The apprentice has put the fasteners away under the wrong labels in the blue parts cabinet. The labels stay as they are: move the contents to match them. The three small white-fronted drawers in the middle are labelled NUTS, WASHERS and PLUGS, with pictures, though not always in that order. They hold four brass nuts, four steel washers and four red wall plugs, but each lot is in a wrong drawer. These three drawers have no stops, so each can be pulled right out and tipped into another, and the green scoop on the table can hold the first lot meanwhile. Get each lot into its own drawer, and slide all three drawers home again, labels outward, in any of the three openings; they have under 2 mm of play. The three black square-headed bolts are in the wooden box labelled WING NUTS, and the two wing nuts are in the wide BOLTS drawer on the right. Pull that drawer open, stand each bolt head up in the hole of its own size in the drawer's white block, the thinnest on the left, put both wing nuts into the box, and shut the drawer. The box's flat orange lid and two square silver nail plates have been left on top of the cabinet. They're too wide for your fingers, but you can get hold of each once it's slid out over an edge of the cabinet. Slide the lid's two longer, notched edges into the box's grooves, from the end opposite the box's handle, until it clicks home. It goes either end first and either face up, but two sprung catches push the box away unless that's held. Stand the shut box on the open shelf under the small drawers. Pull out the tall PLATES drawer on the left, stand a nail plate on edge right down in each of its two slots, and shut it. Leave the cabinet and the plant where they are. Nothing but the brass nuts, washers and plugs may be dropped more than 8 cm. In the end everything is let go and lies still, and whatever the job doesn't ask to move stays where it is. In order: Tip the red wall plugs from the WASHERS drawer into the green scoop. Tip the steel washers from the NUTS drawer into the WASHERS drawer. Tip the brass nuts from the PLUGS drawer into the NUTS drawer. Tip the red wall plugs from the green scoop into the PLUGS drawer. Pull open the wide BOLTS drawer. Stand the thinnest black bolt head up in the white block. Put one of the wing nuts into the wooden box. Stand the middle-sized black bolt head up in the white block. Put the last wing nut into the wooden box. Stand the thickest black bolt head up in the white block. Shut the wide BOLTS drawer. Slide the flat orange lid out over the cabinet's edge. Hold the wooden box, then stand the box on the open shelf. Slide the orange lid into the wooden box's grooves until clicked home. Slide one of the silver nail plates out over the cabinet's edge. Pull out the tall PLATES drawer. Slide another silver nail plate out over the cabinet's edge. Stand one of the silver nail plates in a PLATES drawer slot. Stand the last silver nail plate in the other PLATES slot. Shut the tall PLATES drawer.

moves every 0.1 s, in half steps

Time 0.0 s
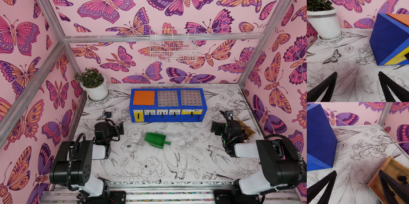C551 R601703379513548587599496487091 L445702377505543590600496496092

R465498486496488502460 L522490493496490502460
R430494472493476502460 L545480484493480502460
R393480459493464502460 L582452483497480503460
R377466456495460503474 L595430487506480502473
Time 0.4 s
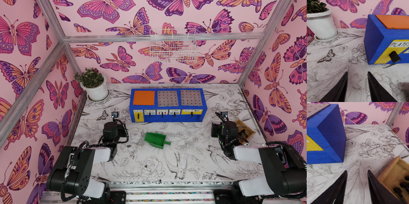C551 R590701375502549587600497499036 L457698375503544590600498497037

R376464455496458505483 L605434494510478501483
R377468453495460503500 L610444497511478499500
R379468455496460505500 L617474495508478499500
R378460462499460504500 L617500495506480500500
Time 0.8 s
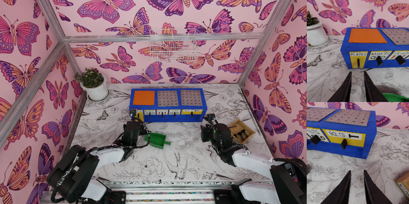C551 R569696367480550584597498524026 L482690373503538592600498498027

R391448473503466505500 L609520493503486503500
R404442484506472508500 L597524493502492501500
R441456492505484507500 L554508498503492500500
R470470498503492505500 L520496504504492498500
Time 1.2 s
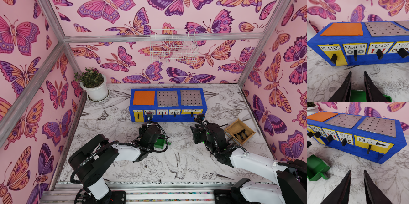C551 R555691364467549581592499538026 L498695372503538592600501497027

R490480502 L496490505504490498500
R492478504503500505500 L495490506503492500500
R492476506505500507500 L498492506501494498500
R492474506505500507500 L498492506
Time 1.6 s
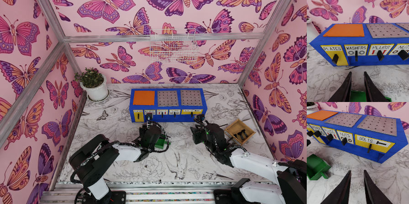C551 R555691363467549581592500538026 L498694372500537593600500500027

R492476506506498505500 L499494504
R493482505
R496492502
R497496500
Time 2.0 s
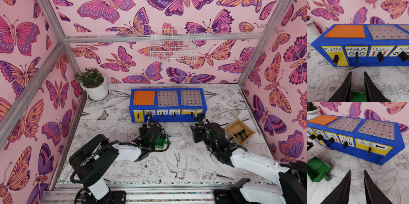C551 R555689364466547581592500538026 L497693372499537593600500501027

R497496500
hold
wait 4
L500500521501502498500
L501502543501504498500
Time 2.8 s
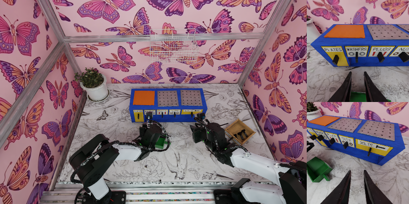C551 R555688364466547582592500538026 L497693373499538593600500501027

L500506555
L502506559
L503504558503506500500
L502502557503504500500
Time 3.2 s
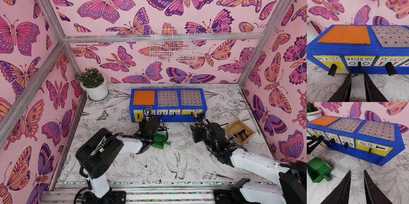C551 R554688364466546582592500539026 L496695383498538592600499503027

L503502539
L506500521
L508500506502506501500
L507498504503506500500
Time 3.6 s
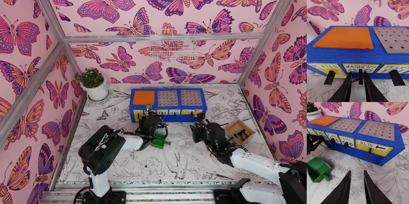C551 R554688364466546582592500539026 L495695386497538592600500503027

L507498504
L507498504
L505500504
hold
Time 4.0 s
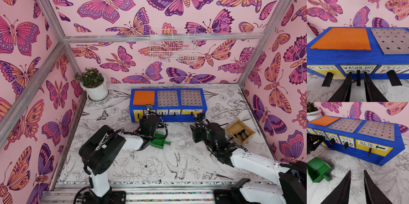C551 R554688364466546582592500539026 L496695386499537593600499501027

hold
hold
hold
hold
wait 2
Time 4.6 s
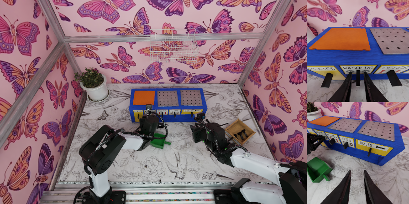C551 R554688364466546582592500539026 L497695386500537593600499500027

L498502499500500500473
L498502499500500500473
L497500500500498500491
L497502500500498500494
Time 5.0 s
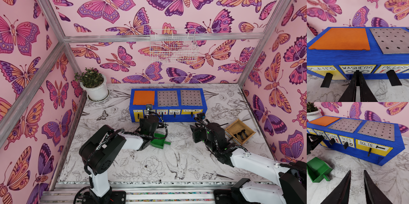C551 R554688364466546582592500539026 L497695386500537593600499500007

L497502500500498500494
L497502500500498500494
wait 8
L501498496
L505498491
L508496488502500501494
L507496482
L504496477
L503498471
L503496469
L502496467
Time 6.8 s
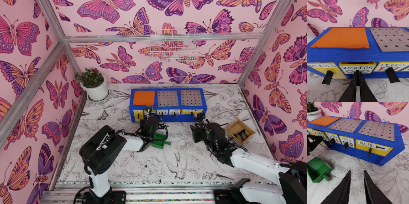C551 R554688364466546582592500539026 L497695385500536593600500500007

L501496464
L501496464
L502496467
L502496467
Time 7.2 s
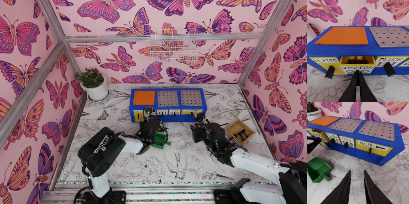C551 R554688364466546582592500539026 L497695382500535593600500500007

L502496467
L501496464
L501496464
L501496464
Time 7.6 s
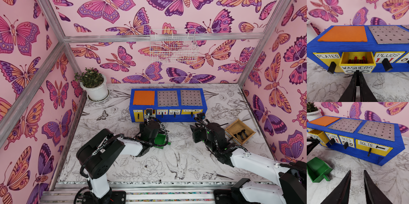C551 R554688364466546582592500539026 L497695379499535594600500500007

L501496464
L501496464
L500496469
L502496470
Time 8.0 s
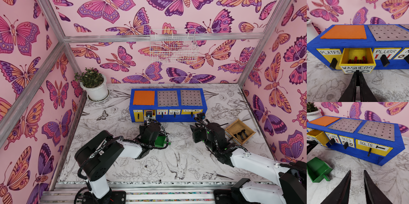C551 R554688364466546582592500539026 L497695376499535594600500501007

L500496469
L502496467
L501496464
L501496464
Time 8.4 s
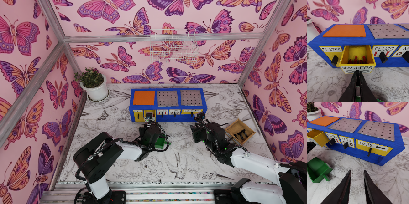C551 R554688364466546582592500539026 L497695374499535594600500501007

L501496464
L500496466
L500496469
L500496469
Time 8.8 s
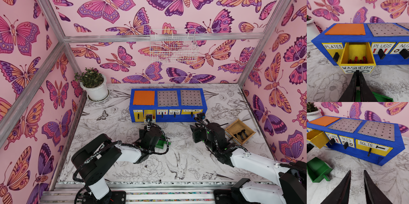C551 R554688364466546582592500539026 L497695371499535594600500501007

L500496469
L502494467497498500494
L500494466
L500496466
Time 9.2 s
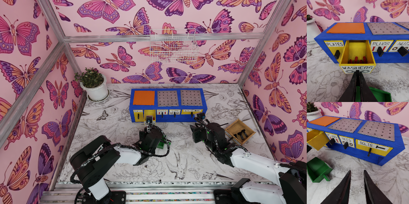C551 R554688364466546582592500539026 L497695368499536593600500501007

L500496466
L500496466
L500496469
L500496469
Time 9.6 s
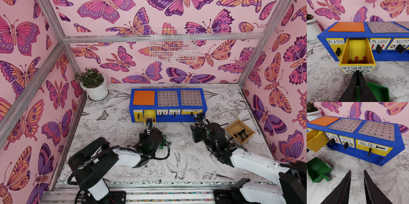C551 R554688364466546582592500539026 L497695365498536593600500502007

L499496467
L500496466
L499496465
L499496467
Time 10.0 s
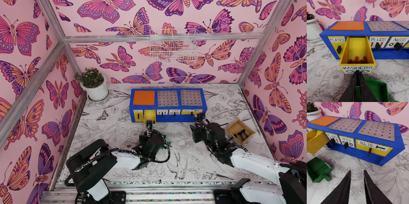C551 R554688364466546582592500539026 L497695362498536593600500502007

L499496467
L499496467
L499496470
L499496470
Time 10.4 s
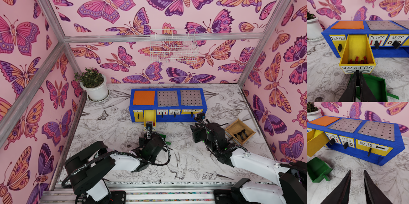C551 R554688364466546582592500539026 L497695360498536593600500502007

L497496469
L499496467
L499496465
L499496467
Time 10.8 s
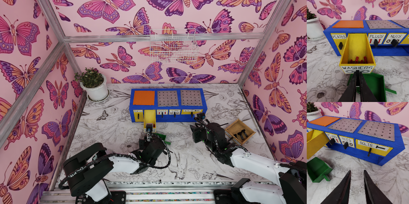C551 R554688364466546582592500539026 L498695357498536593600501502007

L499496467
L496494468
L492494472
L488492480
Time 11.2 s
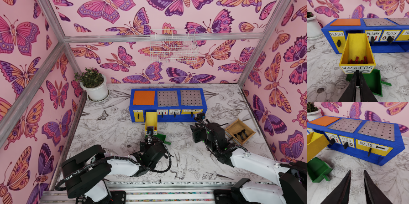C551 R554688364466546582592500539026 L499696353501537593600500499007

L486492486503494500494
L485490490503494500494
L485490490503494500494
L488488490503494500494
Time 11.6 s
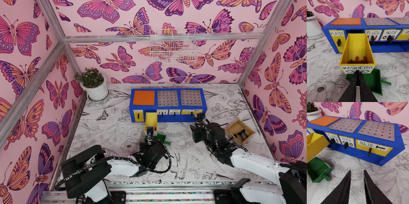C551 R554688364466546582592500539026 L499696353501538593600500499007

L488488490503494500494
L489492491
L491496495
L494502498
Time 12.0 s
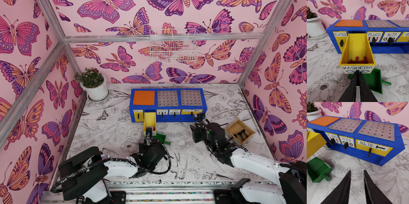C551 R554688364466546582592500539026 L498694352499536593600499501007

hold
hold
hold
hold
L471514457493502505494
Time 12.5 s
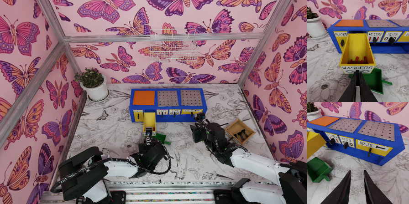C551 R554688364466546582592500539026 L497695351498537593600500502007

L443528415485502508494
L429530389485504508494
L428526394485504508494
L431526408488502508494
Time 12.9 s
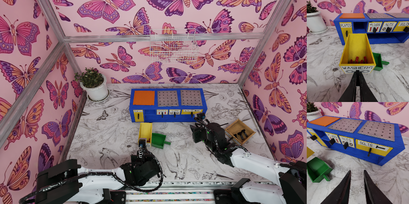C551 R554688364466546582592500539026 L490696335505542591600499495007

L434524417488500508494
L442524427488498508494
L446522433489500507494
L486528427482510509494
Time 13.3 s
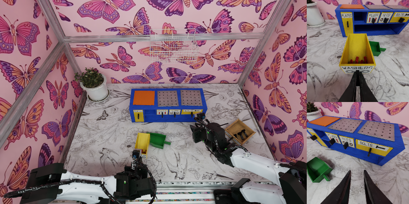C551 R554688364466546582592500539026 L486699322512548587599497488007

L525530421476520506494
L559526440478522507494
L579522462479520506494
L557514485485510505494
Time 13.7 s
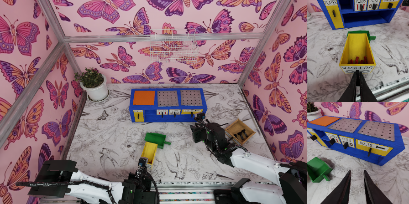C551 R554688364466546582592500539026 L493703313520555581597499477007

L538506493490508502494
L520500498493504502494
L510500501496502505494
L507498501
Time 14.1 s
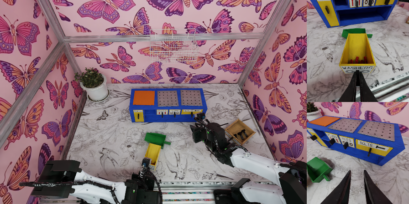C551 R554688364466546582592500539026 L497704312522557579597498474007

L507498501
L504498501
hold
hold
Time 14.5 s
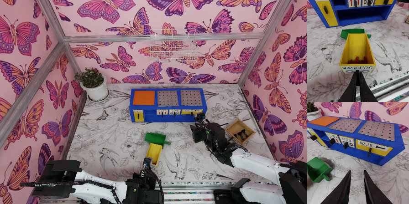C551 R554688364466546582592500539026 L498703312522558578597498474007

hold
hold
hold
hold
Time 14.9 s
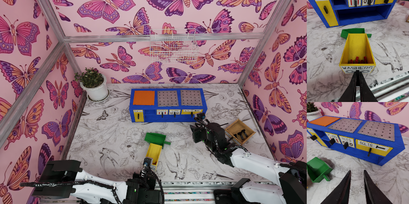C551 R554688364466546582592500539026 L498703312521559578597499474007

hold
L502498504485506508494
L502496510471512515494
L504484517464510514494
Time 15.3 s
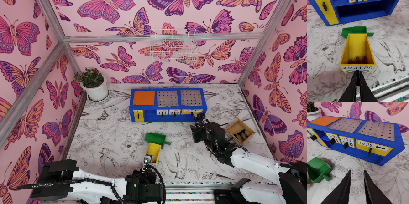C551 R554688364466546582592500539026 L497703314518565574597501475007

L507478516463512513494
L506482508463512513494
L503486500464510511494
L502486494464510511494
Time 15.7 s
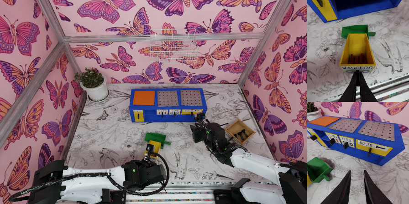C551 R554688364466546582592500539026 L497698318515577561597501475007

L504484493465508510494
L502484494464508509494
L502486494464508509494
L502486494464508509494
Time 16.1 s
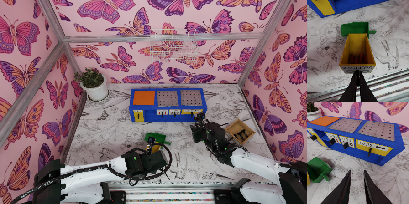C551 R554688364466546582592500539026 L498694320511587548597501475007

L505484494467508508494
L507486495468506507494
L505486497471506507494
L503488497472506505494
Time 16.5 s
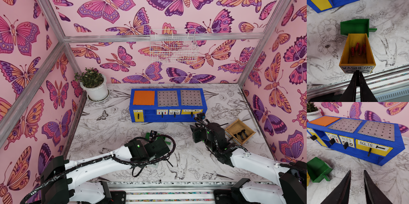C551 R554688364466546582592500539026 L499691322508593537597502475007

L503488497472506505494
L507484504475504502494
L515482510479502500494
L512488505486502498494
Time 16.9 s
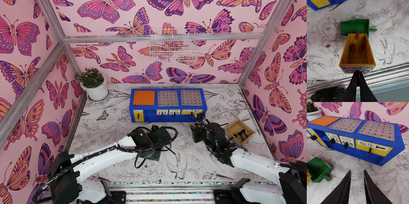C551 R554688364466546582592500539026 L500687326506596527597501475007

L507496495490502499494
L503502487493504499494
L503502490494502498494
L506502492494502498494
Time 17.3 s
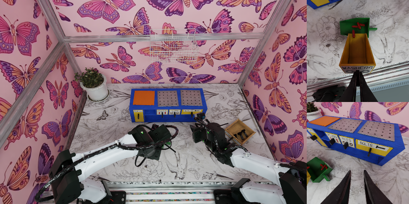C551 R554688364466546582592500539026 L500687325505597524597501475007

L506502490494502498494
L505498494490504499494
L503496497489504501494
L503492503486502501494
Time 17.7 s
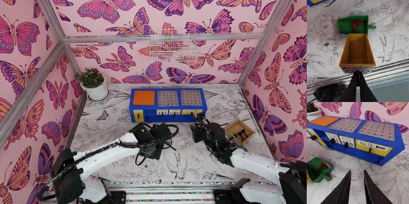C551 R554688364466546582592500539026 L500687325505598520596500474007

L503492503485502503494
L503492505487500502494
L506492508489500501494
L502496504492500501494
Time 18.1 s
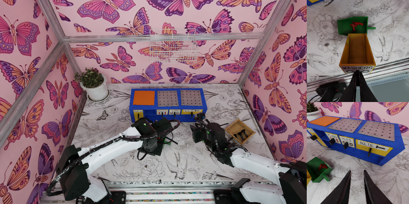C551 R554688364466546582592500539026 L501685328505599515597499474007

L500498500494500500494
L498502493
L498502493
L500502494
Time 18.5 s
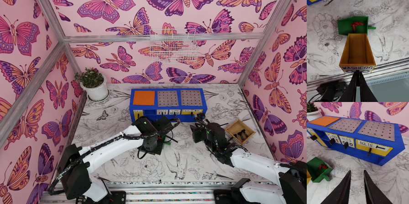C551 R554688364466546582592500539026 L501685328504599514597499474007

L501502496
hold
hold
hold
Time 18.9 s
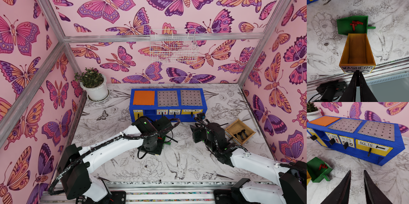C551 R554688364466546582592500539026 L501685327505599513597499474007

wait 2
R492498522505522504500 L494490476522496495494
R483494541512542508500 L489478454543492489494
R462500554515552507500 L483472452557504480494
R453492562518558510500 L486464473564512471494
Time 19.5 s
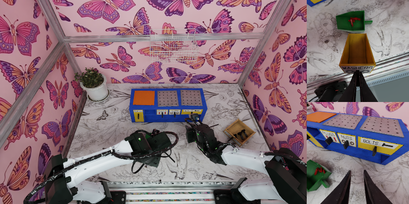C551 R548693367476547585596498529026 L499683317510596527595500468007

R446486564521558512500 L484476534567518465494
R443488564521556512500 L486486575567526465494
R443494554518546510500 L489488593565532463494
R444500547515536507500 L494478600568538463494
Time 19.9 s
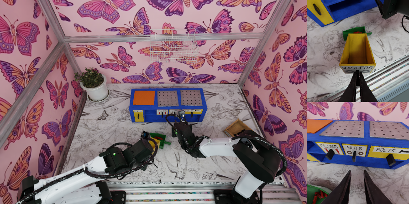C551 R535694375491541591599498510026 L491686323527583549591495458007

R470498529510526506500 L502468593569544462494
R494496519506520505500 L506460589572548462494
R512498508505514504500 L505456583574546463494
R512500508503512500500 L505450580575546464494
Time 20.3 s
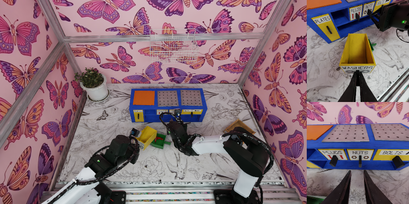C551 R531693377496538592600500504026 L483689336543565562585495447007

R509500505503510500500 L506446573573544467494
R508502506502508501500 L506442568571540471494
R506502505 L498460558559530477494
R503504503 L489484551544520482494
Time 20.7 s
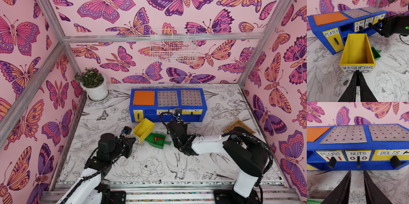C551 R532693378499537593600501501026 L477692345554549568580496440007

R502504501 L496478533534516487494
L509460521532516490494
L520440514533516492494
L519446511529512493494
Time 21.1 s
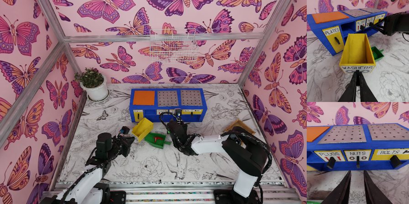C551 R532693378499537593600501500026 L476695347558546568577495437007

L512456510525508495494
L511458509524506494494
L508464509520506496494
L506476505515504497494
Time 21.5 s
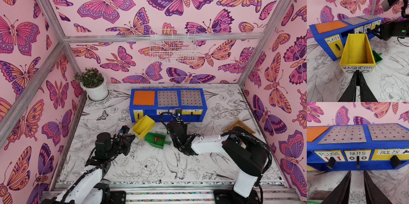C551 R532693378499537593600501500026 L478690348561539569575499434007

L503488503508502499494
L499496502
hold
hold
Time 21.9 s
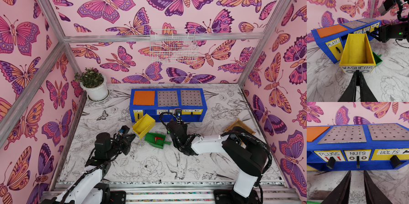C551 R533694378499537593600501500026 L478689349562536570575501433007

hold
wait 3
R500502521
R498506543500496497500
R500512555500498497500
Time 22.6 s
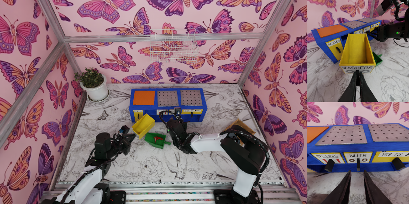C551 R533694381500538593600500500026 L478689349562536570575501434007

R505514559
R497506537
R492496519
R489490507503496503500
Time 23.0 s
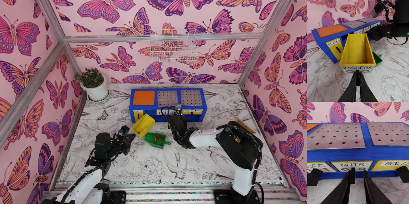C551 R535697387502539592600498499026 L478689349562536570575501434007

R489490504503496503500
R489490504
R492494504
R492494504
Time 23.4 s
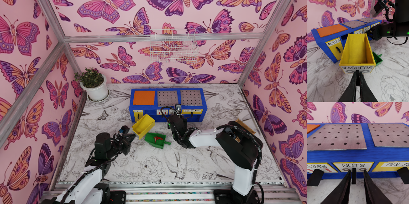C551 R534696387501539592600498500026 L478689349562536570575501434007

R493494502
R495494503
R495494503
R496494502
R496494502
R496494502
R497494503
R497494503
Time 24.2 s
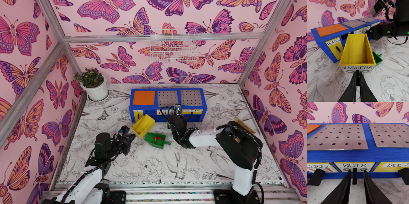C551 R534696387500539592600498500026 L478689349561537570575501434007

R497494503
R497496503
R497494503
R499494502502500504474
R499496502502500504474
R500496503502500501490
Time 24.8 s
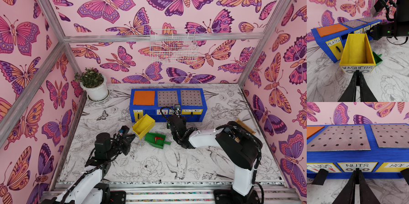C551 R532696387499538593600500501007 L478689349561537570575501434007

R504498501500502500494
R504500501500502500494
R503498500500502500494
hold
hold
R504500501
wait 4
R498500496
R495498490
R492498488501500498494
R496500483
R497500479
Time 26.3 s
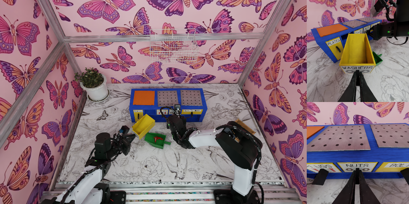C551 R532696387499538593600500501007 L478689349561537570575501434007

R496500473
R497500469
R496498465
R497498461
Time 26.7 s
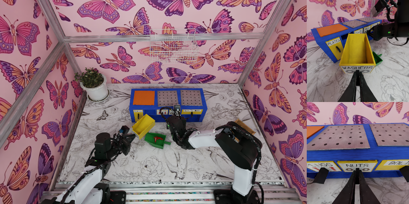C551 R532696386500538593600500500007 L478689349561537570575501434007

R498498456
R498498456
R497498458
R497498458
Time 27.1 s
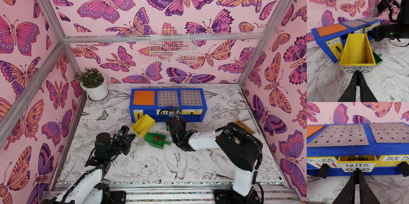C551 R532696384501537593600500499007 L478689349561537570575501434007

R498498453
R498498453
R498498453
R498498453
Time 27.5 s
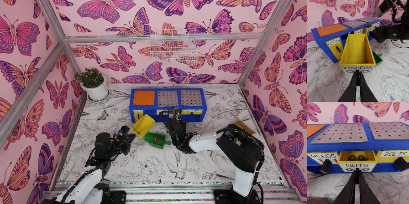C551 R532696381501537593600500499007 L478689349561537570575501434007

R498498453
R498498456
R499498457
R499498455
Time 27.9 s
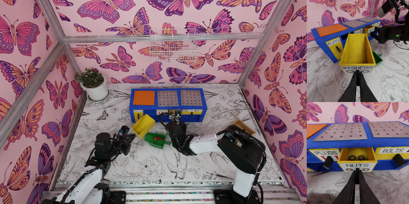C551 R532696378501537593600500499007 L478689349561537570575501434007

R499498452
R499498455
R499498455
R501498456
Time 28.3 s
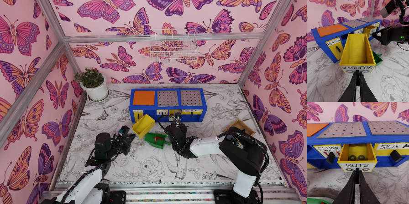C551 R532696375501536593600500499007 L478689349561537570575501434007

R501498456
R500498463
R499498465
R500498463
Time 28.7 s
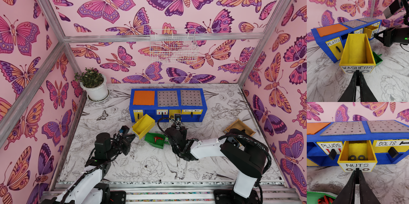C551 R532696372501536593600500499007 L478689349561537570575501434007

R500498460
R501498459
R501498462
R501498462
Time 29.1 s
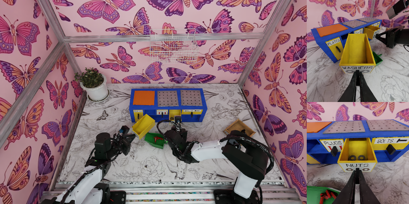C551 R532696369501536593600500499007 L478689349561537570575501434007

R501498462
R501498464
R501498464
R501498464
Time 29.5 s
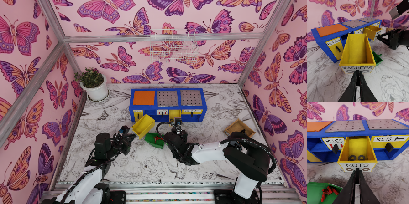C551 R532696366501536593600500499007 L478689349561537570575501434007

R501498462
R502498460
R502498460
R502498460
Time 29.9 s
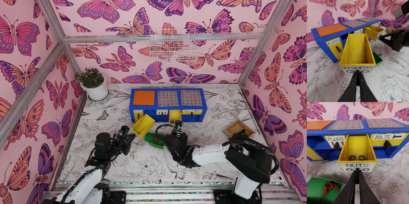C551 R532696363501536593600500499007 L478689349561537570575501434007

R503498463
R503498466
R503498466
R504498464
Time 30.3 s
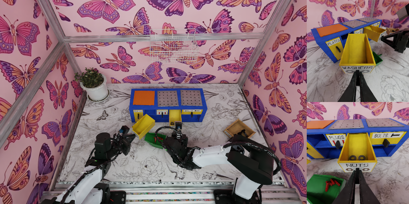C551 R532696361501536593600500499007 L478689349561537570575501434007

R503498463
R504498461
R503498463
R504498461497496497494
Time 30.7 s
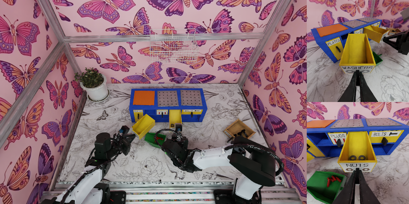C551 R532696358501536593600500499007 L478689349561537570575501434007

R504500461
R504500464
R511504475
R520506486498502493494
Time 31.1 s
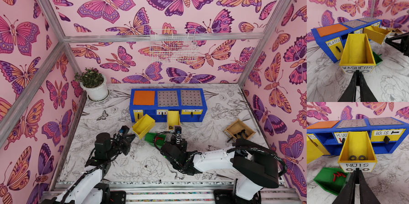C551 R529695354498536593600503501007 L478689349561537570575501434007

R523506488499502492494
R523506488498502490494
R522506487498502490494
R520506488499502492494
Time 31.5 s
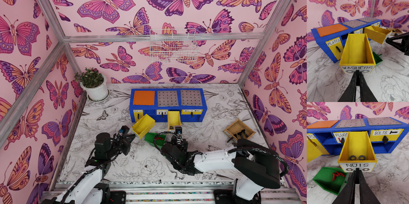C551 R530695354499537593600502501007 L478689349561537570575501434007

R515508492499502492494
R510508495
R504502498
hold
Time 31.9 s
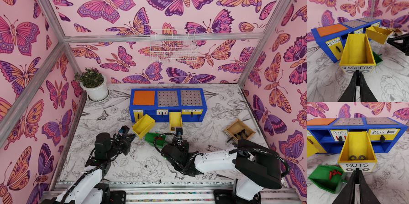C551 R532695353500537593600499500007 L478689349561537570575501434007

hold
hold
hold
R500500479494478498494
R501500459487458491494
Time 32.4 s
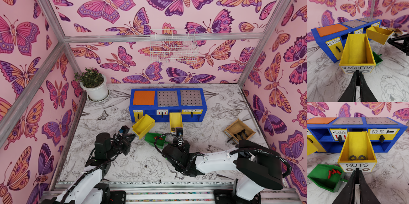C551 R533696352500537593600498501007 L478689349561537570575501434007

R510496435482442490494 L495502503500496503494
R507490427479436490494 L488504508500492506494
R512494421478434489494 L508490509511488515494
R515504418476432485494 L532476509522488524494
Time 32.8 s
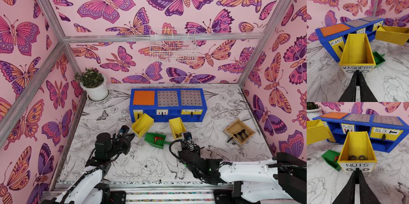C551 R539691341475545586596497529007 L478689349558537572577505436007

R520514417476432482494 L564462502534492528494
R523520414476432479494 L571456506542492528494
R524518413474434481494 L569468511543490523494
R524514413476434482494 L565482516543488518494
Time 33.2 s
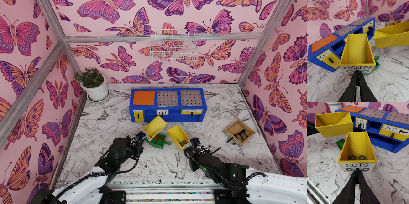C551 R544688330454551572584498555007 L493688346557535574570526434007

R520500430482446490494 L555498515538488514494
R514490446490456497494 L548506512535490511494
R503498463491468498494 L543530502525494514494
R492504475493476496494 L545548494517500514494
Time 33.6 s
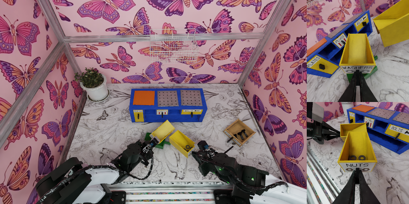C551 R549686324443554563574500567007 L503697345554536576564541435007

R484504481494482498494 L528530495513500509494
R485498487497486500494 L512500502513498500494
R484492491497488503494 L502472510514494493494
R482490493499490504494 L504472508511496491494
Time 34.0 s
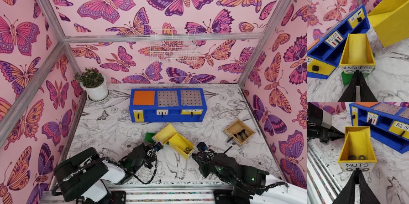C551 R548688322442556559572500570007 L505701344553536577562545436007

R484490494499492504494 L502482504507496495494
R488488498499494504494 L503486503505498497494
R489486501500496506494 L503492500
R492482504503498505494 L503494500
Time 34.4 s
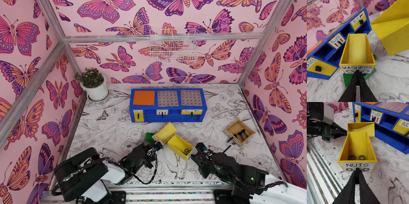C551 R547688321441557556569501572007 L505699344553533578563546438007

R493484505503500505494
R495488503
R497492503
hold
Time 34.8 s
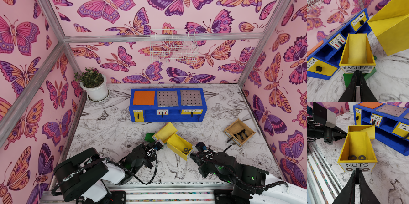C551 R547686321439556557569501572007 L505699345553533578563546438007

hold
hold
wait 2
R497500503491500489494
R492500506480498478494
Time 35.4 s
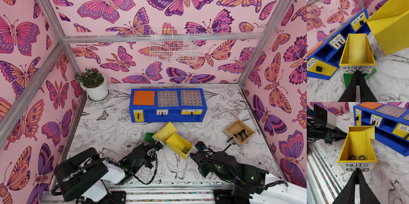C551 R546686322439556557569501572007 L505699344553533578563546438007

R488494511472498471494
R489498509469498468494
R500502500470496467494
R508506491469496466494
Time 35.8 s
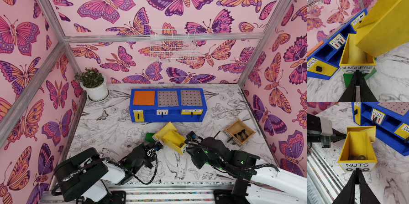C551 R541681327449571549570501571007 L505699344553533578563546438007

R514504486470496467494
R519506484469498466494
R523508483469498466494
R523508483466498466494
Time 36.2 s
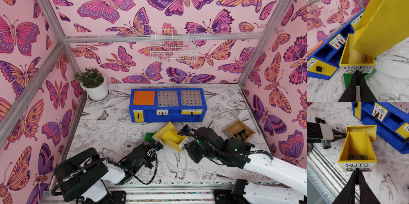C551 R540677328457581541570501571007 L505699344553533578563546438007

R523506483466498466494
R523504483466498466494
R521506481469496468494
R522506480471496470494
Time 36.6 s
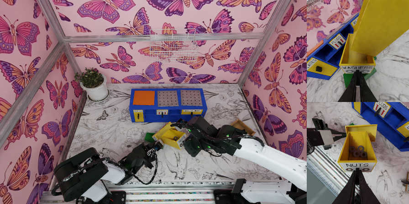C551 R538673330466588532571501571007 L505699344553533578563546438007

R524508478471496470494
R524508478469498468494
R517504486472498471494
R513502490475498474494
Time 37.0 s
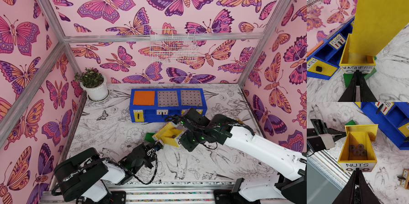C551 R535670332473593525571501571007 L505699344553533578563546438007

R519506487481498479494
R527514478483498483494
R532520472485498484494
R530520473486498486494
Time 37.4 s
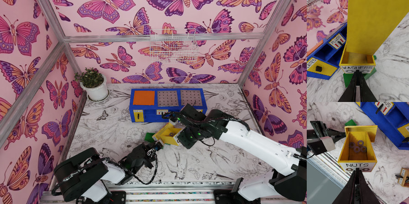C551 R535669333476594523571501571007 L505699344553533578563546438007

R529518475486498486494
R530520473486498486494
R528514476483498483494
R520510483483498483494
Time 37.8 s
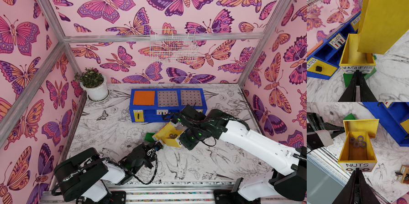C551 R537670331480596519570501571007 L505699344553533578563546438007

R512504489483500483494
R509500492485500484494
R507498495486500486494
R504496498488500487494
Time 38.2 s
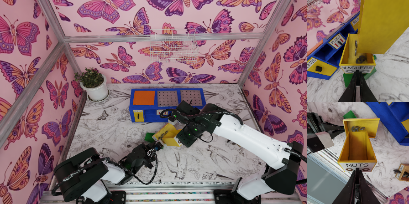C551 R536668333484598515571501571007 L505699344553533578563546438007

R507502495489500488494
R512506489491500489494
R517510486491500489494
R517508486492500491494
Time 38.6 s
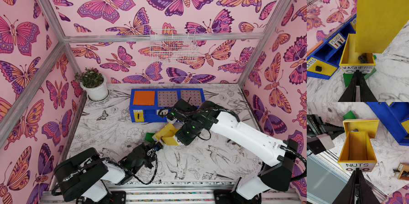C551 R535668333486598514571500571007 L505699344553533578563546438007

R513508488492500494494
R513508488492500494494
R511508491494500495494
R508506494497500495494
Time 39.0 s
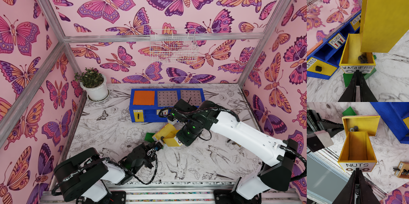C551 R536668332488599511571501571007 L505699344553533578563546438007

R504504495
R503504497
hold
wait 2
R510492488512500513494 L488484508501484480494
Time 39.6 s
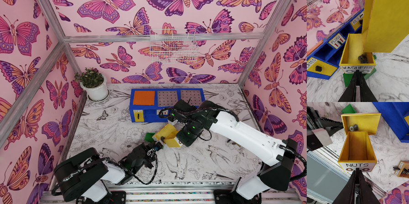C551 R537669332489599511571501571007 L505699344553533578564546438007

R522482474528500526494 L474472515503466463494
R537472469542496541494 L464476514502456452494
R538456474550494553494 L453492512496450449494
R530470517556494558494 L445502509493448452494
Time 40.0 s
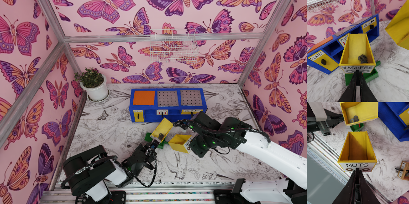C551 R546668324473593524569501572007 L503697346544524587580533450007

R522490555557492556494 L444500507493448452494
R519508582558494555494 L445502506493448452494
R516504587561490555494 L444510505492448454494
R511494583564486554494 L452512504492454459494
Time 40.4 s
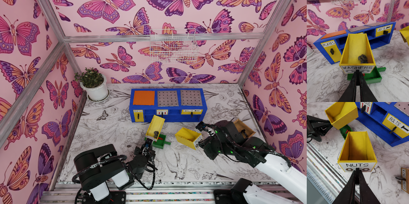C551 R557677332457579544572501569007 L498696346528518594594513469007

R509480582568484555494 L461512503494460464494
R511476577568484550494 L468514531495472475494
R513474571568484547494 L474516562496480486494
R509468563566484540494 L480514554497486495494
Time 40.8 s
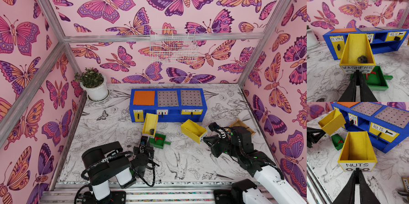C551 R564684341446561558575503566007 L495697350518517597598501481007

R510464559562486535494 L488512529498494499494
R511476549550490527494 L500514503
R516492540539494522494 L498516499
R506488526530494515494 L498516499495502503494
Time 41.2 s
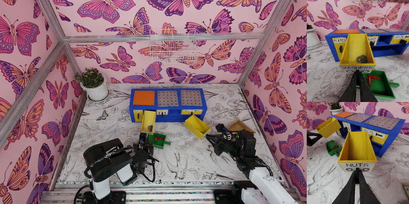C551 R571691348441545567577505564007 L493697354515516598599499485007

R496470517526492509494 L497516497495500503494
R488452514529490506494 L496516499496500505494
R488452511526490504494 L496516499496500505494
R491460508521492503494 L496514499
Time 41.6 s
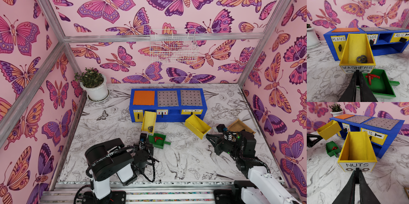C551 R570690349439541568576504565007 L494698354516517597599500484007

R490466505519494503494 L497506497
R492470506516496503494 L497502497
R496478505512498502494 L496502499
R500492503 L496502499
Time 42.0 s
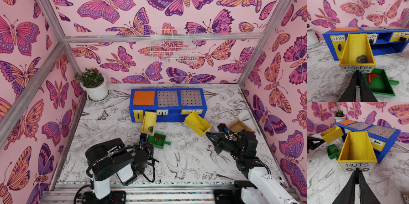C551 R570686350437535569574500567007 L494698354516517597599500484007

R500498500
hold
R500504500
R503506500
R503506500
R501506498
R500506500
R500504500
R502504501
R502504501
R502504501
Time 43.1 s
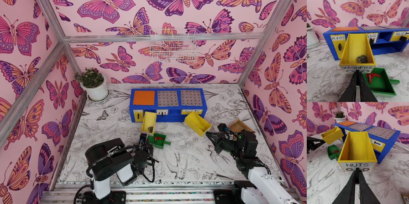C551 R569686350437534570574500567007 L493699353516518597599500484007

hold
hold
L500498506
L498498512
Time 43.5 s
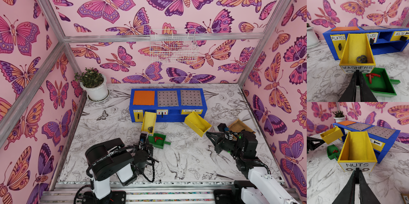C551 R570686350438535570575500567007 L493699354516518597599500484007

L498496514
L503496515
L509494518
L510494516
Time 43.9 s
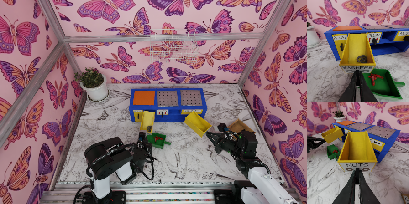C551 R570686350438535570575500567007 L492699356515519597599500485007

L512492513
L512494508
L510494506
L510494506
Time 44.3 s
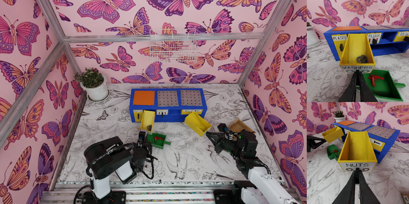C551 R570686350438535570575500567007 L492699356515519597599500485007

L510494506
L509496505
L506498502
hold
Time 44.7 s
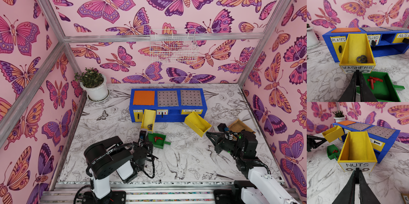C551 R570686350438535570575500567007 L493698357516518597599500484007

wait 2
L496506499499498502494
L490510499
L487514500499496502494
L486514498497494500494
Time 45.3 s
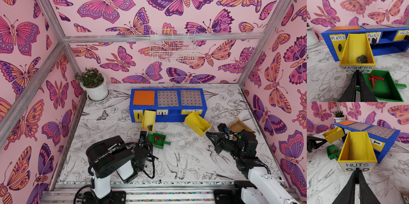C551 R570686350438535570575500567007 L493700357515519597599501484007

L483510499498494499494
L479510497498492499494
L476516498497490500494
L471518497496490499494
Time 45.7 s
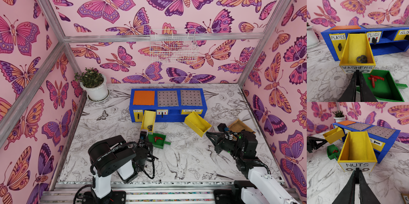C551 R570686350438535570575500567007 L493701357515519597599501484007

L471518497494490500494
L471518497494490500494
L478514495493490502494
L484510494490490502494
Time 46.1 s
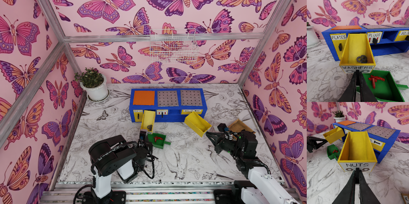C551 R570686350438535570575500567007 L492700357515519597599500485007

L487508494487488502494
L490506497485486503494
L491504498483484504494
L494504498480482504494
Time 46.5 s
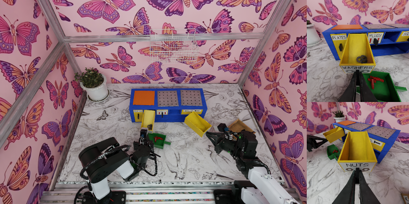C551 R570686350438535570575500567007 L493699358511523597599500489007

L493504496480482504494
L490508494485484505494
L490508494485486505494
L490506494485484505494
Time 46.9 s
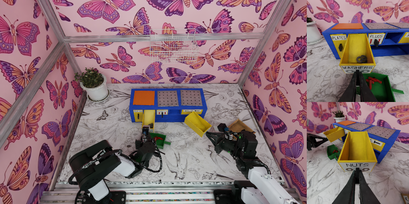C551 R570686350438535570575500567007 L495697358506529596600500494007

L490508494485486505494
L490508497488488508494
L490508497489490509494
L490506502490490505494
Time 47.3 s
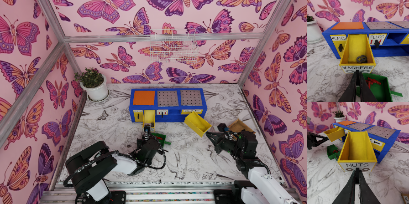C551 R570686350438535570575500567007 L496696359502532595600501497007

L489504504490492499494
L489504504491492498494
L492504504493496499494
L492506509493496499494
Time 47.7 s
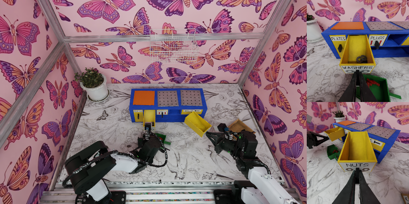C551 R570686350438535570575500567007 L496696360501534594600500499007

L492506512494496500494
L494504516
L496504517
L496504517
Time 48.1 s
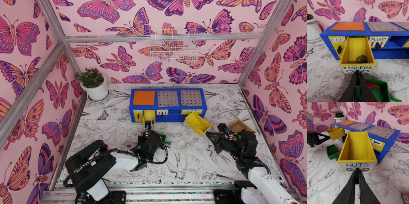C551 R570686350438535570575500567007 L496695363501535594600499499007

L496504517
L497504519
L497504519
L499504520
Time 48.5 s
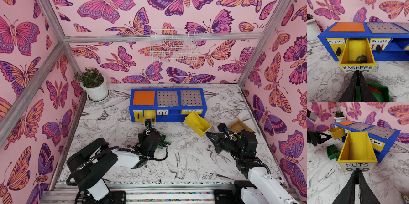C551 R570686350438535570575500567007 L497695365500535594600499500007

L499502520
L499502517
L499502517
L499502517
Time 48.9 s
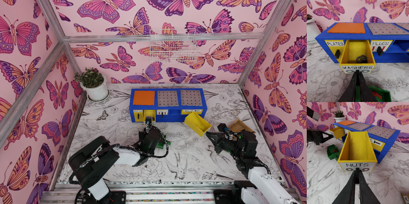C551 R570686350438535570575500567007 L497695368500535594600499500007

L499502520
L497502521
L497502521
L497502521
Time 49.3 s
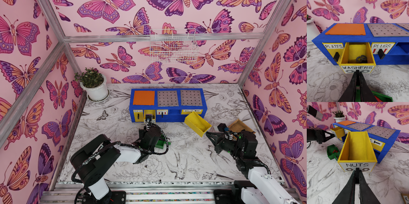C551 R570686350438535570575500567007 L497695371500536593600500500007

L499502520
L499502520
L499502520
L497502521499500502494
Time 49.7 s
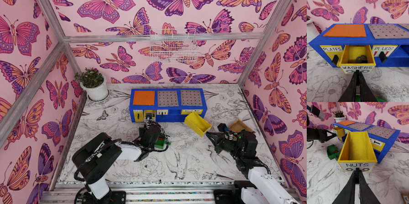C551 R570686350438535570575500567007 L497695374499536593600500501007

L497502521
L499502523
L499502520
L499502520
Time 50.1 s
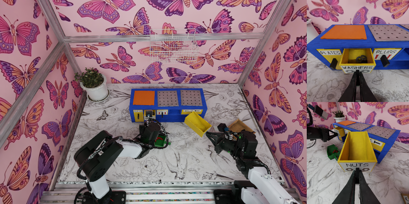C551 R570686350438535570575500567007 L497695377499536593600500501007

L499502520
L499502517
L499502517
L499502517
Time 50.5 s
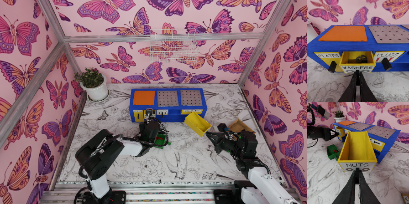C551 R570686350438535570575500567007 L497695379499536593600500500007

L499502520
L499502523
L499500523
L499500523
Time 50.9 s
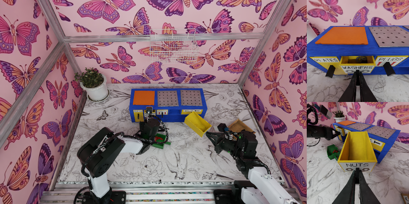C551 R570686350438535570575500567007 L497695382499536593600500501007

L500502521
L500500521
L499500520
L499500520
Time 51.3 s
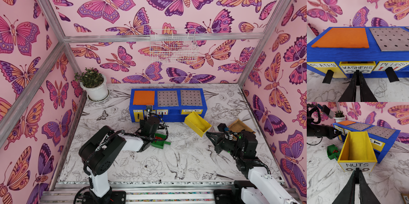C551 R570686350438535570575500567007 L497695385499536593600500501007

L498500514
L499502510
L499502504
L499502504
L499500504
L499502504
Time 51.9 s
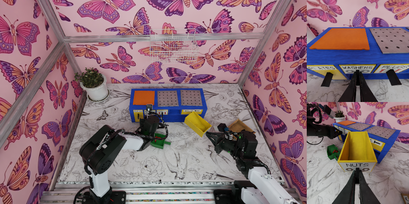C551 R570686350438535570575500567007 L497695386499536593600500500007

hold
hold
L502500501500500500520
L501500498500500500520
L498502499500498500515
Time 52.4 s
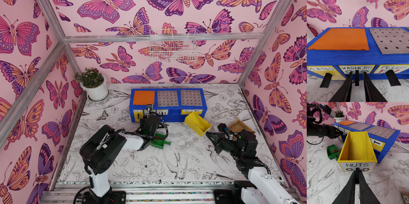C551 R570686350438535570575500567007 L497695386500536593600500500025

L494502498
L493500465499494502500
L491496430497492503500
L527498425497490503500
L565498432496494505500
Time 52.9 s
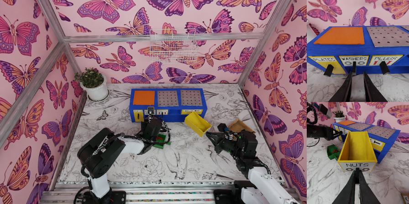C551 R570686350438535570575500567007 L500694380498536593600501501025

L589498463497496500500
L606498480498502499500
L556508487
L510518488496494505500
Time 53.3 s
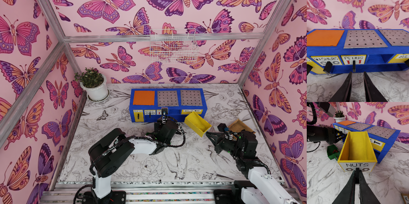C551 R570686350438535570575500567007 L517691378503535594600498497025

L483520486495492506500
L483518489496492505500
L483518489496494505500
L485516490496494505500
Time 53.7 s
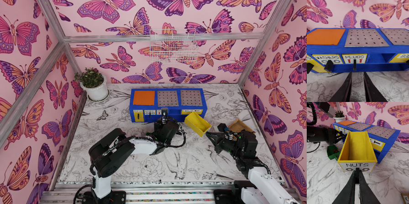C551 R570686350438535570575500567007 L516692378501535594600499499025

L488516490496496505500
L489514491496498505500
L494510492
L495508493
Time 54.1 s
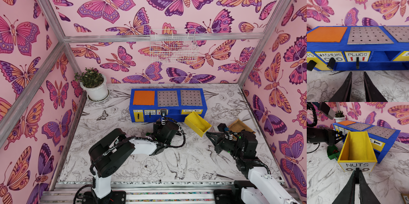C551 R570686350438535570575500567007 L515693377499537593600500501025

L498502496
hold
L504496498
L503494500
L503494500
L503494500
L503494500
L503494500
L502494501
L502496501
L502496501
L502496501
L502496501
L502496501
L502496501
L502500523
L502506544500502500500
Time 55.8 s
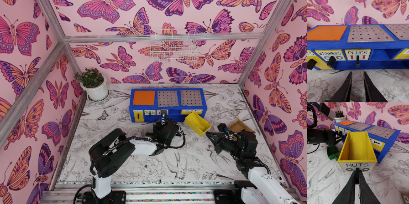C551 R570686350437535570575500567007 L515694377500537593600501500025

L501508561
L499514572501498498500
L501518551
L505516528
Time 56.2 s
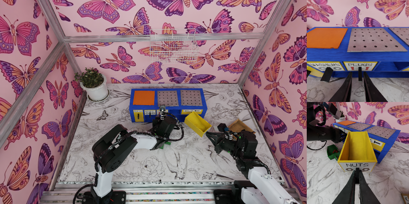C551 R570686350437535570575500567007 L513694385498537593600500502025

L507510514
L508508512
L507508511
L507508511
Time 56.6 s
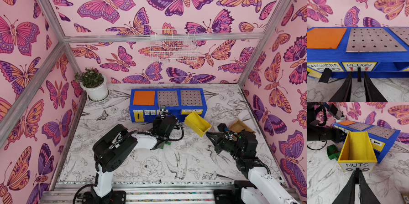C551 R570686350437535570575500567007 L514695385499537593600500501025

L505508510
L502506507
L499504504
L499500504
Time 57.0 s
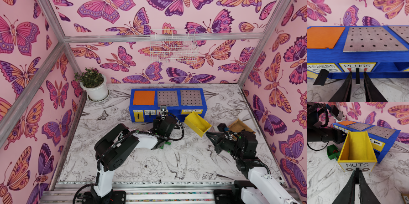C551 R570686350437535570575500567007 L515696386499537593600500501025

hold
hold
hold
L498502499500500500474
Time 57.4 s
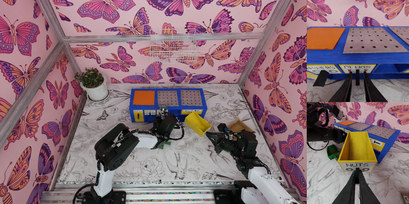C551 R570686350437535570575500567007 L515695386499537593600500501017

L498502499500500500474
L498502499499500502491
L498502499500500500494
L498502499500500500494
L498502499500500500494
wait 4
L502500494
L506500490
L507500485
L506500481
L504500477
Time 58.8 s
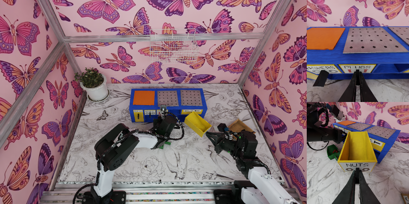C551 R570686350437535570575500567007 L515695386499537593600500501007

L503500471
L502500467
L501500464
L503500463
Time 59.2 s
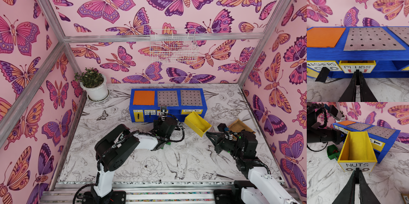C551 R570686350437535570575500567007 L515695385499536593600500501007

L502500460
L503500463
L503500463
L501498462
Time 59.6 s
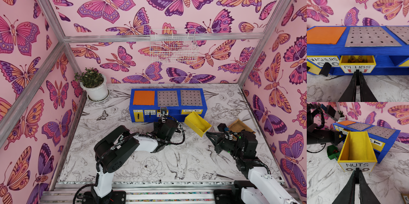C551 R570686350437535570575500567007 L515695382498535594600500502007

L501500462
L502498460
L501498462
L501498462
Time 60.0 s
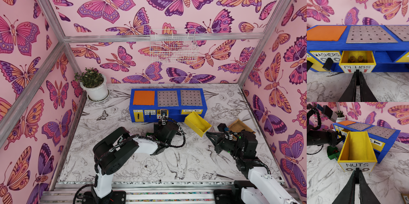C551 R570686350437535570575500567007 L515695379498535594600500502007

L501498462
L500498466
L500498466
L501498464
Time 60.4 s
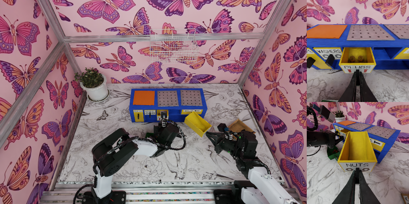C551 R570686350437535570575500567007 L515695376498535594600500502007

L500498463
L501498462
L500498463
L500498463
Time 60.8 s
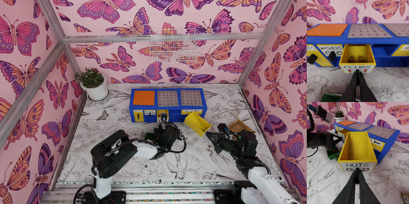C551 R570686350437535570575500567007 L515696373498535594600500502007

L500498463
L500498466
L500498466
L500498466
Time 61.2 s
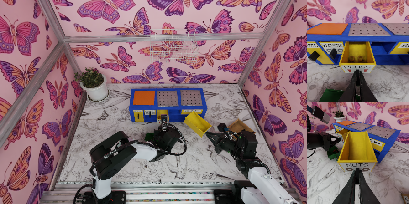C551 R570686350437535570575500567007 L515696370498535594600500502007

L500496463
L500496463
L500498463
L500498463
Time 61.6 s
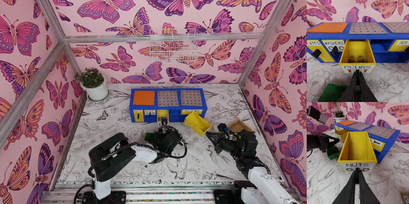C551 R570686350437535570575500567007 L515696367498535594600500502007

L500496463
L500496466
L500496466
L500496466
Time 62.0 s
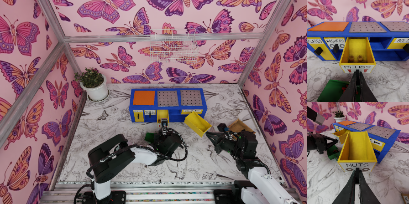C551 R570686350437535570575500567007 L515696365498535594600500502007

L499496465
L500496463
L500496463
L499496465
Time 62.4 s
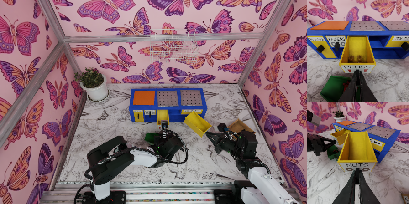C551 R570686350437535570575500567007 L515696362498535594600500502007

L499496465
L499496467
L499496467
L499496467
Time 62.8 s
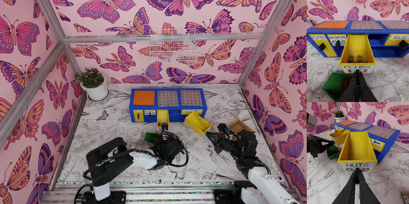C551 R570686350437535570575500567007 L515696359498535594600500502007

L499496465
L497496463
L497496463
L497496463
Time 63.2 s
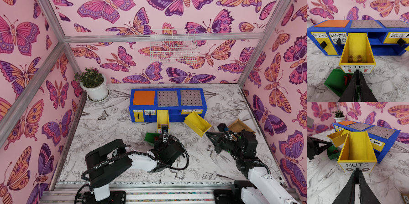C551 R570686350437535570575500567007 L516696356498536593600501501007

L499496465
L495488472
L491482482
L491480489
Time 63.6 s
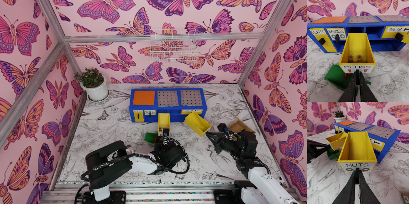C551 R570686350437535570575500567007 L516698353500538593600502500007

L491478492
L491478492
L491478492
L492480494
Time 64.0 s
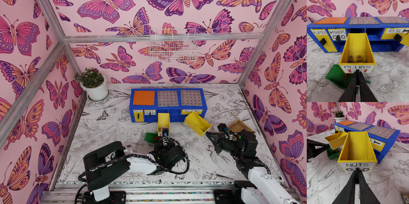C551 R570686350437535570575500567007 L516696352500538593600500500007

L493488496
L493496499
L494500500
hold
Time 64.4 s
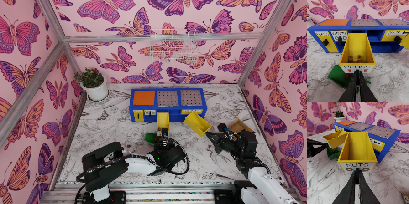C551 R570686350437535570575500567007 L515695352499537593600501501007

hold
hold
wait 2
L490500478493522505494
L477500456485542508494
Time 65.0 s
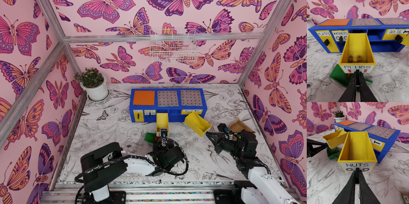C551 R570686350437535570575500567007 L512696350501538593600503498007

R506500505501506498494 L458496438481554510494
R514500512501510496494 L459486437479558509494
R487492515509514489494 L462490439479558509494
R460482516520518483494 L459502437478556513494
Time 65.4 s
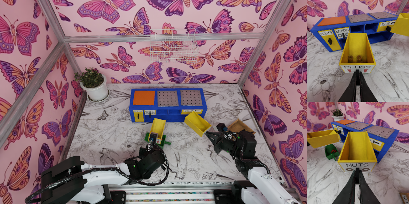C551 R567686350439536571575497566007 L502692340522544587597503474007

R430470511528514479494 L459512434477554517494
R430462514534518482494 L459518431476556519494
R428470517534522484494 L462520428476558519494
R421476519537522487494 L460522424474560518494
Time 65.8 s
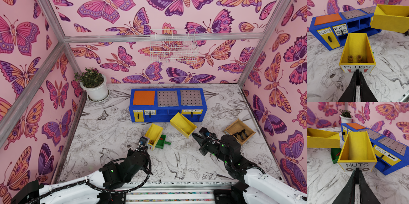C551 R549684347438533571569479570007 L493689331538551577589503454007

R422494521535520490494 L463520416474562518494
R428496523535518493494 L467516412474566515494
R437498522535518496494 L467500430482552509494
R436496519537516497494 L466474453492538501494
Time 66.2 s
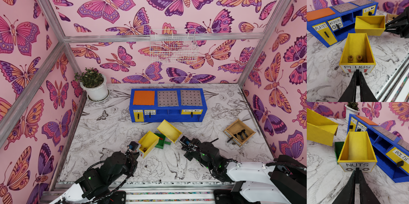C551 R535696345441537572563466569007 L483689324549557566580502439007

R432512513531510495494 L489470467497530497494
R428524510523506491494 L511464475500528494494
R453502515518506500494 L528472479501526493494
R476478519516508506494 L529472485502522491494
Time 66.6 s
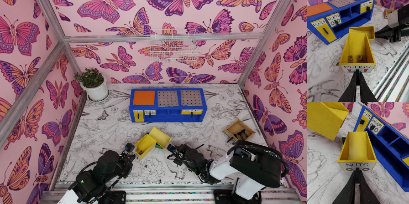C551 R524704343442538572557456569007 L479689321551560562576502435007

R497464521515512510494 L525466492503516490494
R500468521511512509494 L524464497505514488494
R501476517508510506494 L520468498505512491494
R501480514506508505494 L516478500504508493494
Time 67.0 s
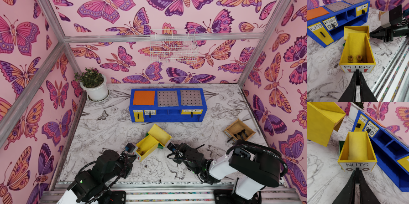C551 R524702344443534575560455566007 L481686320556558559572501431007

R499484510506506505494 L510486501502504494494
R500490506505504504494 L507490504
R500494503 L505492504
L502494504
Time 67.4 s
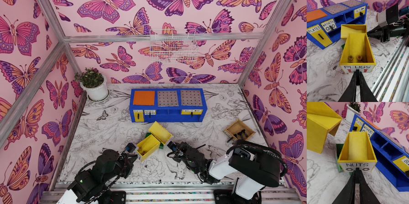C551 R524699346445531577563455563007 L483685320558557558571500430007

R498506499 L500496503
R498506499
R498504499
hold
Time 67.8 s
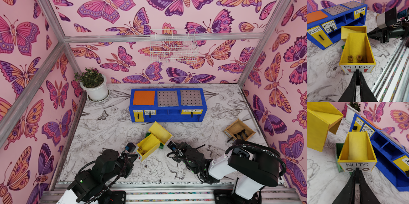C551 R524700346445531577563455563007 L483685320558556559571500430007

hold
L505494510491498511494
L510488519483500520494
L515484523477500527494
L516490519473502529494
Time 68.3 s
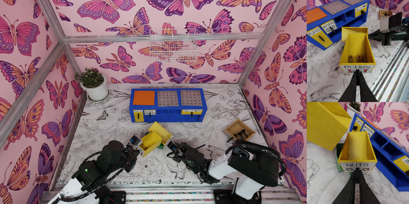C551 R524700346445531578563455563007 L486680324553565554572500430007

L505496507473502529494
L498500496471500531494
L490502487471500531494
L486504483470502532494
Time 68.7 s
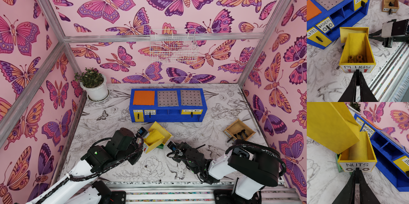C551 R524700346445531577563455563007 L489677328545577546571500430007

L483502483470500532494
L484504481469500534494
L483506480467500535494
L483504480466500534494
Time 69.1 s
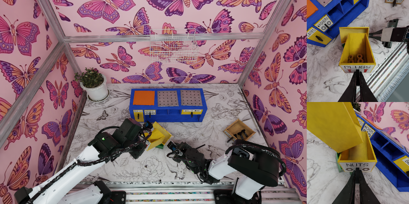C551 R524700346444531577563455563007 L491672330536586537571501429007

L481504479468500531494
L483506477470500529494
L479508475471500531494
L479508475470500532494
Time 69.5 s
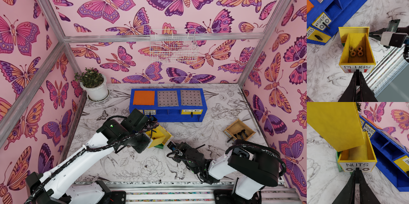C551 R524700346445531577563455563007 L493669332528591529571501429007

L484504481473500529494
L490500487475500526494
L484506481479500522494
L478514473482500519494
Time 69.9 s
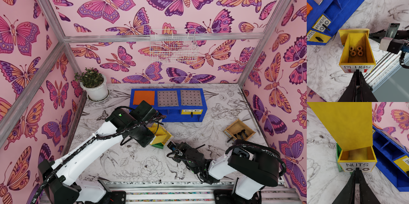C551 R524700346445531577563455563007 L496667335523594524571501429007

L470520467483500517494
L470520467484500515494
L473520470486500514494
L473518470487500515494
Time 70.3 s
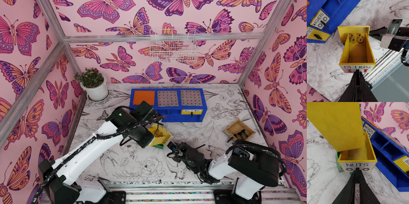C551 R524700346444531577563455563007 L495667333521595522571501429007

L475514474483500517494
L478510476482500519494
L483508480480500520494
L483508480479500522494
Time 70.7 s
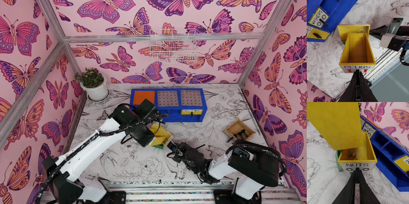C551 R524700346445532577562455564007 L495666334519596519571501429007

L486508483480500520494
L489504485482500519494
L484508481484500518494
L480510478487500515494
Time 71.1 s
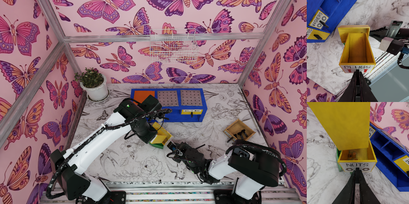C551 R524700346445532577562455564007 L497665336515597516571501429007

L475514474487500515494
L475514474487500512494
L477514475487500512494
L478514476487500512494
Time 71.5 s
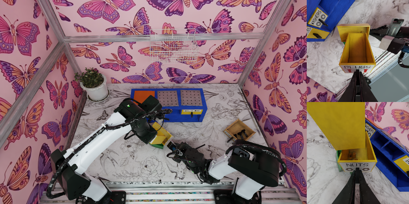C551 R524700346445532577562455564007 L496665335514598515571501429007

L478512479490500512494
L485510484492500509494
L491506489495500506494
L495506493
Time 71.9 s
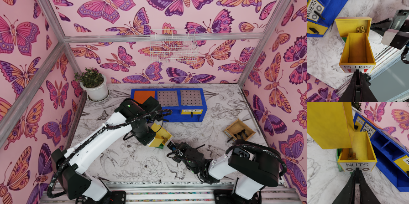C551 R524700346445532577562455564007 L494666333510599511571501429007

L498504496
hold
hold
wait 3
R513490506500516516494 L486494488512502486494
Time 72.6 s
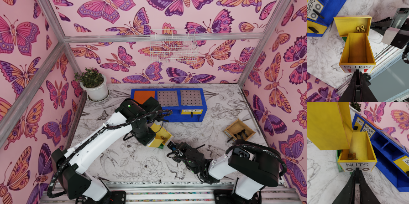C551 R524700346445531577563455563007 L494667332509599511571501429007

R525478514500532534494 L475486476525502474494
R537484513498542546494 L461476469536506460494
R548500512494548547494 L461458478548508449494
R556516508491550545494 L470478517555512444494
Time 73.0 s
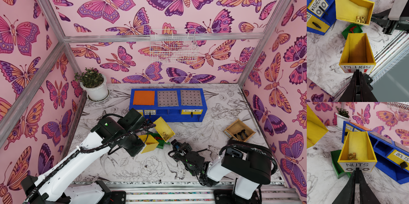C551 R527697347453520586580469551007 L484666324524594524570501429007

R559516508491550545494 L479504550558514447494
R557514507491550545494 L481524575558514450494
R559518505491550542494 L486522585563518451494
R549520505492542538494 L485512589568518450494
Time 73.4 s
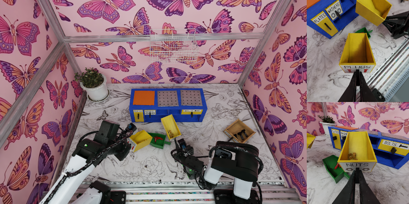C551 R532697347468514594594489533007 L474678330539582542574499433007

R540522505491536532494 L483502588574520453494
R531524534493526520494 L483496582573518457494
R525524560495520509494 L481490578571518463494
R518526552494512500494 L483482572568518469494
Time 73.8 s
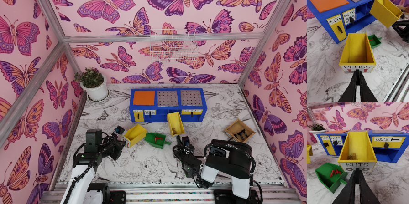C551 R535697353479511597598502520007 L466689339551564558577497436007

R515528529494506495494 L483476567565516473494
R506528502492498494494 L484474560561516478494
R501530496494496492494 L484474552558514481494
R504530495494498492494 L485484540547512485494
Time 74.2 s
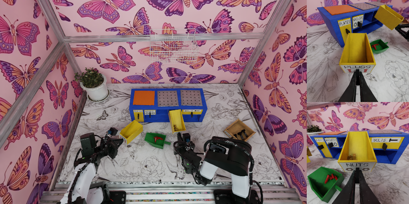C551 R536697356481511597598503519007 L461696345557549566578495437007

R505530497494498492494 L485496530536508486494
R505524497495500493494 L492482525531508492494
R505518497497500495494 L499470520529510496494
R507512498 L504454517531510500494
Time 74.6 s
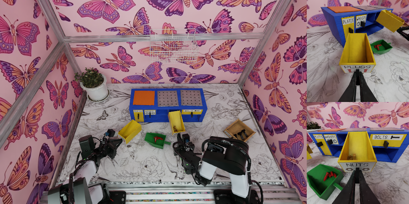C551 R536700355480513597598501520007 L459700347558543569578495437007

R507508498 L504458514526510501494
R503504500 L504466508521508500494
L503470505518508500494
L503472505516506500494
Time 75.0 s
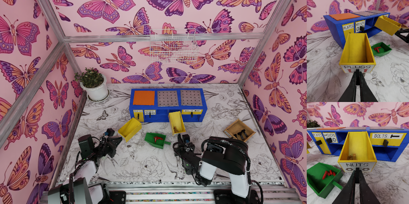C551 R537700355481514597598500520007 L459697348560539570576498436007

L503480503511506499494
L502490501507504501494
hold
hold
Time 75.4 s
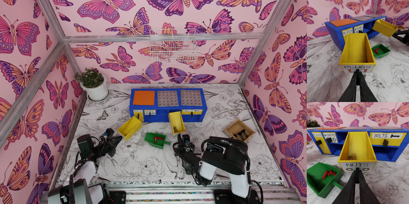C551 R537701355481514597598500520007 L460695348562536570575501434007

hold
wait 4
R500498506
R500498513
R499498517
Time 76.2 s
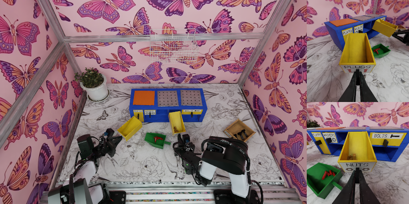C551 R537700356481514597598501519007 L460695348562536570575501434007

R496498520
R496500515
R495502509
R495502503
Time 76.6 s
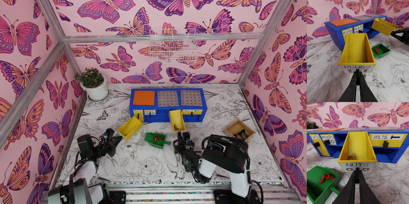C551 R537700358481513597598502519007 L460695348562536570575501434007

R496502502
R496502502
R496502502
hold
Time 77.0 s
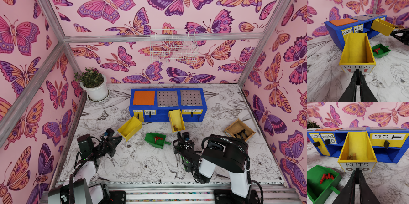C551 R536700358481514597598501519007 L460695348562536570575501434007

hold
hold
hold
R506504500498502499494
R510508501
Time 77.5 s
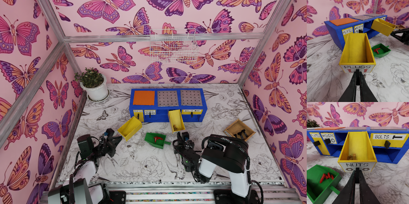C551 R536701358480514597598500520007 L459695348561536570575501434007

R514512502498506499494
R517514501497506500494
R514508499
R517506499499506502494
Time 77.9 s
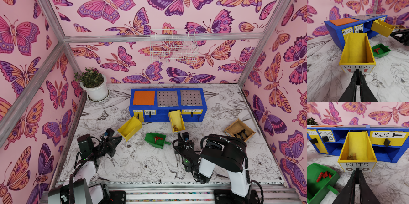C551 R537702358481516597598499519007 L459695348561536570575501434007

R521510500499508502494
R524514499497510500494
R528518498496510499494
R528516498496510499494
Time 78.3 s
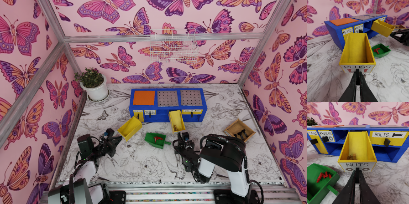C551 R537702358481515597598499519007 L459695348561536570575501434007

R528516498496510499494
R523514498491512498494
R518510497490512497494
R514506496487514497494
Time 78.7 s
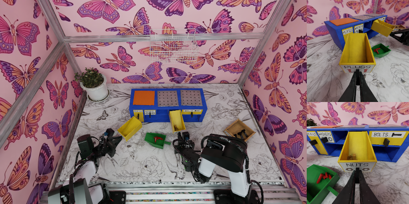C551 R537702359483516597598501518007 L459695348561536570575501434007

R514510493488512495494
R512508495487514494494
R511506496484516494494
R512506495485514493494
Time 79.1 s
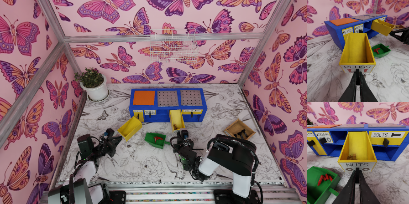C551 R536701359486520597599501514007 L459695348561536570575501434007

R512506495484514494494
R511506493484516494494
R511506493487514494494
R511506493485516493494
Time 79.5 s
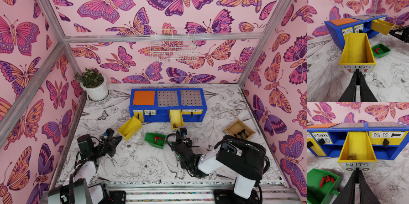C551 R535699360490525596600501510007 L459695348561536570575501434007

R511504493485516493494
R511506493485514493494
R512506495488512490494
R511506496489510488493
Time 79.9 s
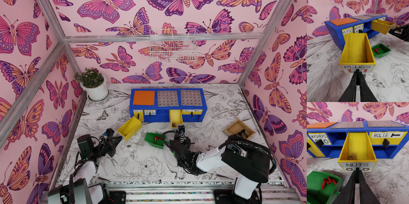C551 R534698360495530595600501505007 L459695348561536570575501434007

R513504500491508492493
R512504502491508498494
R512504502492506501494
R509504505493504499494
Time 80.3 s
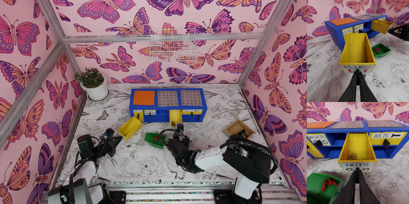C551 R533697361497532595600501503007 L459695348561536570575501434007

R509504511493504499494
R508504512494502498494
R507504514
R505504515
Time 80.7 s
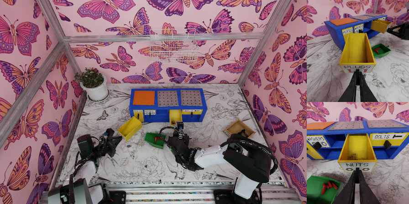C551 R533697363497533594600501503007 L459695348561536570575501434007

R505504515
R504504517
R503504518
R503504518
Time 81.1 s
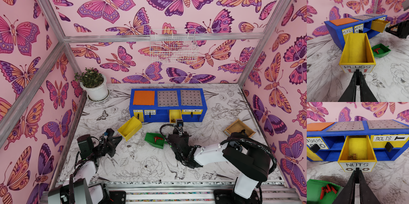C551 R533697366497533594600502502007 L459695348561536570575501434007

R501502517
R500502516
R500502516
R500502516
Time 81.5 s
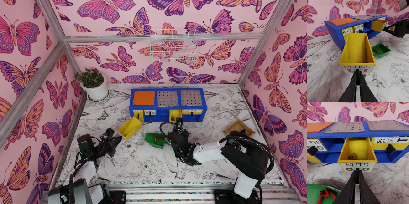C551 R533696369498534594600501502007 L459695348561536570575501434007

R501502517
R500502518
R500502518
R500502518
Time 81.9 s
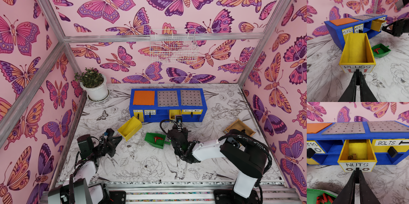C551 R533696372498534594600500502007 L459695348561536570575501434007

R500502518
R500502518
R499502520
R499502520
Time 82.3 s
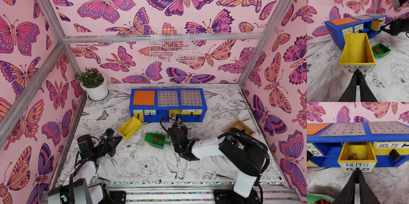C551 R533696375498534594600500502007 L459695348561536570575501434007

R499500520
R500502518
R499502517
R499502517
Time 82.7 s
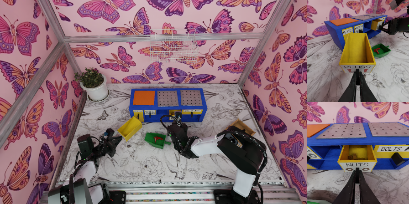C551 R533696377498534594600500502007 L459695348561536570575501434007

R499500520
R499502520
R500502516
R498502514
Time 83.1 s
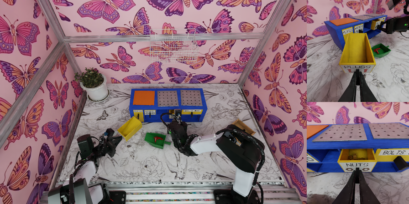C551 R533696380498534594600500502007 L459695348561536570575501434007

R498502514
R500500518
R499500520
R499500520
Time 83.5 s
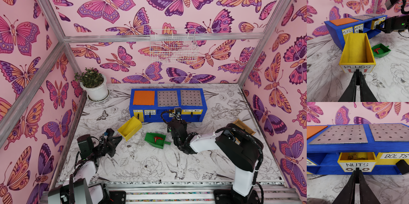C551 R533696383498534594600500502007 L459695348561536570575501434007

R499500520
R499500520
R499500520
R497500519
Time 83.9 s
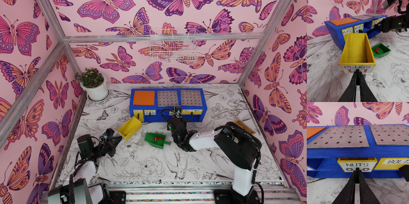C551 R533696386498534594600500502007 L459695348561536570575501434007

R499500517
R498502512
R499502507
R499500507
R499502507
R499500507
R499500507
R499500507
R499500507
R499500502500500500520
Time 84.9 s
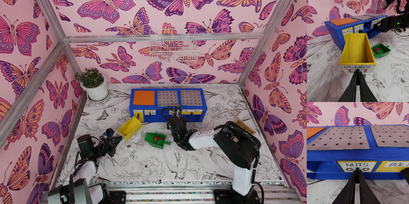C551 R533696387498534594600500502007 L459695348561536570575501434007

R498498499500500500520
R502500501500502500515
R503500500
R494492464502496501500
R485484425503490503500
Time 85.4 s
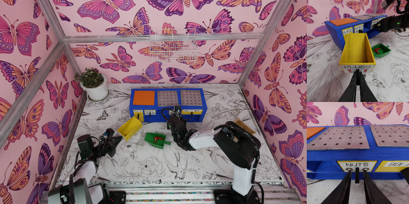C551 R533696387498534594600500502025 L459695348561536570575501434007

R479486414503468503500
R471478423506446505500
R476484445506436505500
R477494449506430502500
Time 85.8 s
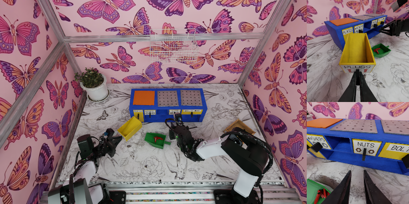C551 R531699373476537590597499526025 L459695348561536570575501434007

R474498447506426500500
R471498441506424500500
R472496440504422501500
R472498437504422501500
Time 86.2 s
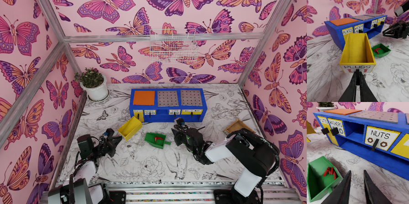C551 R531703367450540577583498556025 L459695348561536570575501434007

R475502434504422501500
R476506427504420501500
R480510425502420501500
R482516422500422500500
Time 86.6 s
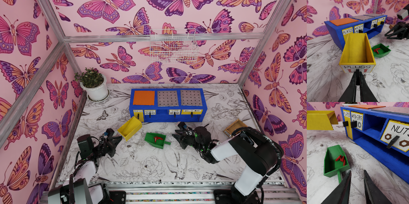C551 R530705361430540559564498577025 L459695348561536570575501434007

R485520422498424499500
R491532418494424495500
R495534438492440494500
R497526458493454496500
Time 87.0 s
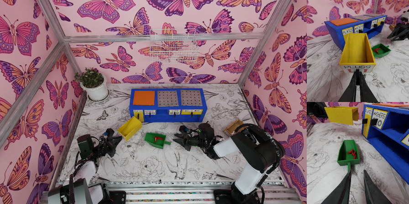C551 R530707354415541533535496594025 L459695348561536570575501434007

R496518468494468498500
R496516471493480499500
R496514473493486499500
R498512477491490498500
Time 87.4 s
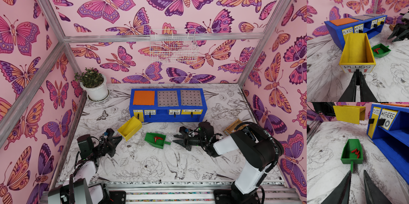C551 R529707353412540526526495596025 L459695348561536570575501434007

R498512480491492498500
R499510483491494498500
R498506487493496499500
R499504492
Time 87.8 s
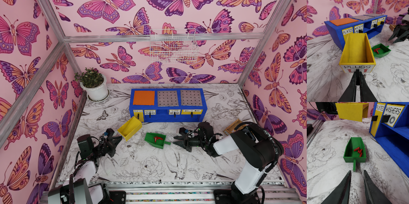C551 R529709351412542523524498597025 L459695348561536570575501434007

R498502496
hold
hold
hold
R478508510505506504500
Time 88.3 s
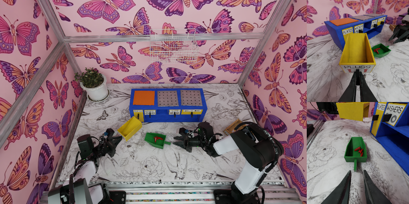C551 R529709351412542522524499597025 L459695348561536570575501434007

R453516518508510506500
R438536511505508504500
R435544505500506503500
R458520512505508504500
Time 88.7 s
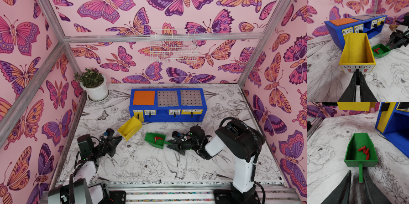C551 R520718349412544519522502597025 L459695348561536570575501434007

R480502517505508504500
R494486519507508504500
R497486516507508504500
R500488513506506502500
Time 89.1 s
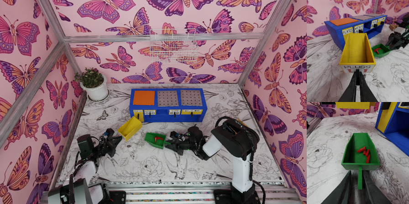C551 R519718350412543521524501597025 L459695348561536570575501434007

R499490510506506502500
R500494506504504501500
R500494503
hold
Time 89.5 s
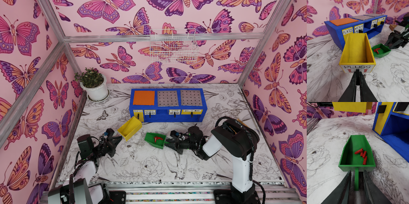C551 R519717352412542524526499597025 L459695348561536570575501434007

hold
R500500494
R500500494
hold
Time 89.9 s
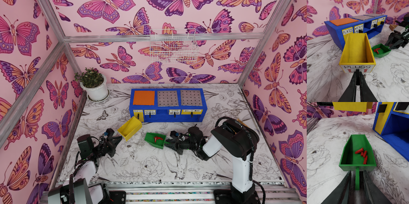C551 R519718351412542524526499597025 L459695348561536570575501434007

hold
R500498500502500501474
R499496502502500501474
R499496502500500500491
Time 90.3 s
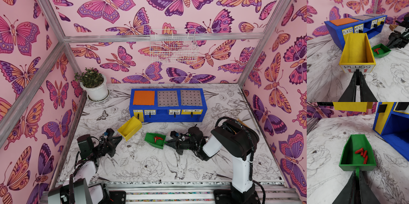C551 R519718351412542524526499597007 L459695348561536570575501434007

R499498502500500500494
R499498502500500500494
R499498502500500500494
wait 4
R508474496493504496494 L517482499496492507494
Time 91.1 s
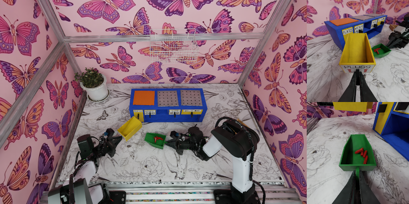C551 R519717351413542524526500596007 L459695348561537570575501434007

R515452492487508491494 L534466497494484513494
R535436477488520487494 L558424500506484521494
R554448462486530483494 L564404505512482523494
R573486439478538476494 L568412510519480521494
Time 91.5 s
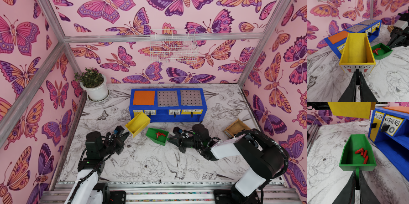C551 R523702348416543532535499594007 L473679347559534573572518433007

R581510432474542472494 L566428514524478518494
R584518435473544470494 L565478513525480514494
R583518439475544471494 L564506518528480511494
R582518446478544471494 L553530518526482506494
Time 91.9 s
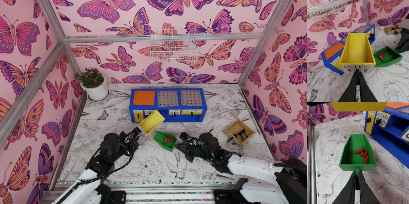C551 R532696337426551543550501587007 L489676346559531574568531433007

R585522446478544471494 L542546515524484502494
R585522449479544472494 L530540515523484498494
R587520453479544472494 L527524515526486494494
R567504455486534480494 L528506513529488491494
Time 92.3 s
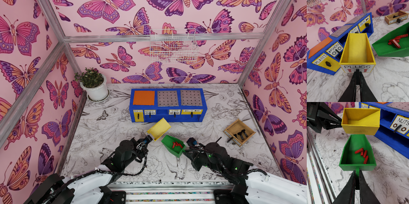C551 R539692328434557549561502579007 L496691345556536575565536434007

R548484456490526487494 L527504512529490491494
R529480475496518492494 L526504509526490491494
R520486498500516494494 L525506508526490491494
R518500513498516493494 L524530499518494500494
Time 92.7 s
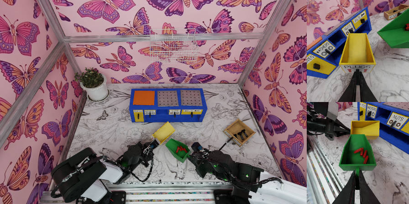C551 R544690321439560552566502575007 L503702345555535576564541435007

R514504514498512493494 L522554493512496508494
R507498514501508496494 L511530493510496503494
R502494513501506498494 L503494503514494496494
R501490511503506500494 L500462513518492489494
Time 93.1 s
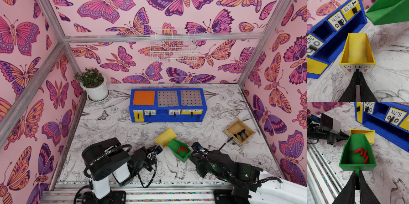C551 R545691321442562553568501573007 L505711343554538575560544434007

R499492510 L498468509512494492494
R499494504 L496480505508494496494
L495486503507496498494
L496486502507496498494
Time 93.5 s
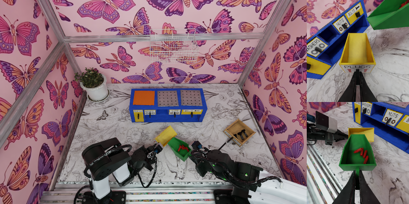C551 R546690323444562555570500572007 L505708344554534577563545437007

L497488500505498497494
L497496497
L495502496
L495506496
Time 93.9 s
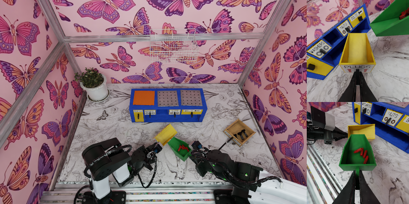C551 R546690323444562555570500571007 L505706345554530579564546439007

L497508497
L498508499
L500506497
L498506499
L498506499
L498506499
L498506499
L498504499
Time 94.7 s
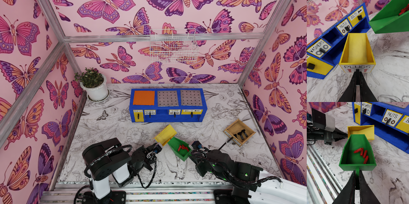C551 R546690323444562555570501571007 L505706345553531579564546438007

hold
hold
R495500503488498490494
R491498508478498479494
R484492513471496473494
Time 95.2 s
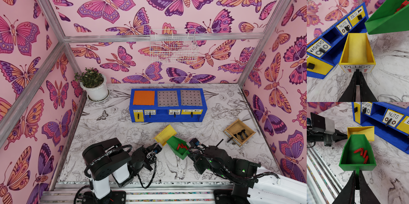C551 R543688325446566552571501571007 L505707344553531579564546438007

R488494511468496470494
R497500500468496467494
R506502492468494467494
R512504486468494467494
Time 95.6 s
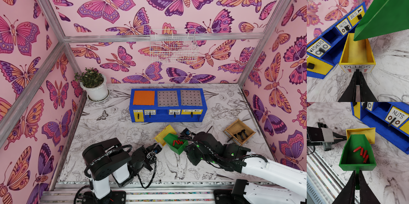C551 R539683329455578544571502570007 L505707344553532579564546438007

R517508486468496467494
R517508483467494464494
R517506483467494464494
R517504483466494466494
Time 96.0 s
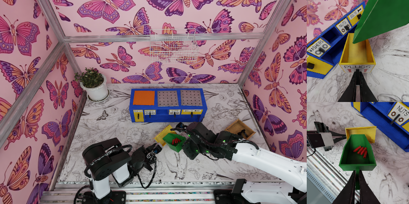C551 R537680331464587534571502570007 L505707344553532578564546438007

R520504483466496466494
R520506483468496467494
R520506483469496468494
R521508481471496470494
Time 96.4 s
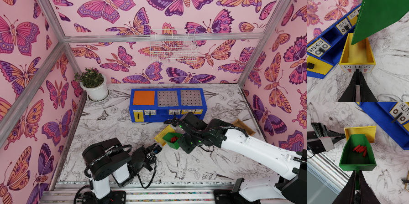C551 R535677333474593526572501569007 L505707344553532578564546438007

R522506480471494470494
R517504486472494474494
R509502492474496475494
R515506489478496479494
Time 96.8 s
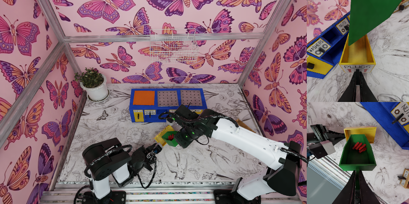C551 R532674336480596520572501569007 L505707344553532578564546438007

R520512480481496482494
R530518471483496486494
R529518472485496487494
R528516474485496487494
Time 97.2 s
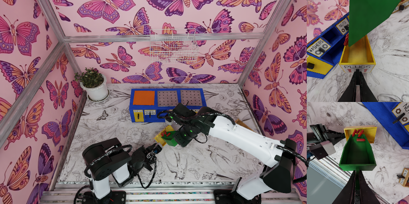C551 R533674336482597518572501570007 L505707344553532578564546438007

R529516472485496487494
R525514477483496483494
R521510481481496482494
R517506486480498480494
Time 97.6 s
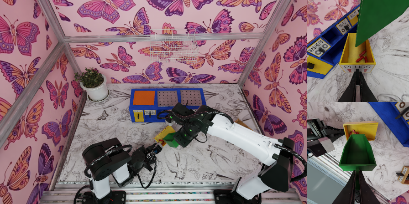C551 R534675335485598515571500570007 L505707344553532578564546438007

R516504487480498480494
R512504489481498482494
R508502491482498484494
R512506489485498487494
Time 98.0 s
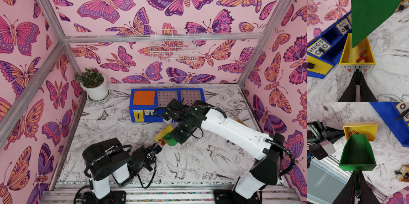C551 R531673337489599511572501570007 L505707344553532578564546438007

R517508486486498488494
R522512480488498490494
R520510480488498490494
R518510481489498491494
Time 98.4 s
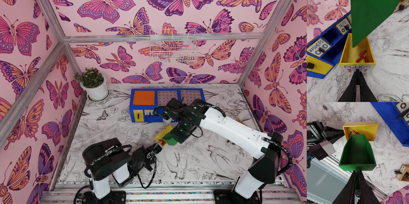C551 R532673336490599509572501570007 L505707344553532578564546438007

R518510481489496491494
R514510486491498492494
R511508491492498494494
R505506494495500496494
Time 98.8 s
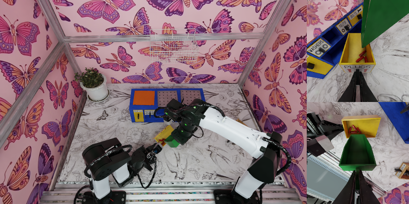C551 R534674335493600506571501570007 L505707344553532578564546438007

R503502497
hold
hold
R508488488517498514494 L485500496489502504494
R518476476531498529494 L469502490478504507494
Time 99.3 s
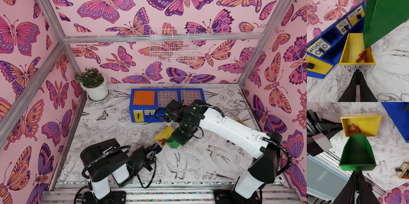C551 R535675333493600505571501570007 L504705344554532578563545437007

R524470468542494543494 L462486489478504505494
R512460473549488557494 L459488489475502505494
R475484511546480560494 L462500483472504508494
R447512541541474556494 L463502482471504507494
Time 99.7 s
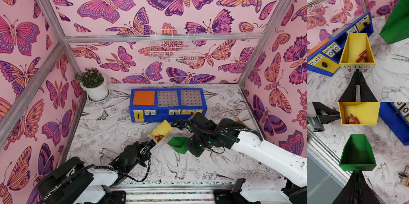C551 R541674327471593522566503575007 L498695344555532577566540437007

R426530563537472552494 L463494485472506505494
R423530569537472552494 L468484488472506502494
R422516565540470555494 L472462489474510496494
R423506563541470556494 L475450486474512494494
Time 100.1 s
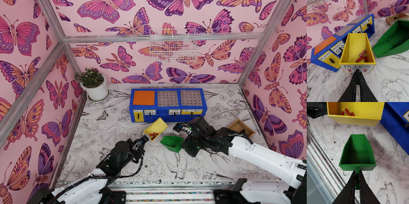C551 R537685333456586525558506581007 L492689344555535576568534435007

R425498560541470556494 L463438487475516486494
R430496558543470555494 L452434488477518481494
R432500555540472552494 L439460495481518479494
R435502552539472549494 L439484495488520477494
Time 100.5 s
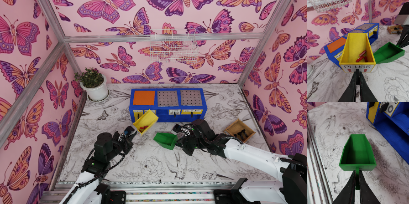C551 R530694340436572528546507589007 L478676347557532575573522435007

R437496549538472548494 L434536497488520480494
R440492546538474548494 L429568500490520481494
R442488543538474548494 L430604499480512483494
R447488541539474546494 L433606498477506483494
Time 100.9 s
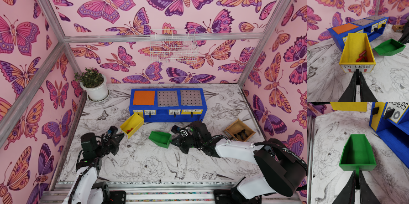C551 R524702346424559526536506593007 L462691349556539573578504438007

R452492538538476545494 L469552497492508488494
R456494536537478542494 L494506498508514494494
R465506528531482534494 L511480499515516497494
R473516522526488528494 L514484496513514498494
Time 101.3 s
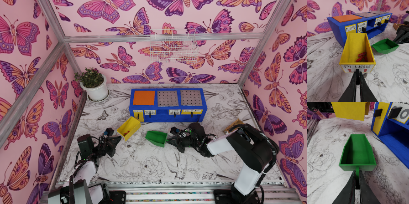C551 R520711351416548524529503596007 L458696349558539572578500437007

R484528510517492520494 L511490496507512498494
R492542501511494512494 L510494495505510497494
R494518498509496511494 L508496496503508497494
R498504496506498508494 L504498498
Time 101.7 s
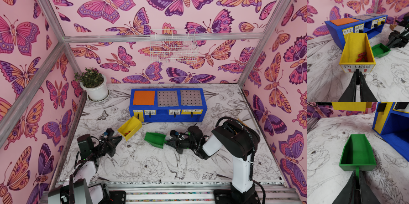C551 R519718352413543524526500596007 L459695348561536570575501434007

R501500493
R502500494
R502500494
R502500494
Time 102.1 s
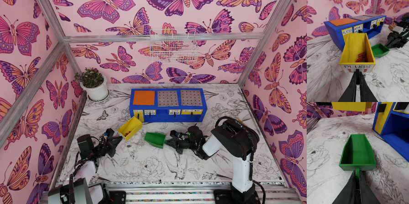C551 R519718352413542524526500597007 L460695348562536570575501433007

R502500494
R501500496
hold
hold
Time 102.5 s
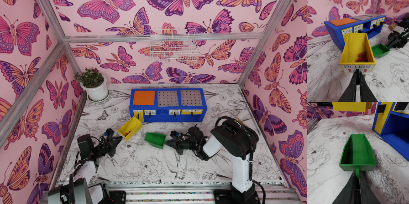C551 R519718351412541524527500596007 L460695348562536570575501433007

hold
hold
R498500499500498500520 L509480505494480498494
R498500499500500500520 L521462510490460494494
R501504496498498499515 L539436507495456493494
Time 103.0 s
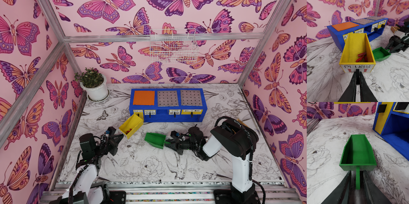C551 R519718351412541524526500597025 L464688349558534574578504437007

R501506493 L541436504496454492494
R526488488495498496500 L530450505493452489494
R550470482495500496500 L525446511496452492494
R578448495497514495500 L520438520505450491494
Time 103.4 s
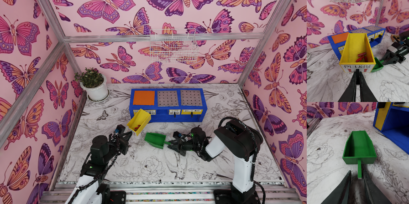C551 R524717349413543524528503596025 L476678347552530580583503445007

R586432510501526496500 L520430522512450489494
R591442525498542493500 L522438521516450485494
R596460532492554491500 L525438524521450481494
R601474536486562488500 L533452523524450475494
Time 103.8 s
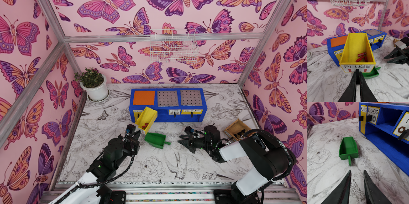C551 R538705353419543541546501589025 L487675346544529585589503454007

R605478537486566488500 L539458522526452472494
R610478538486566488500 L538474520526456470494
R612478535486568488500 L532488514523460470494
R612478535486568488500 L525502511523462470494
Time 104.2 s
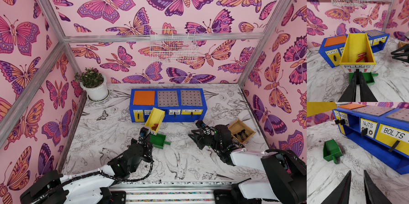C551 R552700358435546560568501573025 L498679347536526590592503462007

R613478531485568490500 L522514505519464471494
R612474532487566491500 L520526504516464475494
R611464536491566492500 L519528503516466475494
R590450540500556494500 L529532503517470477494
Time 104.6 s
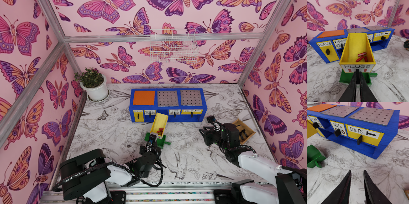C551 R569695363460551576589502545025 L506693346527523594596504472007

R574442537504546495500 L541532504515474479494
R549458526505530497500 L531518532514478480494
R531468516504520498500 L512512560510480485494
R519478508503512497500 L492494553509482487494
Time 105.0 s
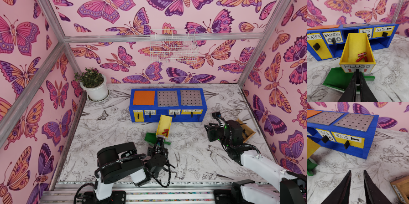C551 R575691366470551581594501534025 L513701349522520595597503476007

R513476509504508498500 L486488532508486491494
R511474509506506500500 L490486505507494495494
R509470511507506498500 L494490498505496497494
R507472511507506498500 L494494498
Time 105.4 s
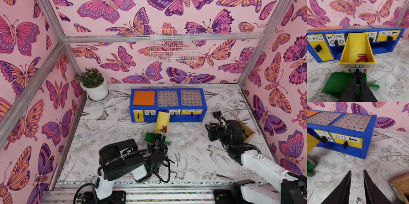C551 R576690367472551581595500532025 L512700354519517597598500481007

R505482507504504498500 L493496496
R503494503 L493498496
L493498496
L493500496
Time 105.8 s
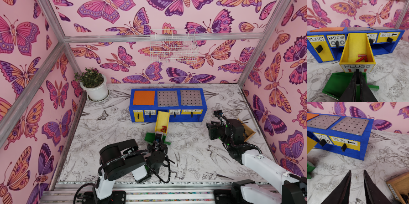C551 R577689367474550582595499530025 L511699354518516597598499482007

L494502498
L494504498
L496506499
L497506497
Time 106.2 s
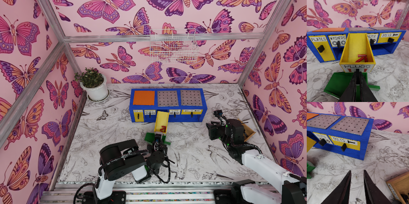C551 R577689367474551582595499530025 L511700354517516597599499483007

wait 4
L500500506
L501500511
L500500518500500503494
L503500521
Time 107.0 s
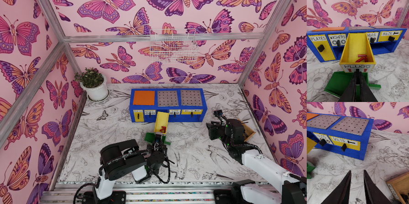C551 R577689367474550582595499530025 L511700354517516597598501483007

L504498520
L507494516
L509492511
L509492511
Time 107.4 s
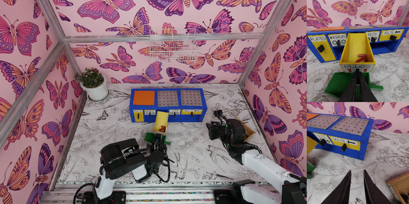C551 R577689367474550582595499530025 L510701355517517597598502483007

L507492511
L508492512
L505494510
L503496505
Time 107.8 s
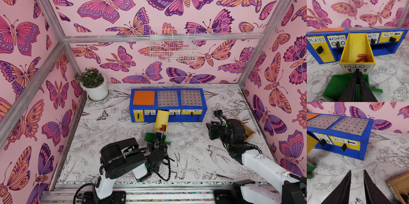C551 R577688367474550582595499530025 L511700356517516597598501483007

hold
hold
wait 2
L494504500
L490508502499496502494
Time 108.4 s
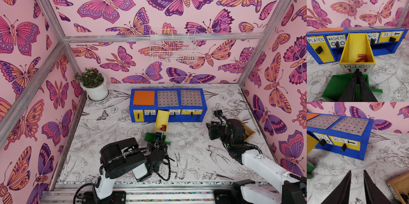C551 R577688367474550582595499530025 L511700356517516597598501482007

L486510501
L483514501497494500494
L484514500497494500494
L483518499497494500494
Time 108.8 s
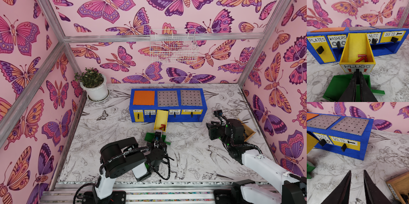C551 R577688367474550582595499530025 L510700357516516597599501483007

L479522497494492500494
L476524498494492500494
L476522498496492499494
L477518496497492500494
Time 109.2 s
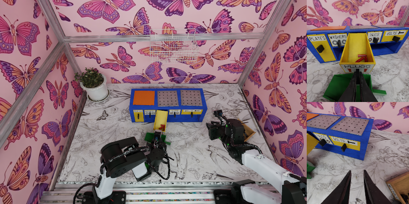C551 R577688367474550582595499530025 L510701357515517597599501484007

L477518496497492500494
L483516496493492502494
L487512494490490502494
L490508494487488502494
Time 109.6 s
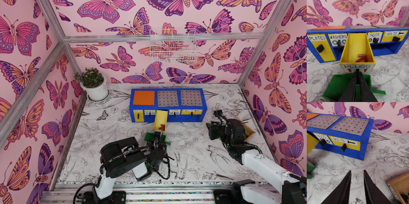C551 R577688367474550582595499530025 L510701357515518597599500485007

L490510494489488504494
L491508495486488504494
L491506495485486505494
L490508494485486505494
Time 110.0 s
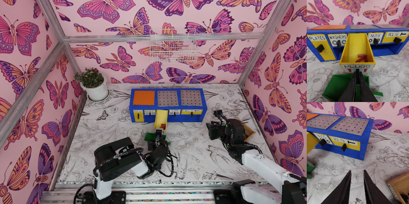C551 R577688367474550582595499530025 L511699358512522597599499488007

L491508492485486505494
L490508494485484505494
L488508492486486507494
L488508492486486507494
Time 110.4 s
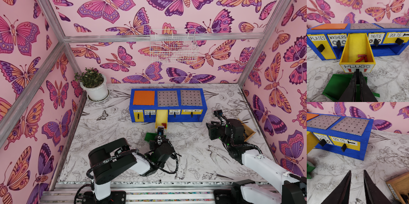C551 R576688367474550582595499530025 L512698358507527596600499492007

L491506492485486505494
L491506492485486505494
L491508495487488510494
L490508497490490512494
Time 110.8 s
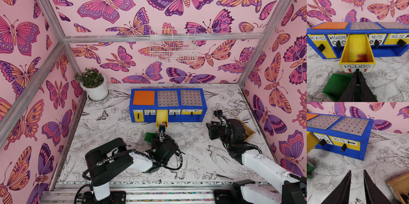C551 R576688367474550582595499530025 L514697359503532595600500497007

L487508500491490508494
L489506501492492501494
L490506502491494498494
L492506504493496499494
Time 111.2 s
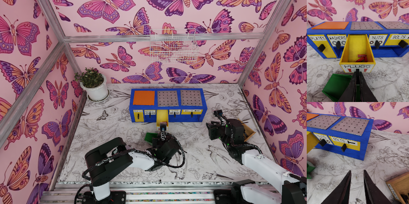C551 R576688367474550582595499530025 L514696360501534594600500499007

L492506509494496500494
L492506512
L493506515
L494506516
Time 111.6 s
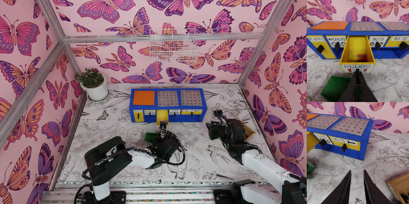C551 R576688367474550582595499530025 L514695362501535594600499499007

L496506517
L496506520
L497506521
L499506520
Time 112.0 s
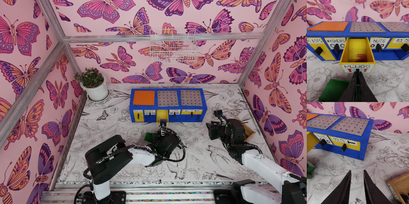C551 R576688367474550582595499530025 L515695365501536593600499500007

L499504520
L500504518499498504494
L501504517
L500504518
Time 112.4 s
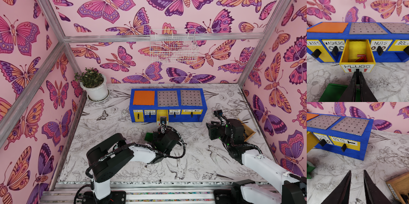C551 R576688367474550582595499530025 L515695368500536593600499500007

L499504517
L499504517
L500504518
L502504520
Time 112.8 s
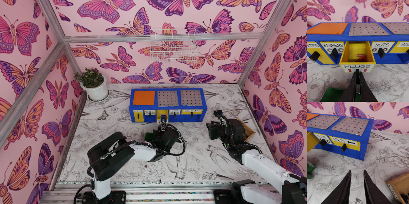C551 R576688367474550582595499530025 L515695370500536593600500500007

L500504521
L500504521
L502502520
L502502520
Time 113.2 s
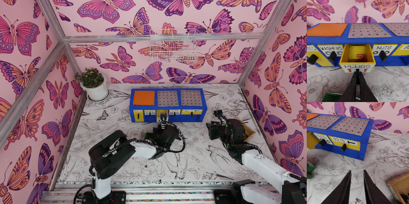C551 R576688367474550582595499530025 L514695373500536593600500500007

L502504520
L500504521
L500502521
L500502521
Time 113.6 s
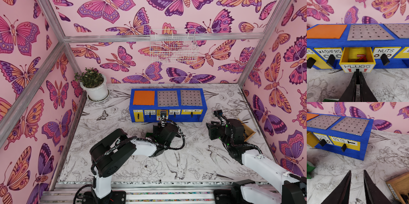C551 R576688367474550582595499530025 L514695376500537593600500500007

L502502520
L500502521
L501502517
L501502517
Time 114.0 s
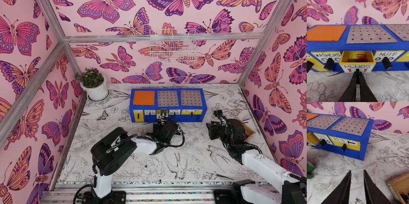C551 R576688367474550582595499530025 L514695379500537593600500500007

L501502517
L502502520
L502502523
L502502523
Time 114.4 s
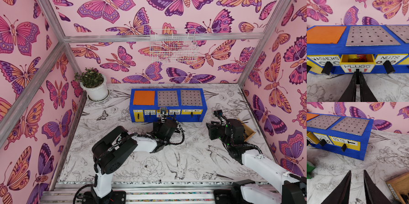C551 R576688367474550582595499530025 L514695382500537593600500500007

L502502523
L502502520
L502502520
L502502520
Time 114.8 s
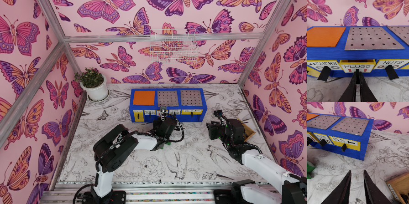C551 R576688367474550582595499530025 L514695384500537593600500500007

L502502520
L503502515
L502502510
L500502506
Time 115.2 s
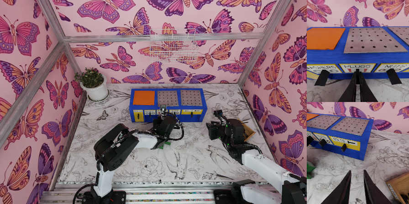C551 R576688367474550582595499530025 L514695386499537593600500500007

L500502506
L502502504
L502502504
L502502504
L502502504
R489500519505522504500 L502502501502500501520
R478498539510546506500 L503502500500502500520
R451508548509554508500 L500502497500500500515
R446510551509558508500 L495504496
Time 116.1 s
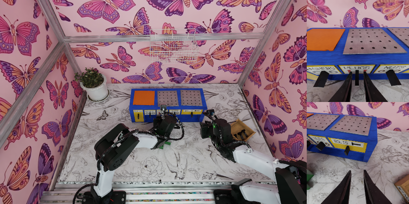C551 R568692371484551585598499520025 L515695386500536593600500500025

R440508552508550506500 L498504459496500502500
R433510545505538504500 L499502421493504505500
R461506530505528504500 L458496404484512507500
R492502512503522503500 L420484400477522509500
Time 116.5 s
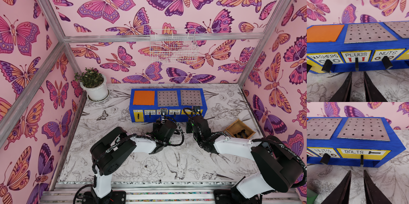C551 R555693378494549587600500507025 L513695377503540592600503495025

R517502501503516500500 L384474417471526507500
R517504499501512498500 L368478427468526510500
R514506499500508497500 L372494422464532511500
R510506498498506499500 L379510411459538515500
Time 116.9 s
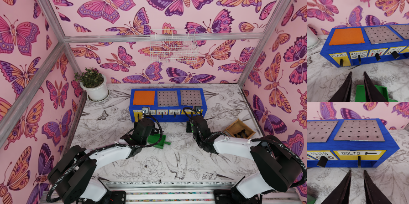C551 R557693378498548588600500502025 L491684370511547588599500487025

R507508498 L379512408459540515500
R505508497 L382510407458540512500
R504508498 L389502424469528508500
R503508497 L400498441476516506500
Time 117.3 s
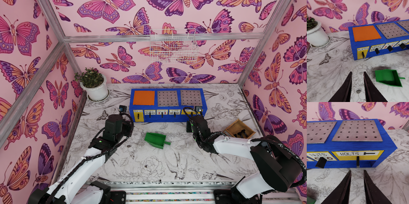C551 R557693378499548588600501500025 L466676363515555582598501481025

R503508497 L451510456480514504500
R501508496 L492514467485514503500
R501508496 L518516473490516499500
R500508497 L515512479493512499500
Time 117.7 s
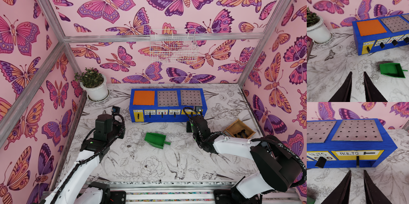C551 R557693378499548588600500500025 L461677360516559579598502479025

R501506498 L513506482496508499500
R501504498 L511506483496506499500
L508504488
L506506492
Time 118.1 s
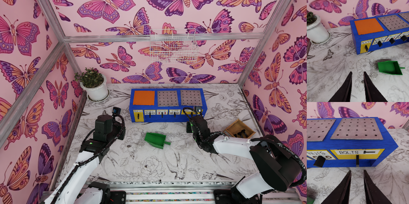C551 R557694378500549587600500500025 L462677359518560578597501476025

L504506495
L503504497
hold
hold
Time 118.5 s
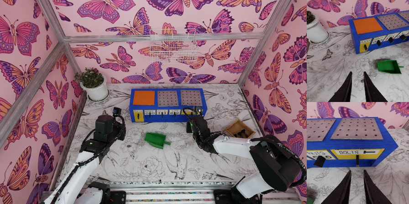C551 R557694378500549587600500500025 L463677358519561577597501475025

hold
hold
hold
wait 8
R499502520
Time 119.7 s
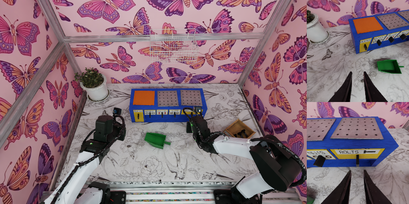C551 R557694378499549587600500501025 L463677358519561577597501475025

R499504541502498501500
R499508557
R498502567504500501500
R491488550507500504500
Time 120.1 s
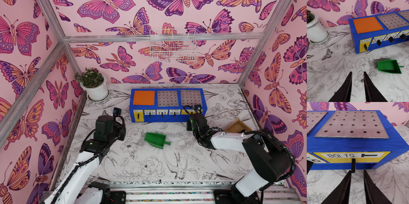C551 R559698383501552585600498500025 L463677358519561577597501475025

R487482534507498504500
R488480521507498504500
R490482518507500504500
R492482519507500504500
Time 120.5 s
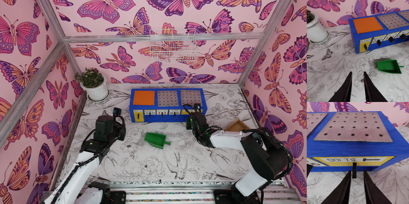C551 R559698385500551586600499500025 L463677358519561577597501475025

R492482519507500504500
R493484515506500502500
R498490509
R500498503
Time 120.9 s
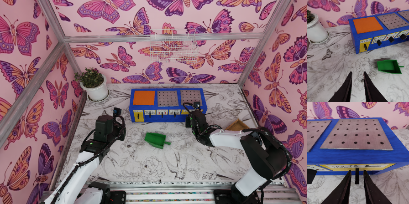C551 R558696387499549587600500501025 L463677358519561577597501475025

hold
hold
R500502500500500500474
R500500500500500500474
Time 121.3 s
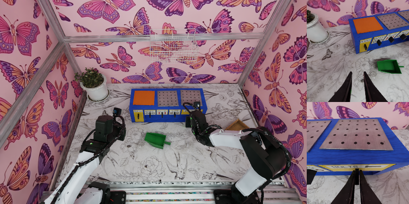C551 R557696387499549587600500501008 L463677358519561577597501475025

R500500500500500500491
R503500500500502500494
R503500500500502500494
R503500500500502500493
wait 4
R500506479497500497493
R498514459495498496493
R500514429495500496493
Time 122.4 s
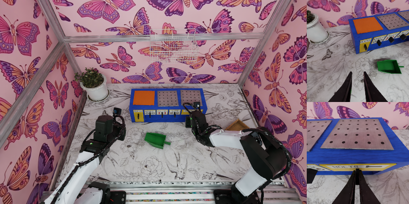C551 R557696386499549587600500501007 L463677358519561577597501475025

R503516403494500495493
R503516419494500495493
R503516419494500495493
R504516412494498495493
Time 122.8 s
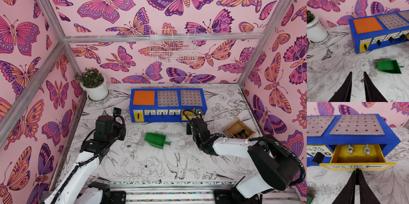C551 R557696375499549587600500501007 L463677358519561577597501475025

R505516420492498494493
R504518422492498494493
R503518429492498494493
R504518424492498494493
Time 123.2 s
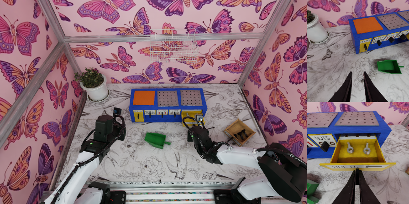C551 R558696366499549587600500501007 L463677358519561577597501475025

R503518437492498494493
R503518447492498494493
R505518451492498494493
R503518450492496494493
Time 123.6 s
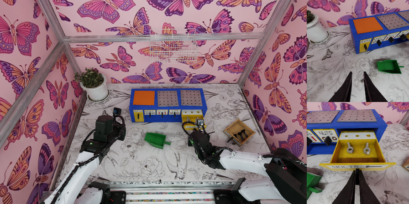C551 R558696360499549587600500501007 L463677358519561577597501475025

R503518453492496494493
R504518459492496494493
R502518460492496494493
R502518460492496494493
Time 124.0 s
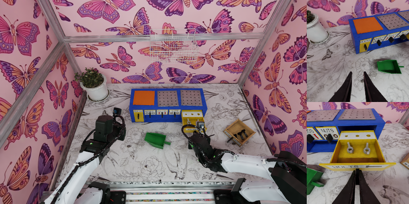C551 R558696357500549587600500501007 L463677358519561577597501475025

R502518460492496494493
R503518466492496494493
R503518471492496494493
R502518476492496494493
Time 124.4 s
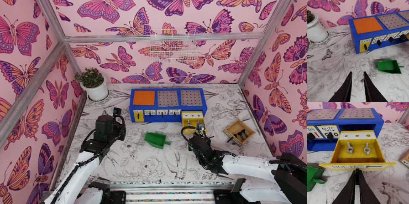C551 R558696355500549587600500500007 L463677358519561577597501475025

R503518479492496494493
R503518479492496494493
R503518479492494494493
R503518479492494494493
R503518479492494494493
R503518481492496494493
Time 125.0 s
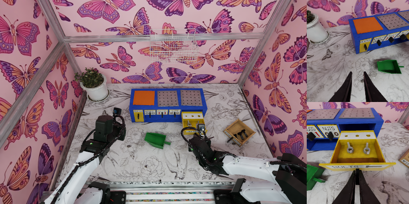C551 R558696354500549587600500500007 L463677358519561577597501475025

R503518484494496495493
R505516488494496495493
R503516490494496495493
R501508496497498497519
R499500502500500500519
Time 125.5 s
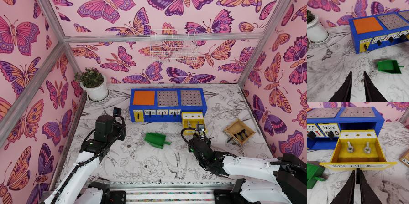C551 R557697353499550586600499502017 L463677358519561577597501475025

R506504500498502499516
R517502504498508499500
R522504471494504495500
R525502440488498492500
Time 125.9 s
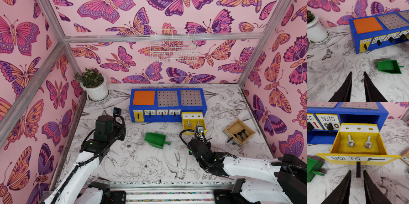C551 R557699349498554584600496505025 L463677358519561577597501475025

R546504439472488492500
R577514458457484492500
R603520480451486490500
R604524483447482489500
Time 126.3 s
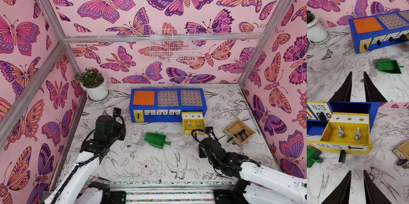C551 R569698344495568573600497509025 L463677358519561577597501475025

R590520487449476489500
R578508495454474492500
R577496508460472495500
R582494517460472495500
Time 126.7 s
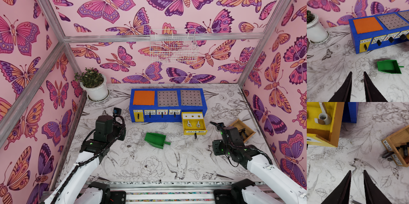C551 R587701343496585552599497513025 L463677358519561577597501475025

R593496529454474492500
R601498539452476491500
R605498547451478493500
R607498547452480491500
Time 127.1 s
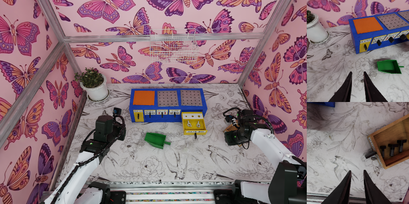C551 R602702348498596528598497517025 L463677358519561577597501475025

R606496551452482491500
R606500548450484491500
R602502553458490491500
R598502557468494491500
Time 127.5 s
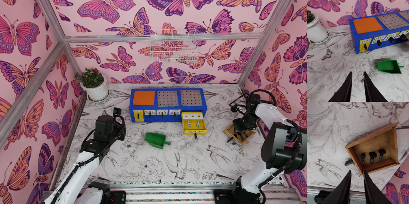C551 R619702363500600504597499524025 L463677358519561577597501475025

R568502529480498493500
R541500504485498496500
R523500483490500497500
R519500487493500496500
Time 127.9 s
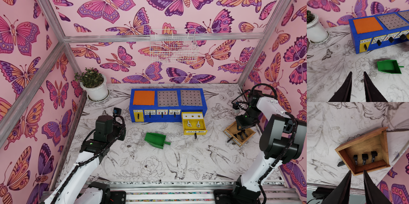C551 R624702365501600498597500526025 L463677358519561577597501475025

R520500496
R520500498
R518500500
R513502500
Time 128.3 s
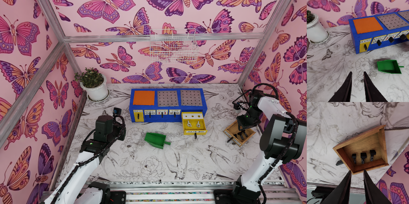C551 R625702365502600497597499525025 L463677358519561577597501475025

R507502501
hold
hold
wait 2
R492514491483498496500
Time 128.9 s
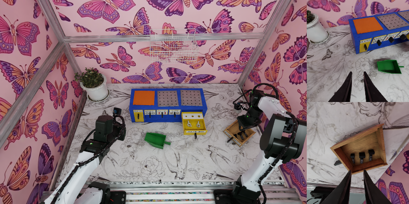C551 R626702365502600496597499525025 L463677358519561577597501475025

R484528481465496489500
R478542486455492485500
R471550488450490484500
R475550495463494487500
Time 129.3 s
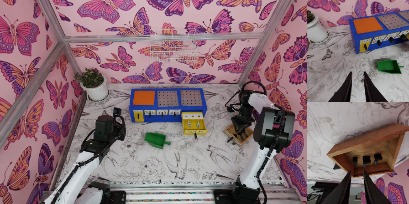C551 R623710366508597477595499531025 L463677358519561577597501475025

R486550498475498489500
R492548491485500493500
R493548489490500497500
R494532492
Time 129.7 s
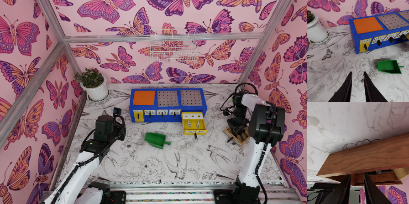C551 R622717365511595469595500532025 L463677358519561577597501475025

R492522491
R492514491
R494510492
R492510491
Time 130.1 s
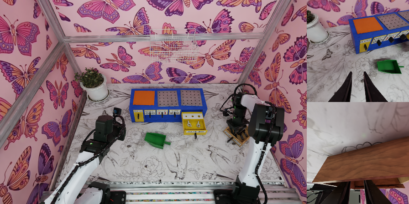C551 R622718365511595469595500532025 L463677358519561577597501475025

R492510491
R494508492
R495504496
hold
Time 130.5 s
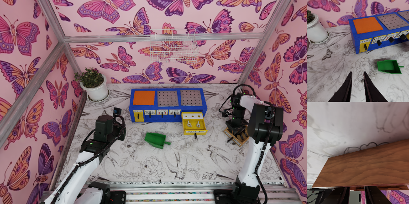C551 R621719364511594468595500532025 L463677358519561577597501475025

R501502498500502500474
R501500498500500500474
R498500499500500500487
R498500499500500500487
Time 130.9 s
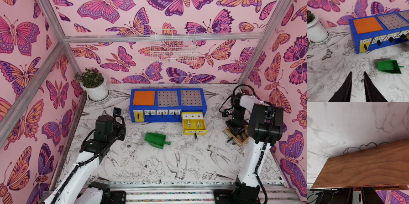C551 R621719364512594468595499532013 L463677358519561577597501475025

R498500499500500500487
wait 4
R495456493497500503490
R489410488496500507490
R467376501517492514490
R449350523541484519490
R430348527557478522490
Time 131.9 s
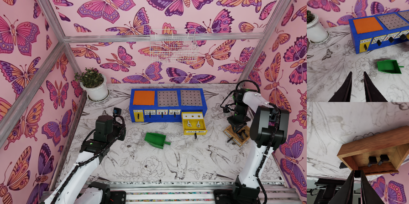C551 R618705365509597477594500535013 L463677358519561577597501475025

R420364524560472525490
R415390520557470525490
R417400524557470525490
R419396531560472525490
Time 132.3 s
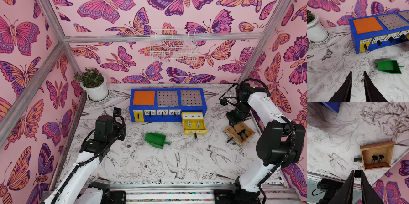C551 R605689365499600504589499546013 L463677358519561577597501475025

R418386535566472524490
R418384538570472526490
R418384541573470525490
R417396545573470525490
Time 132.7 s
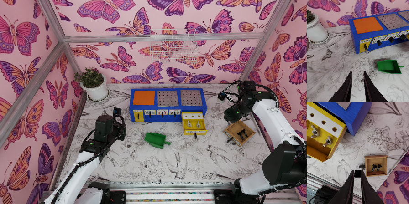C551 R595677367488595527584495555013 L463677358519561577597501475025

R416402549576470525490
R415418548579470525490
R415424548581470525490
R417428545581470525490
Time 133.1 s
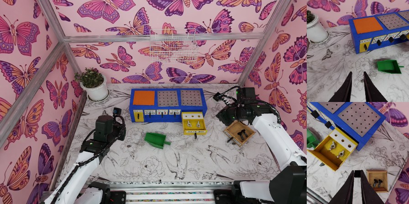C551 R584672368473583549577487563013 L463677358519561577597501475025

R416424547583472526490
R420420545583472526490
R423416542581474525490
R430414543579478525490
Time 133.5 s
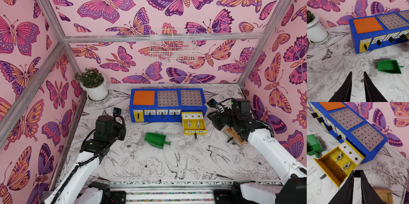C551 R571674370457562565570476568013 L463677358519561577597501475025

R434414538576482525490
R431434541564490520490
R427452543553496518490
R421478538537496513490
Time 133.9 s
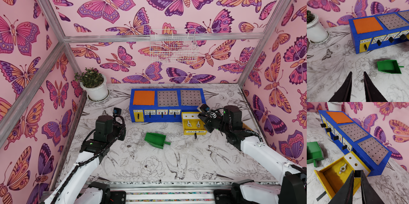C551 R562676371449548571566469568013 L463677358519561577597501475025

R425506533522498508490
R453490528519500506490
R477462527522504508490
R495440530523506509490
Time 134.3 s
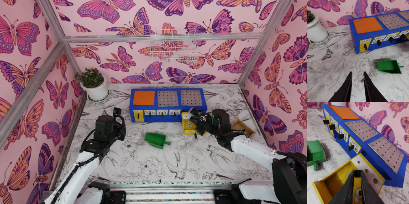C551 R552684372447549569564470571013 L463677358519561577597501475025

R497438529523504509490
R498444524522504508490
R496444523522502508490
R496450520518502507490
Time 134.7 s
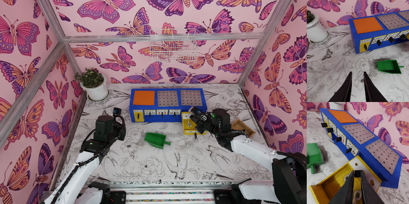C551 R552682374447545572565468569013 L463677358519561577597501475025

R497456516515502507490
R498466512512500505490
R498472509509500502490
R499482504
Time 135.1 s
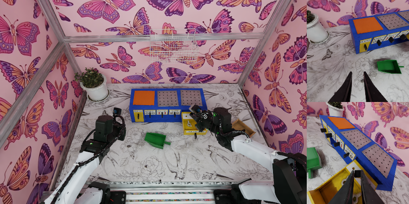C551 R552677375446540574566466566013 L463677358519561577597501475025

R499492502
hold
R500506497
R500506497
R500506497
R501504498
R501506498
R501506498
R500504497
R500504497
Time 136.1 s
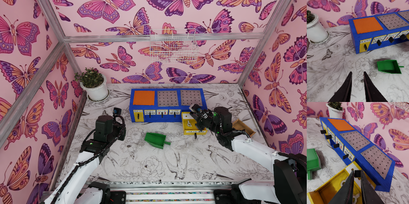C551 R552676376446539575566465566013 L463677358519561577597501475025

R501504498
hold
hold
hold
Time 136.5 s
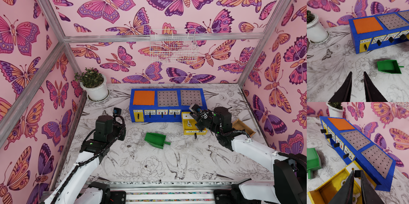C551 R552677375446540574566465567013 L463677358519561577597501475025

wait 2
R488508508
R474516515
R466524524
R460526526
R473514522
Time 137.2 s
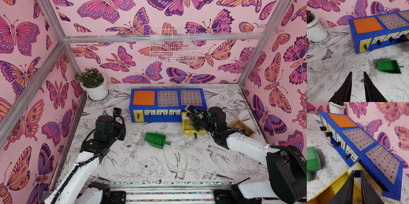C551 R548682377446543573564465568013 L463677358519561577597501475025

R486500517505502507490
R494502510505504507490
R495516506503502505490
R493524499495502509490
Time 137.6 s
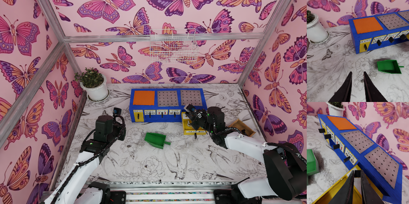C551 R547681379446540574565464567013 L463677358519561577597501475025

R491530489490500512490
R496528489483500517490
R501526493478500520490
R504524495475500523490
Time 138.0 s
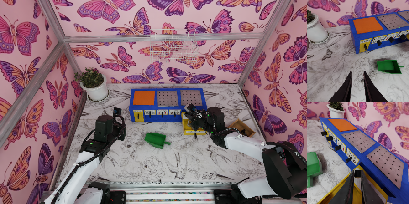C551 R546681378444539573568472568013 L463677358519561577597501475025

R504526498473500522490
R504528501472498524490
R500528503469496524490
R500526506469496524490
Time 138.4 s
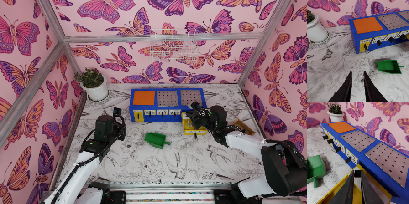C551 R548682380440539569571486569013 L463677358519561577597501475025

R500528503471496522490
R499534502476496516490
R497540500481498510490
R497544500485498505490
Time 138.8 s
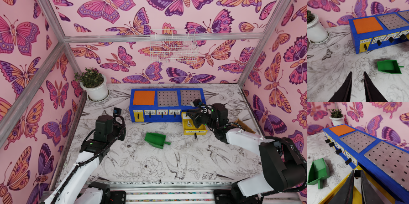C551 R548682381436538567570495571013 L463677358519561577597501475025

R500544497485500503490
R501544496484500500490
R502544494484500500490
R502544494484500500490
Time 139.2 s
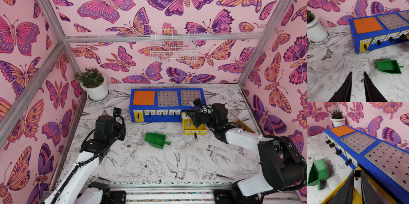C551 R547682381435537566570495571013 L463677358519561577597501475025

R502544494484500500490
R502544494486500498490
R502544491484502497490
R502544488484500497490
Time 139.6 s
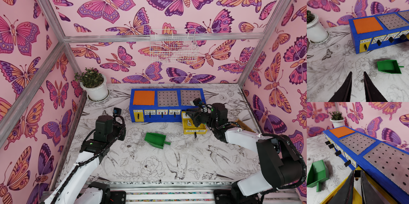C551 R547682383435536567570496571013 L463677358519561577597501475025

R504542485483500496490
R504544485483500496490
R503544484483500496490
R503542484483500496490
R502534488481500494490
R504524493478500495490
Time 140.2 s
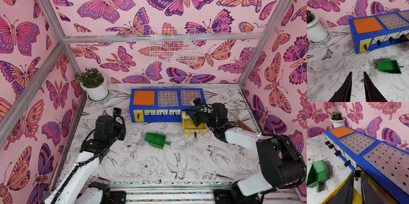C551 R547682383435537566570497571013 L463677358519561577597501475025

R503508500482500493490
R503496505487500491490
R516484493503502481490
R530470483519502471490
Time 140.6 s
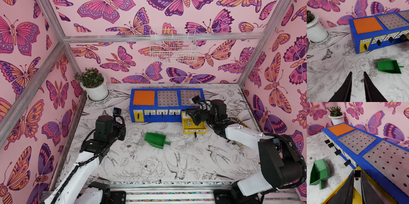C551 R548682383436544564570498571013 L463677358519561577597501475025

R543454465534502463490
R549438455543502458490
R537428463548502468490
R522426477550502475490
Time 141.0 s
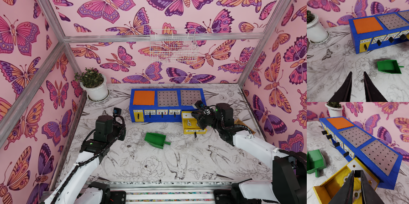C551 R555678376445546570569477569013 L463677358519561577597501475025

R495466490534500484490
R472496499522496493490
R472490508520498498490
R486474514521500503490
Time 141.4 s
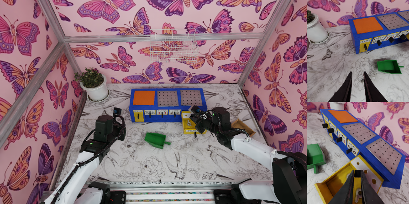C551 R552682374447548569566472570013 L463677358519561577597501475025

R494454516523502504490
R496444517525500505490
R496448515525500505490
R494448513525500505490
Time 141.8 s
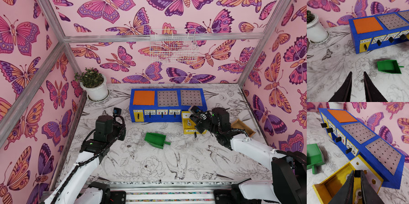C551 R552683374447548570566471569013 L463677358519561577597501475025

R494450513522500505490
R495460509517498504490
R496470505513498503490
R499482502507498501490
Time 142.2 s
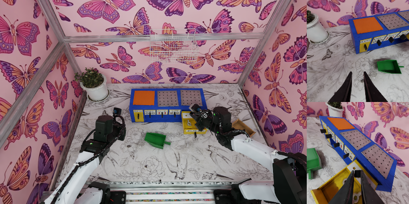C551 R552677376446540574567466566013 L463677358519561577597501475025

R498492499
hold
R498504499
R498504499
R498504499
R498504499
R498504499
hold
R498504499
hold
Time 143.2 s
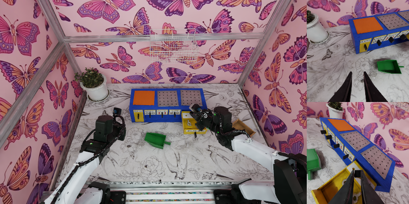C551 R552676376446540574566465566013 L463677358519561577597501475025

hold
hold
R488508511
R478516520
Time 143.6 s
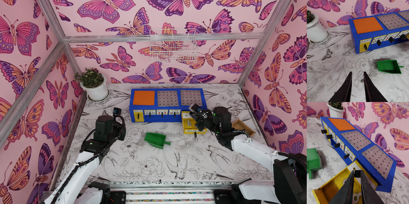C551 R551678376446541573565466568013 L463677358519561577597501475025

R468524528
R467520535
R480500530507506504490
R492490525509506505490
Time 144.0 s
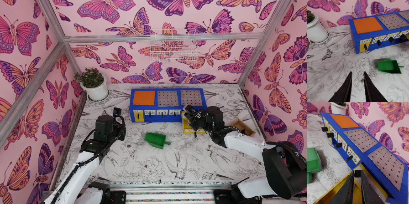C551 R545682378444543571563466570013 L463677358519561577597501475025

R503500515506506505490
R504512511505506504490
R502518504498506509490
R500518494492504512490
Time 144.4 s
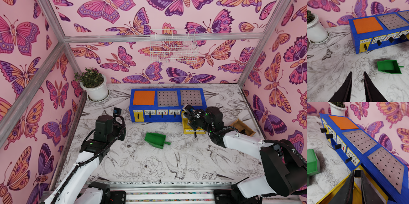C551 R545682379444540572564466569013 L463677358519561577597501475025

R505516497486504517490
R511516499480504520490
R513518500476502522490
R514518502473504522490
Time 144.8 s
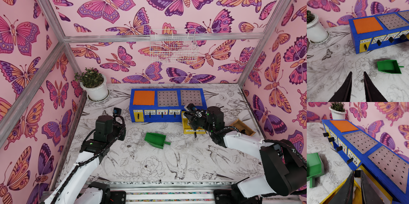C551 R545682379441539570567476570013 L463677358519561577597501475025

R513522506471502522490
R511524509471502522490
R511526509469502521490
R510528506470502519490
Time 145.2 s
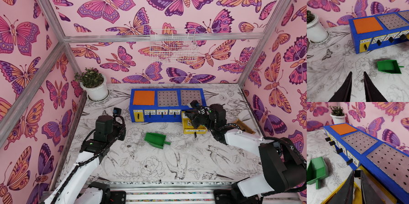C551 R546682380437539567569490572013 L463677358519561577597501475025

R510534506476502513490
R509538505479502509490
R509544505483502504490
R510544503486504501490
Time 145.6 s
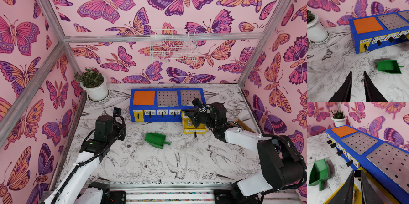C551 R546682382434537565569496573013 L463677358519561577597501475025

R511544499486504498490
R513544498484504497490
R513544498484506497490
R513544498484504497490
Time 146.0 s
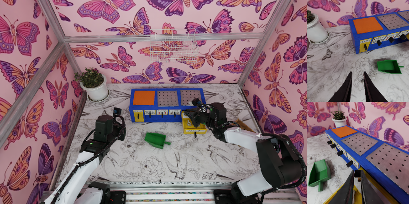C551 R546682382433537565568496573013 L463677358519561577597501475025

R513544498484504497490
R514544496484506497490
R511542493484504497490
R511542491484504494490
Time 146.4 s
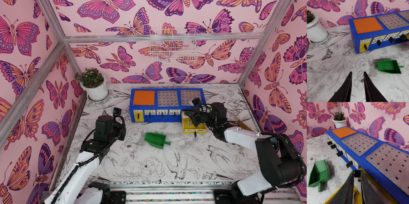C551 R546682382432536564568497573013 L463677358519561577597501475025

R511542491484504494490
R508532494482504493490
R504522495480504493490
R500506503484504491490
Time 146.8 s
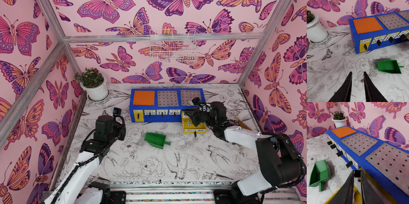C551 R546682383433537564568498573013 L463677358519561577597501475025

R499494504488504490490
R517482496504506480490
R531468485520504470490
R549452470535506462490
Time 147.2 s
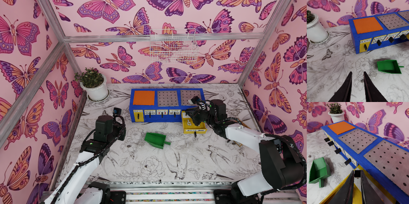C551 R548682382438546564569494572013 L463677358519561577597501475025

R556434461545504459490
R540426468548502468490
R522420480551500477490
R494454495539498488490
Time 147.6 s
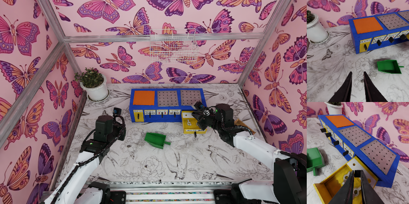C551 R555678376446547570568475569013 L463677358519561577597501475025

R472486502525496495490
R468478510523494501490
R477462515525496505490
R487442518529498506490
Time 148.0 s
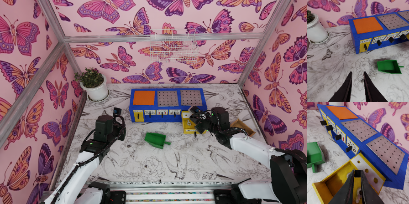C551 R552684374448550569566472570013 L463677358519561577597501475025

R487436518529498506490
R487438515526498506490
R488440514526498506490
R490442512523498507490
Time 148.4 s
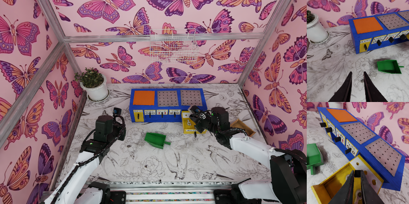C551 R552683375448548570566470569013 L463677358519561577597501475025

R492448512520498507490
R495458509516498506490
R495474506510498503490
R497486503
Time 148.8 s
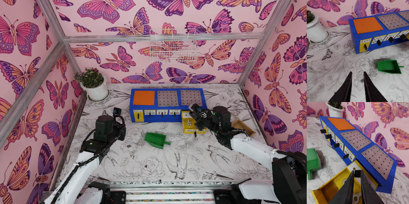C551 R551677376446541574566466567013 L463677358519561577597501475025

R497494500
R497496500
hold
hold
R488506508
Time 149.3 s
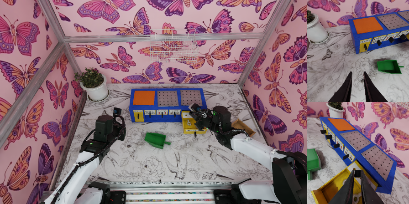C551 R551677376446540574566466567013 L463677358519561577597501475025

R480516517
R472526524
R471536528500504500490
R483526523
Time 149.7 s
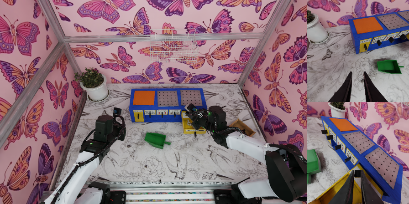C551 R546680378444540572564465569013 L463677358519561577597501475025

R494512519502506501490
R504514514500508503490
R506526508499506502490
R503534500490506505490
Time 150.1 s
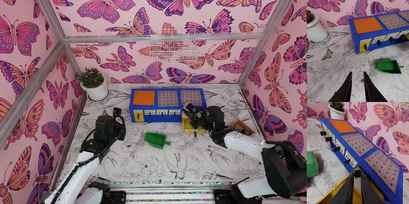C551 R545679380444537574565464567013 L463677358519561577597501475025

R502538491485504508490
R508540491478504513490
R512540495473504516490
R514538499469502518490
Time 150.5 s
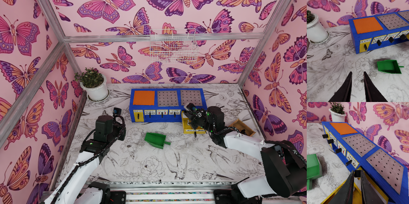C551 R545680379441536572567471569013 L463677358519561577597501475025

R516538500468502520490
R513540503466502518490
R509536505465500520490
R508534506466500521490
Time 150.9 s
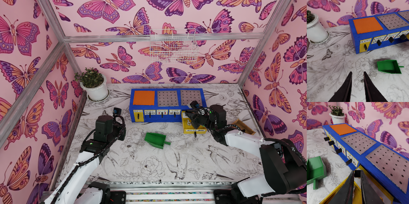C551 R546681380438538569569485571013 L463677358519561577597501475025

R510534506468500520490
R507540504473500514490
R506542502478500507490
R505544504482502503490
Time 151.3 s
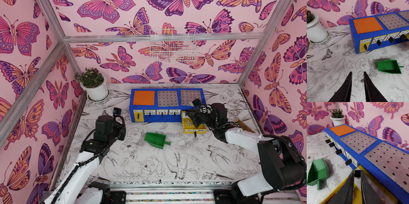C551 R547682382435538566570495571013 L463677358519561577597501475025

R504542501485502503490
R504538498486502501490
R504532498489502501490
R504528498489500501490
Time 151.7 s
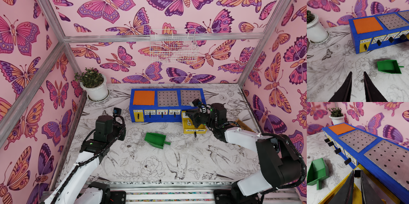C551 R547684382435539566570496571013 L463677358519561577597501475025

R504528498489500501490
R504528498489500501490
R503524497492500501490
R501516496493500502490
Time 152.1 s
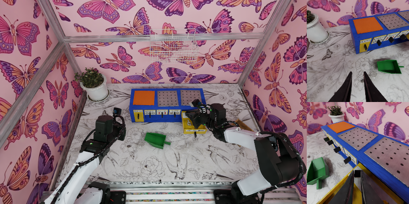C551 R548686382435541565570498571013 L463677358519561577597501475025

R501510496
R501510496
R501510496
R501510496
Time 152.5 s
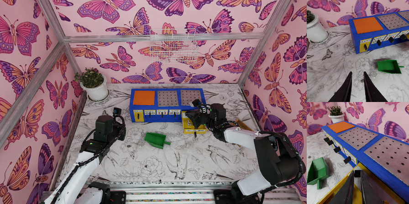C551 R548686382435541564570500571013 L463677358519561577597501475025

R501508496
R501506496
R501506496
R501506496
R501506496
R501504498
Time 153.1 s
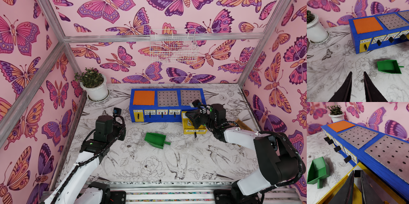C551 R548687382435541564570500571013 L463677358519561577597501475025

hold
hold
R500500500500500497514
R500500500500500497510
R500500500500500497508
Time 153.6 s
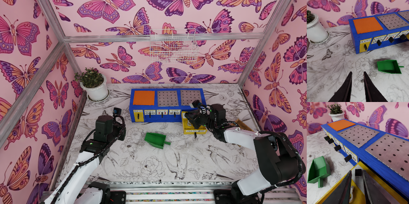C551 R548688381435542563570501572023 L463677358519561577597501475025

R502496504
R502494504
R500492506
R500492506
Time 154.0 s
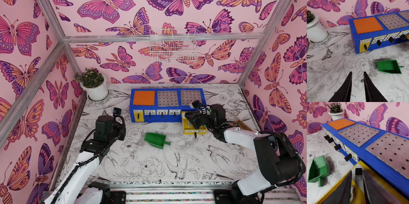C551 R548688381435543563570501572023 L463677358519561577597501475025

R502498501500502500500
R503504500497502497500
R507482495491504495500
R512458495487508494500
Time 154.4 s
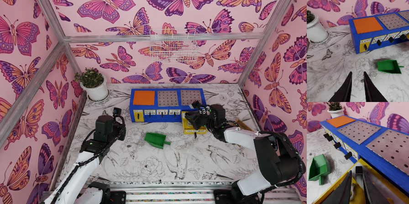C551 R548689380436547561570503571023 L463677358519561577597501475025

R516450490482516487510
R519454484477524481510
R519490471464530475506
R522518461452534470500
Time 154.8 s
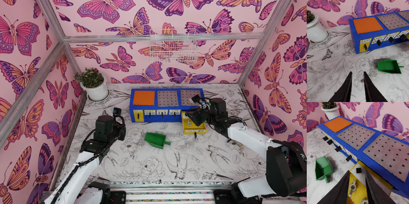C551 R549681379445557562576502565032 L463677358519561577597501475025

R528530458446536467500
R531528458448538466500
R531524458449538467500
R529530456448538466500
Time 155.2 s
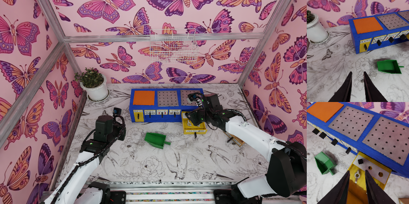C551 R550681375463576554585504553032 L463677358519561577597501475025

R529534456448536466500
R528532455449536467500
R517520467461530472500
R506512481470522480500
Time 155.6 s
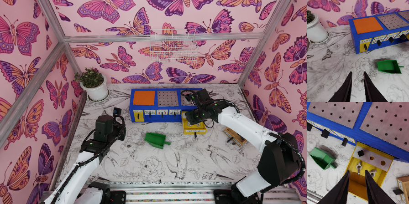C551 R551683371480589540591502541032 L463677358519561577597501475025

R506508487480516486500
R509508489488512490500
R512508489494508492500
R508504494497506495500
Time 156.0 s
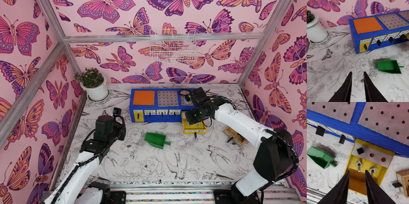C551 R551684370484592536593501537032 L463677358519561577597501475025

R504502495498504496500
R503502497
hold
hold
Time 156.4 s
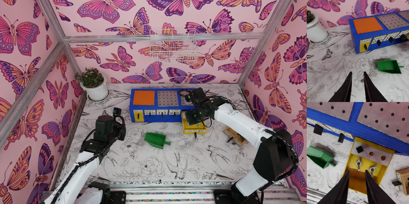C551 R551684369486593535593500536032 L463677358519561577597501475025

hold
hold
hold
R502508504502516501500
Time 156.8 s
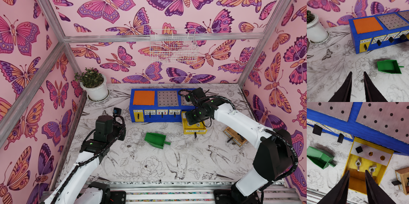C551 R552684370487593535594500535032 L463677358519561577597501475025

R504518508503534503500
R504526511502544504500
R502536513502546504500
R502544510500536503500
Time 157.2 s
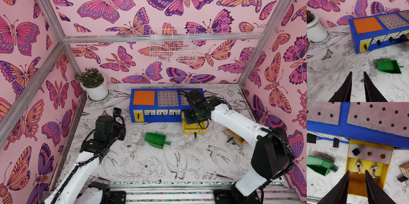C551 R551687371493592538598501518032 L463677358519561577597501475025

R501548508502528501500
R502556501500516500500
R505560497498508499500
R505546497
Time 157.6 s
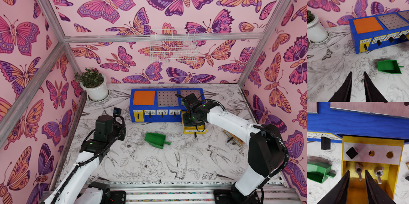C551 R551694370496593536600500510032 L463677358519561577597501475025

R504528501
R502512504
R503508503
R506510500
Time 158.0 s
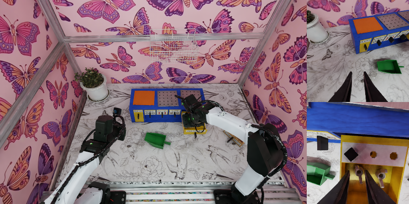C551 R551696371496593537600500510032 L463677358519561577597501475025

R504510498
R504508498
hold
hold
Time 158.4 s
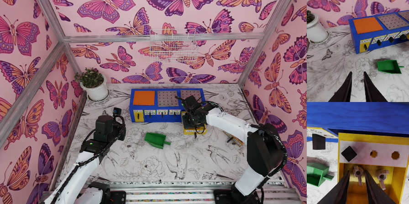C551 R552697370496593537600500509032 L463677358519561577597501475025

R502498501501500498467
R503498500500500500467
R501498498500500500480
R501498498500500500480
R500498500500500500480
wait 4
R506462490495496496490
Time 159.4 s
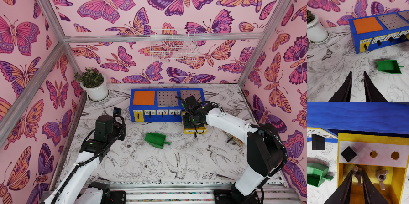C551 R552697370497593537600500509021 L463677358519561577597501475025

R510426479491494495490
R538400493494486498490
R566390506502478504490
R610428507505474504490
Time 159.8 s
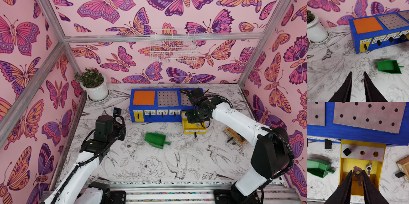C551 R558684372496593537599500513021 L463677358519561577597501475025

R631468506504470501490
R633502500501464498490
R629518499498460499490
R627518508504460501490
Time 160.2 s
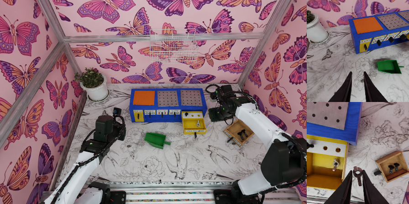C551 R585685372495594535598498519021 L463677358519561577597501475025

R625514514509460502490
R619526520512462502490
R616538525513464500490
R606570524510466501490
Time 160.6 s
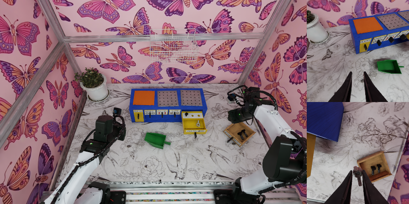C551 R609689374493593537596496526021 L463677358519561577597501475025

R598596520506470502490
R580598510502476504490
R566586506499484507490
R532548509503486505490
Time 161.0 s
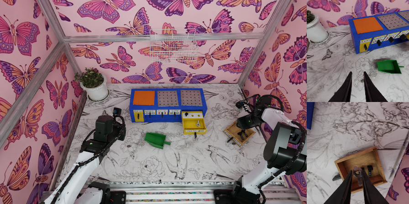C551 R625705373491594532595498531021 L463677358519561577597501475025

R507522511506488505490
R490504512506488505490
R485502508505490507490
R485502505504492508490
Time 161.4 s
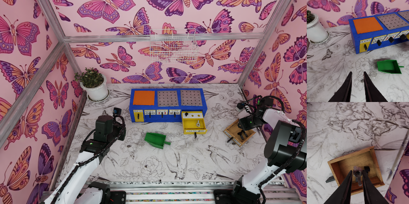C551 R627706373491594533594497533021 L463677358519561577597501475025

R485504505504494508490
R489504504502496507490
R492504501
R496506499
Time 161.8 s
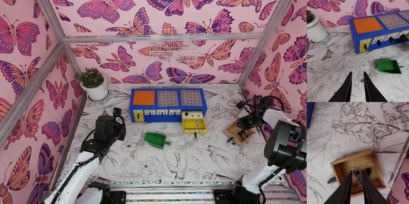C551 R626706374488593535594499535021 L463677358519561577597501475025

R497506497
R498504499
hold
hold
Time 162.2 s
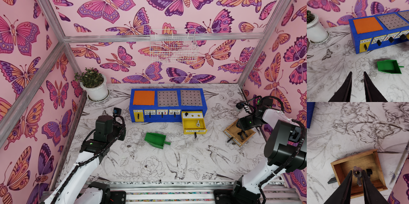C551 R625706374487593535594500535021 L463677358519561577597501475025

hold
R503516505501500498490
R504532514505500497490
R504546514
R502552513
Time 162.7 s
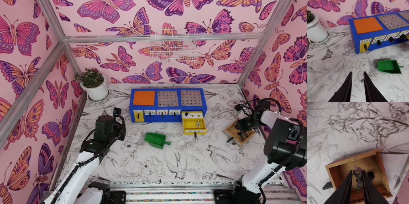C551 R625712374487593534594500535021 L463677358519561577597501475025

R501550508503500497490
R498550506500500500490
R499532504
R500514506
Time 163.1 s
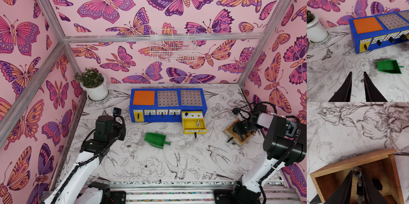C551 R625719374486593533594501535021 L463677358519561577597501475025

R502502507
R502502507
R502502507
R502502507
R502502507
R502502507
R502502507503500497514
R502502507503500497508
R502502507503500497506
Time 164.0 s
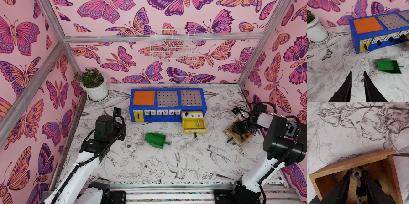C551 R625719374487593534594500535029 L463677358519561577597501475025

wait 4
R499504492497500500500
R496506486493500502500
R497474476489502501500
R496442465483502501500
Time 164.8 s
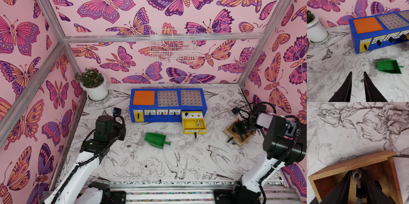C551 R624719374487594532593501536028 L463677358519561577597501475025

R512428458467504493500
R529418459458504485500
R546428471451504477500
R549452461441504476500
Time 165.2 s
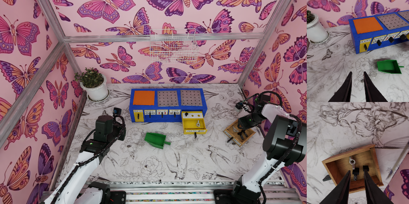C551 R630708374495598519594498534028 L463677358519561577597501475025

R543482468445504482500
R537492479454504487500
R521490478470504493500
R510484479481502494500
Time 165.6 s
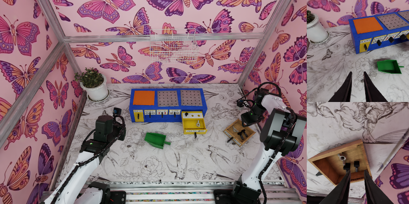C551 R636707374502600501594498533028 L463677358519561577597501475025

R502486476487502500500
R500486482490502499500
R501486490
R502486491
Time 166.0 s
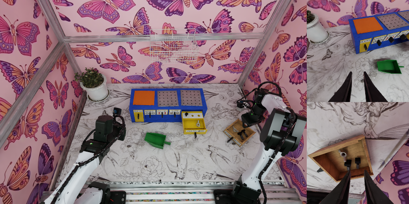C551 R636706372503600498594498533028 L463677358519561577597501475025

R502490494
R500496494
hold
hold
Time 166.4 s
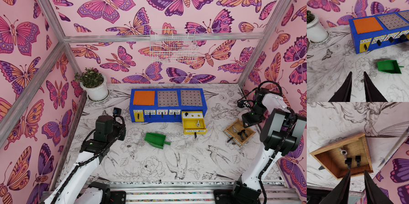C551 R636705371503600496594499533028 L463677358519561577597501475025

hold
hold
hold
R502508488482502493500
R502514476463506487500
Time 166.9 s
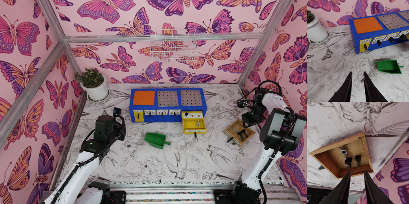C551 R636706371504600493595499532028 L463677358519561577597501475025

R501522483453504484500
R500528484450504484500
R501534490462502486500
R502540494475502489500
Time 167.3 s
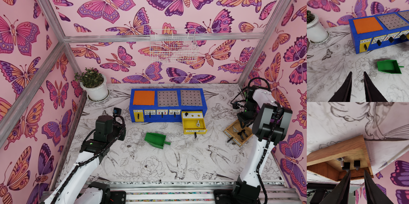C551 R636712373510596474595499532028 L463677358519561577597501475025

R500542487484502494500
R500546487488500498500
R501532490493500499500
R499522492
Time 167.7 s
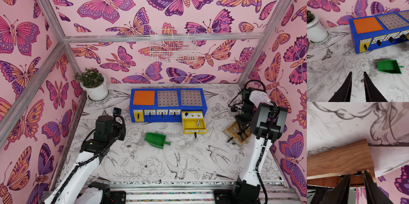C551 R636717372511594469595499531028 L463677358519561577597501475025

R500514494
R500512494
R501512493
R501512493
R500512494
R500508497
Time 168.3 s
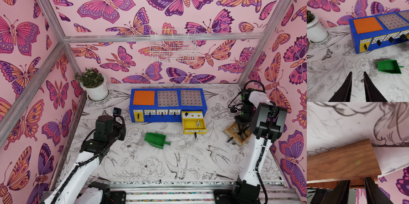C551 R636718371511594468595500531028 L463677358519561577597501475025

R501506498
R503504500
hold
hold
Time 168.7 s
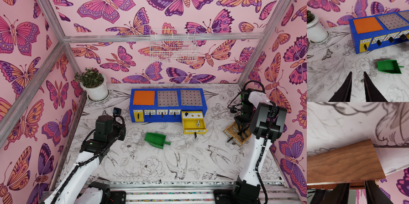C551 R635718371511594467595500532028 L463677358519561577597501475025

R502502501501500498472
R502502501501500498472
R498498499500500500484
R500500497500500500484
R498500499500500500484
R500500497
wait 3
R494456495499500504490
R487412491499498507490
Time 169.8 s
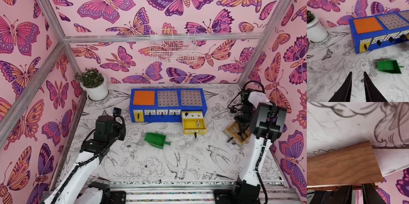C551 R636718371512594467595499532016 L463677358519561577597501475025

R465376504520490514490
R442352519541484519490
R420342516556478524490
R406350518563472525490
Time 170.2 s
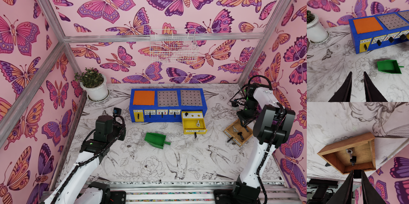C551 R631704372508597479594499535016 L463677358519561577597501475025

R401368518562470526490
R401382518562470526490
R404384521563470527490
R402380519566470527490
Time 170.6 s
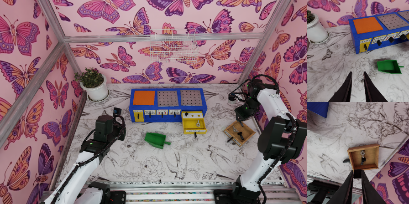C551 R616687372497600509588498548016 L463677358519561577597501475025

R403376525569468527490
R403376528572468527490
R402386529575468527490
R402396529576468525490
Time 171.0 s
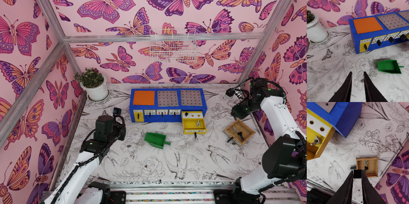C551 R604675373484592536582492557016 L463677358519561577597501475025

R402410529579468525490
R402418532580468526490
R403424531580468526490
R405422532581468525490
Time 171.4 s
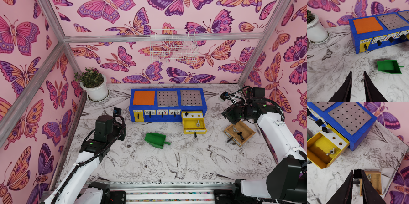C551 R592673373471579554576484564016 L463677358519561577597501475025

R407420529579470525490
R411416527579472525490
R418416525576476525490
R424418522573480522490
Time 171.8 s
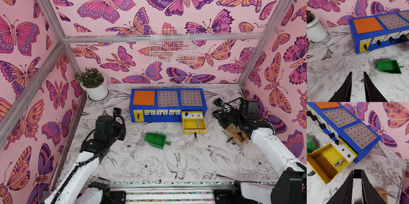C551 R579675374457559568570474567016 L463677358519561577597501475025

R423436526561486518490
R420452532551492514490
R417478527535492511490
R421504522519494508490
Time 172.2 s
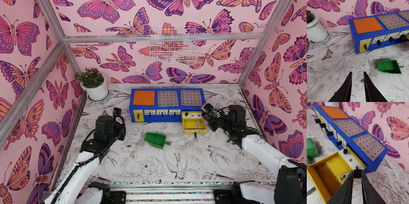C551 R566680374449549571566469569016 L463677358519561577597501475025

R448492518516498506490
R473464519520500507490
R492444522522502508490
R494442519522502508490
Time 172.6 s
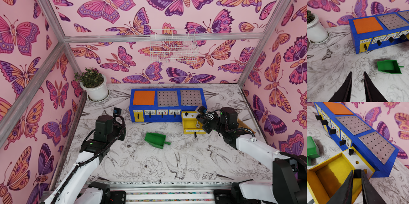C551 R562684374449550570565470570016 L463677358519561577597501475025

R494442519520500507490
R494442519520500507490
R494444516520500507490
R494446516519500506490
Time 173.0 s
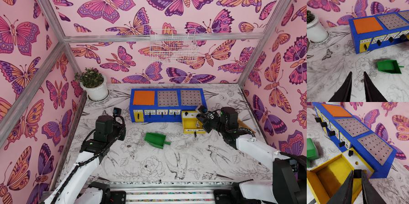C551 R562682376449547572566468568016 L463677358519561577597501475025

R495454512517500504490
R496472507509498502490
R497492500
R497506497
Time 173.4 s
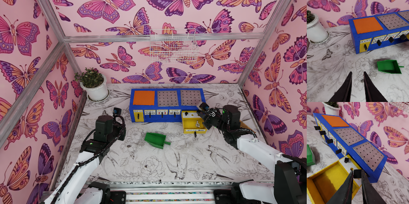C551 R561676378448540576567464565016 L463677358519561577597501475025

R498512493494498500490
R498514493493498499490
R498514493493498499490
R498514493494498500490
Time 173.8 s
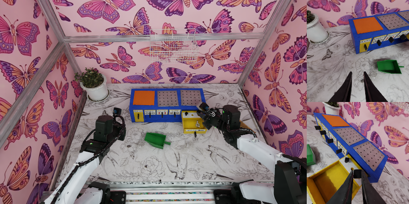C551 R561676377448540575567464566016 L463677358519561577597501475025

R498510496
R500508497
R500508497
R501508498
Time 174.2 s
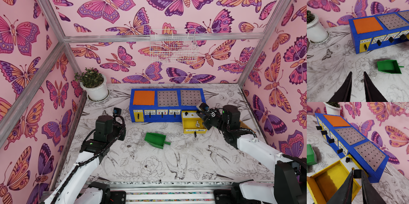C551 R561676377447541574566465566016 L463677358519561577597501475025

R501508498
R501508498
R501508498
R501508498
R501508498
R491514508
R479520516
R468524522
R465516528
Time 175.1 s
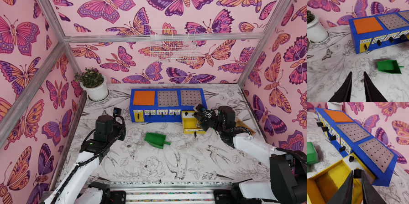C551 R557682378446544572565468569016 L463677358519561577597501475025

R480496527509504502490
R490492521507504501490
R498504512
R499516507
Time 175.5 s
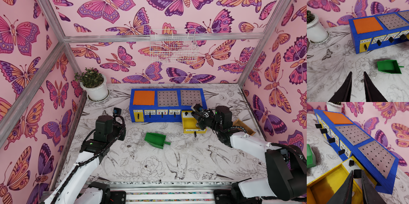C551 R555682380446541573565466568016 L463677358519561577597501475025

R497516500497502503490
R495518490491502508490
R502518491484502513490
R507518495477502517490
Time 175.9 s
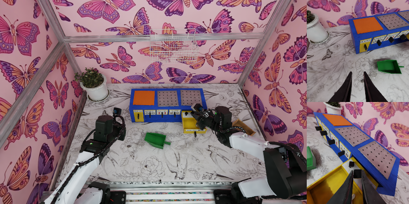C551 R555682380445540573567469567016 L463677358519561577597501475025

R508520496474500518490
R505520497473498519490
R506522500470498519490
R506524502468498520490
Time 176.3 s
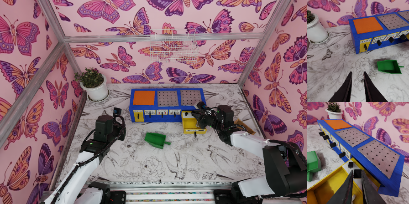C551 R555682381441539570569481569016 L463677358519561577597501475025

R506526502468498520490
R506526502466498518490
R506526502476500513490
R505522504484500507490
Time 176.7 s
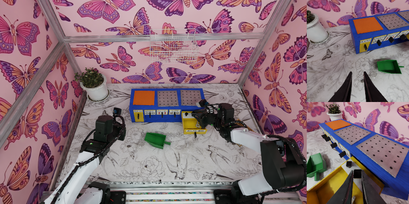C551 R556685382436542565570496571016 L463677358519561577597501475025

R505522504490500502490
R503516505494500500490
R502508504
R502502504
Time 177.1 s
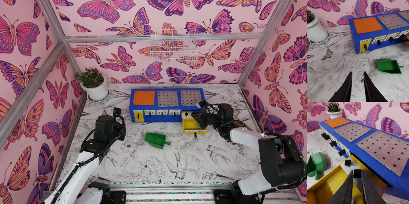C551 R556688382436543563570500571016 L463677358519561577597501475025

R502502504
R502502504
R503502505
R502502504
R503502503
R503502503
R503502503
R503502503
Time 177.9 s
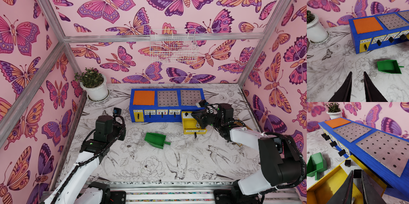C551 R556688382435543563570500572016 L463677358519561577597501475025

hold
R503502500498500499514
R503502500498500499510
R503502500498500499508
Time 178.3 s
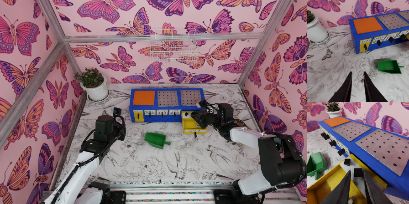C551 R557689382436545562570501571026 L463677358519561577597501475025

R499496502
R497492503
R497490503
R499492502
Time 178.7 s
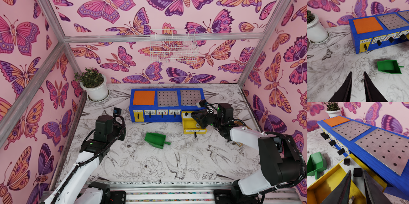C551 R557689382436545562570501571026 L463677358519561577597501475025

R500500497500500500500
R500506494496500499500
R503484490491502498500
R506462487485506496500
R513456482479514488507
R516460475474520481507
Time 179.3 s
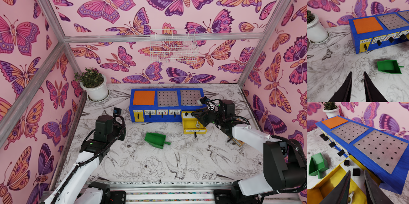C551 R558685382439549562572502569028 L463677358519561577597501475025

R521494463461526475500
R523524451451530471500
R528536448445534469500
R531534445445536469500
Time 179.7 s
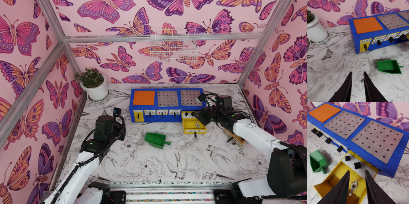C551 R560682379453566559580503560032 L463677358519561577597501475025

R531526448449536470500
R531528448449536470500
R530532449448536469500
R529534451448534469500
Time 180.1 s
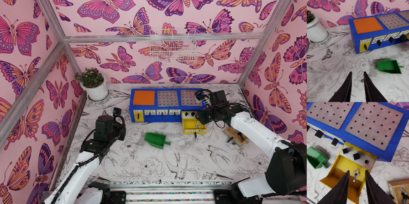C551 R562682374474584548589502546032 L463677358519561577597501475025

R518526463458528475500
R511518472469522481500
R508514478478514489500
R506512481485510493500
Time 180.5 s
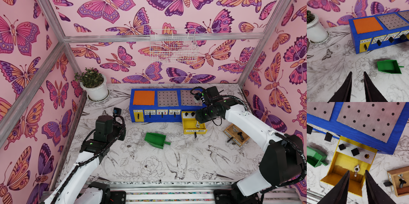C551 R563683372484591538593501538032 L463677358519561577597501475025

R507512482491506495500
R504510485493504496500
R502508488494502498500
R501508490494502498500
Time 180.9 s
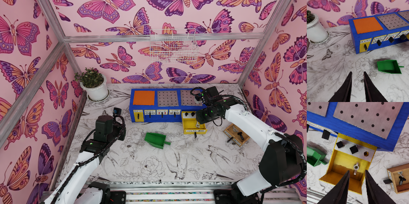C551 R564684371486592536593500536032 L463677358519561577597501475025

R499506492
R498504496
hold
hold
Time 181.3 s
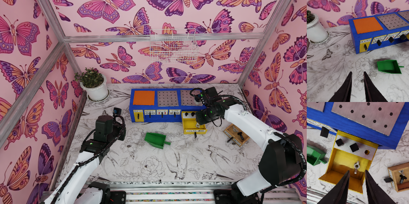C551 R564685370487593534593500536032 L463677358519561577597501475025

hold
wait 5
R502512494491516498500
R506524487481530494500
R504532485475538495500
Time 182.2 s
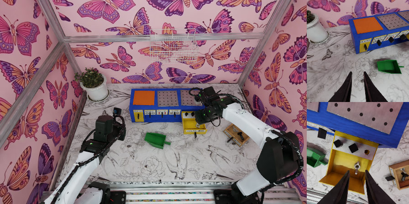C551 R563686370490594531596501529032 L463677358519561577597501475025

R504536485474540494500
R502536491480534496500
R500536497487526497500
R502544494491514498500
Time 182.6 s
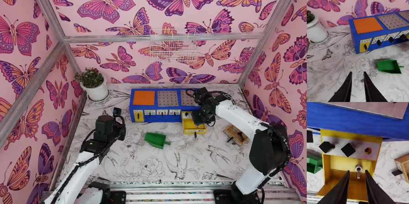C551 R563692369496597523599501514032 L463677358519561577597501475025

R505550491493506496500
R505540491
R505530491
R504518495
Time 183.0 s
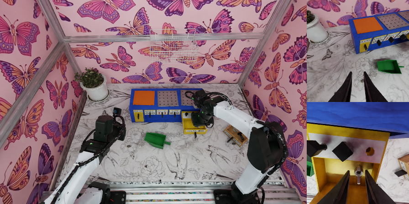C551 R563696369497598521599500513032 L463677358519561577597501475025

R504512495
R505514494
R506514492
R504510493
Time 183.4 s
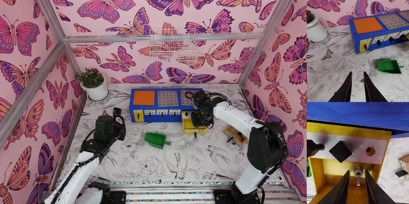C551 R563697368497598520599500513032 L463677358519561577597501475025

R503504497
hold
R500500500500500500467
R501500498500500500467
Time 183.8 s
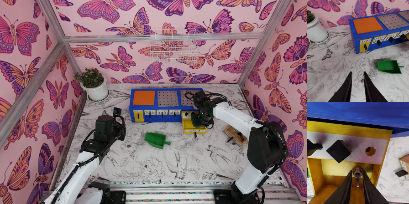C551 R563697368498598521599500513021 L463677358519561577597501475025

R501500498500500500479
R501500498500500500480
R501500498500500500480
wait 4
R505462488494498498490
R509424477488494495490
R540398490494486498490
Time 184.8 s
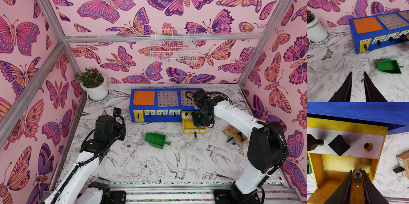C551 R564693367499598518599499514021 L463677358519561577597501475025

R570390507503480503490
R615430506505476504490
R640462506506472502490
R643488501504468501490
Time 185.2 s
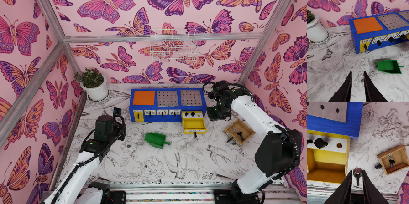C551 R584684369498598520598498518021 L463677358519561577597501475025

R639504497502464501490
R635508505504464501490
R636508513507466501490
R632526518510466501490
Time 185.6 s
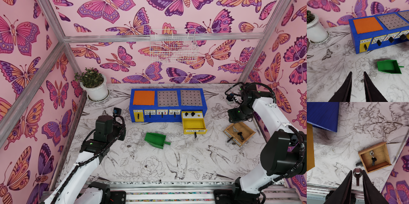C551 R610686369498598520597497525021 L463677358519561577597501475025

R630546524508468499490
R621574521507472501490
R612590519504474501490
R590588511502480504490
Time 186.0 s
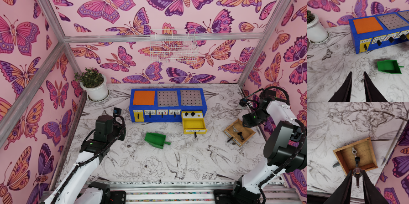C551 R631699368497598518595497531021 L463677358519561577597501475025

R573578507500486506490
R540544508503490505490
R515518510505490507490
R500502513506492505490
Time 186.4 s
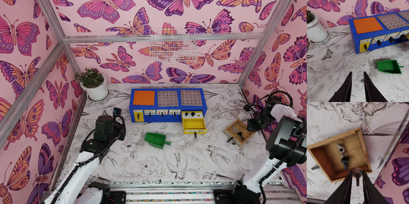C551 R639706368497599517594497534021 L463677358519561577597501475025

R495498512505494507490
R494500510505494507490
R494500508504496508490
R494500508503496505490
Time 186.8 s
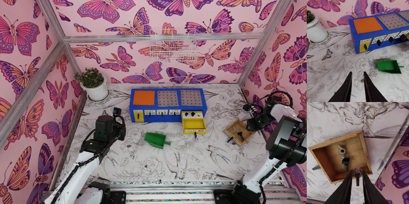C551 R638707369495598518593499536021 L463677358519561577597501475025

R498500506
R500496506
R502496504
R503496503
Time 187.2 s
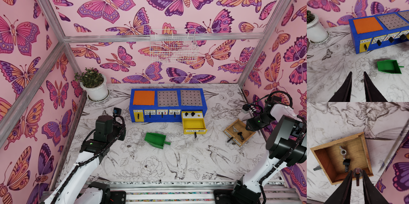C551 R637707369493598519593500537021 L463677358519561577597501475025

R504496501
R503498500
hold
hold
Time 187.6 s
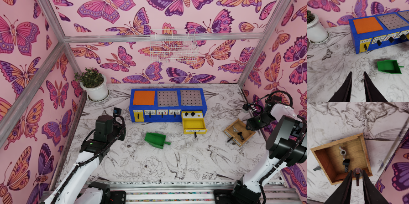C551 R638706370493598519593499537021 L463677358519561577597501475025

hold
R506524508501500498490
R510548519505500497490
R507574511501500498490
R497590497496498502490
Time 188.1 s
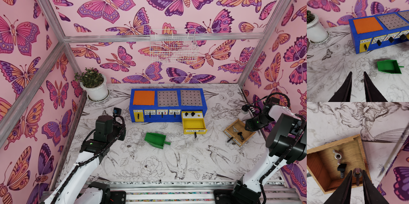C551 R639713371494598520593499537021 L463677358519561577597501475025

R494564492
R497534497
R499510502
R499504502
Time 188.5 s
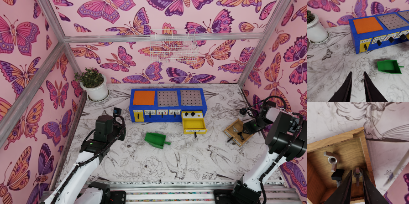C551 R639719371493598518593500537021 L463677358519561577597501475025

R497504497
R495506496
R495506493
R497504495
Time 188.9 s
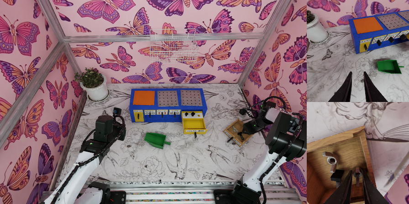C551 R638719371493598518593500537021 L463677358519561577597501475025

hold
hold
R498498499500500500514
R498498499500500500508
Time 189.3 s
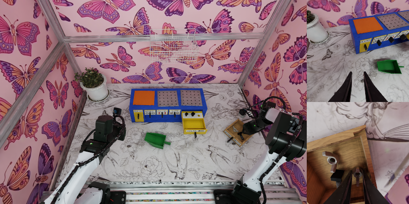C551 R638719370493598518593500537026 L463677358519561577597501475025

R498498499500500500506
hold
R502496501
R502496501
R502496501
R500496497
R497498495497502500500
R495474488494502500500
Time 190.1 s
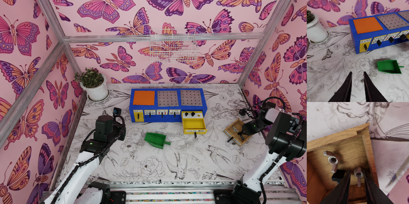C551 R638720370492598518593500537028 L463677358519561577597501475025

R494448482492504501500
R491426479485510496500
R487412481481514492500
R473430480472518487500
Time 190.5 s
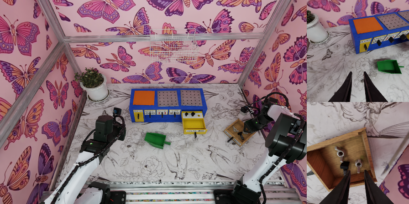C551 R637710369495599514594499535028 L463677358519561577597501475025

R458454472462522486500
R455476475465518489500
R463484485471514491500
R482494487478512495500
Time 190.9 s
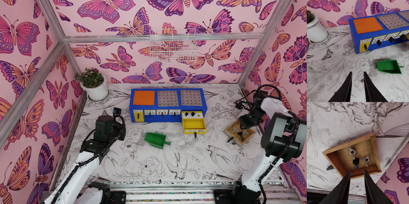C551 R630704369501600503595498531028 L463677358519561577597501475025

R495502488484510497500
R502510486487508500500
R503510487490506499500
R502510491490504499500
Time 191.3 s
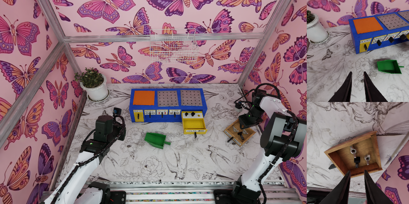C551 R630704368502600500596498529028 L463677358519561577597501475025

R502510491491504498500
R502508494493504499500
hold
hold
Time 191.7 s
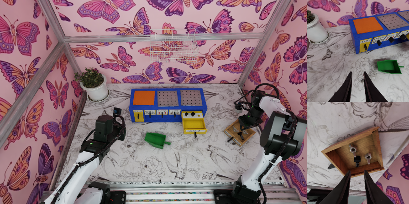C551 R630705367502600496596499527028 L463677358519561577597501475025

hold
hold
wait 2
R499508489481502494500
R498514475461504490500
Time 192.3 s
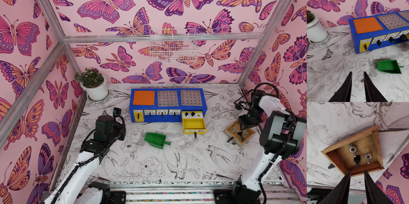C551 R630705367503600495596499526028 L463677358519561577597501475025

R498524480452506488500
R498528480449506486500
R500536487462504489500
R501540493474502491500
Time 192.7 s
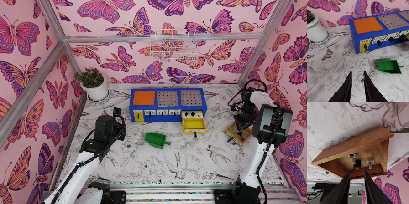C551 R629712369508596473597499525028 L463677358519561577597501475025

R500544487483502496500
R500546487488502498500
R501530490
R501518493
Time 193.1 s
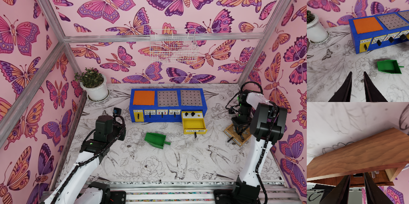C551 R629717368509594468597499525028 L463677358519561577597501475025

R499512492
R501510490
R499510489
R499508489
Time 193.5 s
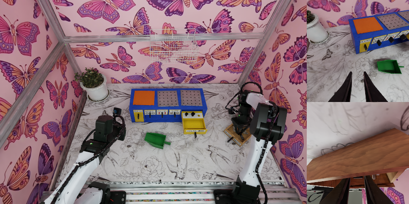C551 R629718367509594468597499524028 L463677358519561577597501475025

R499506492
R500502497
hold
R500500500500498500471
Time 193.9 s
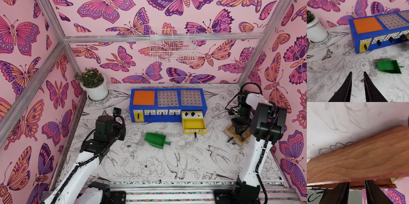C551 R629718367509594467597499525024 L463677358519561577597501475025

R500500500500498500471
R498500499500500500481
R498500499500500500481
R498500499500500500481
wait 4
R494456495499498504490
R491412489499498507490
R472378502518490513490
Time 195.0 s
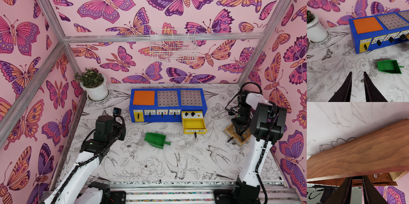C551 R629717366509593465597500525019 L463677358519561577597501475025

R459352523541482517490
R444348529557474519490
R434364522560470522490
R429390519557468522490
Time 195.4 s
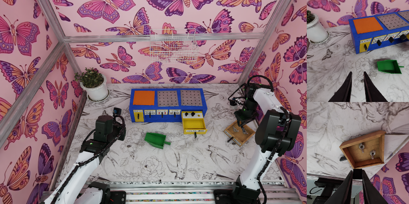C551 R621695368504599490594500535019 L463677358519561577597501475025

R431400523557468522490
R431398528560468522490
R433390532566468522490
R432388537568468521490
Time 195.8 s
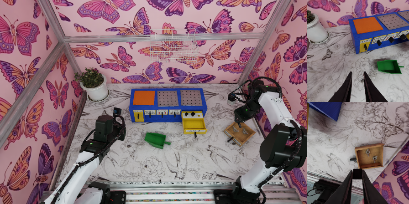C551 R612682368494599514588499547019 L463677358519561577597501475025

R431388538571468521490
R430396543574466521490
R430404545574466521490
R430418545577466521490
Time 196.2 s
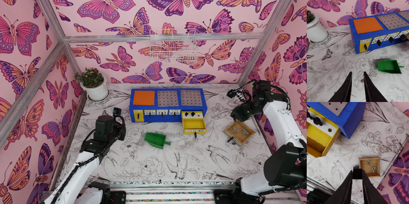C551 R603673369483591537582493556019 L463677358519561577597501475025

R430426548580466520490
R430434545581466519490
R430430545584466519490
R431426544584466519490
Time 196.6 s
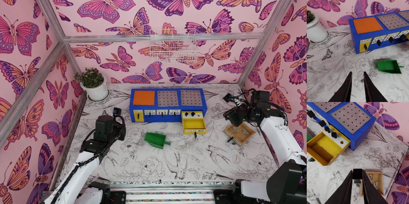C551 R593673371466574558575484564019 L463677358519561577597501475025

R433422542585466517490
R438422542581470516490
R444424539578476514490
R441442542563486512490
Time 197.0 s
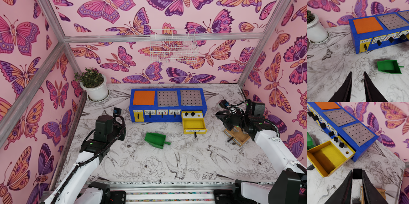C551 R584675372454556569569473567019 L463677358519561577597501475025

R436460545553492508490
R426482537536494507490
R426504532523494504490
R456492531519500503490
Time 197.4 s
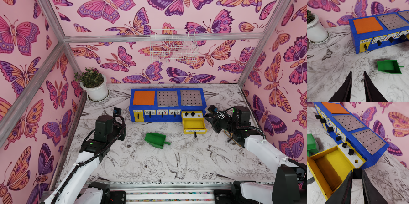C551 R571682373448551569565470570019 L463677358519561577597501475025

R483470530520504504490
R499454528522504505490
R499456523520502504490
R499456523520500504490
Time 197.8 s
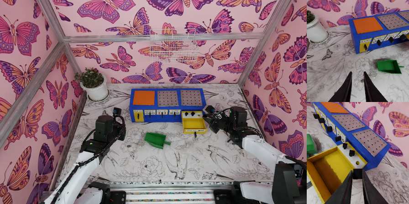C551 R570682374449549571566469569019 L463677358519561577597501475025

R497458521517500504490
R497462519516500503490
R498468514513500503490
R498474512509500502490
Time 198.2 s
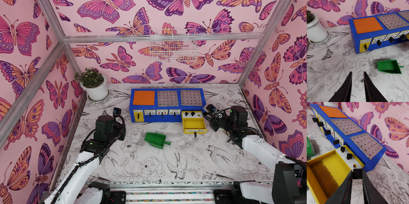C551 R570679376449545573566467567019 L463677358519561577597501475025

R499480507507500501490
R500484506
R499488504
R499492502
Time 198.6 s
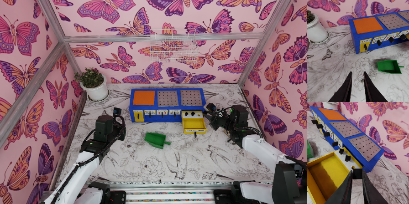C551 R570678377449543574567465566019 L463677358519561577597501475025

hold
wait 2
R489506507
R477514515
R468518522502498501490
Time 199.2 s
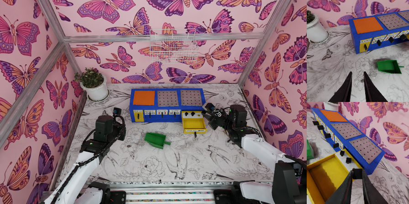C551 R568677377448542574566465567019 L463677358519561577597501475025

R467524527
R482516521
R493504515
R502508510
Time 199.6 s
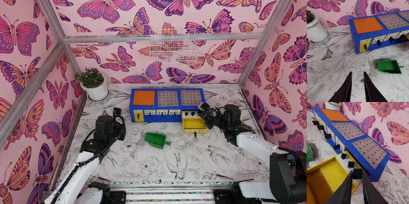C551 R564680380446542573565465568019 L463677358519561577597501475025

R505522504
R501528496495502503490
R499534486488500508490
R503534487478502513490
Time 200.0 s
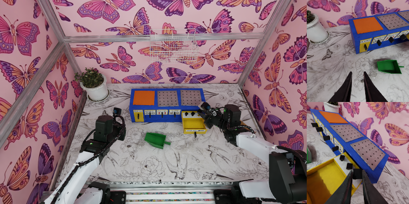C551 R564680380446540574566466567019 L463677358519561577597501475025

R508534491474500518490
R509532492470500519490
R510532495469500521490
R507526498469498521490
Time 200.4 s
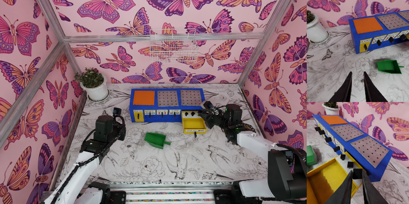C551 R565681381443541571569478569019 L463677358519561577597501475025

R506526500469498524490
R506528500469498521490
R504530498469498521490
R503532497476496516490
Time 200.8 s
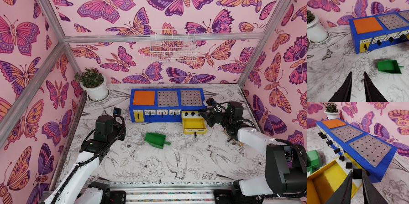C551 R566682382438542567571492570019 L463677358519561577597501475025

R503536497481496510490
R501538496485498505490
R501536496487500502490
R505532497489500501490
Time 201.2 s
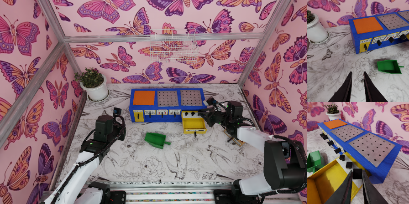C551 R565684383436542564570497572019 L463677358519561577597501475025

R504526495492500501490
R504522495492500501490
R504522495492500501490
R504520495492500501490
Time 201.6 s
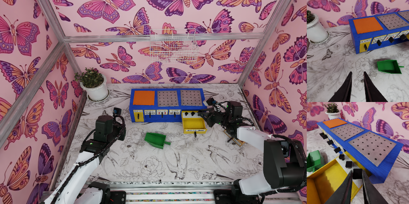C551 R565685383436543564570498572019 L463677358519561577597501475025

R504518495494500500490
R502514494
R502512494
R502512494
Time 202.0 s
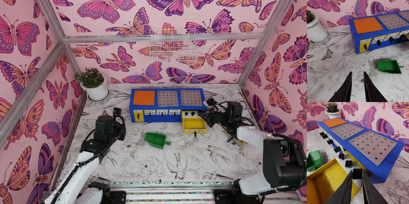C551 R566685383436543563570498572019 L463677358519561577597501475025

R502512494
R502512494
R502512494
R501510496
R503508497
R501506498
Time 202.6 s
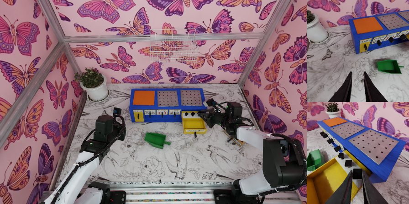C551 R566686382436544563569499572019 L463677358519561577597501475025

R501504498
R501504498
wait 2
R502502501498502499514
R502502501498502499510
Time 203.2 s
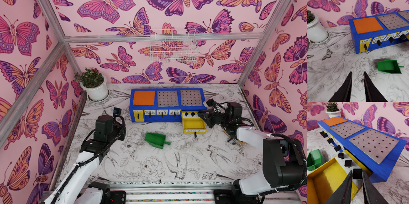C551 R566686382436544563570499572020 L463677358519561577597501475025

R502502501498502499508
hold
R499496502
R499494502
R497494500
R498500499499500502500
R500506494494500500500
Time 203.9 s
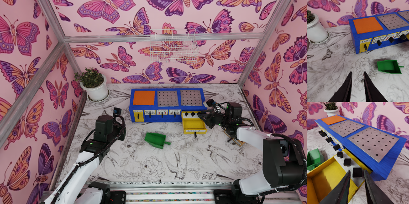C551 R566687382437545563570500571029 L463677358519561577597501475025

R503474497493508499500
R508440499493514499500
R507424482500538500500
R503418466510556501500
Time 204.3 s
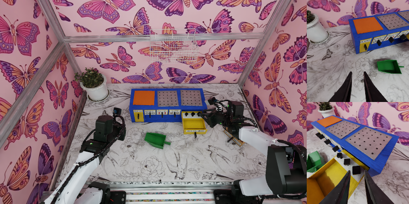C551 R567682380444548567577501563029 L463677358519561577597501475025

R496452436507564501500
R503488429499568502500
R513502435496568502500
R518502439499568502500
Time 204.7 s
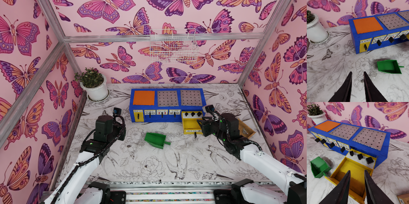C551 R562679366462548579590501543029 L463677358519561577597501475025

R522500443499566502500
R525500443502566501500
R525496443502566504500
R525496440505566507500
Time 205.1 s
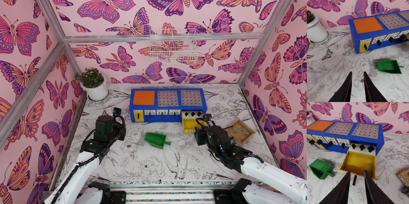C551 R559680355481549585598501522029 L463677358519561577597501475025

R511506444508560509500
R494510448512554513500
R496546468508536506509
R503574484504520498509
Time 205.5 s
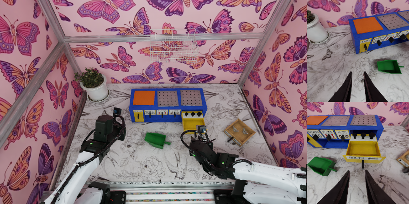C551 R555688345494550586600500507034 L463677358519561577597501475025

R516552500506514500505
R507520504507508504500
R495478512512506513500
R495472512512506513500
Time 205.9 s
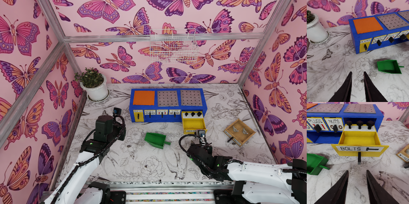C551 R557696345498552586600497504037 L463677358519561577597501475025

R498476509511506509500
R499478507509504505500
R500482506507504504500
R502486504506502502500
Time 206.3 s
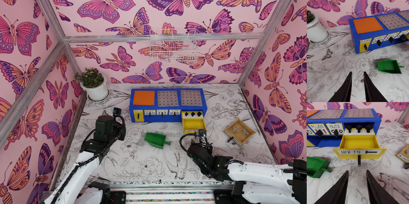C551 R557693346498548587600500502037 L463677358519561577597501475025

R500492503
hold
hold
hold
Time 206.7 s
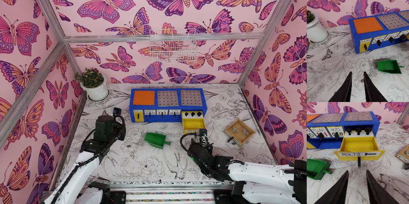C551 R557692346498547588600502501037 L463677358519561577597501475025

hold
hold
hold
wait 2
R496502523497496500500
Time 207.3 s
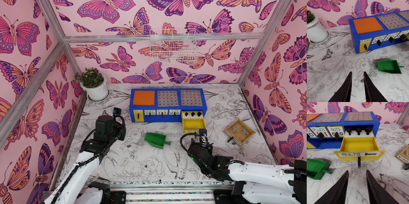C551 R557692346498547588600501502037 L463677358519561577597501475025

R494500547496494499500
R493500567497494500500
R483494572500492503500
R472484573502490507500
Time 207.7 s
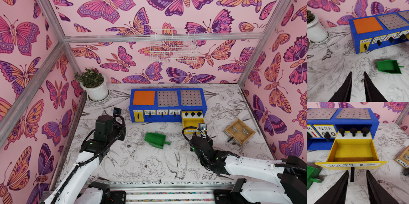C551 R560695355502550587600497499037 L463677358519561577597501475025

R468478575504488508500
R469476586505488510500
R468476599506488508500
R472478607506490508500
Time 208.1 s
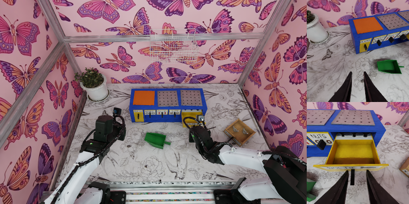C551 R560695367502551586600496500037 L463677358519561577597501475025

R474480611506492508500
R477480604506492508500
R480480598505494507500
R481480581505494507500
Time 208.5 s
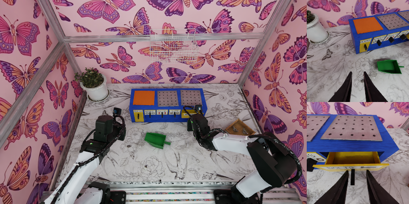C551 R560695382503551586600496499037 L463677358519561577597501475025

R484482568505496507500
R484482544506496508500
R484482528506496508500
R484482518506496508500
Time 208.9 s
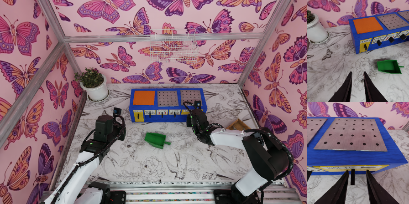C551 R560695387503551586600496499037 L463677358519561577597501475025

R484482518506496508500
R484482518506496508500
R484482518506496508500
R486484517505496507500
R487484515505498507500
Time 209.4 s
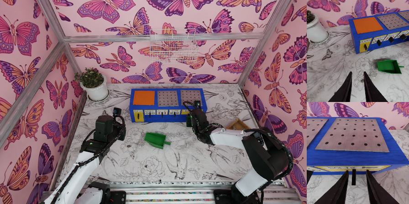C551 R559695387502551586600497500037 L463677358519561577597501475025

R489484517505498507500
R490484515506498508500
R490482515508498506500
R491482516508500506500
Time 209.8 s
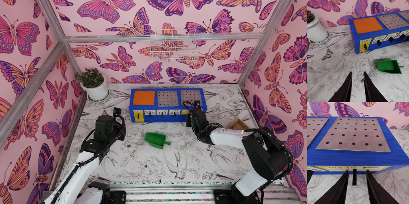C551 R559696387501552586600497501037 L463677358519561577597501475025

R493482515508500506500
R502486470504506501500 L512502508497516516540
R514490425500510497500 L524506515493530533540
R536488396504522498500 L532502527491540545540
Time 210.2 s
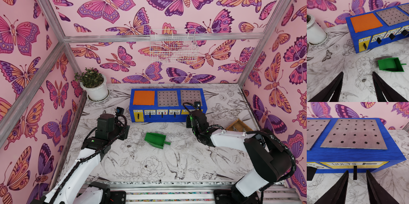C551 R559694383502550587600498500037 L465679360520565574595508468069

R553492379506530500500 L532496533491544550525
R583514402506546500488 L530494533491546550515
R606536425505558497488 L529498530490546552500
R621550438504566495494 L531500529487546552500
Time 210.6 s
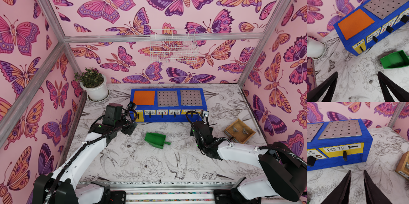C551 R567693371516545588598501481026 L470677367519572567581527448088

R626554439505568494500 L529502527487546552500
R625552436505568494500 L528504526487546552500
R627554434504566493500 L526506525484546552500
R626554432504566493500 L526506522484548552500
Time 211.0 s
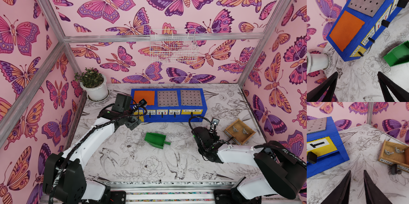C551 R582699364541542581588504454026 L476676374515579559560541431088

R628552430503566490500 L525506524484548552500
R623552429502564488500 L524506521484546552500
R621548429503562487500 L524508521482546553500
R607542433499552486500 L526508522482546553500
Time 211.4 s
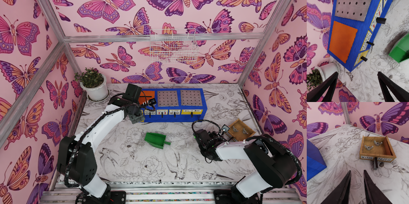C551 R597706359563541566570506429026 L482675381509584553532548418088

R593534440496542483500 L523508522482546553500
R564520452495526485500 L522510527485540545500
R542510460495516485500 L524514531488536539500
R527504465492508485500 L513530540489522525500
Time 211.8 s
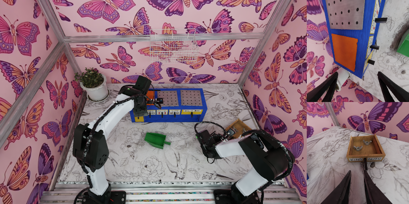C551 R604709356571540559561508421026 L487675388502587550507550413088

R524504465490506484500 L505544546493512515500
R524504465487504484500 L495560543491506508500
R523502467487504484500 L492564543490502505500
R522504471489502485500 L491542535
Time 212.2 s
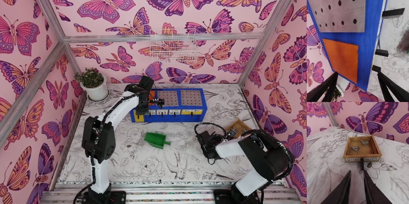C551 R605709354573538557560505420026 L487683394498589546501546411088

R515502479493502489500 L496520523
R508500488495500493500 L502504510
R503498497 L505500507
L503502505
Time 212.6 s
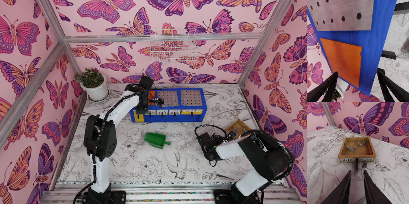C551 R607710352575537555559500419026 L487684396498589546501546411088

L503504503
L502506501
L500508500
L498508499
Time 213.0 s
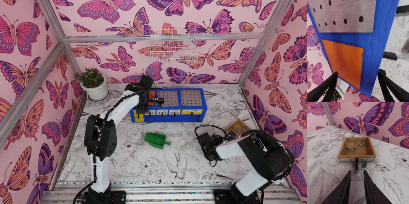C551 R607710352575537555559499419026 L487684397499589546501546411088

L498506499
R497498503 L498502496
R497498503 L498502496
L498502496
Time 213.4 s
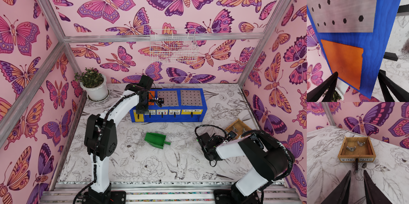C551 R607709352575537555559499420026 L487685397500589546501546411088

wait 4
L500508497
L501518498
L500526497
L500534494
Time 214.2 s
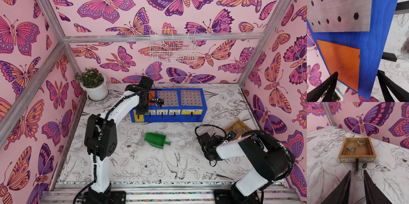C551 R607709352575537555559500420026 L487687396499590544500544410088

L499538489494502500500
L497536485492502501500
L497544476486502504500
L494554466480502504500
L498558438476504506500
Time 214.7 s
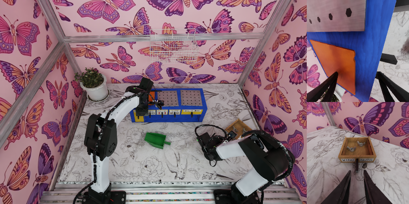C551 R607709352575537555559500420026 L487688396499590544500544410088

L501562409471506507500
L497558390472506508500
L493556376468506510500
L492554373468504510500
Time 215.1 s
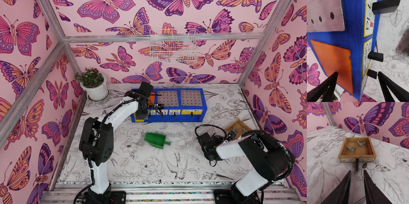C551 R607709352575537555560500420026 L487689390500588547500547412089

L493554394468502510500
L491552403468502510500
L490552407468502510500
L489552404468502510500
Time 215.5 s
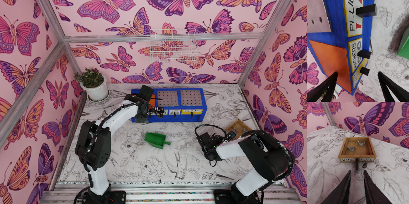C551 R607709352575537555560500420026 L487689385500588547500547412089

L489552404468502510500
L490550407468502510500
L488550409468502510500
L487550410468502510500
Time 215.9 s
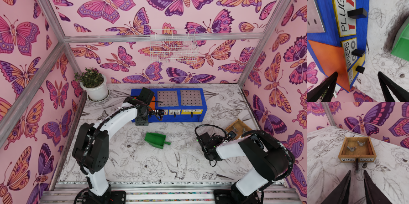C551 R607709352575537555560500420026 L488689381500588547500547412090

L487550410469504508500
L487550416469504508500
L488550424468504510500
L489550430470502511500
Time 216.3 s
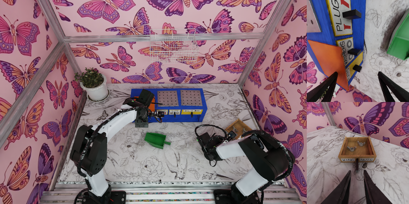C551 R607709352575537555560500420026 L487689379500589546500546411090

L487550432470502511500
L487550432470502511500
L489550433470502511500
L489548433470504511500
L488548434469504508500
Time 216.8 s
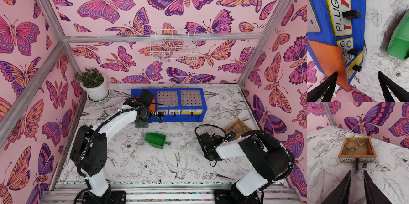C551 R607709352575537555560500420026 L488689379500588547500547412090

L488548434468504510500
L490526460482502506500
L491502482495500503500
L492474491497498503500
L494446498500498500500
L496448499
L501454508505498497500
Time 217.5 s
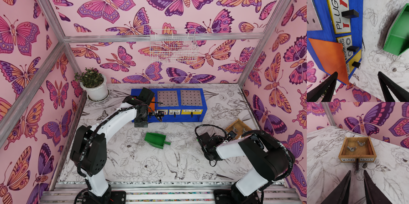C551 R607709352575537555560500420026 L487686377498590543499543410090

L501468508507498498500
L501474508507498498500
L501472514508498496500
L504470517511498496500
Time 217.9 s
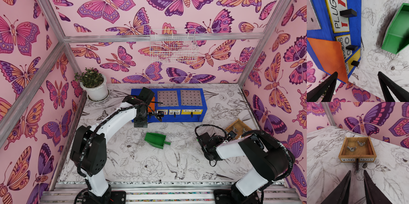C551 R607709352575537555560500420026 L487685376498591542499542409090

L503472515511498496500
L501480511508498496500
L499484510507498498500
L501484508507498498500
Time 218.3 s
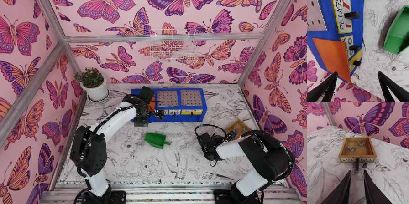C551 R607709352575537555560500420026 L487684377499590543499543410090

L502484507507498498500
L500488506
L499494504
hold
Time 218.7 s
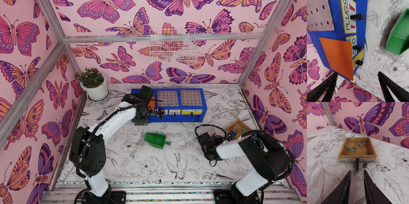C551 R607709352575537555560500420026 L487682378499589546501546411090

hold
hold
hold
L507490516519512493460
L514476536541522485460
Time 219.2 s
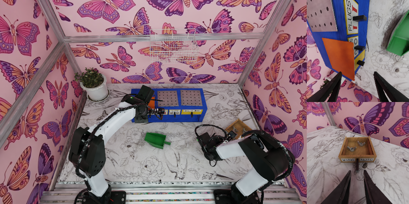C551 R607709352575537555560500420026 L488681379501587550500550413061

L510476532554530483475
L502476528557532483495
L502478525557534483500
L505478525558534484500
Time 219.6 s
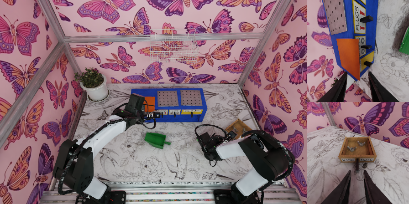C551 R607709352575537555560500420026 L485680380515571569496570428046

L507476522558536484500
L507474519558536484500
L505470515558536484500
L505468512560534485500
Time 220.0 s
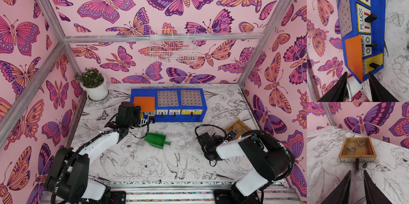C551 R607709352575537555560500420026 L483680381529552580494585447046

L507470511559534487500
L505472510557532488500
L505474510554532488500
L505486510550530490500
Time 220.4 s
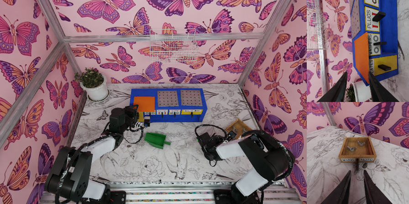C551 R607709352575537555560500420026 L481678383539532586495594467046

L505496504546530492500
L504498498546530492500
L504496495545528494500
L502496494545528494500
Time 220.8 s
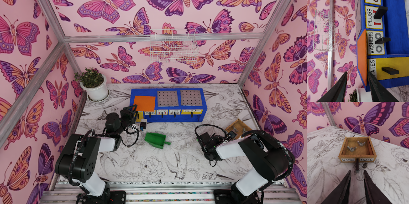C551 R607709352575537555560500420026 L479680385549515586498599485046

L497514495535524496500
L491536495524518497500
L494532492514512499500
L494522492508506499500
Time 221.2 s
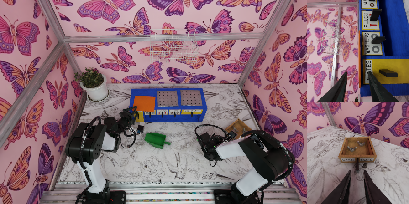C551 R607709352575537555560500420026 L479684386559501581500600498046

L492510494
L494510495
L494512495
L493516496
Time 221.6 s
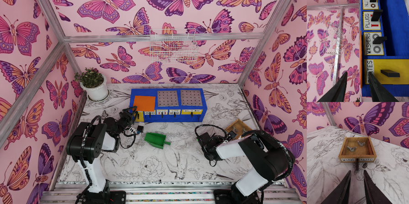C551 R607709352575537555560500420026 L479683386560499580501600501046

L493516496
L493516496
L497514497
L501510496
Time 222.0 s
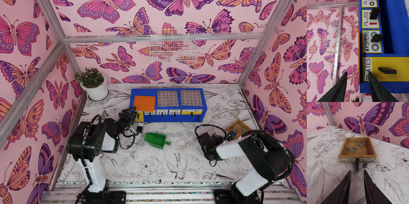C551 R607709352575537555560500420026 L477684386559499581501600501046

L504508498
L504506498
L504504498
L504502498
hold
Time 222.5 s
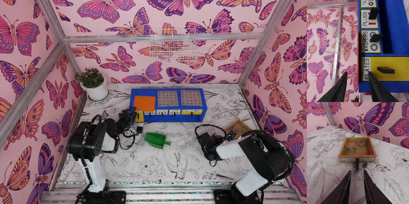C551 R607709352575537555560500420026 L477685386559499581501600500046

L501502498497500500460
L500502500497500500460
L500502500497500500475
hold
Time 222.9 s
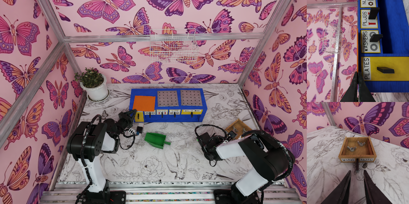C551 R607709352575537555560500420026 L477685386558499581500600500003

hold
hold
hold
hold
hold
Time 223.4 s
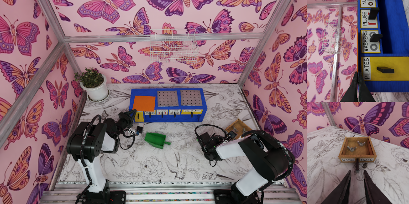C551 R607709352575537555560500420026 L477685386558500581500600500003

hold
hold
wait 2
R503506518503498503500
R506514536508494506500
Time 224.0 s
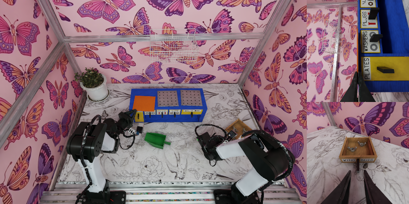C551 R607709353574537556560501420026 L477685386558500581500600500003

R515522541509494505500
R523532535504494501500
R529540525498496499500
R534542516496500499500
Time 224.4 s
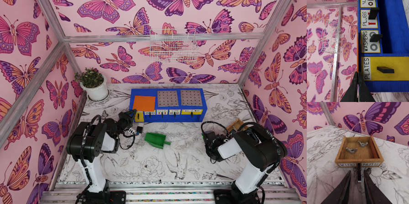C551 R611714357575537555559501419026 L477685386558500581500600500003

R522530511
R509516508
R498506506
R499508502
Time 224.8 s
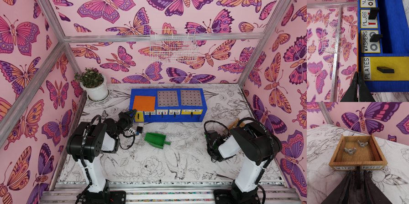C551 R614716358575537555559501419026 L477685386558500581500600500003

R500510497
R500510494
R500508494
R500506497
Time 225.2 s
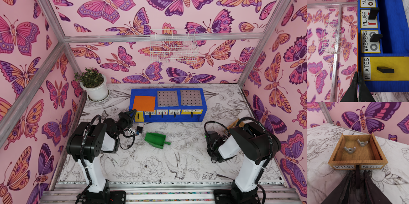C551 R614717358575538555559501419026 L477685386558500581500600500003

hold
R500502500500500500474
R500500500500500500474
R500500500500500500490
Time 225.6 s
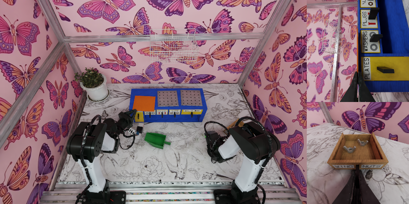C551 R614717358574538555559501420007 L477685386558500581500600500003

R500500500500500500494
R500500500500500500494
R500500500500500500494
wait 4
L501500493
L502500486
L503500479
L504500474
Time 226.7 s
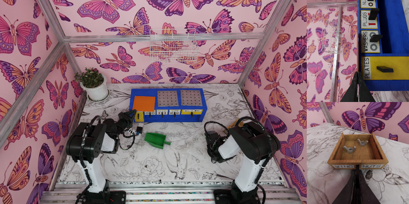C551 R614717358574538555560501420007 L477684385558501581500600499003

L505500473
L505502473
L506502474
L507502480
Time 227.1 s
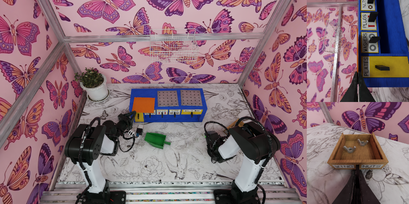C551 R614717358574538555560501420007 L477684383557501582501600499003

L506502484
L506502487
L506502487
L506502487
L506502487
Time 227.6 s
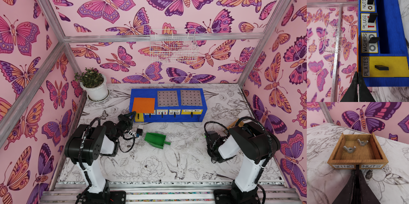C551 R614717358574538555560501420007 L477684382557501582501600499003

L506502490
L505500494
L504500495
L503500497
L503500497
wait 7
L502500501500502500518
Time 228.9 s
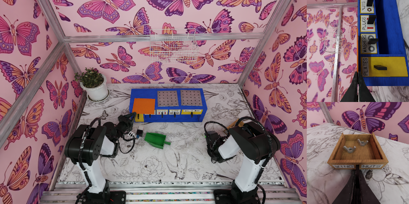C551 R614717358574538555560501420007 L477685381557500582500600499003

L502502501500500500518
L499498502502498501513
L494488508506496500500
L490486515507498501500
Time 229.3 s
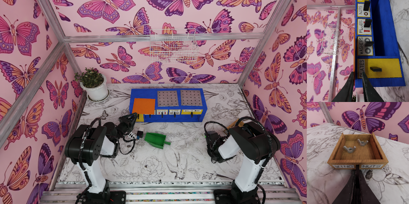C551 R614717358574538555560501420007 L478687380559503580500600496019

L489486522507500501500
L489486525507502501500
L488490529507502501500
L488496529504502501500
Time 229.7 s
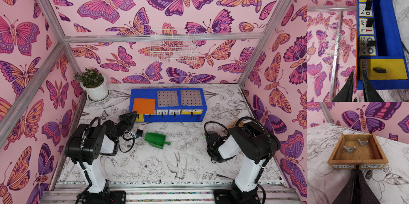C551 R614717358574538555560501420007 L478685382561502579500600497019

L491498529503504503500
L491496523
L490496518
L491498513504498501481
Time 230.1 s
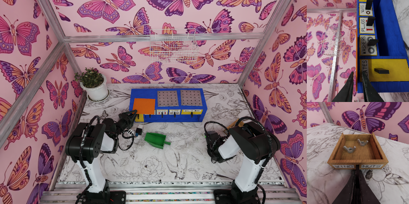C551 R614717358574538555560501420007 L478685383563502577500600497013

L491498513504498501481
L490498512504496501494
L489504509
L491504508
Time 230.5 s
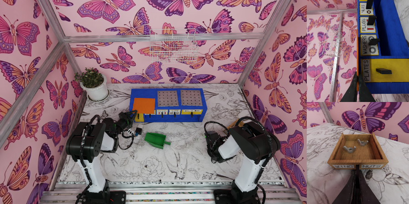C551 R614717358574538555560501420007 L478685384564500577500600500003

L491504508
L493502505
L495502503
L495502503
L496502502
L496502502
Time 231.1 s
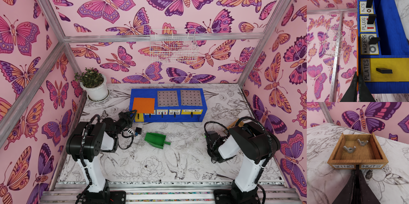C551 R614717358574538555560501420007 L478685385564500577500600500003

L496502502
hold
hold
hold
R502476491490498497494 L512480471496508502498
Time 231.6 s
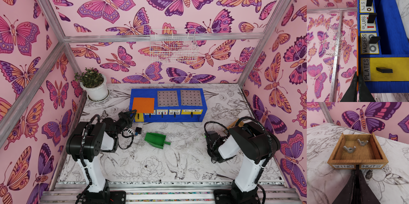C551 R614717358574538555560500420007 L477685385563500578500600500003

R506452481481498494493 L527458444493518502498
R493418486484488494494 L552456423497542503498
R482398493491480495494 L580458415507564504498
R468408491492464494494 L594480417507578504498
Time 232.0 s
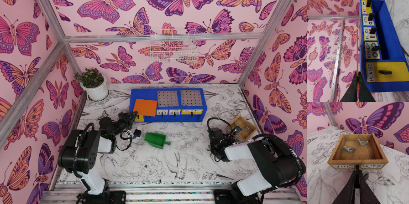C551 R613705357570539559565500424007 L481681377572504570499600496003

R455426485491450492494 L598486418507582504498
R451448474487442491494 L595472428513578503498
R451456471487440494493 L590468435516572503498
R448456474488440495494 L590480435514554502498
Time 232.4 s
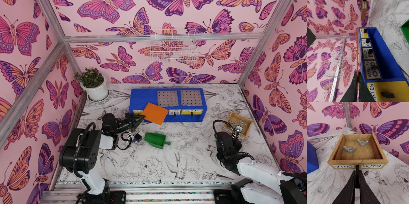C551 R606695353552540575583498444007 L492679371589504546497600497003

R444458473488438495494 L590492432511540499498
R440458472488434495494 L568496445508528499498
R437458470490430497494 L540492463510518498498
R431454470494428498493 L517484477513510498498
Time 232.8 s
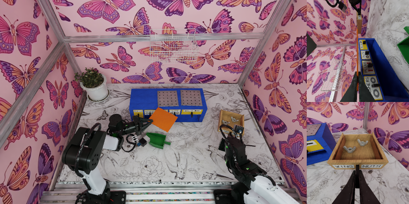C551 R600688349530541586595498468007 L501680365593505535496600497003

R425446471496426499494 L511484483513510498498
R423438474502424501494 L510484482511510499498
R420432474506424505494 L513484482511510499498
R420440471512424508494 L510486482510510498498
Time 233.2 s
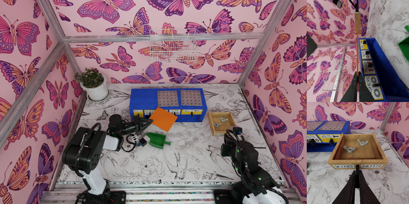C551 R590683344498544590600498504007 L501680365593504535496600499003

R417446468515422507494 L509486484508508496498
R418454467518424507494 L509490487507506498498
R419456465519424506494 L506494492
R418462464522422505494 L503498497
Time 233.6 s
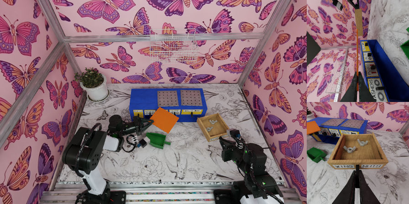C551 R583683340471544585595501532007 L502678363595502533497600503003

R420470464523420504493
R422476462524420502494
R423484458523420501494
R424488459520420501494
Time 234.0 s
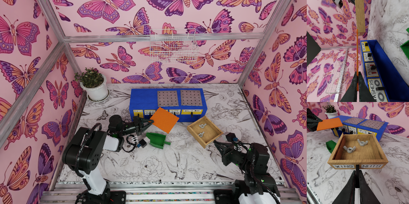C551 R576685336447542574581500558007 L502678363595502532497600503003

R430490459519424503494
R439492467512436505494
R450492473510448506494
R464482480510462506494
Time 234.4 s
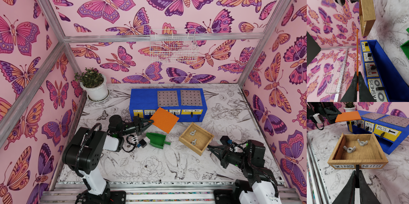C551 R570689332431544557564503576007 L502678363595502532497600503003

R475472486515474507494
R479464490518482507494
R481462492516484509494
R482464493513486509494
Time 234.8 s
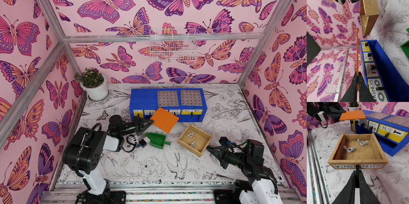C551 R569689331428543554561501580007 L502678363595502532497600503003

R484466494512488508494
R485468496512490508494
R488472498510492506494
R492476501507494504494
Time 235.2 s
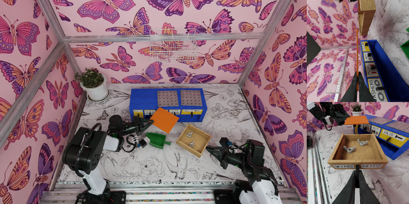C551 R567687330425539553557500582007 L502678363595502533497600503003

R496484502
R499492502
hold
R502504501
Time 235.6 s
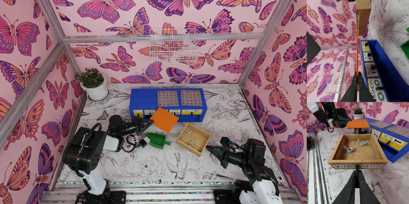C551 R567685331424538552556499583007 L502678363594502533497600503003

R502504501
R502504501
R502504501
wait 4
L521500491
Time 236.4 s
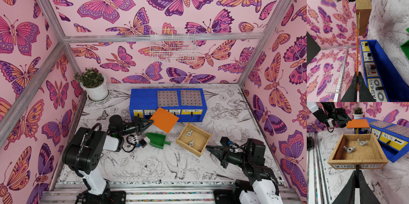C551 R567685331424538552556499583007 L502678363594502533497600503003

L538502483501496498498
L551504470501500498498
L552502463501502498498
L531494482
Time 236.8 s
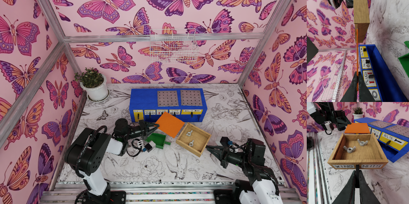C551 R567685331424538552556499583007 L509680358595504531496600500003

L514490496505498497498
L502486504508496496498
L502488504507498498498
L502490501507500498498
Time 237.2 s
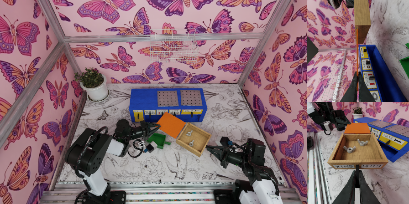C551 R567685331424538552556499583007 L511680357595503532496600500003

L502490501507500498498
L502490501507500498498
L502494501
hold
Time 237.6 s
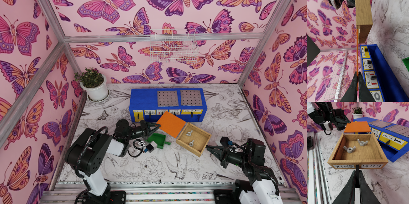C551 R567685331424538553557499582007 L511679358595502532497600503003

hold
hold
hold
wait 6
L507504498
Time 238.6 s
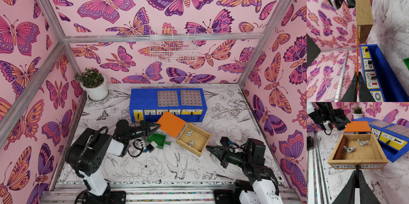C551 R567685331424538553556499583007 L511679357595501532497600503003

L512504495
L515504495498500499498
L510504498
L507504498
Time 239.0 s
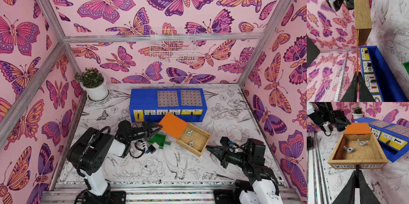C551 R567685331424538553556499583007 L513680356595502531497600503003

L508504496
L508502494
L504504495
hold
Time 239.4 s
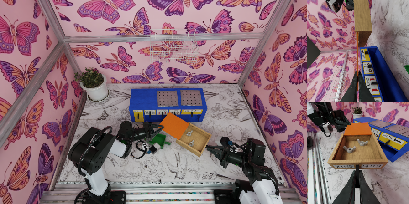C551 R567685331424538553557499582007 L515680356595501531498600504003

L496502499
L496504499
L497504497
L497504497
L498502499
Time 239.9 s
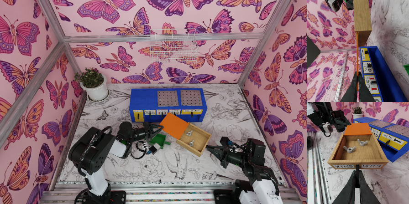C551 R567685331424538553557499582007 L514680356595501532498600503003

hold
hold
hold
L497506500
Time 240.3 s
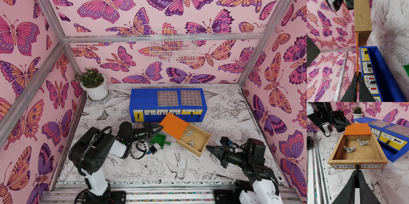C551 R567685331424538553557499582007 L514680356595501532498600502003

L496512502
L496512502
L501510498497502500498
L508510494
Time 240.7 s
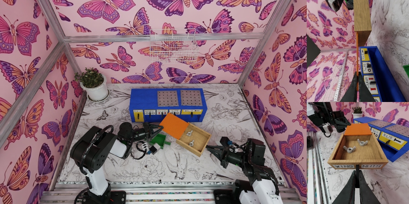C551 R567685331424539553557499582007 L514681356595500532499600502003

L512510489
L513510490497500500498
L517508486
L517508486
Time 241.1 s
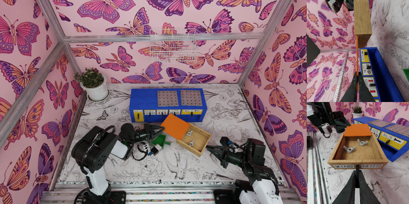C551 R567685331424539553557499582007 L516681355595500532499600502003

L516506487496500499498
L513506490
L510506495
L504506498
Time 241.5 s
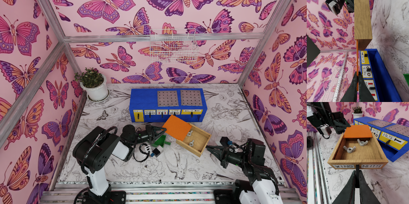C551 R567685331424539553557499582007 L518681353595500532500600501003

L501506498
L501504498
L501504498
L501504498
L501504498
L501504498
L501504498
L501504498
L500504500
L500504500
L500504500
L500504500
L500504500
L500504500
hold
L500504500
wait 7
L512502495500498500498
L525500489498494499498
L537500479
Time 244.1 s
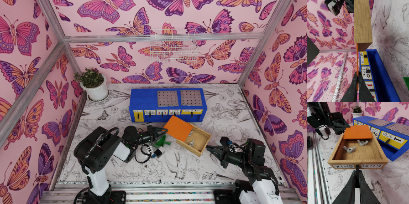C551 R567686331425539553557500582007 L520682352595500533500600500003

R498496499 L540498474
R498496499 L540498471498498496498
R497496500 L541498467498502496498
R497494500 L529498478500502497528
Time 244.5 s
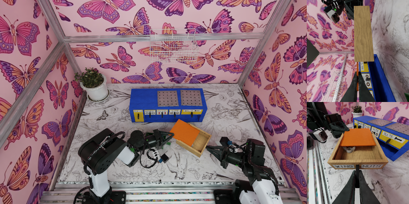C551 R567686331424539553557500582007 L527682347595500532500600499003

R499496502 L515498489498500499528
R500496503 L502494501501498498519
R505504504 L498486506504498495500
R505504504 L496484505504498495500
R505504504 L496484505504498495500
R505504504 L499484502504500495500
R505504504 L500484497504502495500
R505504504 L464494499501504498500
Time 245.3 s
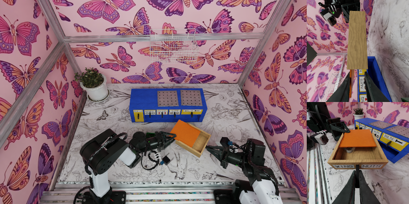C551 R566685330423537552555499583007 L529684344595502530499600497029

R505504504 L428504504496502502500
R503502503 L427512509487498512482
L447516513479496519482
L478514507475498523490
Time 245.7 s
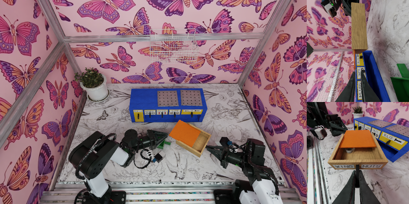C551 R567686331424539552556498583007 L519685347594506535496600493012

L489522507472498526500
L492516512474498528500
L494506516475496526500
L493504518475496526500
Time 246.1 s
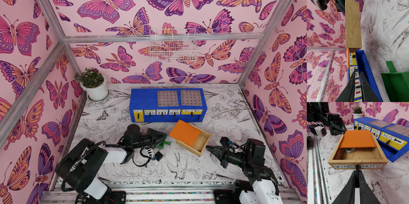C551 R567685331424538553557499582007 L519687348591525533482596477012

L491506516474494528500
L490506515473494529500
L490504512473494532500
L491500511473496532500
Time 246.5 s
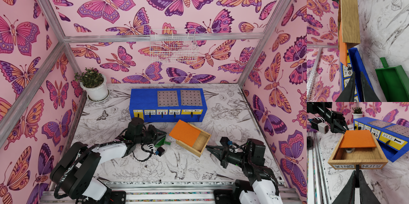C551 R567685331424538553557499582007 L518689351585543531470588463012

L491500508470496532500
L489500507467496535500
L488500505465496536500
L489506504462496539500
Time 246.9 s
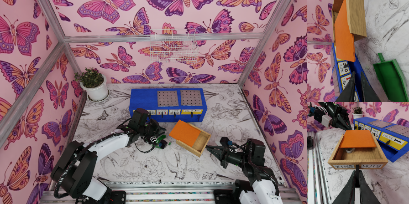C551 R567685331424538553557499582007 L517687354577557528460578451012

L487514500458496540500
L488514495457496542488
L489510491455496543488
L492506488455494543500
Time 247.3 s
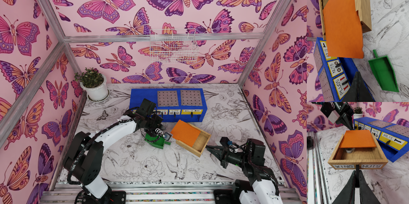C551 R567685331424538553557499582007 L517688358561577517448555435000

L492504485452494544500
L490504484451492542500
L489504482450492544500
L488502480451490542500
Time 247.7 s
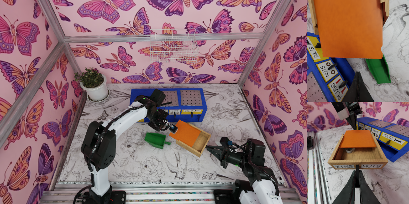C551 R567685331424538553557499582007 L519688361546589505443534426000

L490498478451492542500
L491496479455492538500
L493494484460492534500
L511496478469494524500
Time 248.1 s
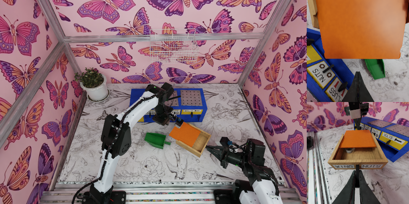C551 R567685331424538552557499583007 L522688365529595490443509419000

L529494472480498514500
L523494467485500508500
L512492471489500504500
L498492480490498502500
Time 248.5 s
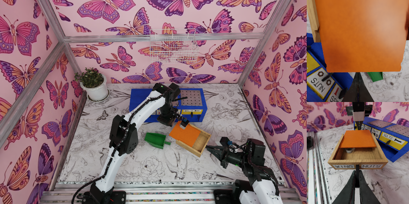C551 R567685331424538552557499582007 L526688363525596486442503419000

L495492488493498502500
L495492490494498500500
L496492492
L498494493
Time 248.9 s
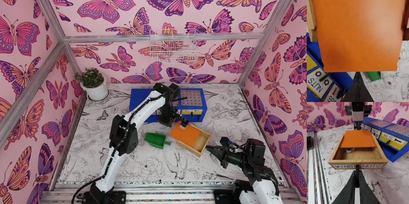C551 R567685331424538552557499582007 L525688362524596485443501418000

L502494494
L503494497
L503496497
L503500497
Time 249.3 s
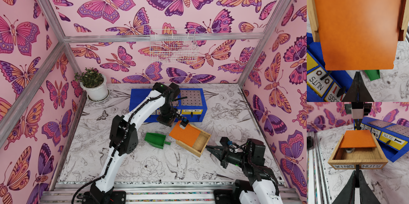C551 R567685331424538552557499583007 L525687361524596484443501418000

L503502497
L503502497
hold
hold
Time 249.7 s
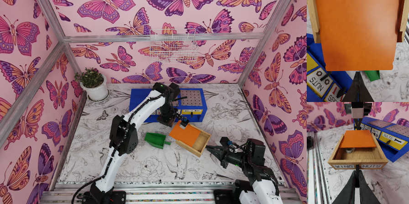C551 R567685331424538552557499583007 L525687361525595484443501418000

hold
hold
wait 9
L516500490497502497500
L532498478497502495500
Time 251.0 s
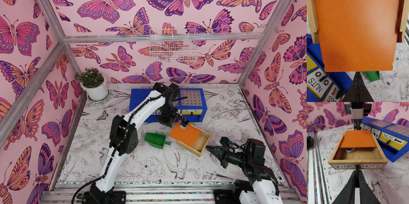C551 R567685331424538552557499583007 L525687361525595483443500418000

L544496469495502493500
L554492462496502492500
L556492461496502489500
L555492466496502489500
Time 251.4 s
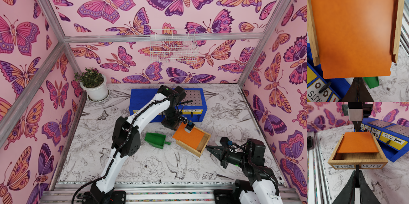C551 R567685331424538552557499583007 L532687355527594480441499419000

L539492478498500490500
L538490480499500492500
L538490480499500492500
L545490475499502489500
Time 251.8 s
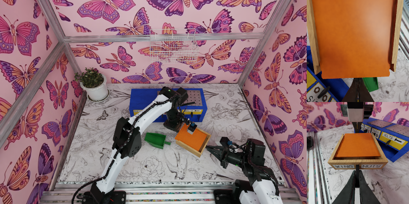C551 R567685331424538552556499583007 L534687353527594479442499418000

L545490475499504489500
L550490472500506487500
L553488469499508486500
L558488465499508486500
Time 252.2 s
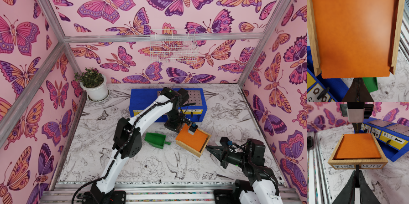C551 R567686330424539552557499582007 L535688353527594479443498418000

L558488465497508485500
L549488470496506486500
L553486469496506483500
R500498503 L553486469497508485500
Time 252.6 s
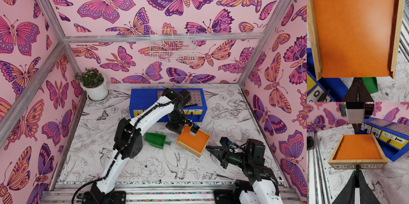C551 R567686330424539552557500582007 L536688352527594480443499418000

R500496503 L553486469497508485500
L553486469497508485500
R500496503 L553486469497508485500
R500496503 L553486469497508485500
R500496503 L553486469497508485500
R500496503 L553486469497508485500
R500496503 L553486469499510483500
R507508529510504498493 L497488513501504490500
R515518557515510495494 L441490557504498495500
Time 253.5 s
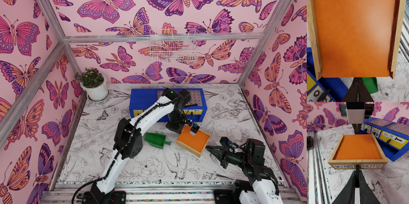C551 R567686332424539553557499582007 L536688353528594480444499417000

R517534570515512495494 L427488577509482489526
R519548571511514493494 L422486586514466483526
R519550564508516494494 L442476566519454477518
R521546562510514495493 L473454553528448466500
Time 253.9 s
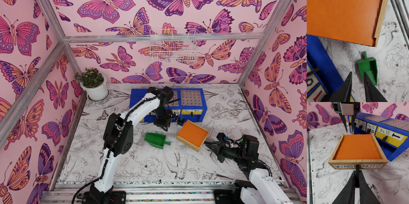C551 R568693340426540555559499581007 L520693361531594484460498408025

R518540560510514495494 L489446543532444462500
R515538557510514495494 L488450548532442462500
R509534555512514495494 L483458557531438463500
R503530552513512498494 L475462563530434465500
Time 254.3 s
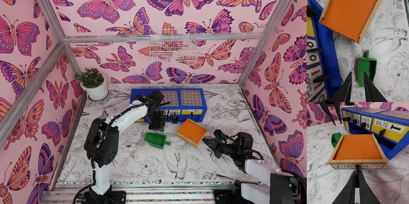C551 R569701348428541556561500579007 L515693361543590501487508401025

R493544542504510498493 L474460562531434466500
R487554534496506499494 L474456562531434466500
R492538522497506497493 L471452565534434466500
R503514518503508497494 L468452565536432467500
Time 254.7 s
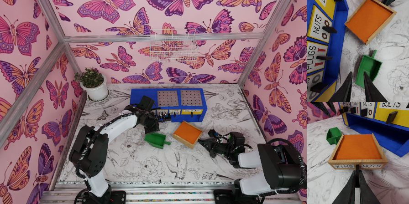C551 R566710350427544553561505579007 L508695363549585521519513403025

R509492521511510496494 L464454564534432469500
R510492516510508498493 L463450565534432469500
R509498511505508497494 L460448569537430469500
R508502506503508497494 L456448567537428469500
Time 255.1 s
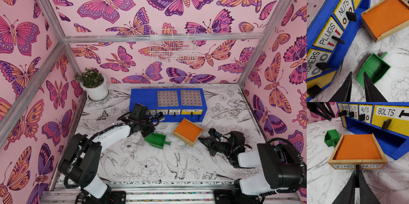C551 R566708353428542556562501579007 L501697365547578541548516414025

R507506504500506497493 L456446565537428469500
R506506500 L453444565537428469500
R504508495 L454442563538428467500
R502508494 L454442561538428467500
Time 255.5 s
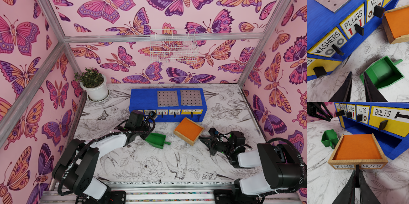C551 R567708353430542558564500577007 L494699368538571559574515434025

R501508493 L452442556538428467500
R500506494 L451440555538428467500
R500504497 L450440552538428467500
L453440549540428468500
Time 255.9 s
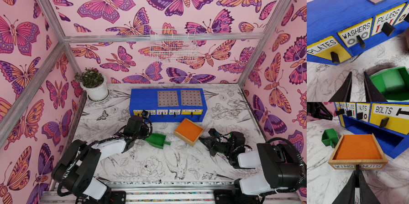C551 R567709353430543557564501577007 L487701371523564574592511462025

L451446545537430469500
L449454541536430470500
L457468535529442475500
L468476528526454482500
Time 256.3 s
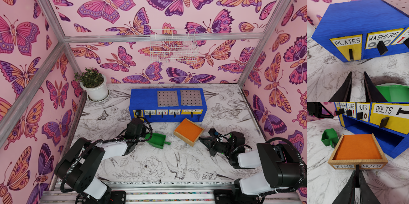C551 R567709353430543557564501577007 L482701374508557582599505487025

L481468523522468487500
L488462521521478491500
L492458519519484493500
L496460517518488494500
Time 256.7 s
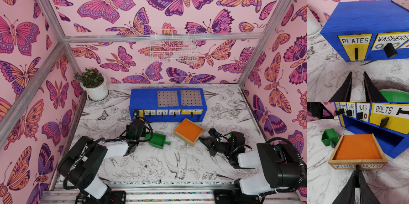C551 R567709353430543557564501577007 L480702375501555584600502497025

L496460517518490494500
L499462517517492496500
L498466514515494497500
L499472510513496498500
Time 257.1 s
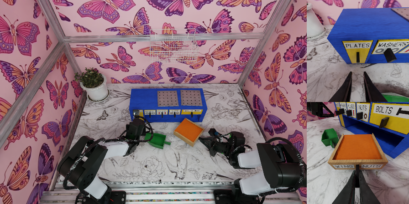C551 R567709353430543557564501577007 L479699376499551586600501500025

L501478508510498498500
L500486506
L502492501
L501496498
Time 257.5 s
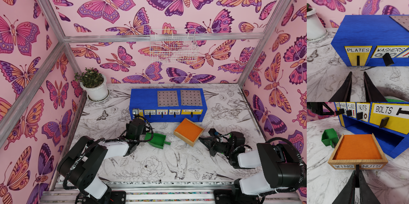C551 R567709353430543557564501577007 L479697377499548588600500501025

hold
hold
hold
L500504497
L500504497
L500504497
L500504497
L500504497
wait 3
R500498506
R499496510
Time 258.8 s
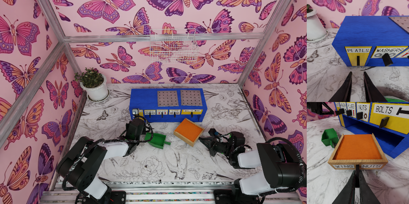C551 R567709353430543557564501577007 L479697377499547588600500501025

R499496517
R499492523
R498490527503498500493
R498490527
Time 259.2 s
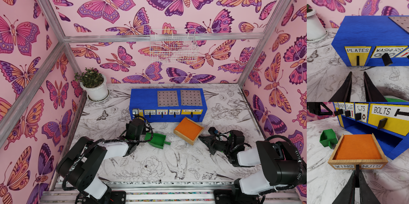C551 R567708355430543557564501577007 L479697377499547588600500501025

R496492526
R496492523
R496494517
R495498509
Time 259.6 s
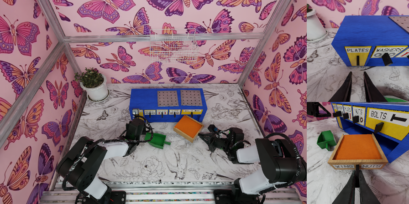C551 R567707358430542558563499577007 L479697377499548588600500501025

R497500503
R497500503
hold
R497498503
R499498504
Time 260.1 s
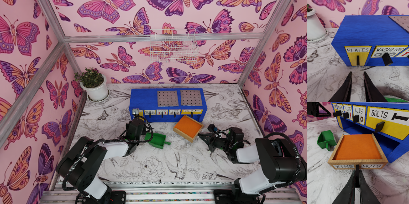C551 R567708358430542557563500578007 L479697377499548588600500501025

hold
hold
hold
hold
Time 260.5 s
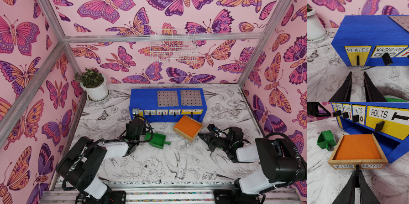C551 R567708358430543557563501578007 L479697377499548588600500501025

R491490529505520504494
R484482560509542505493
R471486568509550505494
R471490568508554506494
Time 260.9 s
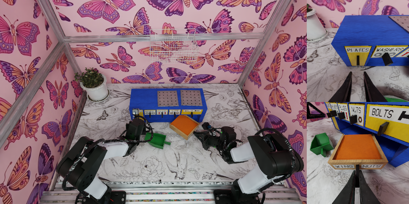C551 R560709362435544562570502571007 L479697377499548588600500501025

R477490567509556505494
R476486571509556505494
R476480571510558503494
R477480570510560503494
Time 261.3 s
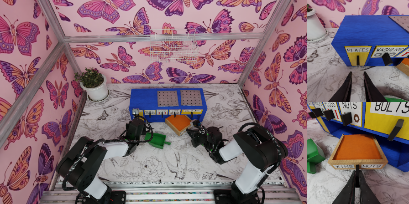C551 R552711367446546571580502560007 L479697377499548588600500501025

R477486561507562501494
R476490556504564501494
R474494549501566498494
R477498543500566497494
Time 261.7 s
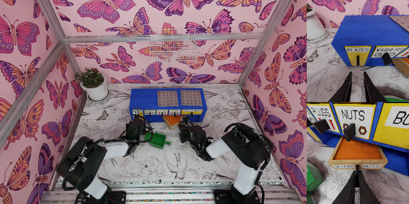C551 R539710375463545581591502541007 L479697377499548588600500501025

R478502539498566496494
R481506534498566493494
R477502536500564494494
R473498535501560496494
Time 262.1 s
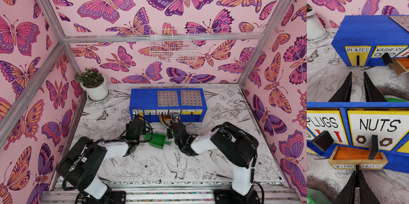C551 R527709380481547586598502521007 L479697377499548588600500501025

R480502536504550498494
R489506535506540500494
R514524533505530497494
R530532533504522495494
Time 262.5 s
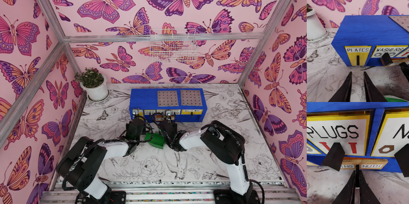C551 R519710384489546588599504510007 L479697377499548588600500501025

R535524524505518494494
R531512519504516495493
R532512514504516495494
R531510513504514495494
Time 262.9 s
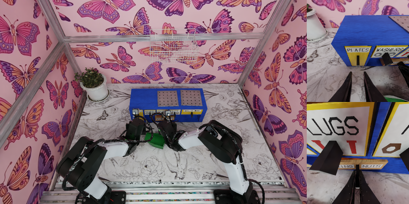C551 R519711385490546588600504509007 L479697377499548588600500501025

R532510512504514495494
R532510512504514495494
R531510510502514494494
R526508506501512496494
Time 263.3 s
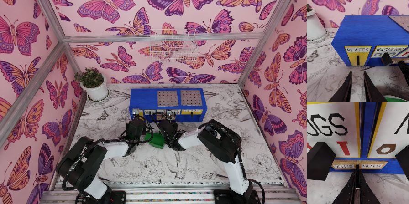C551 R522712387494545589600503505007 L479697377499548588600500501025

R517506501501508496494
R508504499
R504502498
hold
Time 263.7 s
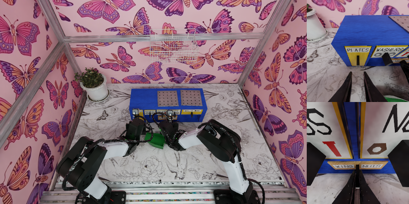C551 R523713387497544590600502502007 L479697377499548588600500501025

hold
hold
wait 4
R498502499498498499515
R498502499498498499515
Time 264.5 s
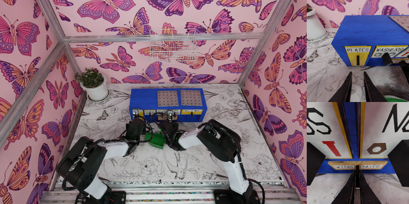C551 R524713387497544590600502502008 L479697377499548588600500501025

R497500497500498500513
R497500497
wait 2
R500504497498500499500
R503506497
R506488471495502496500
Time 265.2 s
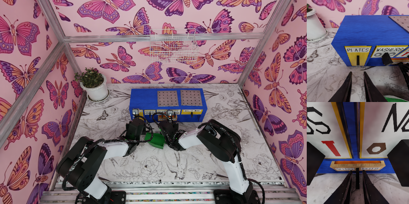C551 R524713387498544590600501502021 L479697377499548588600500501025

R507470446494502492500
R506428421493494486500
R497386411496484486500
R508390444495468478540
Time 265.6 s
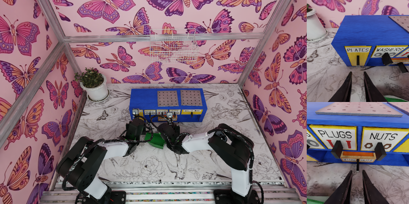C551 R523701376495546588600496507030 L479697377499548588600500501025

R524418478490456465540
R538460495485450453540
R543482499480446446528
R538480493480442446519
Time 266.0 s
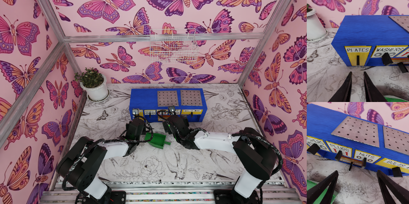C551 R529691377489551585595481523083 L479697377499548588600500501025

R532472490482440448505
R529464491483440452500
R526456494484440455500
R524452497485440456500
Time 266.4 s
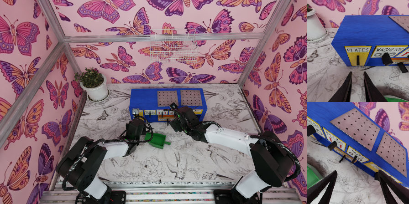C551 R538686378483563576578461550088 L479697377499548588600500501025

R524452497487440457500
R526460494487440457500
R529468493487440457500
R529476493487440457500
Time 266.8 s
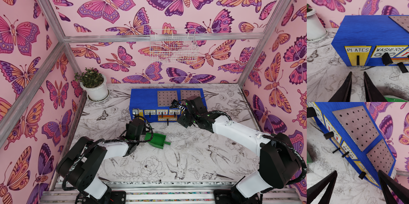C551 R544681380481570569557451566088 L479697377499548588600500501025

R529478493485440459500
R529486493485440459500
R529494493484440457500
R532508493481440455500
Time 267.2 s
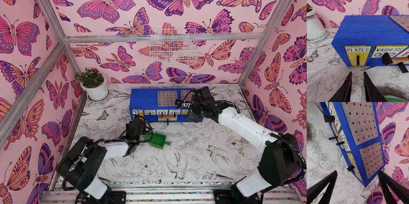C551 R552676383481578560525445579088 L479697377499548588600500501025

R532514493479442453500
R532512493479442456500
R532508496481444458500
R529506503484450463500
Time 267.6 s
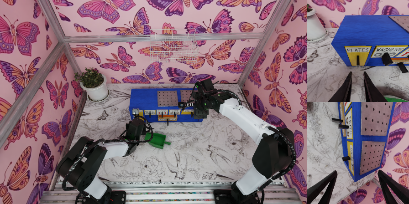C551 R558676386487585551493448585088 L479697377499548588600500501025

R524508512487458468500
R509524526491470482500
R499538541494482492500
R495554546493490499500
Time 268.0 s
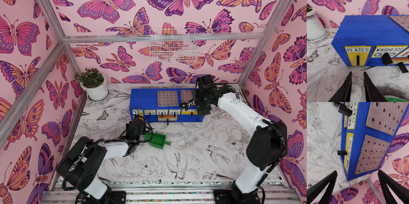C551 R561680391491588546477453585088 L479697377499548588600500501025

R493556549493494502500
R489534535498494506500
R486510522499494507500
R484494510501494508500
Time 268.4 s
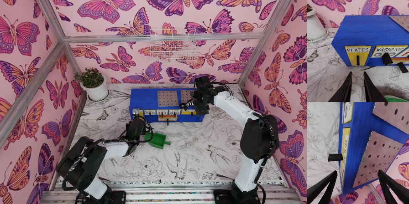C551 R562686395492590544476456586088 L479697377499548588600500501025

R484490507501496508500
R486496504499496507500
R487498502499496507500
R490498502500496506500
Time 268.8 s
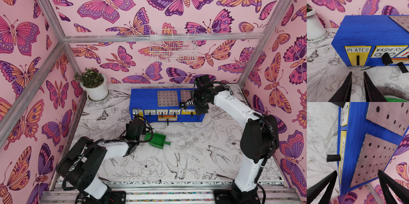C551 R561685396490589544476454586088 L479697377499548588600500501025

R493502502
R496502502
hold
hold
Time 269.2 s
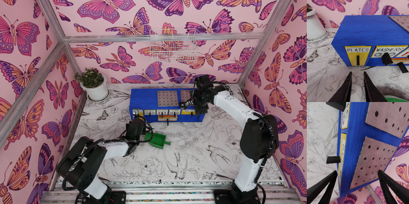C551 R560685396488589544476454586088 L479697377499548588600500501025

hold
hold
R500510500
R498522499
R498530496
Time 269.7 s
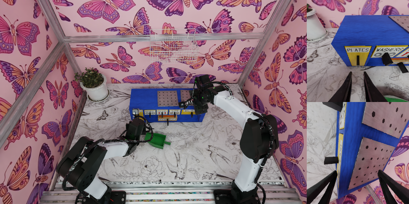C551 R560685397488588545476453585088 L479697377499548588600500501025

R499542492
R501546483490500497500
R504548474485500496500
R507552467480500493500
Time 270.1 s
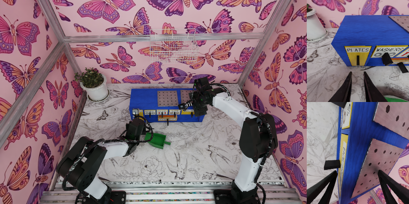C551 R560689396488589544476454586088 L479697377499548588600500501025

R509556458477500491500
R507560433471498491500
R505564407467496490500
R511562388469496490500
R512560374468498488500
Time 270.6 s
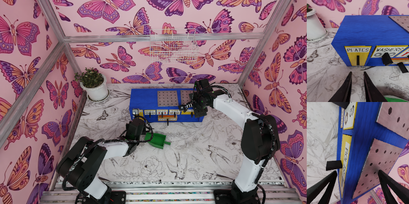C551 R560689394488588546476452584089 L479697377499548588600500501025

R513558367465498489500
R514558388463498487500
R516558395465498489500
R516556398466500487500
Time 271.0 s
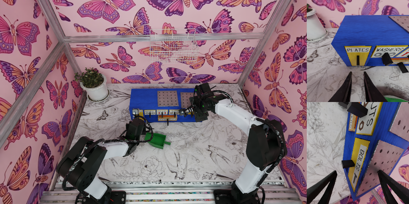C551 R560690388487588546476452584089 L479697377499548588600500501025

R515556392466498487500
R516556395463498487500
R516556401465498489500
R516556404465500489500
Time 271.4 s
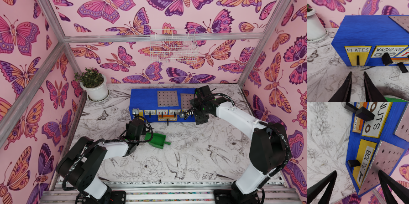C551 R560690384487588546476452584089 L479697377499548588600500501025

R516556401466500487500
R516554404466498487500
R517554409466498487500
R517554415465498489500
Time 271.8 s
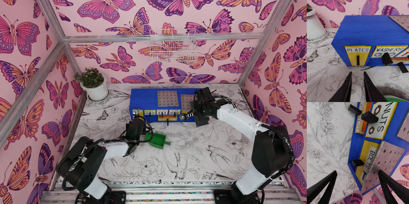C551 R559690382488588546476452584089 L479697377499548588600500501025

R518554421465498489500
R518554421466498487500
R518554421466498487500
R518554421466498487500
R518554423466498487500
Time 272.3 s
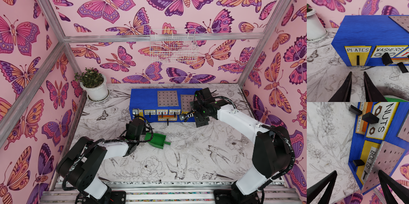C551 R559690381488588547476452584089 L479697377499548588600500501025

R518554426466498487500
R518552429466498487500
R518552429465498489500
R518552429466498487500
R519552419466498487500
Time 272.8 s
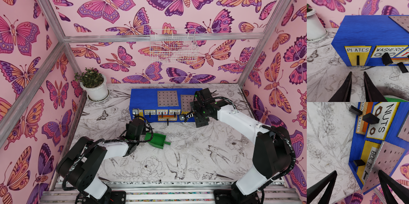C551 R559690381488588547477452584089 L479697377499548588600500501025

R520552409466498487500
R518552413466496487500
R518550426468496488500
R515528458478500492500
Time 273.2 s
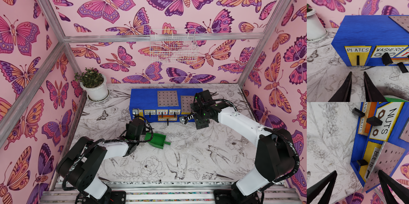C551 R559690378488588547476452584089 L479697377499548588600500501025

R513506482491502495500
R511478478491504495500
R509450474493504496500
R508442438496508502500
R504438415504512508500
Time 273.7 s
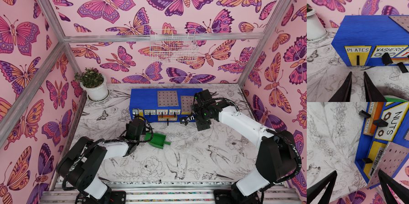C551 R560688372489591541476458587089 L479697377499548588600500501025

R517442428511526525460
R529450459514540536460
R539464494513550543469
R541470511515554544490
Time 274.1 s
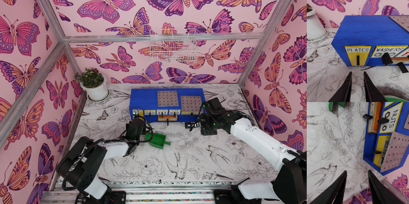C551 R565685360485589543496456590042 L479697377499548588600500501025

R537464518518554547495
R534458521522554548500
R535454524522554548500
R535454524522554548500
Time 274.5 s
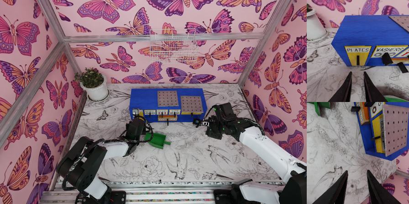C551 R572686359482585549528457586040 L479697377499548588600500501025

R535456524524554546500
R536456523524554546500
R537456524524554546500
R539454525524554546500
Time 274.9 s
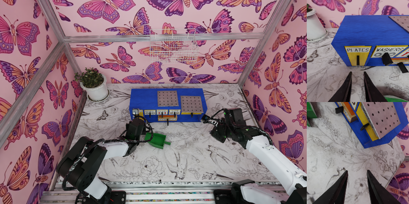C551 R579686357481580556557463573040 L479697377499548588600500501025

R540452524525554545500
R542452522525552545500
R543452523525552545500
R544452522525554545500
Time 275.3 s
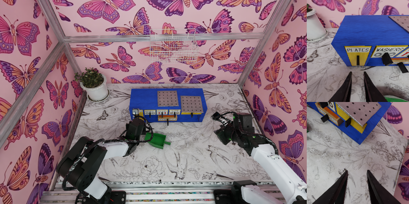C551 R585686356482576563578473556040 L479697377499548588600500501025

R544454522525554545500
R546452520525554542500
R547452522526552540500
R548452520526552540500
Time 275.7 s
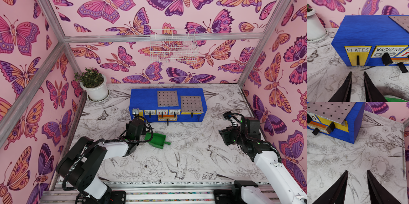C551 R592686355486571569595490529040 L479697377499548588600500501025

R544454519525544532500
R540454518525536524500
R526454522522524514500
R517454523523514507500
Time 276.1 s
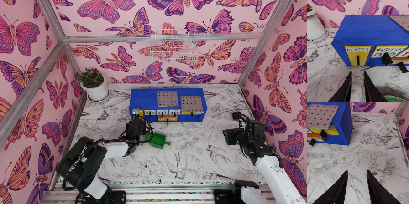C551 R597686354490568572599501513040 L479697377499548588600500501025

R512454523521508503500
R512456523521506500500
R512456523521506500500
R512456523521506500500
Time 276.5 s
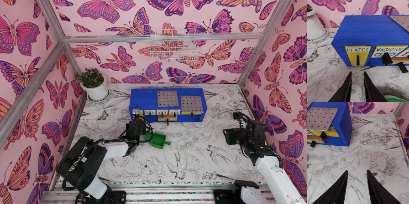C551 R597685355490567574599502511040 L479697377499548588600500501025

R510458522520504498500
R507468516514504499500
R504480511510502498500
R502486507
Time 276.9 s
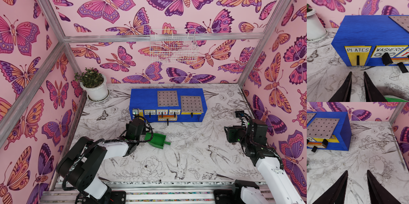C551 R598682357491562578599501510040 L479697377499548588600500501025

R503490503
R502496501
hold
hold
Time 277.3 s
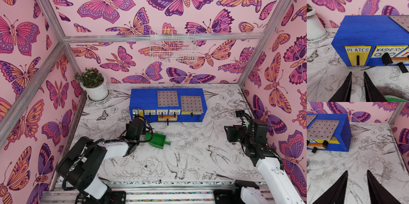C551 R598681357492561579600501510040 L479697377499548588600500501025

hold
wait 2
L500504521
L500508540500502500500
L502512557
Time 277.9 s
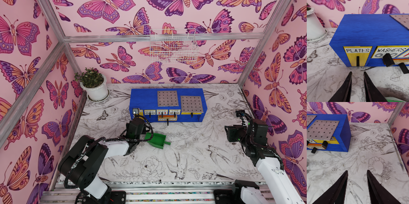C551 R598681357492561579600501509040 L479698379499549587600501501025

L500512565500500500500
L504502548
L507496529
L507496516
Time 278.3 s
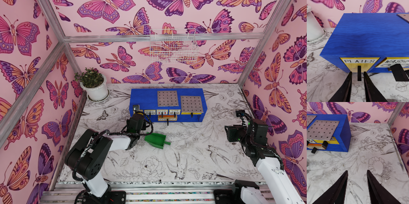C551 R598681358492561579600501509040 L479700384498549587600501502025

L505498512
L505498512
L504498514
L504498511
L501498508
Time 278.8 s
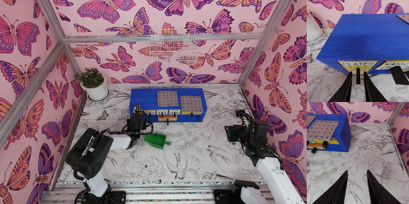C551 R598681358492561579600501509040 L479700385499549587600501501025

L500498503
hold
L500500500500500500474
L500500500500500500474
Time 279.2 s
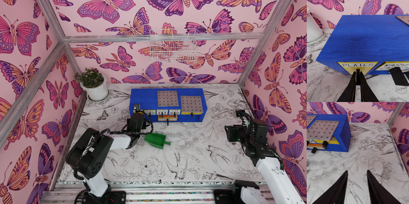C551 R598681358492561579600501509040 L480699386499548588600500500008

L500500500500500500491
L497500500500500500494
L497500500500500500494
L499500502500500500494
L499500502
L499500502
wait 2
L500508479497500500494
L503514456495502503494
L504516427495502503494
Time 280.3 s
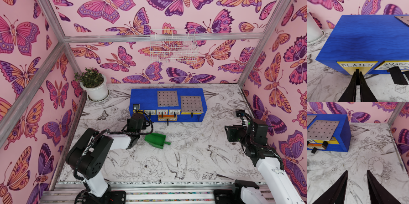C551 R598681358492561579600501509040 L480699384500548588600500500007

L498518401493500505494
L497518414493500505494
L497518414493502505494
L498518407493502505494
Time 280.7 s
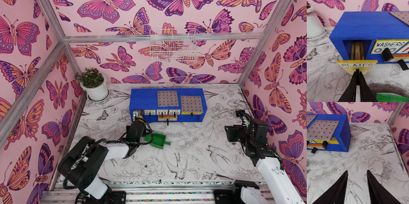C551 R598681357492561579600501509040 L480699373500548588600500500007

L497518414493502505494
L496520415490502505494
L495520422492502506494
L496520418490502505494
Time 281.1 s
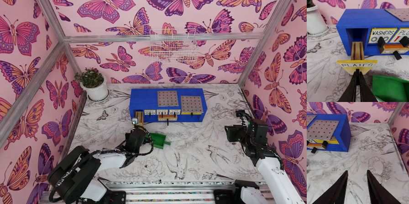C551 R598681357492561579600501509040 L480699363499548588600500500007

L496520434490502505494
L495520444492502506494
L496520446492502506494
L496520446492504506494
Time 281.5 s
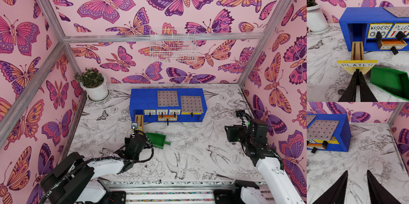C551 R598681357492561579600501509040 L480699357499548587600501501007

L496520449492504506494
L496520455492504506494
L497520458492504506494
L497522458492504506494
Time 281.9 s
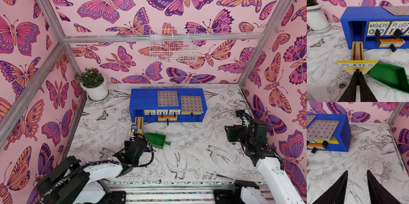C551 R598681357492561579600501509040 L480699354499548587600501501007

L497522458492504506494
L497522461492504506494
L496522468492504506494
L495520472492504506494
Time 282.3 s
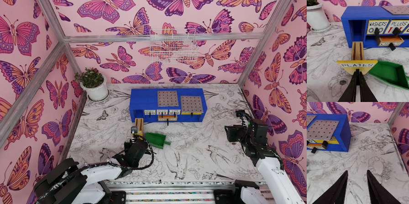C551 R598681357492561579600501509040 L480699352499548587600501501007

L496520473492504506494
L496520473492504506494
L495520475492504506494
L497520479492504506494
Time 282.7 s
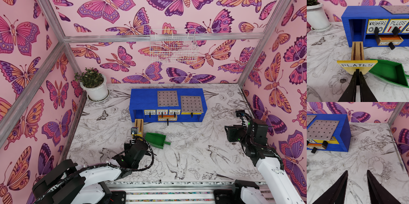C551 R598681357492561579600501509040 L480699350499549587600501501007

L496520483492504506494
L495520488492504506494
L495518488493504505494
L497510495497502503520
L497502503499500502520
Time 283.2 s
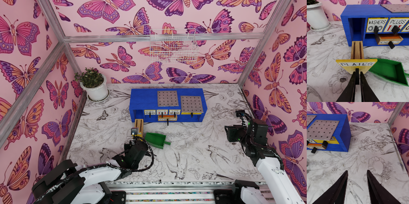C551 R598681357492561579600501509040 L480700349500550587600501500018

L490508499497496503515
L485500503500492503500
L488494474498496509500
L490486444497502513500
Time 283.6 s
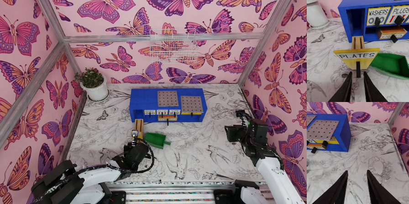C551 R598681357492561579600501509040 L480702346500554584600506496025

L503468453493518523540
L504460480488528532540
L505452504485534542540
L517440514484542544525
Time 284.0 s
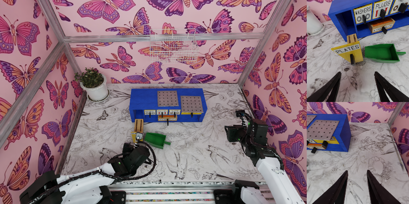C551 R598681357492561579600501509040 L482697341505559580596519480080

L521434515484544544515
L521436512484546544500
L524438515484548544500
L524442518485548545500
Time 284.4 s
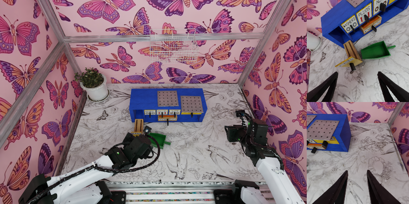C551 R598681357492561579600501509040 L486686342511568573583534456088

L532450533485548545500
L541454545487548544500
L549460563487546544500
L557466575486546541500
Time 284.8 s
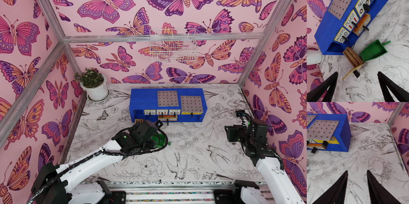C551 R598681357492561579600501509040 L494680349511577563561545435088

L565474590485546542500
L569480598485546542500
L568484599485544540500
L560488596486542538500
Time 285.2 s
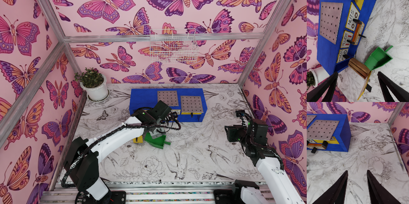C551 R598681357492561579600501509040 L505678362508584554537548421088

L551490588486536535500
L545492580487534534500
L537496571487528531500
L531498566487526528500
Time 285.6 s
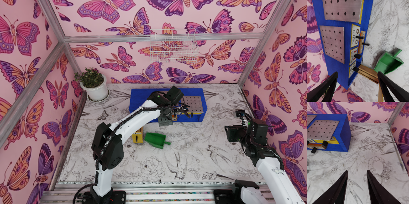C551 R598681357492561579600501509040 L517676376503588547511547412088

L525502566491520523500
L523508569493518518500
L512526573498510512500
L505538578500504506500
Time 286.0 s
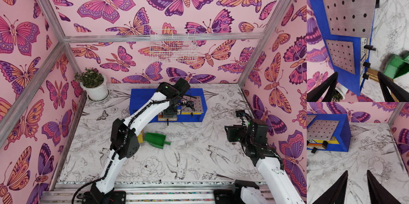C551 R598681357492561579600501509040 L524677386501589546500546411088

L493552576
L491556576
L490540558
L496518541504496495500
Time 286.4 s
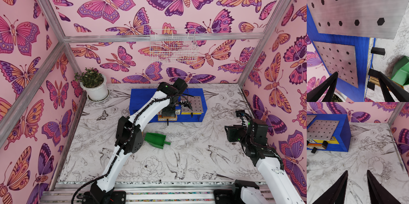C551 R598681357492561579600501509040 L522686393497590543498542409088

L503500534508496494500
L505492531508496494500
L504498529507496495500
L501500527505496494500
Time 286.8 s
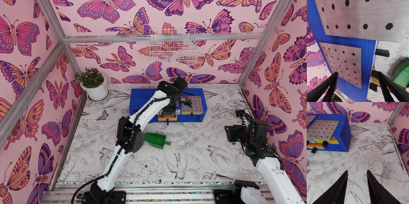C551 R598681357492561579600501509040 L523684395499589545499545411088

L497508519
L496508515
L497508510
L502506504
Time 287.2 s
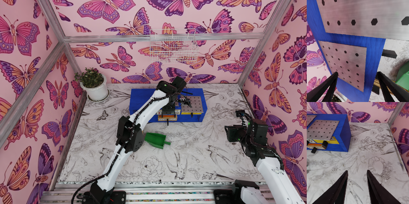C551 R598681357492561579600501509040 L522685396499589545500545411088

hold
hold
hold
hold
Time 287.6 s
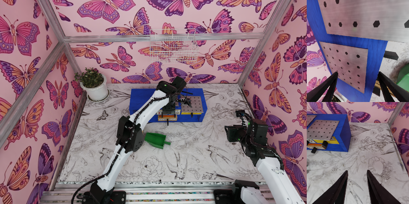C551 R598681357492561579600501509040 L522686397500589546501546411088

hold
L500496497
L501494498
L500494500
L500494500
L500494500
L500494500
L500494500
L500494500
L500494500
L500494500
L501506498
L501520498
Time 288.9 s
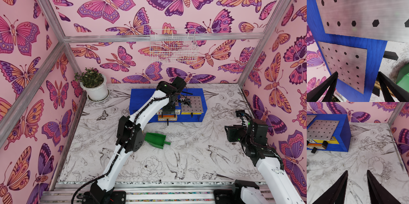C551 R598681357492561579600501509040 L522687397499589545501545411088

L498536490496502502500
L495536485493502502500
L494542479486504504500
L491556471479504509500
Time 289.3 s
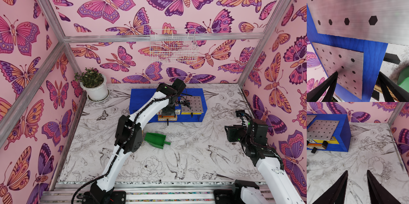C551 R598681357492561579600501509040 L522689397499589545501545411088

L494558445475506511500
L501558422472508511500
L497558424472508511500
L494556408471508512500
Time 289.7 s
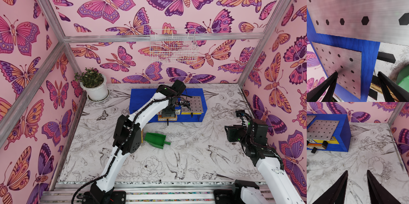C551 R598681357492561579600501509040 L522689395500589546501546411089

L495556401472508511500
L493554397474506512500
L494554408471506512500
L495554420474506512500
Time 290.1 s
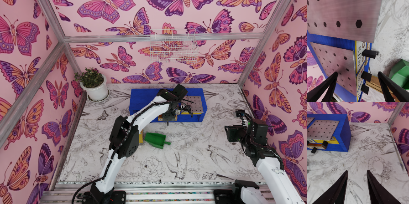C551 R598681357492561579600501509040 L522689388499589546501546411090

L493554425474506512500
L491552421474506512500
L491552418472506511500
L489552420472506511500
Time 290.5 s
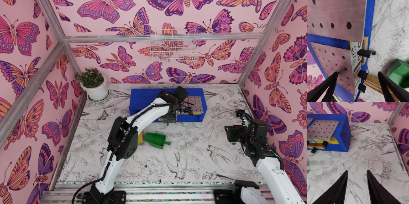C551 R598681357492561579600501509040 L523689385500589546501546411090

L489552423474508512500
L489552423473508514500
L490550428473506514500
L489550433474506512500
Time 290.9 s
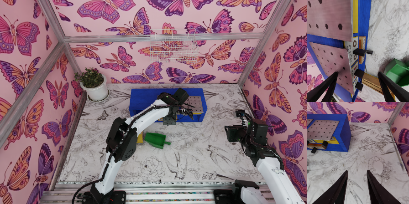C551 R598681357492561579600501509040 L523689383500589546501546411090

L488550437474506512500
L488550437473508514500
L488550440473508514500
L488550443473508514500
L488550443474508512500
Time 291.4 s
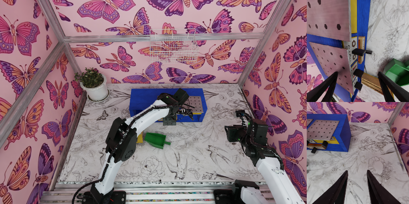C551 R598681357492561579600501509040 L523689382500589546501546411090

L488550443474508512500
L488548446474506512500
L487548450474506512500
L486550451474506512500
L486550451474506512500
L487548441474506512500
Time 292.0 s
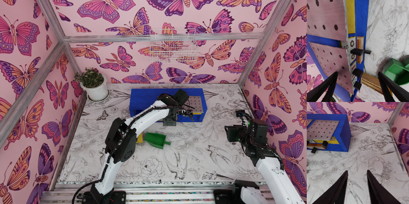C551 R598681357492561579600501509040 L523689381500589546501546411090

L486548430476506513500
L488548434476506513500
L488546446478504513500
L491518479492502506500
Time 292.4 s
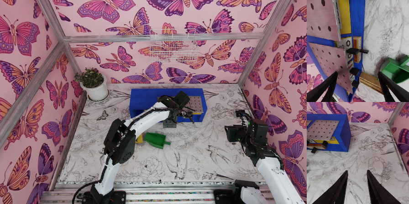C551 R598681357492561579600501509040 L523689379500589546500546411090

L493490505504498501500
L502460513513502498460
L509432521524506494460
L516432521535512490475
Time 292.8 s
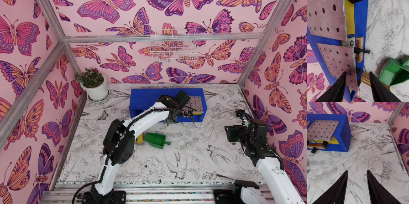C551 R598681357492561579600501509040 L524687379501587549500549413050

L524436528550516485495
L521432537561518481500
L523430544565516479500
L525426548566516478500
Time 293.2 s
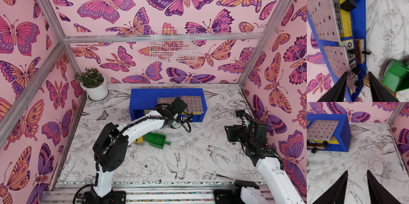C551 R598681357492561579600501509040 L524687376510579560492561421047

L525422550569514477500
L527416549570514476500
L527412549570514473500
L525406548570512473500
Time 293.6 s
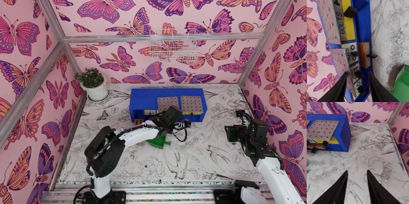C551 R598681357492561579600501509040 L525688377519567572489574434047

L523404544569512472500
L521404544569512472500
L516404543567512470500
L513406543567510470500
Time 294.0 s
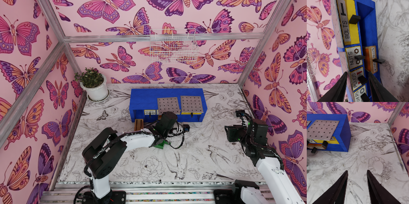C551 R598681357492561579600501509040 L527689378531548582487587453047

L511406546567510470500
L508408546567508470500
L501420545566508472500
L496428541565506473500
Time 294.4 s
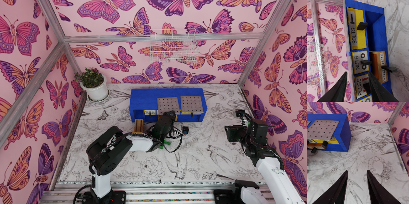C551 R598681357492561579600501509040 L529688380542529586490596472047

L496428536565508473500
L491444535556504477500
L486460535550502482500
L483454530540498484500
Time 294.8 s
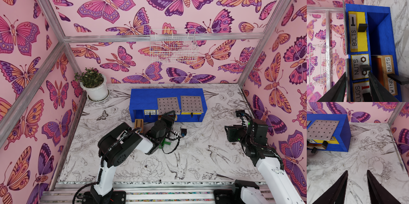C551 R598681357492561579600501509040 L530690383550512586494599489047

L479454524530494486500
L480454520522492490500
L480456520519490490500
L480456520518490489500
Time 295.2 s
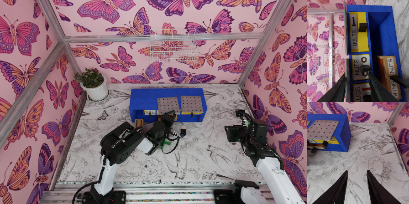C551 R598681357492561579600501509040 L530690383551509586494600493047

L480456520518490489500
L482458519518490489500
L486462514513492490500
L492468509511494491500
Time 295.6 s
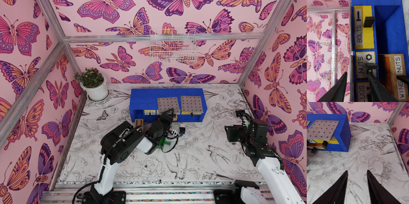C551 R598681357492561579600501509040 L529687385549504587497600498047

L495476506508496494500
L497482503504498495500
L500490503
L500496503
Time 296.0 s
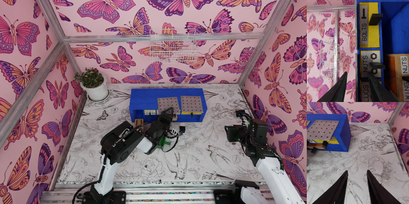C551 R598681357492561579600501509040 L528685386548500588499600500047

L502496501
L502496501
L502496501
hold
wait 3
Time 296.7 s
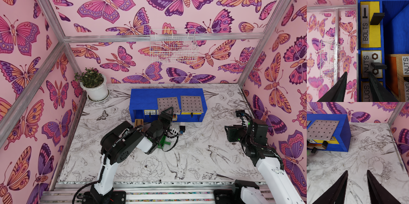C551 R598681357492561579600501509040 L528685386548500588499600500047

L505500497500496500460
L510498495500490500460
L514498493498488499474
L514500493498492499495
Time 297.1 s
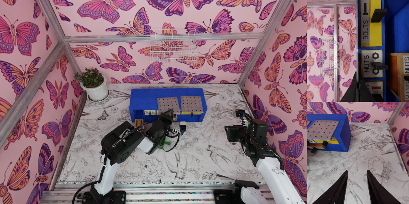C551 R598681357492561579600501509040 L528685386543501590499600500003

L511500493
L508500494
L508500494
L508500494
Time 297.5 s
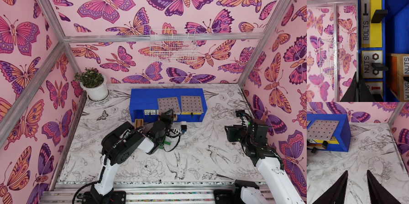C551 R598681357492561579600501509040 L528685386542501591499600499003

L508500494
L508500494
L507500495
L505500497
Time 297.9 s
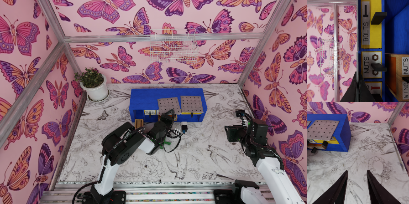C551 R598681357492561579600501509040 L529685386542501591499600499003

hold
hold
hold
L495480478496496499498
L488460456490492499498
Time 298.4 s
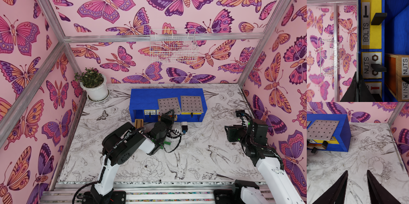C551 R598681357492561579600501509040 L529684385541501591500600499003

L467442443479482482498
L444426442473474464498
L423432458467464449498
L408454469462458446498
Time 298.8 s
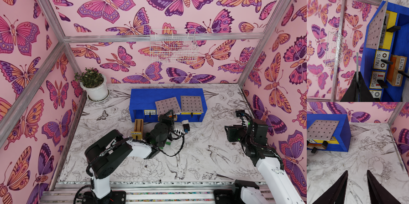C551 R598681357492561579600501509040 L525671376534504594519598489003

L405474469456458447498
L405482467456458447498
L410482463457460448498
L413484463461462451498
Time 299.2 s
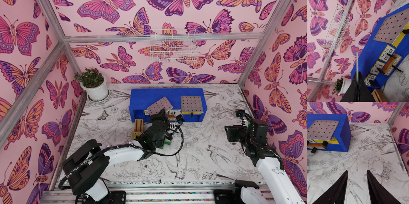C551 R598681357492561579600501509040 L514664371518514597549585478003

L418482467462464452498
L421474472465464452498
L423470476465464449498
L419472481466462447498
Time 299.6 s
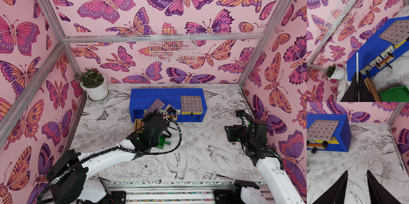C551 R598681357492561579600501509040 L506658368510526596572564475003

L418486485463464448498
L414496490462462446498
L417502490459464447498
L422500486460466445498
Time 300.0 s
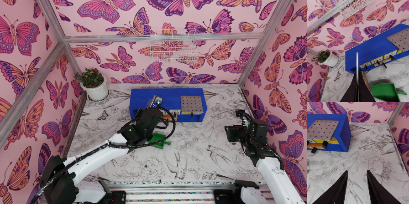C551 R598681357492561579600501509040 L496655368502540591591537482003

L424496485463468445498
L424492485463468445498
L429490487469470450498
L438488489475474455498
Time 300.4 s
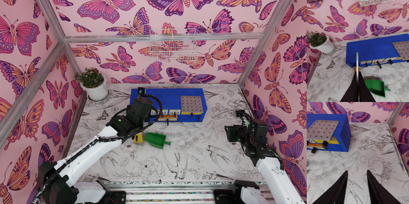C551 R598681357492561579600501509040 L486653370500553585599509494003

L450518481481484470498
L460546476483492483498
L468568473480498493498
L474586472473500501498
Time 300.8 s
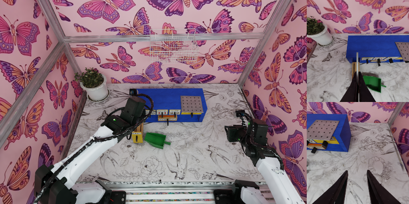C551 R598681357492561579600501509040 L482659368502561579600499499003

L479582490470500501498
L483584504467502501498
L482590519466500503498
L482584524468502504498
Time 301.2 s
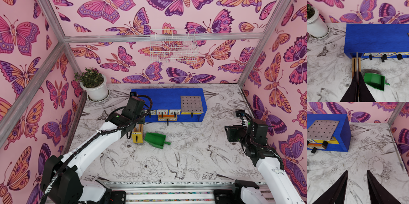C551 R598681357492561579600501509040 L480672371501572569600498500003

L479576522473500504498
L476564519480500504498
L479536509490500502498
L485514503
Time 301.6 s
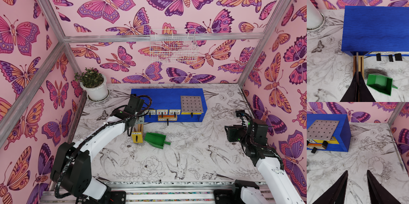C551 R598681357492561579600501509040 L478682374500579561600499502003

L488502498
L487502494
L485504493498502506498
L484504491498502506498
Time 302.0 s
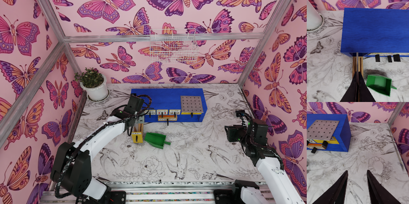C551 R598681357492561579600501509040 L479682375501578562600498501003

L487504491498502506498
L488504490
L492500491
L494496495
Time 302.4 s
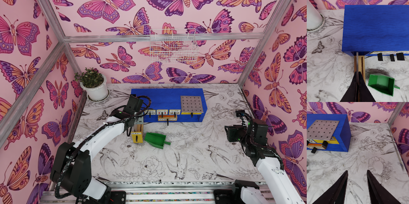C551 R598681357492561579600501509040 L478683374500579561600500500003

L495496496
L497498497
hold
hold
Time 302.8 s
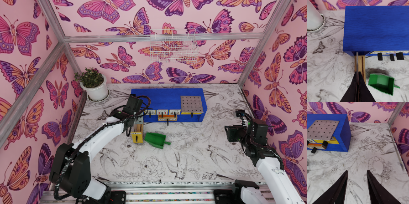C551 R598681357492561579600501509040 L477682374500579561600500500003

hold
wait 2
L500506500
L498512499503498500498
L497514500
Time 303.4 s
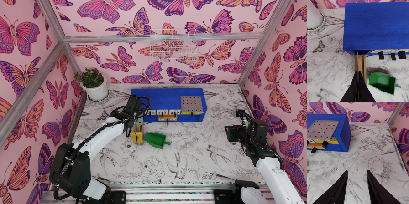C551 R598681357492561579600501509040 L477684373499580560600501500003

L500514503506498500498
L502506510508498499498
L504506511510498498498
L502504510508498499498
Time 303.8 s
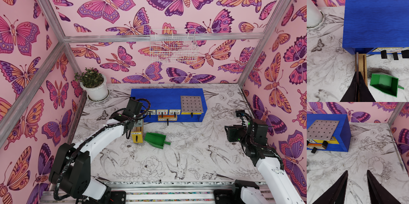C551 R598681357492561579600501509040 L476686373499579561600501501003

L498504506
L493498505506500500498
L493502499501500498498
L495504496497502500498
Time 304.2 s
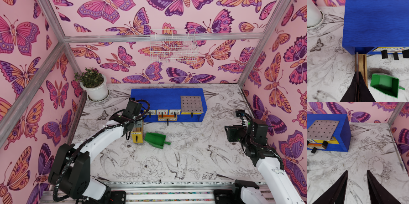C551 R598681357492561579600501509040 L476687372500579562600500501003

L496510492493502502498
L498514487492502504498
L499514486492502504498
L499520486486502504498
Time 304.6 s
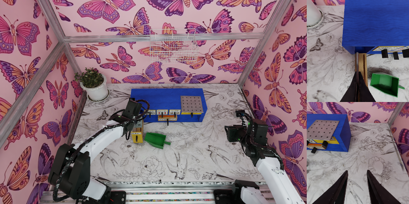C551 R598681357492561579600501509040 L476687372500579561600499501003

L497524485480502504498
L497528485478502505498
L498532490476502503498
L498536493476502503498
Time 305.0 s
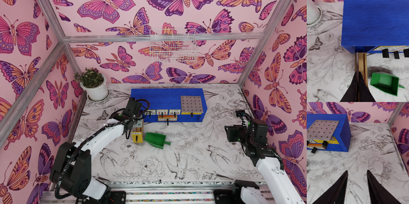C551 R598681357492561579600501509040 L476688372500581558600499501003

L498538493476502503498
L500538494479502503498
L499538492482502503498
L498538490485502503498
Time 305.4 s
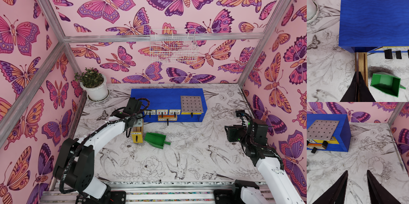C551 R598681357492561579600501509040 L476690373500584555600499501003

L499540489486502504498
L501544490486502504498
L499548492486500504498
L499550492489500504498
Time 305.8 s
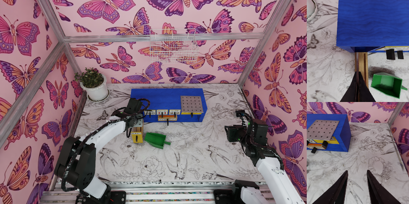C551 R598681357492561579600501509040 L476692374500584554600500501003

L498544490489500504498
L499536489490500502498
L499532489490500502498
L499532489490500502498
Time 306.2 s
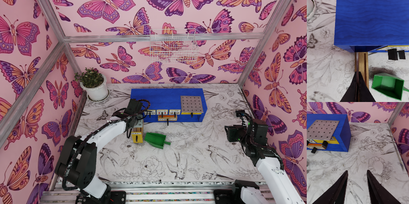C551 R598681357492561579600501509040 L476694374500584554600500501003

L499530489490500502498
L499530489490500502498
L499526489490502502498
L499522489490502502498
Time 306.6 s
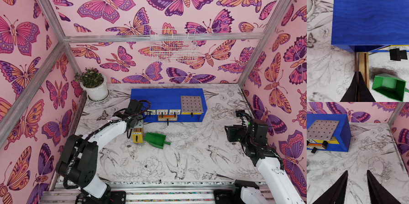C551 R598681357492561579600501509040 L476695374500585553600500501003

L498518487490502502498
L500500500500500500498
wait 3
L500500500500500500514
L500500500500500500514
L500500500500500500511
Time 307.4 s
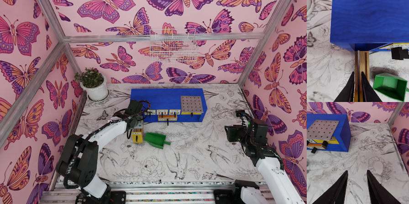C551 R598681357492561579600501509040 L476696373499586552600501501015

L502494504
L502490507
L502490507
L502494501501500498500
L498498496497500500500
L496462492500500503500
L496426489500500506500
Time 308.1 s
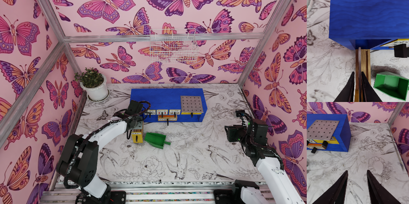C551 R598681357492561579600501509040 L475697372498587549600502501015

L514400502517508514530
L531382519536516523530
L554410514544526532516
L563438512546530539500
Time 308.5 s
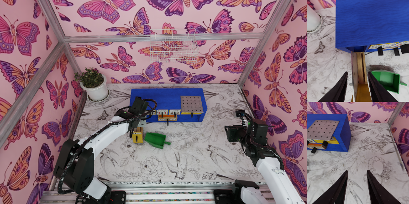C551 R598681357492561579600501509040 L481685372495580560599512492045

L565454513549530541500
L563464512549530541500
L563466512550530543500
L566462514552530541500
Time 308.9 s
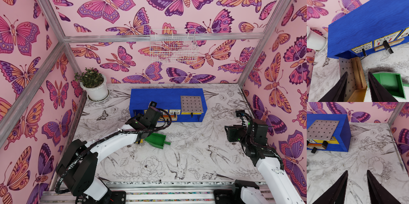C551 R598681357492561579600501509040 L491684371493568573592532478045

L571464513552532541500
L573466512549532541500
L575466511549532541500
L576462509550530540500
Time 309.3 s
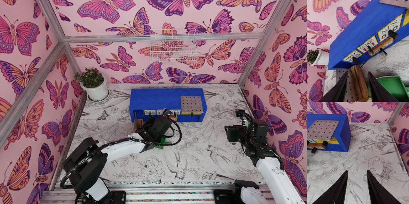C551 R598681357492561579600501509040 L504684370497550587574559469045

L577462505550530537500
L577460502550532537500
L578458501550532537500
L578458498550532534500
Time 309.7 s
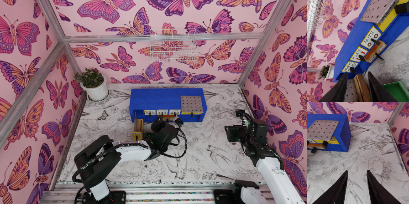C551 R598681357492561579600501509040 L514684369504535594555577469045

L582458496550534534500
L582458493550536534500
L582460491550538534500
L584462487548540536500
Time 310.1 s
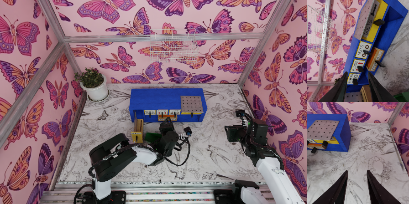C551 R598681357492561579600501509040 L526685369518518597528593478045

L587464484548542536500
L589468481547542535500
L587472490544540532500
L587474503539538528500
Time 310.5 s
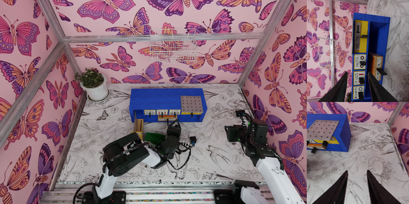C551 R598681357492561579600501509040 L536689368533509594502599490045

L577468536529524512500
L563466564520512498500
L540466555513506490500
L520472532509504492500
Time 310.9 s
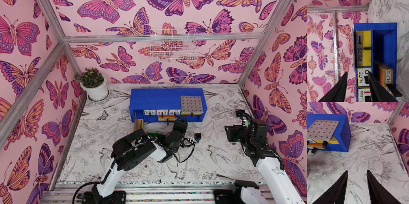C551 R598681357492561579600501509040 L544687376538503592498600498045

L513482506504506495500
L516486500504506495500
L515484497504506495500
L515484497504504495500
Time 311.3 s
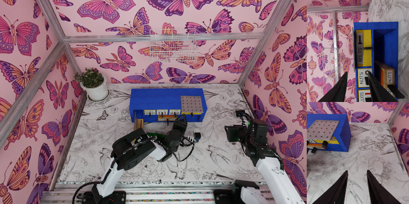C551 R598681357492561579600501509040 L544687376539503592497600498045

L514484499504504495500
L509486502504502495500
L506492500
hold
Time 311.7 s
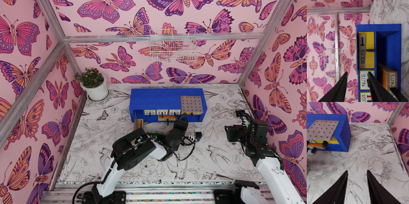C551 R598681357492561579600501509040 L545685376540501591498600499045

hold
hold
hold
hold
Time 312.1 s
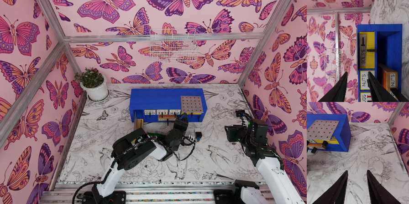C551 R598681357492561579600501509040 L545685376540501591499600500045

hold
hold
hold
L506504508
L514504517499502502500
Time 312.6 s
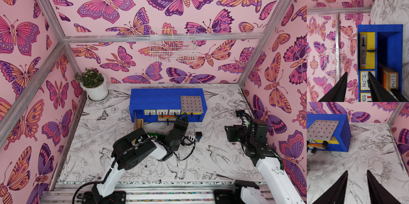C551 R598681357492561579600501509040 L546685377540500591500600500045

L519504527
L518504531
L517510533
L511516536496500505500
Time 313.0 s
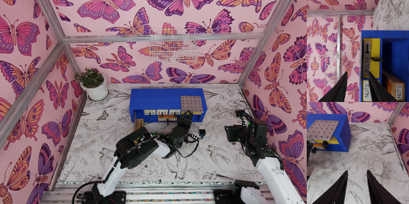C551 R598681357492561579600501509040 L550683379542498591502600502045

L507518538496498505500
L506516539496498505500
L502514528496498505500
L497512519496500505500
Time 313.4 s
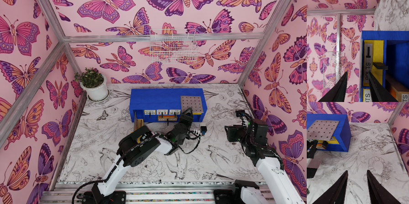C551 R598681357492561579600501509040 L553683384542497591503600502045

L492514512495500506500
L494514510495500506500
L491514511495498506500
L491512511496498505500
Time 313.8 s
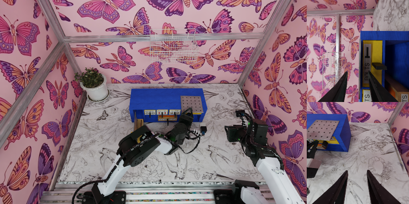C551 R598681357492561579600501509040 L553684384542498591501600501045

L491510511
L495506506
hold
hold
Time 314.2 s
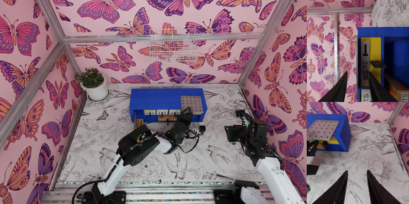C551 R598681357492561579600501509040 L552685386541500591500600500045

hold
L501494498498500499460
L501492498500500497460
L501490498500500497476
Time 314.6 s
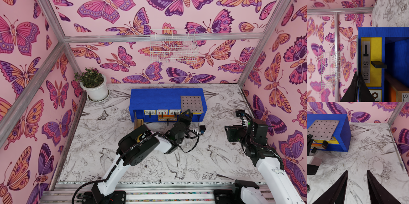C551 R598681357492561579600501509040 L552685386541499591500600500003

L501496498
L501494498
L501494498
L501494498
L501494498
L501494498
L498494499
L498494499
L498496499
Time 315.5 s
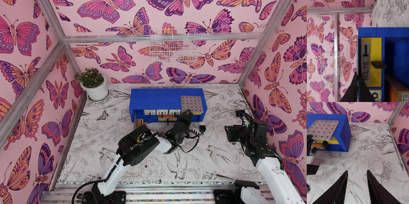C551 R598681357492561579600501509040 L552685386541500591500600500003

L498496499
L497496500
L497496500
L498496499
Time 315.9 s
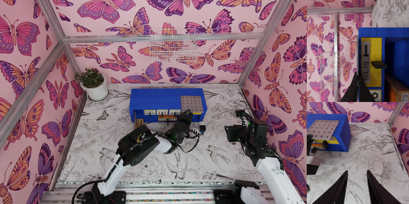C551 R598681357492561579600501509040 L552685386541500591500600500003

hold
hold
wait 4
L495476475496496499498
L493456449491492498498
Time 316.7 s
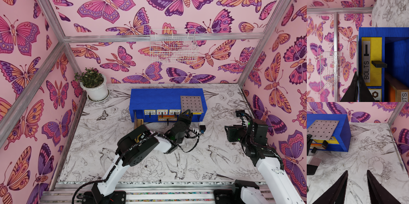C551 R598681357492561579600501509040 L551684385540502591500600498003

L469440434481482482498
L449428433476474464498
L428432446472466450498
L409446462466458445498
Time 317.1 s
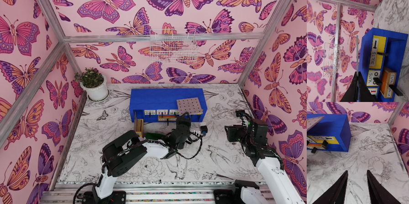C551 R598681357492561579600501509040 L546674374534508594512598487003

L405460467464456446498
L408472464463458450498
L417478461465462455498
L423482461468466457498
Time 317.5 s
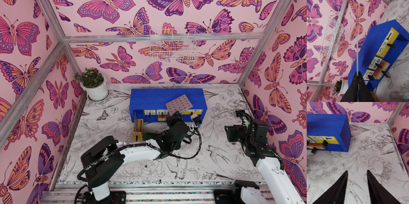C551 R598681357492561579600501509040 L533665369518517597542588477003

L428486465470468461498
L433484467470468464498
L437478473473468464498
L438468474474468462498
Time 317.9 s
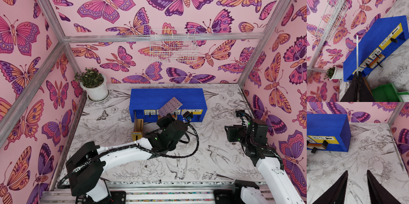C551 R598681357492561579600501509040 L521661363507532595564572472003

L436470477472468458498
L430474480471466457498
L429482482468466454498
L424490488465464452498
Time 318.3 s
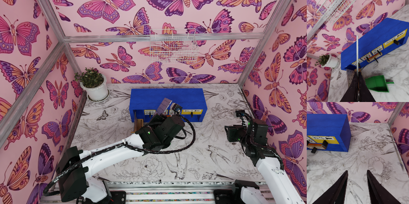C551 R598681357492561579600501509040 L511656360501544590583550475003

L424494488463464450498
L427492488462466449498
L429490487463468450498
L432488487463468450498
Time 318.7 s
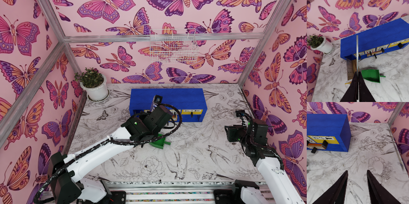C551 R598681357492561579600501509040 L500655359498558581595526484003

L438486492469470453498
L446482496472474455498
L460506495479482466498
L474528494484490479498
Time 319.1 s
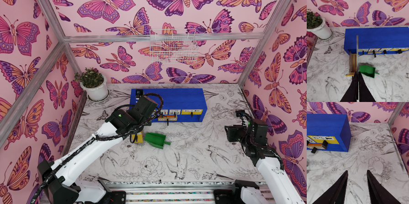C551 R598681357492561579600501509040 L488653359500570572600500500003

L488556490482500490498
L493578489477504499498
L500580506473506501498
L506574521472508499498
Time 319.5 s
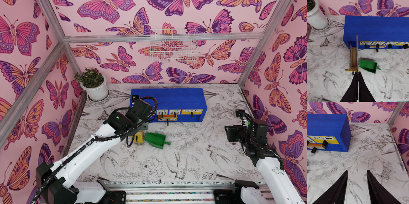C551 R598681357492561579600501509040 L485663357501578563600497502003

L509576539470508501498
L511582546469510503498
L505580541473510504498
L499572536480508504498
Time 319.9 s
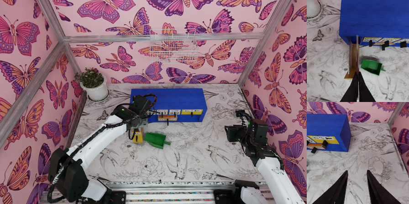C551 R598681357492561579600501509040 L483675362500587550600498505003

L502544525490508502498
L506526521497508503498
L508518515499510504498
L507516514499510504498
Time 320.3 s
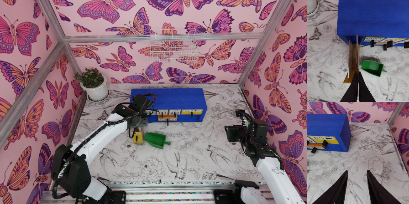C551 R598681357492561579600501509040 L483678363501588548600497505003

L505516512498508506498
L504516511498508506498
L502514510499506504498
L501504508
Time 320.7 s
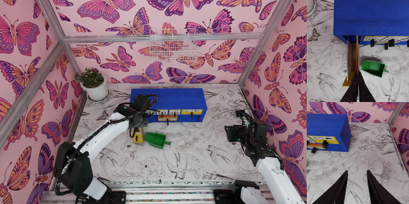C551 R598681357492561579600501509040 L484680364500588547600499502003

L500500506
hold
hold
hold
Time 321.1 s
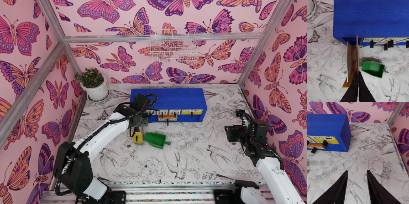C551 R598681357492561579600501509040 L484680365501588548600499501003

hold
L500508497502500501498
L501514496
L502512494503500503498
L503508497
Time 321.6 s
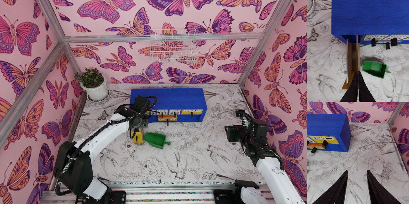C551 R598681357492561579600501509040 L483682364500588547600499501003

L502506501507500501498
L502506501507500501498
L498502499
L493494499506498500498
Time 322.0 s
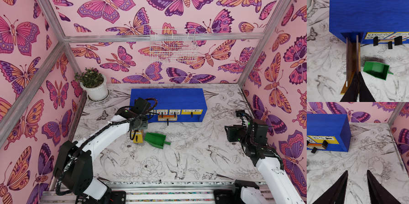C551 R598681357492561579600501509040 L483685364499588547600500501003

L492488501506498500498
L492490494501500498498
L496494489498500499498
L496496483496502499498
L497500479493502499498
L498502477492502501498
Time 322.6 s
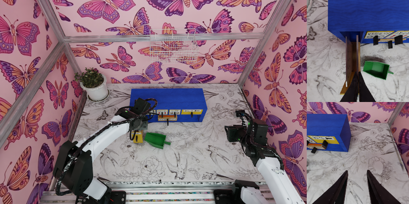C551 R598681357492561579600501509040 L483686364500589546600500500003

L497506479484502500498
L495510478476502501498
L497514482475502502498
L499516486477502502498
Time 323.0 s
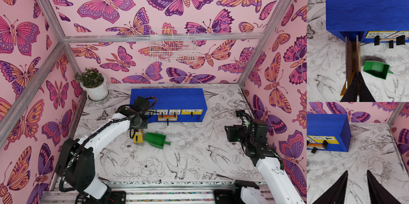C551 R598681357492561579600501509040 L483687365500591542600499501003

L499516486480502502498
L499512486483502501498
L499514486486502501498
L499514483487502502498
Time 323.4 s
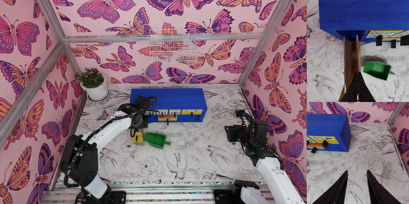C551 R598681357492561579600501509040 L483689366500592539600500501003

L499516483489502501498
L499522483490502502498
L497526482490502502498
L497528482490502502498
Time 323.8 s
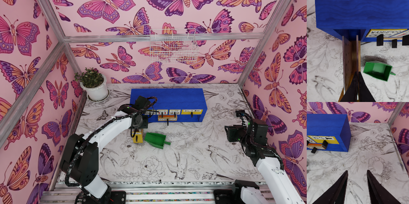C551 R598681357492561579600501509040 L483691366500592539600500501003

L497524482490502502498
L497518482490502502498
L497514482490502502498
L497514482490500502498
L497512482490500502498
L497512482490500502498
L499512483492500501498
L499510486492500501498
L497510485493500502498
L497510485493500502498
L496510486493500502498
L500500500500500500498
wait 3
L500500500500500500514
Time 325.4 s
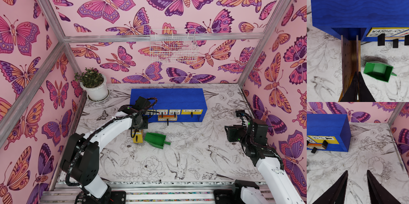C551 R598681357492561579600501509040 L483692366500592538600500501004

L500500500500500500514
L500500500500500500511
L503486515508498499500
L505480525513498498500
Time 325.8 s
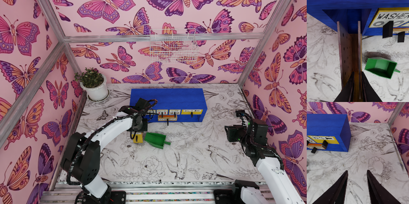C551 R598681357492561579600501509040 L482694362499595532600501500015

L505480525514498496500
L502482520511498499500
L499486510507498501500
L496456502
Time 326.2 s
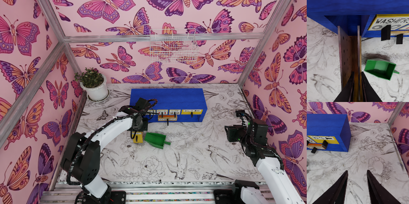C551 R598681357492561579600501509040 L483694363499594534600501500015

L494426498505498504500
L496394499519496503500
L495378496533496502500
L492388475550494500500
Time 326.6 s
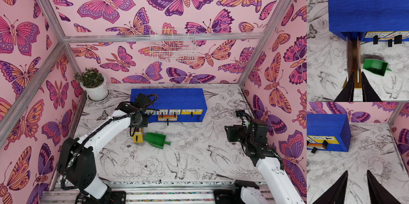C551 R598681357492561579600501509040 L483683364499592540600501501015

L489398464561492499500
L484430455565490498500
L484448457567488499500
L484472463568486494500
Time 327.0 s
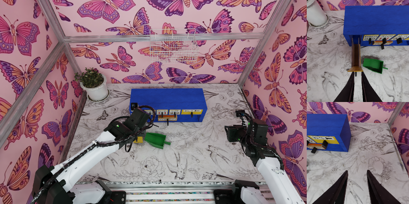C551 R598681357492561579600501509040 L482672353500575567600500500015

L489484464569486493500
L491504464567488489500
L497516466564490486500
L503542481548492483516
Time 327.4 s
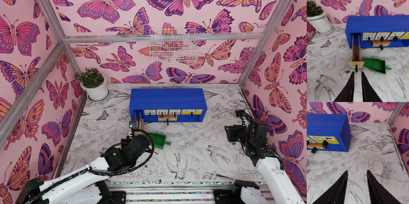C551 R598681357492561579600501509040 L481680343501555584600501498019

L507560495536494483516
L502572504519494490509
L497582503508496499500
L502544504507496498500
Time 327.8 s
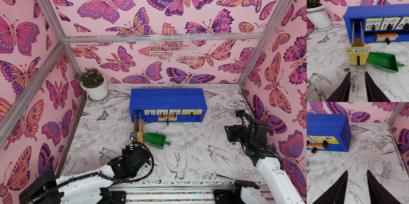C551 R598681357492561579600501509040 L479697341499551586600504499031

L508510506509498492500
L511482509512498489500
L506482508511498491500
L502488504507498495500
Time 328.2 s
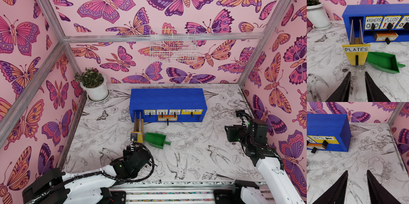C551 R598681357492561579600501509040 L480698341500550587600501499031

L499490502505498497500
L499494502
L497496500
hold
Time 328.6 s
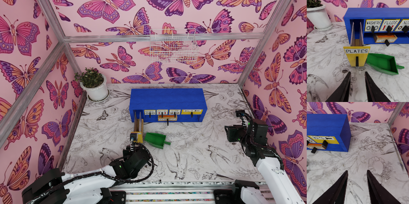C551 R598681357492561579600501509040 L480697342500548588600500500031

hold
hold
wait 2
L504490520501502498500
L509480539503504497500
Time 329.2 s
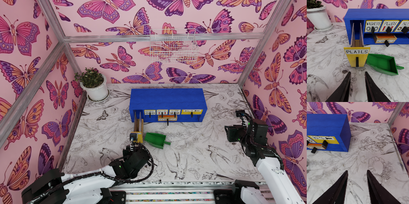C551 R598681357492561579600501509040 L480696343500547588600500501031

L509480560503504497500
L514482573503506497500
L523480572504510495500
L528478569505512494500
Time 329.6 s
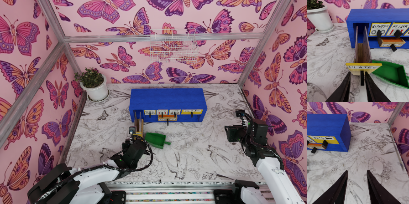C551 R598681357492561579600501509040 L478697351497548588600501503031

L528476579505512494500
L525474594505510494500
L523474606506510492500
L520474609505510494500
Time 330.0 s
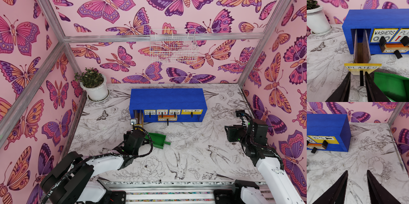C551 R598681357492561579600501509040 L478697363497549587600501503031

L519476608507508495500
L517478609507508495500
L515478602507506495500
L513480595507506495500
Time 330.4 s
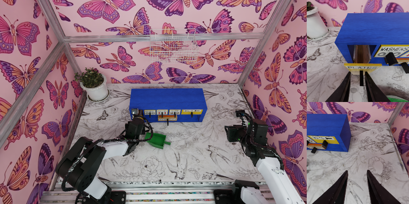C551 R598681357492561579600501509040 L478698376496550587600502503031

L511480580507506495500
L510480569507504495500
L510480547507504495500
L510480535507504495500
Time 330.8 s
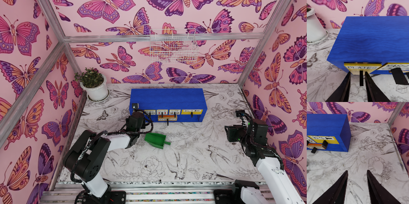C551 R598681357492561579600501509040 L478697385496550587600502504031

L511480525507506495500
L509482523507506495500
L509482523507504495500
L509482523507504495500
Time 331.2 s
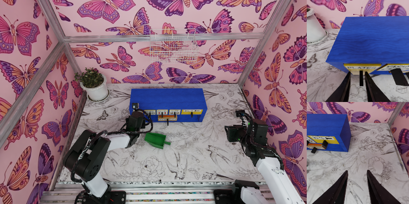C551 R598681357492561579600501509040 L478697386497550587600501503031

L509482521507504495500
L507484516507502495500
L505484515507502495500
L502482476504498495500
L499482436501496498500
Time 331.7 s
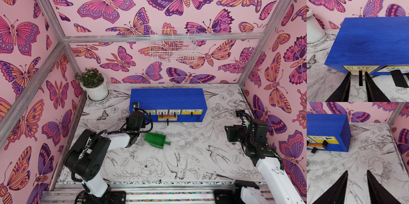C551 R598681357492561579600501509040 L478697386498550587600502502031

L496470400499496502500
L491468372495496503500
L493454391496496502509
L493446413497496500509
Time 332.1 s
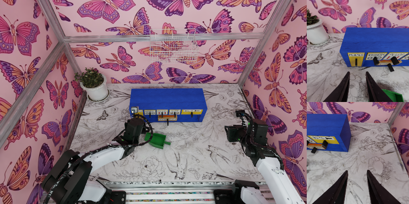C551 R598681357492561579600501509040 L481683371502543590600497499037

L488476443492496504505
L486508461488494508500
L483528477485494508500
L489526482489496507500
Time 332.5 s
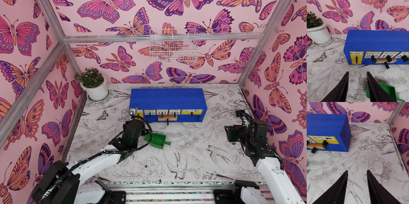C551 R598681357492561579600501509040 L480680367501544590600497500039

L492518485490496505500
L493516486493496505500
L493512489495498503500
L495506493
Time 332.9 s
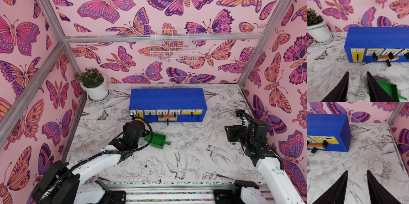C551 R598681357492561579600501509040 L480682366499547588600499501039

L495502496
hold
hold
hold
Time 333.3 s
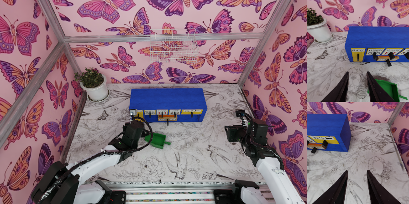C551 R598681357492561579600501509040 L479682365499547588600499501039

hold
L500504500
L500504500
L500504500
L500504500
L500504500
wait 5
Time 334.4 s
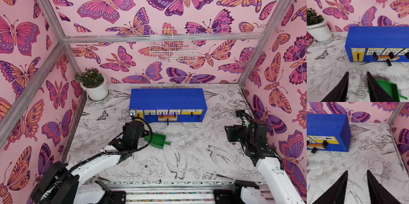C551 R598681357492561579600501509040 L479682365499547588600499501039

hold
hold
hold
hold
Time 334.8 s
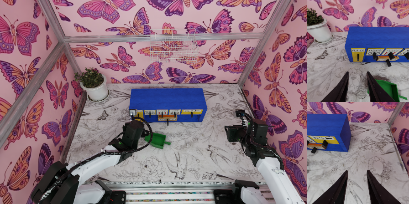C551 R598681357492561579600501509040 L479682365499546589600499501039

hold
hold
hold
hold
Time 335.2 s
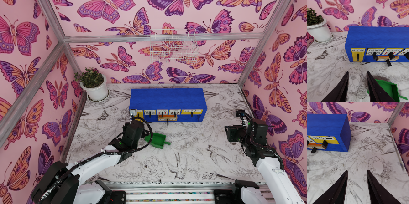C551 R598681357492561579600501509040 L479682365499547588600499501039

hold
hold
hold
hold
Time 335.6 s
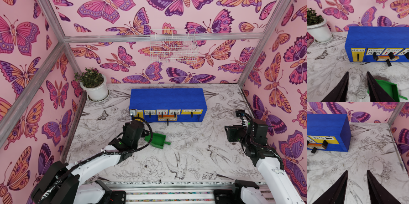C551 R598681357492561579600501509040 L479682365499547588600499501039

done
